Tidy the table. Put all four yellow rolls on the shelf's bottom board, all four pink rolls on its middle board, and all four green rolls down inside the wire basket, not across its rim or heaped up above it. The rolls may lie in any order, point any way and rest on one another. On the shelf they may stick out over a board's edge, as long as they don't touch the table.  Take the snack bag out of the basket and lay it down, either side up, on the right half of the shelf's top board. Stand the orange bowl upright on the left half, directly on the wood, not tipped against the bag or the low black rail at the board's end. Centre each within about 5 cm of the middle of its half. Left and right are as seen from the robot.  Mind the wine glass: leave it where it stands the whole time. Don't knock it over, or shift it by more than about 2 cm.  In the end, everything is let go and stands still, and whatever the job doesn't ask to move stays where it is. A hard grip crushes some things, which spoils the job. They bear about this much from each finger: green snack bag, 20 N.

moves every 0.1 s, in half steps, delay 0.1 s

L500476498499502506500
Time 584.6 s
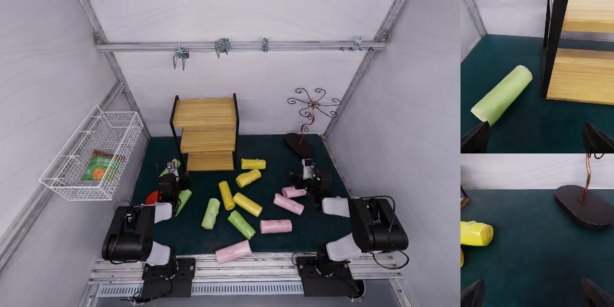C549 R582698389486543589599507513093 L431692383488541591599501512092

L501450494496506515500
L501402490496510527500
L499362490497514537500
L500350484492516544500
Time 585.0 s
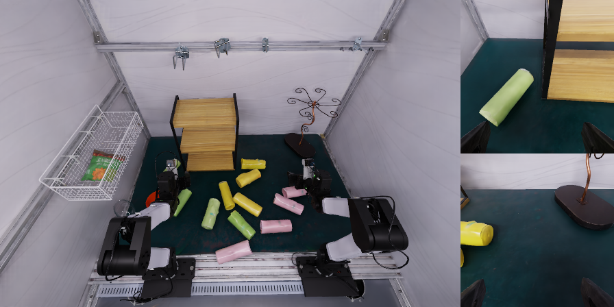C549 R582698389486543589599507513093 L431684382488540591599507510092

L498366472483516549500
L497388462475516550500
L494398458471516551500
L490402457472516548500
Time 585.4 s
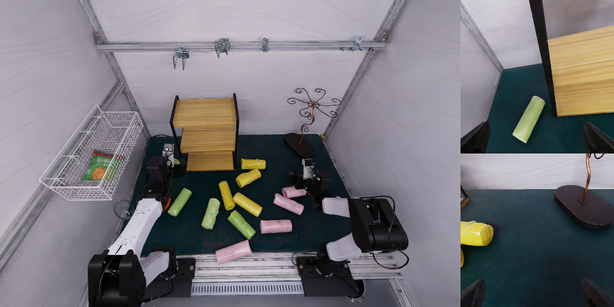C549 R582698389486543589599507513093 L431659381487536592597524504092

L488402457474516546500
L482408456476516544500
L478410457479514541500
L472418459481514537500
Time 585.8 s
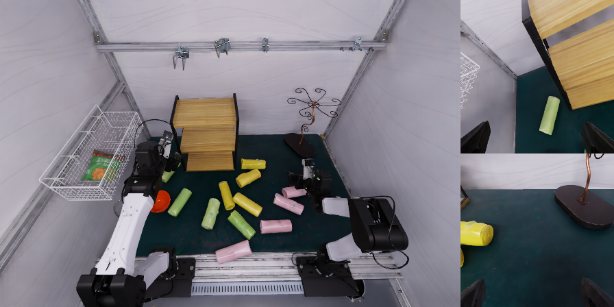C549 R582698389486543589599507513093 L429638376485541590588546494092

L475426465480516533500
L472436470480516531500
L472438470482518529500
L465436466484520528500
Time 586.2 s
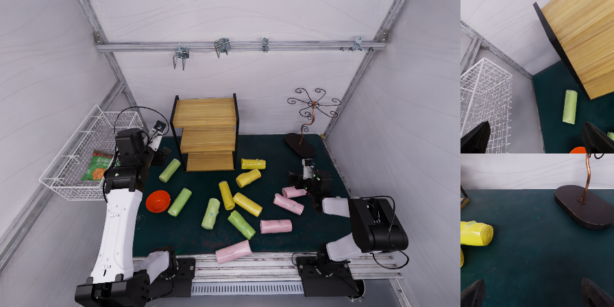C549 R582698389486543589599507513093 L423623371482543588579559487092

L459430465486522530500
L453428464486524530500
L453430464486526530500
L457442466486528528500
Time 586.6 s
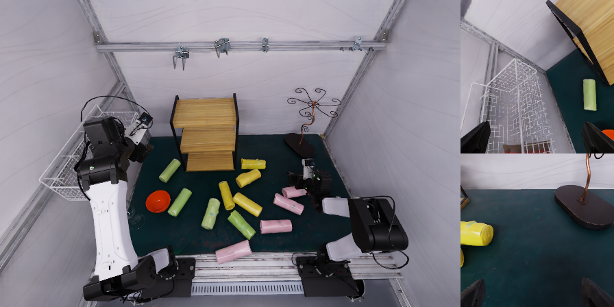C549 R582698389486543589599507513093 L413610367479544587569570482092

L465456468485530526500
L472470472485530524500
L474478473487528522500
L474486473489528520500
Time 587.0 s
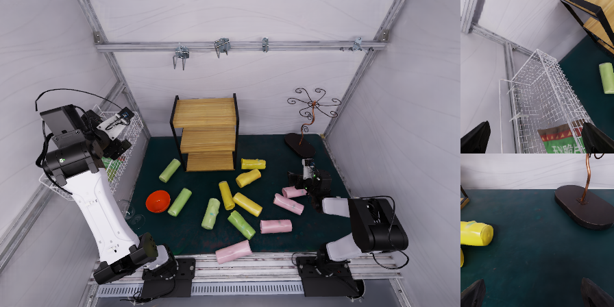C549 R582698389486543589599507513093 L403601362478545586559577475092

L472492476489528520500
L468504474487530520500
L464514475485532522500
L466540472481534521500
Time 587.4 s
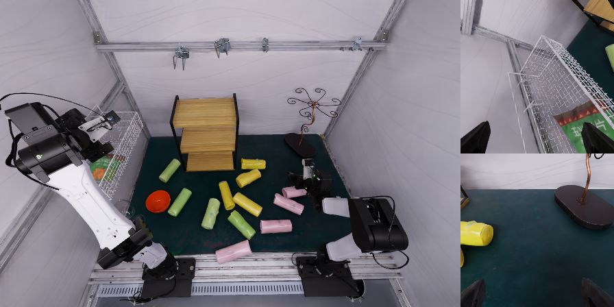C549 R582698389486543589599507513093 L393598358479547585548581467092

L476552475480534519500
L491548481484532512500
L503546490487530508500
L503544495491526505500
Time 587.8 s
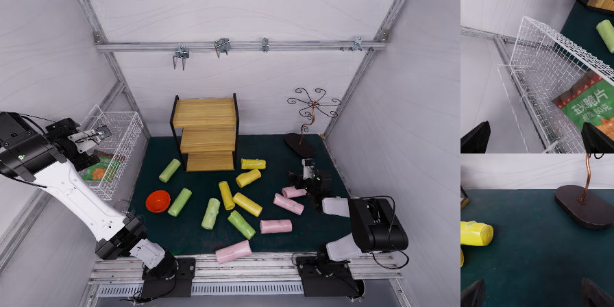C549 R582698389486543589599507513093 L385604353483555582535581453092

L506544497492520503500
L505534495494516503500
L511514494499514506500
L513500494503512506500
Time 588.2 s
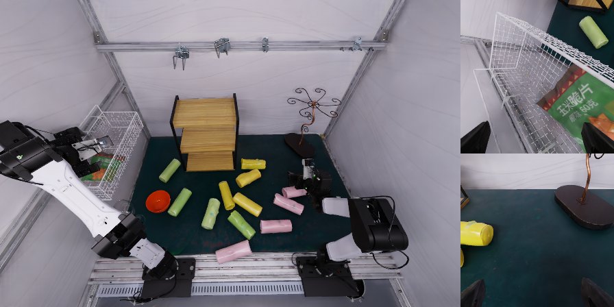C549 R582698389486543589599507513093 L384613353489561579532577445092

L514500496505510503500
L514504498504510501500
L512506500502508502500
L512502500505508503500
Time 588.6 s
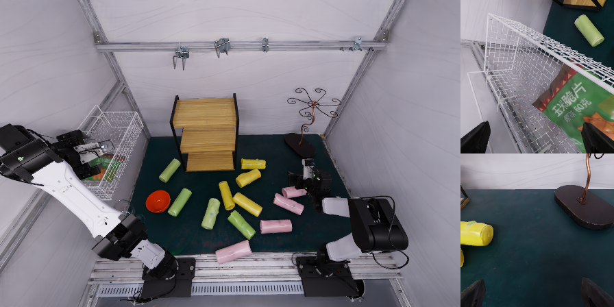C549 R582698389486543589599507513093 L384616352491562578529576442092

L510494501505506503500
L512490500506506503500
L510486501506506503500
L510486501506506501500
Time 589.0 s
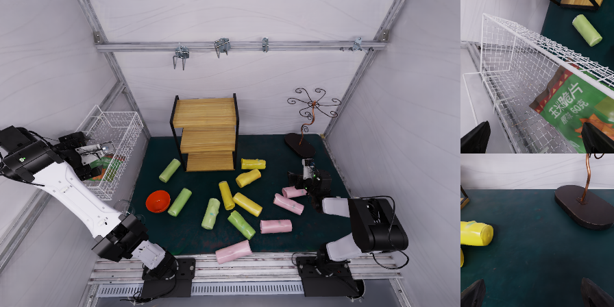C549 R582698389486543589599507513093 L384617352491563577528576442092

L512488500506504501500
L512488500506504501500
L510488499504504501500
L508492501
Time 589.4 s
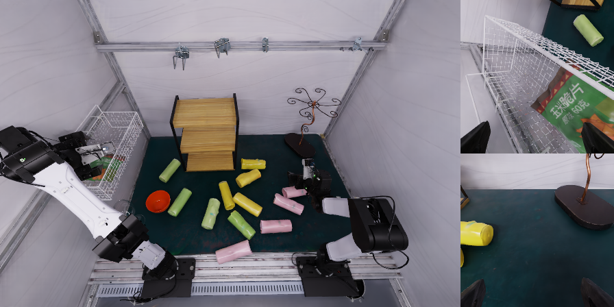C549 R582698389486543589599507513093 L384616352491562578527577442092

L504496501
hold
hold
hold
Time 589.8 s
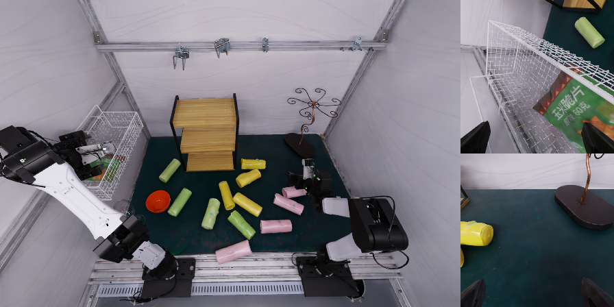C549 R582698389486543589599507513093 L385615352492561579526578443092

hold
L500504500
L500506500
L498504500
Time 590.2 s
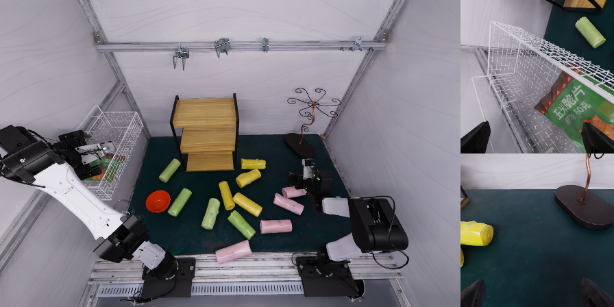C549 R582698389486543589599507513093 L385615352492560579526578443092

L498520500496498501500
L496536499494496503500
L496552499493496507500
L492548497494494513500
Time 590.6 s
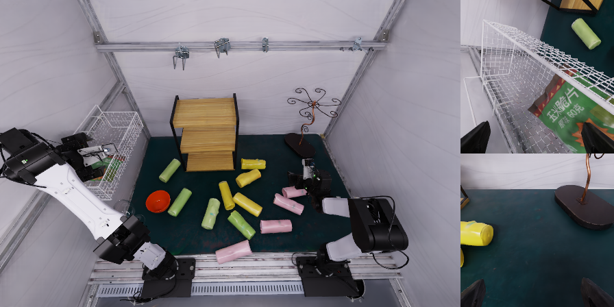C549 R582698389486543589599507513093 L386619352493563578528576441092

L490526516498494514500
L490518530497496510500
L491518550496496501500
L490522560495496495500
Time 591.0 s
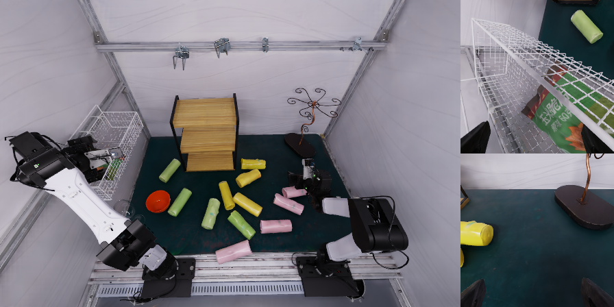C549 R582698389486543589599507513093 L386622354489562578522578441092

L489522568496496488500
L488518570496494488500
L488514562497494490500
L487512554497492490500
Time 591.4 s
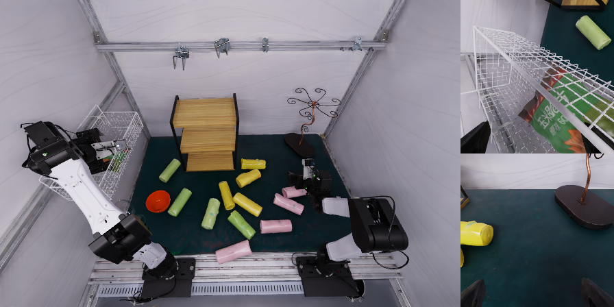C549 R582698389486543589599507513093 L386623364493562578522577441092

L487498526499492492500
L488486504499492494500
L490492473497492496500
L494502458495494497500
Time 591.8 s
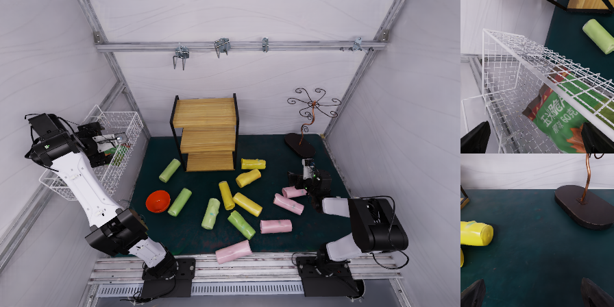C549 R582698389486543589599507513093 L386621368494561579524578442092

L496510454495494497500
L504506455
L511504460
L509502466
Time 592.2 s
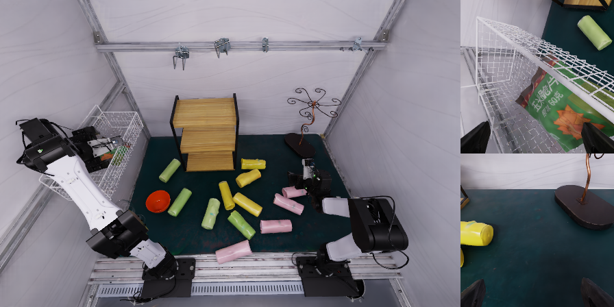C549 R582698389486543589599507513093 L384622363492563577527576441092

L508504471
L507504475
L507504477
L507504477498502500500
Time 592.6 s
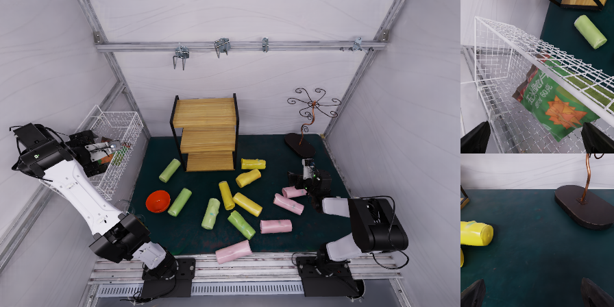C549 R582698389486543589599507513093 L384622359492563577527576441092

L507504479
L506504483
L507502489
L507500491
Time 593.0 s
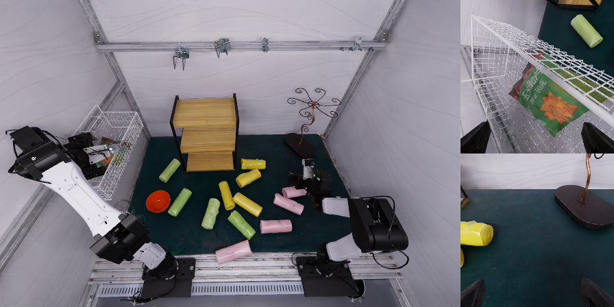C549 R582698389486543589599507513093 L384622356492564577527575440092

L507500493
L505500493
L505500493
L503500494
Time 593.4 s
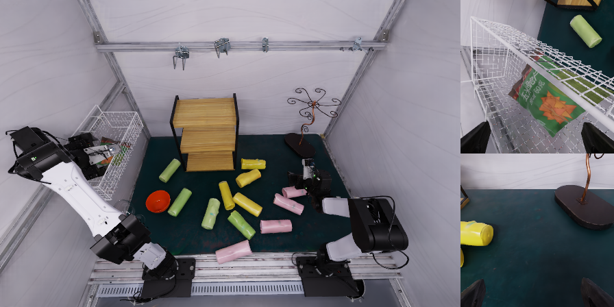C549 R582698389486543589599507513093 L385622356493564577526575440092

L501500496
hold
hold
hold
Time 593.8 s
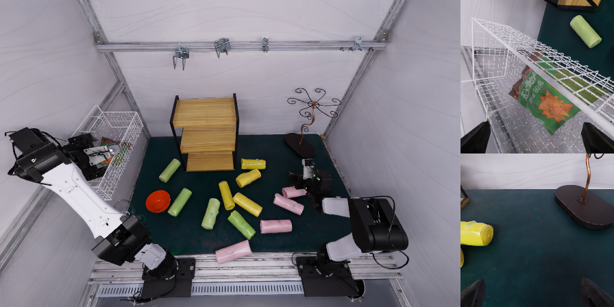C549 R582698389486543589599507513093 L385622355492563577526576440092

L499492490504500499500
L499482478508500499500
L501498480504500499500
L507514489500502500500
L510534501496504499500
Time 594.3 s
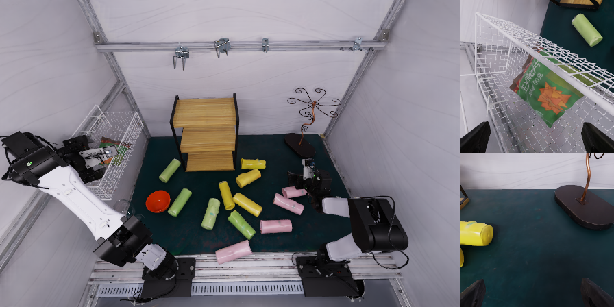C549 R582698389486543589599507513093 L384622352492562578528576442092

L503540506494502501500
L497532519
L494520527497500506500
L492504547499500508500
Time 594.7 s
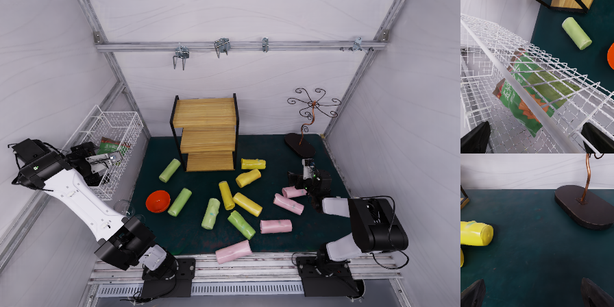C549 R582698389486543589599507513093 L386629352495565576529574439092

L490498562501496506500
L490500576
L487500585500494498500
L488494586500492498500
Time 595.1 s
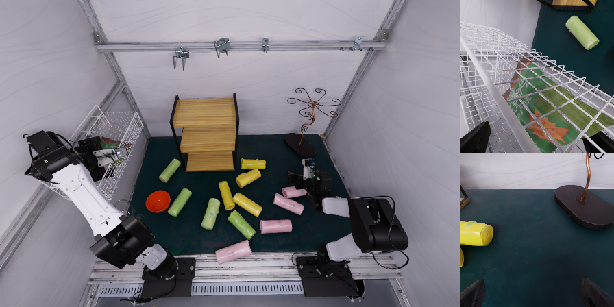C549 R582698389486543589599507513093 L386629361495565576525575438092

L486494587500492498500
L486496587500490500500
L486494587502490500500
L487494579502490500500
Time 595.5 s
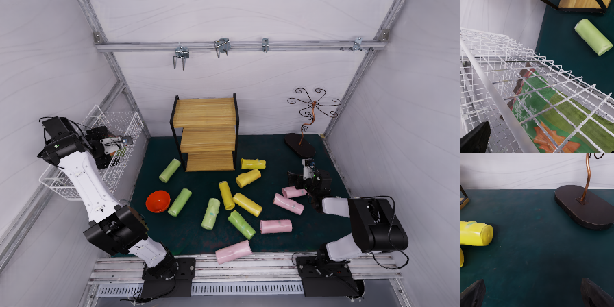C549 R582698389486543589599507513093 L386629372495566575525574437092

L486496573502492500500
L487494564502492500500
L488492560502492502500
L490476544506492501495
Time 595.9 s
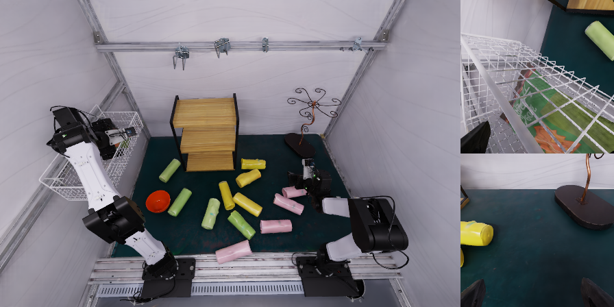C549 R582698389486543589599507513093 L386629382495565576526574438092

L490460528510492503495
L491454519512492502494
L494456517512494502494
L496482529506494501494
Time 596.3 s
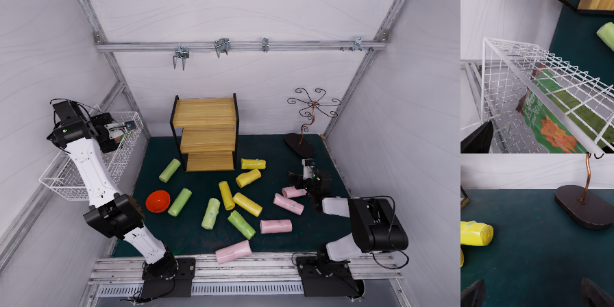C549 R582698389486543589599507513093 L385625386494562578525577441086

L497502537504496499494
L497512539502496498494
L495514537502496500494
L495516535502496500494
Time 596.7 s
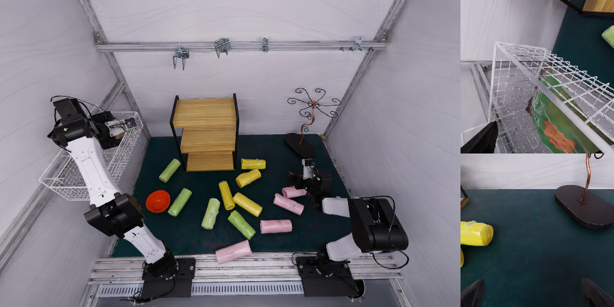C549 R582698389486543589599507513093 L386623388494560579526578443076

L497518535502496502494
L498518531502496502494
L499514522504496501494
L500508514505496503494
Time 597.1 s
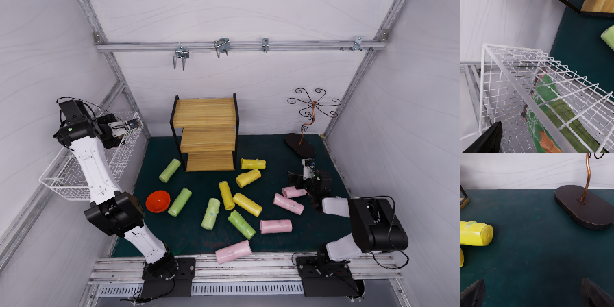C549 R582698389486543589599507513093 L386627390494562578527577442067

L499496510506496503494
L499478508509496507494
L499474508509496507494
L499478508509496505494
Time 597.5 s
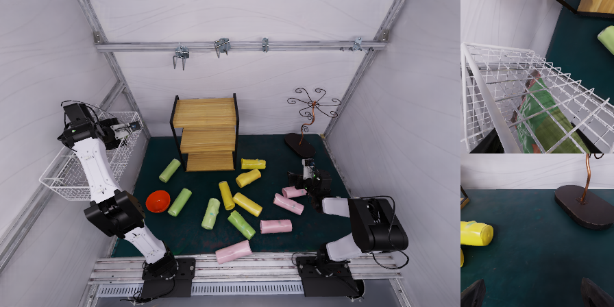C549 R582698389486543589599507513093 L386630391495563578527576441059

L499480508507496505494
L499478508507496505494
L499480506507496505494
L497480505507496505494
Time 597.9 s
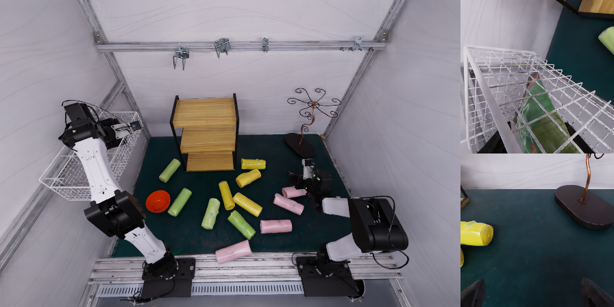C549 R582698389486543589599507513093 L387630391495562578528576441051

L497482505507496505494
L497488505505498503494
L497496505502500502494
L496504501500500500494
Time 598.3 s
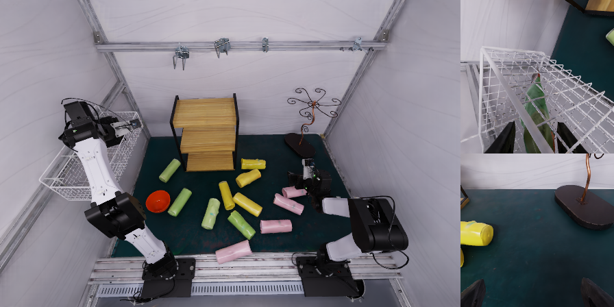C549 R582698389486543589599507513093 L386627392492560580527578444041

L496504501498500500494
L498504500498500500494
L498506500498500500494
L498504500498500500494
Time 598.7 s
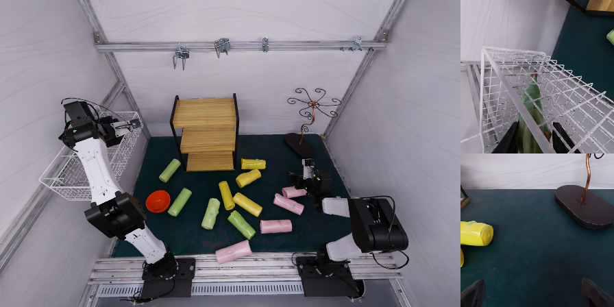C549 R582698389486543589599507513093 L386627392492559580527579444033

L498504500498500500495
L498504500
L498504500
L498504500
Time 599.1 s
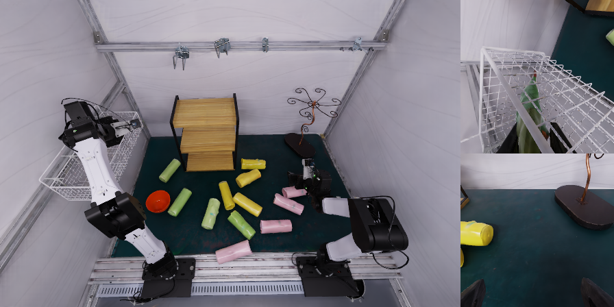C549 R582698389486543589599507513093 L386627392492560580527578444029

L498504500
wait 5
L498502500500500500495
L498502500500500500495
L498500502500500500495
L500498502500500500495
L500498502500500500495
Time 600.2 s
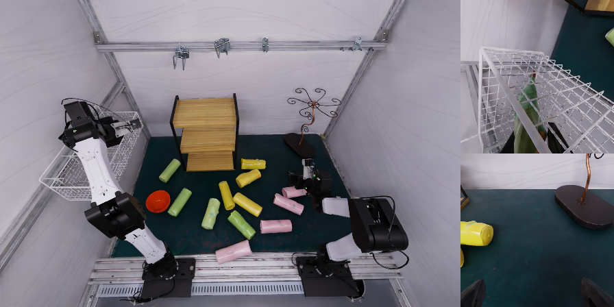C549 R582698389486543589599507513093 L387627392492560580526578444024

L498496502500500500495
L498498502500500500495
L498498502500500498495
L500502502500500498495
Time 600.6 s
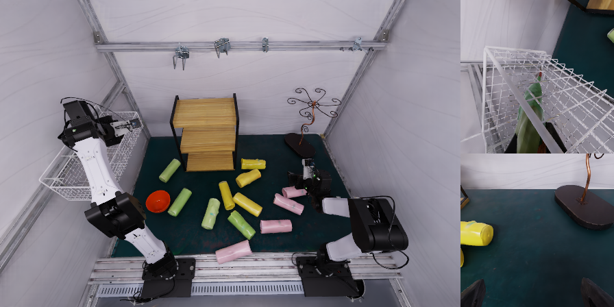C549 R582698389486543589599507513093 L386626392491559580526579444019

L500500502500500498495
L502492498504502499495
L501482492506502501508
L503470490512502502500
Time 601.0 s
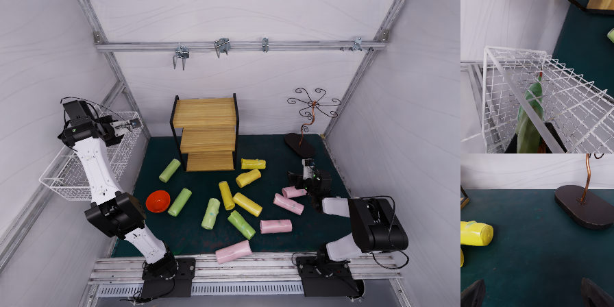C549 R582698389486543589599507513093 L386626392491559580526579444019

L504456485517504506500
L503434479527506508500
L503410475536506511500
L504394471542508514500
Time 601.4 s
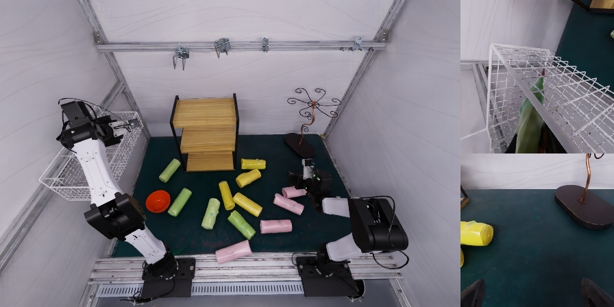C549 R582698389486543589599507513093 L385624391491556582525581447019

L504382471547508518500
L502388473545508516500
L501394476543506516500
L502420484532504512500
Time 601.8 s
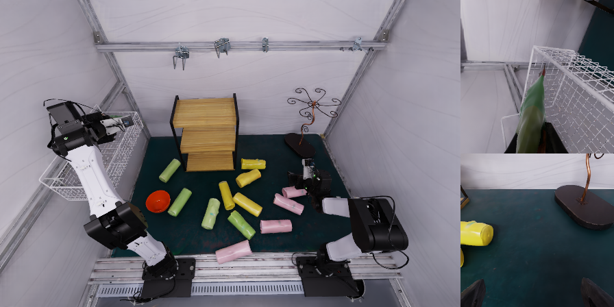C549 R582698389486543589599507513093 L385612388491540591518591462019

L504446487521502507500
L511466490514504502500
L515478490510506499500
L517480490508506497500
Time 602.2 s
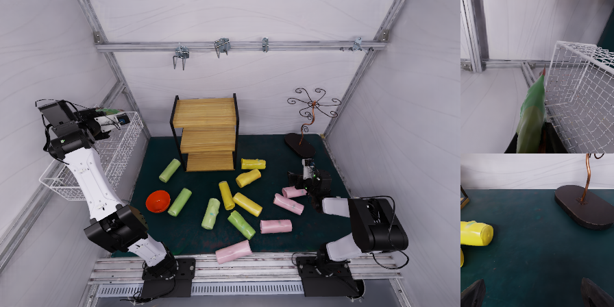C549 R582698389486543589599507513093 L383606388488532594513594470019

L516478488508504497500
L514478488508504497500
L511484490506502499500
L505494495
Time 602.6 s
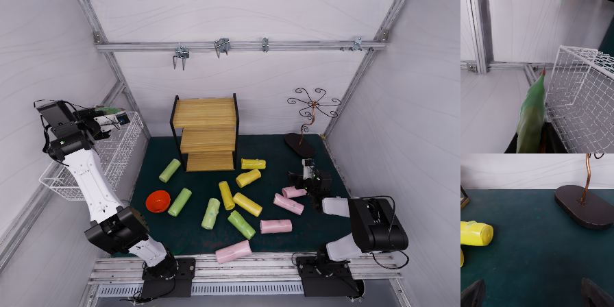C549 R582698389486543589599507513093 L385604387490530595514595472019

L500504502
L497510505
L497508505
L497508505
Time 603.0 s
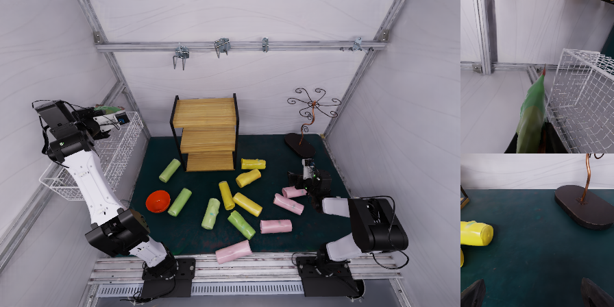C549 R582698389486543589599507513093 L386603386490528596513596474019

L497508505
L497508505
L496506503
L496506503
L497506505
L496506503
L496506503
L498504502
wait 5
L504486501
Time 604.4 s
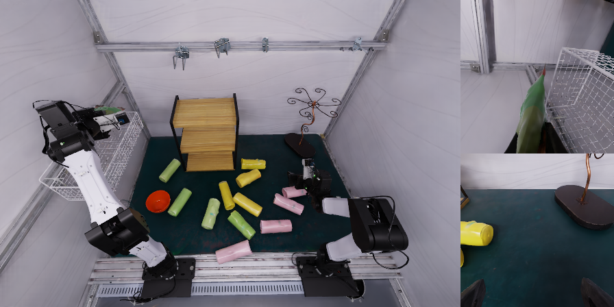C549 R582698389486543589599507513093 L385603386490528595514595473019

L510470501502500500500
L537462507504502501500
L568460509505504503500
L591470514502508502500
L596472509503506504500
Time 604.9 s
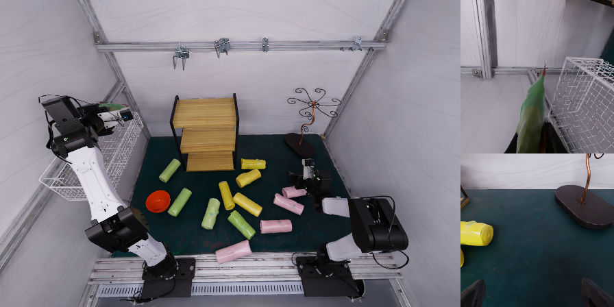C549 R582698389486543589599507513093 L388602389491528596513595473019

L589470500503502504500
L587472498505502503500
L585482498502500502500
L579492501500500502500
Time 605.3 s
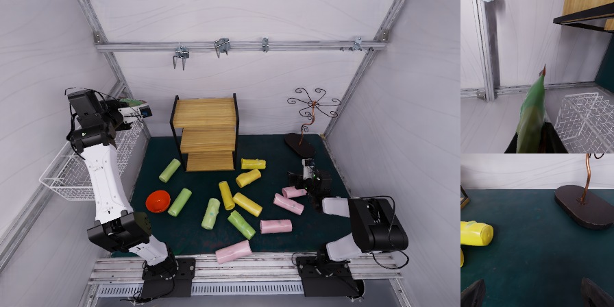C549 R582698389486543589599507513093 L406600394497529596508596472019

L577496505500500502500
L575496506502500502500
L573492504505500503500
L573486504506500503500
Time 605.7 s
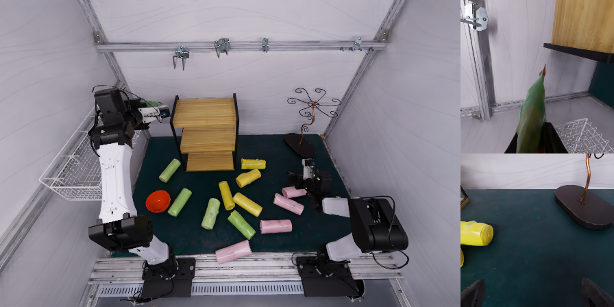C549 R582698389486543589599507513093 L420604398501533594506594467019

L574480506508500503500
L572478506510498503500
L572484508510498503500
L570490512508498501500
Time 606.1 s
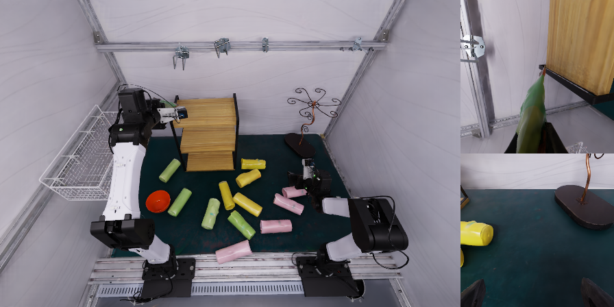C549 R582698389486543589599507513093 L435606400504534594502594466019

L566492513508498501500
L567492519508500501500
L568502525
L569508529504500499500
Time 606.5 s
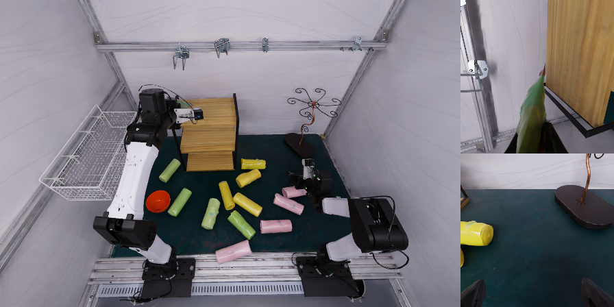C549 R582698389486543589599507513093 L448607402507533594499594467019

L571508529
L570504527506500499500
L570496525508500499500
L570492527510500499500
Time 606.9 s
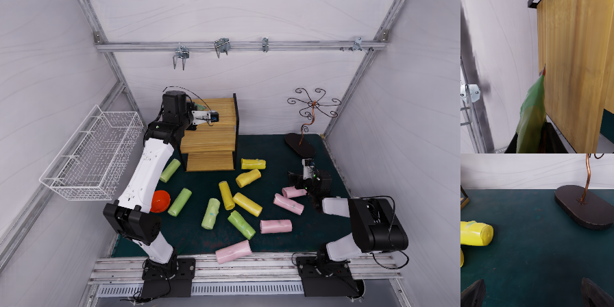C549 R582698389486543589599507513093 L460613406509536593496593465019

L569488529512498496500
L567482529514498496500
L565482535514498496500
L562482542516498496500
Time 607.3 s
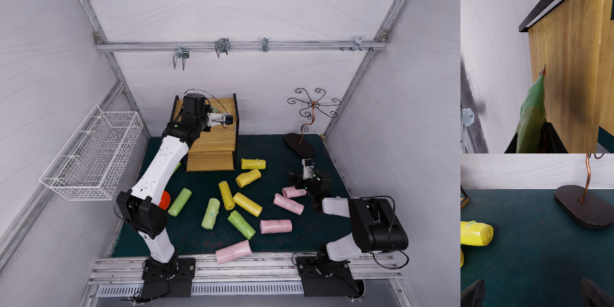C549 R582698389486543589599507513093 L474619411512537592493593463019

L543476534515498494500
L528480539513498494500
L514476544513496492500
L509474553515496492500
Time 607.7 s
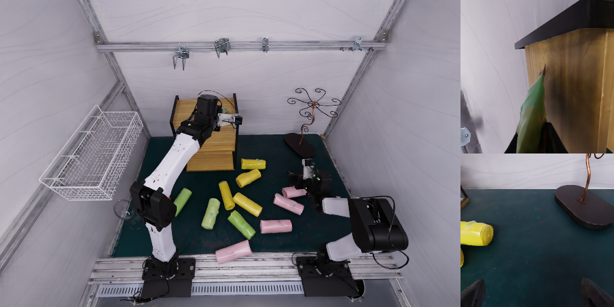C549 R582698389486543589599507513093 L482623417512537592491593464019

L507482552513496492500
L504484540511498494500
L499482535509498495500
L496486531507498495500
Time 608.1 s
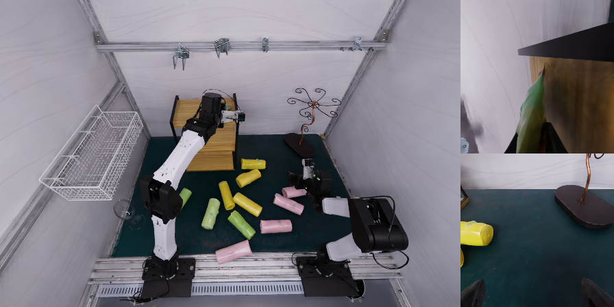C549 R582698389486543589599507513093 L485624424513534593493594467019

L496488529508498497500
L495490525506498497500
L495490521
L495496519
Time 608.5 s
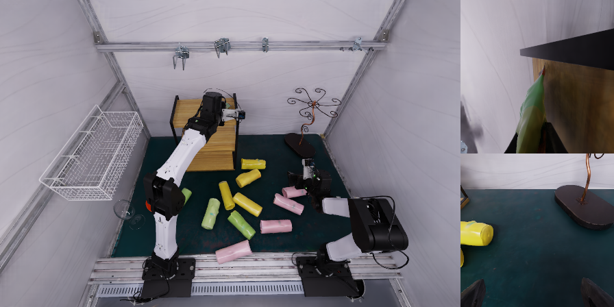C549 R582698389486543589599507513093 L485625428512532594494595468019

L494500515
L496504515
L496506515
L496504513502500498526
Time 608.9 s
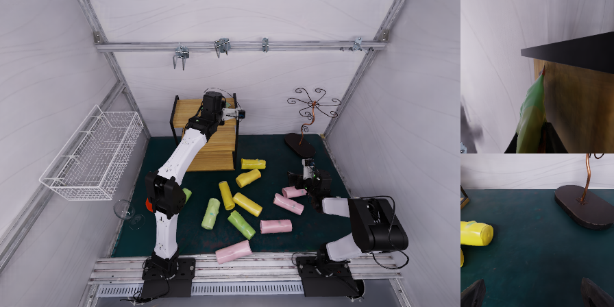C549 R582698389486543589599507513093 L485625429512531594494595469019

L495504509502500498526
L495502509502500498514
L497502506
L497500506
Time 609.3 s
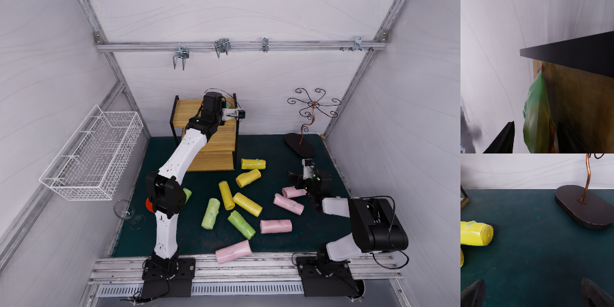C549 R582698389486543589599507513093 L485626430512531594494595469044

L497500506
L497502505
L500504502
L502504502
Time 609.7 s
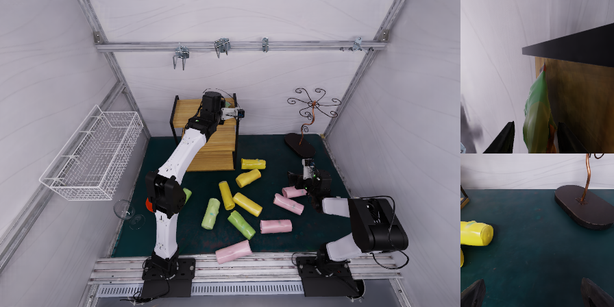C549 R582698389486543589599507513093 L485625430512530595495595470044

hold
hold
hold
hold
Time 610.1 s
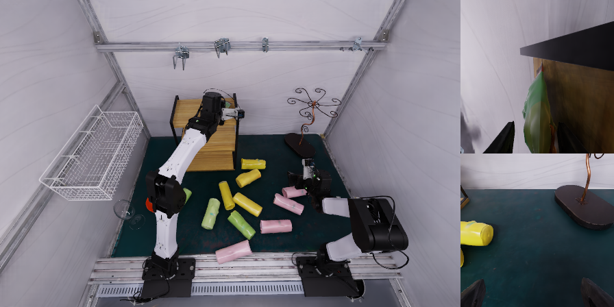C549 R582698389486543589599507513093 L485626431512530595495595470044

hold
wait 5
L496498472
L492496445
L489492419
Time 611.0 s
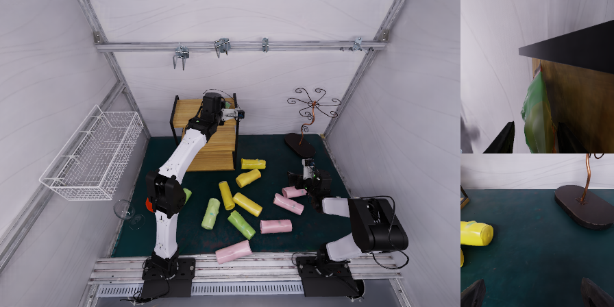C549 R582698389486543589599507513093 L485627430512530595495595470044

L482488401
L486484399
L486480399
L487478417
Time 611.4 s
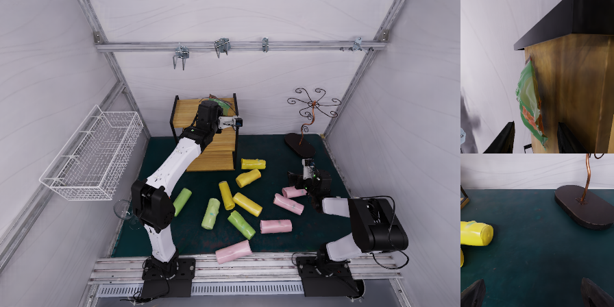C549 R582698389486543589599507513093 L483627417513532594495595469044

L483482420500494498500
L483488420499492494500
L480514412492486485500
L479530408487482478500
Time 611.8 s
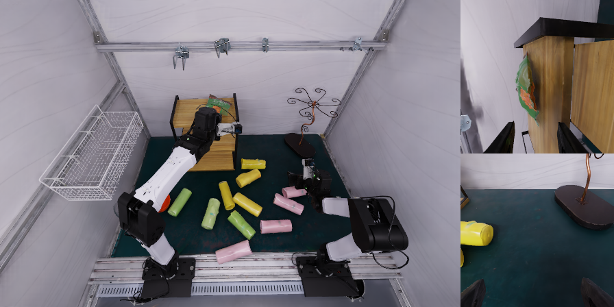C549 R582698389486543589599507513093 L482626406513532594497595468044

L480526428487482480500
L479536432485480476500
L477546433484476472500
L477548439485480476500
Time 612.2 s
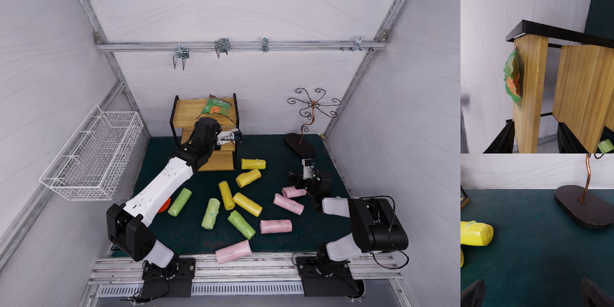C549 R582698389486543589599507513093 L481631395511536593510592463044

L479548434484478472506
L477548433484476470506
L477542439484478474500
L477548437484478472506
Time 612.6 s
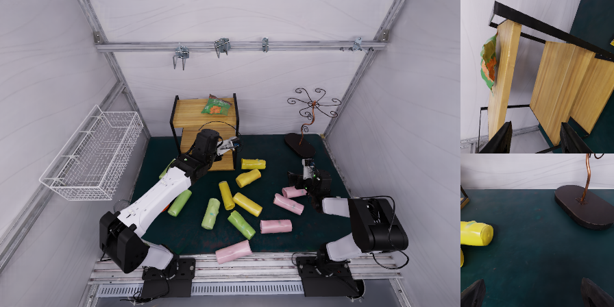C549 R582698389486543589599507513093 L480638388509541591524587458049

L477552435484476470506
L478550441485478476500
L477552439484478474506
L477554437484474472506
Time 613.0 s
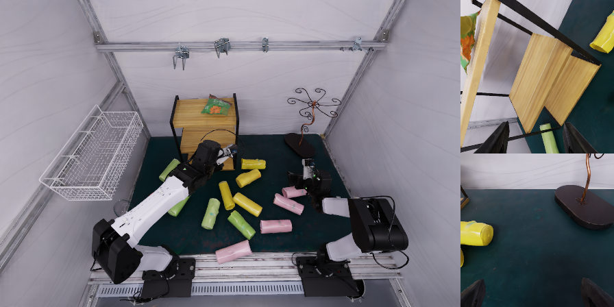C549 R582698389486543589599507513093 L480646379507548588540579454055

L478552441485478476500
L477554439484476474507
L475558437484474472507
L476552443485478478500
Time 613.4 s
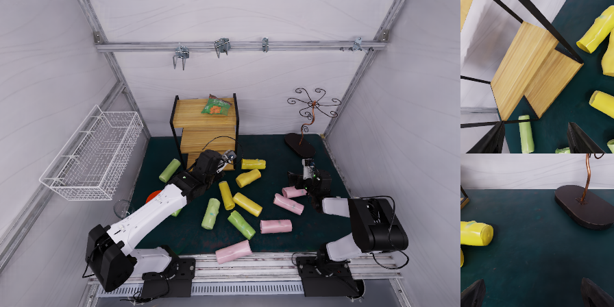C549 R582698389486543589599507513093 L479655371507553584557567453065

L475554439485478476506
L475558437484474474506
L476554441485478478500
L475558439485476476506
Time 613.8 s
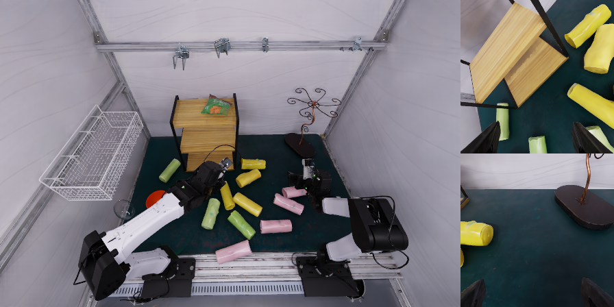C549 R582698389486543589599507513093 L478663363508559580570554453072

L473560439484474474506
L476556443485478480500
L474558441485476478507
L475560439485474476507
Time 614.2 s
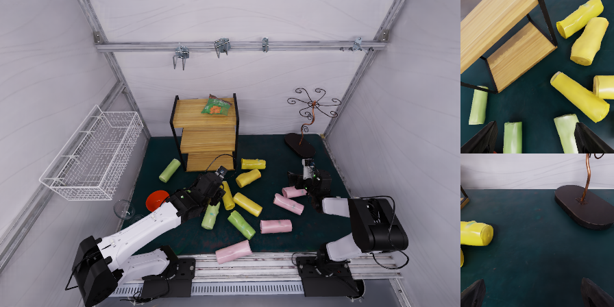C549 R582698389486543589599507513093 L477671355509564577581540457079

L474558443485478480500
L474560443485476478500
L474564441483476476500
L476560445485478480500
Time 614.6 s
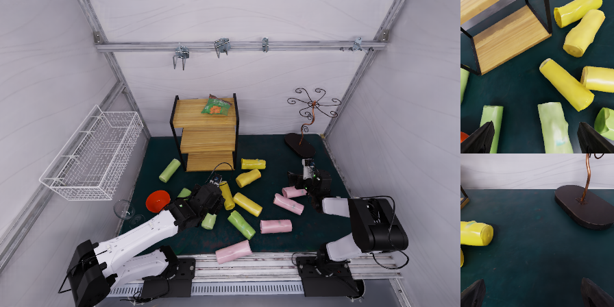C549 R582698389486543589599507513093 L476679347511568573589525463084

L476562445483480480500
L479558448485480482500
L479558448486482484500
L480548458488486488500
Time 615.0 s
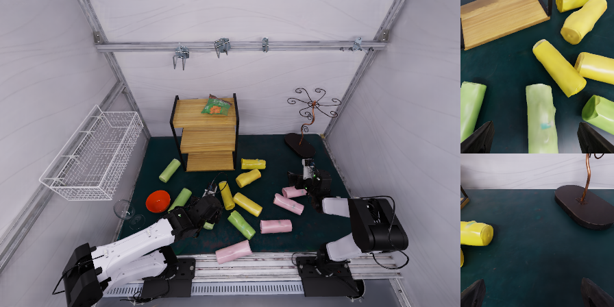C549 R582698389486543589599507513093 L475687340514571569595511470084

L479540467491488493500
L478536471492490497500
L480534472494494499500
L479532477494494501500
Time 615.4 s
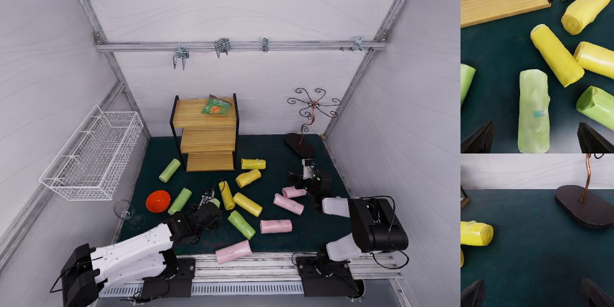C549 R582698389486543589599507513093 L475692336515573567597503475084

L481528478496496503500
L483526480496498503500
L483524482496498503500
L481524482
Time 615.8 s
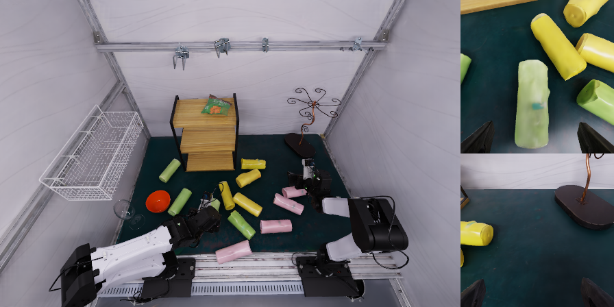C549 R582698389486543589599507513093 L474695334516574565597500476084

L486518486
L486514490
L485510494
L485510494
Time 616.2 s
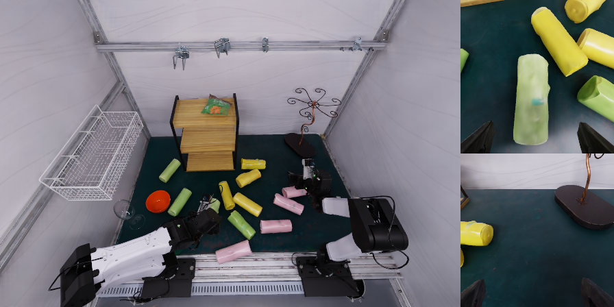C549 R582698389486543589599507513093 L474697332516575565597499477084

L485510494
L485510494
L485508494
L490504497
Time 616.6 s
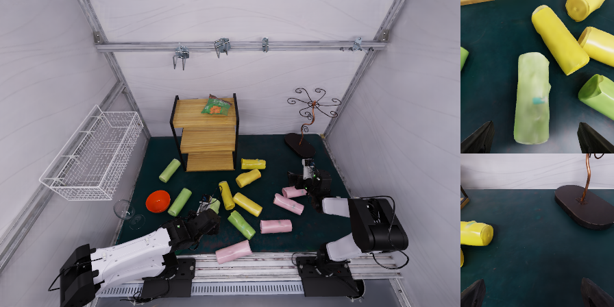C549 R582698389486543589599507513093 L473697332516575564597499477084

L490504497
L490502499
L492502499
L494502501
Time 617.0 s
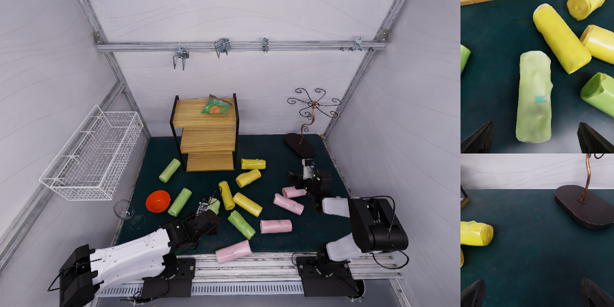C549 R582698389486543589599507513093 L473698331515575565597500477084

hold
hold
hold
L501528504
L501558510
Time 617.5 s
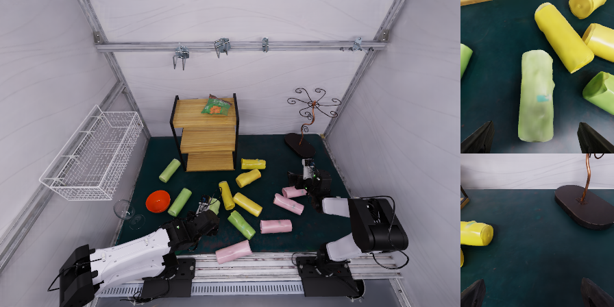C549 R582698389486543589599507513093 L472698331514575565597501477084

L504574514
L513566520503500494500
L525542523506502487500
L534524526507502481500
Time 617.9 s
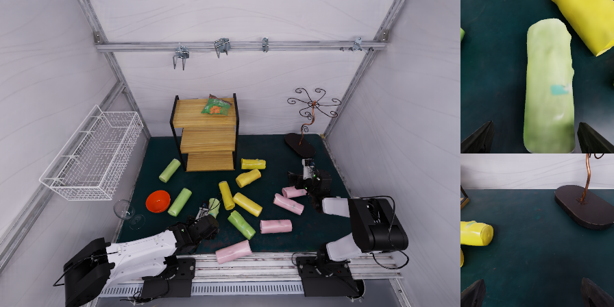C549 R582698389486543589599507513093 L468712331508578562597508477084

L536504523507502481460
L533494518506502483460
L524490513504502485461
L519490509502502488479
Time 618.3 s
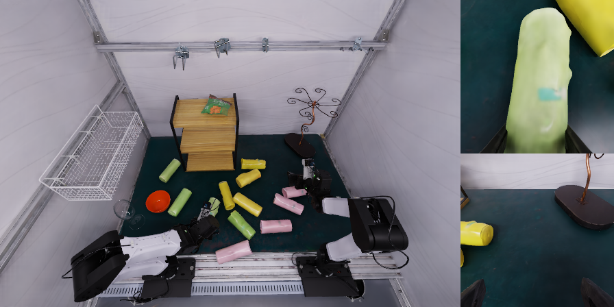C549 R582698389486543589599507513093 L470715333510576564597506477048

L519490509502502488482
L519490507503502490482
L517490508503502490482
L512460502503502492490
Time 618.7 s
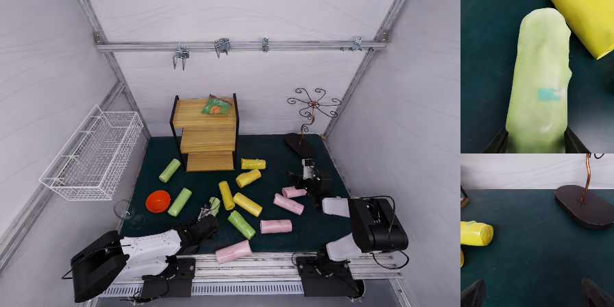C549 R582698389486543589599507513093 L471715333513576564597503477046

L506432499
L501402496
L499388492
L490430487495498509490
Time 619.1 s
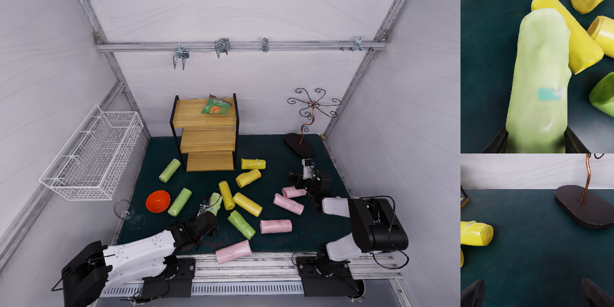C549 R582698389486543589599507513093 L474704334519572567597497476046

L480476485492498513490
L476508485490496516490
L481506491493496511490
L489498495497496506490
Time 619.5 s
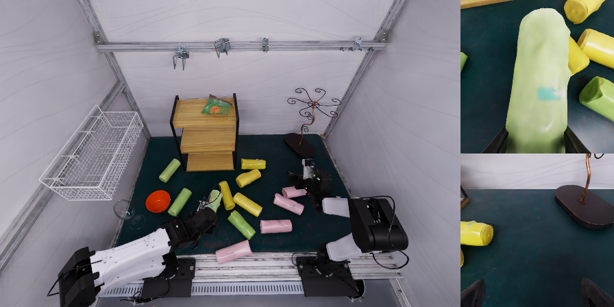C549 R582698389486543589599507513093 L473698333517574565597499475046

L494494499
L496490501
L500490502
L501490504
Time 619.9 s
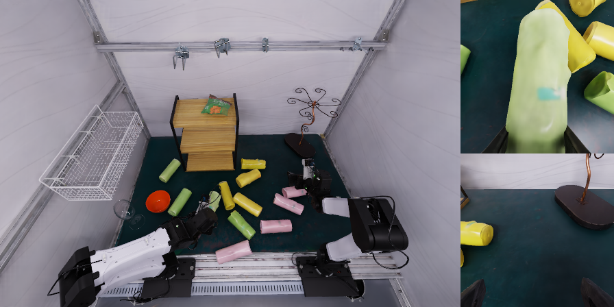C549 R582698389486543589599507513093 L472699332515576563597500476046

L501494504
L498498502
hold
hold
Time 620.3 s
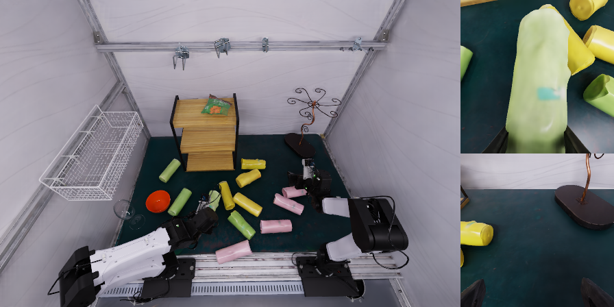C549 R582698389486543589599507513093 L472698333515575564597501477046

hold
hold
L491466507502500502490
L482430515504498501490
L465390525506496503490
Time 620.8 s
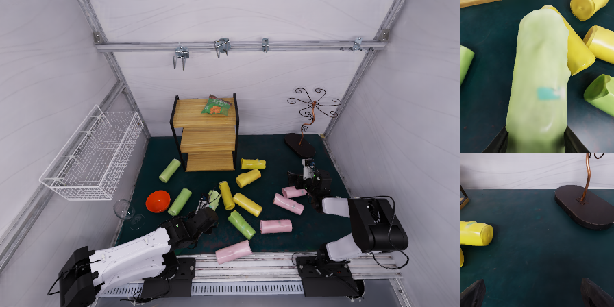C549 R582698389486543589599507513093 L471696333514575565597501478046

L448374529505494507490
L433382525502494514490
L430394518497498519490
L429402514495500519490
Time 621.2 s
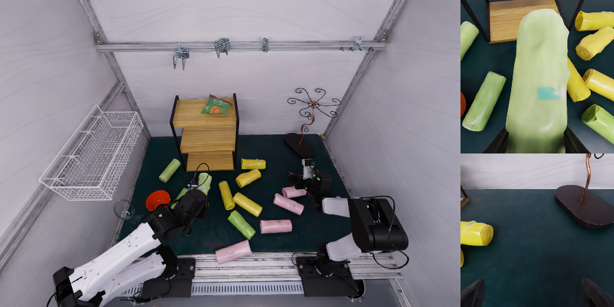C549 R582698389486543589599507513093 L464672341508569572599501487045

L431400516495502519490
L434398517496504517490
L438400519496504517490
L440402520496506515490
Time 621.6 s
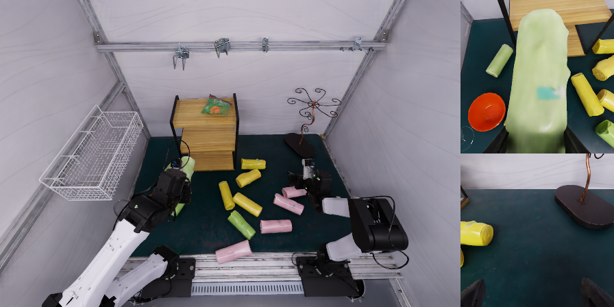C549 R582698389486543589599507513093 L450651345498566575600507497045

L442400522498506514490
L441400524500506512490
L441400526502506512490
L439400529502506512490
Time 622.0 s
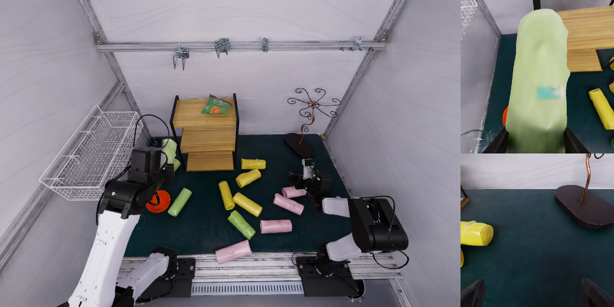C549 R582698389486543589599507513093 L437632350487564576599514505045

L440400533501508510490
L436406535503508510490
L432410536505508509490
L432424536503508508490
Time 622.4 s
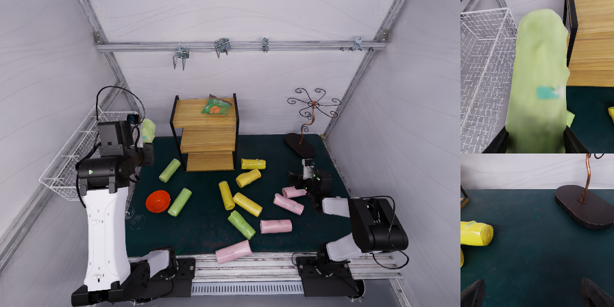C549 R582698389486543589599507513093 L422614356477560576597520514045

L433434540503510508490
L437460541501510504490
L441480538498510502490
L454492533498512500490
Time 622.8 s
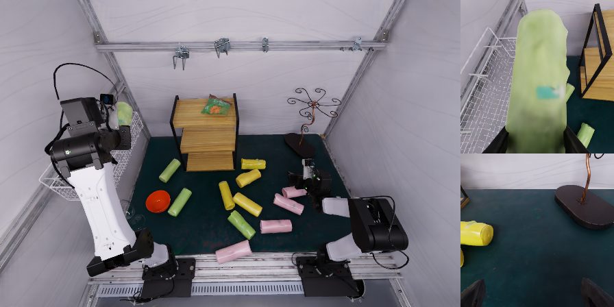C549 R582698389486543589599507513093 L406602361469557576595525520045

L453502537496512501490
L449512539496512499490
L443518542496510499490
L444534544494510497490
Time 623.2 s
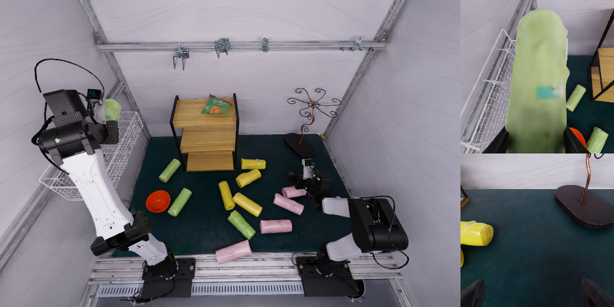C549 R582698389486543589599507513093 L395602365467559573594526521045

L446544544491510495490
L448546546493510495490
L461532540497512494490
L467538541497512494490
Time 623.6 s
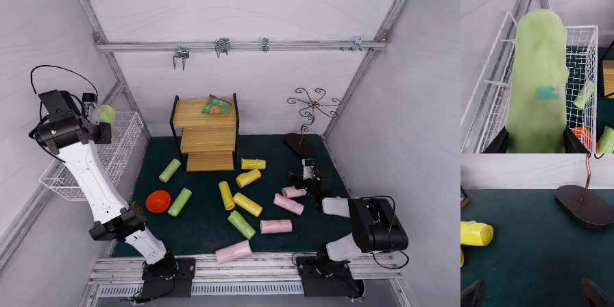C549 R582698389486543589599507513093 L385610369467566568594526521045

L470544545495512495490
L468554547493510493490
L471564551493510493490
L474564548493508493490
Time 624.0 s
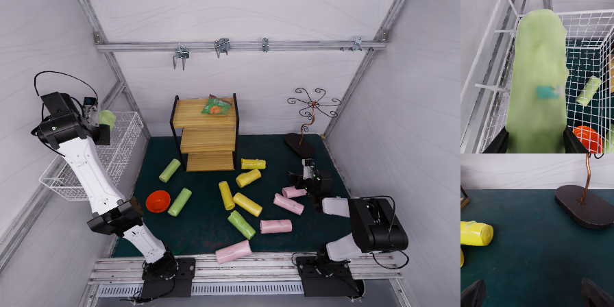C549 R582698389486543589599507513093 L380618373469571563595525519045

L483552541497508494490
L485534536504508499490
L489528534506508501490
L492520527508508501490
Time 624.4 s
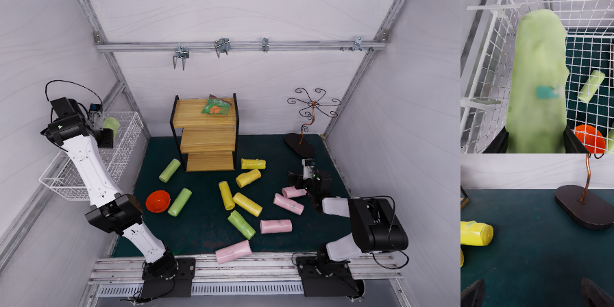C549 R582698389486543589599507513093 L377628377472577558596522517045

L497500521513508504490
L500490518515508504490
L502496516513508504490
L502498516510508503490
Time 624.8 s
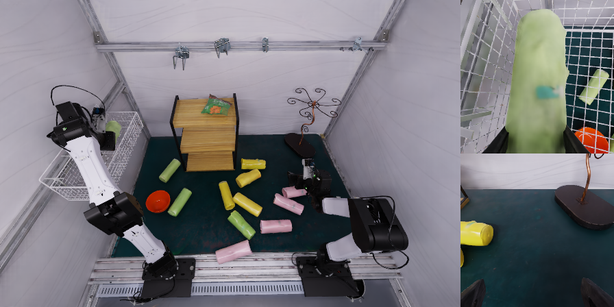C549 R582698389486543589599507513093 L376632378472577558596522517045

L502504516510508503490
L502502516508508501490
L502500514508508501519
L504498512506508499519
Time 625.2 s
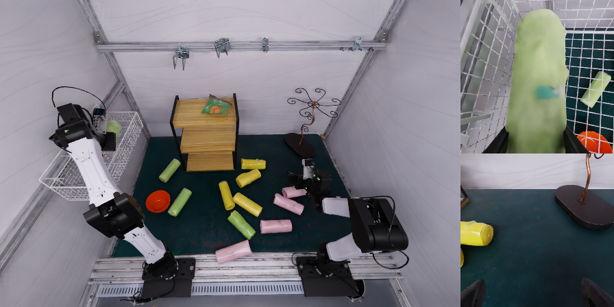C549 R582698389486543589599507513093 L376632379471575559596523518046

L504500512506508499514
L505502509504508497500
L507504509504508497500
L507504507504508497500
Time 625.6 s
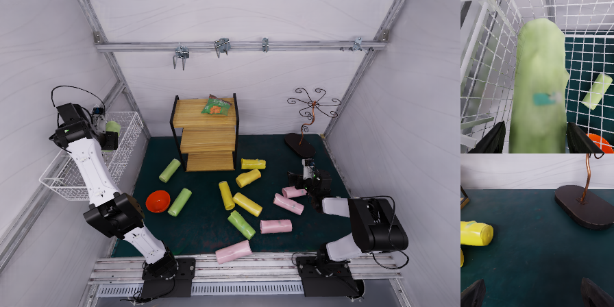C549 R582698389486543589599507513093 L375632379470574561595524518062

L507504505502506498500
L506500501
L504496499
L502496498
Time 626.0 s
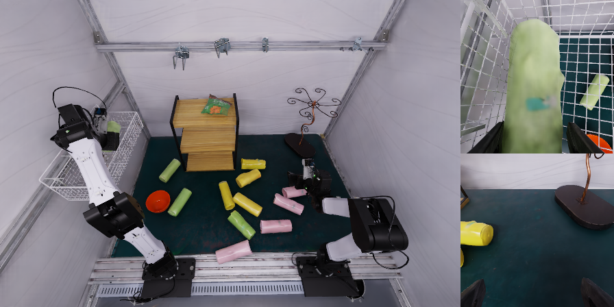C549 R582698389486543589599507513093 L376633381473574562596523515062

L502496498
hold
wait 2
L503476492
L506452487
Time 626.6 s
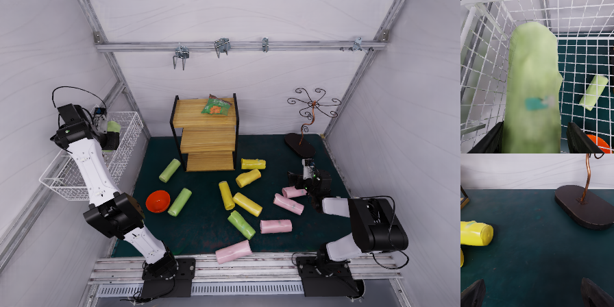C549 R582698389486543589599507513093 L376632380473573562596523515062

L511422480506498503500
L513424476508496503500
L526446470508492497500
L532454471510486497500
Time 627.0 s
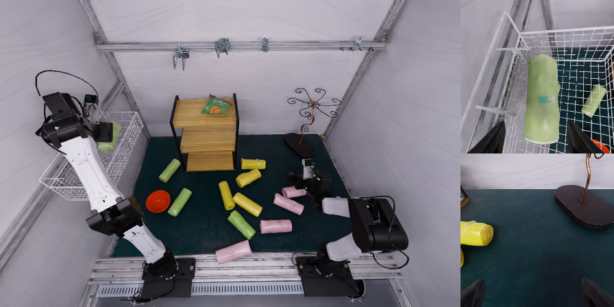C549 R582698389486543589599507513093 L378616378468565569595528517062

L549466477509480495500
L565458477512476496500
L580464481510472499500
L574478484508466499500
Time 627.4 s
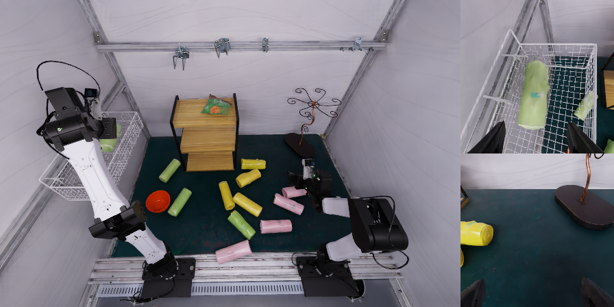C549 R582698389486543589599507513093 L386608375465560572593527523062

L545502490502466498500
L537516493500462498500
L540524496500460500500
L536520497502464502500
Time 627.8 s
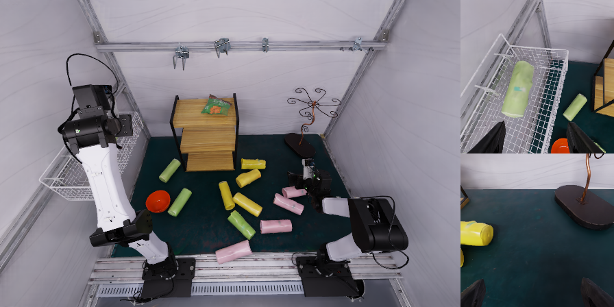C549 R582698389486543589599507513093 L401604373458558570591526533062

L542520496506462503494
L537522493509456505494
L529522494509460505500
L526536496509458505500
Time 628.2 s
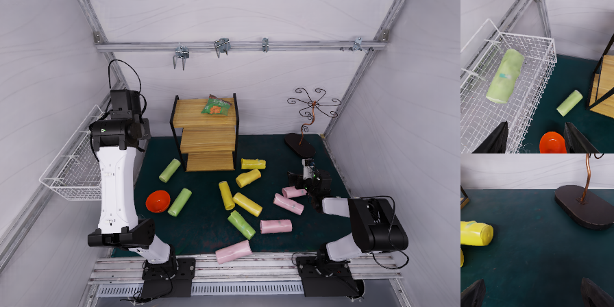C549 R582698389486543589599507513093 L411609373452558566587527540057

L517550494509454505500
L509542493509460505500
L505548495511462505491
L495554495513460504491
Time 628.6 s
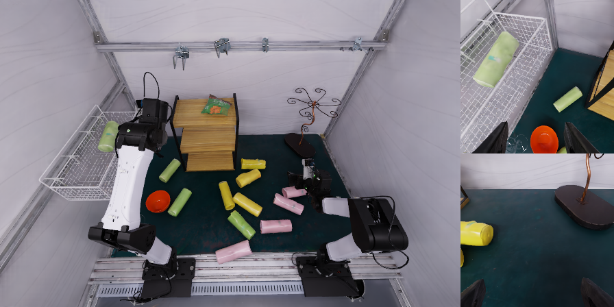C549 R582698389486543589599507513093 L419618373442558558581528552055

L497570492511460507495
L499576496511462507500
L494576497511462507500
L490574497513462506500
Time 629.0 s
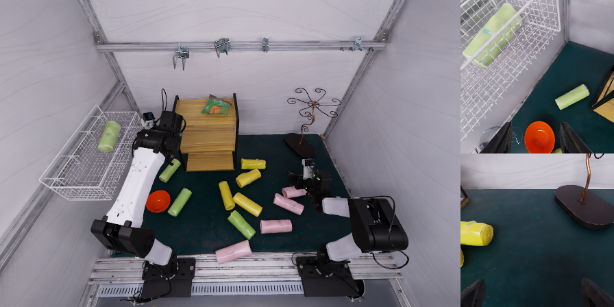C549 R582698389486543589599507513093 L420630372435557550573529562048

L490546497513470506500
L490552499511472509492
L488560500509472509492
L488582498503472510500
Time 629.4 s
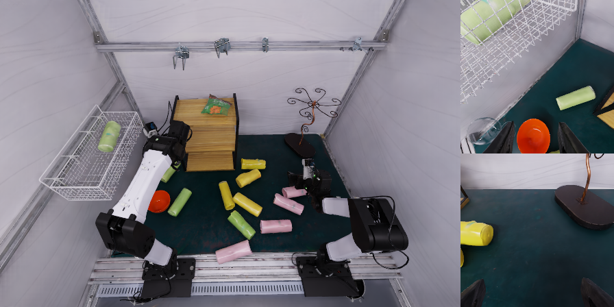C549 R582698389486543589599507513093 L420641372429556542563525573043

L490562499503478510500
L490564501504478512500
L490568501504476512500
L488586498502474512500
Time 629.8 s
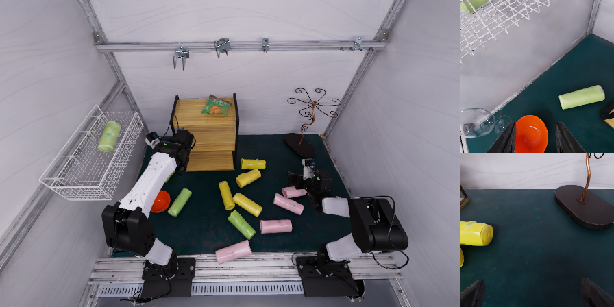C549 R582698389486543589599507513093 L419651371426556537557524579041

L490568499500480512500
L489566495502480512500
L487566496504478514500
L485582492502476514500
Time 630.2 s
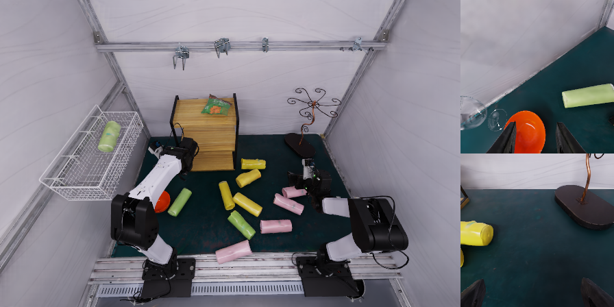C549 R582698389486543589599507513093 L418663371423556530549523584041

L487568494498482514500
L487566492500482514500
L487562492502482514500
L484570490500482514500
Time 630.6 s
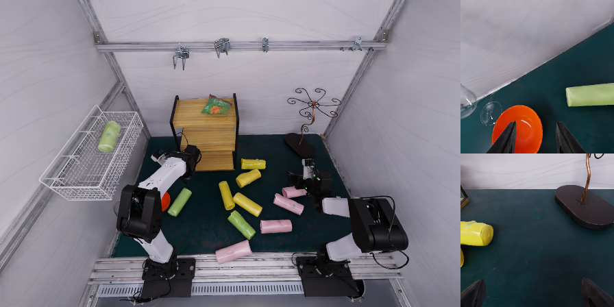C549 R582698389486543589599507513093 L417675370420556524542522588041

L486566490498484514500
L486552490498488514500
L486540490498490514500
L486534488496492515500
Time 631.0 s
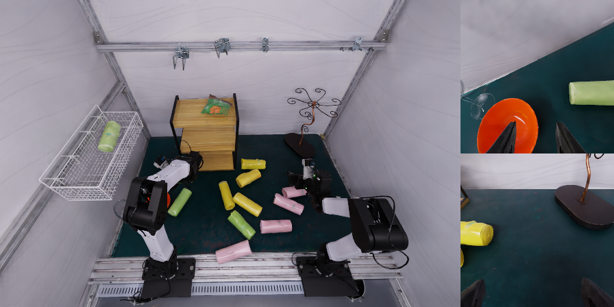C549 R582698389486543589599507513093 L417686370419555519535520591041

L486530488494492515500
L486526488492494515500
L486524486492494515500
L486522486492494515500
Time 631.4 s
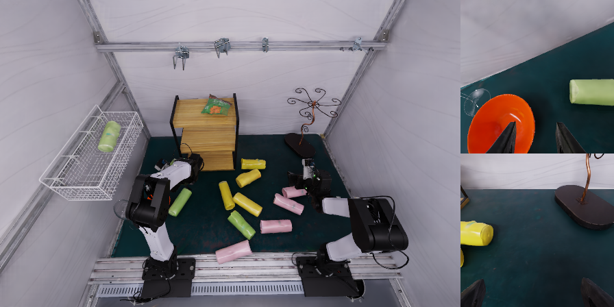C549 R582698389486543589599507513093 L417690370419555518533518593041

L486522484490494516500
L486522484490494516500
L486516484490496516500
L486510484488498516500
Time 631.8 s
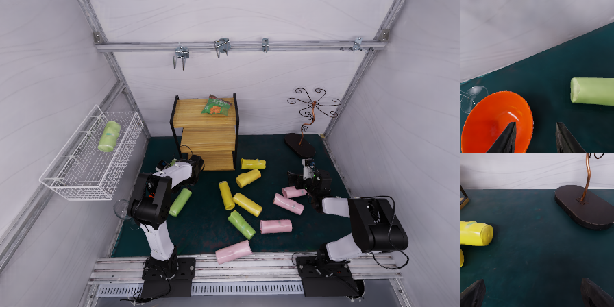C549 R582698389486543589599507513093 L417692370418555517531517593041

L486506484488498516500
L486504484488498516500
L486504484488498516500
L486504484488498516500
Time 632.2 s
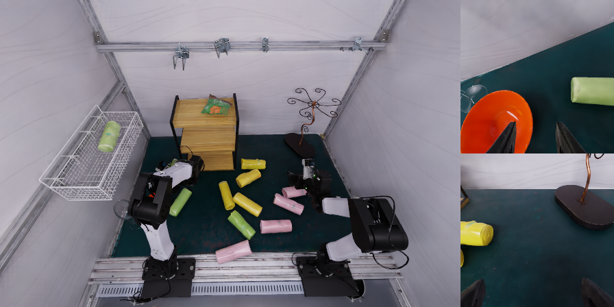C549 R582698389486543589599507513093 L417693370418555517531517594041

L486504484488500514500
L490500487489500512500
L493498491493500507500
L497496496
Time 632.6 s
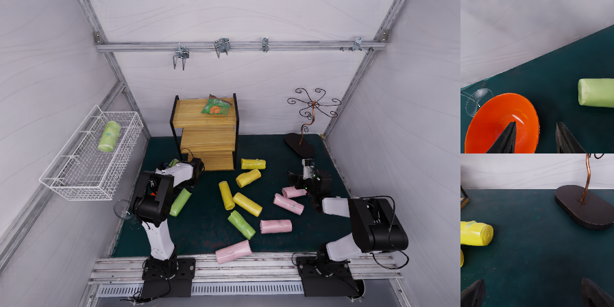C549 R582698389486543589599507513093 L415694369415551514529522593041

hold
hold
hold
L501500504
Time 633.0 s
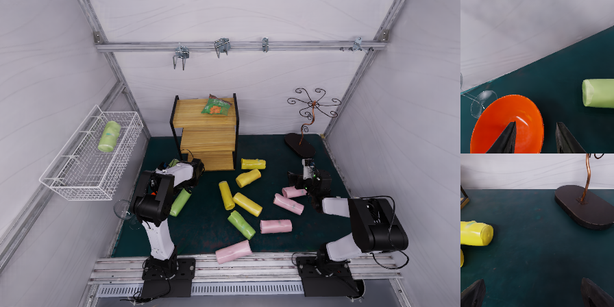C549 R582698389486543589599507513093 L415694368414550513529525592041

L501500504
L501500506
L501500504
L501500504
L503500506
L503500506
L503500504
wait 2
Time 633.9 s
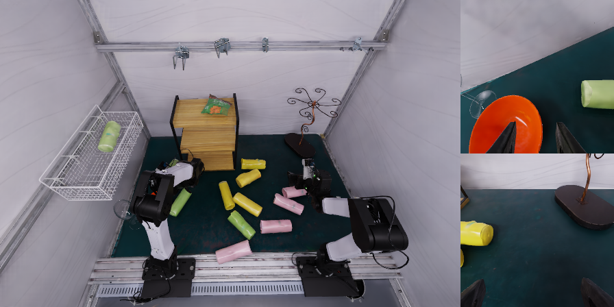C549 R582698389486543589599507513093 L415693368414550514529524593041

hold
L490524499
L480548499
L473562496
L473564496
L480552501
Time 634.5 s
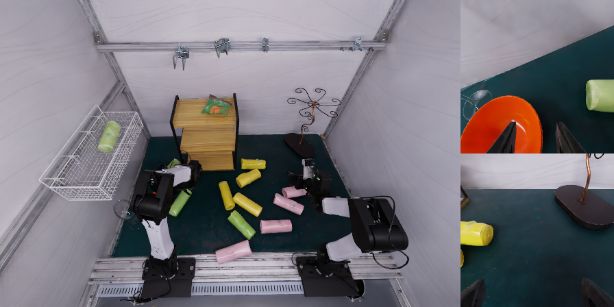C549 R582698389486543589599507513093 L412698368414550513528523593041

L484542502
L490528501502502500460
L496518501500502500460
L500510498500502500483
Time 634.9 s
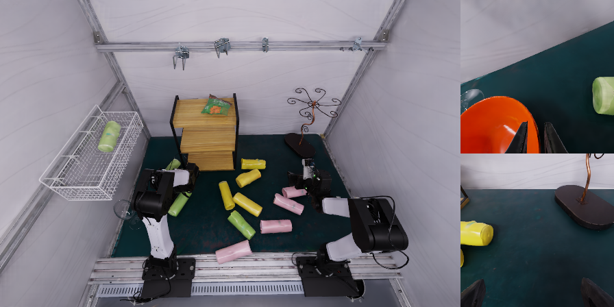C549 R582698389486543589599507513093 L409705368414550513528523593013

L499510496498502500494
L499510494498502500494
L499508494498502500494
L499488496
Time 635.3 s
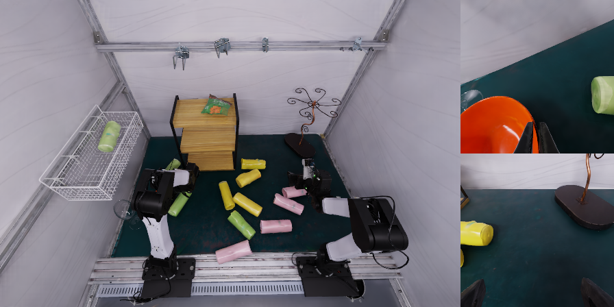C549 R582698389486543589599507513093 L409705369414550514529524593008

L498468498
L499442506
L498416514
L499398522
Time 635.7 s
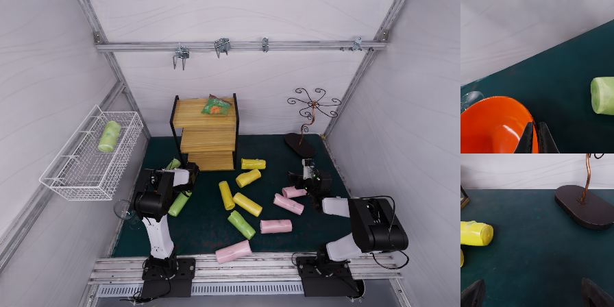C549 R582698389486543589599507513093 L409704369414550513529525592008

L499396518
L496426503
L497456490492500501494
L496476482492500501494
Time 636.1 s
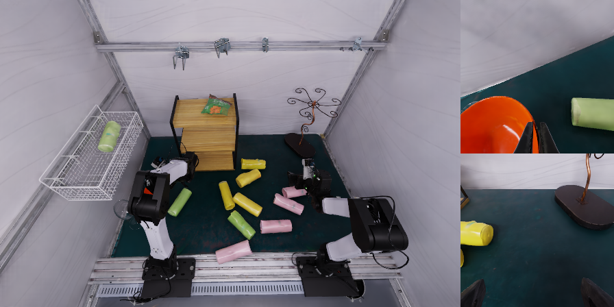C549 R582698389486543589599507513093 L410691375415550515529521593008

L498480486
L499478492
L499478494
L497480496
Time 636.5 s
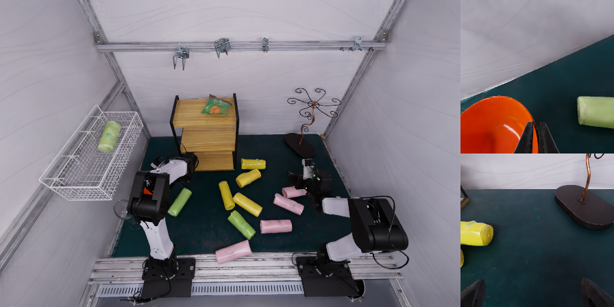C549 R582698389486543589599507513093 L409691373414550513529525593008

L498482500
L500490500
hold
hold
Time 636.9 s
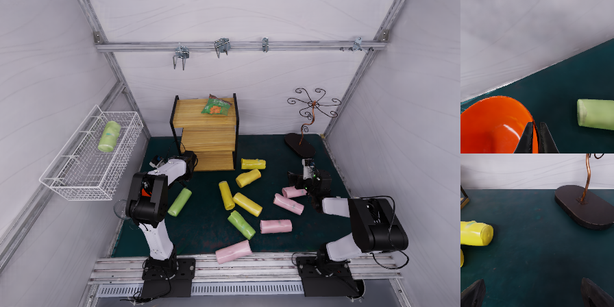C549 R582698389486543589599507513093 L409688373414550514529523593007

hold
hold
L511472509500508500494
L522444513500514500494
L541404523500526502494
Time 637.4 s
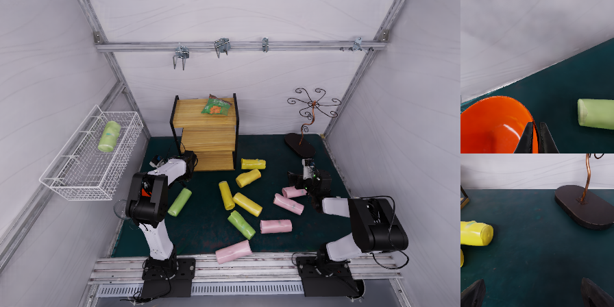C549 R582698389486543589599507513093 L409687373415550514529524593007

L556378525501536504494
L566370523497544505494
L566372521493548507494
L566376521489550510494
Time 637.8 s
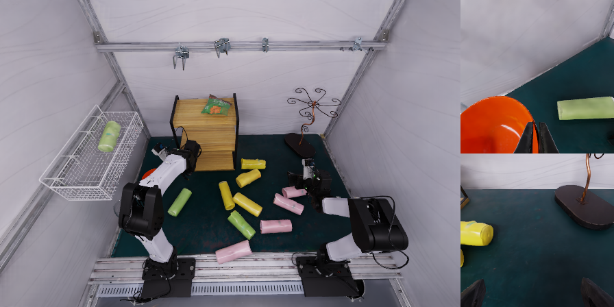C549 R582698389486543589599507513093 L418667377418548531545520587007

L568380523487552510494
L572382526489554510494
L573382528489556510494
L573384528491556509494
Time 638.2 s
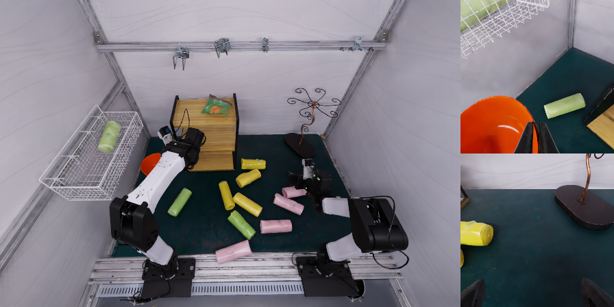C549 R582698389486543589599507513093 L428646380427546550564524572007

L571386531493558511494
L571392533495558511494
L571396535495560511494
L575398544499560508494
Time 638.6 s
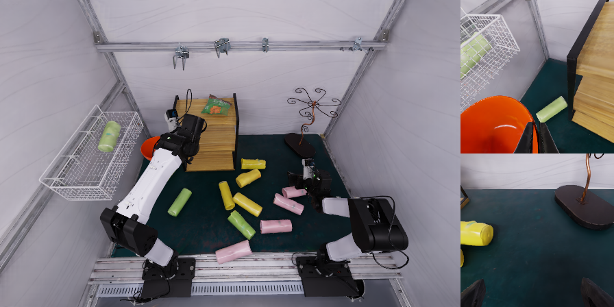C549 R582698389486543589599507513093 L436630383438545564578529555007

L576404550501562508494
L579426564499562508494
L583446577497564510494
L583462589499564508494
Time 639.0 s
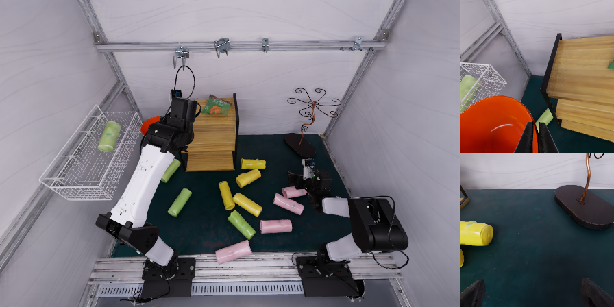C549 R582698389486543589599507513093 L445609387459541581590531530007

L578470594501562506494
L559480575502548502494
L560484581506548499494
L563490588508552497494
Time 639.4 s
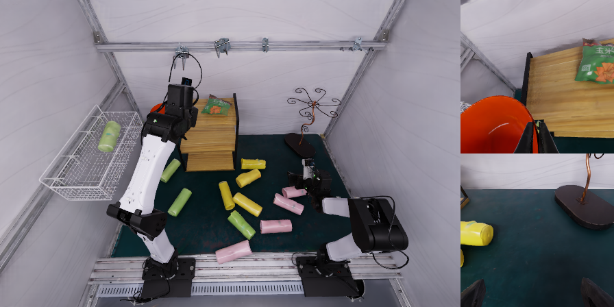C549 R582698389486543589599507513093 L452605397478543588594535506007

L556492581510544497494
L555502589509544495494
L558506595511546492494
L551498590515540490494
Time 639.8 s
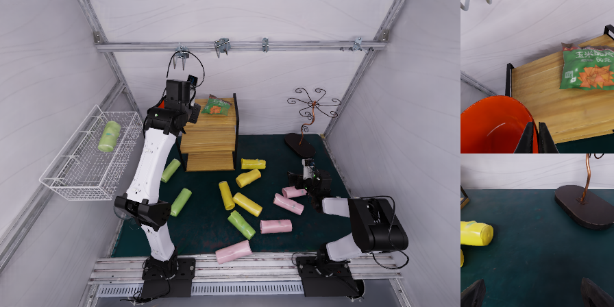C549 R582698389486543589599507513093 L457608406494546589593535488007

L547506592516536488494
L548510586516534488494
L543498575518528487494
L540498569517522490494
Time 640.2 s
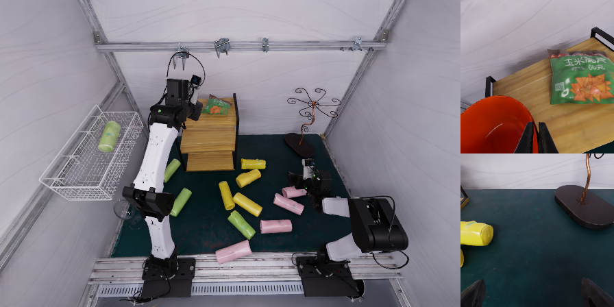C549 R582698389486543589599507513093 L460613416507547588592531476007

L537494562519516491494
L534488556519512491494
L529490552519510493494
L529496550517508494494
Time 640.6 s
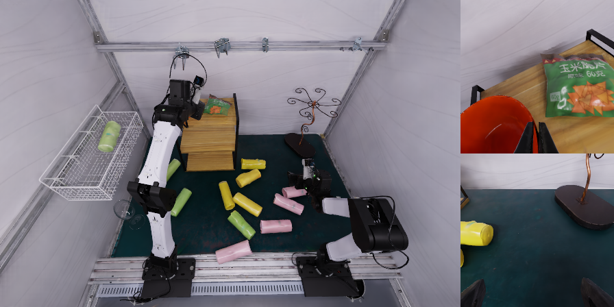C549 R582698389486543589599507513093 L462616421512546588591530471007

L527496549515508494494
L526498545515508494494
L526498541513508494494
L528496539513508494494
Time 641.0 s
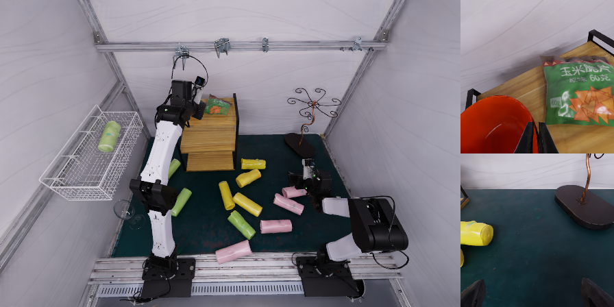C549 R582698389486543589599507513093 L463618423512546588591530472007

L528502539511508494494
L528504539511508494494
L525504537509508495514
L525504535509508495514
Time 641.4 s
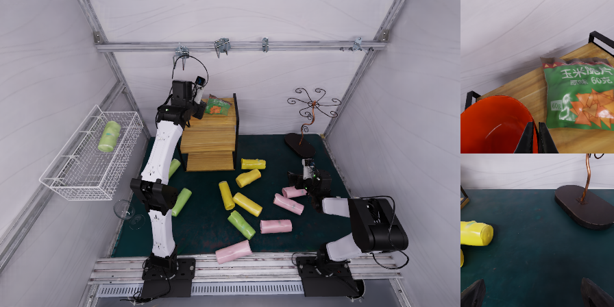C549 R582698389486543589599507513093 L463618424512545588591530472008

L525504533509508495512
L524506531507506495500
L524506531507506495500
L524506531507506495500
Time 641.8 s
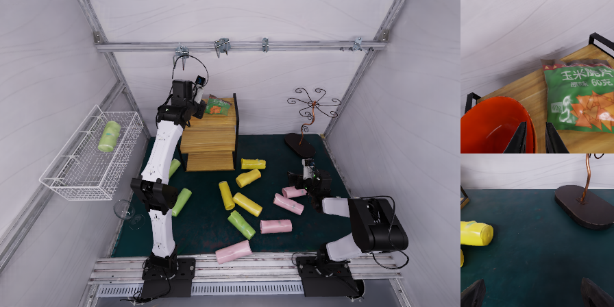C549 R582698389486543589599507513093 L463618425513544589591531472020

L518504526507506495500
L515504518503504495500
L512506511
L507504505
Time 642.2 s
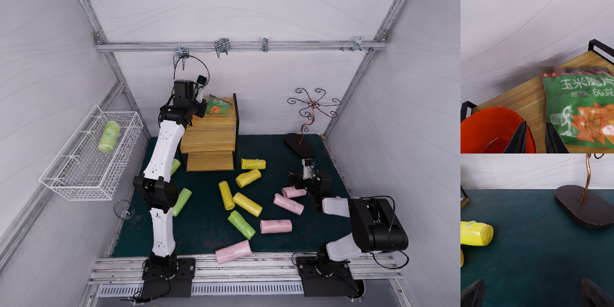C549 R582698389486543589599507513093 L465618429515541590591530471020

L504498499
L502496498
L500496498
L500496498
L500496498
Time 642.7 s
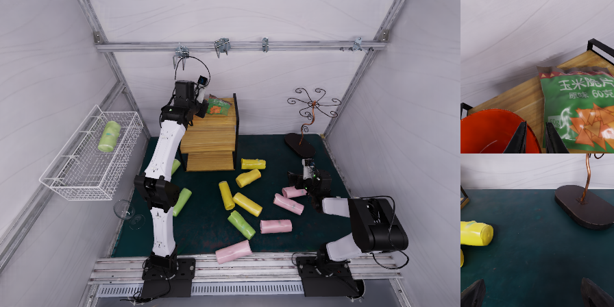C549 R582698389486543589599507513093 L465619429516542590591530470020

L500496498
L500496498
L500496498
L500496498
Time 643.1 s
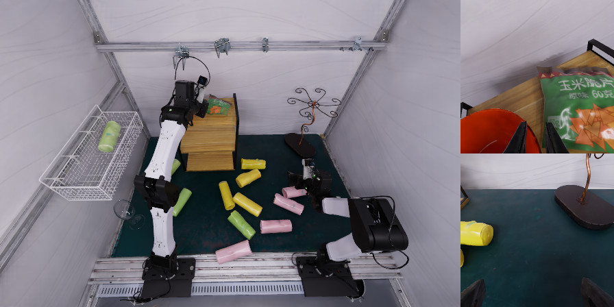C549 R582698389486543589599507513093 L465619429516542590591529471020

hold
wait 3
L496482486502500500500
L493462477506502499500
L483448452
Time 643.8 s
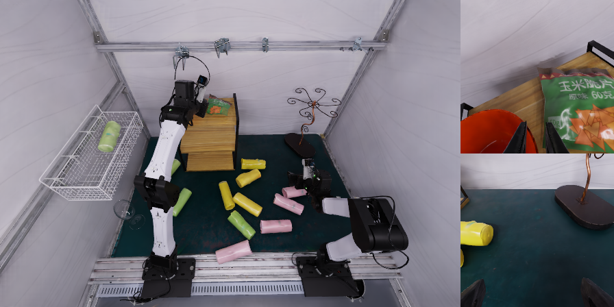C549 R582698389486543589599507513093 L465618429516541590591529471020

L474434429
L465430406504500499500
L459434393500500502500
L457454407
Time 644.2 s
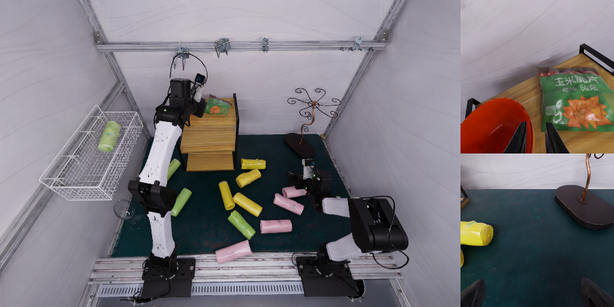C549 R582698389486543589599507513093 L464612421518540590591529470020

L455486419494496503500
L454518428490494503500
L452548432488492502500
L449550434492490501500
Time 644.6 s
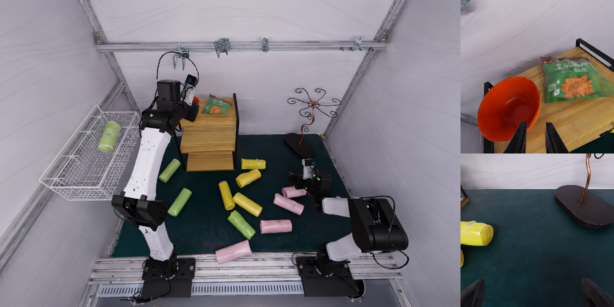C549 R582698389486543589599507513093 L459610409516543589591528470020

L457528449500492500500
L458520459506490499506
L459526465508488497506
L459538463506488497500
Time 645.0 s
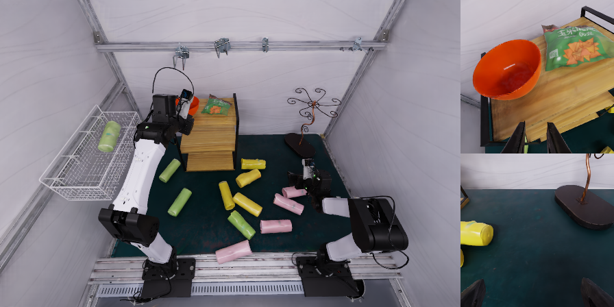C549 R582698389486543589599507513093 L454620400513549586592527471024

L453540466506486497510
L449538471510486497510
L454532474510486497505
L453538480510486497511
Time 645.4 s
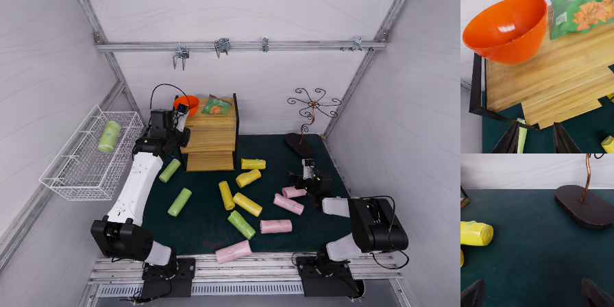C549 R582698389486543589599507513093 L449630396510552585593525474035

L453540484510486499511
L451546485510486499506
L450550489510486499511
L449548493510486499511
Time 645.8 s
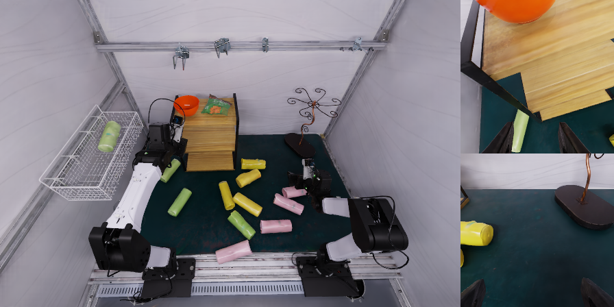C549 R582698389486543589599507513093 L443642392505554584595524479046

L447550497510486497506
L460528500512490498500
L462530499512490498512
L460532502512490498512
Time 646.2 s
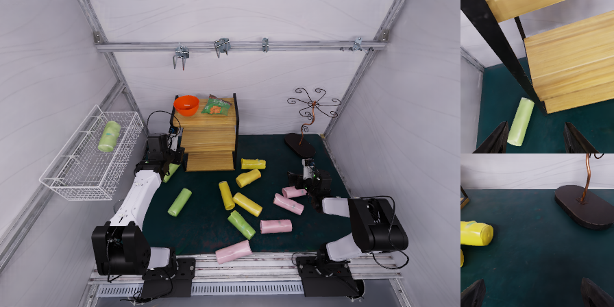C549 R582698389486543589599507513093 L436655392500555584596522486059

L452550501510490497507
L460536500510490499500
L462540503510492499511
L461546507508492499511
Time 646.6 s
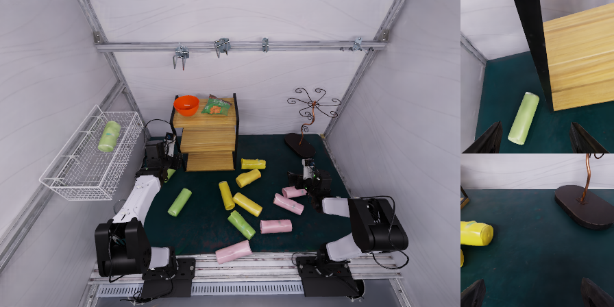C549 R582698389486543589599507513093 L430663391496554584597521490071

L452566507506490497506
L460554504504492499500
L462554503504492499505
L458550506508492499505
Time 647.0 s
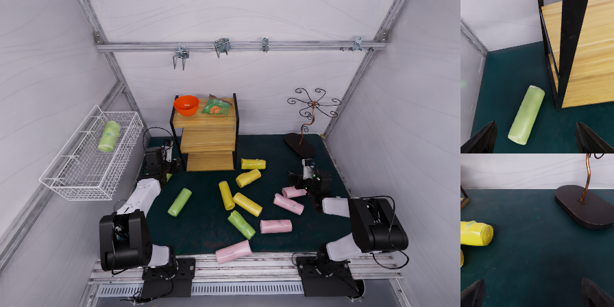C549 R582698389486543589599507513093 L425673392494555583598520494080

L450562507506492499500
L446574503504492497500
L452566505504494499500
L458552504506494499500
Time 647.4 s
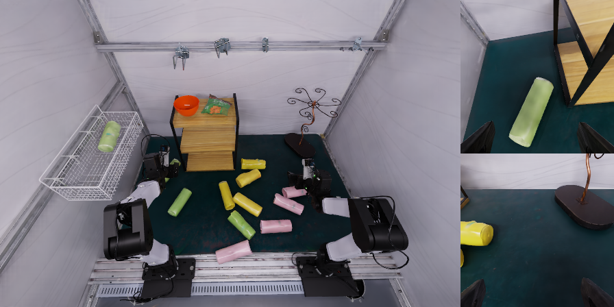C549 R582698389486543589599507513093 L419683393491556582598518498083

L470530502508498501500
L474522500508498501500
L475520497506500503500
L475524495
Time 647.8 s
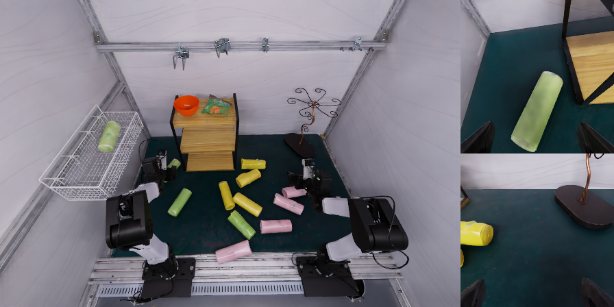C549 R582698389486543589599507513093 L413691394490555583599516501083

L479528493500500502500
L481524491
L484520490
L484520490
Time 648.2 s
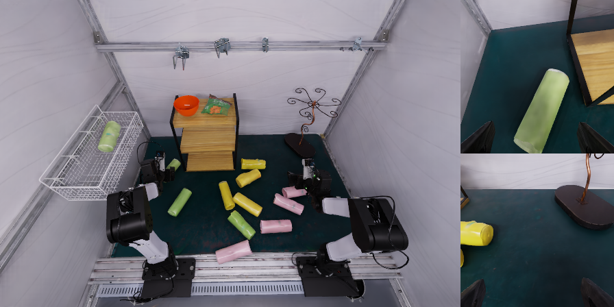C549 R582698389486543589599507513093 L411695394490555583599516502083

L484522490
L484524490
L486520488
L490514487
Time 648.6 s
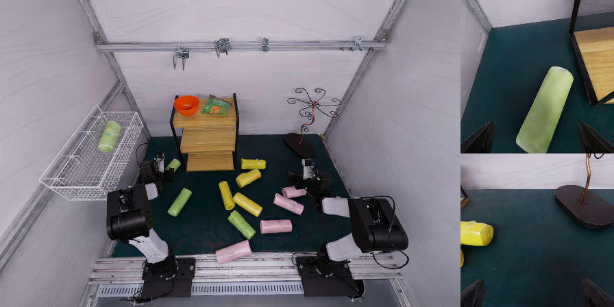C549 R582698389486543589599507513093 L409697394490555583599515502083

L492508489
L494506489
L494508489
L494508489
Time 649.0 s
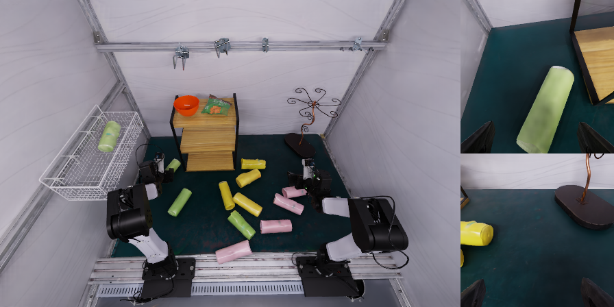C549 R582698389486543589599507513093 L409697394490555583599516501083

L495506491
L495502495
hold
hold
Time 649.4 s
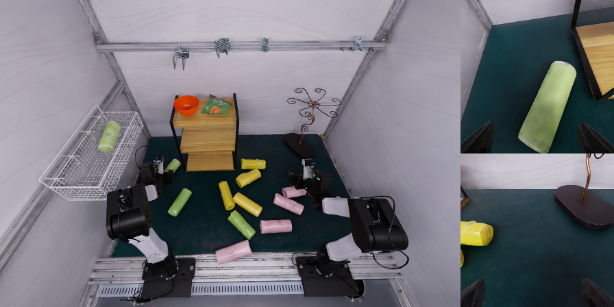C549 R582698389486543589599507513093 L408698393490555583599517501083

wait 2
L497526505494500499500
L493556509490502499500
L489576512488504500500
L488576516488504500500
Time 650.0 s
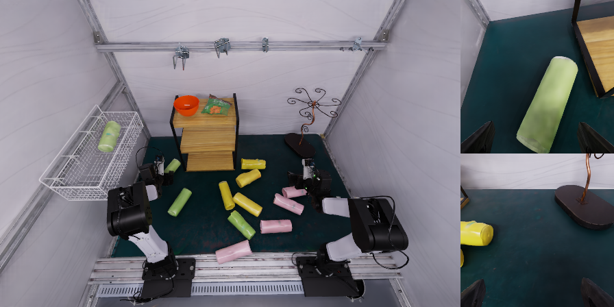C549 R582698389486543589599507513093 L408704393490558581599516500083

L489548520
L490526528
L492504527508502503460
L493492523508502503460
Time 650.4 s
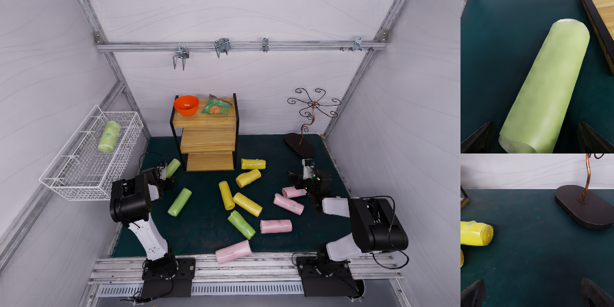C549 R582698389486543589599507513093 L407715393492563577599515498074

L493486521506500503460
L499488518504502501477
L498488516504500501478
L499488518504500501478
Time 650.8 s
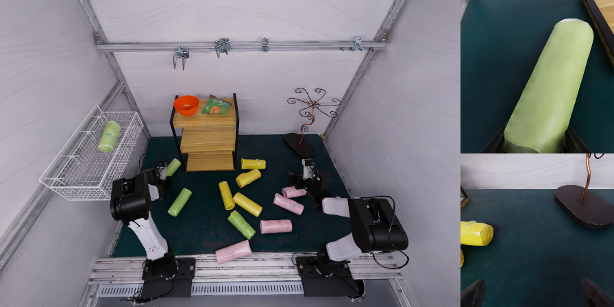C549 R582698389486543589599507513093 L407715393492562578599516498048

L498490516504500501478
L497458510
L496430501
L495400495
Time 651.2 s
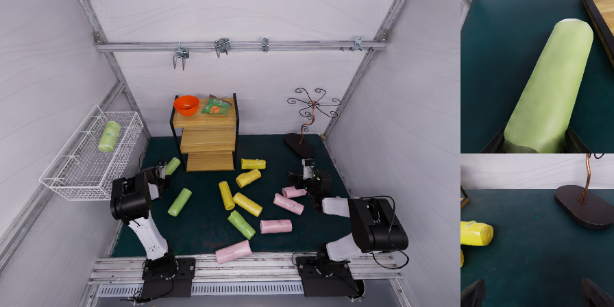C549 R582698389486543589599507513093 L406715395491562578599517498048

L497374494
L497404494
L499452490
L502498484491500495490
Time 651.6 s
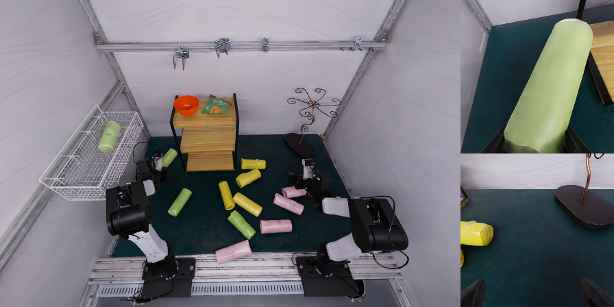C549 R582698389486543589599507513093 L406698396490558581598518499048

L503512481491500495490
L502504488
L501498492
L501496494
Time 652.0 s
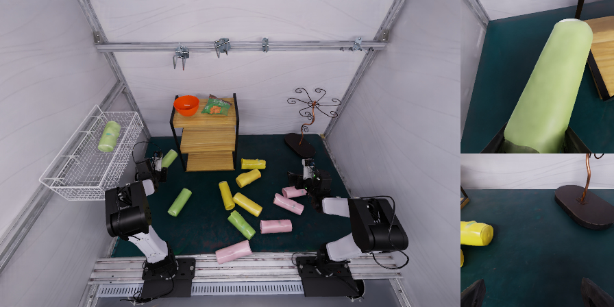C549 R582698389486543589599507513093 L406698395491561579599517498048

L499494494
L501494496
L502492498
L502496498
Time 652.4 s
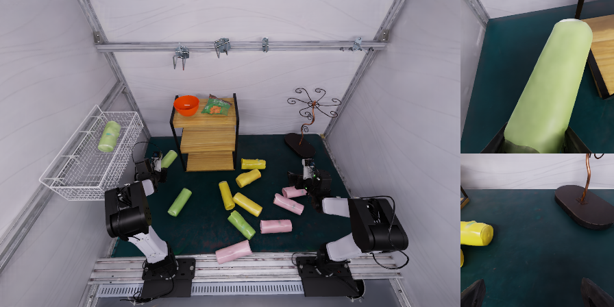C549 R582698389486543589599507513093 L406698394492561579599516498047

hold
L502504498
hold
hold
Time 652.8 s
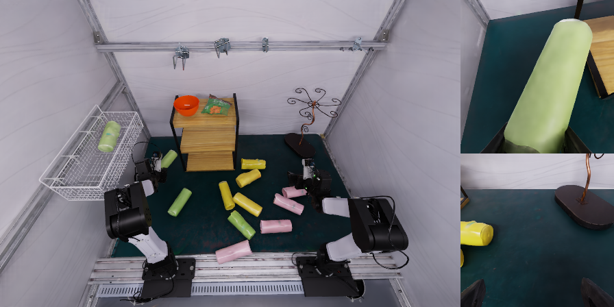C549 R582698389486543589599507513093 L406698394492561579599516498047

hold
L505486491503490504490
L510470483505480505490
L511442464509466509490
L512418454513458508490
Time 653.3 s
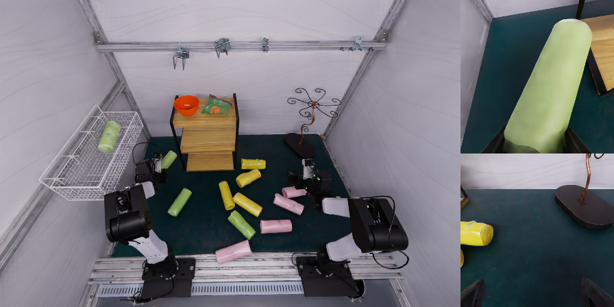C549 R582698389486543589599507513093 L407696392488560579598518502047

L504410443511454507490
L497414434506454503490
L494422428502458500490
L498432424495462497490
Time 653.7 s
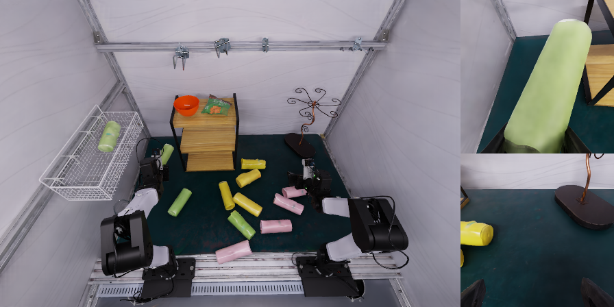C549 R582698389486543589599507513093 L411678385473551582596521519047

L504434427493468495490
L507428434493472495490
L510416444497478496490
L513410448499480496490
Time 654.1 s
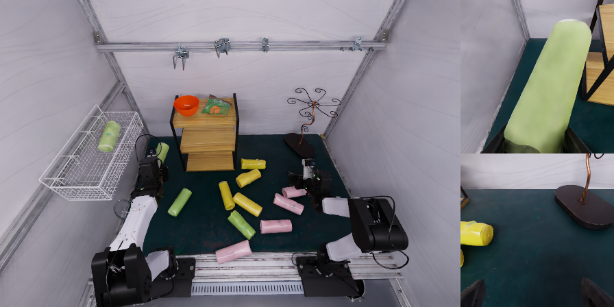C549 R582698389486543589599507513093 L414668375466551579594519528047

L515408451497486496490
L516404455497488494490
L515396460497492494490
L513392464497494494490
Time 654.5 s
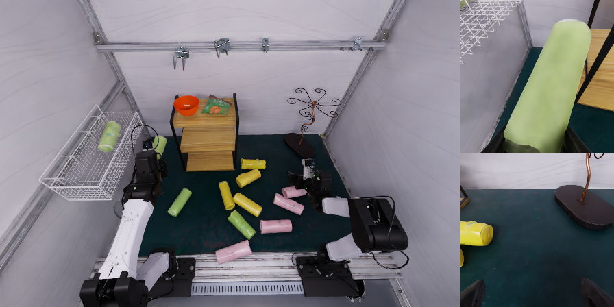C549 R582698389486543589599507513093 L418649369465548580594515532047

L508388469497498494490
L505388475495500495490
L498398484493504493490
L493410491491506491490
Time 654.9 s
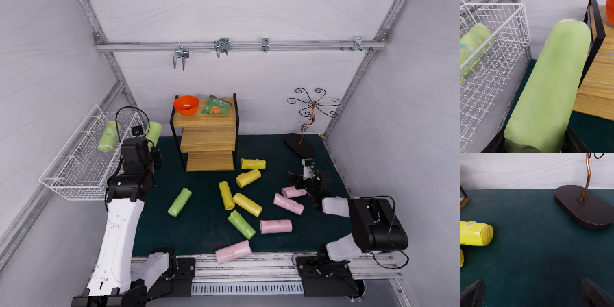C549 R582698389486543589599507513093 L421626365468545583595511531047

L481428493489508491490
L477436495489508493490
L470448500489510495490
L466454505489512495490
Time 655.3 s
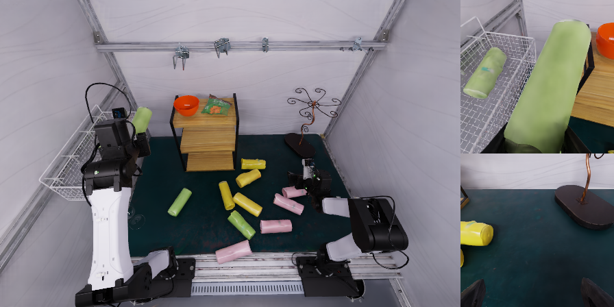C549 R582698389486543589599507513093 L417611363470545584595507530047

L452466507489514495490
L445472510489516493490
L437490511489518493490
L433504513489520491490
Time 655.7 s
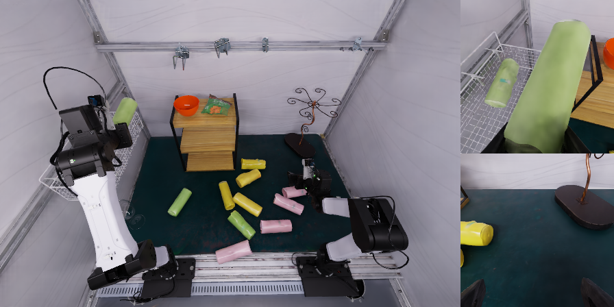C549 R582698389486543589599507513093 L405601363472547584596505529047

L456516514489520493490
L458530516489522491490
L456540516491524491490
L458536514493520493490
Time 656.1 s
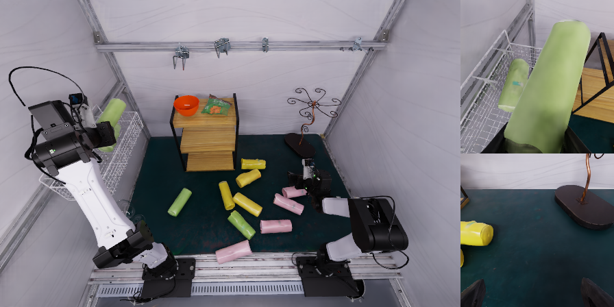C549 R582698389486543589599507513093 L396602364477551583597502525047

L458550516491518493490
L466562519489520495490
L472560518491520495490
L472576520489518493490
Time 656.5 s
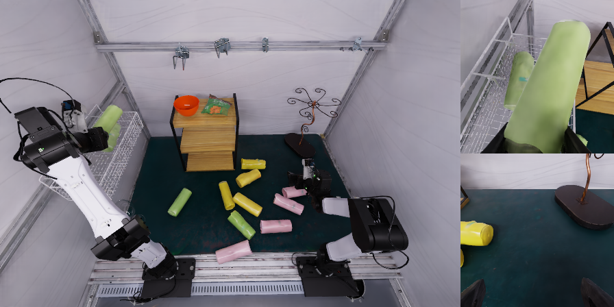C549 R582698389486543589599507513093 L388608364484555582598500519047

L479576523491516495490
L485560522494514497490
L493548519498512500490
L497532519503510504490
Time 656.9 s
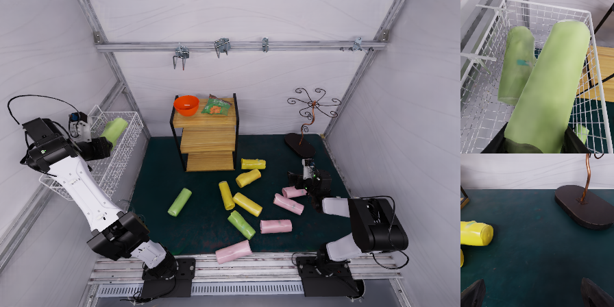C549 R582698389486543589599507513093 L385621365492562578599495514047

L498530516503508504490
L500522514503506504490
L502512516505506505490
L504510514507506505490
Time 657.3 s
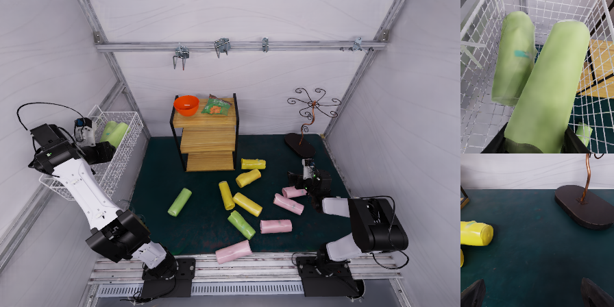C549 R582698389486543589599507513093 L384628366494563577599495512047

L502512514505504503490
L502514514
L502516514
L502520516
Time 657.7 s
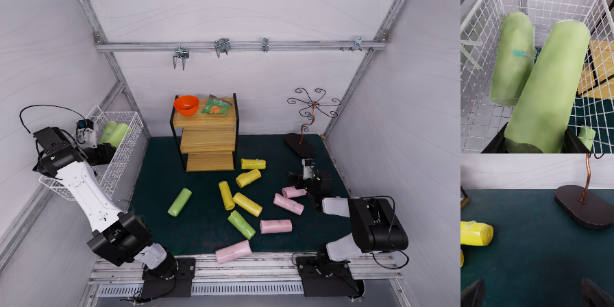C549 R582698389486543589599507513093 L384629366493561579599497511047

L502524516
L502522514500502498519
L500518512498502498519
L497514510498502498515
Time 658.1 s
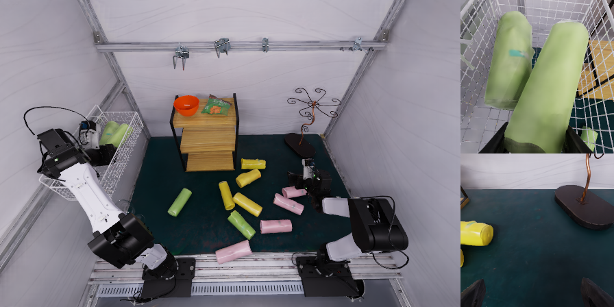C549 R582698389486543589599507513093 L385630367493560580599498510056

L501514508
L501514508
L501514508
L501514508
L501514506
L501514506
L501512504
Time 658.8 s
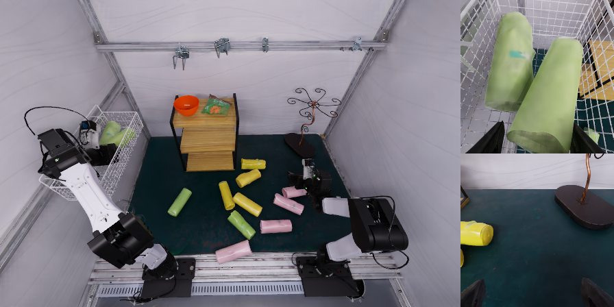C549 R582698389486543589599507513093 L384631368493560580599499510064

L500510502
L500508500
L500506498
L500504498
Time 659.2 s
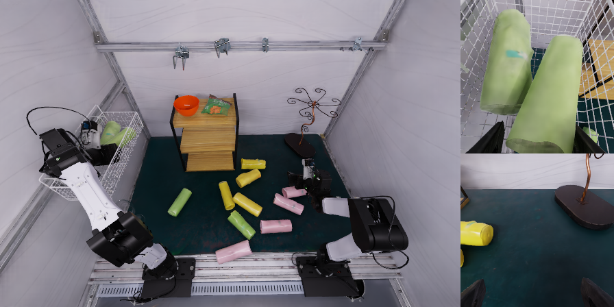C549 R582698389486543589599507513093 L385632369494560579600498509064

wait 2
L499476490
L496450484
L493420477
L494398473
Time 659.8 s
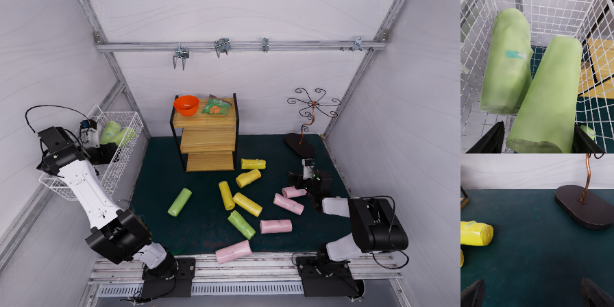C549 R582698389486543589599507513093 L384629369495562579600496509064

L504410467504498501500
L516432468504498497500
L548452471499502496500
L568454479498504500500
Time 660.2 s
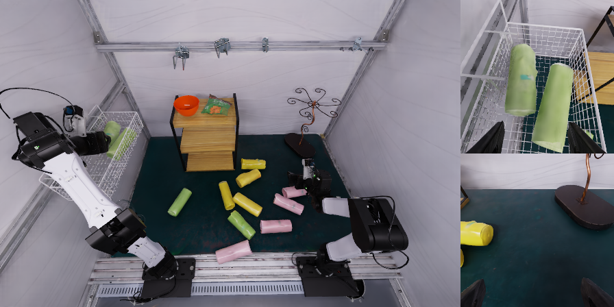C549 R582698389486543589599507513093 L384614366492558581600499510064

L586462482496506503500
L595470485495506505500
L594474477495504507500
L565472473497500506500
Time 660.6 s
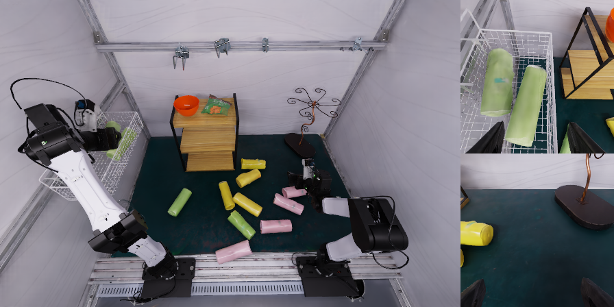C549 R582698389486543589599507513093 L397611367498560580600499503064

L562478469497500508500
L567490471495500509500
L577500471495502509500
L579514471493504507505
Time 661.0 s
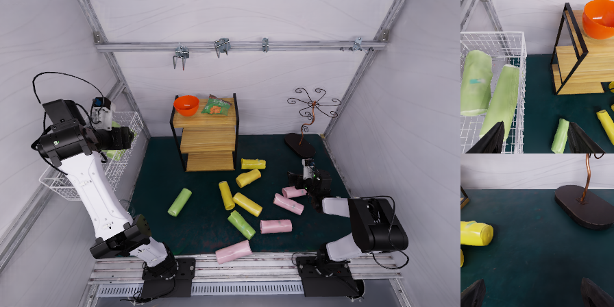C549 R582698389486543589599507513093 L409609366501562578600502497064

L567524473493502509505
L546522482495500509500
L535530487495500509500
L527536492495500509500
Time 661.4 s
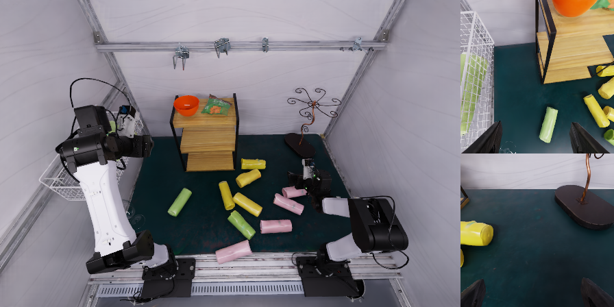C549 R582698389486543589599507513093 L423616362506568573599503489069

L521534493497500508500
L517538494499502508506
L510544497501502510506
L512550496499504508500
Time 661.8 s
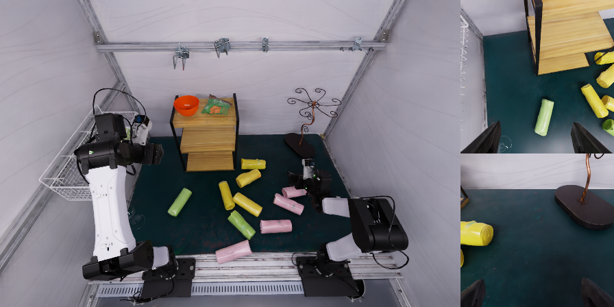C549 R582698389486543589599507513093 L428625361508573568599503485071

L508554499499506508500
L503554504501506508500
L501560504499508508500
L499536504503506510500
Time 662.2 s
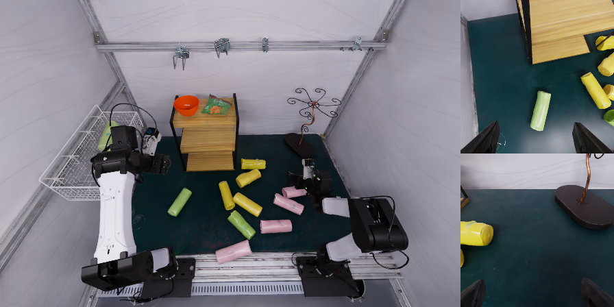C549 R582698389486543589599507513093 L431640360511579560598501481074

L499536504505508509506
L499542504505508509506
L500560500501510508500
L499540504503508508500
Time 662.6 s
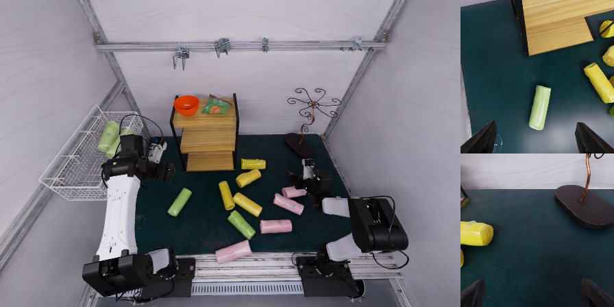C549 R582698389486543589599507513093 L432652359512582556597501477080

L499540508505510507500
L499544508505510507500
L501562506501512506500
L501544506503510506500
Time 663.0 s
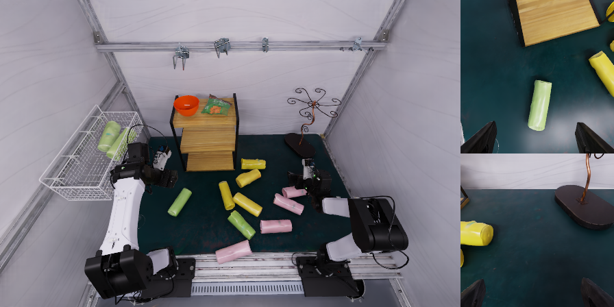C549 R582698389486543589599507513093 L433664359514585551596500474080

L501542510505512505500
L502548512505512505500
L503566508501512504500
L503550510500510502500
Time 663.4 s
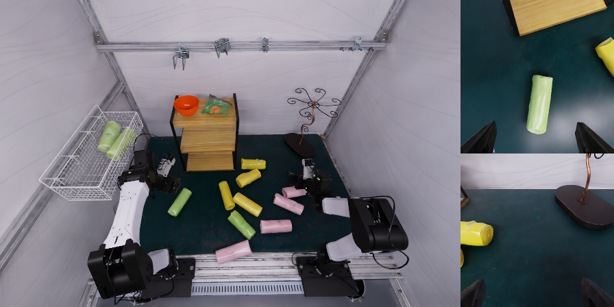C549 R582698389486543589599507513093 L433675358515587547595500470080

L504550512502510502500
L504550514502512502500
L505558507500512502500
L505552507500510502500
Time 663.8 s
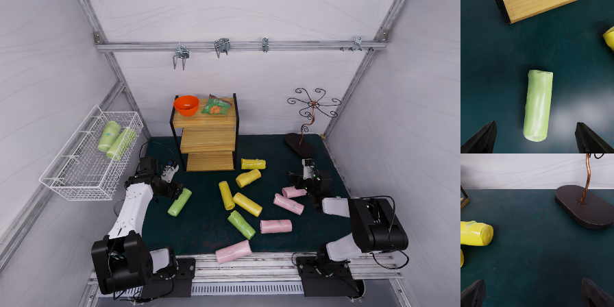C549 R582698389486543589599507513093 L434686357516589542594498466080

L503526510505508503500
L504516514506508503500
L504514514506506503500
L505522509504506501500
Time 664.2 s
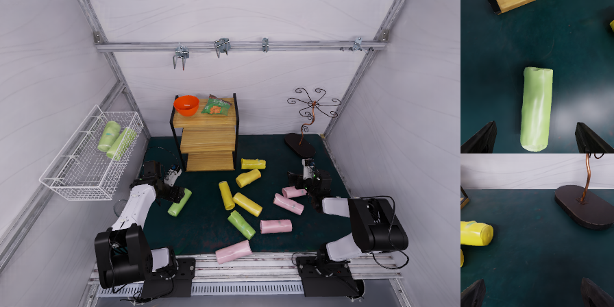C549 R582698389486543589599507513093 L434692357517590540593498464080

L505522505
L503516508
L503510508
L503510508504504501500
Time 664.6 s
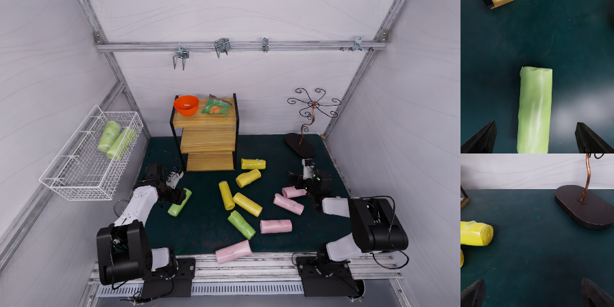C549 R582698389486543589599507513093 L435697357518590540593498462080

L503512506
L501510506
L501504504
L501498506
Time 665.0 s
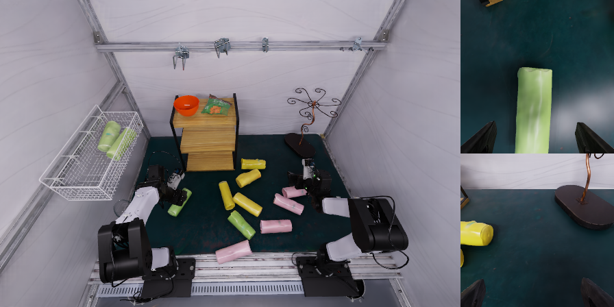C549 R582698389486543589599507513093 L436699357518590539592498462080

L501496506
L499496504
hold
hold
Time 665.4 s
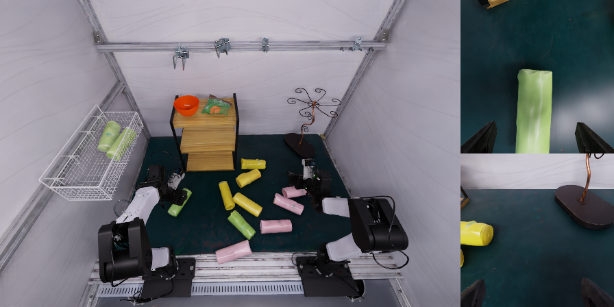C549 R582698389486543589599507513093 L436699358518590540592499461080

hold
L501526508500502500500
L504554516
L505574520498504500500
L505574523
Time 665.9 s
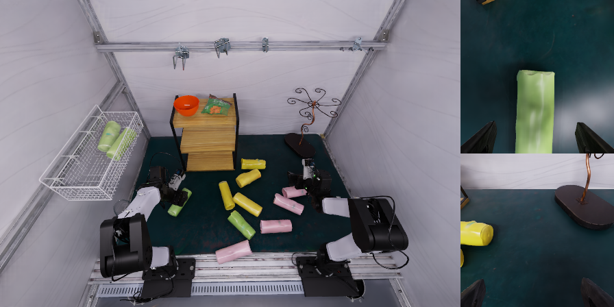C549 R582698389486543589599507513093 L436705358519590538592498461080

L504550528506504501500
L502536528510502503500
L501516522510500503460
L500506516508500501460
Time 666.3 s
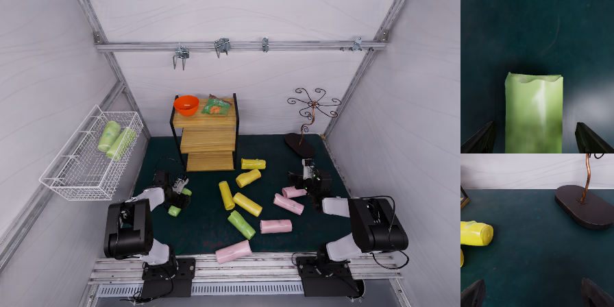C549 R582698389486543589599507513093 L437714360519591537591497459080

L499498510506500501464
L501500506502500500481
L501500506502500500482
L501498506502500500482
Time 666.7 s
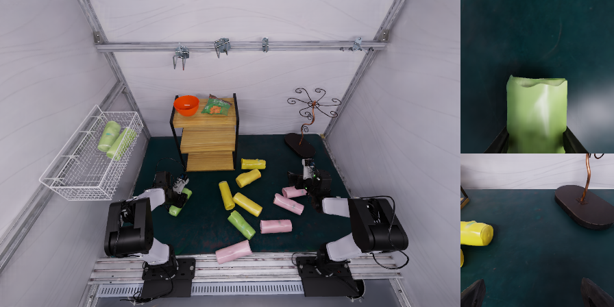C549 R582698389486543589599507513093 L437715361519590539591499459044

L501498506502500500482
L500466502
L498436500
L497402496
L495376497
L497406492
L500452484
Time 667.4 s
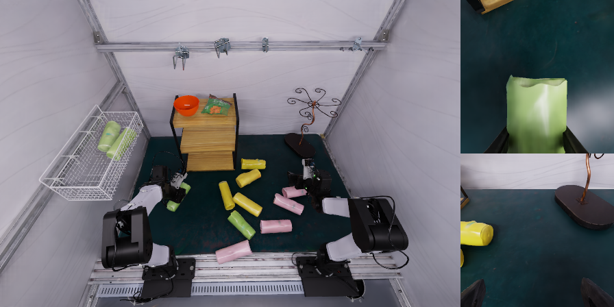C549 R582698389486543589599507513093 L437705363518589541591500459043

L503490475490500497490
L501496480492500497490
L500492488
L499490492
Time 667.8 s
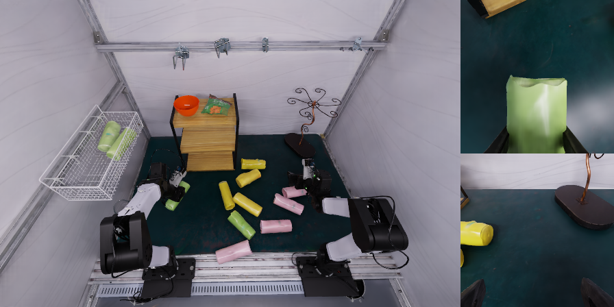C549 R582698389486543589599507513093 L437700361519590541591500459043

L499488496
L498486500
L497486506
L497488508
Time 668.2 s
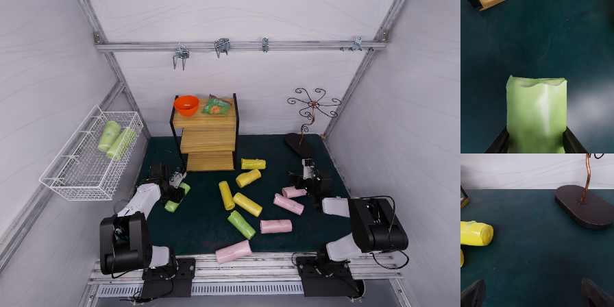C549 R582698389486543589599507513093 L437700360520590538591498459043

L499492506
hold
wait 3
L498464500503498504490
L498430498505498505490
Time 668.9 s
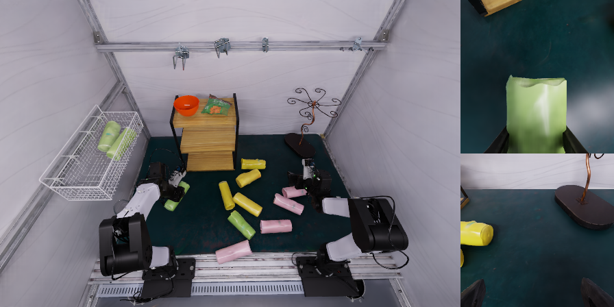C549 R582698389486543589599507513093 L437698360519590539591498459043

L494386499510496513490
L489368493511492519490
L485368482507490523490
L484376474501486524490
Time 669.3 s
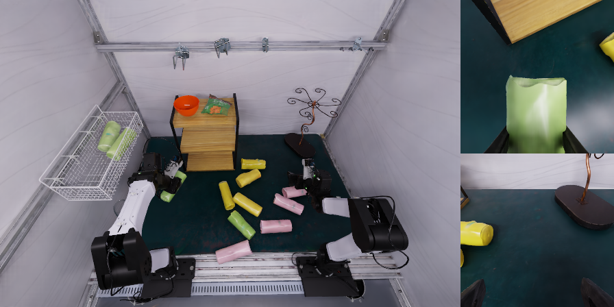C549 R582698389486543589599507513093 L436678363514585550591508459043

L479382467500484526490
L475384465502482526490
L471382464504480528490
L467380466504478528490
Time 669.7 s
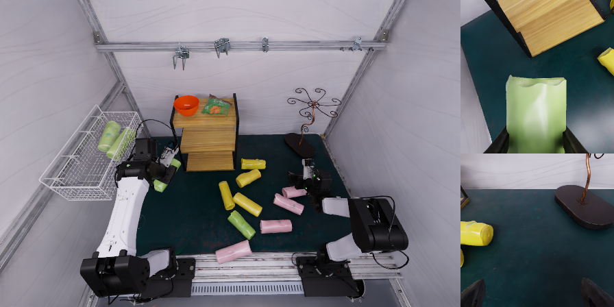C549 R582698389486543589599507513093 L434653362503582558591522464043

L463378469506478529490
L458382475506478529490
L451392479504478530490
L445394483504478530490
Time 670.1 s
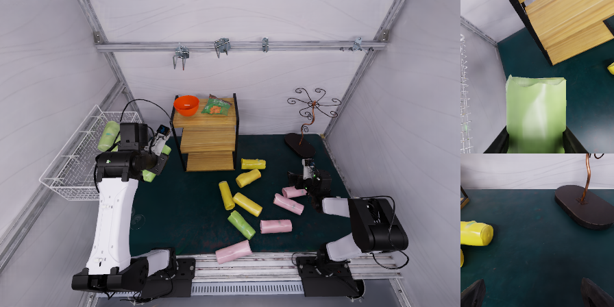C549 R582698389486543589599507513093 L431628358490573567589537473043

L439398484506478529490
L433404483506480531490
L421424485502480530490
L409440486500478528490
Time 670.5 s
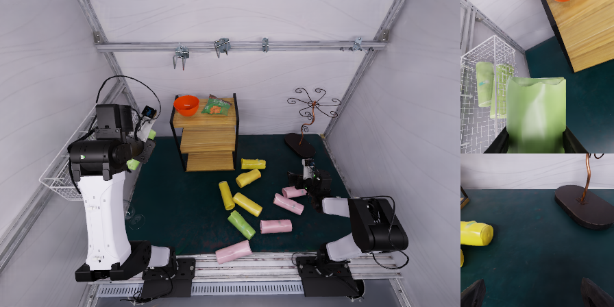C549 R582698389486543589599507513093 L425606355476563574586549485043

L402470493495478523490
L403490499493480519490
L420502505492486513490
L423512513491490507490
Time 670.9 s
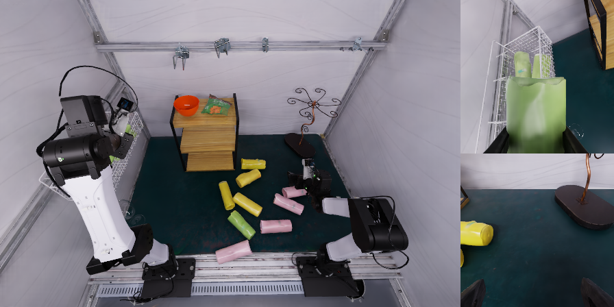C549 R582698389486543589599507513093 L410598351460558571581558498043

L420516517492492503490
L416522518492492501490
L418534523491492495490
L421544527490494489490
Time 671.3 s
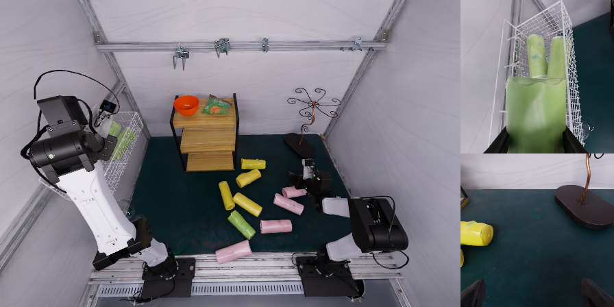C549 R582698389486543589599507513093 L397600349455561565581559502043

L419552529490492485490
L421566529487492480490
L429578526485492476490
L440578520485492476490
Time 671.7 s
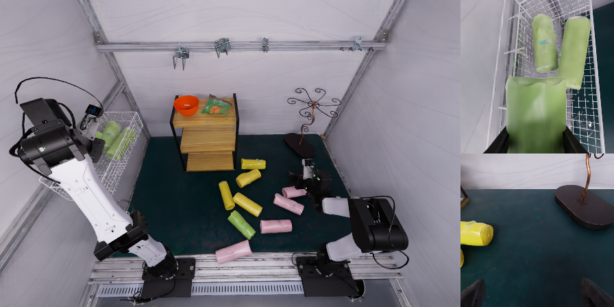C549 R582698389486543589599507513093 L386607349456568559585552504043

L451582513485492476490
L459582508485494478490
L469564506490496483490
L474550504495498493490
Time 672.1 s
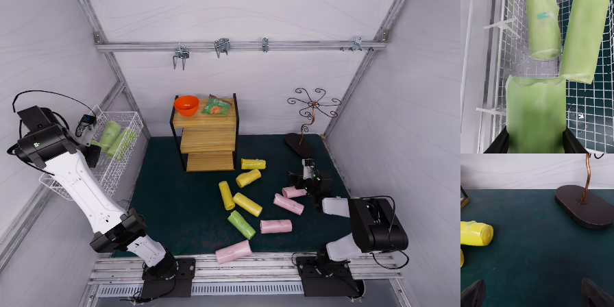C549 R582698389486543589599507513093 L380618349463578550591540504043

L480540503498500498490
L482530502
L480520505
L479518509505500505490
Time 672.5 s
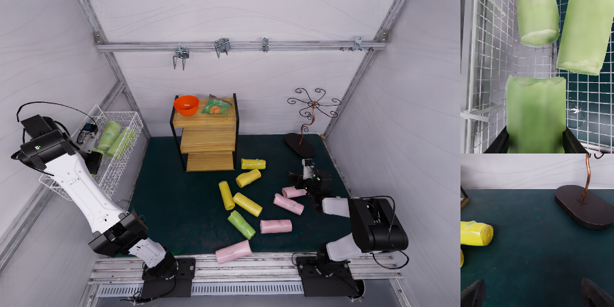C549 R582698389486543589599507513093 L379625347467582547593536503043

L481524509
L481522509503498506490
L479518511505498505490
L481516509505498505490
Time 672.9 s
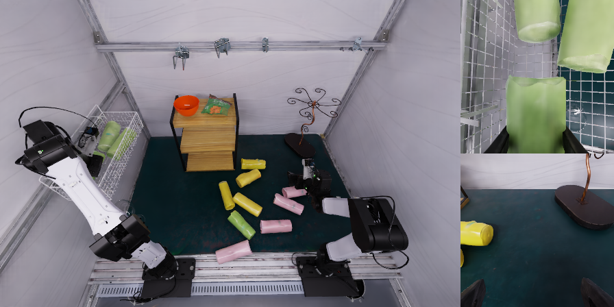C549 R582698389486543589599507513093 L378628347467582547593536503043

L479516509503498506490
L481518509
L483514508503500504518
L485510508503500504518
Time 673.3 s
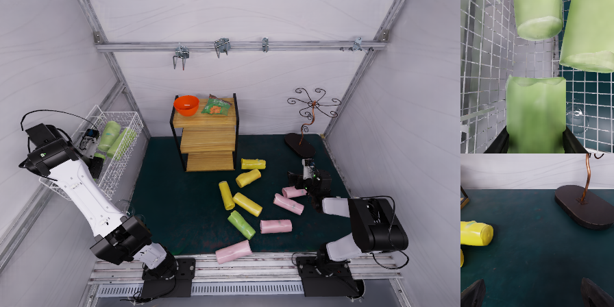C549 R582698389486543589599507513093 L378631347466581548593537503045

L485506508503500504514
L489510506
L491516505
L490518503
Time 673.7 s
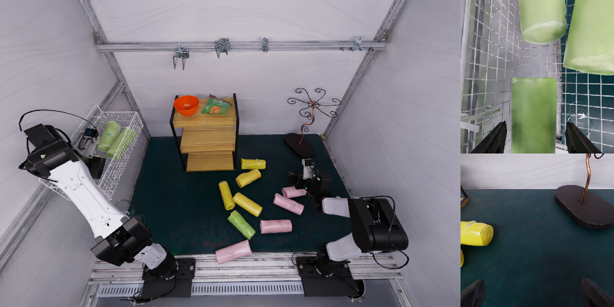C549 R582698389486543589599507513093 L377629347464579550592539504060

L492516503
L494510503
L496506503
L496504501
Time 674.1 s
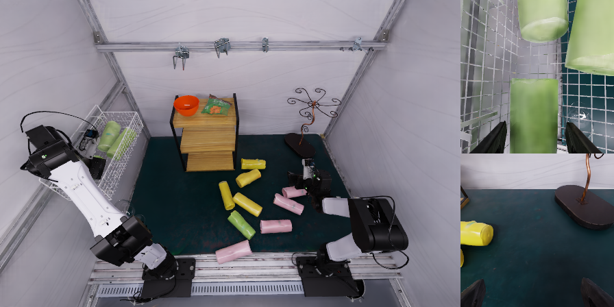C549 R582698389486543589599507513093 L376631347465580549592539504060

L498504500
L498504500
L498504500
L498504500
L498504500
L498504500
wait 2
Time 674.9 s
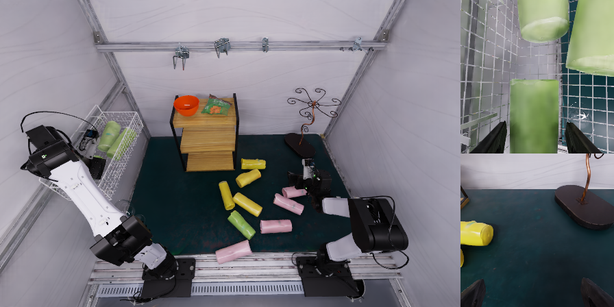C549 R582698389486543589599507513093 L376631348465580549592539503060

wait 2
L506474501
L513450506
L521416509506498503500
L535402505511498505500
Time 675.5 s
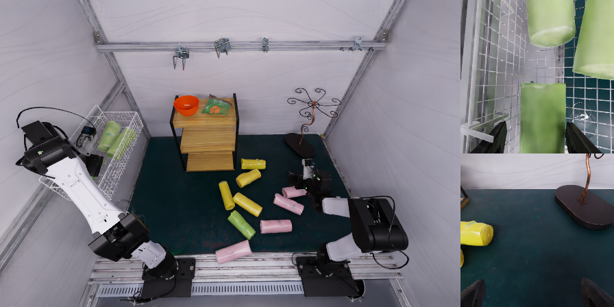C549 R582698389486543589599507513093 L375628348464579549592540504060

L552410499516494502500
L562424493522492499500
L578450491521488491500
L584456492521486489500
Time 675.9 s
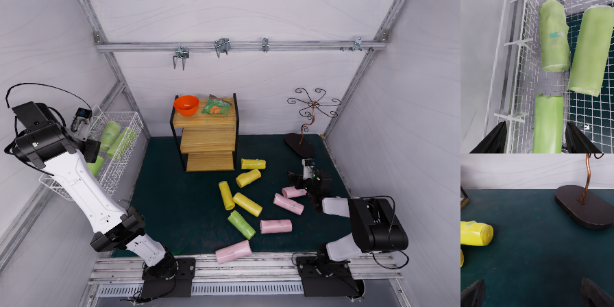C549 R582698389486543589599507513093 L380611352459571557589545509060

L573456488519488493500
L576462481519484493500
L580476479517482490500
L570486482513484490500
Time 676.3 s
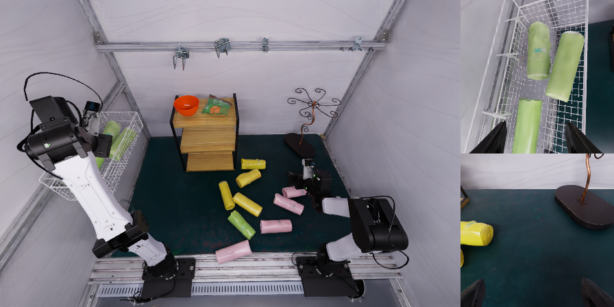C549 R582698389486543589599507513093 L390607353459568561590541514060

L569500484511482488500
L567514485506480487500
L563518487506480487500
L561516488508478487505
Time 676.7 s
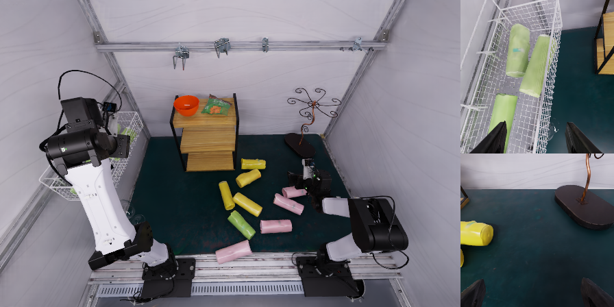C549 R582698389486543589599507513093 L406608353462568562592536517060

L558522484508476487505
L544518486509478489500
L542524484509478489500
L542528484509476489500
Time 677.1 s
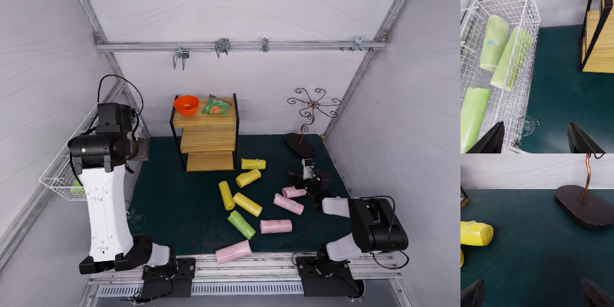C549 R582698389486543589599507513093 L418613353464571561593530520064

L544530486509478489500
L545532490509478489507
L543538490508476487507
L549544489508476487500
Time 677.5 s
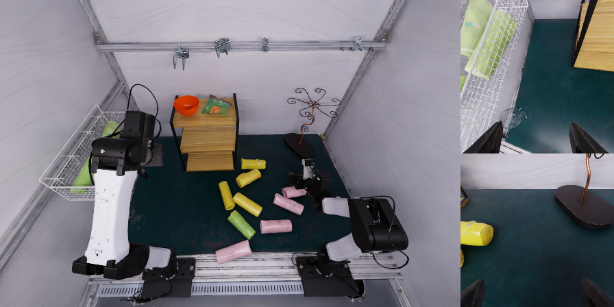C549 R582698389486543589599507513093 L427621352465574558594526524069

L533528489511478490500
L531528490511476490500
L535532489511476488500
L544544486509478489500
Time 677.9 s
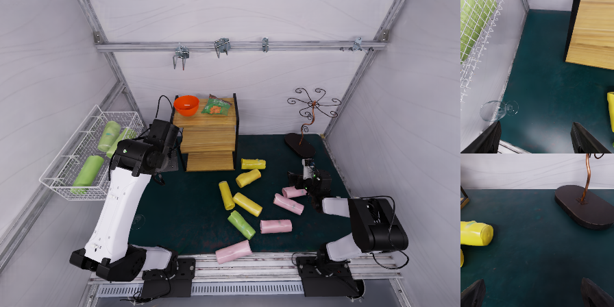C549 R582698389486543589599507513093 L436629351466576555593521529071

L531532488509482491500
L529532488509480491507
L535532487511478490507
L546544485507478491500
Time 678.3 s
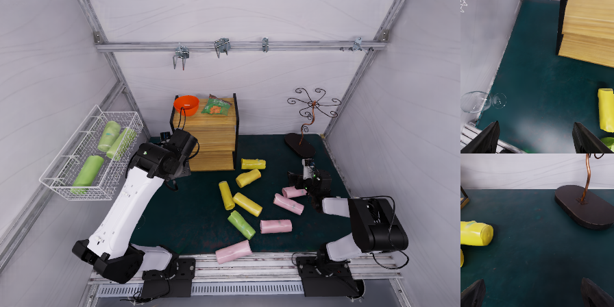C549 R582698389486543589599507513093 L443636350466578553593518533074

L533534489507482493500
L531538492505478493500
L535544489503478494500
L547552487501480494500
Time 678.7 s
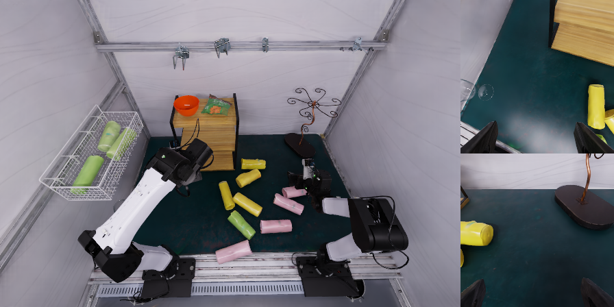C549 R582698389486543589599507513093 L452644349468580551591512539077

L535542489502482498500
L533540489503482495506
L539544487503480495506
L548554483501480496500
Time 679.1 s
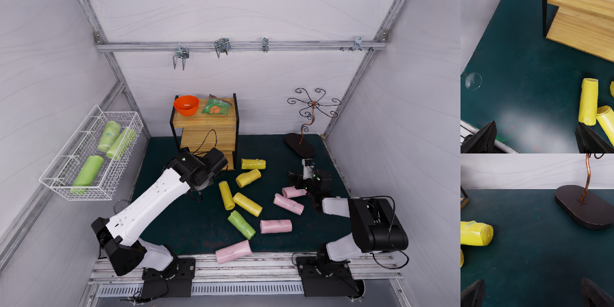C549 R582698389486543589599507513093 L461652347468582548590510544081

L535542487502484498500
L534544485501482496500
L538544481501482494500
L549556477497482494500
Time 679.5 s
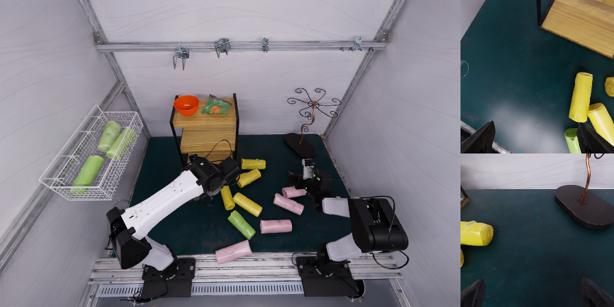C549 R582698389486543589599507513093 L469660346468582546587507549083

L538548481495484497500
L536550481495484497500
L537550477497484496500
L549558473495484497500
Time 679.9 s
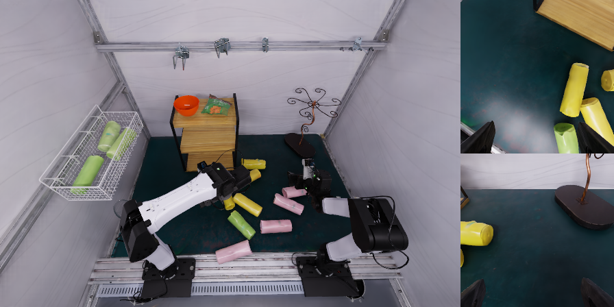C549 R582698389486543589599507513093 L477668344468584544584504554083

L537548477496486499500
L535548477495484497500
L537550475497484496500
L547560471495484497500
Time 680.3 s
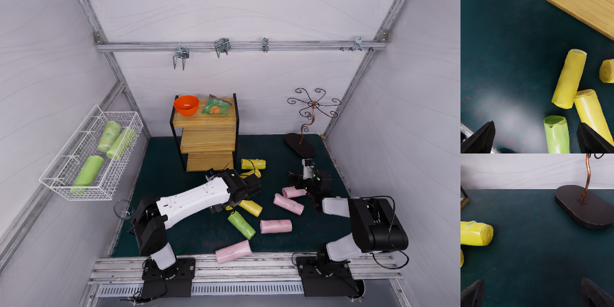C549 R582698389486543589599507513093 L486676342469586541581502558083

L533550475494486501500
L531550478496486501500
L533548477496486499500
L539550476496486499500
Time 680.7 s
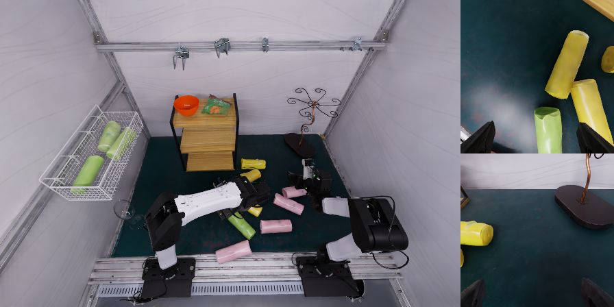C549 R582698389486543589599507513093 L493685340469587538578501563083

L537546477496488499500
L530534482498490498500
L524522487500492498500
L521516489500492500500
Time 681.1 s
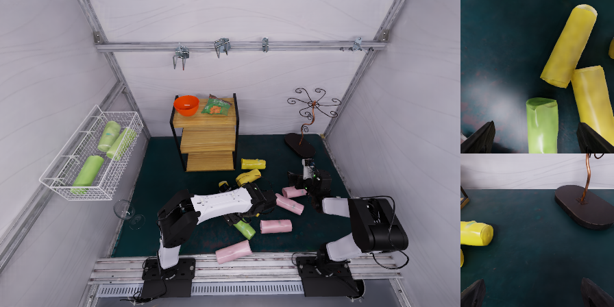C549 R582698389486543589599507513093 L499693338468588535576501566083

L517514490498494502500
L511512488498494502500
L506508487
L504506487
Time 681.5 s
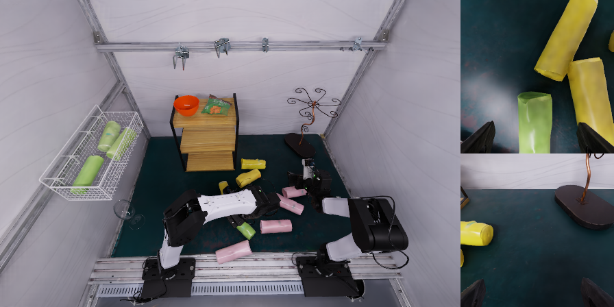C549 R582698389486543589599507513093 L503697337470589534574499568083

L504508487499498504500
L507510489497498505500
L503504490497498506500
L497500490499498506500
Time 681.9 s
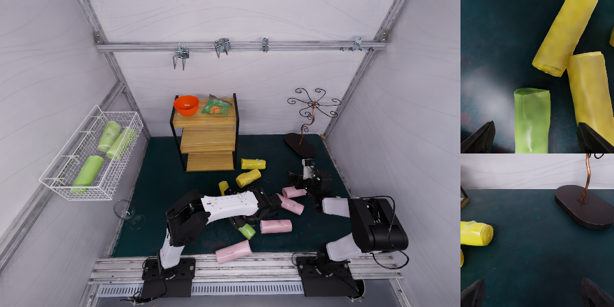C549 R582698389486543589599507513093 L505699337470589534573499568083

L495494491499498506500
L491494491499498506500
L491494491499498506500
L491494491497500506500
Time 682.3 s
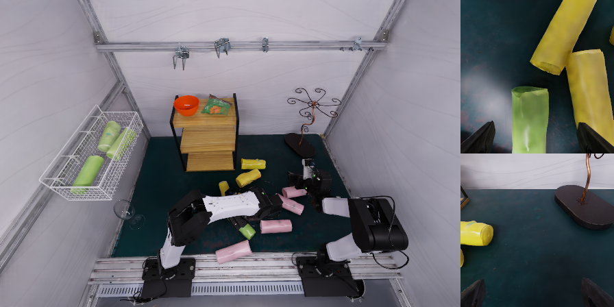C549 R582698389486543589599507513093 L506699337470589534573498569083

L489494491497500508500
L489496493497500508500
L489498493499500506500
L491500495
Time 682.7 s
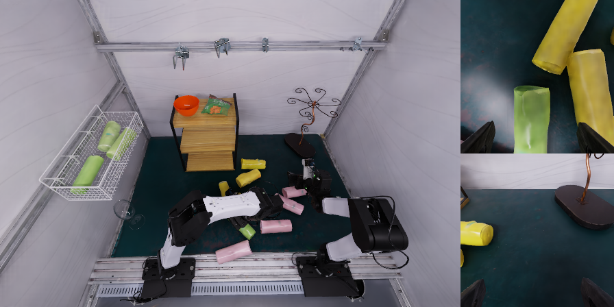C549 R582698389486543589599507513093 L506699336469589533573500569083

L494498499
L496500501
hold
hold
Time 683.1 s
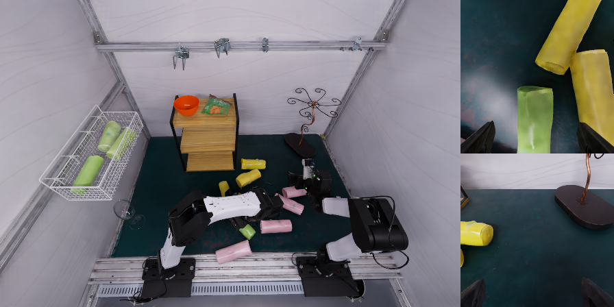C549 R582698389486543589599507513093 L505698335468589533573501569083

hold
L493528505
L487558508500502500500
L488576512
L497576519503504495500
L507566523503504494500
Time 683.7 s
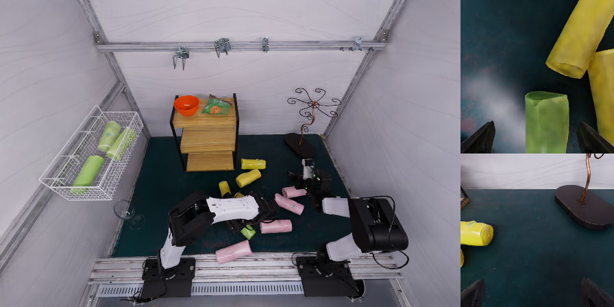C549 R582698389486543589599507513093 L501706334465588532573504569083

L509556523503504494500
L513536520503504494460
L510520517503504495460
L508510513503502495463
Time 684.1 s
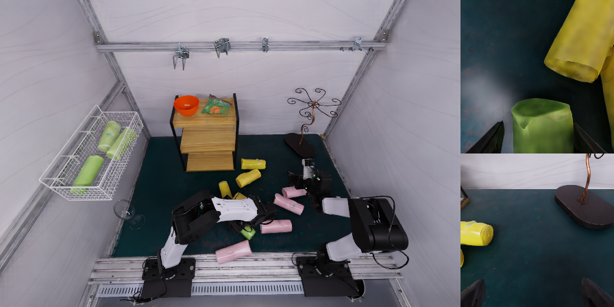C549 R582698389486543589599507513093 L501713336467589532573503568056

L506510511502502498481
L506508511502502498482
L506508511502502498482
L506508511502502498482
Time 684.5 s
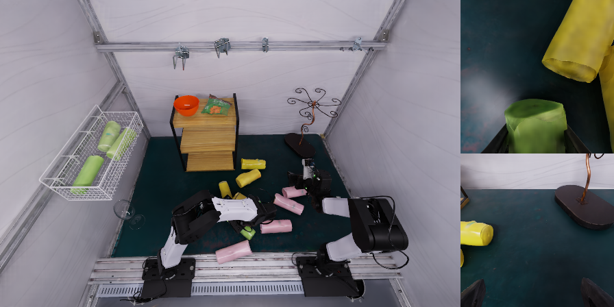C549 R582698389486543589599507513093 L501713336467589533573502568047

L507476507
L509444505
L510410503
L510380497
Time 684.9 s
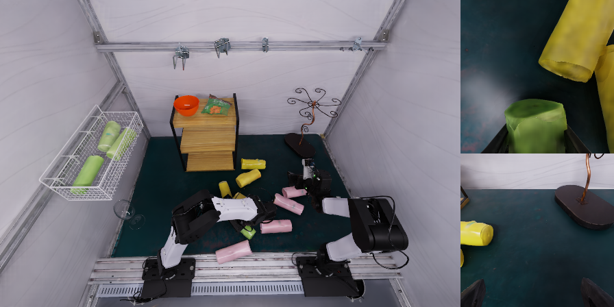C549 R582698389486543589599507513093 L503712337468589533574502567047

L499398492
L486422488
L482450484
L486462486
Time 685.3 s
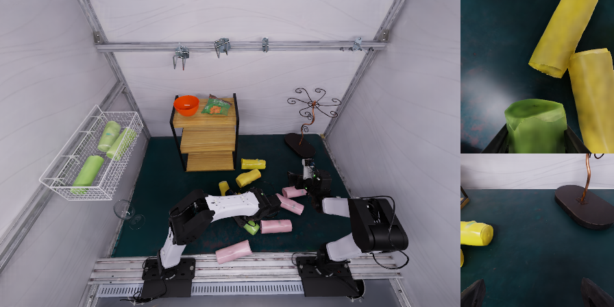C549 R582698389486543589599507513093 L505703337469589533574501567047

L490464489
L495464491
L495466495
L500474498
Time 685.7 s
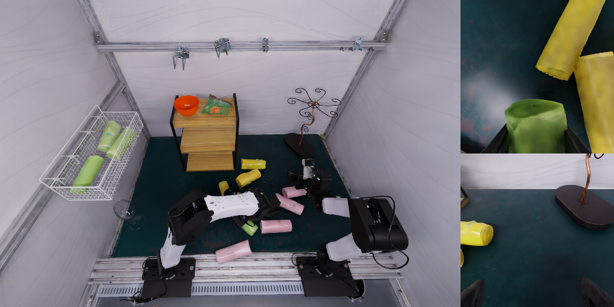C549 R582698389486543589599507513093 L503701337467589532574503567047

L500486498
hold
hold
hold
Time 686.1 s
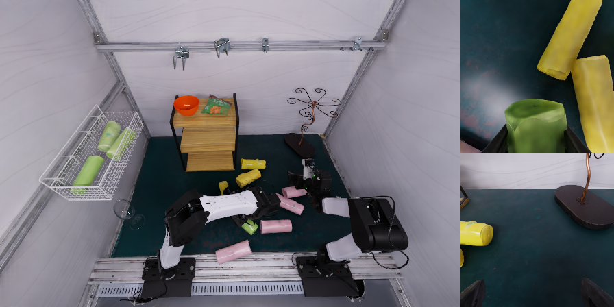C549 R582698389486543589599507513093 L503698336468589533574502567046

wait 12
L485476506502504502490
L467448513505508505490
L440412520507512509490
L417382526510518511490
L397368530510520517490
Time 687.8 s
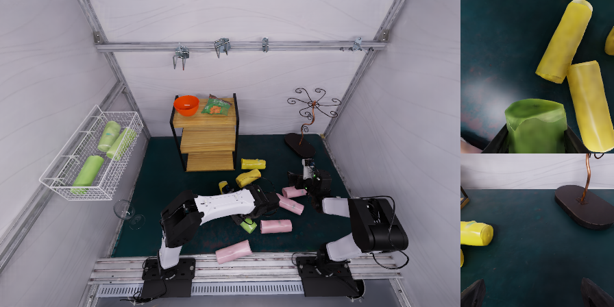C549 R582698389486543589599507513093 L500691338469588537576499565046

L389370531511522521490
L387380528508524525490
L391384529508526527490
L393380529510526525490
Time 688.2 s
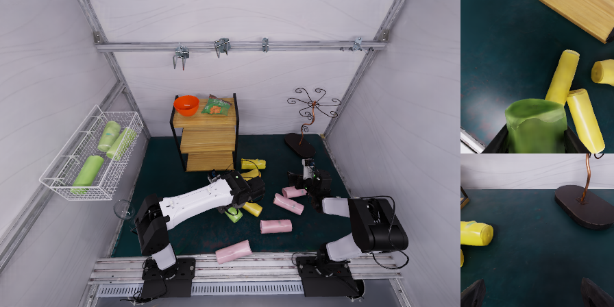C549 R582698389486543589599507513093 L486672343469584545581498559046

L395378529511528525490
L393376527512528527490
L395378527512526527490
L396378524510526529490
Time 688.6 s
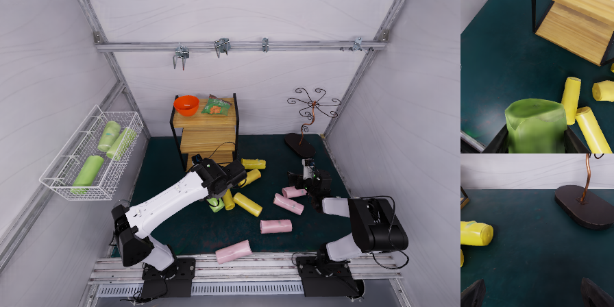C549 R582698389486543589599507513093 L470654347467578554586501551046

L398380522510526529490
L400380520510526529490
L401380518510524529490
L403378515510524531490
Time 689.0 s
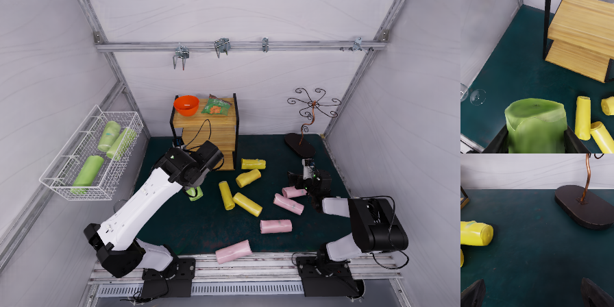C549 R582698389486543589599507513093 L454636351465571561590507544046

L407378515510524531490
L407380513511524533490
L411380512510524531490
L415382512512526529490
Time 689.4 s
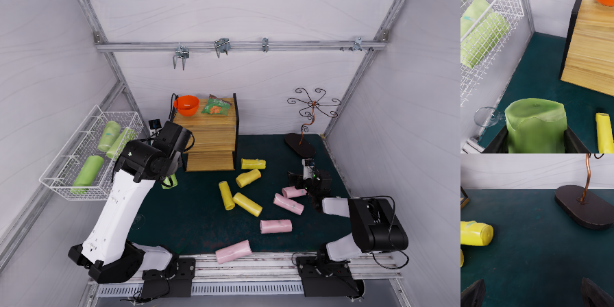C549 R582698389486543589599507513093 L437618352459563566590517540046

L422380517514528528490
L422386523514530528490
L425390531514534530490
L434406537514534528490
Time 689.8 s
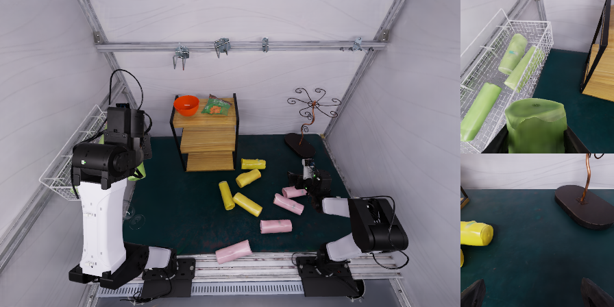C549 R582698389486543589599507513093 L419602350453555569588527539046

L445418540514538526490
L470434543513536520490
L463444541515536518490
L455450539515536518490
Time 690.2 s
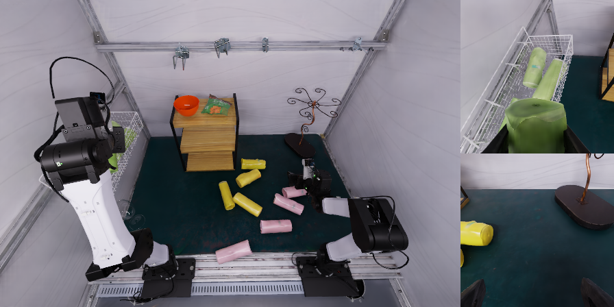C549 R582698389486543589599507513093 L406594350452552571587535533046

L462456533516530514490
L461464538516532512490
L459474542516534510490
L461472536516530510490
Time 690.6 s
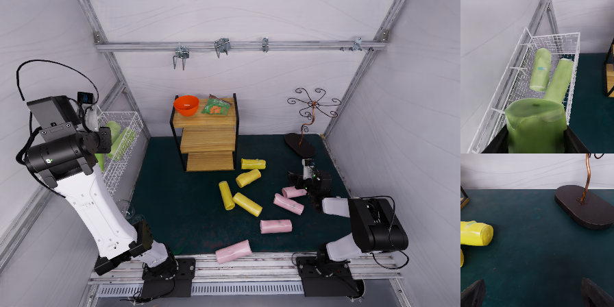C549 R582698389486543589599507513093 L398595350455553572589537528046

L461492538509530505490
L463510539504532497490
L474502534506528499490
L485518524501526494490
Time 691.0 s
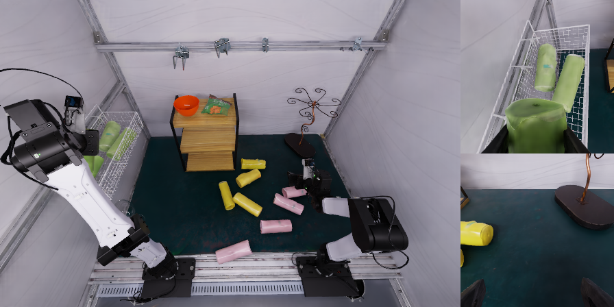C549 R582698389486543589599507513093 L387600352462557572592533522046

L499532520498526488490
L502530516500522488490
L500548514493520481490
L504554514493518479490
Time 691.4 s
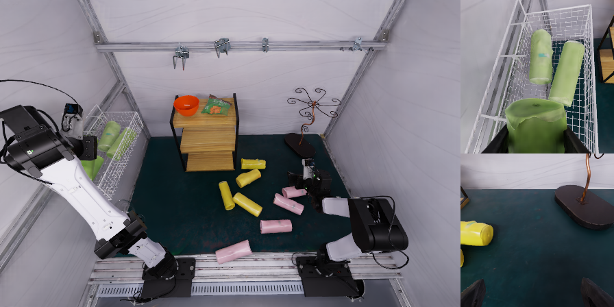C549 R582698389486543589599507513093 L385606352470564570595528516046

L506544513496516482490
L506542511498514484490
L505528509501514490490
L503522508503512492490
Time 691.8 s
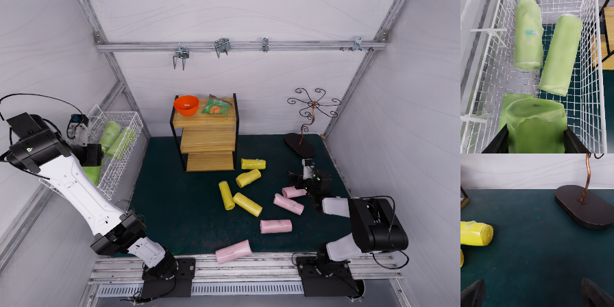C549 R582698389486543589599507513093 L385618351481575563598516510046

L505504509507512495490
L506498511510510497490
L506496511510510499490
L504500512510510497490
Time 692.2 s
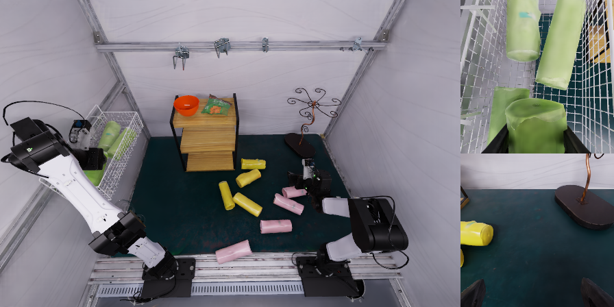C549 R582698389486543589599507513093 L385622350485579560599512509046

L504500512510510499490
L504498512512510500490
L504496512512510500490
L502490512514508502490
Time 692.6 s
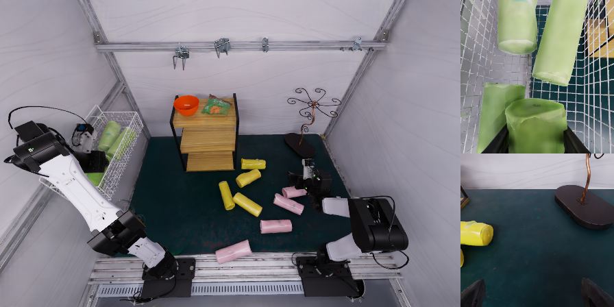C549 R582698389486543589599507513093 L385626349488581557599509508046

L498482514517508506518
L498482514517506506518
L498478514517506506514
L506484513514508500500
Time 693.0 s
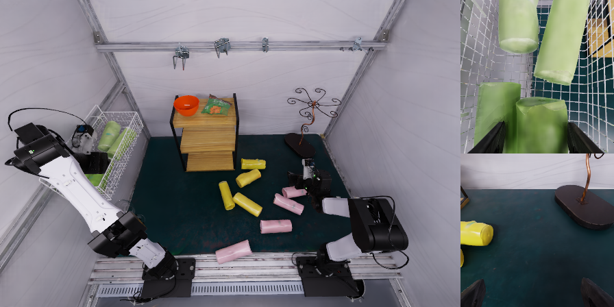C549 R582698389486543589599507513093 L385627349487581557599510508062

L508484513512508500500
L508484513512508500500
L508484513512506498500
L508486511510506499500
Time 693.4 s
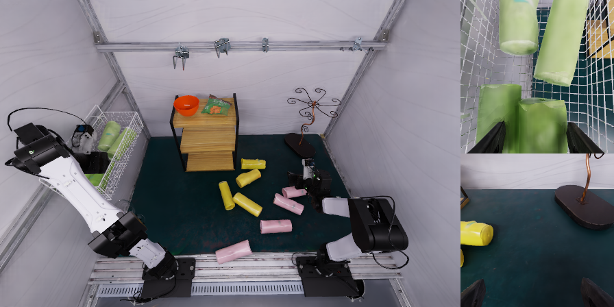C549 R582698389486543589599507513093 L385627350488580559599510507062

L505490509508504499500
L505492505
L505496503
hold
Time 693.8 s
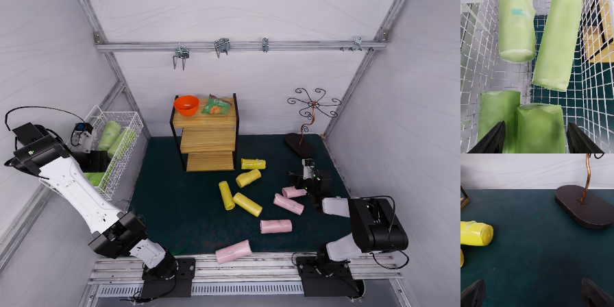C549 R582698389486543589599507513093 L385625351489577562599510505062

hold
hold
hold
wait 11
R491500507500490498500 L500478502503500504500
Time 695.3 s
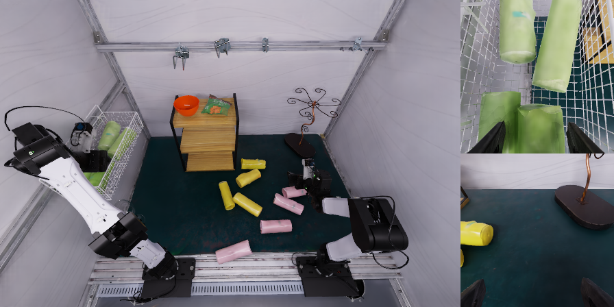C549 R582698389486543589599507513093 L385625351489577563599510505062

R484500514498480498500 L503454504507500507500
R471500524497464496500 L501428510516500512500
R464498531495454497500 L500416516523500517500
R454502531495446495500 L493430521522500515500
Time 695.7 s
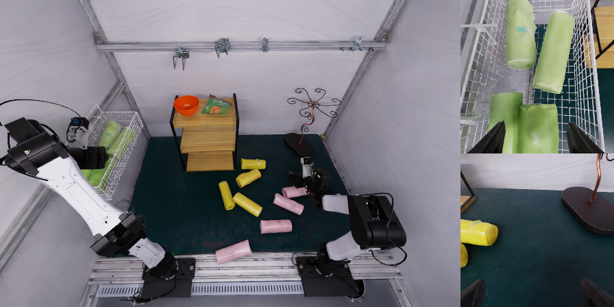C549 R580698391478543587598506521093 L387617350485573567599514507062

R447506526495442495500 L487442522518498512500
R444510520493438495500 L505456522513498508500
R446514516494438497500 L527466520509498507500
R449514511494442499500 L555480517506500503500
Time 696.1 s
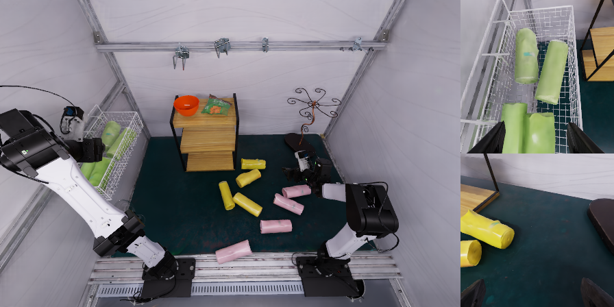C549 R574697399458544579589504545093 L389608352483566573598517508062

R452514507494446499500 L566482507505496505500
R458516500494454499500 L557482502505494507500
R460514502494454501500 L549486505506492511500
R460516502494454501500 L542498512505490509500
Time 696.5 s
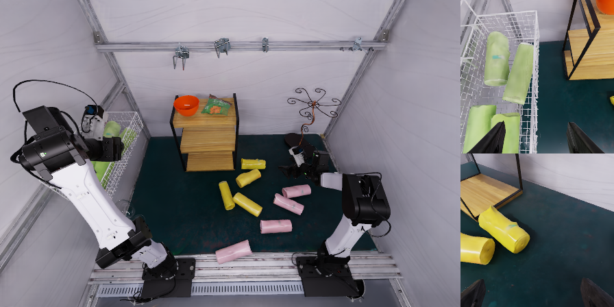C549 R568697403442545567576503565093 L405608352490566574599513502062

R464516501494458501500 L528504516505488507500
R460516500494454503500 L523504517507488509500
R454516500494448503500 L521504519509488509500
R448516503495444505500 L523518521507488509500
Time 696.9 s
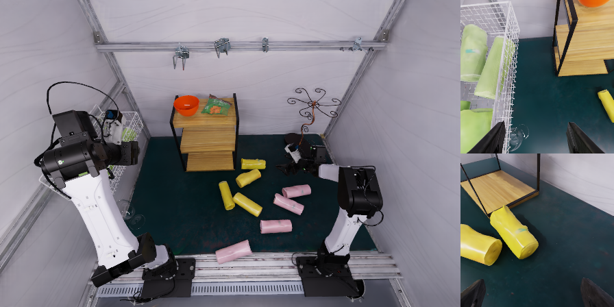C549 R564697408430546555563501578093 L417612351493569572599511500062

R445518499495444505500 L521524523509488507500
R442520488493446505500 L511536525509486507500
R441522482491448507500 L506542527511486505500
R456520474489462508500 L492520529513486506500
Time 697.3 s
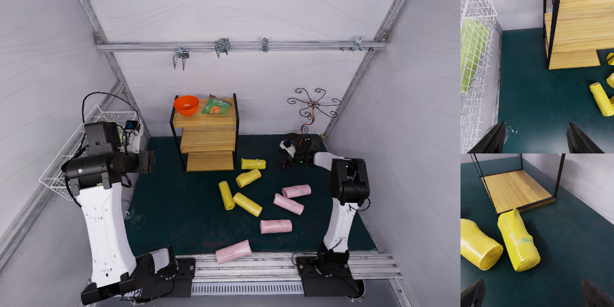C549 R559698414421545541545498589093 L426620350495572569600509498062

R464518471489466508500 L491520534515488506500
R466514472489468508500 L493526535515490506500
R465510483491470509500 L498538533513492504500
R463512481489472510500 L500540532513492504500
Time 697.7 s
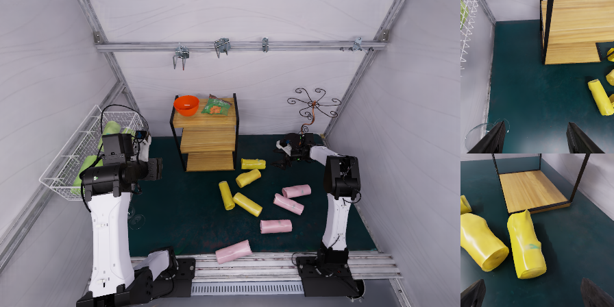C549 R553699416415545528529496596093 L429632349497574567600505499062

R462514475487474510500 L499540535515492504500
R464514477487474510500 L499548535515492504500
R470512476487480510500 L493526535515492504500
R472510476487482510500 L493526537517492504500
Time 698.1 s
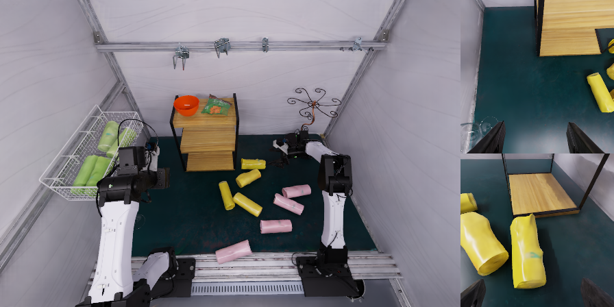C549 R549700418412544519518494598093 L433645349499576565600502499062

R472510476487482510500 L493528537517494504500
R471508482487482510500 L496542533515494504500
R473510480487484510500 L496530533515494504500
R475510477485486508500 L495516535517494506500
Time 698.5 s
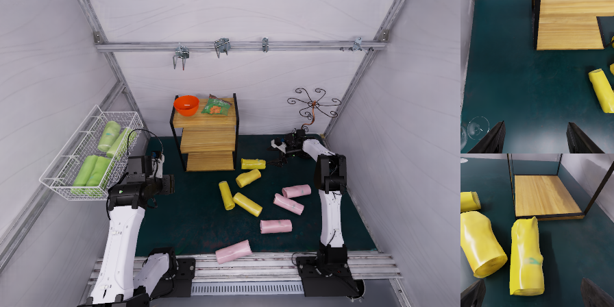C549 R547701419411544514512492599093 L435656349501577563600499500062

R477510477483490508500 L491508536517494506500
R477508483485492508500 L491504534517494506500
R477508481485492508500 L488500532515494506500
R479510483485494508500 L490494532515496508500
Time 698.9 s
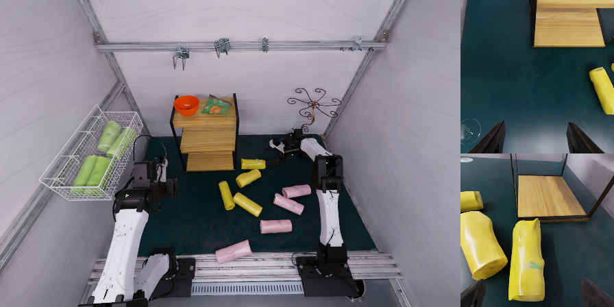C549 R545701419411544511508492599093 L436662350502577564600497500062

R481510482485494508500 L490492530515496508500
R483510482485494508500 L490494530513496508500
R482508484485494508500 L488494528513494508500
R482508484485494508500 L488494528513494506500
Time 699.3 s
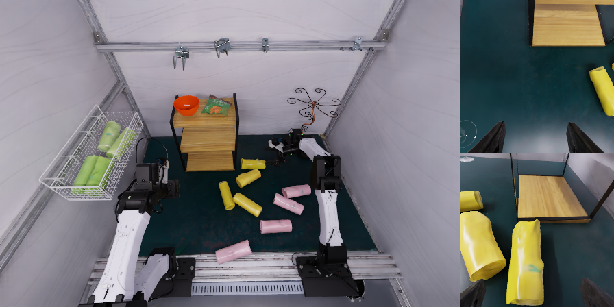C549 R544702420411544510507492599093 L437664350503577564600497500062

R483508482485494508500 L487490526513494508500
R485508480485496508500 L485484526513496508500
R487508480485496508500 L485480526513496508500
R487506480485496508500 L485480526513496508500
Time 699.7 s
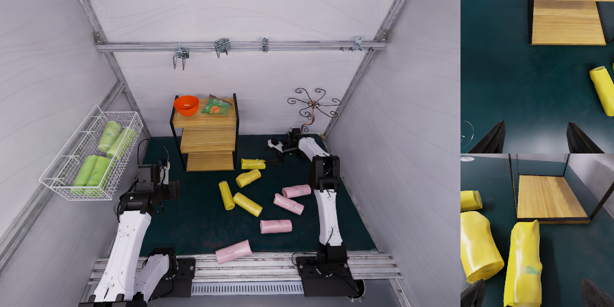C549 R543702420411544509506492599093 L437666350503577564600496500062

R487506478485496508500 L485480526514496510500
R489506481487496508500 L485480526514496510500
R492504487491498505500 L485482522511496509500
R497502494494498503500 L490488516507498507500
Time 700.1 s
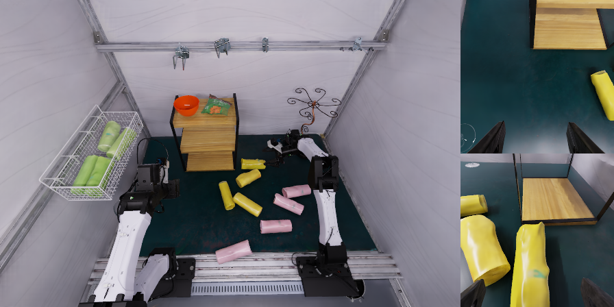C549 R542703418409542506505497600093 L436665352501575567600497501062

L493494511
L497498506
hold
hold
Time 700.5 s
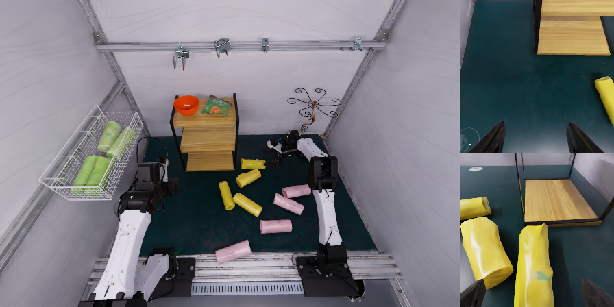C549 R541703417409541504504499600093 L435664354499573568600500502062

hold
hold
hold
R496528501
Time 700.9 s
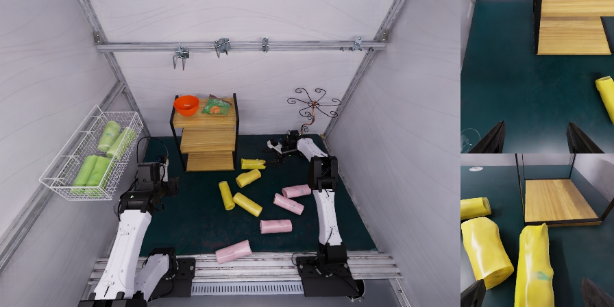C549 R541703417409541504504499600093 L435664354498573568600500502062

R490558501
R488578500
R486588498
R486574502
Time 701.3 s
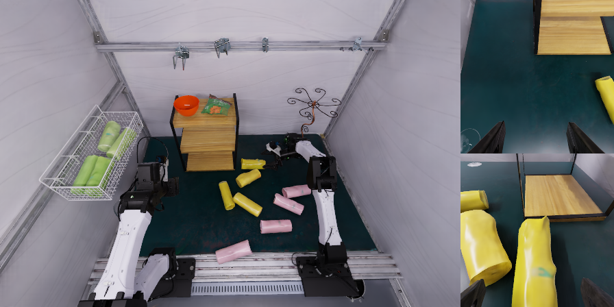C549 R540710417409541504504499600093 L435664354498573568600500502063

R488558504
R493534505502502500460
R497520505502502500460
R498514502500502498460
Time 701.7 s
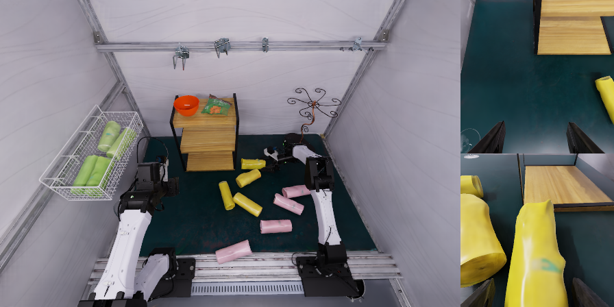C549 R539717417409541504503498600075 L435664354498573568600500502063

R498512500498502498476
R500512498498500498484
R500512498498500498488
R500512498498500498488
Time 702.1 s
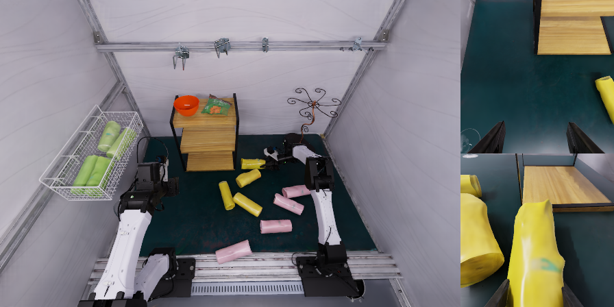C549 R539717418409540504504497600043 L435664354498573568600500502063

R500512498498500498488
R502480498
R506448497
R508414497
R510382499
R508390503
R508406503508500501490
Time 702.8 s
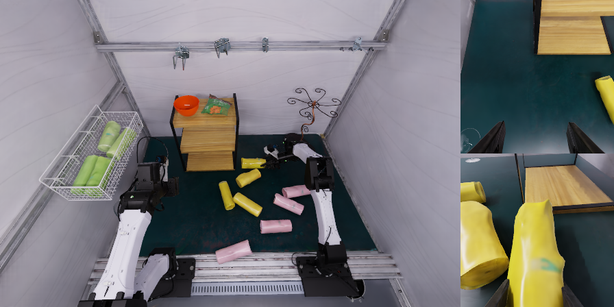C549 R539713417409542502504503600043 L435664354498573568600500502063

R508426501508500503490
R508432503510500503490
R507430507512500502490
R507430507514500502490
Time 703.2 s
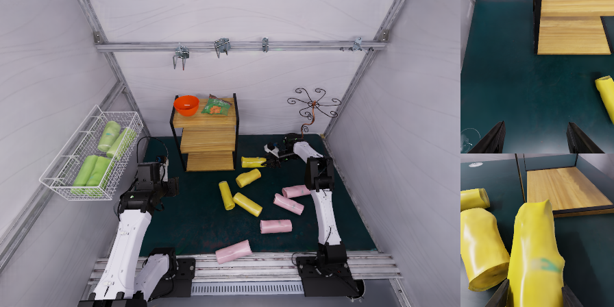C549 R539711416409542501504506600043 L435664354498573568600500502063

R505434507514500502490
R503446506512500502490
R503470506508500503490
R503496504
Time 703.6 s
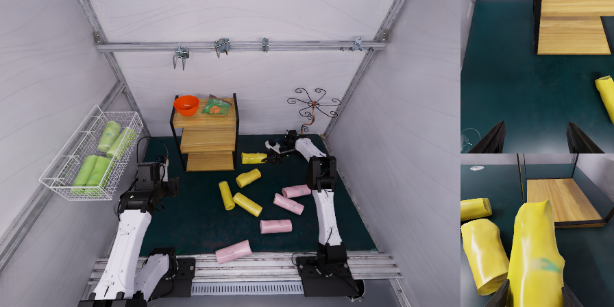C549 R539702417409542503503499600043 L435664354498573568600500502063

R502512500
R502514500
R502514500
R500514498
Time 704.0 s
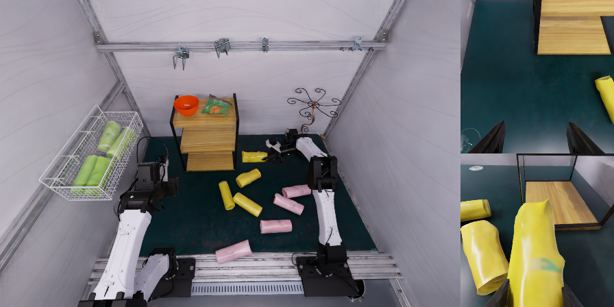C549 R539701417409542504503497600043 L435664354498573568600500502063

R500514498
R498512498
R498512498
R498512498
R498512498
R500512498
R500510498
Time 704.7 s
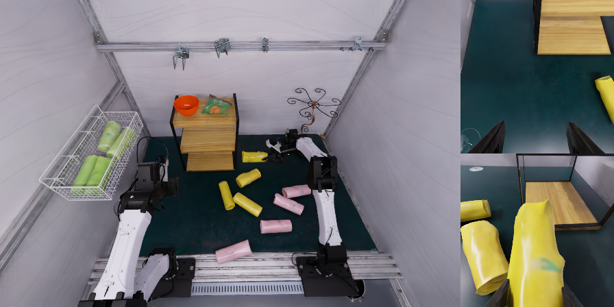C549 R540701417409541504503497600043 L435664354498573568600500502063

R500506498
hold
hold
hold
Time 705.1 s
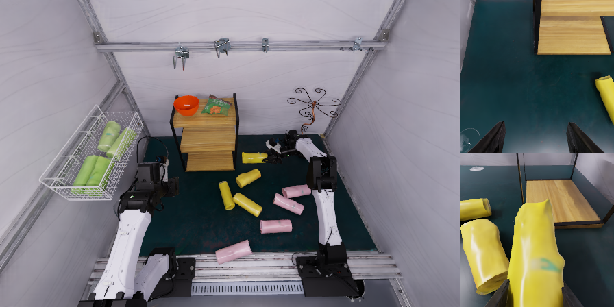C549 R540703417409541503503499600043 L435664354498573568600500502063

hold
R507484495500506502490
R515472490500510502490
R522456481501514504490
R523420489511516505490
R519406489517516504490
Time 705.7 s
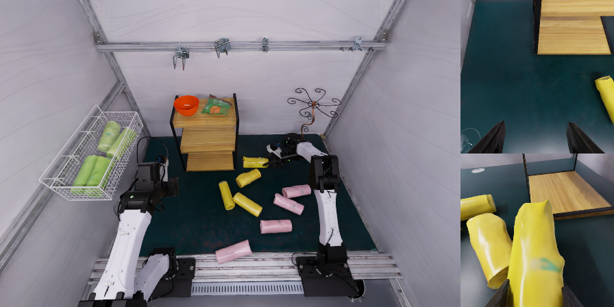C549 R542707412409541504507507599043 L435664354498573568600500502063

R512410486517516504490
R505428477514516502490
R502442473510518501490
R500448470510520499490
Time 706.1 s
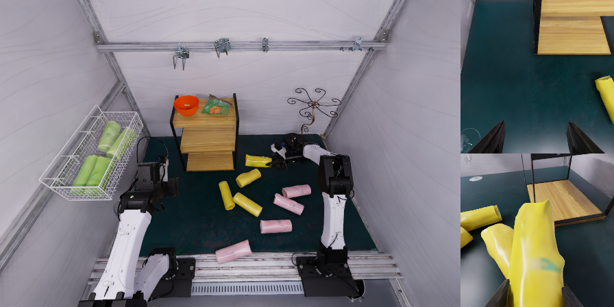C549 R544699405409539511515506599043 L435664354498573568600500502063

R496448472512522496490
R490450471513524492490
R484452472514526488490
R472458472514528486490
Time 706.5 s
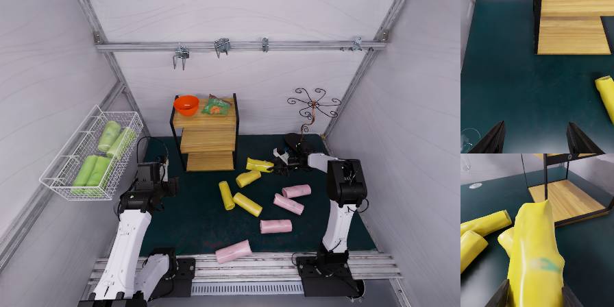C549 R544697395410539518523510597043 L435664354498573568600500502063

R466462470514530486490
R460466473514536486490
R457466478514540486490
R446464487516546488490
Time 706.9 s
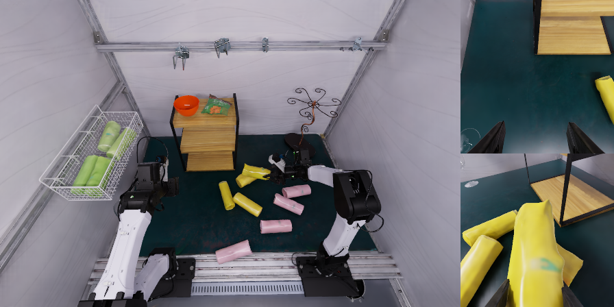C549 R539696384413544523531510595043 L435664354499573568600500502063

R439462498519552489490
R456460518521548493490
R455458528522552497490
R450456533524558499490
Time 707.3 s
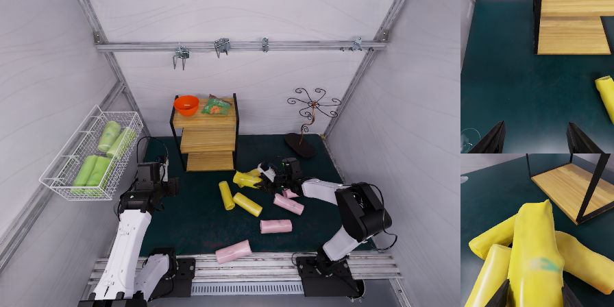C549 R528697373420551532542509590043 L435664354499573568600500502063

R452454533524556499490
R442450530527558502490
R441444540529566506490
R454442547529564508490
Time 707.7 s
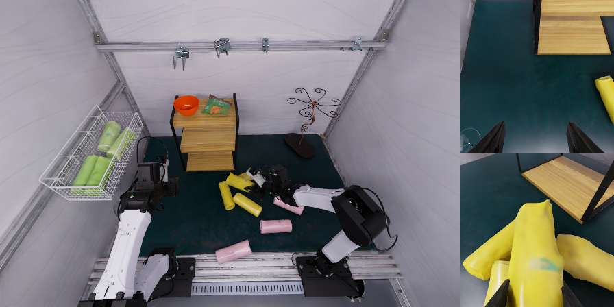C549 R517699370431556546558504581043 L435664354499573568600500502063

R447448544528566510490
R444452550528570510490
R453442557530566512490
R447436554530566516490
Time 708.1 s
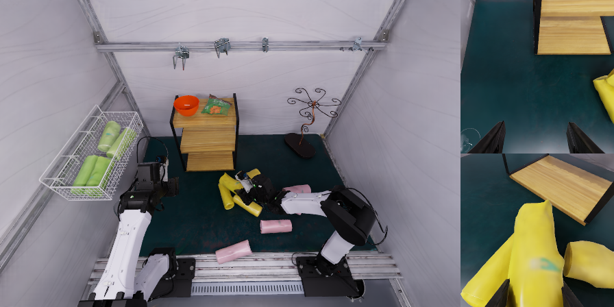C549 R508701367442557558570499571043 L435664354499573568600500502063

R449438552530572516490
R461438552530564516490
R453440543531566518490
R453444541533570518490
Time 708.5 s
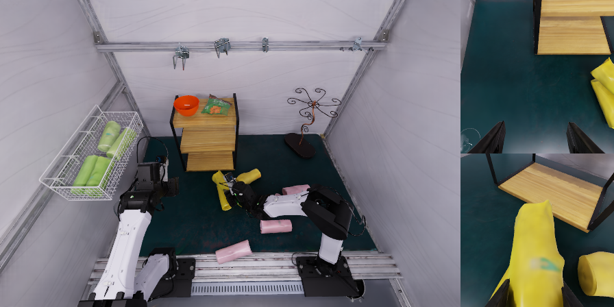C549 R495702368456553573583494555043 L435664354499573568600500502063

R470446543529562518490
R467452537531562518490
R473456540531568518490
R468460549533568518490
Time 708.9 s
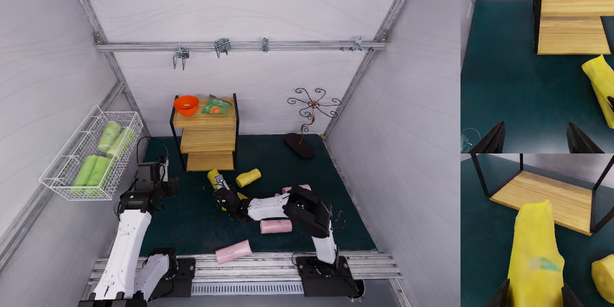C549 R485703370471547583592492537043 L435664354499573568600500502063

R474466546532564516490
R498466541528556514490
R510464545528550512490
R518462558526542513490
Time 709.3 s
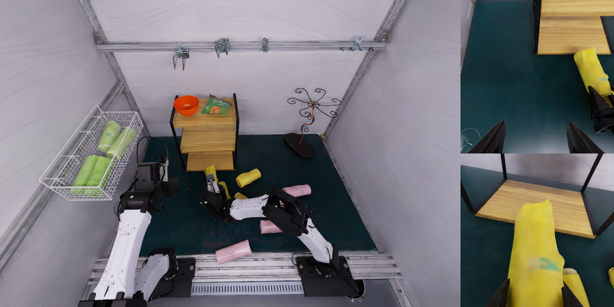C549 R477707375486541590598492519043 L435664354499573568600500502063

R516464572524534511490
R514466589522528511490
R518466604520526511490
R515462591520522511490
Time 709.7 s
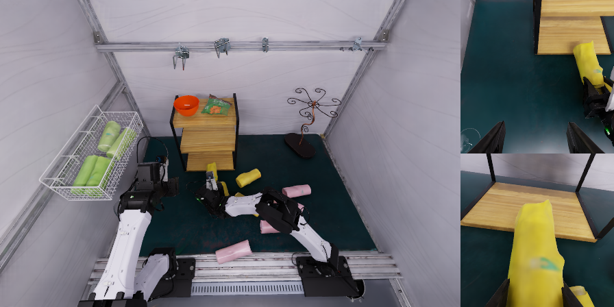C549 R476710384493539592599492511042 L435664354499573568600500502063

R506462588520518511490
R498466587517514510490
R496468575517512510490
R504476574515512508490
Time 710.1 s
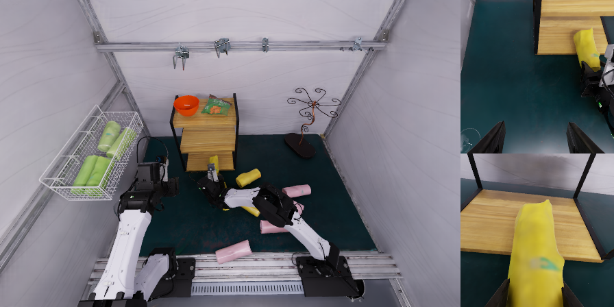C549 R476711396496537593599492508042 L435664354499573568600500502063

R509482567515512508490
R507484562515512508490
R510484555515514508490
R509480547515514508490
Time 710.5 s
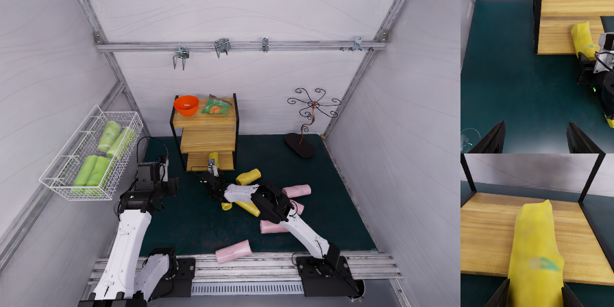C549 R476714405495537593599493508042 L435664354499573568600500502063

R510482541513514506490
R511486537511514505490
R515488534511514505490
R518488528510514503490
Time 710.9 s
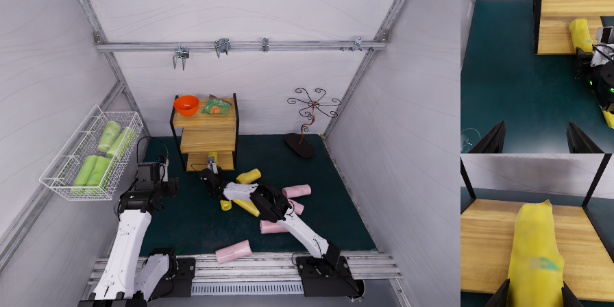C549 R474714409494535594600496508042 L435664354499573568600500502063

R519494524510514501490
R520498526510514501490
R520500528510514501490
R522500525508514501490
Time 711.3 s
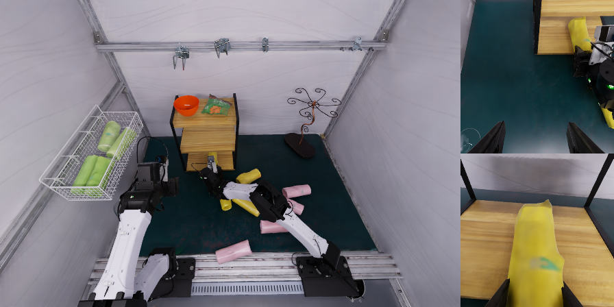C549 R473714411494534594600496508042 L435664354499573568600500502063

R523500521508514501518
R525498519508514501518
R525498517508514501513
R520488515508514501500
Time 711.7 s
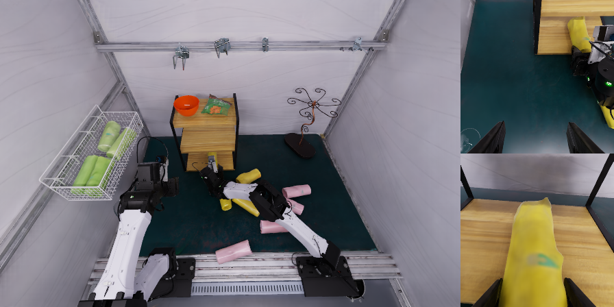C549 R474716412494535593600496508058 L435664354499573568600500502063

R518482512510514503500
R517482510510514503500
R516482510510514501500
R515482508508512501500
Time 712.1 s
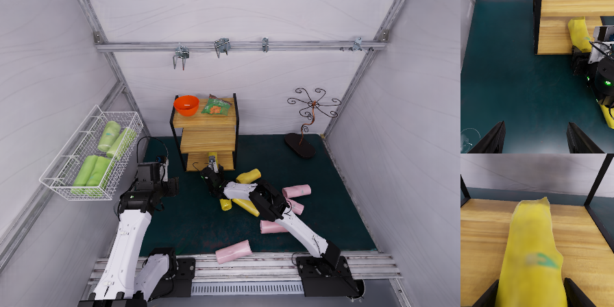C549 R475717413495534594600496507059 L435664354499573568600500502063

R511486507506510501500
R508490503502506500500
R504494501
hold
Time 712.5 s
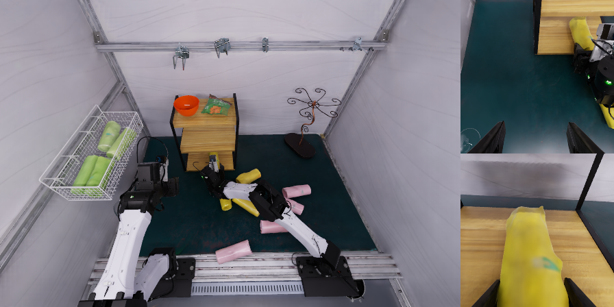C549 R476715414499531595600496502059 L435664354499573568600500502063

hold
hold
hold
R500482472
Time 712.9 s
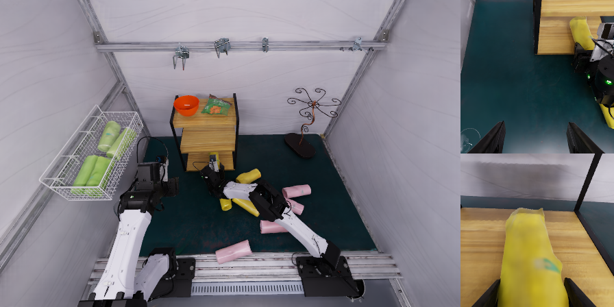C549 R477714414500530595600496501059 L435664354499573568600500502063

R500462443
R507446422498492498500
R506418414500486502500
R515404417499478504500
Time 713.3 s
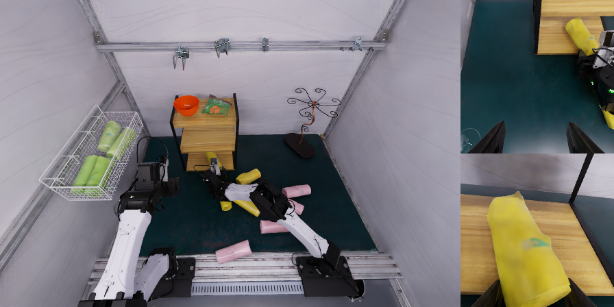C549 R480715408501534594600491502059 L435664354499573568600500502063

R522412422499470504500
R512434444499472506500
R515446449499466504500
R523456446496462503500
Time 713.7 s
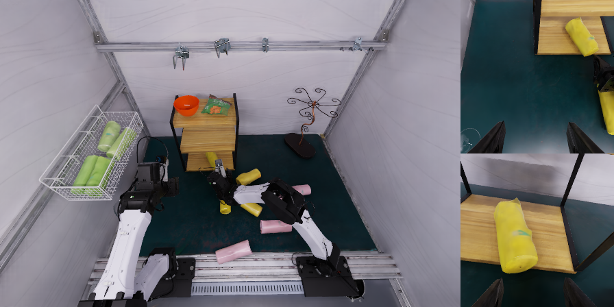C549 R486706397493536593599489511059 L435664354499573568600500502063

R532460441494460499500
R535448447496458503500
R537442448497454505500
R537452448496454503500
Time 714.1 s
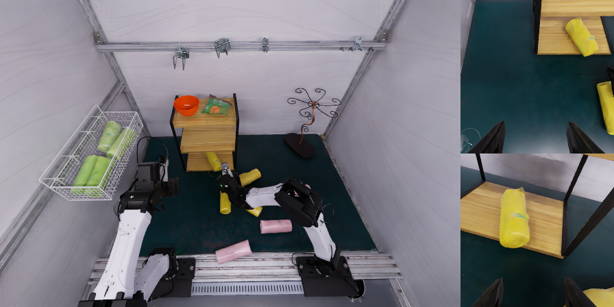C549 R494704390483542589596486525059 L435664354499573568600500502063

R539460444496452503508
R538464440498450502508
R538472438498452500500
R540470438498450500500
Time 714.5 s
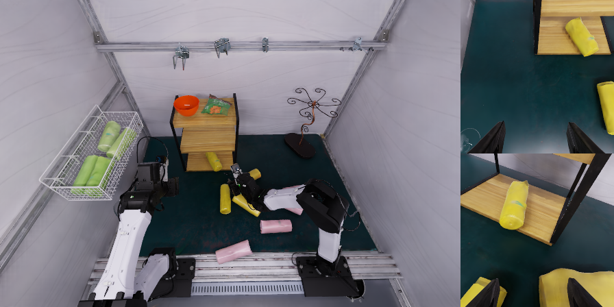C549 R506700382467547582589486544066 L435664354499573568600500502063

R540468436500450502500
R543472433500450500500
R545478429500448500508
R544484425498446498508
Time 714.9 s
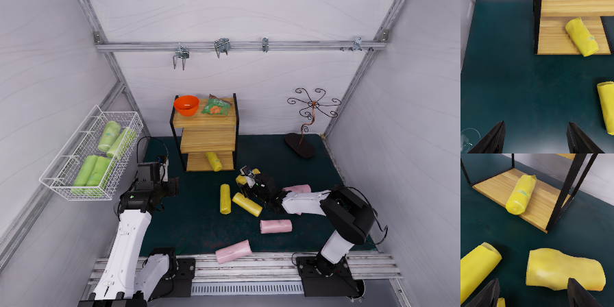C549 R517697376454549575580486558068 L435664354499573568600500502063

R548492421495446497505
R549498416495446497505
R548502411495444497505
R550508406495444497500
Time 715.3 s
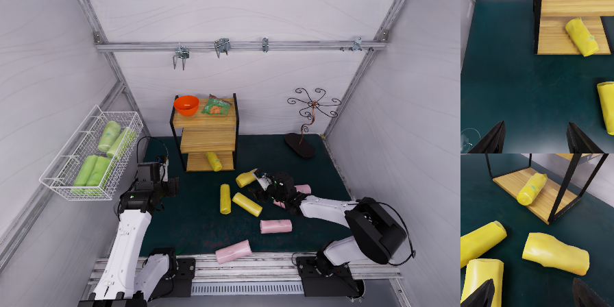C549 R528694370443550565568485571077 L435664354499573568600500502063

R527510421496454499500
R527512418496454499505
R532514413496452499505
R549514404496450501500
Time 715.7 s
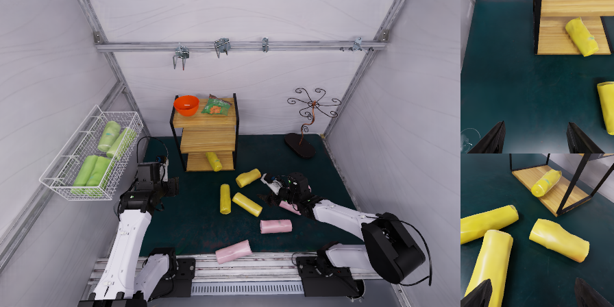C549 R536694363434551555556484581082 L435664354499573568600500502063

R533510417496456503500
R528516407496454503500
R529520401496452503500
R535518400497454505500
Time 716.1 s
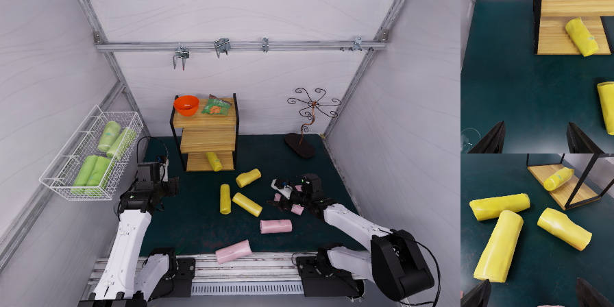C549 R545694357429552547544482588083 L435664354499573568600500502063

R536516394497454506500
R531518387497454510500
R515512403498462512500
R507506406500464514500
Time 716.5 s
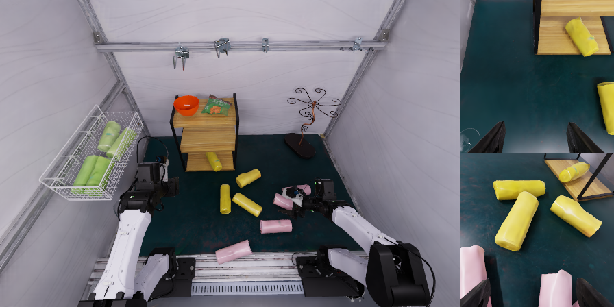C549 R555697349425554538533481592083 L435664354499573568600500502063

R504504411500468514500
R507502418500472516500
R502500425498476516500
R495498432498480516500
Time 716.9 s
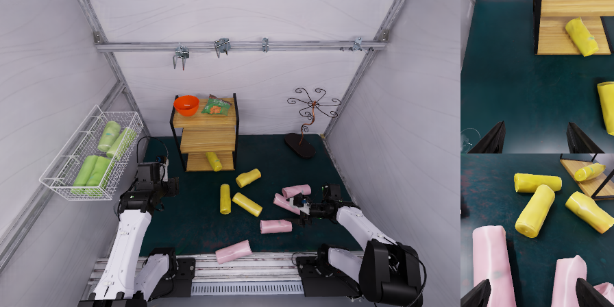C549 R559699342422554532525480595083 L435664354499573568600500502063

R490492443500484516500
R489490451500488518500
R487490453499490518500
R488492455497492519500
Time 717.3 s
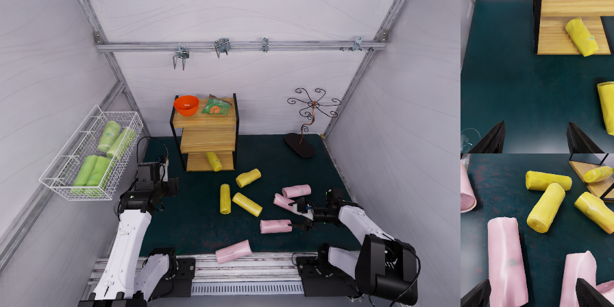C549 R561700337420554528519478596083 L435664354499573568600500502063

R486492456497492519500
R486494456495494519500
R484492460493494519500
R481490464493496519500
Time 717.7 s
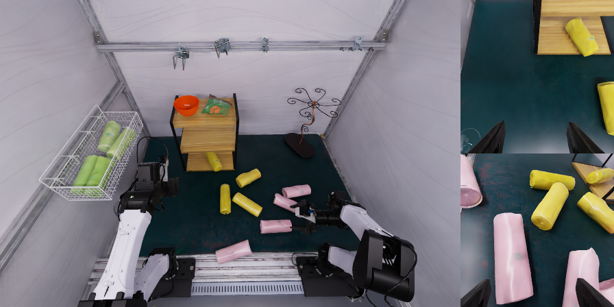C549 R563701334420553527517476596083 L435664354499573568600500502063

R478488469493496519500
R478486473492498517500
R478486473492500517500
R478486473490500517500
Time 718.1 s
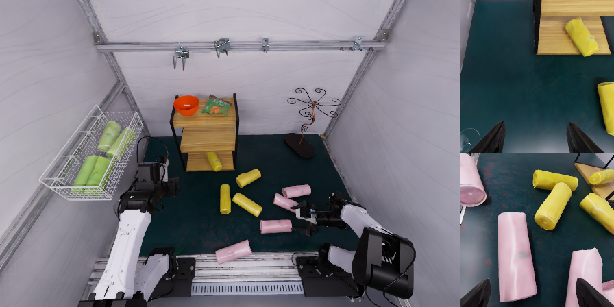C549 R563702333419553526515476596083 L435664354499573568600500502063

R481486478492500517500
R486488486494500513500
R491492493497500508500
R495496497
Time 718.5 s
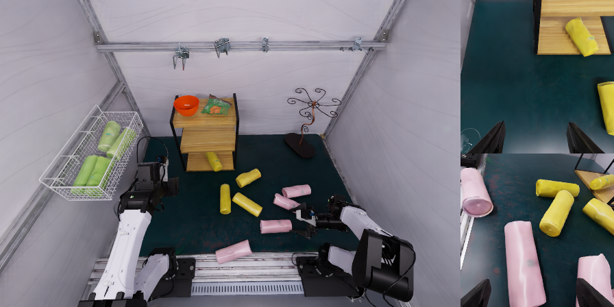C549 R561700330416548525517480597083 L435664354499573568600500502063

hold
hold
hold
hold
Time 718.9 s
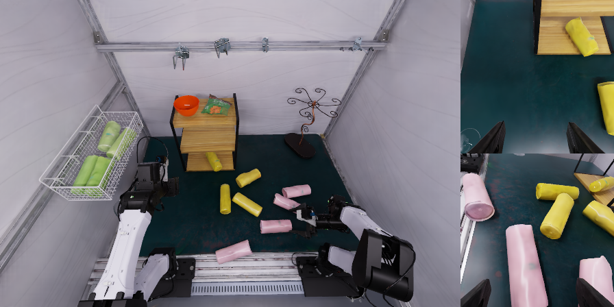C549 R560700330415547525518481597083 L435664354499573568600500502063

R500508502495494495500
R500516502489490491500
R500522502484486488500
R503524506483486482500
R501542508490490483500
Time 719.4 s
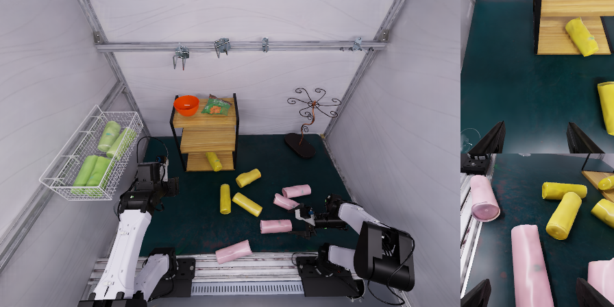C549 R559702329414548517513488598083 L435664354499573568600500502063

R499560510496494486500
R500570512498498488500
R500570512501500490500
R500558518507500489500
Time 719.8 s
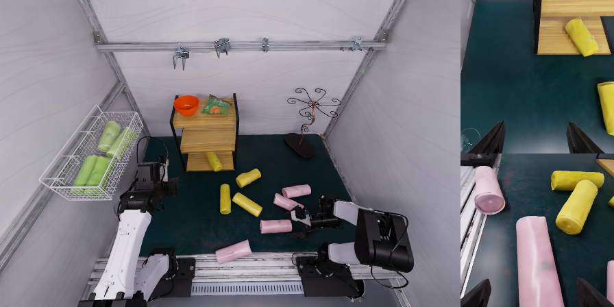C549 R558709328415551510508494599083 L435664354499573568600500502063

R503550520509502491500
R504536518507502491460
R506524515507502491460
R506514513505500491462
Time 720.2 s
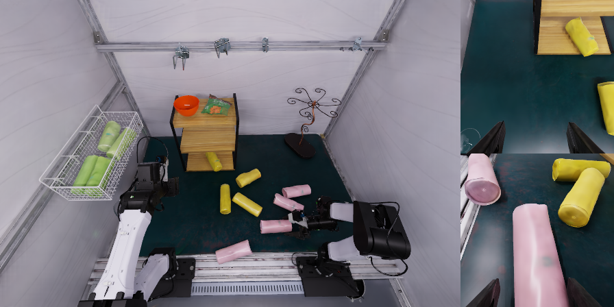C549 R557715329415551511509493599066 L435664354499573568600500502063

R504512501499500492482
R504512501499500492486
R504512501499500494486
R504510501499500494486
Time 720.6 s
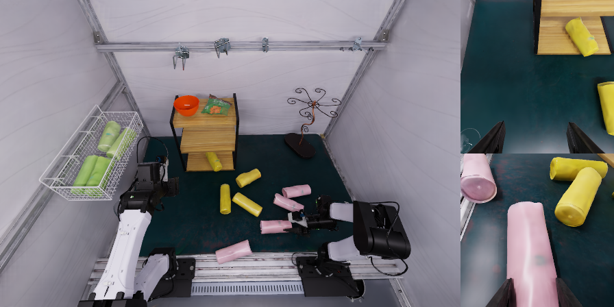C549 R557715330415552513509490599042 L435664354499573568600500502063

R506478501
R510446503
R512412502
R510390501
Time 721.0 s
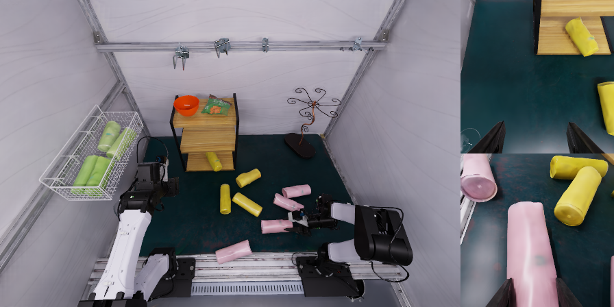C549 R558712331418555513508489599041 L435664354499573568600500502063

R503416492493500505490
R498450482489500508490
R495478480489500508490
R496482488493500507490
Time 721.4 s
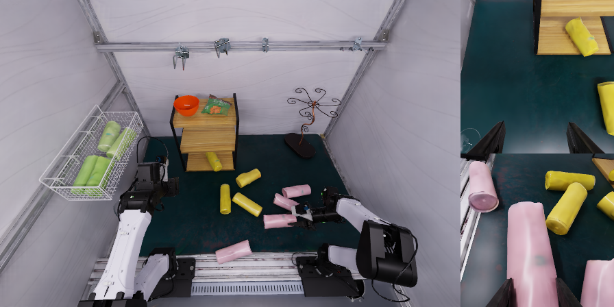C549 R559702331418557513507489599041 L435664354499573568600500502063

R497482496499502506490
R498482498501502506490
R498484502503502506490
R499486504503500506490
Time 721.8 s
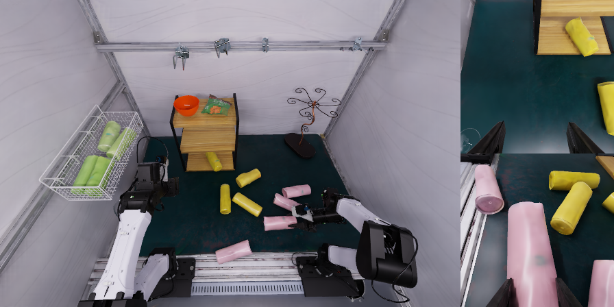C549 R559702330418557511508492599041 L435664354499573568600500502063

R497488506503500506490
R497490506503500506490
R497494505
R498496502
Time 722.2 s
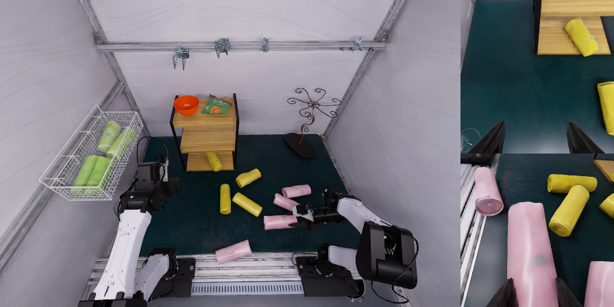C549 R559700330418556512507490599041 L435664354499573568600500502063

hold
hold
hold
hold
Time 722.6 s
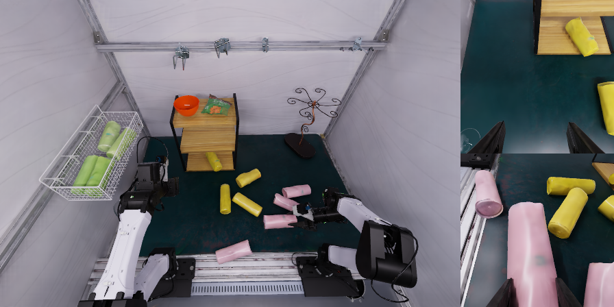C549 R559700330417554512508490599041 L435664354499573568600500502063

hold
R489478510500506498490
R478454519500510498490
R459430540499522496490
R443420558497532496490
R427424573494548497490
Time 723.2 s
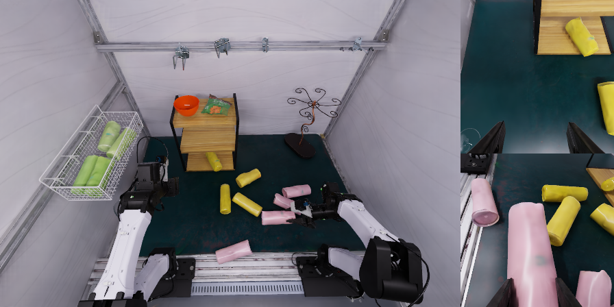C549 R556694332418555514510488599041 L435664354499573568600500502063

R422430590491560495490
R427440599494568497490
R434438608500572500490
R448438608508570503490
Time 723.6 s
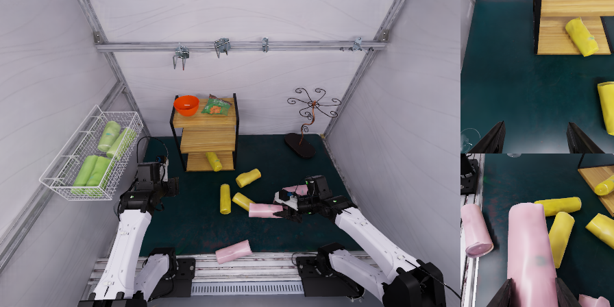C549 R543685335422559519520495598041 L435664354499573568600500502063

R446434606515570506490
R442430605519570509490
R445428596524562511490
R443422599526564515490
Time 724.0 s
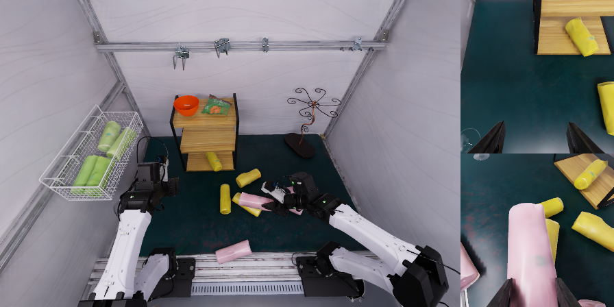C549 R532682342432565534544498590040 L435664354499573568600500502063

R439414599528566516490
R444414591531560518490
R440408589531562520490
R440406589533566522490
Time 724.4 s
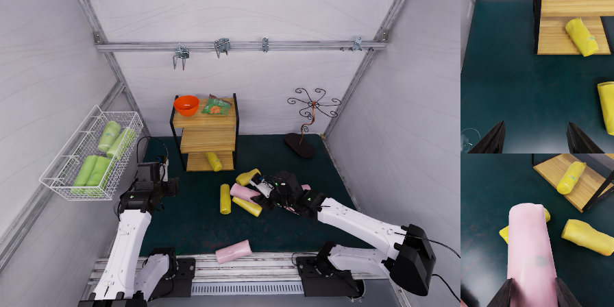C549 R523680348442566548560495580040 L435664354499573568600500502063

R445408582531560522490
R443406581534562526490
R443406583534566528490
R449410572534558528490
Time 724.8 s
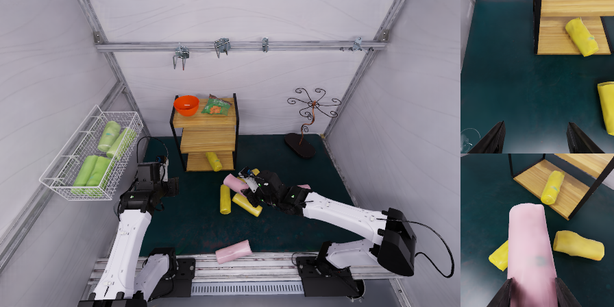C549 R515677353452565559572491569040 L435664354499573568600500502063

R445408572534560528490
R445406572534564530490
R454410563532556528490
R454416561532558528490
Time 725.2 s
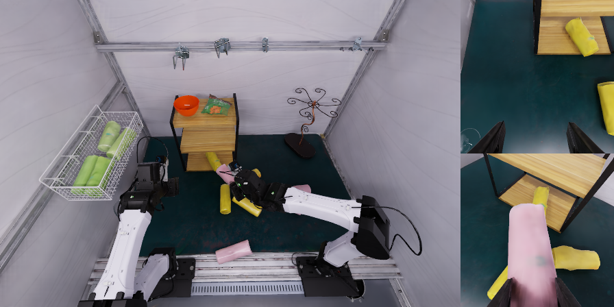C549 R502672360465559573585488551040 L435664354499573568600500502063

R458422560534562526490
R465426555532556524490
R463428554532556524490
R467430555534560524490
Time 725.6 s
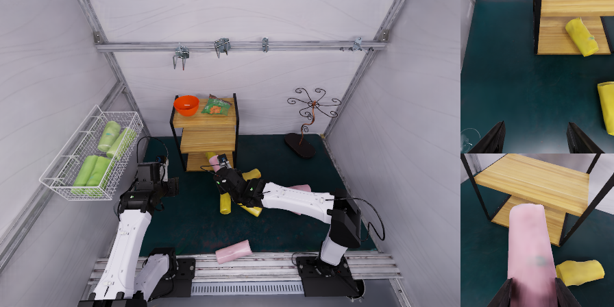C549 R493668366475553581593489536040 L435664354499573568600500502063

R464426562536560525490
R469436557534556524490
R491446550531548518490
R500446546528542516490
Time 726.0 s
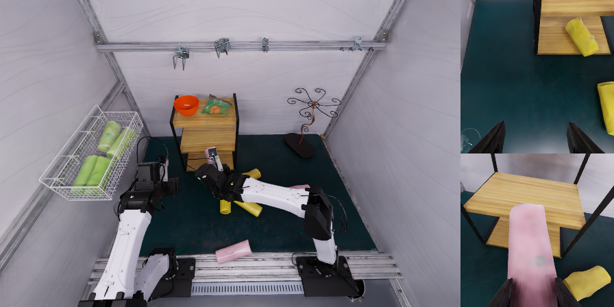C549 R483665374490546588598492516040 L435664354499573568600500502063

R507452553526534515490
R508458561524528515490
R509468580524526513490
R509476596522524511490
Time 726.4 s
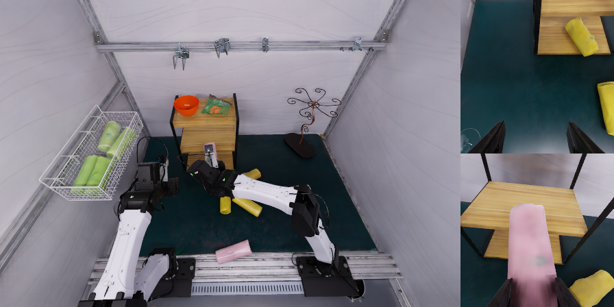C549 R480665380495544590599493509040 L435664354499573568600500502063

R506472584522520513490
R499472583522516513490
R493470582522512515490
R486464573523510517490
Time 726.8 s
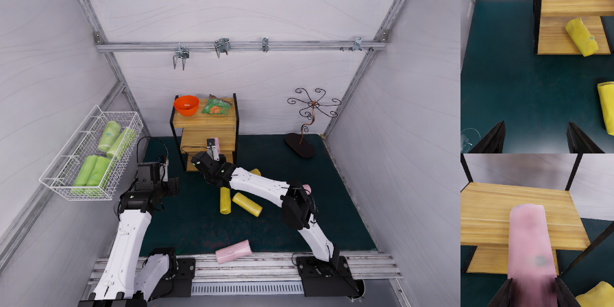C549 R481669392500543590600491504040 L435664354499573568600500502063

R492470572522512515490
R495472565520512513490
R494470557520512513490
R497476551520512513490
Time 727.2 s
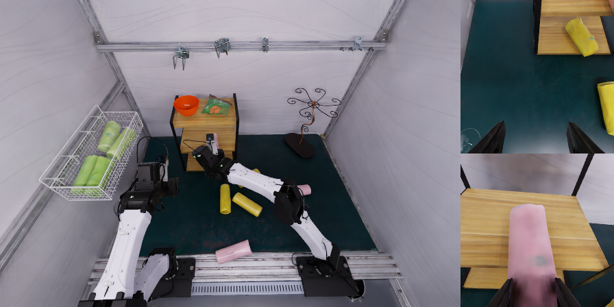C549 R479671401499542591600493504040 L435664354499573568600500502063

R502482546518512512490
R504486542517512510490
R504490542517512510490
R505492540516514510490
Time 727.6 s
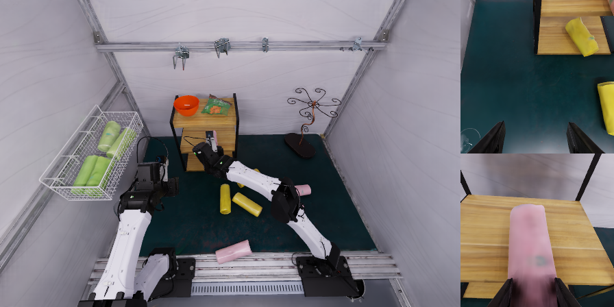C549 R477670405498541591600494505040 L435664354499573568600500502063

R507492535516514510490
R509498533515514508490
R510504531513514506490
R509506533513514506490
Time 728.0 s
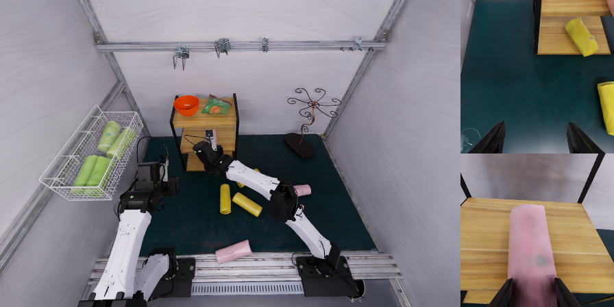C549 R477671407497540592600495505040 L435664354499573568600500502063

R510504531513514508520
R512504529513514508520
R511504525513514506514
R509504519513514504500
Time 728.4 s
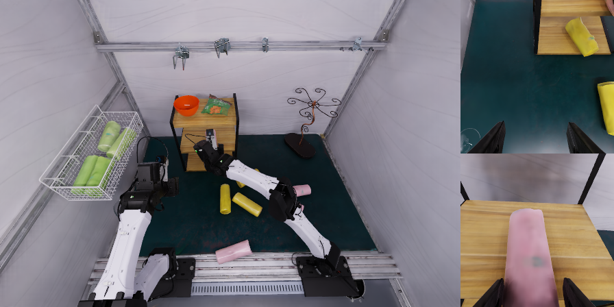C549 R477671410497539592600496505058 L435664354499573568600500502063

R510502515513514504500
R510500515511514505500
R512498512510514503500
R512490511510512503500
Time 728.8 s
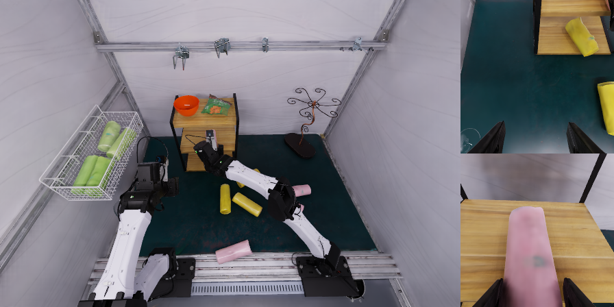C549 R476673410498539592600497504058 L435664354499573568600500502063

R511484509510510503500
R511484505506508503500
R508490503504504501500
R504494499
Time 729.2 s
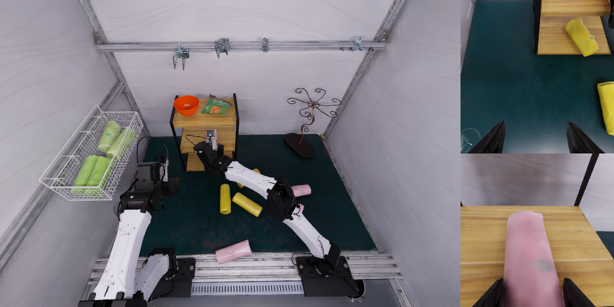C549 R477672412501535594600498500058 L435664354499573568600500502063

R502496500
R502494498
R502492498
R502494498
R502494498
R502494498
R502492498
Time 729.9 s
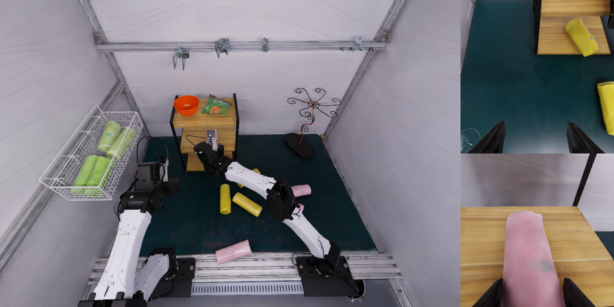C549 R477673412502534594600498499058 L435664354499573568600500502063

R502492498
R502490498
R502492498
R500492498
R498494498
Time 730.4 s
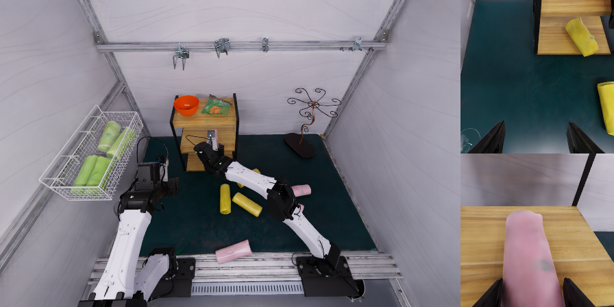C549 R478673412502534594600498499058 L435664354499573568600500502063

R498496500
R496496501
R496496501
R498494500
R498494500
R498494500
R498494500
R502474473
R504454445
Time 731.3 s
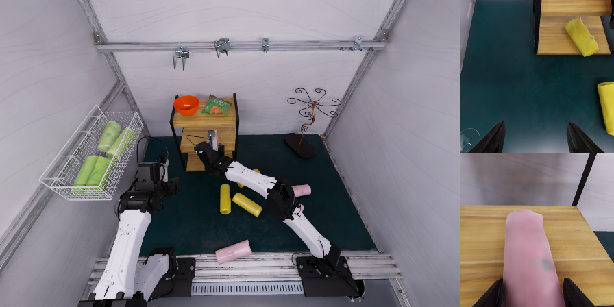C549 R478673412502535594600497499058 L435664354499573568600500502063

R508446424500498502500
R507442416503494504500
R511466418501488504500
R520500427498482500500
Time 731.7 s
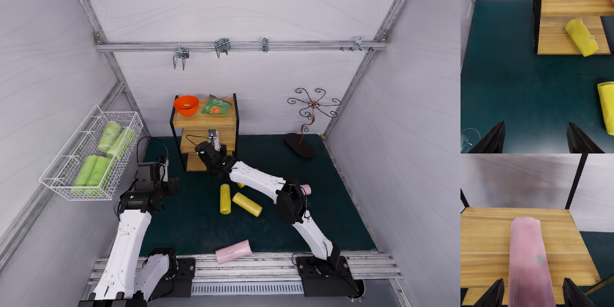C549 R481665404500536593600496502058 L435664354499573568600500502063

R530530437496476501500
R530540439496468503500
R516528453499472506500
R512520456501468508509
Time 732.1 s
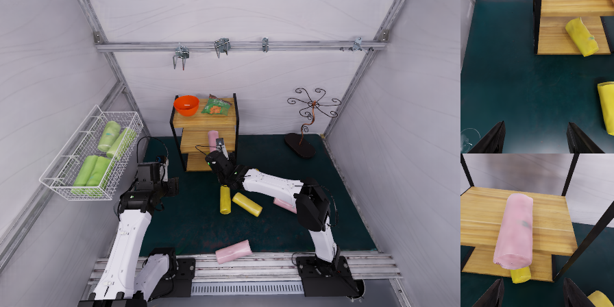C549 R490668391491541591599493513058 L435664354499573568600500502063

R516520457503466510509
R531534447501462506506
R517522465503472508500
R511516466503470510507
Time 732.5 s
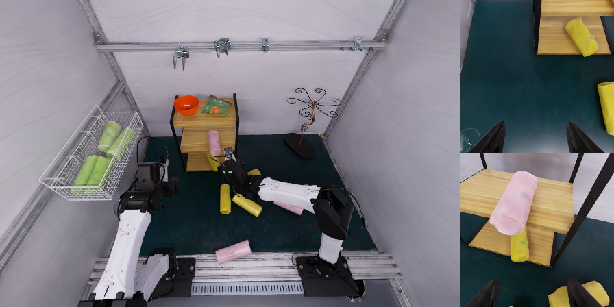C549 R497674383478543588596493528067 L435664354499573568600500502063

R515522460503468510506
R533540447501464506500
R523528459503470506500
R519524459503468508507
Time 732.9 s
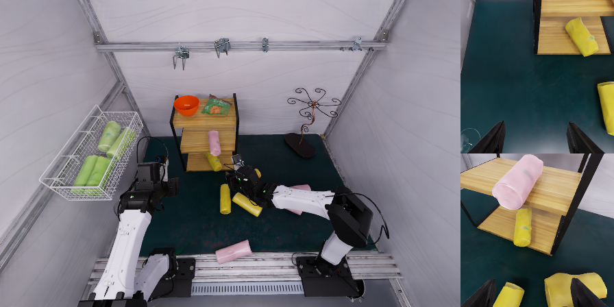C549 R503678377467544584592495539073 L435664354499573568600500502063

R518526455505466507507
R533540445503462506500
R522530457503468506500
R520528455503468508507
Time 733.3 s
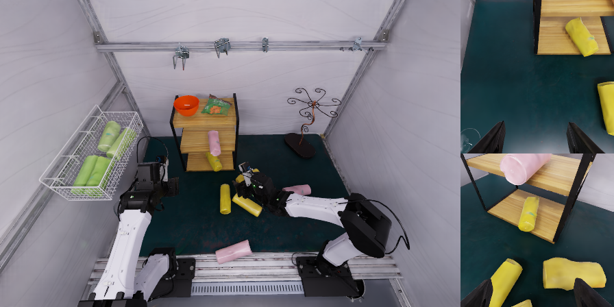C549 R511684370455545577585496552079 L435664354499573568600500502063

R521528451505466507507
R534542441503462506500
R524532452505468503500
R519530451505468505500
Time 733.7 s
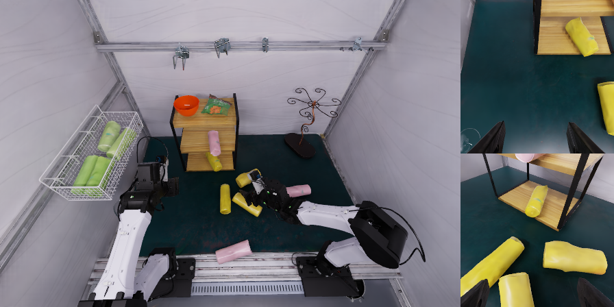C549 R518689364446544571579497562086 L435664354499573568600500502063

R519530449505468505500
R527538446503468506500
R521532451503470506500
R512524456505474505500
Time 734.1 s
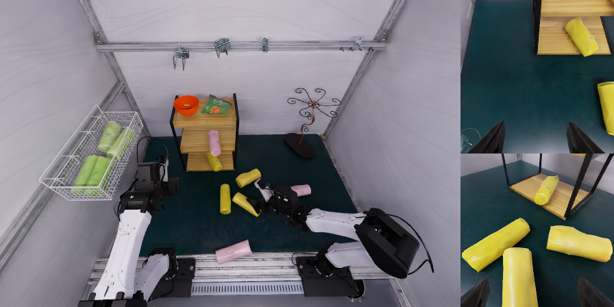C549 R525696357437544564570498571086 L435664354499573568600500502063

R507520461505480505500
R504518467505484503500
R504518473503488504500
R505514479502490502500
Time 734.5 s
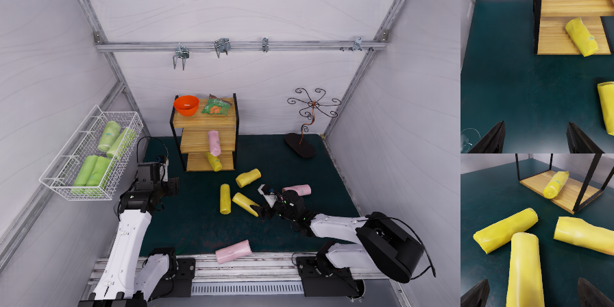C549 R528699353432544559564498576086 L435664354499573568600500502063

R505514479500490502500
R505514479500490502500
R505518479500492502500
R505522479500492502500
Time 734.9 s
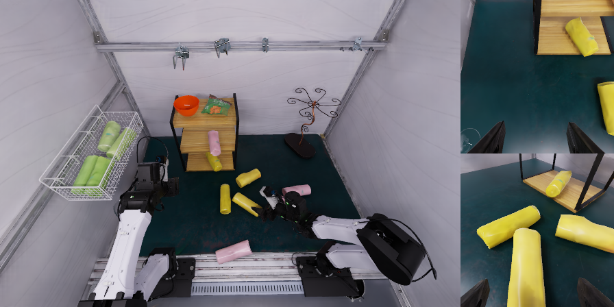C549 R529700351430543557563498578086 L435664354499573568600500502063

R501516482500492502500
R500510488500494502500
R498508488
R498510488
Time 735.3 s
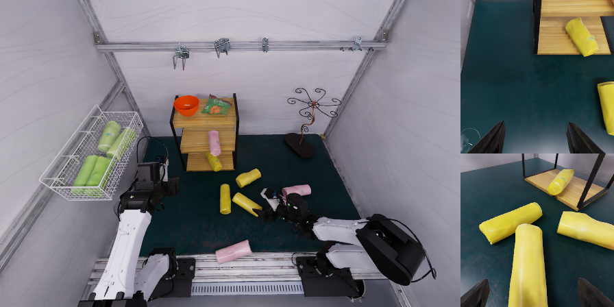C549 R530701350429543556562498579086 L435664354499573568600500502063

R499510490
R499510490
R499510490
R497508494
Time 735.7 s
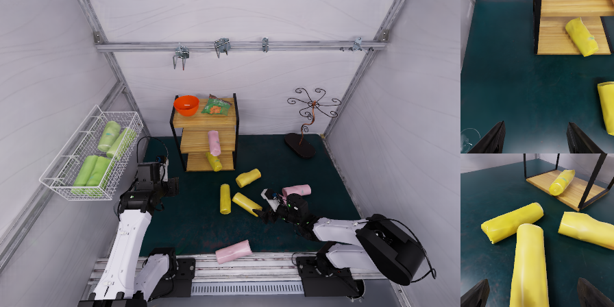C549 R530701349429542556561498579086 L435664354499573568600500502063

R497506496
R498504498
hold
hold
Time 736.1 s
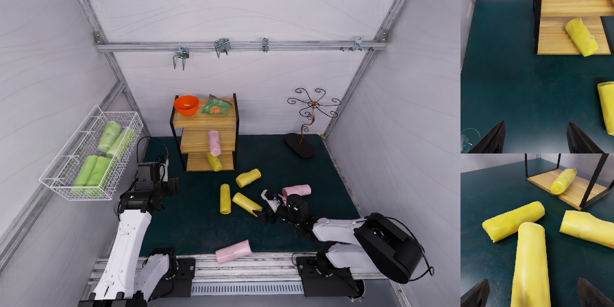C549 R530702349428542555560498580086 L435664354499573568600500502063

R496532501
R490560501
R488574502
R483556506507500505500
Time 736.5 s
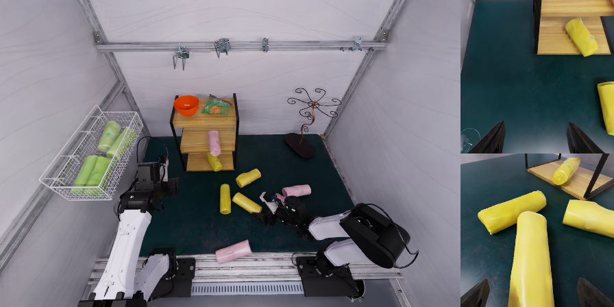C549 R530712348430548553560500580086 L435664354499573568600500502063

R478512519518502512500
R478494527520504515500
R483478525518504514460
R487474520514504512460
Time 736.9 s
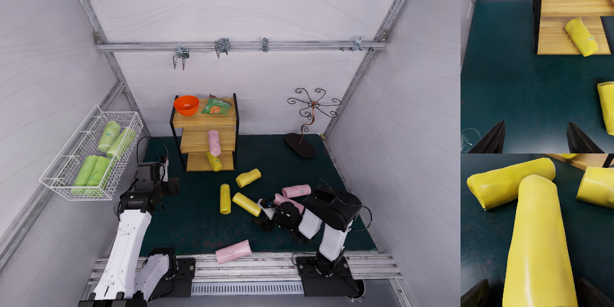C549 R529722347429549551559500581086 L435664354499573568600500502063

R490474516509504509460
R492480513507504507479
R491482511507504505485
R491482511507504505485
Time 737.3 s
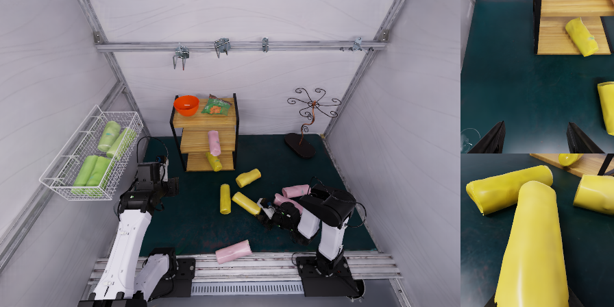C549 R528721348429546553559499581043 L435664354499573568600500502063

R493484511505502505485
R497454508505502505490
R501426506
R504400501
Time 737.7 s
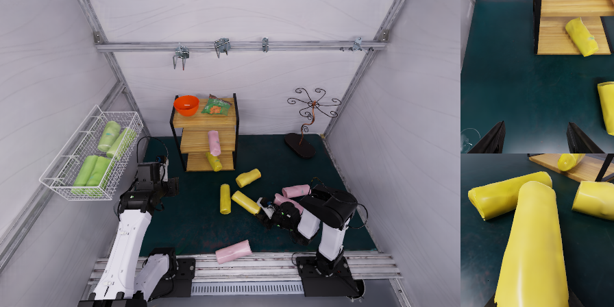C549 R527717349428543555560498580043 L435664354499573568600500502063

R510404497
R515468490486500488490
R516524486477500481490
R516560486475500479490
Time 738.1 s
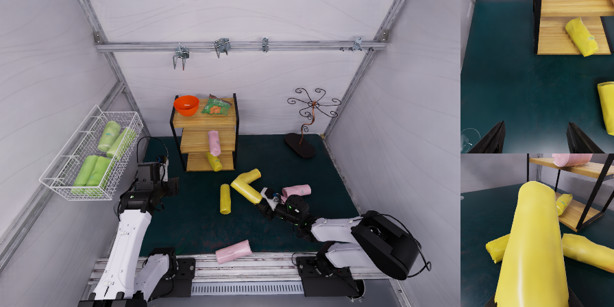C549 R526695351425531558560495580043 L435664354499573568600500502063

R513552490479500483490
R507526495489500491490
R506514499493500495490
R502504502
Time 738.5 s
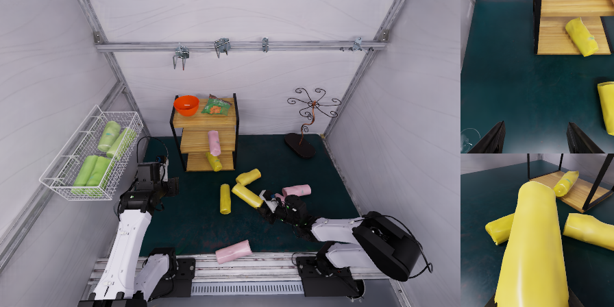C549 R528702348428542555560498580043 L435664354499573568600500502063

hold
R496492503
R496490503
R496492501
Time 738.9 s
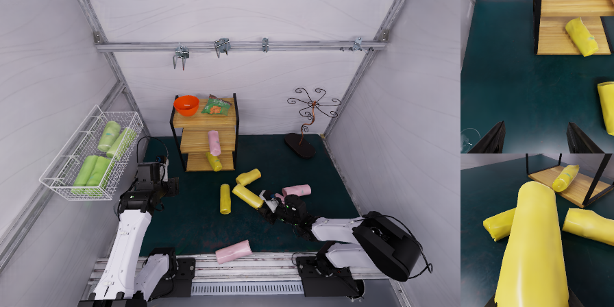C549 R528703348429544555560498580043 L435664354499573568600500502063

R498494498
R498496500
R498496500
R498496500
R498496500
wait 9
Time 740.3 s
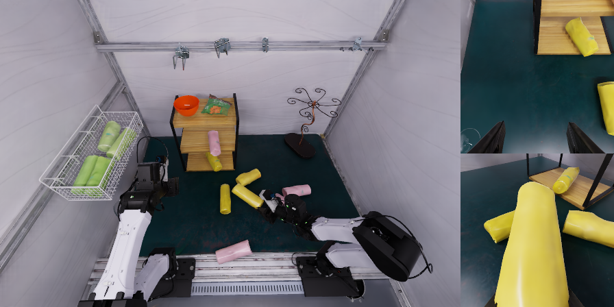C549 R528702349428543555560499580043 L435664354499573568600500502063

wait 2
R496488503500504500490
R491476505500506502490
R474474516498518498490
R459484524491530495490
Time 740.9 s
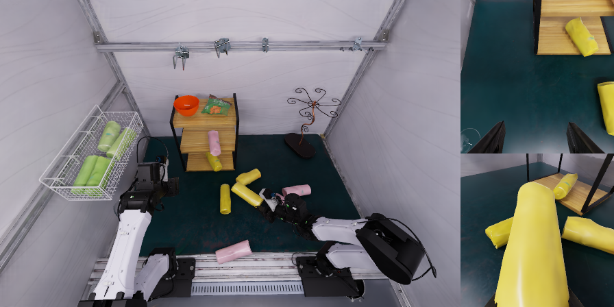C549 R527700349428541556560498580043 L435664354499573568600500502063

R448502529484544490490
R449518537480556489490
R455528543480566487490
R462528546482572486490
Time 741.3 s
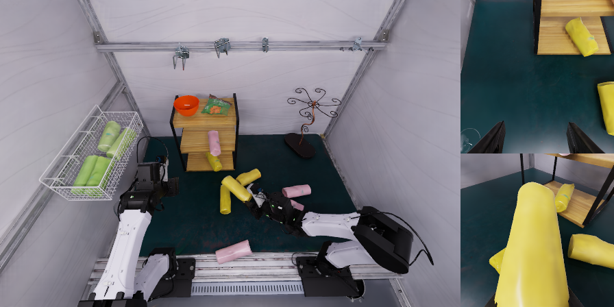C549 R513693352435542564570500571043 L435664354499573568600500502063

R466528547486574486490
R468528547488574486490
R474532544490574485490
R477536539490572483490
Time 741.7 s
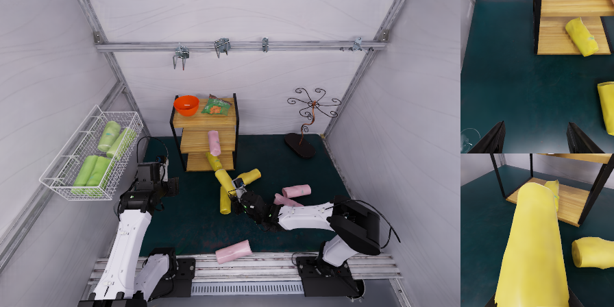C549 R500693357456547576587502549043 L435664354499573568600500502063

R483540535492570483490
R488542530493566481490
R498544527497562480490
R505546523499558478490
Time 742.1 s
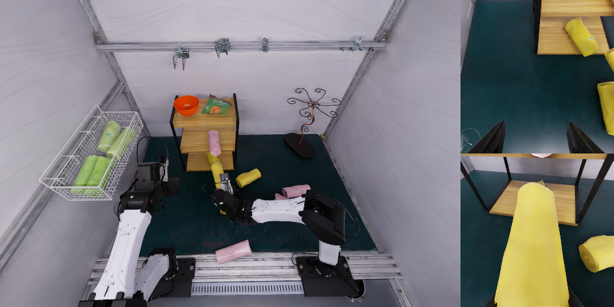C549 R487693362478550584597505523043 L435664354499573568600500502063

R517544520499550478490
R525542519501542476490
R535538517501534476490
R535534519503530475490
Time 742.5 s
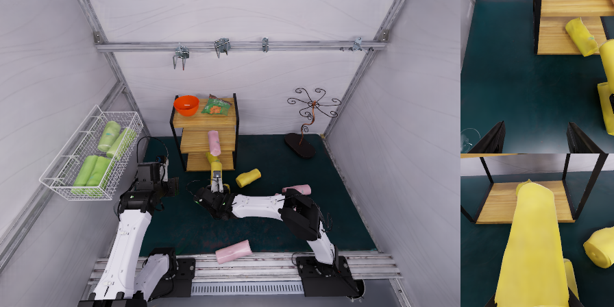C549 R481695366494552585600506503043 L435664354499573568600500502063

R540534529503522475490
R544534538503516475490
R551542560503512475490
R551548580503512475490
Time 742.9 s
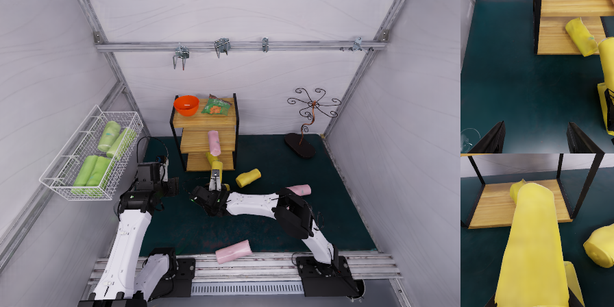C549 R481697370500553585600505497043 L435664354499573568600500502063

R542548571503508477490
R534550570501504480490
R526550569500502482490
R520546560500500484490
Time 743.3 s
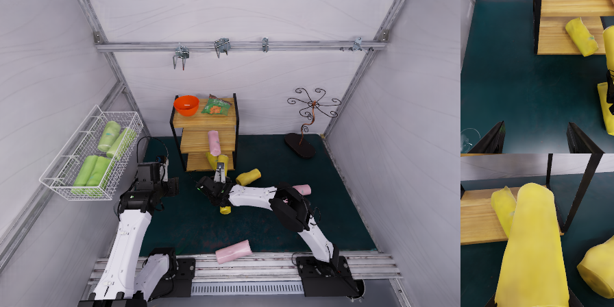C549 R487700382505551586600502493043 L435664354499573568600500502063

R521550566498500484490
R524552571498500484490
R521548562498500486490
R522552556498502486490
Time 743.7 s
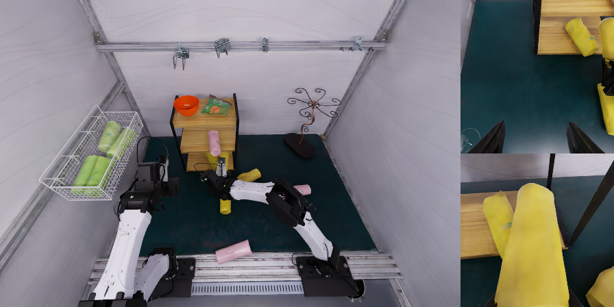C549 R488704393505551586600502493043 L435664354499573568600500502063

R520554546496500484490
R515552536496500486490
R517550532496500486490
R520548526496502486490
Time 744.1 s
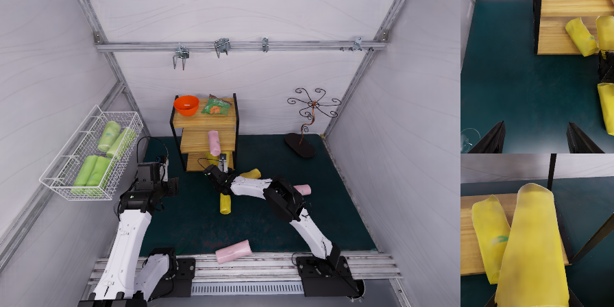C549 R489707401505550586600501493043 L435664354499573568600500502063

R519546524496502486490
R519546520496502486490
R519544518496502486490
R518540512496502488490
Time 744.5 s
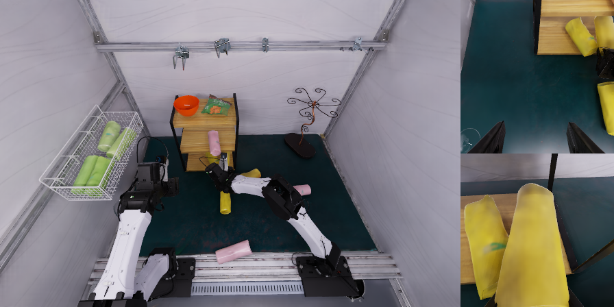C549 R489709404505550586600501494043 L435664354499573568600500502063

R517542510496504488490
R517544510496504488490
R517550510496504486490
R519548507494504487518
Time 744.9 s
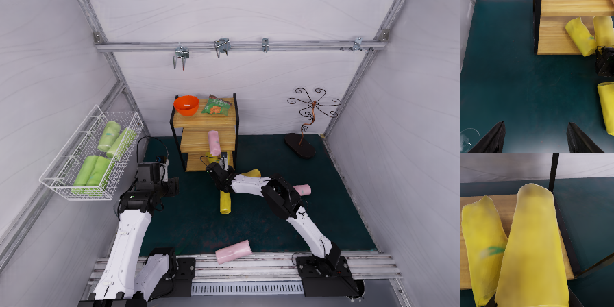C549 R489710406504550587600501494043 L435664354499573568600500502063

R521548503494504487518
R522548501494504485514
R522552497492504485500
R522552497492504485500
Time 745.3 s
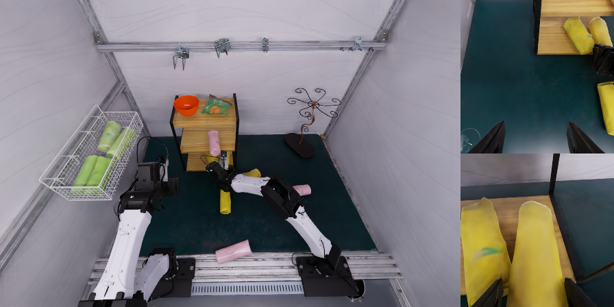C549 R489710407504549587600502494059 L435664354499573568600500502063

R522552497492504485500
R522548497492502485500
R520546495492502485500
R517542494492500487500
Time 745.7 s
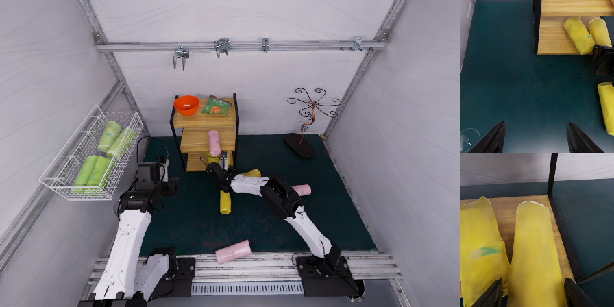C549 R489711408506548587600501493059 L435664354499573568600500502063

R513536492490498489500
R507516493495498495500
R501490496
R498482498
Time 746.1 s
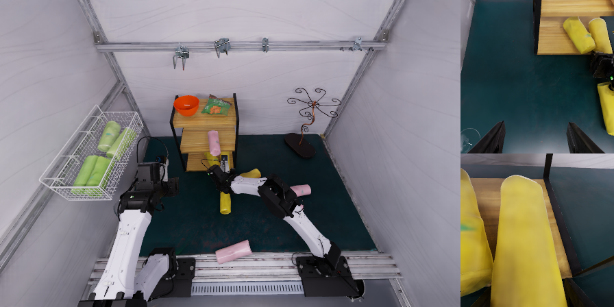C549 R492718407509552585600494493059 L435664354499573568600500502063

R496478499
R494476501503500506500
R494474501503500506500
R494474501503500506500
R494476501503500506500
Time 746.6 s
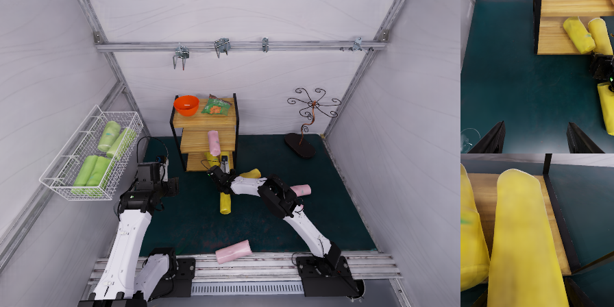C549 R493719406510553585600493493059 L435664354499573568600500502063

R494480501
R496488501
hold
hold
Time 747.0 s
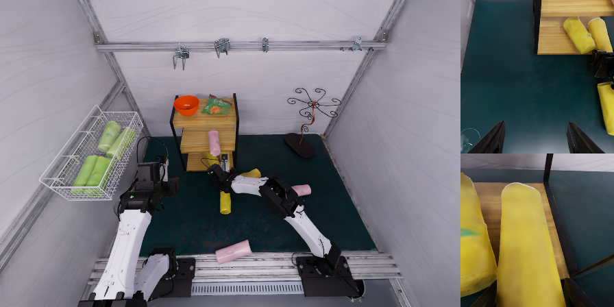C549 R492716407509552585600495493059 L435664354499573568600500502063

hold
R496486474
R495470448
R496454426
R492442410
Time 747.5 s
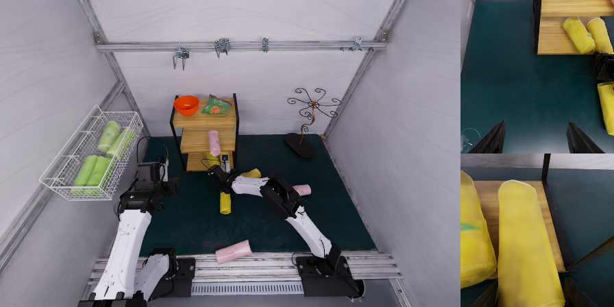C549 R493715403508553585600495493060 L435664354499573568600500502063

R510444426502494498500
R535456445497490494500
R564468467493480491500
R572470484491470491500
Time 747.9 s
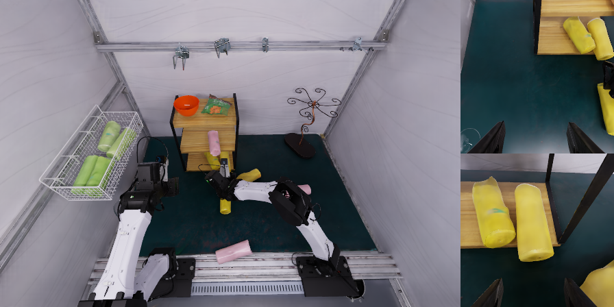C549 R493705390503554584600496499060 L435664354499573568600500502063

R554478495491472495500
R549480501494466497500
R546486498492460497500
R547496491491460495500
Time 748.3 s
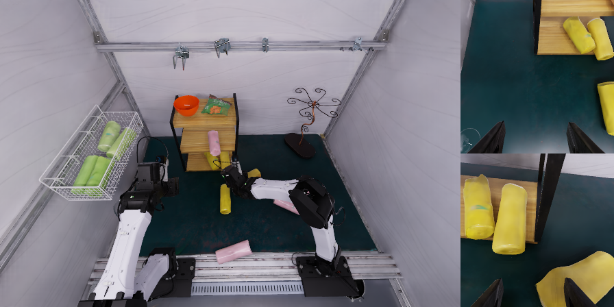C549 R505700389496558582599494509060 L435664354499573568600500502063

R554490497494458497505
R552486499494454499506
R548492495494454499500
R550492495496452499505
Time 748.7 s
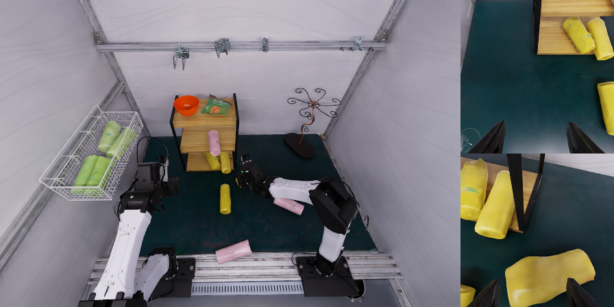C549 R519699387483564575596494527065 L435664354499573568600500502063

R551496491496450499500
R549500487496452499500
R553498487496450499500
R554500482496448501500
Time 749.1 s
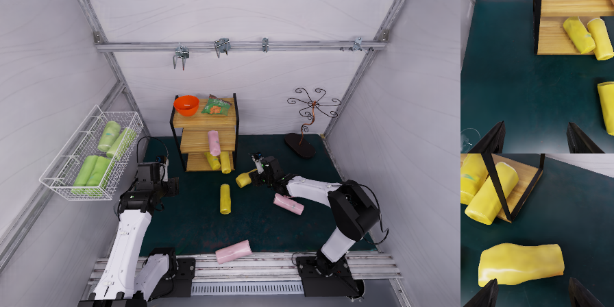C549 R532697387470566569590496543069 L435664354499573568600500502063

R556508478496448499500
R559512474496448499509
R556514470496446499509
R558514466494446501505
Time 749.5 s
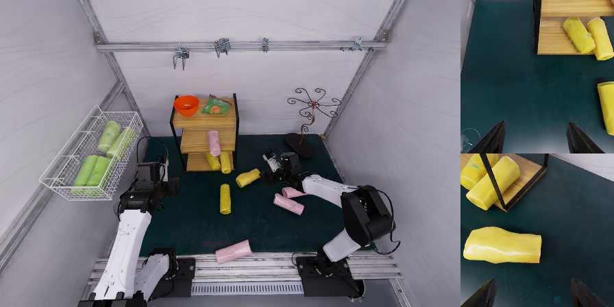C549 R545695388458566562581497558075 L435664354499573568600500502063

R560514463496446503505
R559514460496444503505
R559508462499444504500
R532502471499454506500
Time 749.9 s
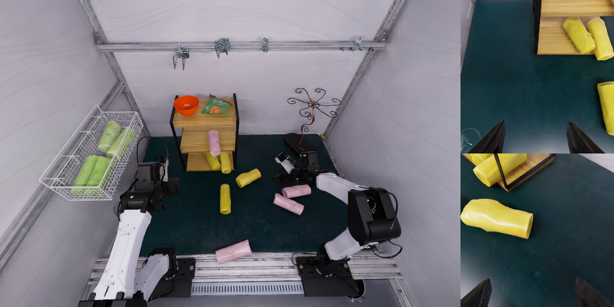C549 R557697386449568553571498570082 L435664354499573568600500502063

R532506471499454508500
R540518466497454510500
R552520465495456511500
R562520463498458512500
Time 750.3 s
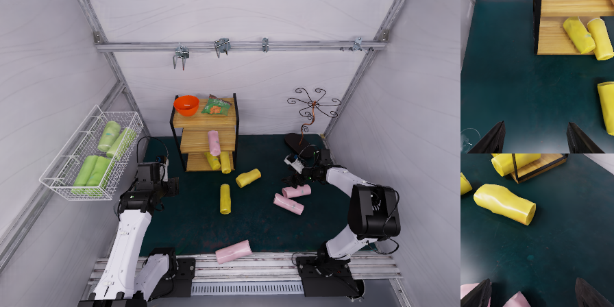C549 R567696384440566545557497582082 L435664354499573568600500502063

R557518458500454514500
R537514461498460514500
R536516457498464516500
R534514455499466518500
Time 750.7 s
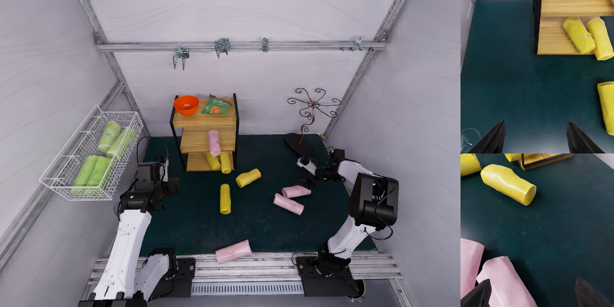C549 R581698383434565537545495589082 L435664354499573568600500502063

R535514459499470518500
R533514463497476519500
R519512465496480517500
R510510470494484517500
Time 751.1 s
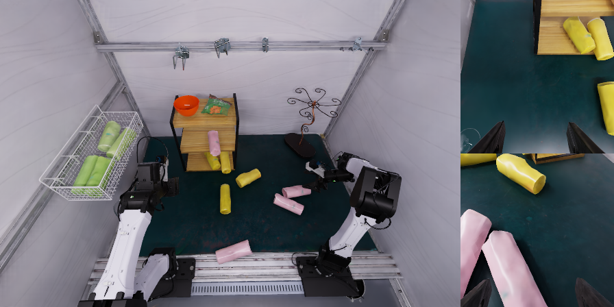C549 R590700380428563530533493594082 L435664354499573568600500502063

R507508475492488517500
R505508479492492517500
R503508481492494517500
R503508481490494517500
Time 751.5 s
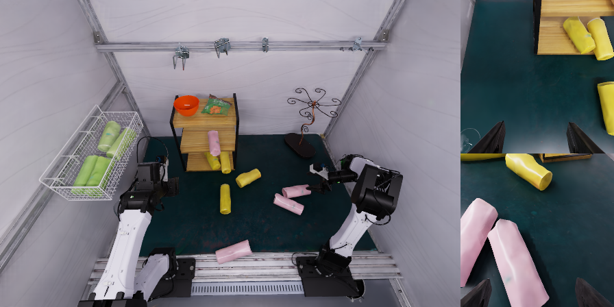C549 R593701379426562527528492596082 L435664354499573568600500502063

R504508483490496517500
R504508483490496516500
R498506484490498516500
R492504485490498516500
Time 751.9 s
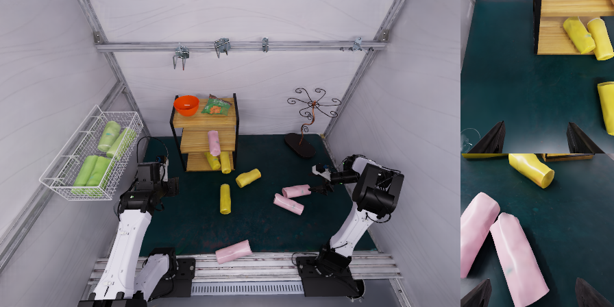C549 R595702378425561526526491596082 L435664354499573568600500502063

R490504487488500516500
R488504488488500516500
R490506489488500516500
R490506489488500516500
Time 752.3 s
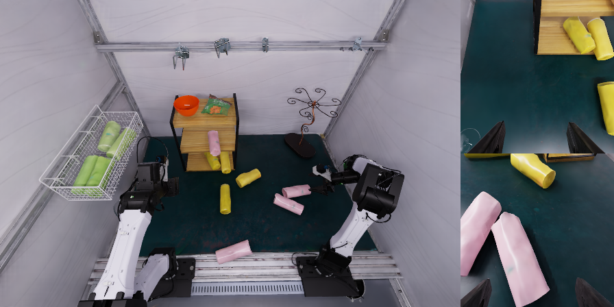C549 R595702377425561525525491596082 L435664354499573568600500502063

R491504491490502514500
R493498493493502509500
R494494497497500506500
R495496497
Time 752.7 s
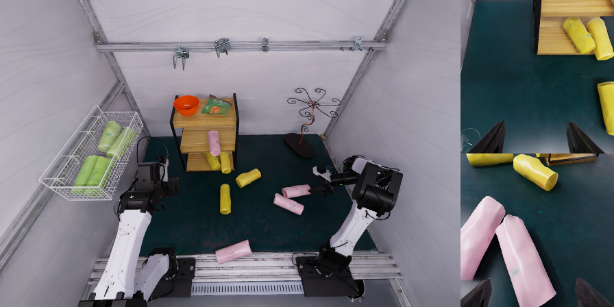C549 R594703376422558523526496597082 L435664354499573568600500502063

hold
hold
hold
hold
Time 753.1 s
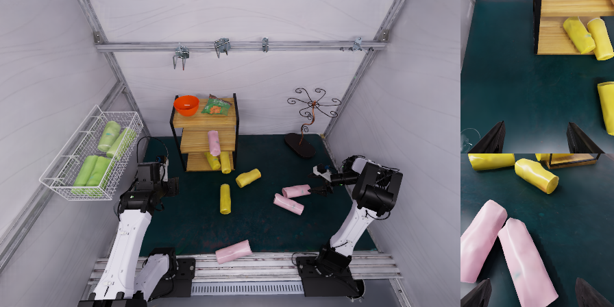C549 R594702376421557523526498597082 L435664354499573568600500502063

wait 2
R498532502499500494500
R494560503496500488500
R490580503496500486500
R490590501496500484500
R492578503498498484500
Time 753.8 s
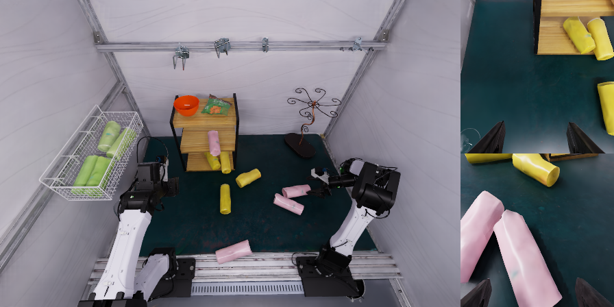C549 R593709376422558523527498596082 L435664354499573568600500502063

R495566505500498486500
R499544506501500490460
R498530502499500492460
R498520500499500492463
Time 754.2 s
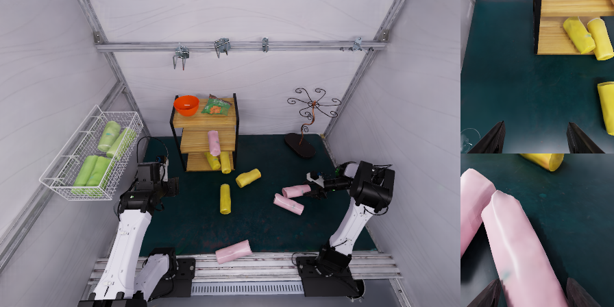C549 R592716377424560523526497596058 L435664354499573568600500502063

R497518496497498492477
R497518496497498492478
R497518496497498492478
R497518496499498494478
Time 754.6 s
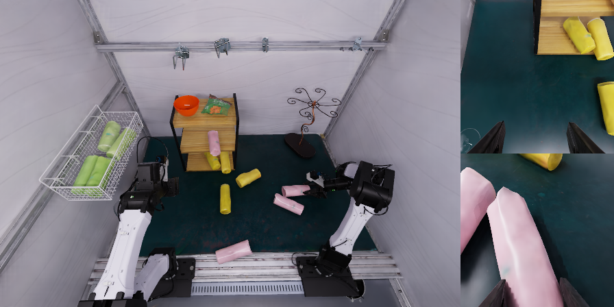C549 R592716377424560523527497596050 L435664354499573568600500502063

R502484498499498494490
R504452497499496494490
R506418497499496494490
R508388499499498494480
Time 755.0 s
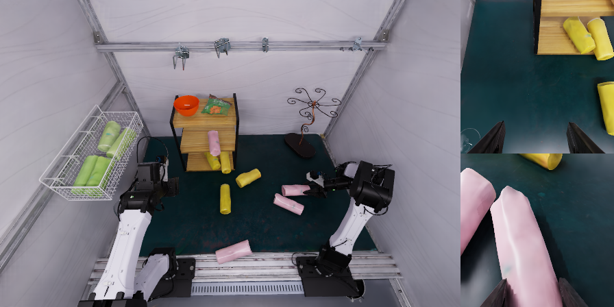C549 R592716377424561523527498596049 L435664354499573568600500502063

R506406497501498496486
R499430494500500500486
R494458489498500502486
R496472488
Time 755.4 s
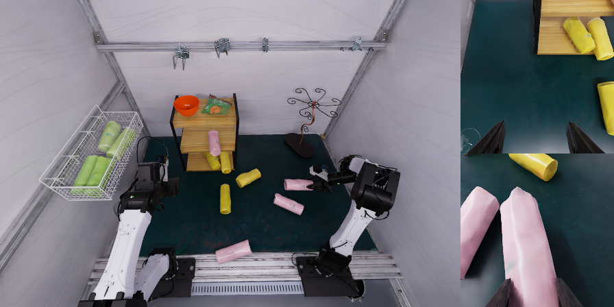C549 R594706378426564522526497596042 L435664354499573568600500502063

R497472494
R497472494
R498472498
R500476500
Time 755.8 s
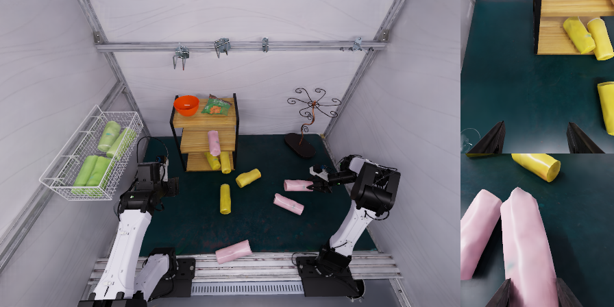C549 R594705376426564520526499597042 L435664354499573568600500502063

R501484504
R501494504
R501498504
hold
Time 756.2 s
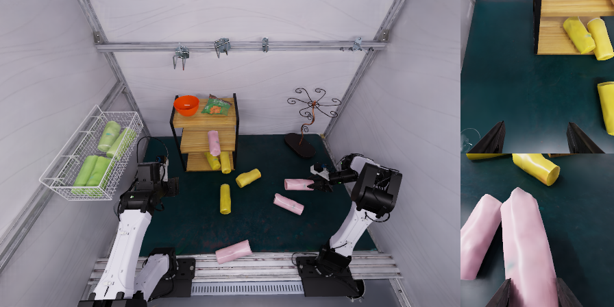C549 R594702376426564521526498597042 L435664354499573568600500502063

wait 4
R486476502500504500490
R472454502500510500490
R442430502500522498490
R411418500500532498490
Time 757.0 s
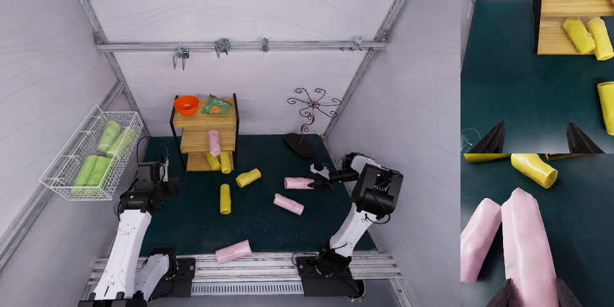C549 R592698377427564523528496596042 L435664354499573568600500502063

R403432501496538499490
R415448510496542501490
R430464520494544501490
R459484526494538501490
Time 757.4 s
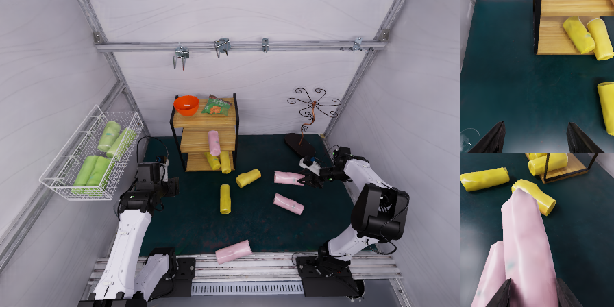C549 R576685373431565532539495592042 L435664354499573568600500502063

R459484528498538498490
R455482528501542496490
R441476524503544494490
R457474528507538495490
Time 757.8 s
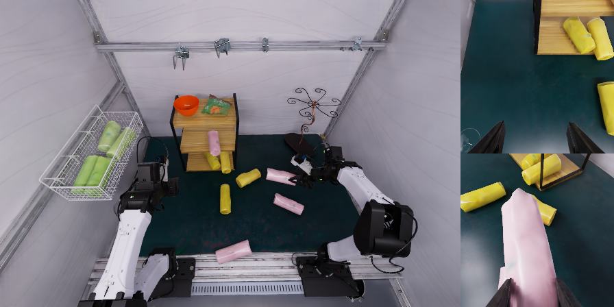C549 R567682371434566537550500587041 L435664354499573568600500502063

R463472537510544497490
R459474540510548499490
R442470536512550498490
R463468537514542500490
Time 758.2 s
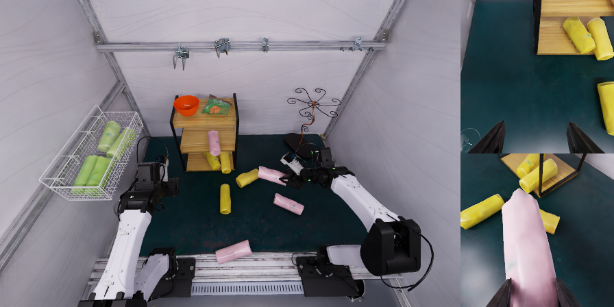C549 R557678369441568543560501580041 L435664354499573568600500502063

R468462545518548501490
R462462546520552501490
R445458540523552503490
R437448539525554507490
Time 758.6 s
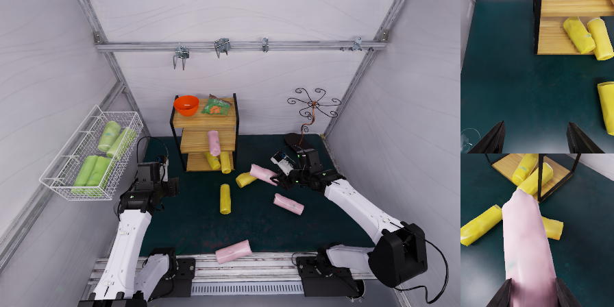C549 R545676367449570550570500571041 L435664354499573568600500502063

R442440546530562510490
R447434552532562512490
R441424557534564515490
R438420559537566519490
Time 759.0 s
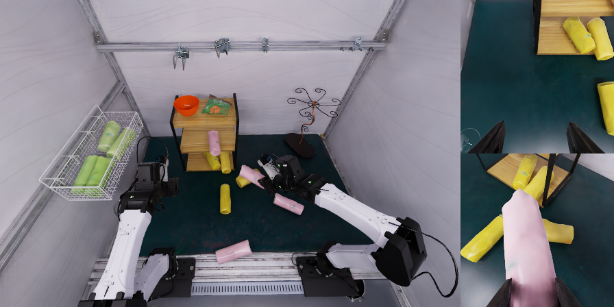C549 R534675363457570557578497562041 L435664354499573568600500502063

R443422556537564519490
R441422553537564521490
R438420551539566523490
R446424548538562523490
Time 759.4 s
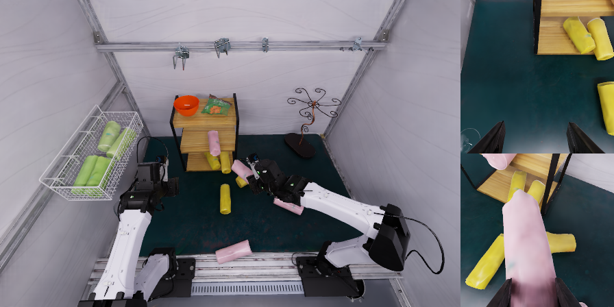C549 R520671364470565570589493545041 L435664354499573568600500502063

R446428546538562523490
R448432546538564523490
R450436549538560523490
R458442550535556521490
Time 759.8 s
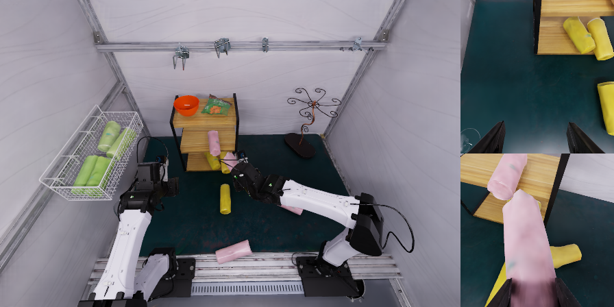C549 R507666366482558579596494527040 L435664354499573568600500502063

R482450559531548520490
R491454566528542516490
R495466581526532515490
R493474598524526513490
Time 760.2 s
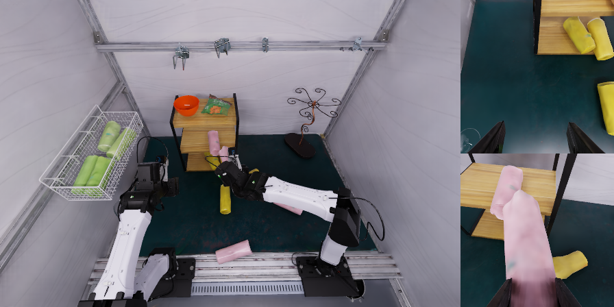C549 R500664371490553584599496514040 L435664354499573568600500502063

R500478591524524511490
R493478596524520511490
R483476595522514513490
R478470588522512515490
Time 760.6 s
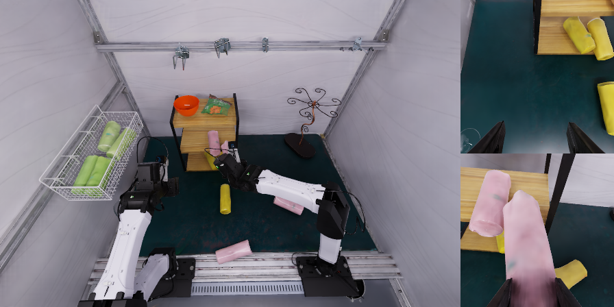C549 R501667382496552585600494508040 L435664354499573568600500502063

R479474594522512515490
R481478597522512513490
R480476588522510513490
R483484583522510511490
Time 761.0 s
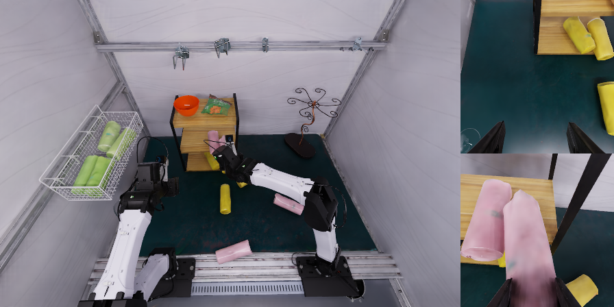C549 R498669393496552585600496508040 L435664354499573568600500502063

R486486575520510511490
R485484567522510513490
R486486562522510513490
R492490556520512511490
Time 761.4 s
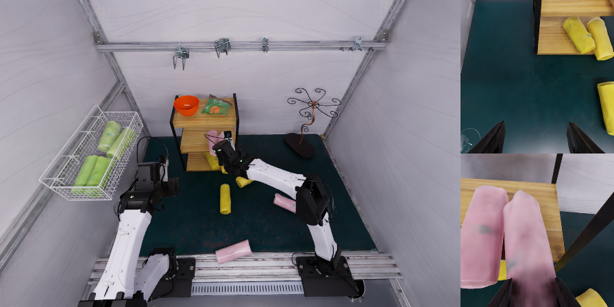C549 R496671400495551586600496508040 L435664354499573568600500502063

R493494553517512510490
R497498551517512510490
R498502547517512508490
R500506544515512506490
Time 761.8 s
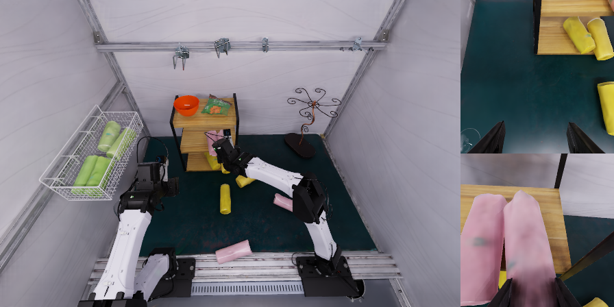C549 R494671403494550586600498508040 L435664354499573568600500502063

R500510544515512506490
R500514542515512506490
R502514540513512506520
R503514536513512504520
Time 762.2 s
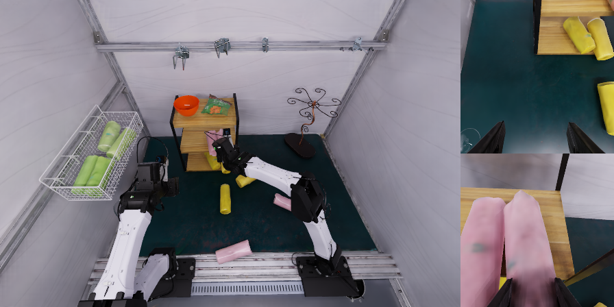C549 R494671405493549587600499508042 L435664354499573568600500502063

R505514534513512504515
R504506528513512504500
R501500524513512504500
R503500524513512504500
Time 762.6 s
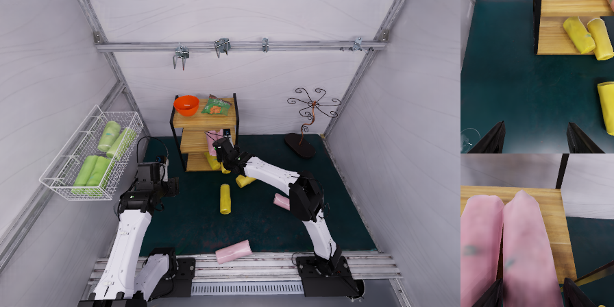C549 R494673407494549587600499508059 L435664354499573568600500502063

R503496524513512504500
R503494520513510504500
R504490514511508505500
R505490509506506503500
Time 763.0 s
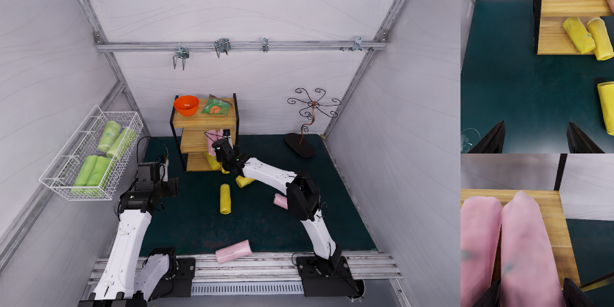C549 R493674409496546589600499505059 L435664354499573568600500502063

R505490505505504503500
R505492503
R504492501
R502496502
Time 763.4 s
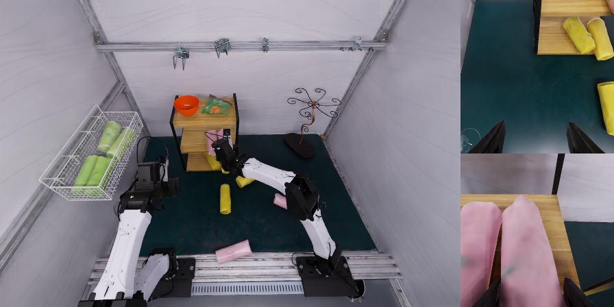C549 R494674410497544590600500503059 L435664354499573568600500502063

R502498498
hold
hold
hold
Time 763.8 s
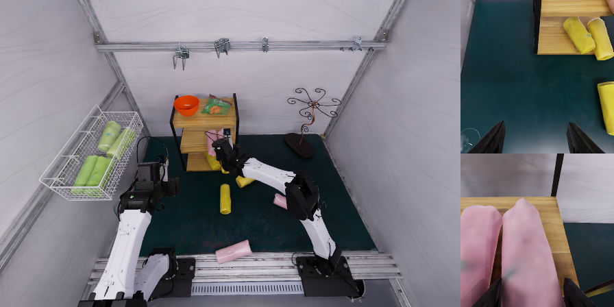C549 R494673410497543590600501503059 L435664354499573568600500502063

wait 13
R507484479 L526514498
R513472460 L552528497
R512466454 L556534496502498500500
R511456450 L550536499504490499500
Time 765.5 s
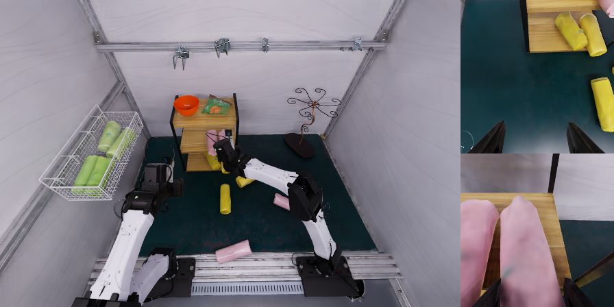C549 R495673408498545589600500503059 L440665353501573568600500498063

R511450446 L549534501508486499500
R510452438 L557536504508484499500
R501462451 L539528505508484499500
R508470458502500502500 L538526509508482499508
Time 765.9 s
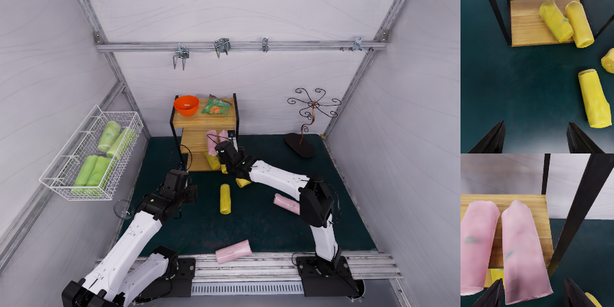C549 R499667400498545589600499502059 L452672351503574567600501494063

R517480465500500500500 L541530506510482499508
R527486462498500500500 L557538504510484499505
R518482469 L541532504508484499500
R530482468498498502500 L537530505510482499507
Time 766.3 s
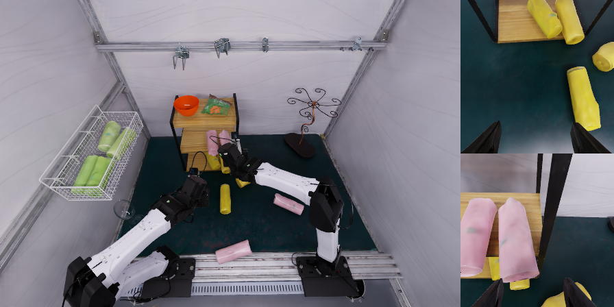C549 R504664393499546589600498502059 L464679350503573568600501495071

R544486466494498503500 L543528504512482498507
R559492460492498501500 L557538500512486500500
R542490470492496503500 L541532502510486501500
R547496475492496503500 L539532503512484498505
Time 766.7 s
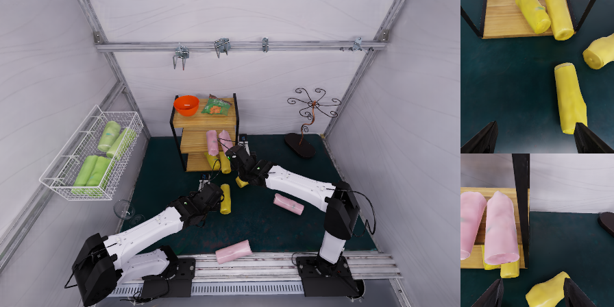C549 R512662387500548588600497502059 L474685349501572570600502496077

R553504476490496503500 L545530502514484498505
R567514471486496500500 L556542498514486500500
R547504477490494501500 L540532498512488500500
R546500480490494503500 L533526504512488496500
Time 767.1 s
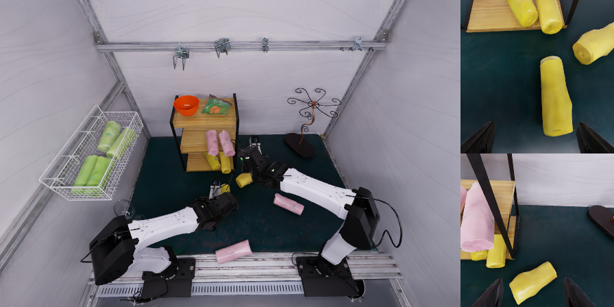C549 R524661382501552585600497501059 L483692348499570571600503498082

R549508477488492504500 L531524508512488496500
R563516473486494500500 L537534507510490499500
R545510478490492499500 L531528504508492499500
R543508478490492499500 L517506508510492497500
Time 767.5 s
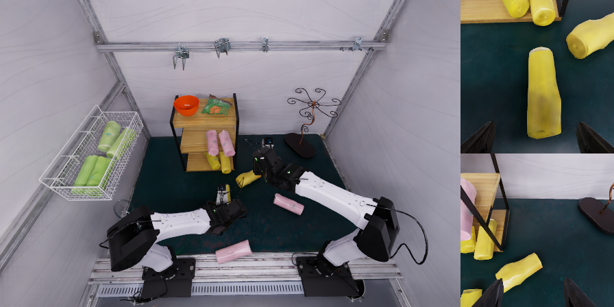C549 R534662379501556583600498500059 L489698347498569572600503500082

R547512477490490499500 L506486511510492497500
R563516473488492498500 L500484512510492499500
R545512478490492499500 L499488510508494501500
R541508478490490499500 L497490508506496501500
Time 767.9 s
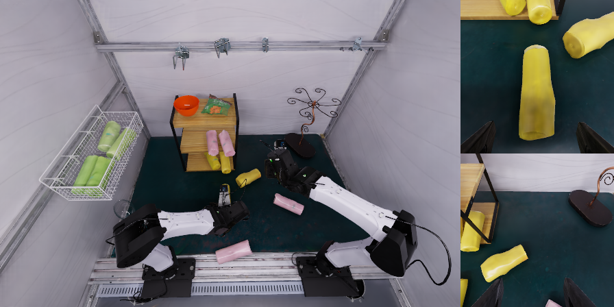C549 R547662374502560580600498499059 L491700347499568573600501502082

R545514478488490500500 L497492506506496503500
R561520473486490498500 L497492505505496503500
R541514478490490499500 L499496504
R539512476490488499500 L496498501
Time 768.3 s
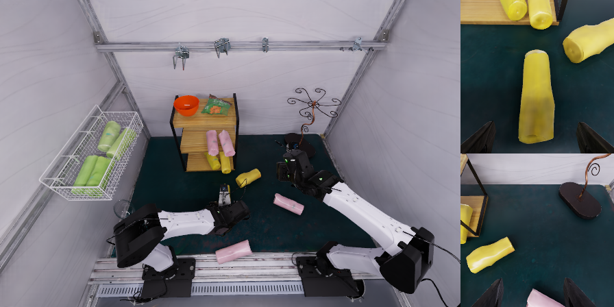C549 R559663370503563577600498498059 L491698348497566575600500503082

R543516476490488497500 L494504499
R559518472488490498500 L494504497
R541514478490490497500 L495504497
R537512477490488499500 L495504497
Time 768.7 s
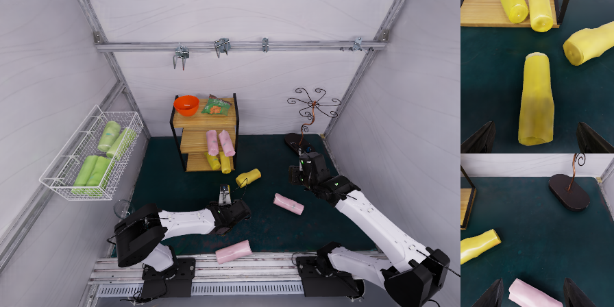C549 R570664365504566575600498496059 L491698349497565576600501504082

R539518476488488498500 L498504498
R549520475488490498500
R539514476490488499500
R526512482492486499500
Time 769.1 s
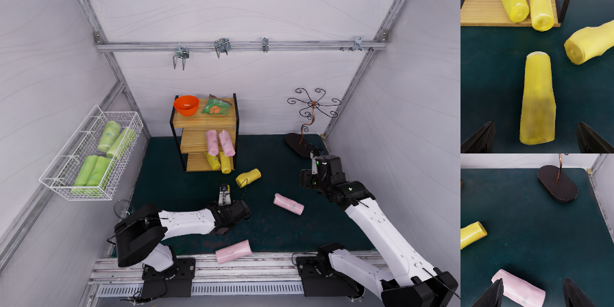C549 R581665360506569572600497494059 L491698349496566575600501504082

R514512488492484501500
R509512491494486501500
R505508493494486501500
R499506496496488501500
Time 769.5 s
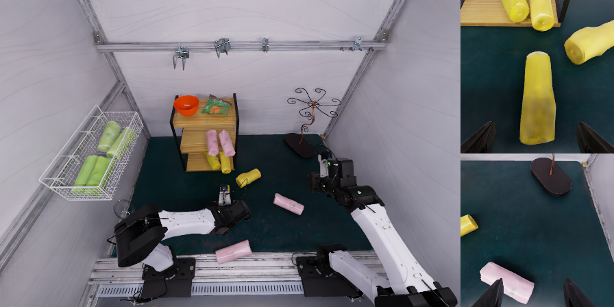C549 R587667357507572570600496495059 L491698349496566575600502504082

R500504500498488500500
R498502502498490502500
R502502502498490502500
R500502502498490502500
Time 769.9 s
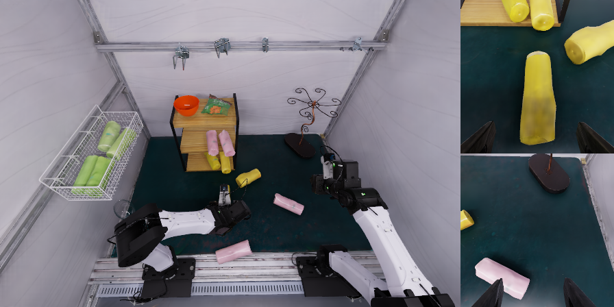C549 R590667355506573568600495495059 L491698349496566575600502504082

R497502505498490502500
R489500506500490502500
R487500508500490502500
R487500508500490502500
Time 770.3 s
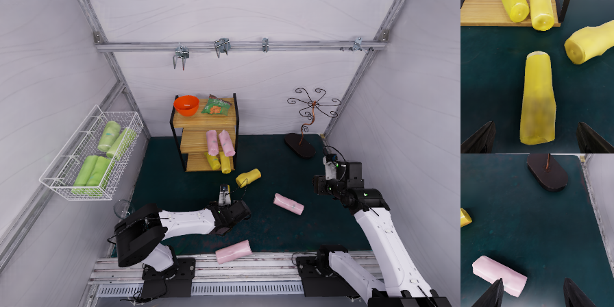C549 R591668354506573568600495496059 L491698349496566575600502504082

R487500510500490502500
R487500510500492502500
R489500510500494502500
R493498509
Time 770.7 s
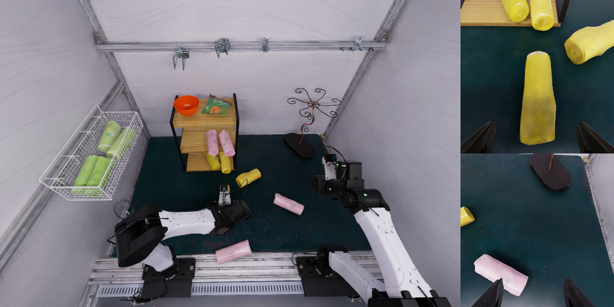C549 R590668354504573568600496498059 L491698349496566575600502504082

R495494507
R497494506
R499492506
R501492504
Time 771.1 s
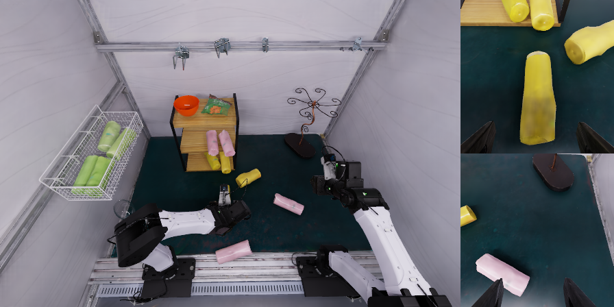C549 R590668355503574567600496500059 L491698349496566575600502504082

R501494504
R500494502
R500494502
R500494500
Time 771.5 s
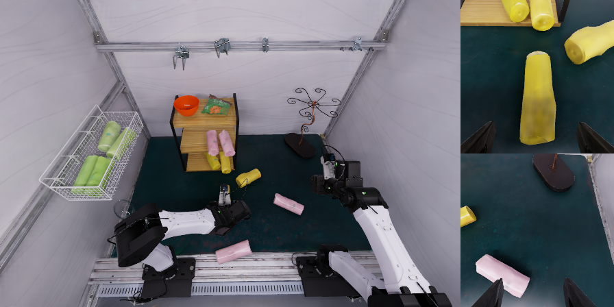C549 R590668355503574567600496500059 L491698349496566575600502504082

R500496500
R502496500
R502496500
R502496500
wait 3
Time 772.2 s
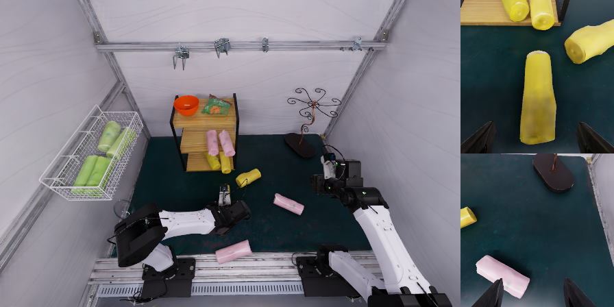C549 R590668355503573568600496500059 L491699348496566575600502504082

hold
L503528504
L503556510
L504574512500498500500
L510570515
L515546520505498491500
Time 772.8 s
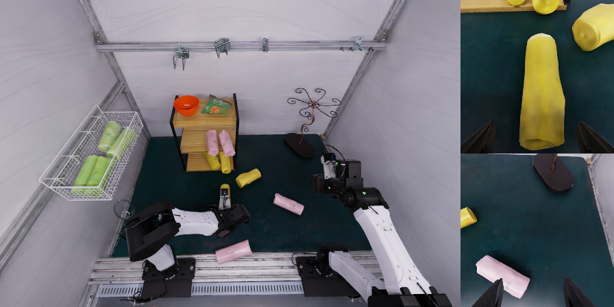C549 R590668355503573568600496500059 L490709348494568573600505504082

L515530522507498489500
L513512518507498491460
L510500513505500493460
L507494509503500495460
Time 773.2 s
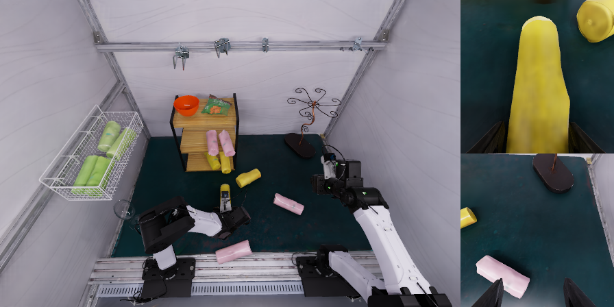C549 R590668355503573568600496500059 L491715349494567574600503505064

L503494508504500497478
L503494508502500498481
L503494508502500498481
L503494508502500498481
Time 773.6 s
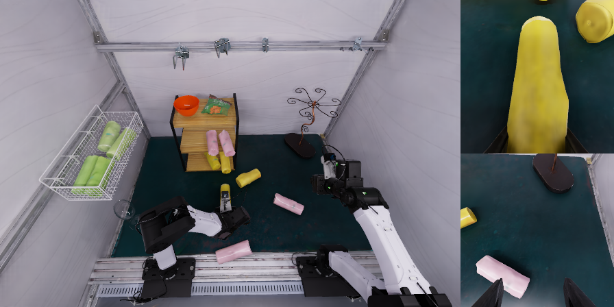C549 R590668355503573568600496500059 L491715350495567574600502505043

L505462503
L504432499
L503398495
L505376495
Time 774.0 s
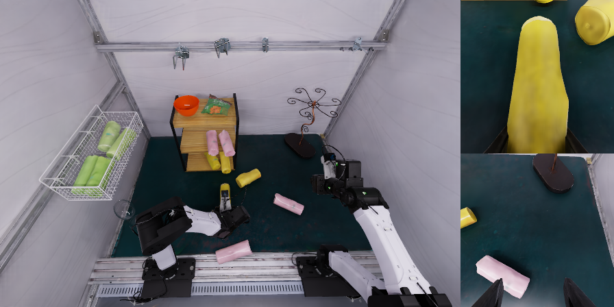C549 R590668355503573568600496500059 L491712350496567574600502504043

L501410494
L491454491
L484488490497498508490
L489492491499498506490
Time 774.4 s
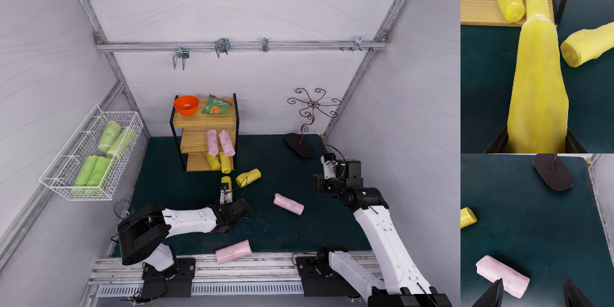C549 R590668355503573568600496500059 L492699350497566575600499504043

L495488497
L500486498
L502486500
L504484501
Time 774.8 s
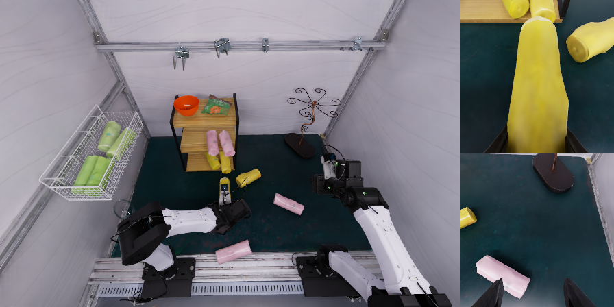C549 R590668355503573568600496500059 L491700349495568573600503504043

L505484503506498497490
L503486506506498497490
L501490504
L499494504
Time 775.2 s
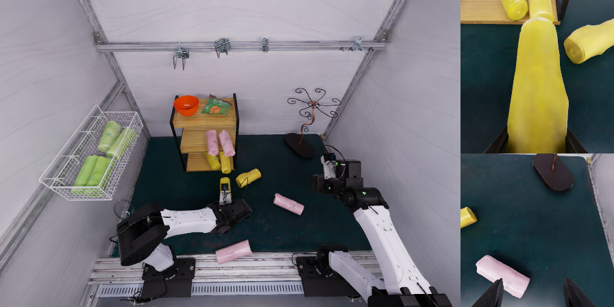C549 R590668355503573568600496500059 L492699349496567574600501504043

L500496502
hold
hold
hold
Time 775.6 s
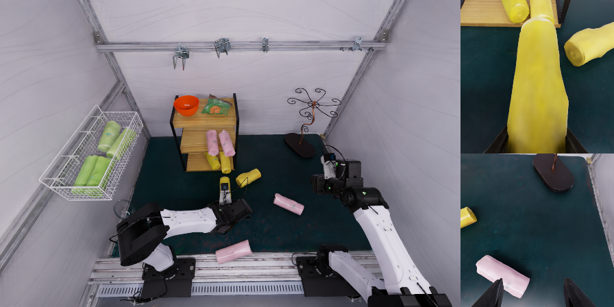C549 R590668355503573568600496500059 L491698350495566575600501505043

hold
L495494505502500500490
L489486510504500499490
L471490524512496500490
L455498539519494503490
L432516552525492507490
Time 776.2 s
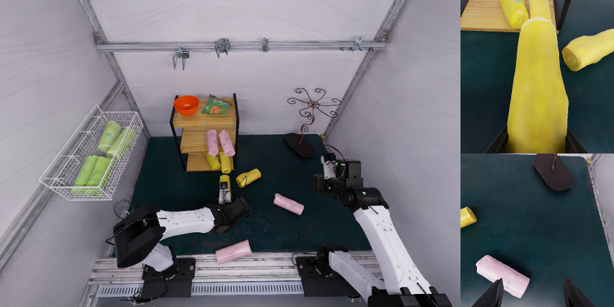C549 R590668355503573568600496500059 L490696351496563577600499506043

L425526557528490510490
L449516543523496507490
L462504546525496503490
L462506550526496500490
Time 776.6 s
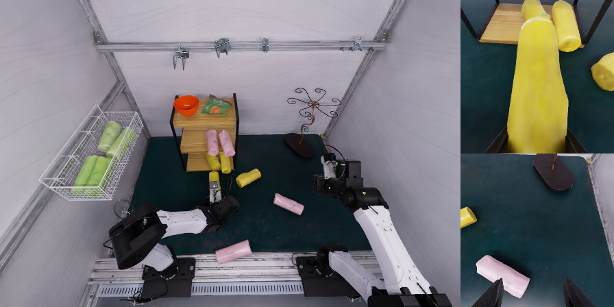C549 R590668355503573568600496500059 L479699357488556582599503512043

L450516549525494503490
L446520548523494505490
L461510542521498503490
L473502538520500501490
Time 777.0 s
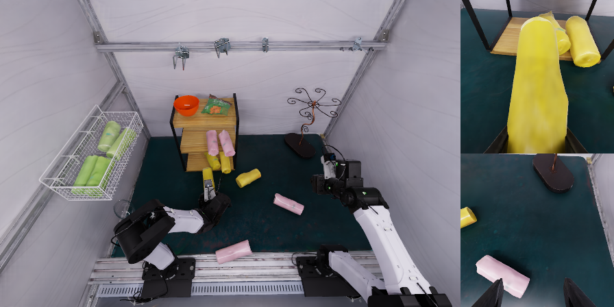C549 R590668355503573568600496500059 L471701364483546587598503518043

L483498535516502500490
L484500532512502500490
L486504544506502501490
L490510558
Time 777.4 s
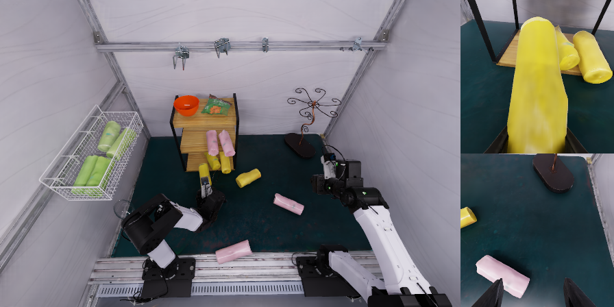C549 R590668355503573568600496500059 L468701369480539590598502521043

L492512576500508500490
L500508591501512496490
L508506574501514496490
L510508573501516496490
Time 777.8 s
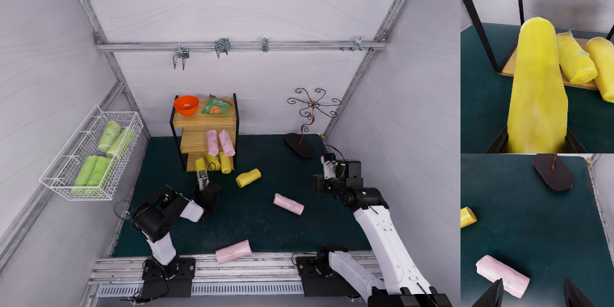C549 R590668355503573568600496500059 L463702379476539589597503525043

L509510578502516498490
L505510568502514498490
L502510574502514498490
L504510574502516498490
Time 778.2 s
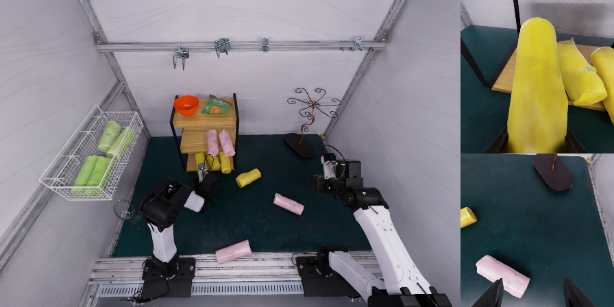C549 R590668355503573568600496500059 L461703391476539589597503525043

L507510568501514496490
L506520558500514498490
L509528547500514498490
L508532541500514498490
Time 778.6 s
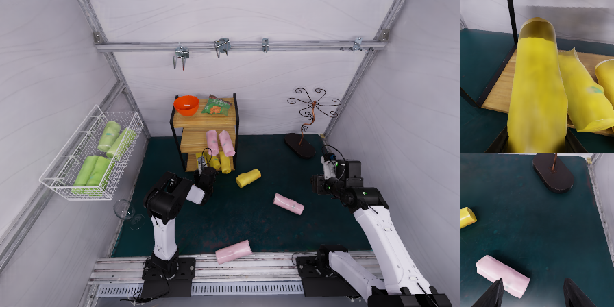C549 R590668355503573568600496500059 L460703401477539589597502524043

L507532537500512498490
L507524533502512498490
L509516533505512495490
L508516529505512495490
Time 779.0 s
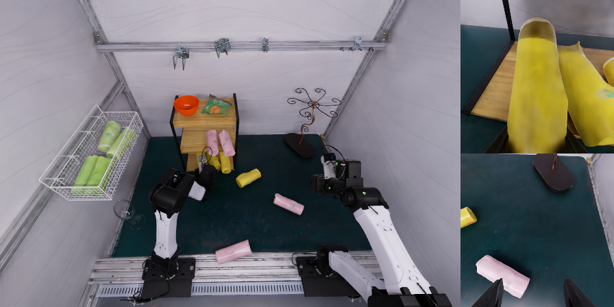C549 R590668355503573568600496500059 L459708406477541589597503523043

L508516525503512495490
L510516525504512497490
L509516523504512497490
L509518521506512497490
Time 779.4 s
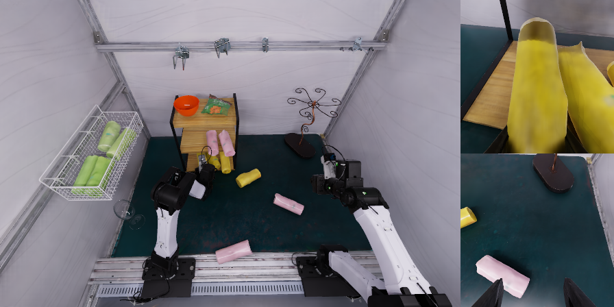C549 R590668355503573568600496500059 L459709408478540589597503523043

L508516515504510497523
L508510513504510497523
L510504513505510495518
L507512507502510498500
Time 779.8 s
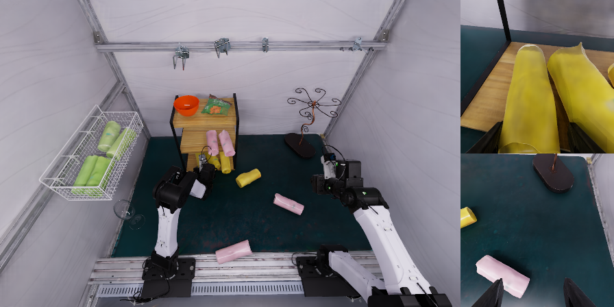C549 R590668355503573568600496500059 L459710410478540589597503523064

L506518503500510498500
L506522501498510498500
L506522501498510498500
L506520497496508501500
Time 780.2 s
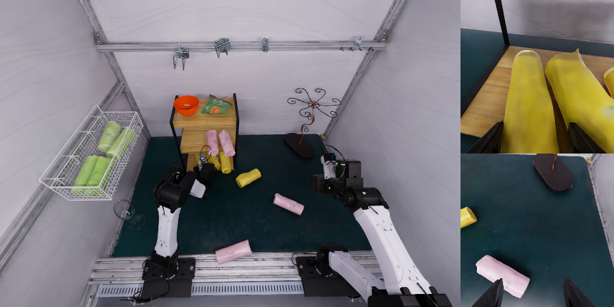C549 R590668355503573568600496500059 L459709411480537591598501522065

L505514495496506501500
L505510495
L503510494
L501510494
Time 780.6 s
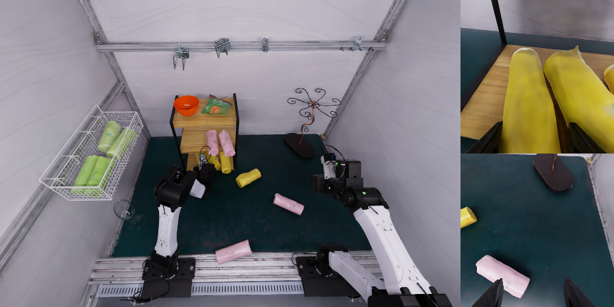C549 R590668355503573568600496500059 L459710411481538591598501520065

L501510494
L501508496
L500506498
L500504498
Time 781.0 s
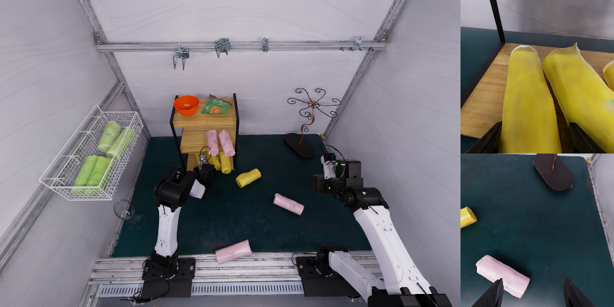C549 R590668355503573568600496500059 L459711411482538591598501519065

L500504498
L500504498
L500504498
L500504498
L498504498
L498504498
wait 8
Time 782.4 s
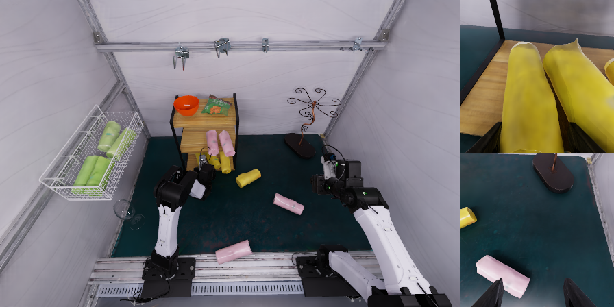C549 R590668355503573568600496500059 L459712410482539590598501519065

hold
L505480477
L510466452
L511448432
L515418431512496496500
L508416453515492494500
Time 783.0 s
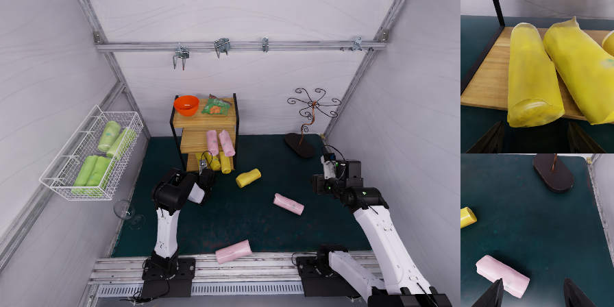C549 R590668355503573568600496500059 L461713401484544588599504516065

L507436463511498494500
L510454468508506497500
L526462468502520500500
L549458473500534500500
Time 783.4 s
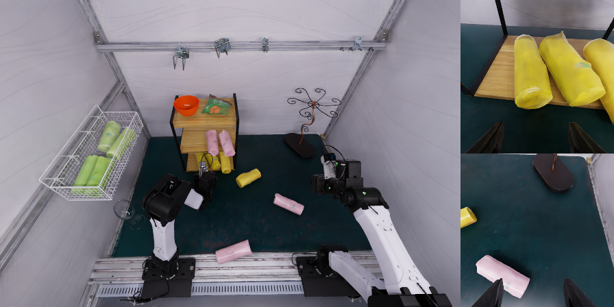C549 R590668355503573568600496500059 L463706394486542590599503514065

L566454481500546500505
L572458484498552500505
L576466483496556503507
L578470481495558505505
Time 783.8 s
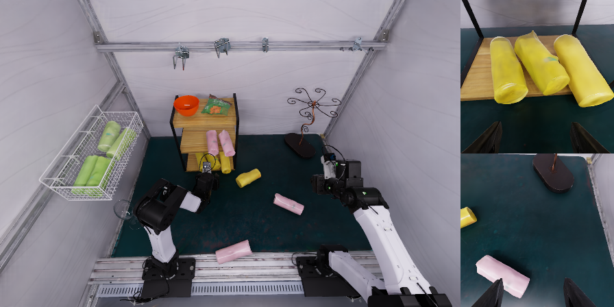C549 R590668355503573568600496500059 L470703390505544589600503493070

L580468483495558505506
L581464485495558505500
L583456490496558503506
L586450494500558500505
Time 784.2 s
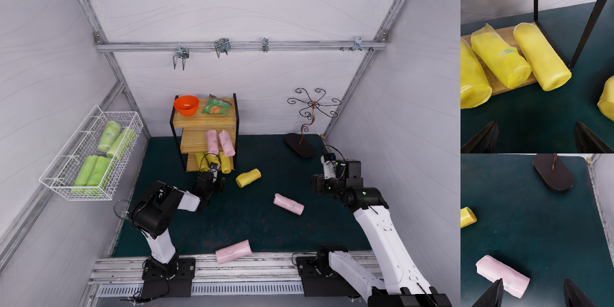C549 R590668355503573568600496500059 L479704387524551583595504470077

L586450496500558500507
L584454496498560500505
L585458498498560500506
L585468498496560503500
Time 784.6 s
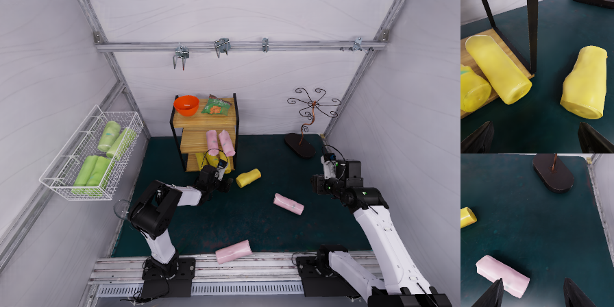C549 R590668355503573568600496500059 L492700386547555569582502442086

L562484493496544503500
L553494493494538503500
L548494493496534501500
L551486501498534500500
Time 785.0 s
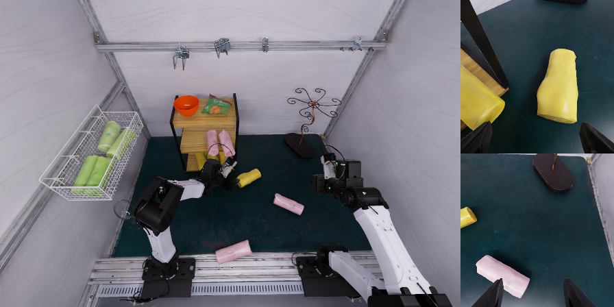C549 R590668355503573568600496500059 L499699386559557557569501428089

L541480502502526498500
L536480501502520498500
L532482500502516498500
L535484501504514497500
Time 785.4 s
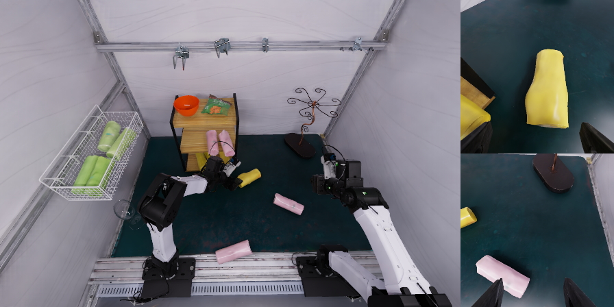C549 R590668355503573568600496500059 L504700386565560548560499420089

L533482504504512497500
L531482506506510497500
L531480508506510497500
L527478508505510495500
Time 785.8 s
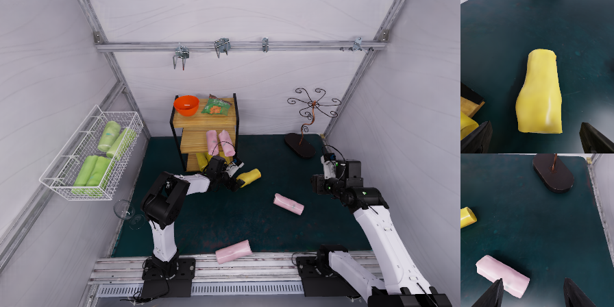C549 R590668355503573568600496500059 L508702385566561543556498417089

L521476507505508495500
L517474508505506495500
L515474508505504495500
L515474508508504497500
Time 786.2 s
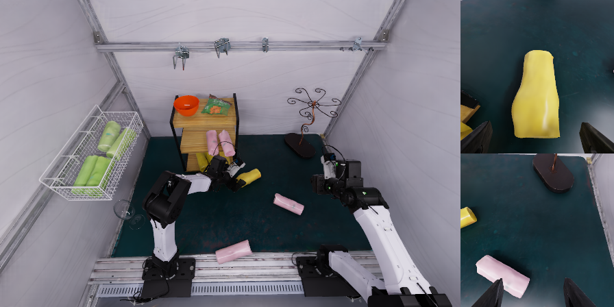C549 R590668355503573568600496500059 L509702385567561542555497416089

L515474508508504497500
L513476506506504497500
L507484505
L502490502
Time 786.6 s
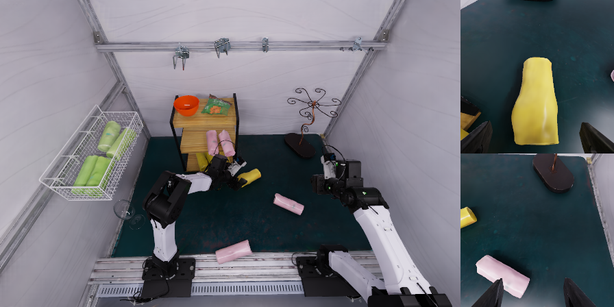C549 R590668355503573568600496500059 L511700385568560542553498415089

L500496500
hold
hold
L498496500
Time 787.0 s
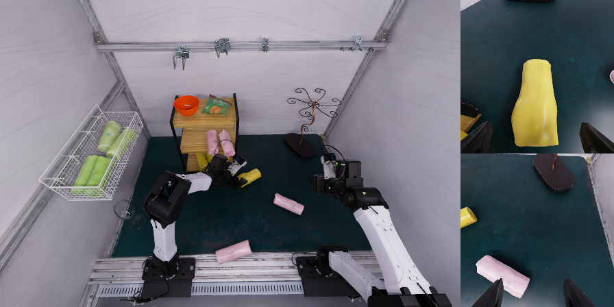C549 R590668355503573568600496500059 L511699386569559542553499415089

L500496502
L500496502
L498496502
L500496502
L500496500
L500496500
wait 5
L505526503
L511554505502496498500
L513576506
L514598502
L506594501496494503500
L503574504498494502500
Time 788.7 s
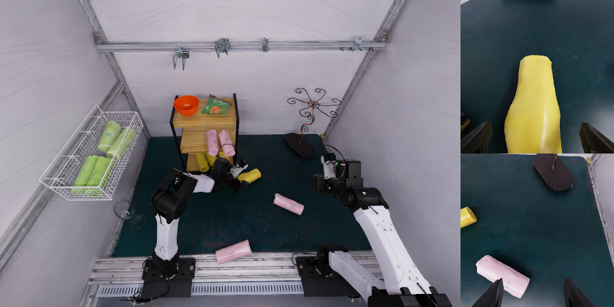C549 R590668355503573568600496500059 L513705386570558542552499415089

L501546504500494500460
L498534502500494500460
L496530499498494500461
L495530497496494501479
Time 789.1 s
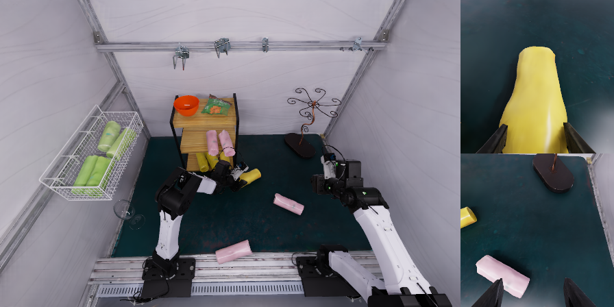C549 R590668355503573568600496500059 L514711387569558543553500415050

L495528497496494501483
L495528497496496501483
L495528497496496503483
L493496495
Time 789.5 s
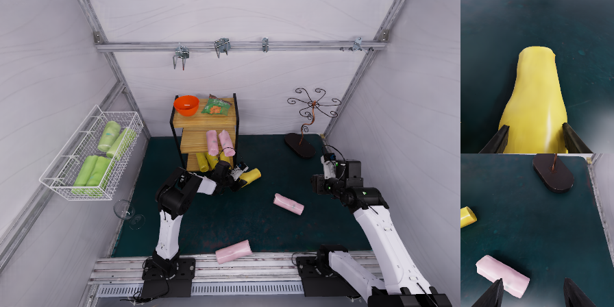C549 R590668355503573568600496500059 L514711387570557544553500415049

L491464491497498505490
L488430489497498505490
L484398488497498505490
L491404493
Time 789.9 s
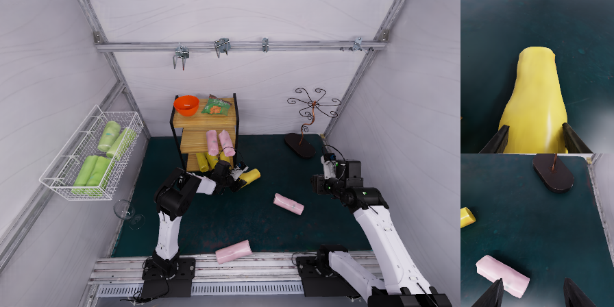C549 R590668355503573568600496500059 L513711387568559544554499416049

L498420502
L501448506
L499464504
L501462506
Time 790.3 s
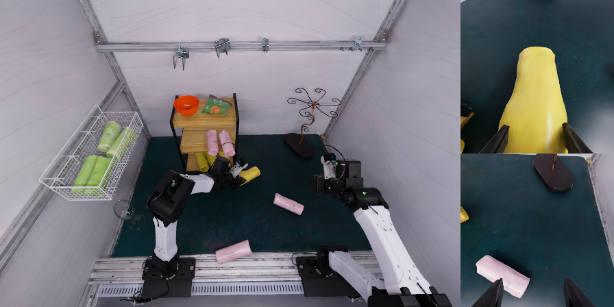C549 R590668355503573568600496500059 L512703385567560543555498416049

L503458510505502495490
L506458511507502495490
L505470507507502495490
L504488501
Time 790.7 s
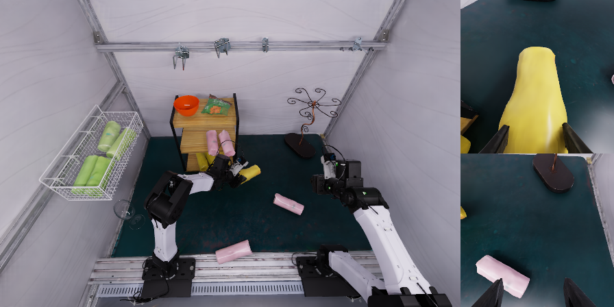C549 R590668355503573568600496500059 L513699386567560544555499416049

L502504498
L502506498
L502506498
L500506498
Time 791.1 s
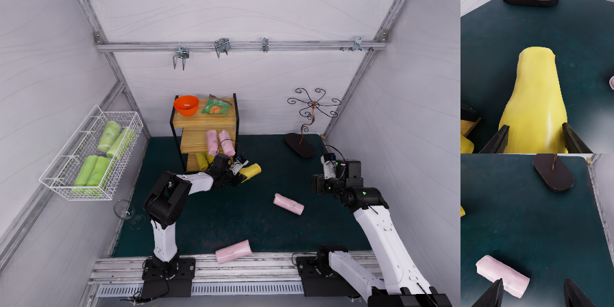C549 R590668355503573568600496500059 L513698386568559544555499416049

L500506498
L500506500
L498508500
L498506500
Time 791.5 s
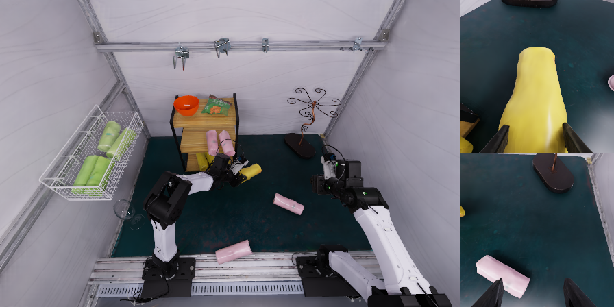C549 R590668355503573568600496500059 L513697386569558543554499416049

L498508500
L498510498
L498510498
L498510498
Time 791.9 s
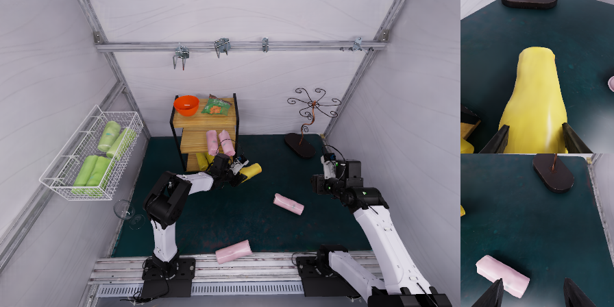C549 R590668355503573568600496500059 L513697386569558544554500416049

L498510498
L498508498
L498508498
L498508498
L498506500
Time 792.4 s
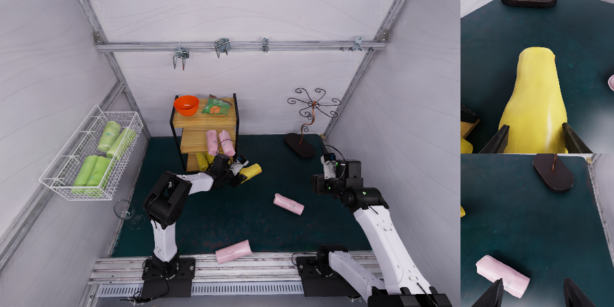C549 R590668355503573568600496500059 L513698386569558544554499416049

L498504500
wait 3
L496486499500498500490
L494474497502496500490
L477466481504486497490
L461460467506478497490
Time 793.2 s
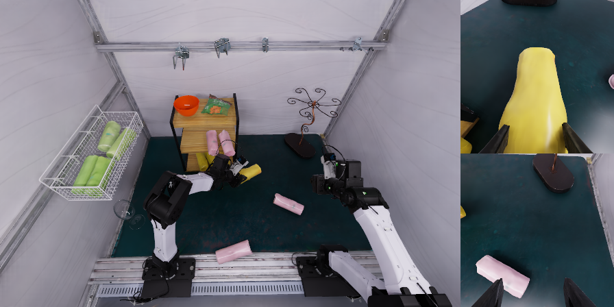C549 R590668355503573568600496500059 L513699385568559543554499416049

L442454458511466494490
L438444464521458491490
L451448479521460489490
L447452485523458489490
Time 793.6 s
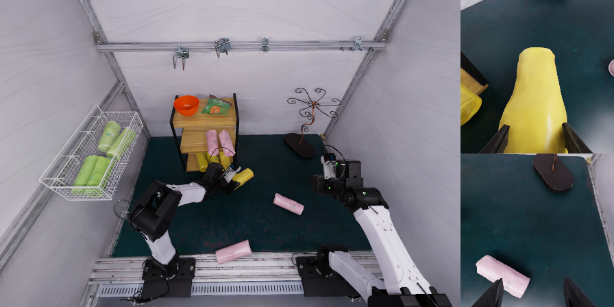C549 R590668355503573568600496500059 L502698376561559553565501424049

L440452488524452487490
L448456491523460489490
L443452496524456487490
L437450501526452486490
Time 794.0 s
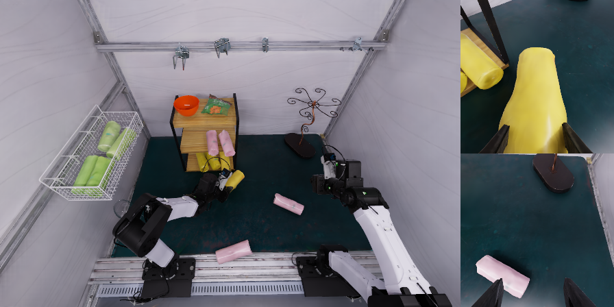C549 R590668355503573568600496500059 L493698371551555566577504437049

L419458497526444486490
L411460500526440486490
L408462507528438486490
L407464511528438486490
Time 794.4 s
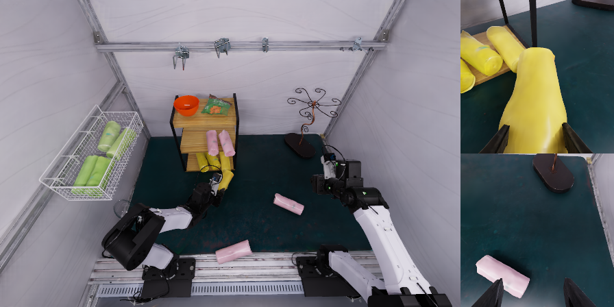C549 R590668355503573568600496500059 L482698368536549580589507456048

L405466511528436486490
L403466513528436484490
L401466516528436484490
L399472516526436486490
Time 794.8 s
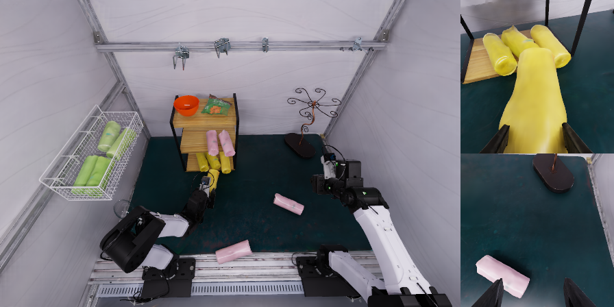C549 R590668355503573568600496500059 L469698367514541590598507481048

L404480519525440489490
L412482518521444489490
L433476527519456489490
L450470535517466492490
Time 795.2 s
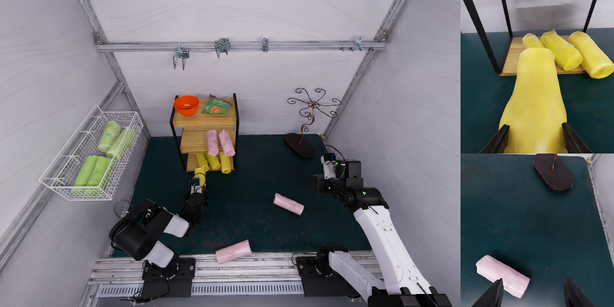C549 R590668355503573568600496500059 L459700369495536593600506503048

L462474560515478492490
L469478583513484494490
L482476571513490494490
L490478574512496496490
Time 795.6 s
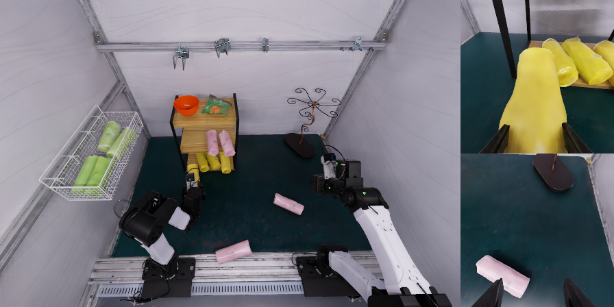C549 R590668355503573568600496500059 L450700377482533593598504517048

L493480578512500496490
L490484576510500499490
L489486578508500499490
L491486582508502499490
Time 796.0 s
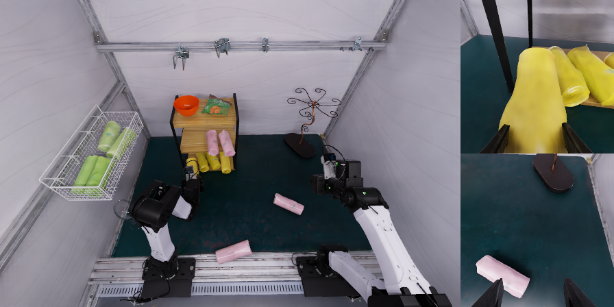C549 R590668355503573568600496500059 L448701388482532593598502518048

L492484576508500499490
L491496568506500499490
L494504555
L492508547
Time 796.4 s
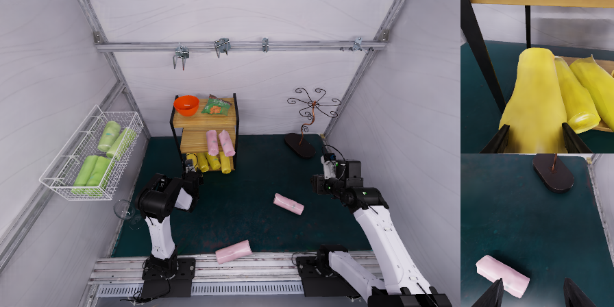C549 R590668355503573568600496500059 L446702399483531593598501518048

L494502543
L495496537508498501490
L497492537508498501490
L494490533508498501490
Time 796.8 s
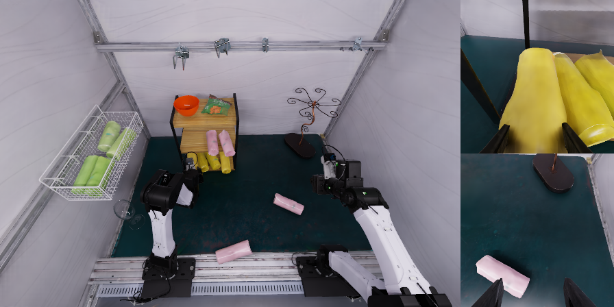C549 R590668355503573568600496500059 L445707403483533593599501517048

L494486531508498501490
L495484525508498501490
L497486523508498501490
L497492521508498501490
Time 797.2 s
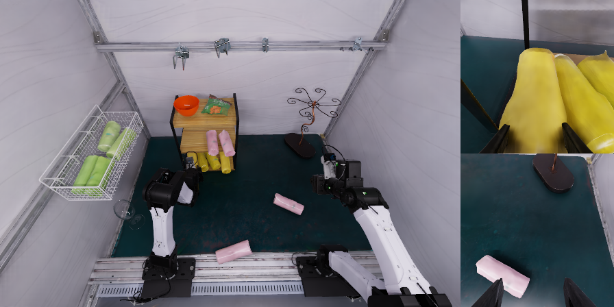C549 R590668355503573568600496500059 L445708406483532593599502517048

L495496523506498499490
L495496521506498499516
L497496519504498499516
L498496514502496500513
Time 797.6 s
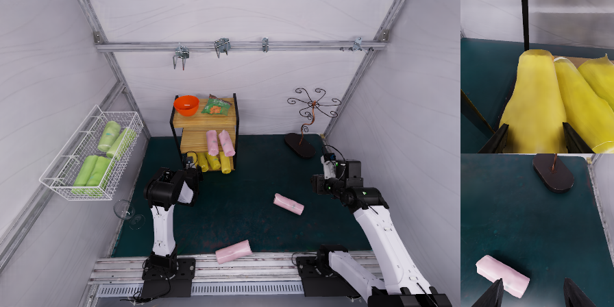C549 R590668355503573568600496500059 L444707408483530594599501517057

L501500508
L499500506
L501502506
L501504504
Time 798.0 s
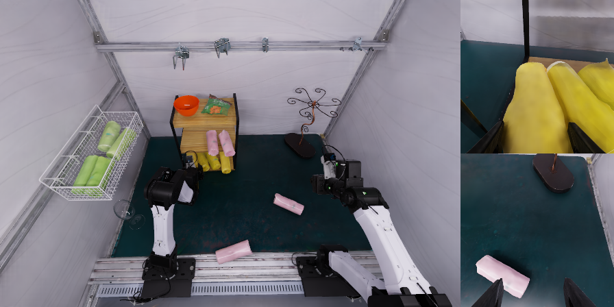C549 R590668355503573568600496500059 L444707409483529594598500517063

L500506502
L498508498
L498508498
L495508497
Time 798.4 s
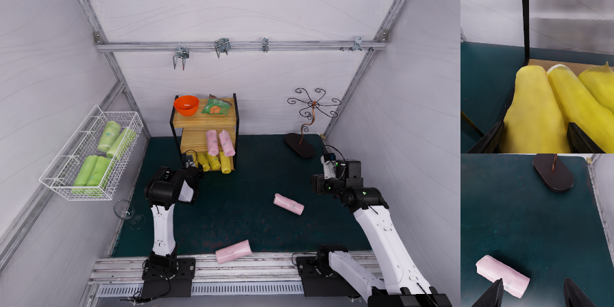C549 R590668355503573568600496500059 L444706410483528594598500518063

L498506498
L500504498
hold
hold
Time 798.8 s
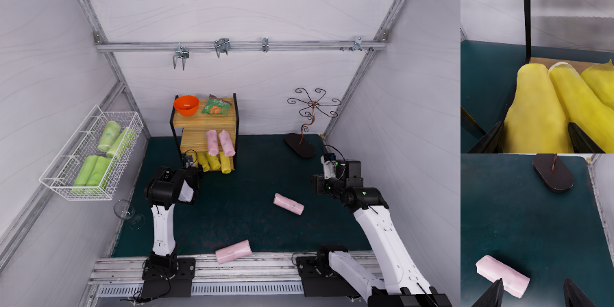C549 R590668355503573568600496500059 L444707409482529594598501519063

L505484479
L508468458
L513456434500502500513
L517440421502502502513
L516438429506502499507
L522450426500508502500
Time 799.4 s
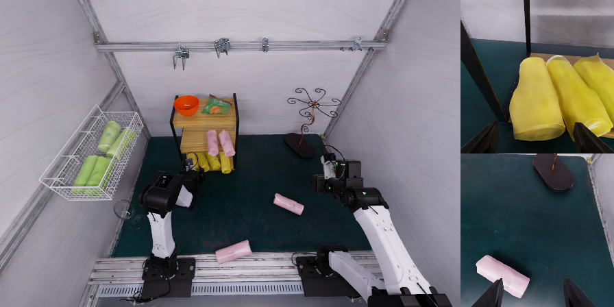C549 R590668355503573568600496500059 L446703400483531594598502517076

L527466421494514503500
L531476419491518505500
L539482418489524508500
L543492415485530508500
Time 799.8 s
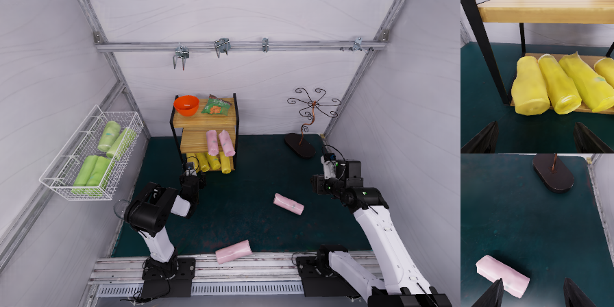C549 R590668355503573568600496500059 L450696388488532594599503512076

L546498413481534511500
L548504411482538513500
L552510410480540513500
L548518411478538513500
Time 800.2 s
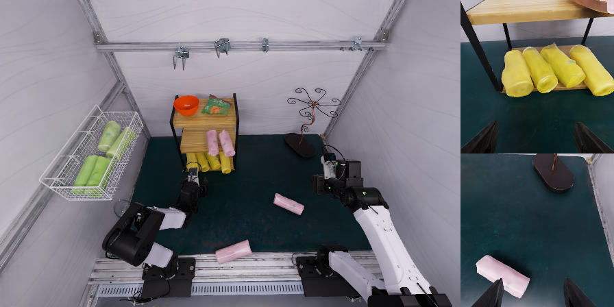C549 R590668355503573568600496500059 L457693376500537593600506497076

L548522411478540515500
L546526407478540515500
L542530409478538515500
L540532408478540515506
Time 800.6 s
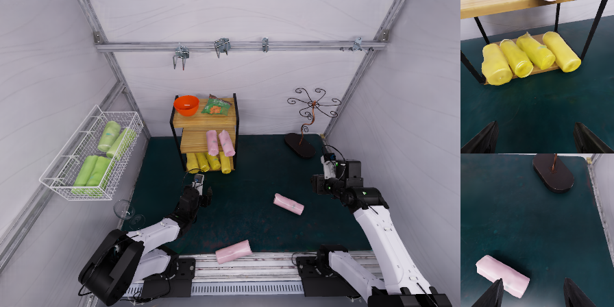C549 R590668355503573568600496500059 L465692364515543589597509479076

L539532406478540515506
L534534410478538515500
L534534407478540515500
L531536403478540515500
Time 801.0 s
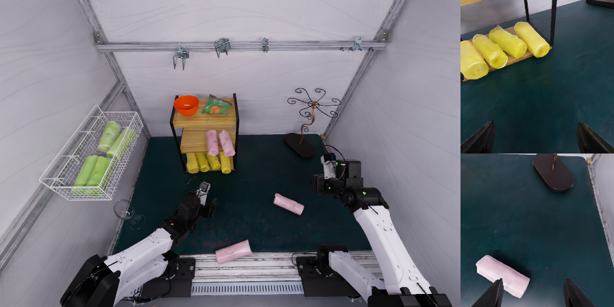C549 R590668355503573568600496500059 L471692353528548583592511463081

L530532409480538515500
L530530409480538515500
L528528407480538515500
L525520416484536512500
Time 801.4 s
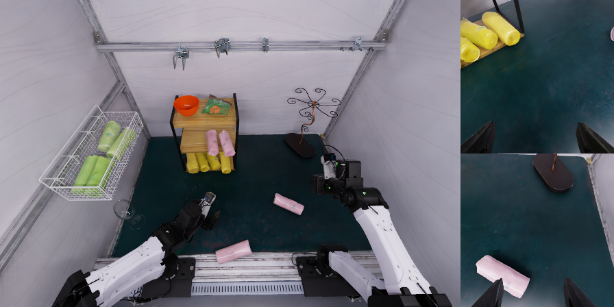C549 R590668355503573568600496500059 L476693340540555573583512446082

L523508416485536508505
L525502416485538506505
L524498424487534506500
L523500418485534506500
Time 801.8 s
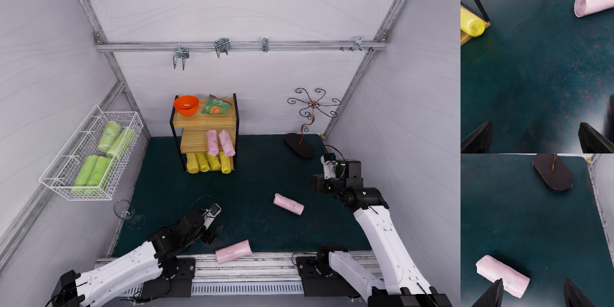C549 R590668355503573568600496500059 L481696326550564558568512428086

L520500414484536504500
L518498423486532502500
L514498425486528500500
L512498430486526500500
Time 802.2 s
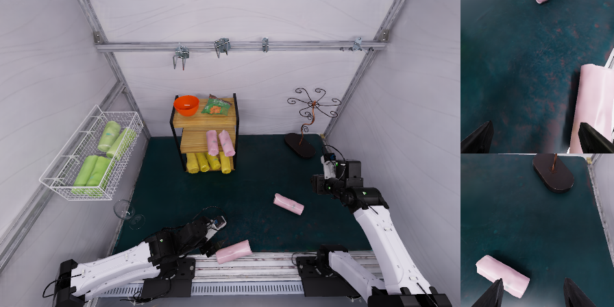C549 R590668355503573568600496500059 L484697313557570543552509415086

L513496434488524498500
L511492450490518497500
L508494458491514495500
L508492467493510495500
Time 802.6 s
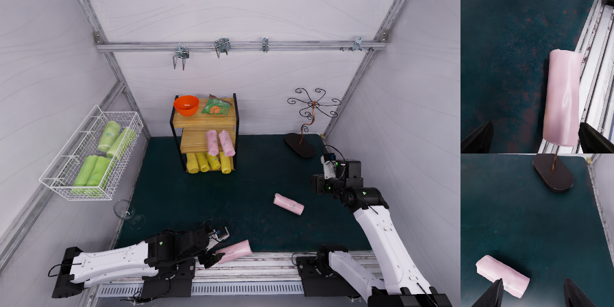C549 R590668355503573568600496500059 L486698304561573531540505409086

L508494471493510495500
L507494477495508495500
L505494481495506495500
L505496479495506495500
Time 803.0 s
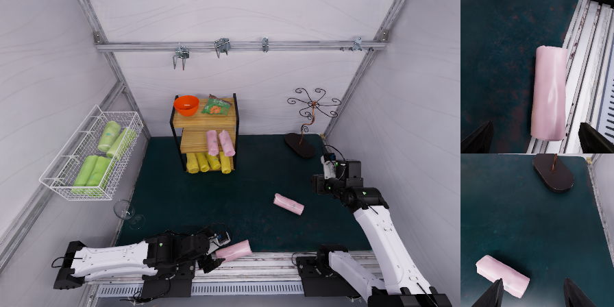C549 R590668355503573568600496500059 L487699299562574526535503406086

L505496479495506495500
L503498479495506495500
L502498488497502494500
L501498494
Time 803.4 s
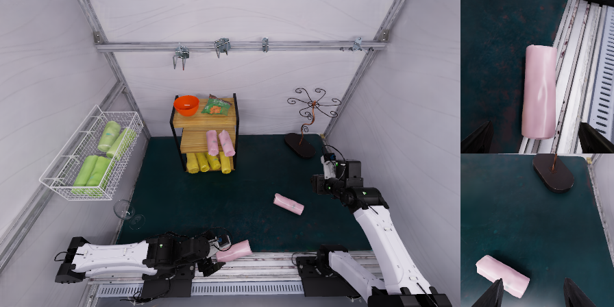C549 R590668355503573568600496500059 L488699296563574522532501405086

hold
hold
hold
L502528498498500500500
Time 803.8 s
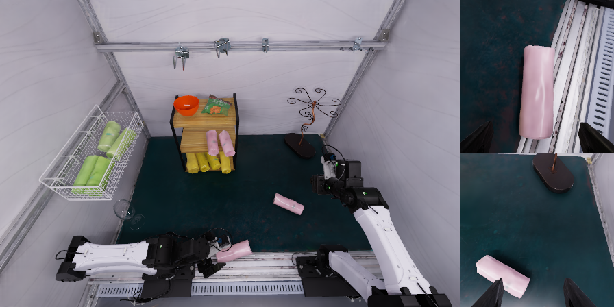C549 R590668355503573568600496500059 L488698296564574522532500405086

L504558497497498506500
L508578497497498510500
L514574496497496508500
L520550501
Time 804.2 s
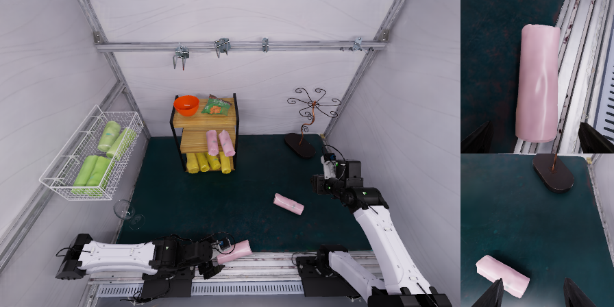C549 R590668355503573568600496500059 L486708295558579521532501405086

L527530504498496488500
L527510504500498486460
L523498503500500486460
L518492501501500490461
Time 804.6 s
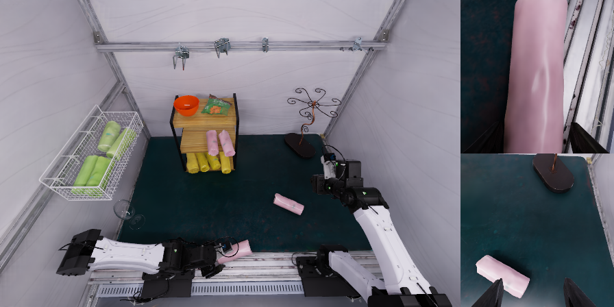C549 R590668355503573568600496500059 L487715295556580521533501406068

L514492498499500490480
L514494498499500492485
L512494498499500492485
L512494500499500492485
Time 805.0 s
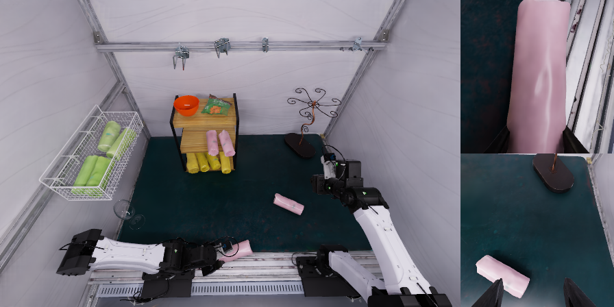C549 R590668355503573568600496500059 L488715296557579522534502406044

L506462499499500494490
L501432496
L495402497
L494384497
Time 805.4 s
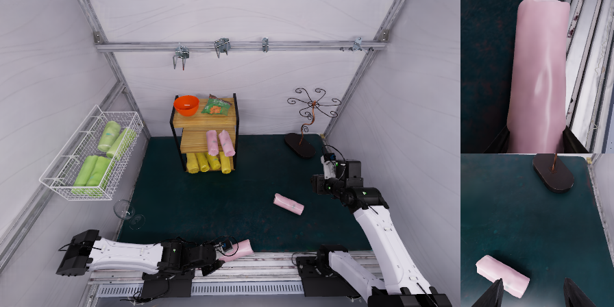C549 R590668355503573568600496500059 L488713295558578521534501406044

L484426498499500506490
L473476498500500514490
L471510498500502516490
L479508497500502512490
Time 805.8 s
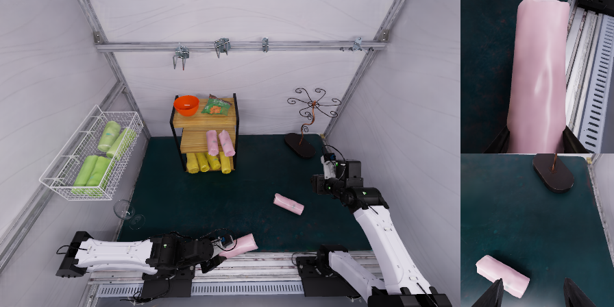C549 R590668355503573568600496500059 L490697295563575522534499406044

L488500498501502506490
L492496497
L496494499
L500492500
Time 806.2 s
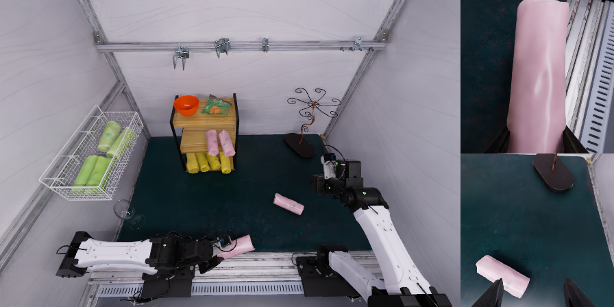C549 R590668355503573568600496500059 L488699295559577521534500406044

L502490500
L504490499
L504494499
hold
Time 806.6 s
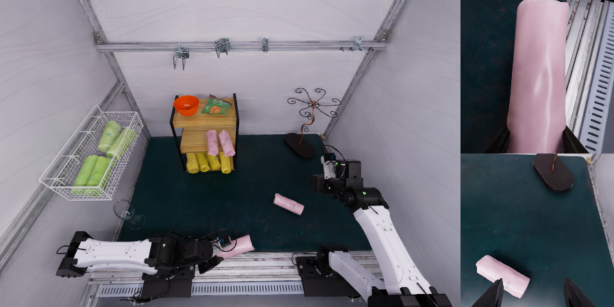C549 R590668355503573568600496500059 L488698295560577521534500406044

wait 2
L499482510502494500490
L499464518502490498490
L492450544505476495490
L483448565510466497490
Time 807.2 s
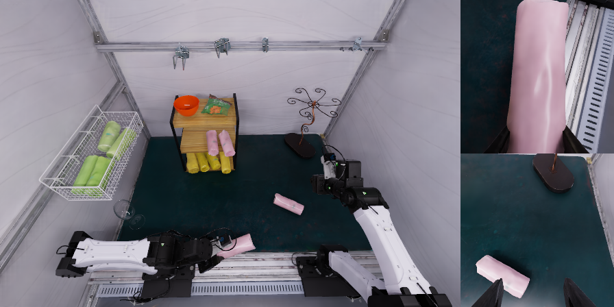C549 R590668355503573568600496500059 L488694296561576522535499406044

L471458581512456498490
L466464588512452498490
L473478564510464501490
L473476566510462499490
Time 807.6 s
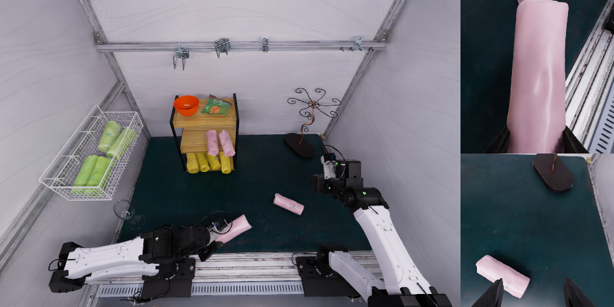C549 R590668355503573568600496500059 L486686307557573538554502416044

L471472571512460498490
L476478560510464499490
L473474566512462496490
L474472572511458494490
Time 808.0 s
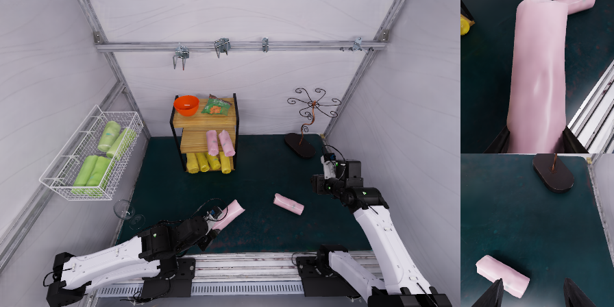C549 R590668355503573568600496500059 L483682316551570550567505426044

L479474564509462495490
L480466571513460492490
L480460575515458490490
L481464567512462488490
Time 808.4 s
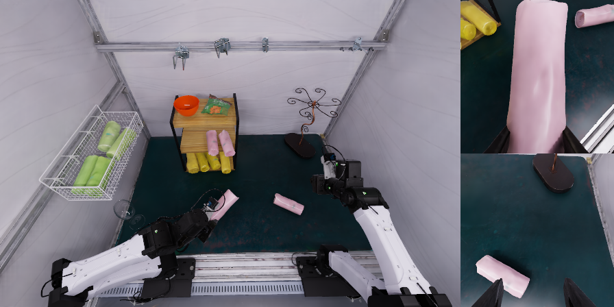C549 R590668355503573568600496500059 L480680323543569559577507436044

L480460573514460488490
L478458578516458488490
L479464568514462488490
L478460572514460488490
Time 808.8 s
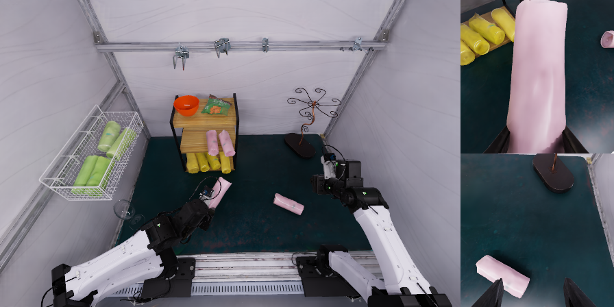C549 R590668355503573568600496500059 L476676333532565569587508452044

L473456579516456486490
L475460570516460488490
L474458576518458487490
L471458579518458487490
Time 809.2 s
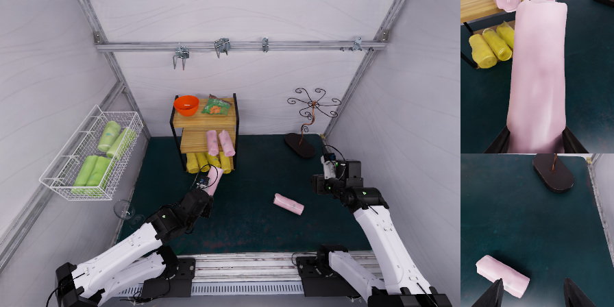C549 R590668355503573568600496500059 L473672344519561577595508470044

L469458571516460486490
L468452577520458485490
L469454581520458485490
L469462571516462488490
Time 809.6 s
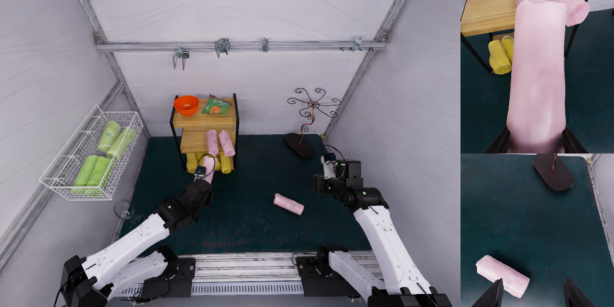C549 R590668355503573568600496500059 L470668354507557582599506487044

L469466571517464490490
L471466571517466490490
L474470572515472490490
L477474570513478492490
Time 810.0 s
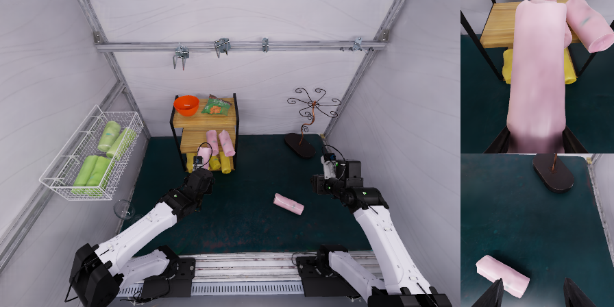C549 R590668355503573568600496500059 L467665363498554584600504500044

L480480575513484492490
L484484587511490494490
L490486574509496495490
L497488577507500495490
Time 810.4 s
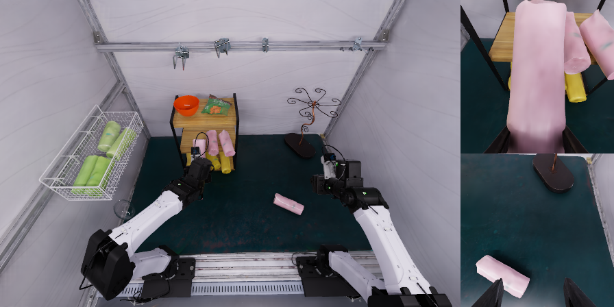C549 R590668355503573568600496500059 L463664375490552585599503510043

L499484583507502495490
L499484577507502495490
L495490581508502497490
L495492581508502497490
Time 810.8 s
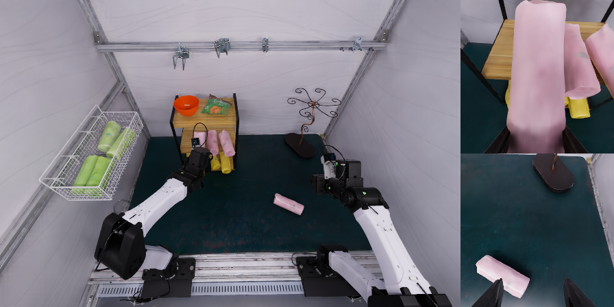C549 R590668355503573568600496500059 L462664386490552585599502511043

L496490573508502497490
L495498567508500497490
L496504557508502497490
L497506553508500497490
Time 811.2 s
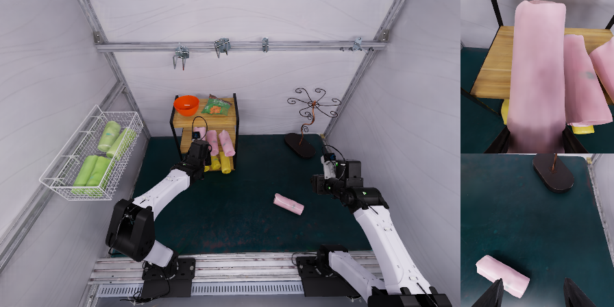C549 R590668355503573568600496500059 L462665396490552585599502510043

L494508547506500497490
L496506541508500497490
L495502537508500497490
L494500533508500497490
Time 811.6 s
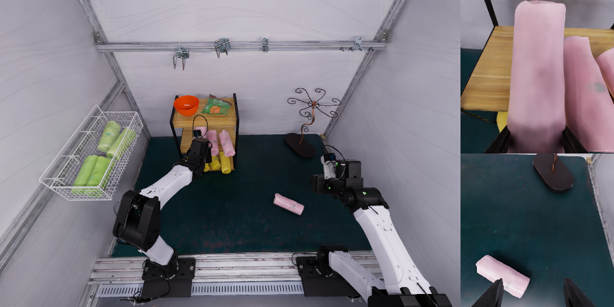C549 R590668355503573568600496500059 L462668402491553584600502510043

L494500531508500497490
L495496525508498497490
L493500523508498497490
L495502523508498497490
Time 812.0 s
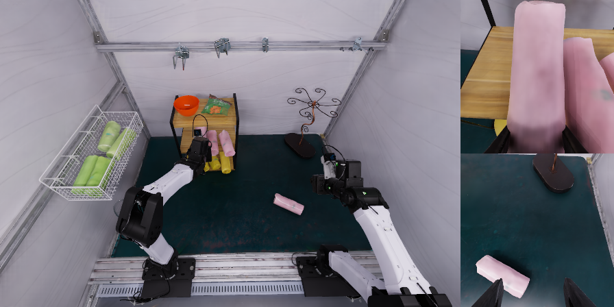C549 R590668355503573568600496500059 L461669404491552585600501509043

L493506523506498497490
L493504521506498497523
L492500517506498497523
L494496515506498497516
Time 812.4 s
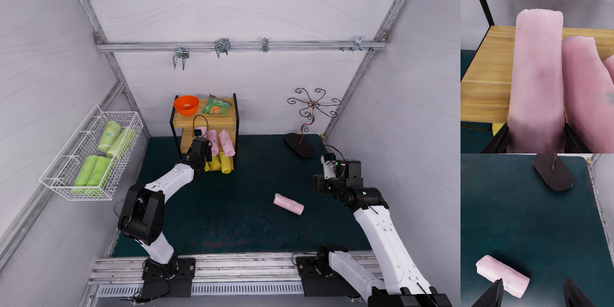C549 R590668355503573568600496500059 L461670406491551585600501510056

L495506509
L495512505
L493514505
L494516503
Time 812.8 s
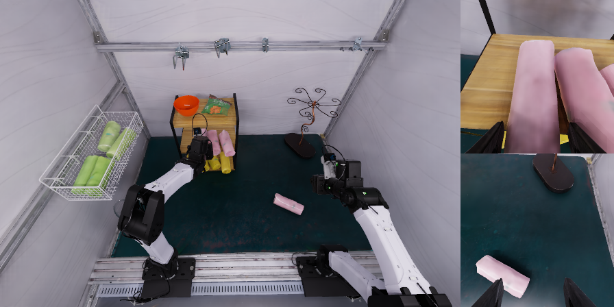C549 R590668355503573568600496500059 L461668407491549587599500510065

L494516503
L498512500
L500508498
L500504498
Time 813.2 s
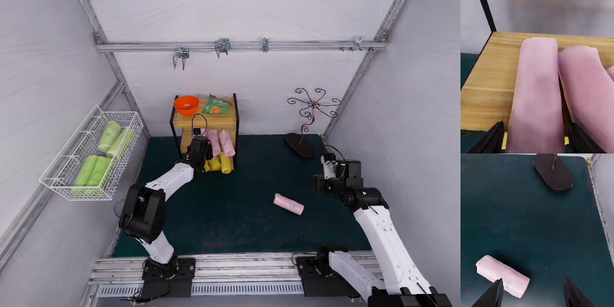C549 R590668355503573568600496500059 L461669408491550586599500511065

L500504498
L500504498
L500504498
L500504498
L500504498
L500504498
L498504498
L500504498
L500504498
L500504498
L500504498
L500504498
L500504498
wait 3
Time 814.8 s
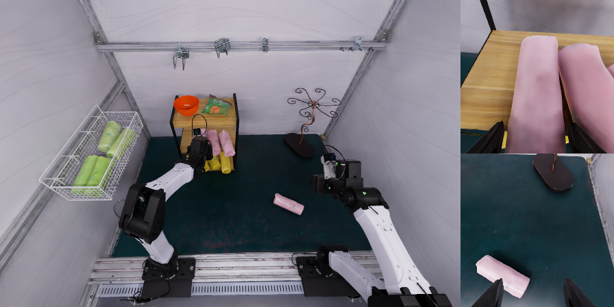C549 R590668355503573568600496500059 L461670408491550586599500510065

hold
L503486475
L505474449
L505462423
L508444410
L506448425
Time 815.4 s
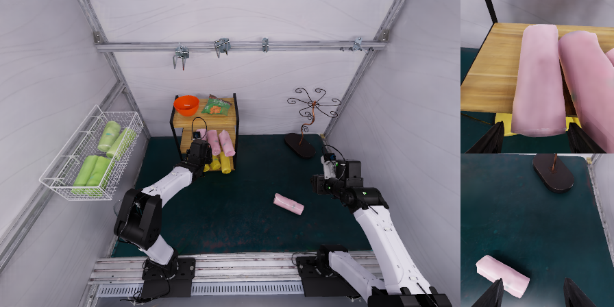C549 R590668355503573568600496500059 L461669401492551585600500510065

L512470438502504502500
L517492447496512503500
L538506450494526503500
L558504456494540503500
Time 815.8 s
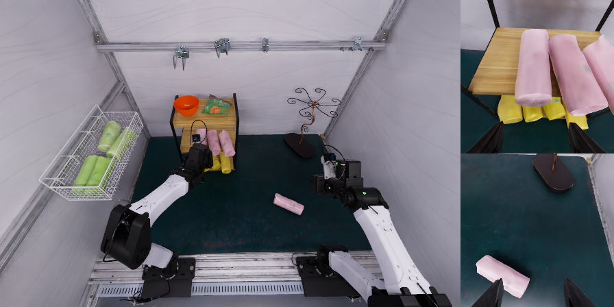C549 R590668355503573568600496500059 L463665392495550587600499506065

L575502461496550503500
L584504466496558503500
L586506468498560500500
L591504471500562500500
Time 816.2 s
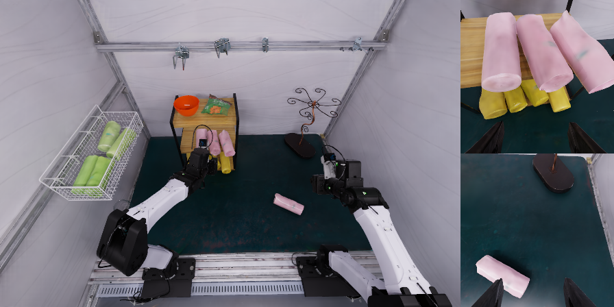C549 R590668355503573568600496500059 L471667387510553584599500488065

L595500473504564497500
L597500474504564497500
L598506476504564497505
L599514474502564500505
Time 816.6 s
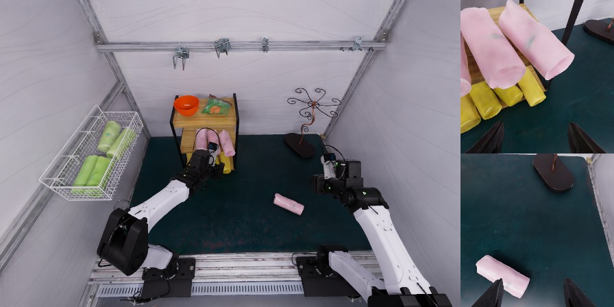C549 R590668355503573568600496500059 L482670383533555577593498462065

L599512474504566497506
L599506474505566495500
L600498476507566493500
L602490478509566493500
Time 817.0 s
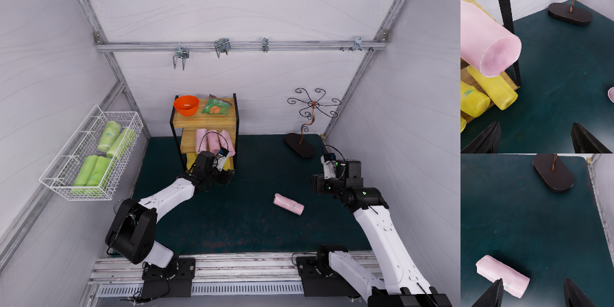C549 R590668355503573568600496500059 L495678379555558560576496435072

L604484478511566490500
L602484478511566490500
L599488474511566488506
L599492470511566488506
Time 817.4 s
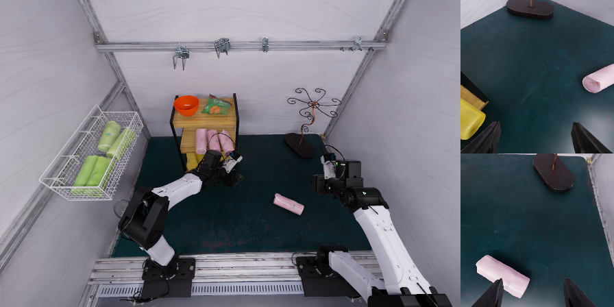C549 R590668355503573568600496500059 L508681377571557542555493417073

L596496466509566489506
L596498465509566489500
L594502463507566489500
L591508457505566489500
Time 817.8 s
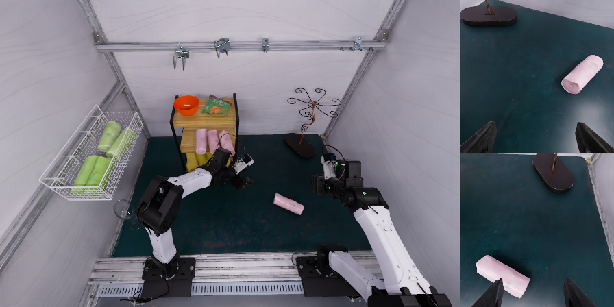C549 R590668355503573568600496500059 L519684375581554524532493406080

L588514451503566490500
L586516448502566488500
L583518446502566486500
L583520444500566486500
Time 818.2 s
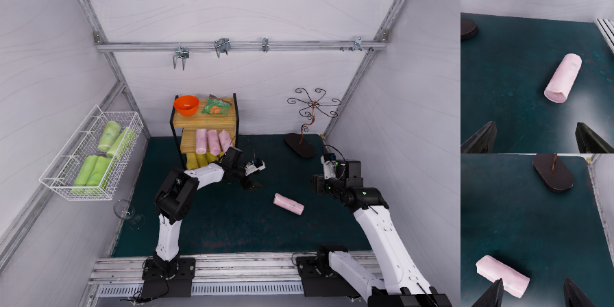C549 R590668355503573568600496500059 L534689371586551497500495400080

L558510452498548488500
L550510451499544490500
L544508452497540490500
L549508459498538488500
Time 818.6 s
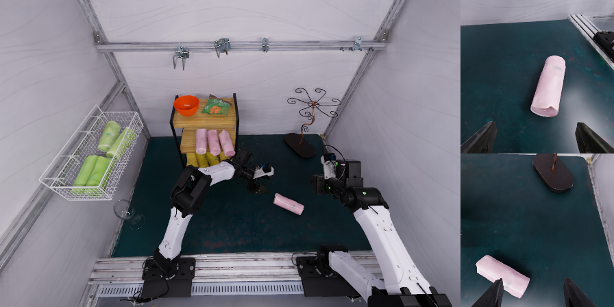C549 R590668355503573568600496500059 L542694367586548480480496402080

L539510460495532491500
L530510457493526493500
L526504466493522493500
L524500470495520493500
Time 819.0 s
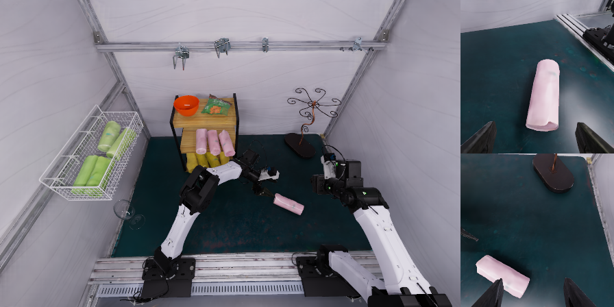C549 R590668355503573568600496500059 L549697365584545469467498406080

L522500473495518495500
L520500471495516495500
L520500471493516495500
L520500473493514495500
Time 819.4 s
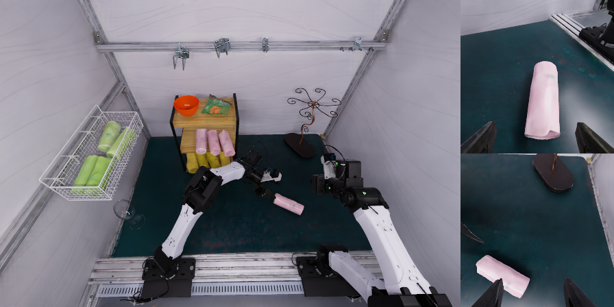C549 R590668355503573568600496500059 L552699363583544465461500408080

L521500475493514495500
L515498476494512497500
L509494479494510497500
L505492479494510497500
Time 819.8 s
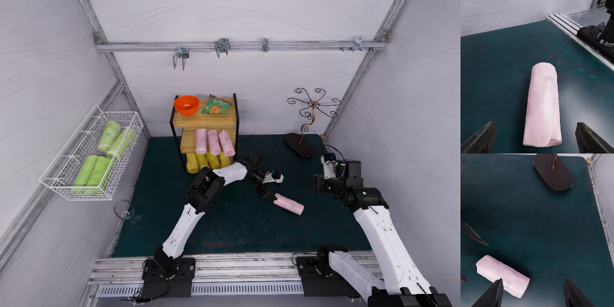C549 R590668355503573568600496500059 L554700362582544463459500409080

L505490481494508497500
L505490481494508497500
L506490483494508497500
L506492483494508497500
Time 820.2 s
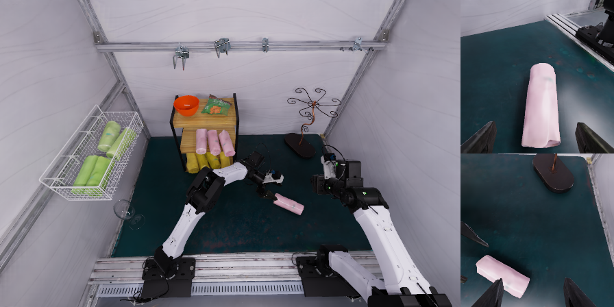C549 R590668355503573568600496500059 L554700362582543462458500409080

L504496487494506499500
L501502492
L499502496
hold
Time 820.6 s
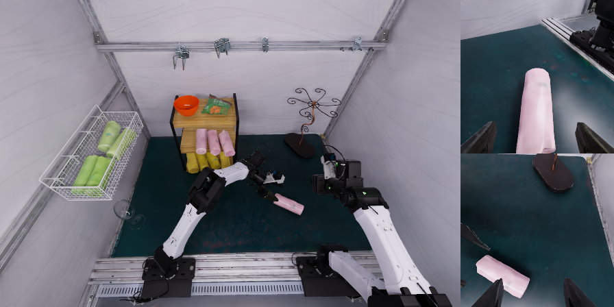C549 R590668355503573568600496500059 L555699360581541458455498411080

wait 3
L504528499
L510556497
L514578496502498500505
L513590492500498500505
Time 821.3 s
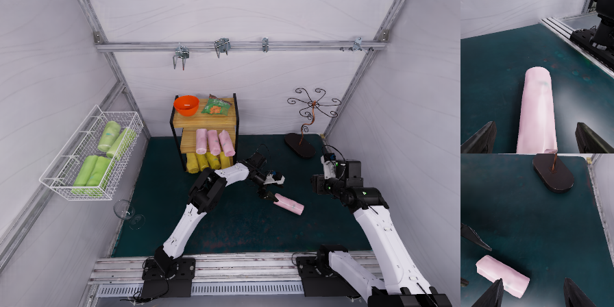C549 R590668355503573568600496500059 L556702360581541458454499411081

L511578492
L510558499
L506530503504496499460
L505516505502496500460
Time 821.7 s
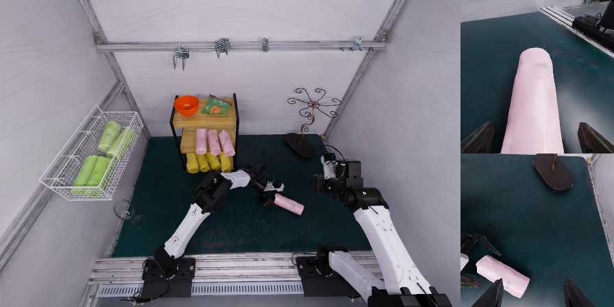C549 R590668355503573568600496500059 L557713358580541457454498411076

L503512504502496502460
L500512502500496502479
L500512502500496502484
L500512502500496502484
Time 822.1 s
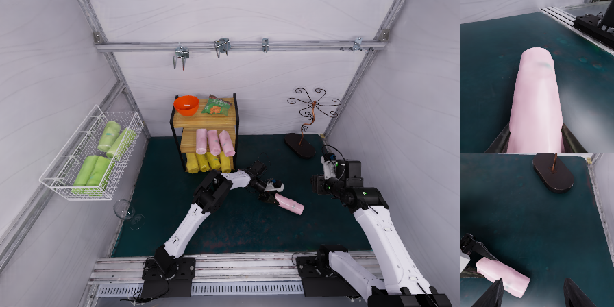C549 R590668355503573568600496500059 L557714358581540457454499411043

L498512502501496504484
L496480503
L492446503
L491414505
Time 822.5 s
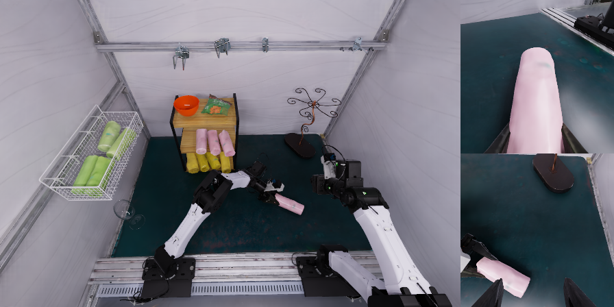C549 R590668355503573568600496500059 L558714358581540457454498411043

L487382506
L491386507
L499394508507502493490
L503412508509502491490
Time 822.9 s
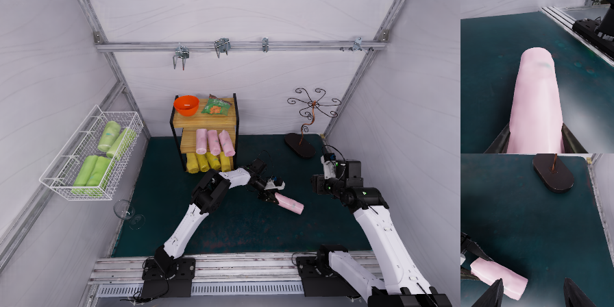C549 R590668355503573568600496500059 L556709357579543457456493411043

L501430506507502491490
L501434506507502491490
L501432508509502489490
L503436508509502489490
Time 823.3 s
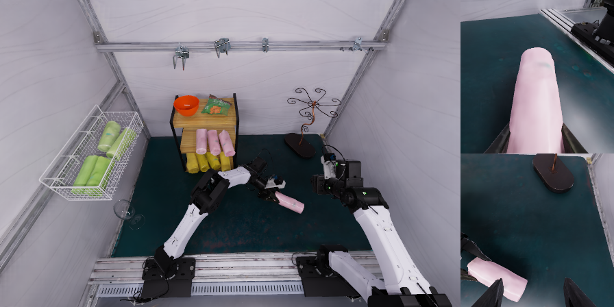C549 R590668355503573568600496500059 L556707357579544457456492411043

L503446510509502489490
L501468506505502493490
L498494502
L496510499
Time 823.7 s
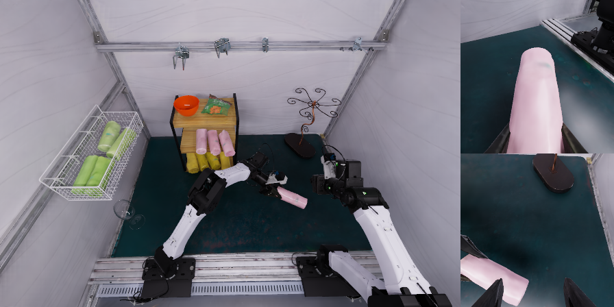C549 R590668355503573568600496500059 L557698359581542459455500411043

L497512496
L499510496
L500510498
L500512498
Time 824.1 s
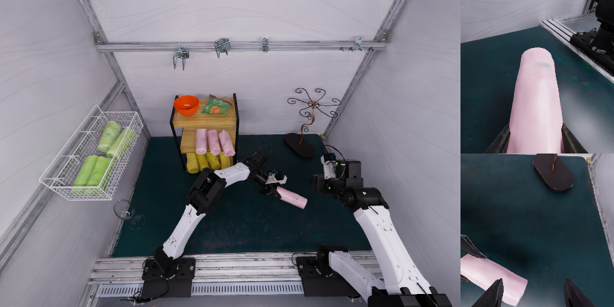C549 R590668355503573568600496500059 L557697359581542459455499411043

L500512498
L500512500
L500512500
L500512500
L500512500
L500512500
L500510500
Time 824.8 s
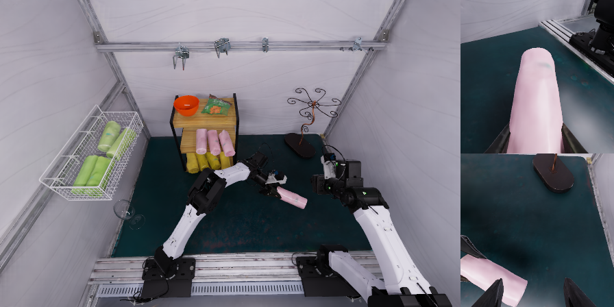C549 R590668355503573568600496500059 L557698358581542458455499411043

L500506500
hold
hold
hold
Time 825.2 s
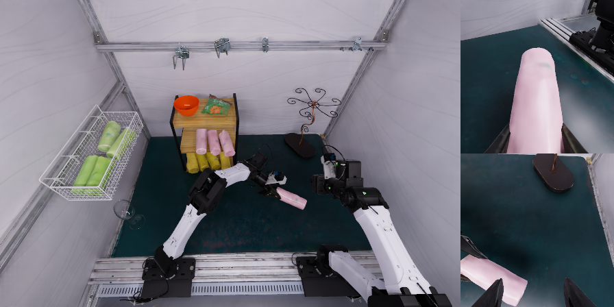C549 R590668355503573568600496500059 L557699358581542458455498411043

L484482502500492502490
L468464504501484504490
L445450508501472506490
L432422518509462505490
L445412526516464502490
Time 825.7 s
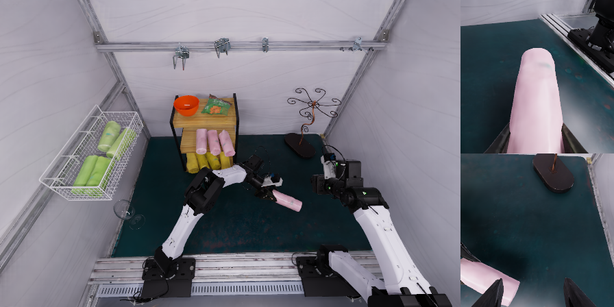C549 R590668355503573568600496500059 L552702356580543459458491409043

L446414530518460500490
L441430528516456502490
L446456520511460505490
L443450524511456505490
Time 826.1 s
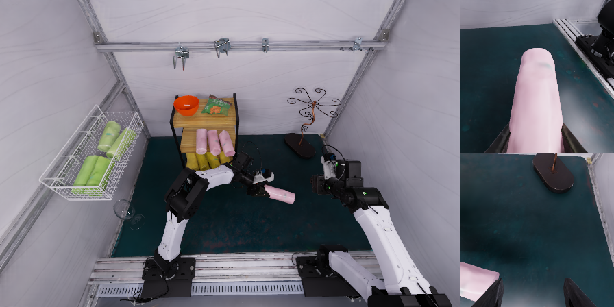C549 R590668355503573568600496500059 L540691357585546476476493403043

L437442529514452502490
L445448524512458502490
L439442529514454500490
L438440531516450500490
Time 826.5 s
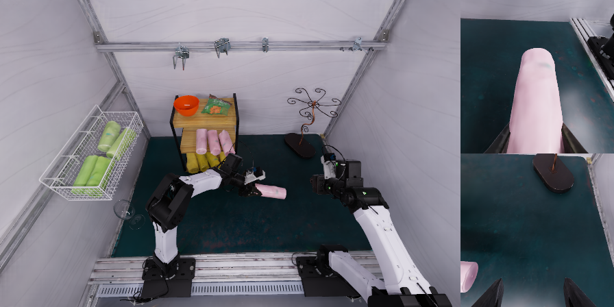C549 R590668355503573568600496500059 L530686358587549492494494400043

L442456522512456500490
L439450525514452500490
L433446527516448498490
L441456524514456498490
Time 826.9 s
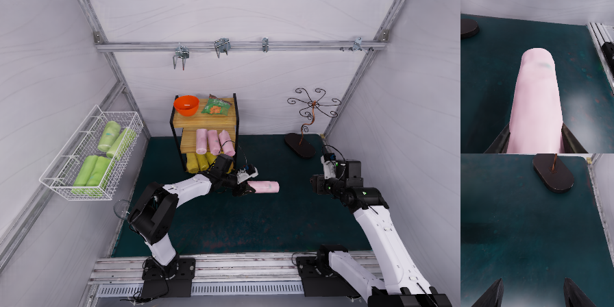C549 R590668355503573568600496500059 L523682358586550506510495401043

L433450527514452496490
L429446530516448496490
L439458525514454498490
L433452525516452496490
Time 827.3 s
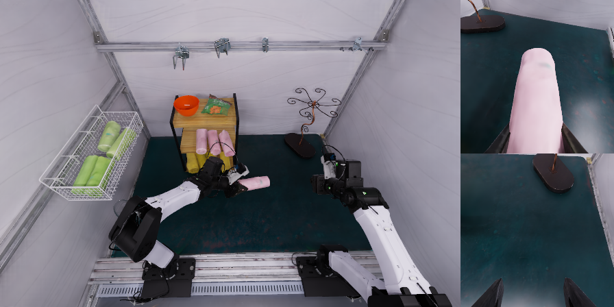C549 R590668355503573568600496500059 L512677358582551525531497405043

L425450527516446496490
L433464523512454496490
L427456524514450496490
L418456523514446496490
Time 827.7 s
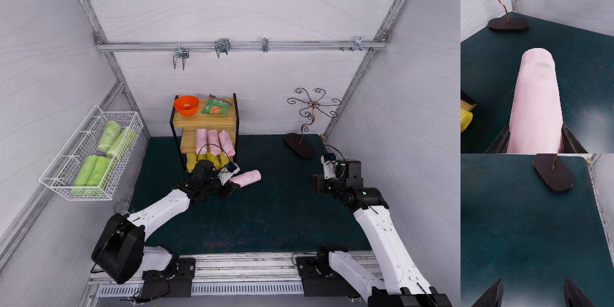C549 R590668355503573568600496500059 L503672359577549541547500412043

L430470520510454499490
L422466519512448496490
L414466520512444496490
L398466518510436497490
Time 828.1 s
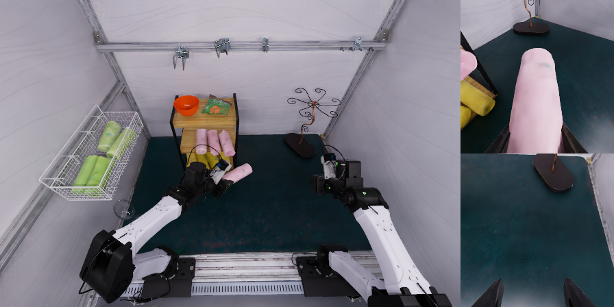C549 R590668355503573568600496500059 L496668360570546554560502420043

L390456519511432494490
L388456522513430494490
L386464522511430494490
L384470522511428494490
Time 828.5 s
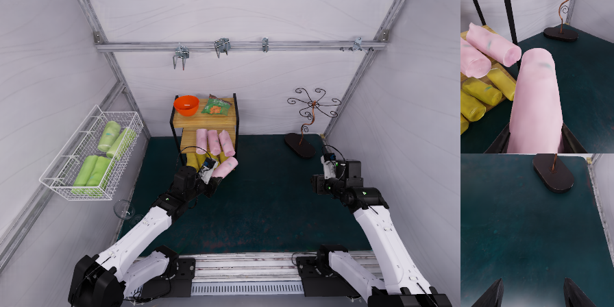C549 R590668355503573568600496500059 L482662361553542573580504440043

L382468522511428494490
L382466520513428492490
L380464521513428492490
L382462524515430492490
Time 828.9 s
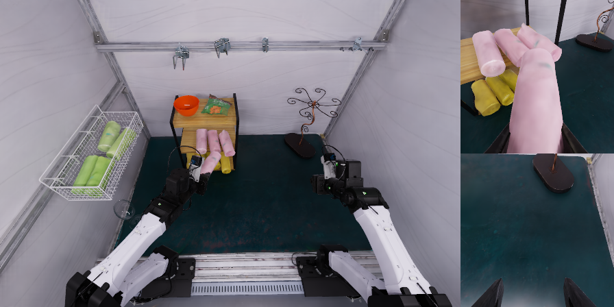C549 R590668355503573568600496500059 L469659363532540586593503464043

L386460526515430494490
L399458528515438494490
L412454532515444494490
L430458550518456496490
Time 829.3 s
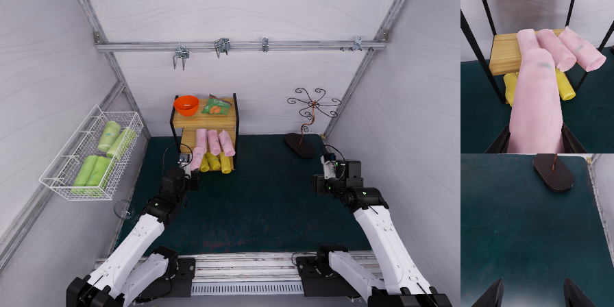C549 R590668355503573568600496500059 L457658367510540591599502488043

L446462564520466495490
L458468578522474495490
L466464590523480495490
L476448576527484494490
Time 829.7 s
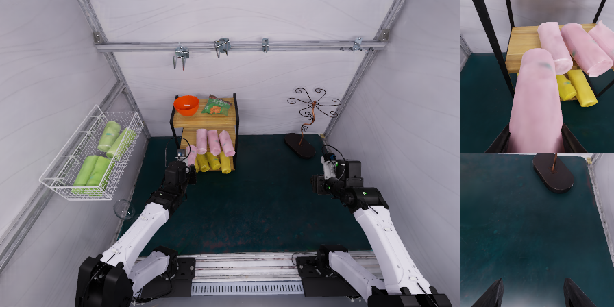C549 R590668355503573568600496500059 L450663376499544590600503500043

L481448579528488496490
L481454581528490496490
L482454575526490496490
L483460579524492499490
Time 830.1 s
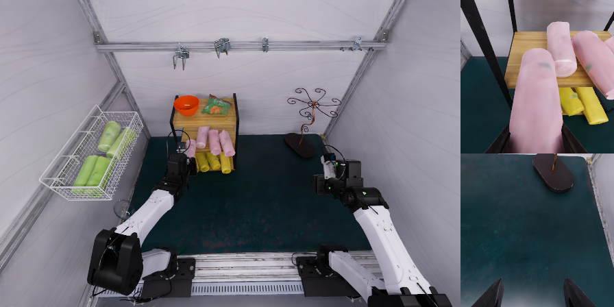C549 R590668355503573568600496500059 L449665386497542591600502502043

L485462581524492499490
L484464573522492501490
L485470565522492501490
L487470554520494501490
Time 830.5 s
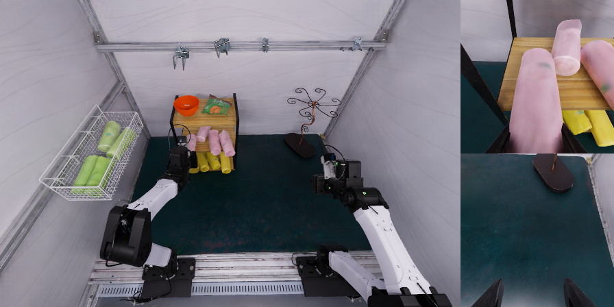C549 R590668355503573568600496500059 L448668398497541591600500504043

L489468550520494501490
L490470546520494501490
L489474538518494501490
L489476534516494502490
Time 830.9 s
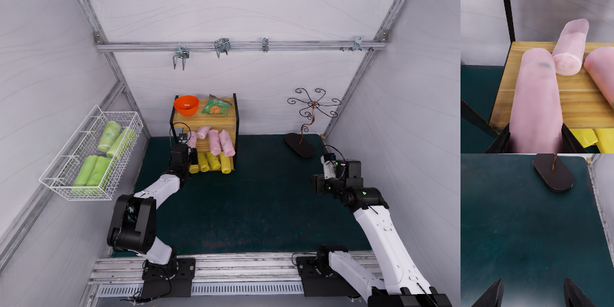C549 R590668355503573568600496500059 L447669405497539592600500503043

L488478528514494502490
L487482526512492502490
L487486522510492503490
L487492522510492503490
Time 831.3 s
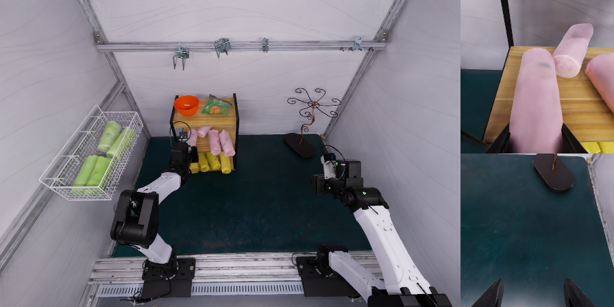C549 R590668355503573568600496500059 L447669408498536593600499503042

L486496518508492503490
L486496514508492503521
L487496510506492503521
L487494508505492503516
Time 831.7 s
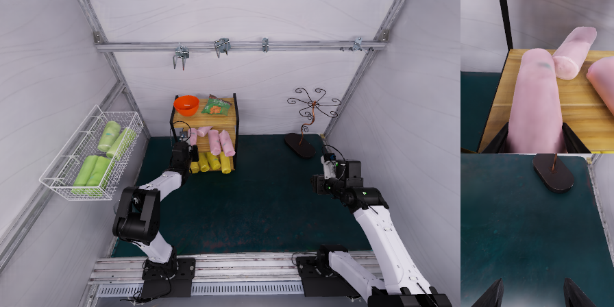C549 R590668355503573568600496500059 L448670410498535594600499502054

L485484506507490505500
L482478504509490505500
L482480504509490505500
L484482504508490503500
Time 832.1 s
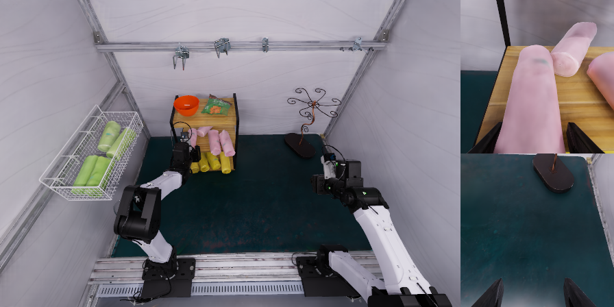C549 R590668355503573568600496500059 L448671410499536593600499502062

L486484502506492503500
L490490501504494501500
L494494501
L498496500
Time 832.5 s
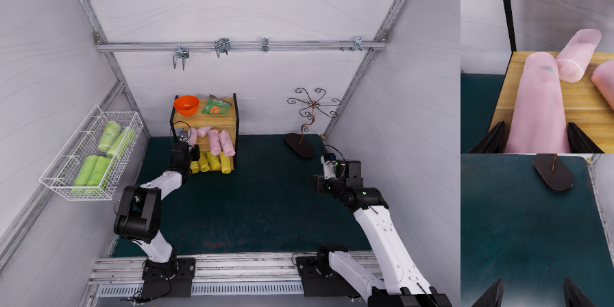C549 R590668355503573568600496500059 L446669411495533594600500505062

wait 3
L501482480
L503468463
L503456437500500500513
L506458414498500500513
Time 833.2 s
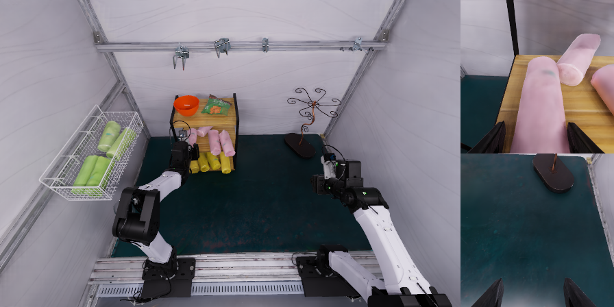C549 R590668355503573568600496500059 L446665409495531595600500506065

L503482417494498501507
L498506415484498500500
L496526414476500499500
L491544404465504499500
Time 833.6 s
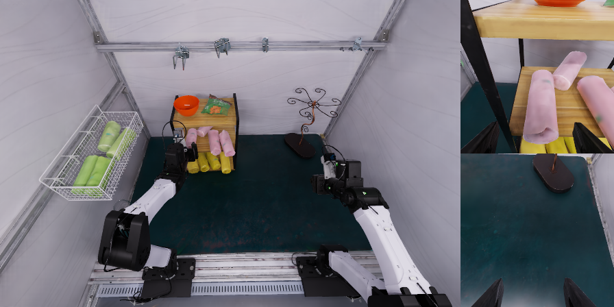C549 R590668355503573568600496500059 L445654398494526596600500507075

L488550397460504500500
L487558403457506498500
L484570401451506497500
L482578398447506495500
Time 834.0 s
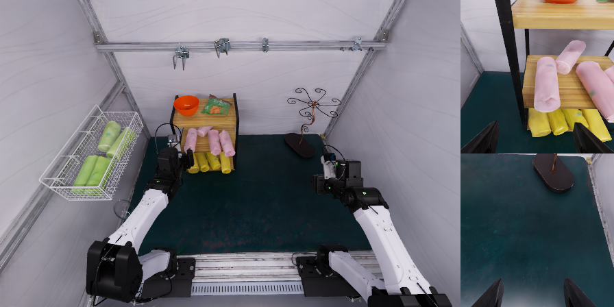C549 R590668355503573568600496500059 L443652385494535594600501506075

L485578391445508496500
L492564414455508496500
L495554418459508496500
L497546422461508495500
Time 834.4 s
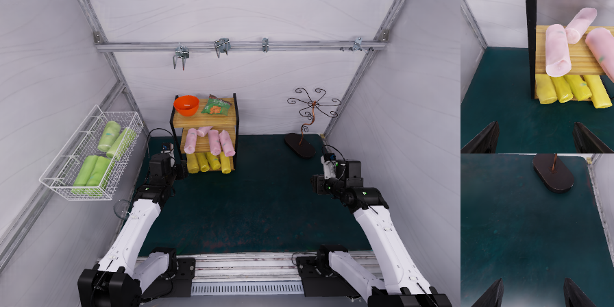C549 R590668355503573568600496500059 L438657374494550587600502506075

L495538422463508495500
L498530428467508496500
L503528445475508495500
L505530451477508495500
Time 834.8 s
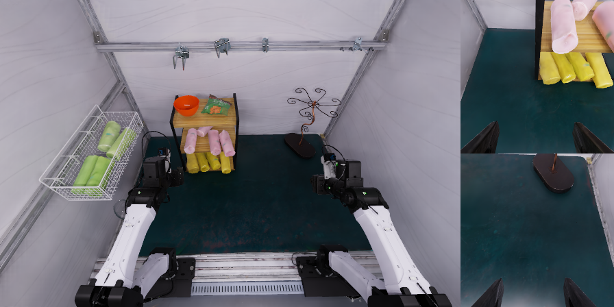C549 R590668355503573568600496500059 L436660364495561579600501505075

L506528455479508497500
L504522457479506497500
L505518461481506497500
L505516463483506496500
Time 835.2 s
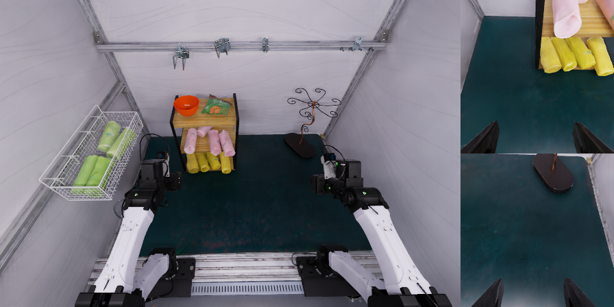C549 R590668355503573568600496500059 L435662360496567574600502504075

L505518463485506496500
L505518463485506496500
L506514467487506496500
L509514475487504496500
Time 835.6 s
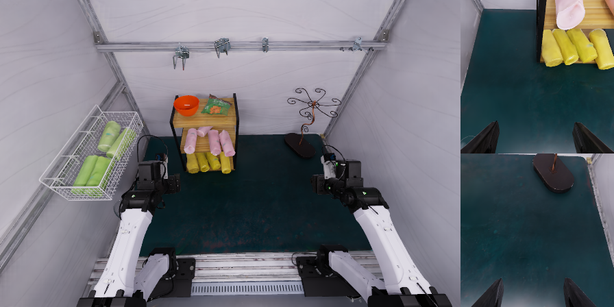C549 R590668355503573568600496500059 L434662356496569572600502504075

L509512481489504495500
L510512483491504495500
L510512484493504495500
L510512486493504495500
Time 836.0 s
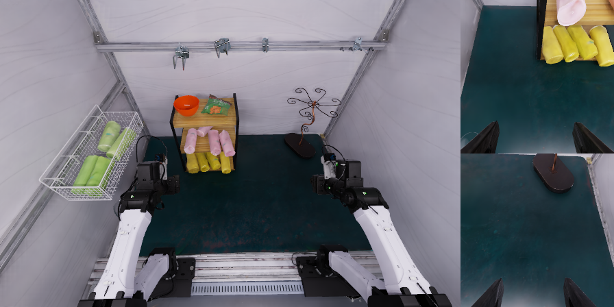C549 R590668355503573568600496500059 L434663355496571571600501504075

L509510489494504497500
L505508491
L503506494
hold
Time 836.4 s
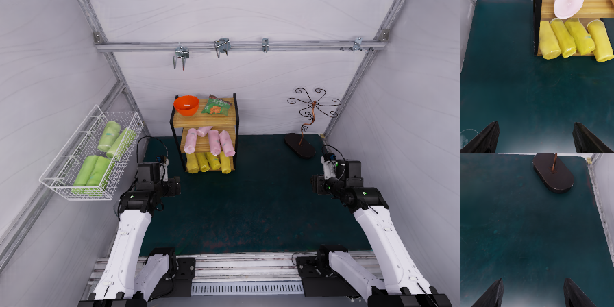C549 R590668355503573568600496500059 L435664354498573569600500502075

hold
hold
hold
hold
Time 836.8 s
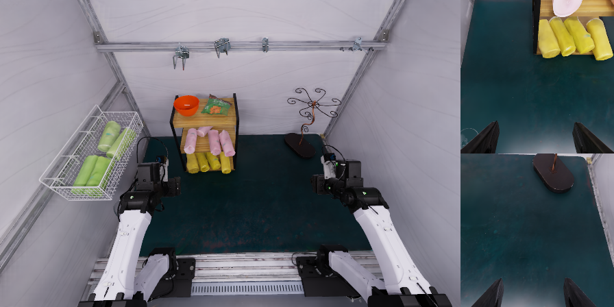C549 R590668355503573568600496500059 L435664353499573568600500502075

hold
hold
hold
hold
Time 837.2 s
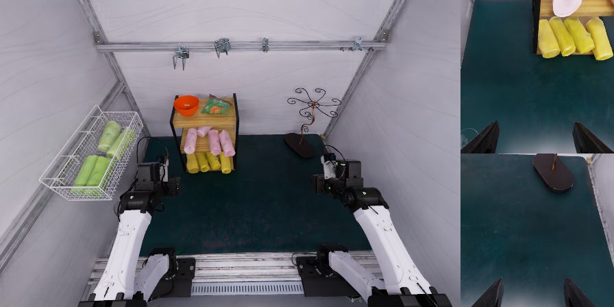C549 R590668355503573568600496500059 L435664353499573568600500502075

hold
hold
hold
hold
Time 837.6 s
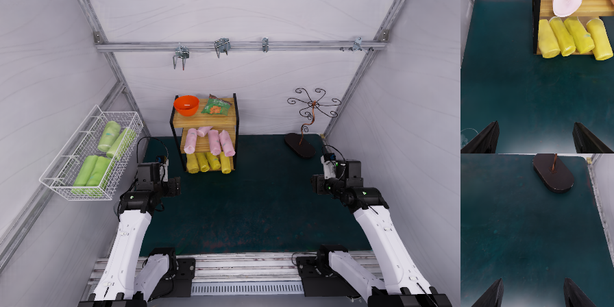C549 R590668355503573568600496500059 L435664353499573568600500502075

hold
hold
hold
hold
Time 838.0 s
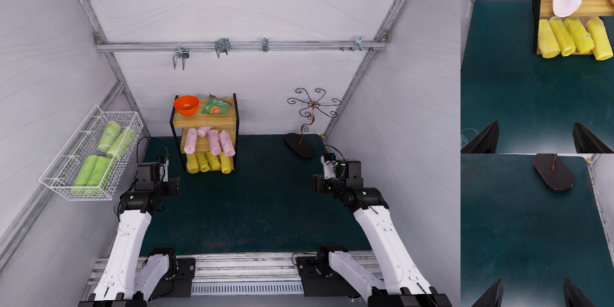C549 R590668355503573568600496500059 L435664353499573568600500502075

done
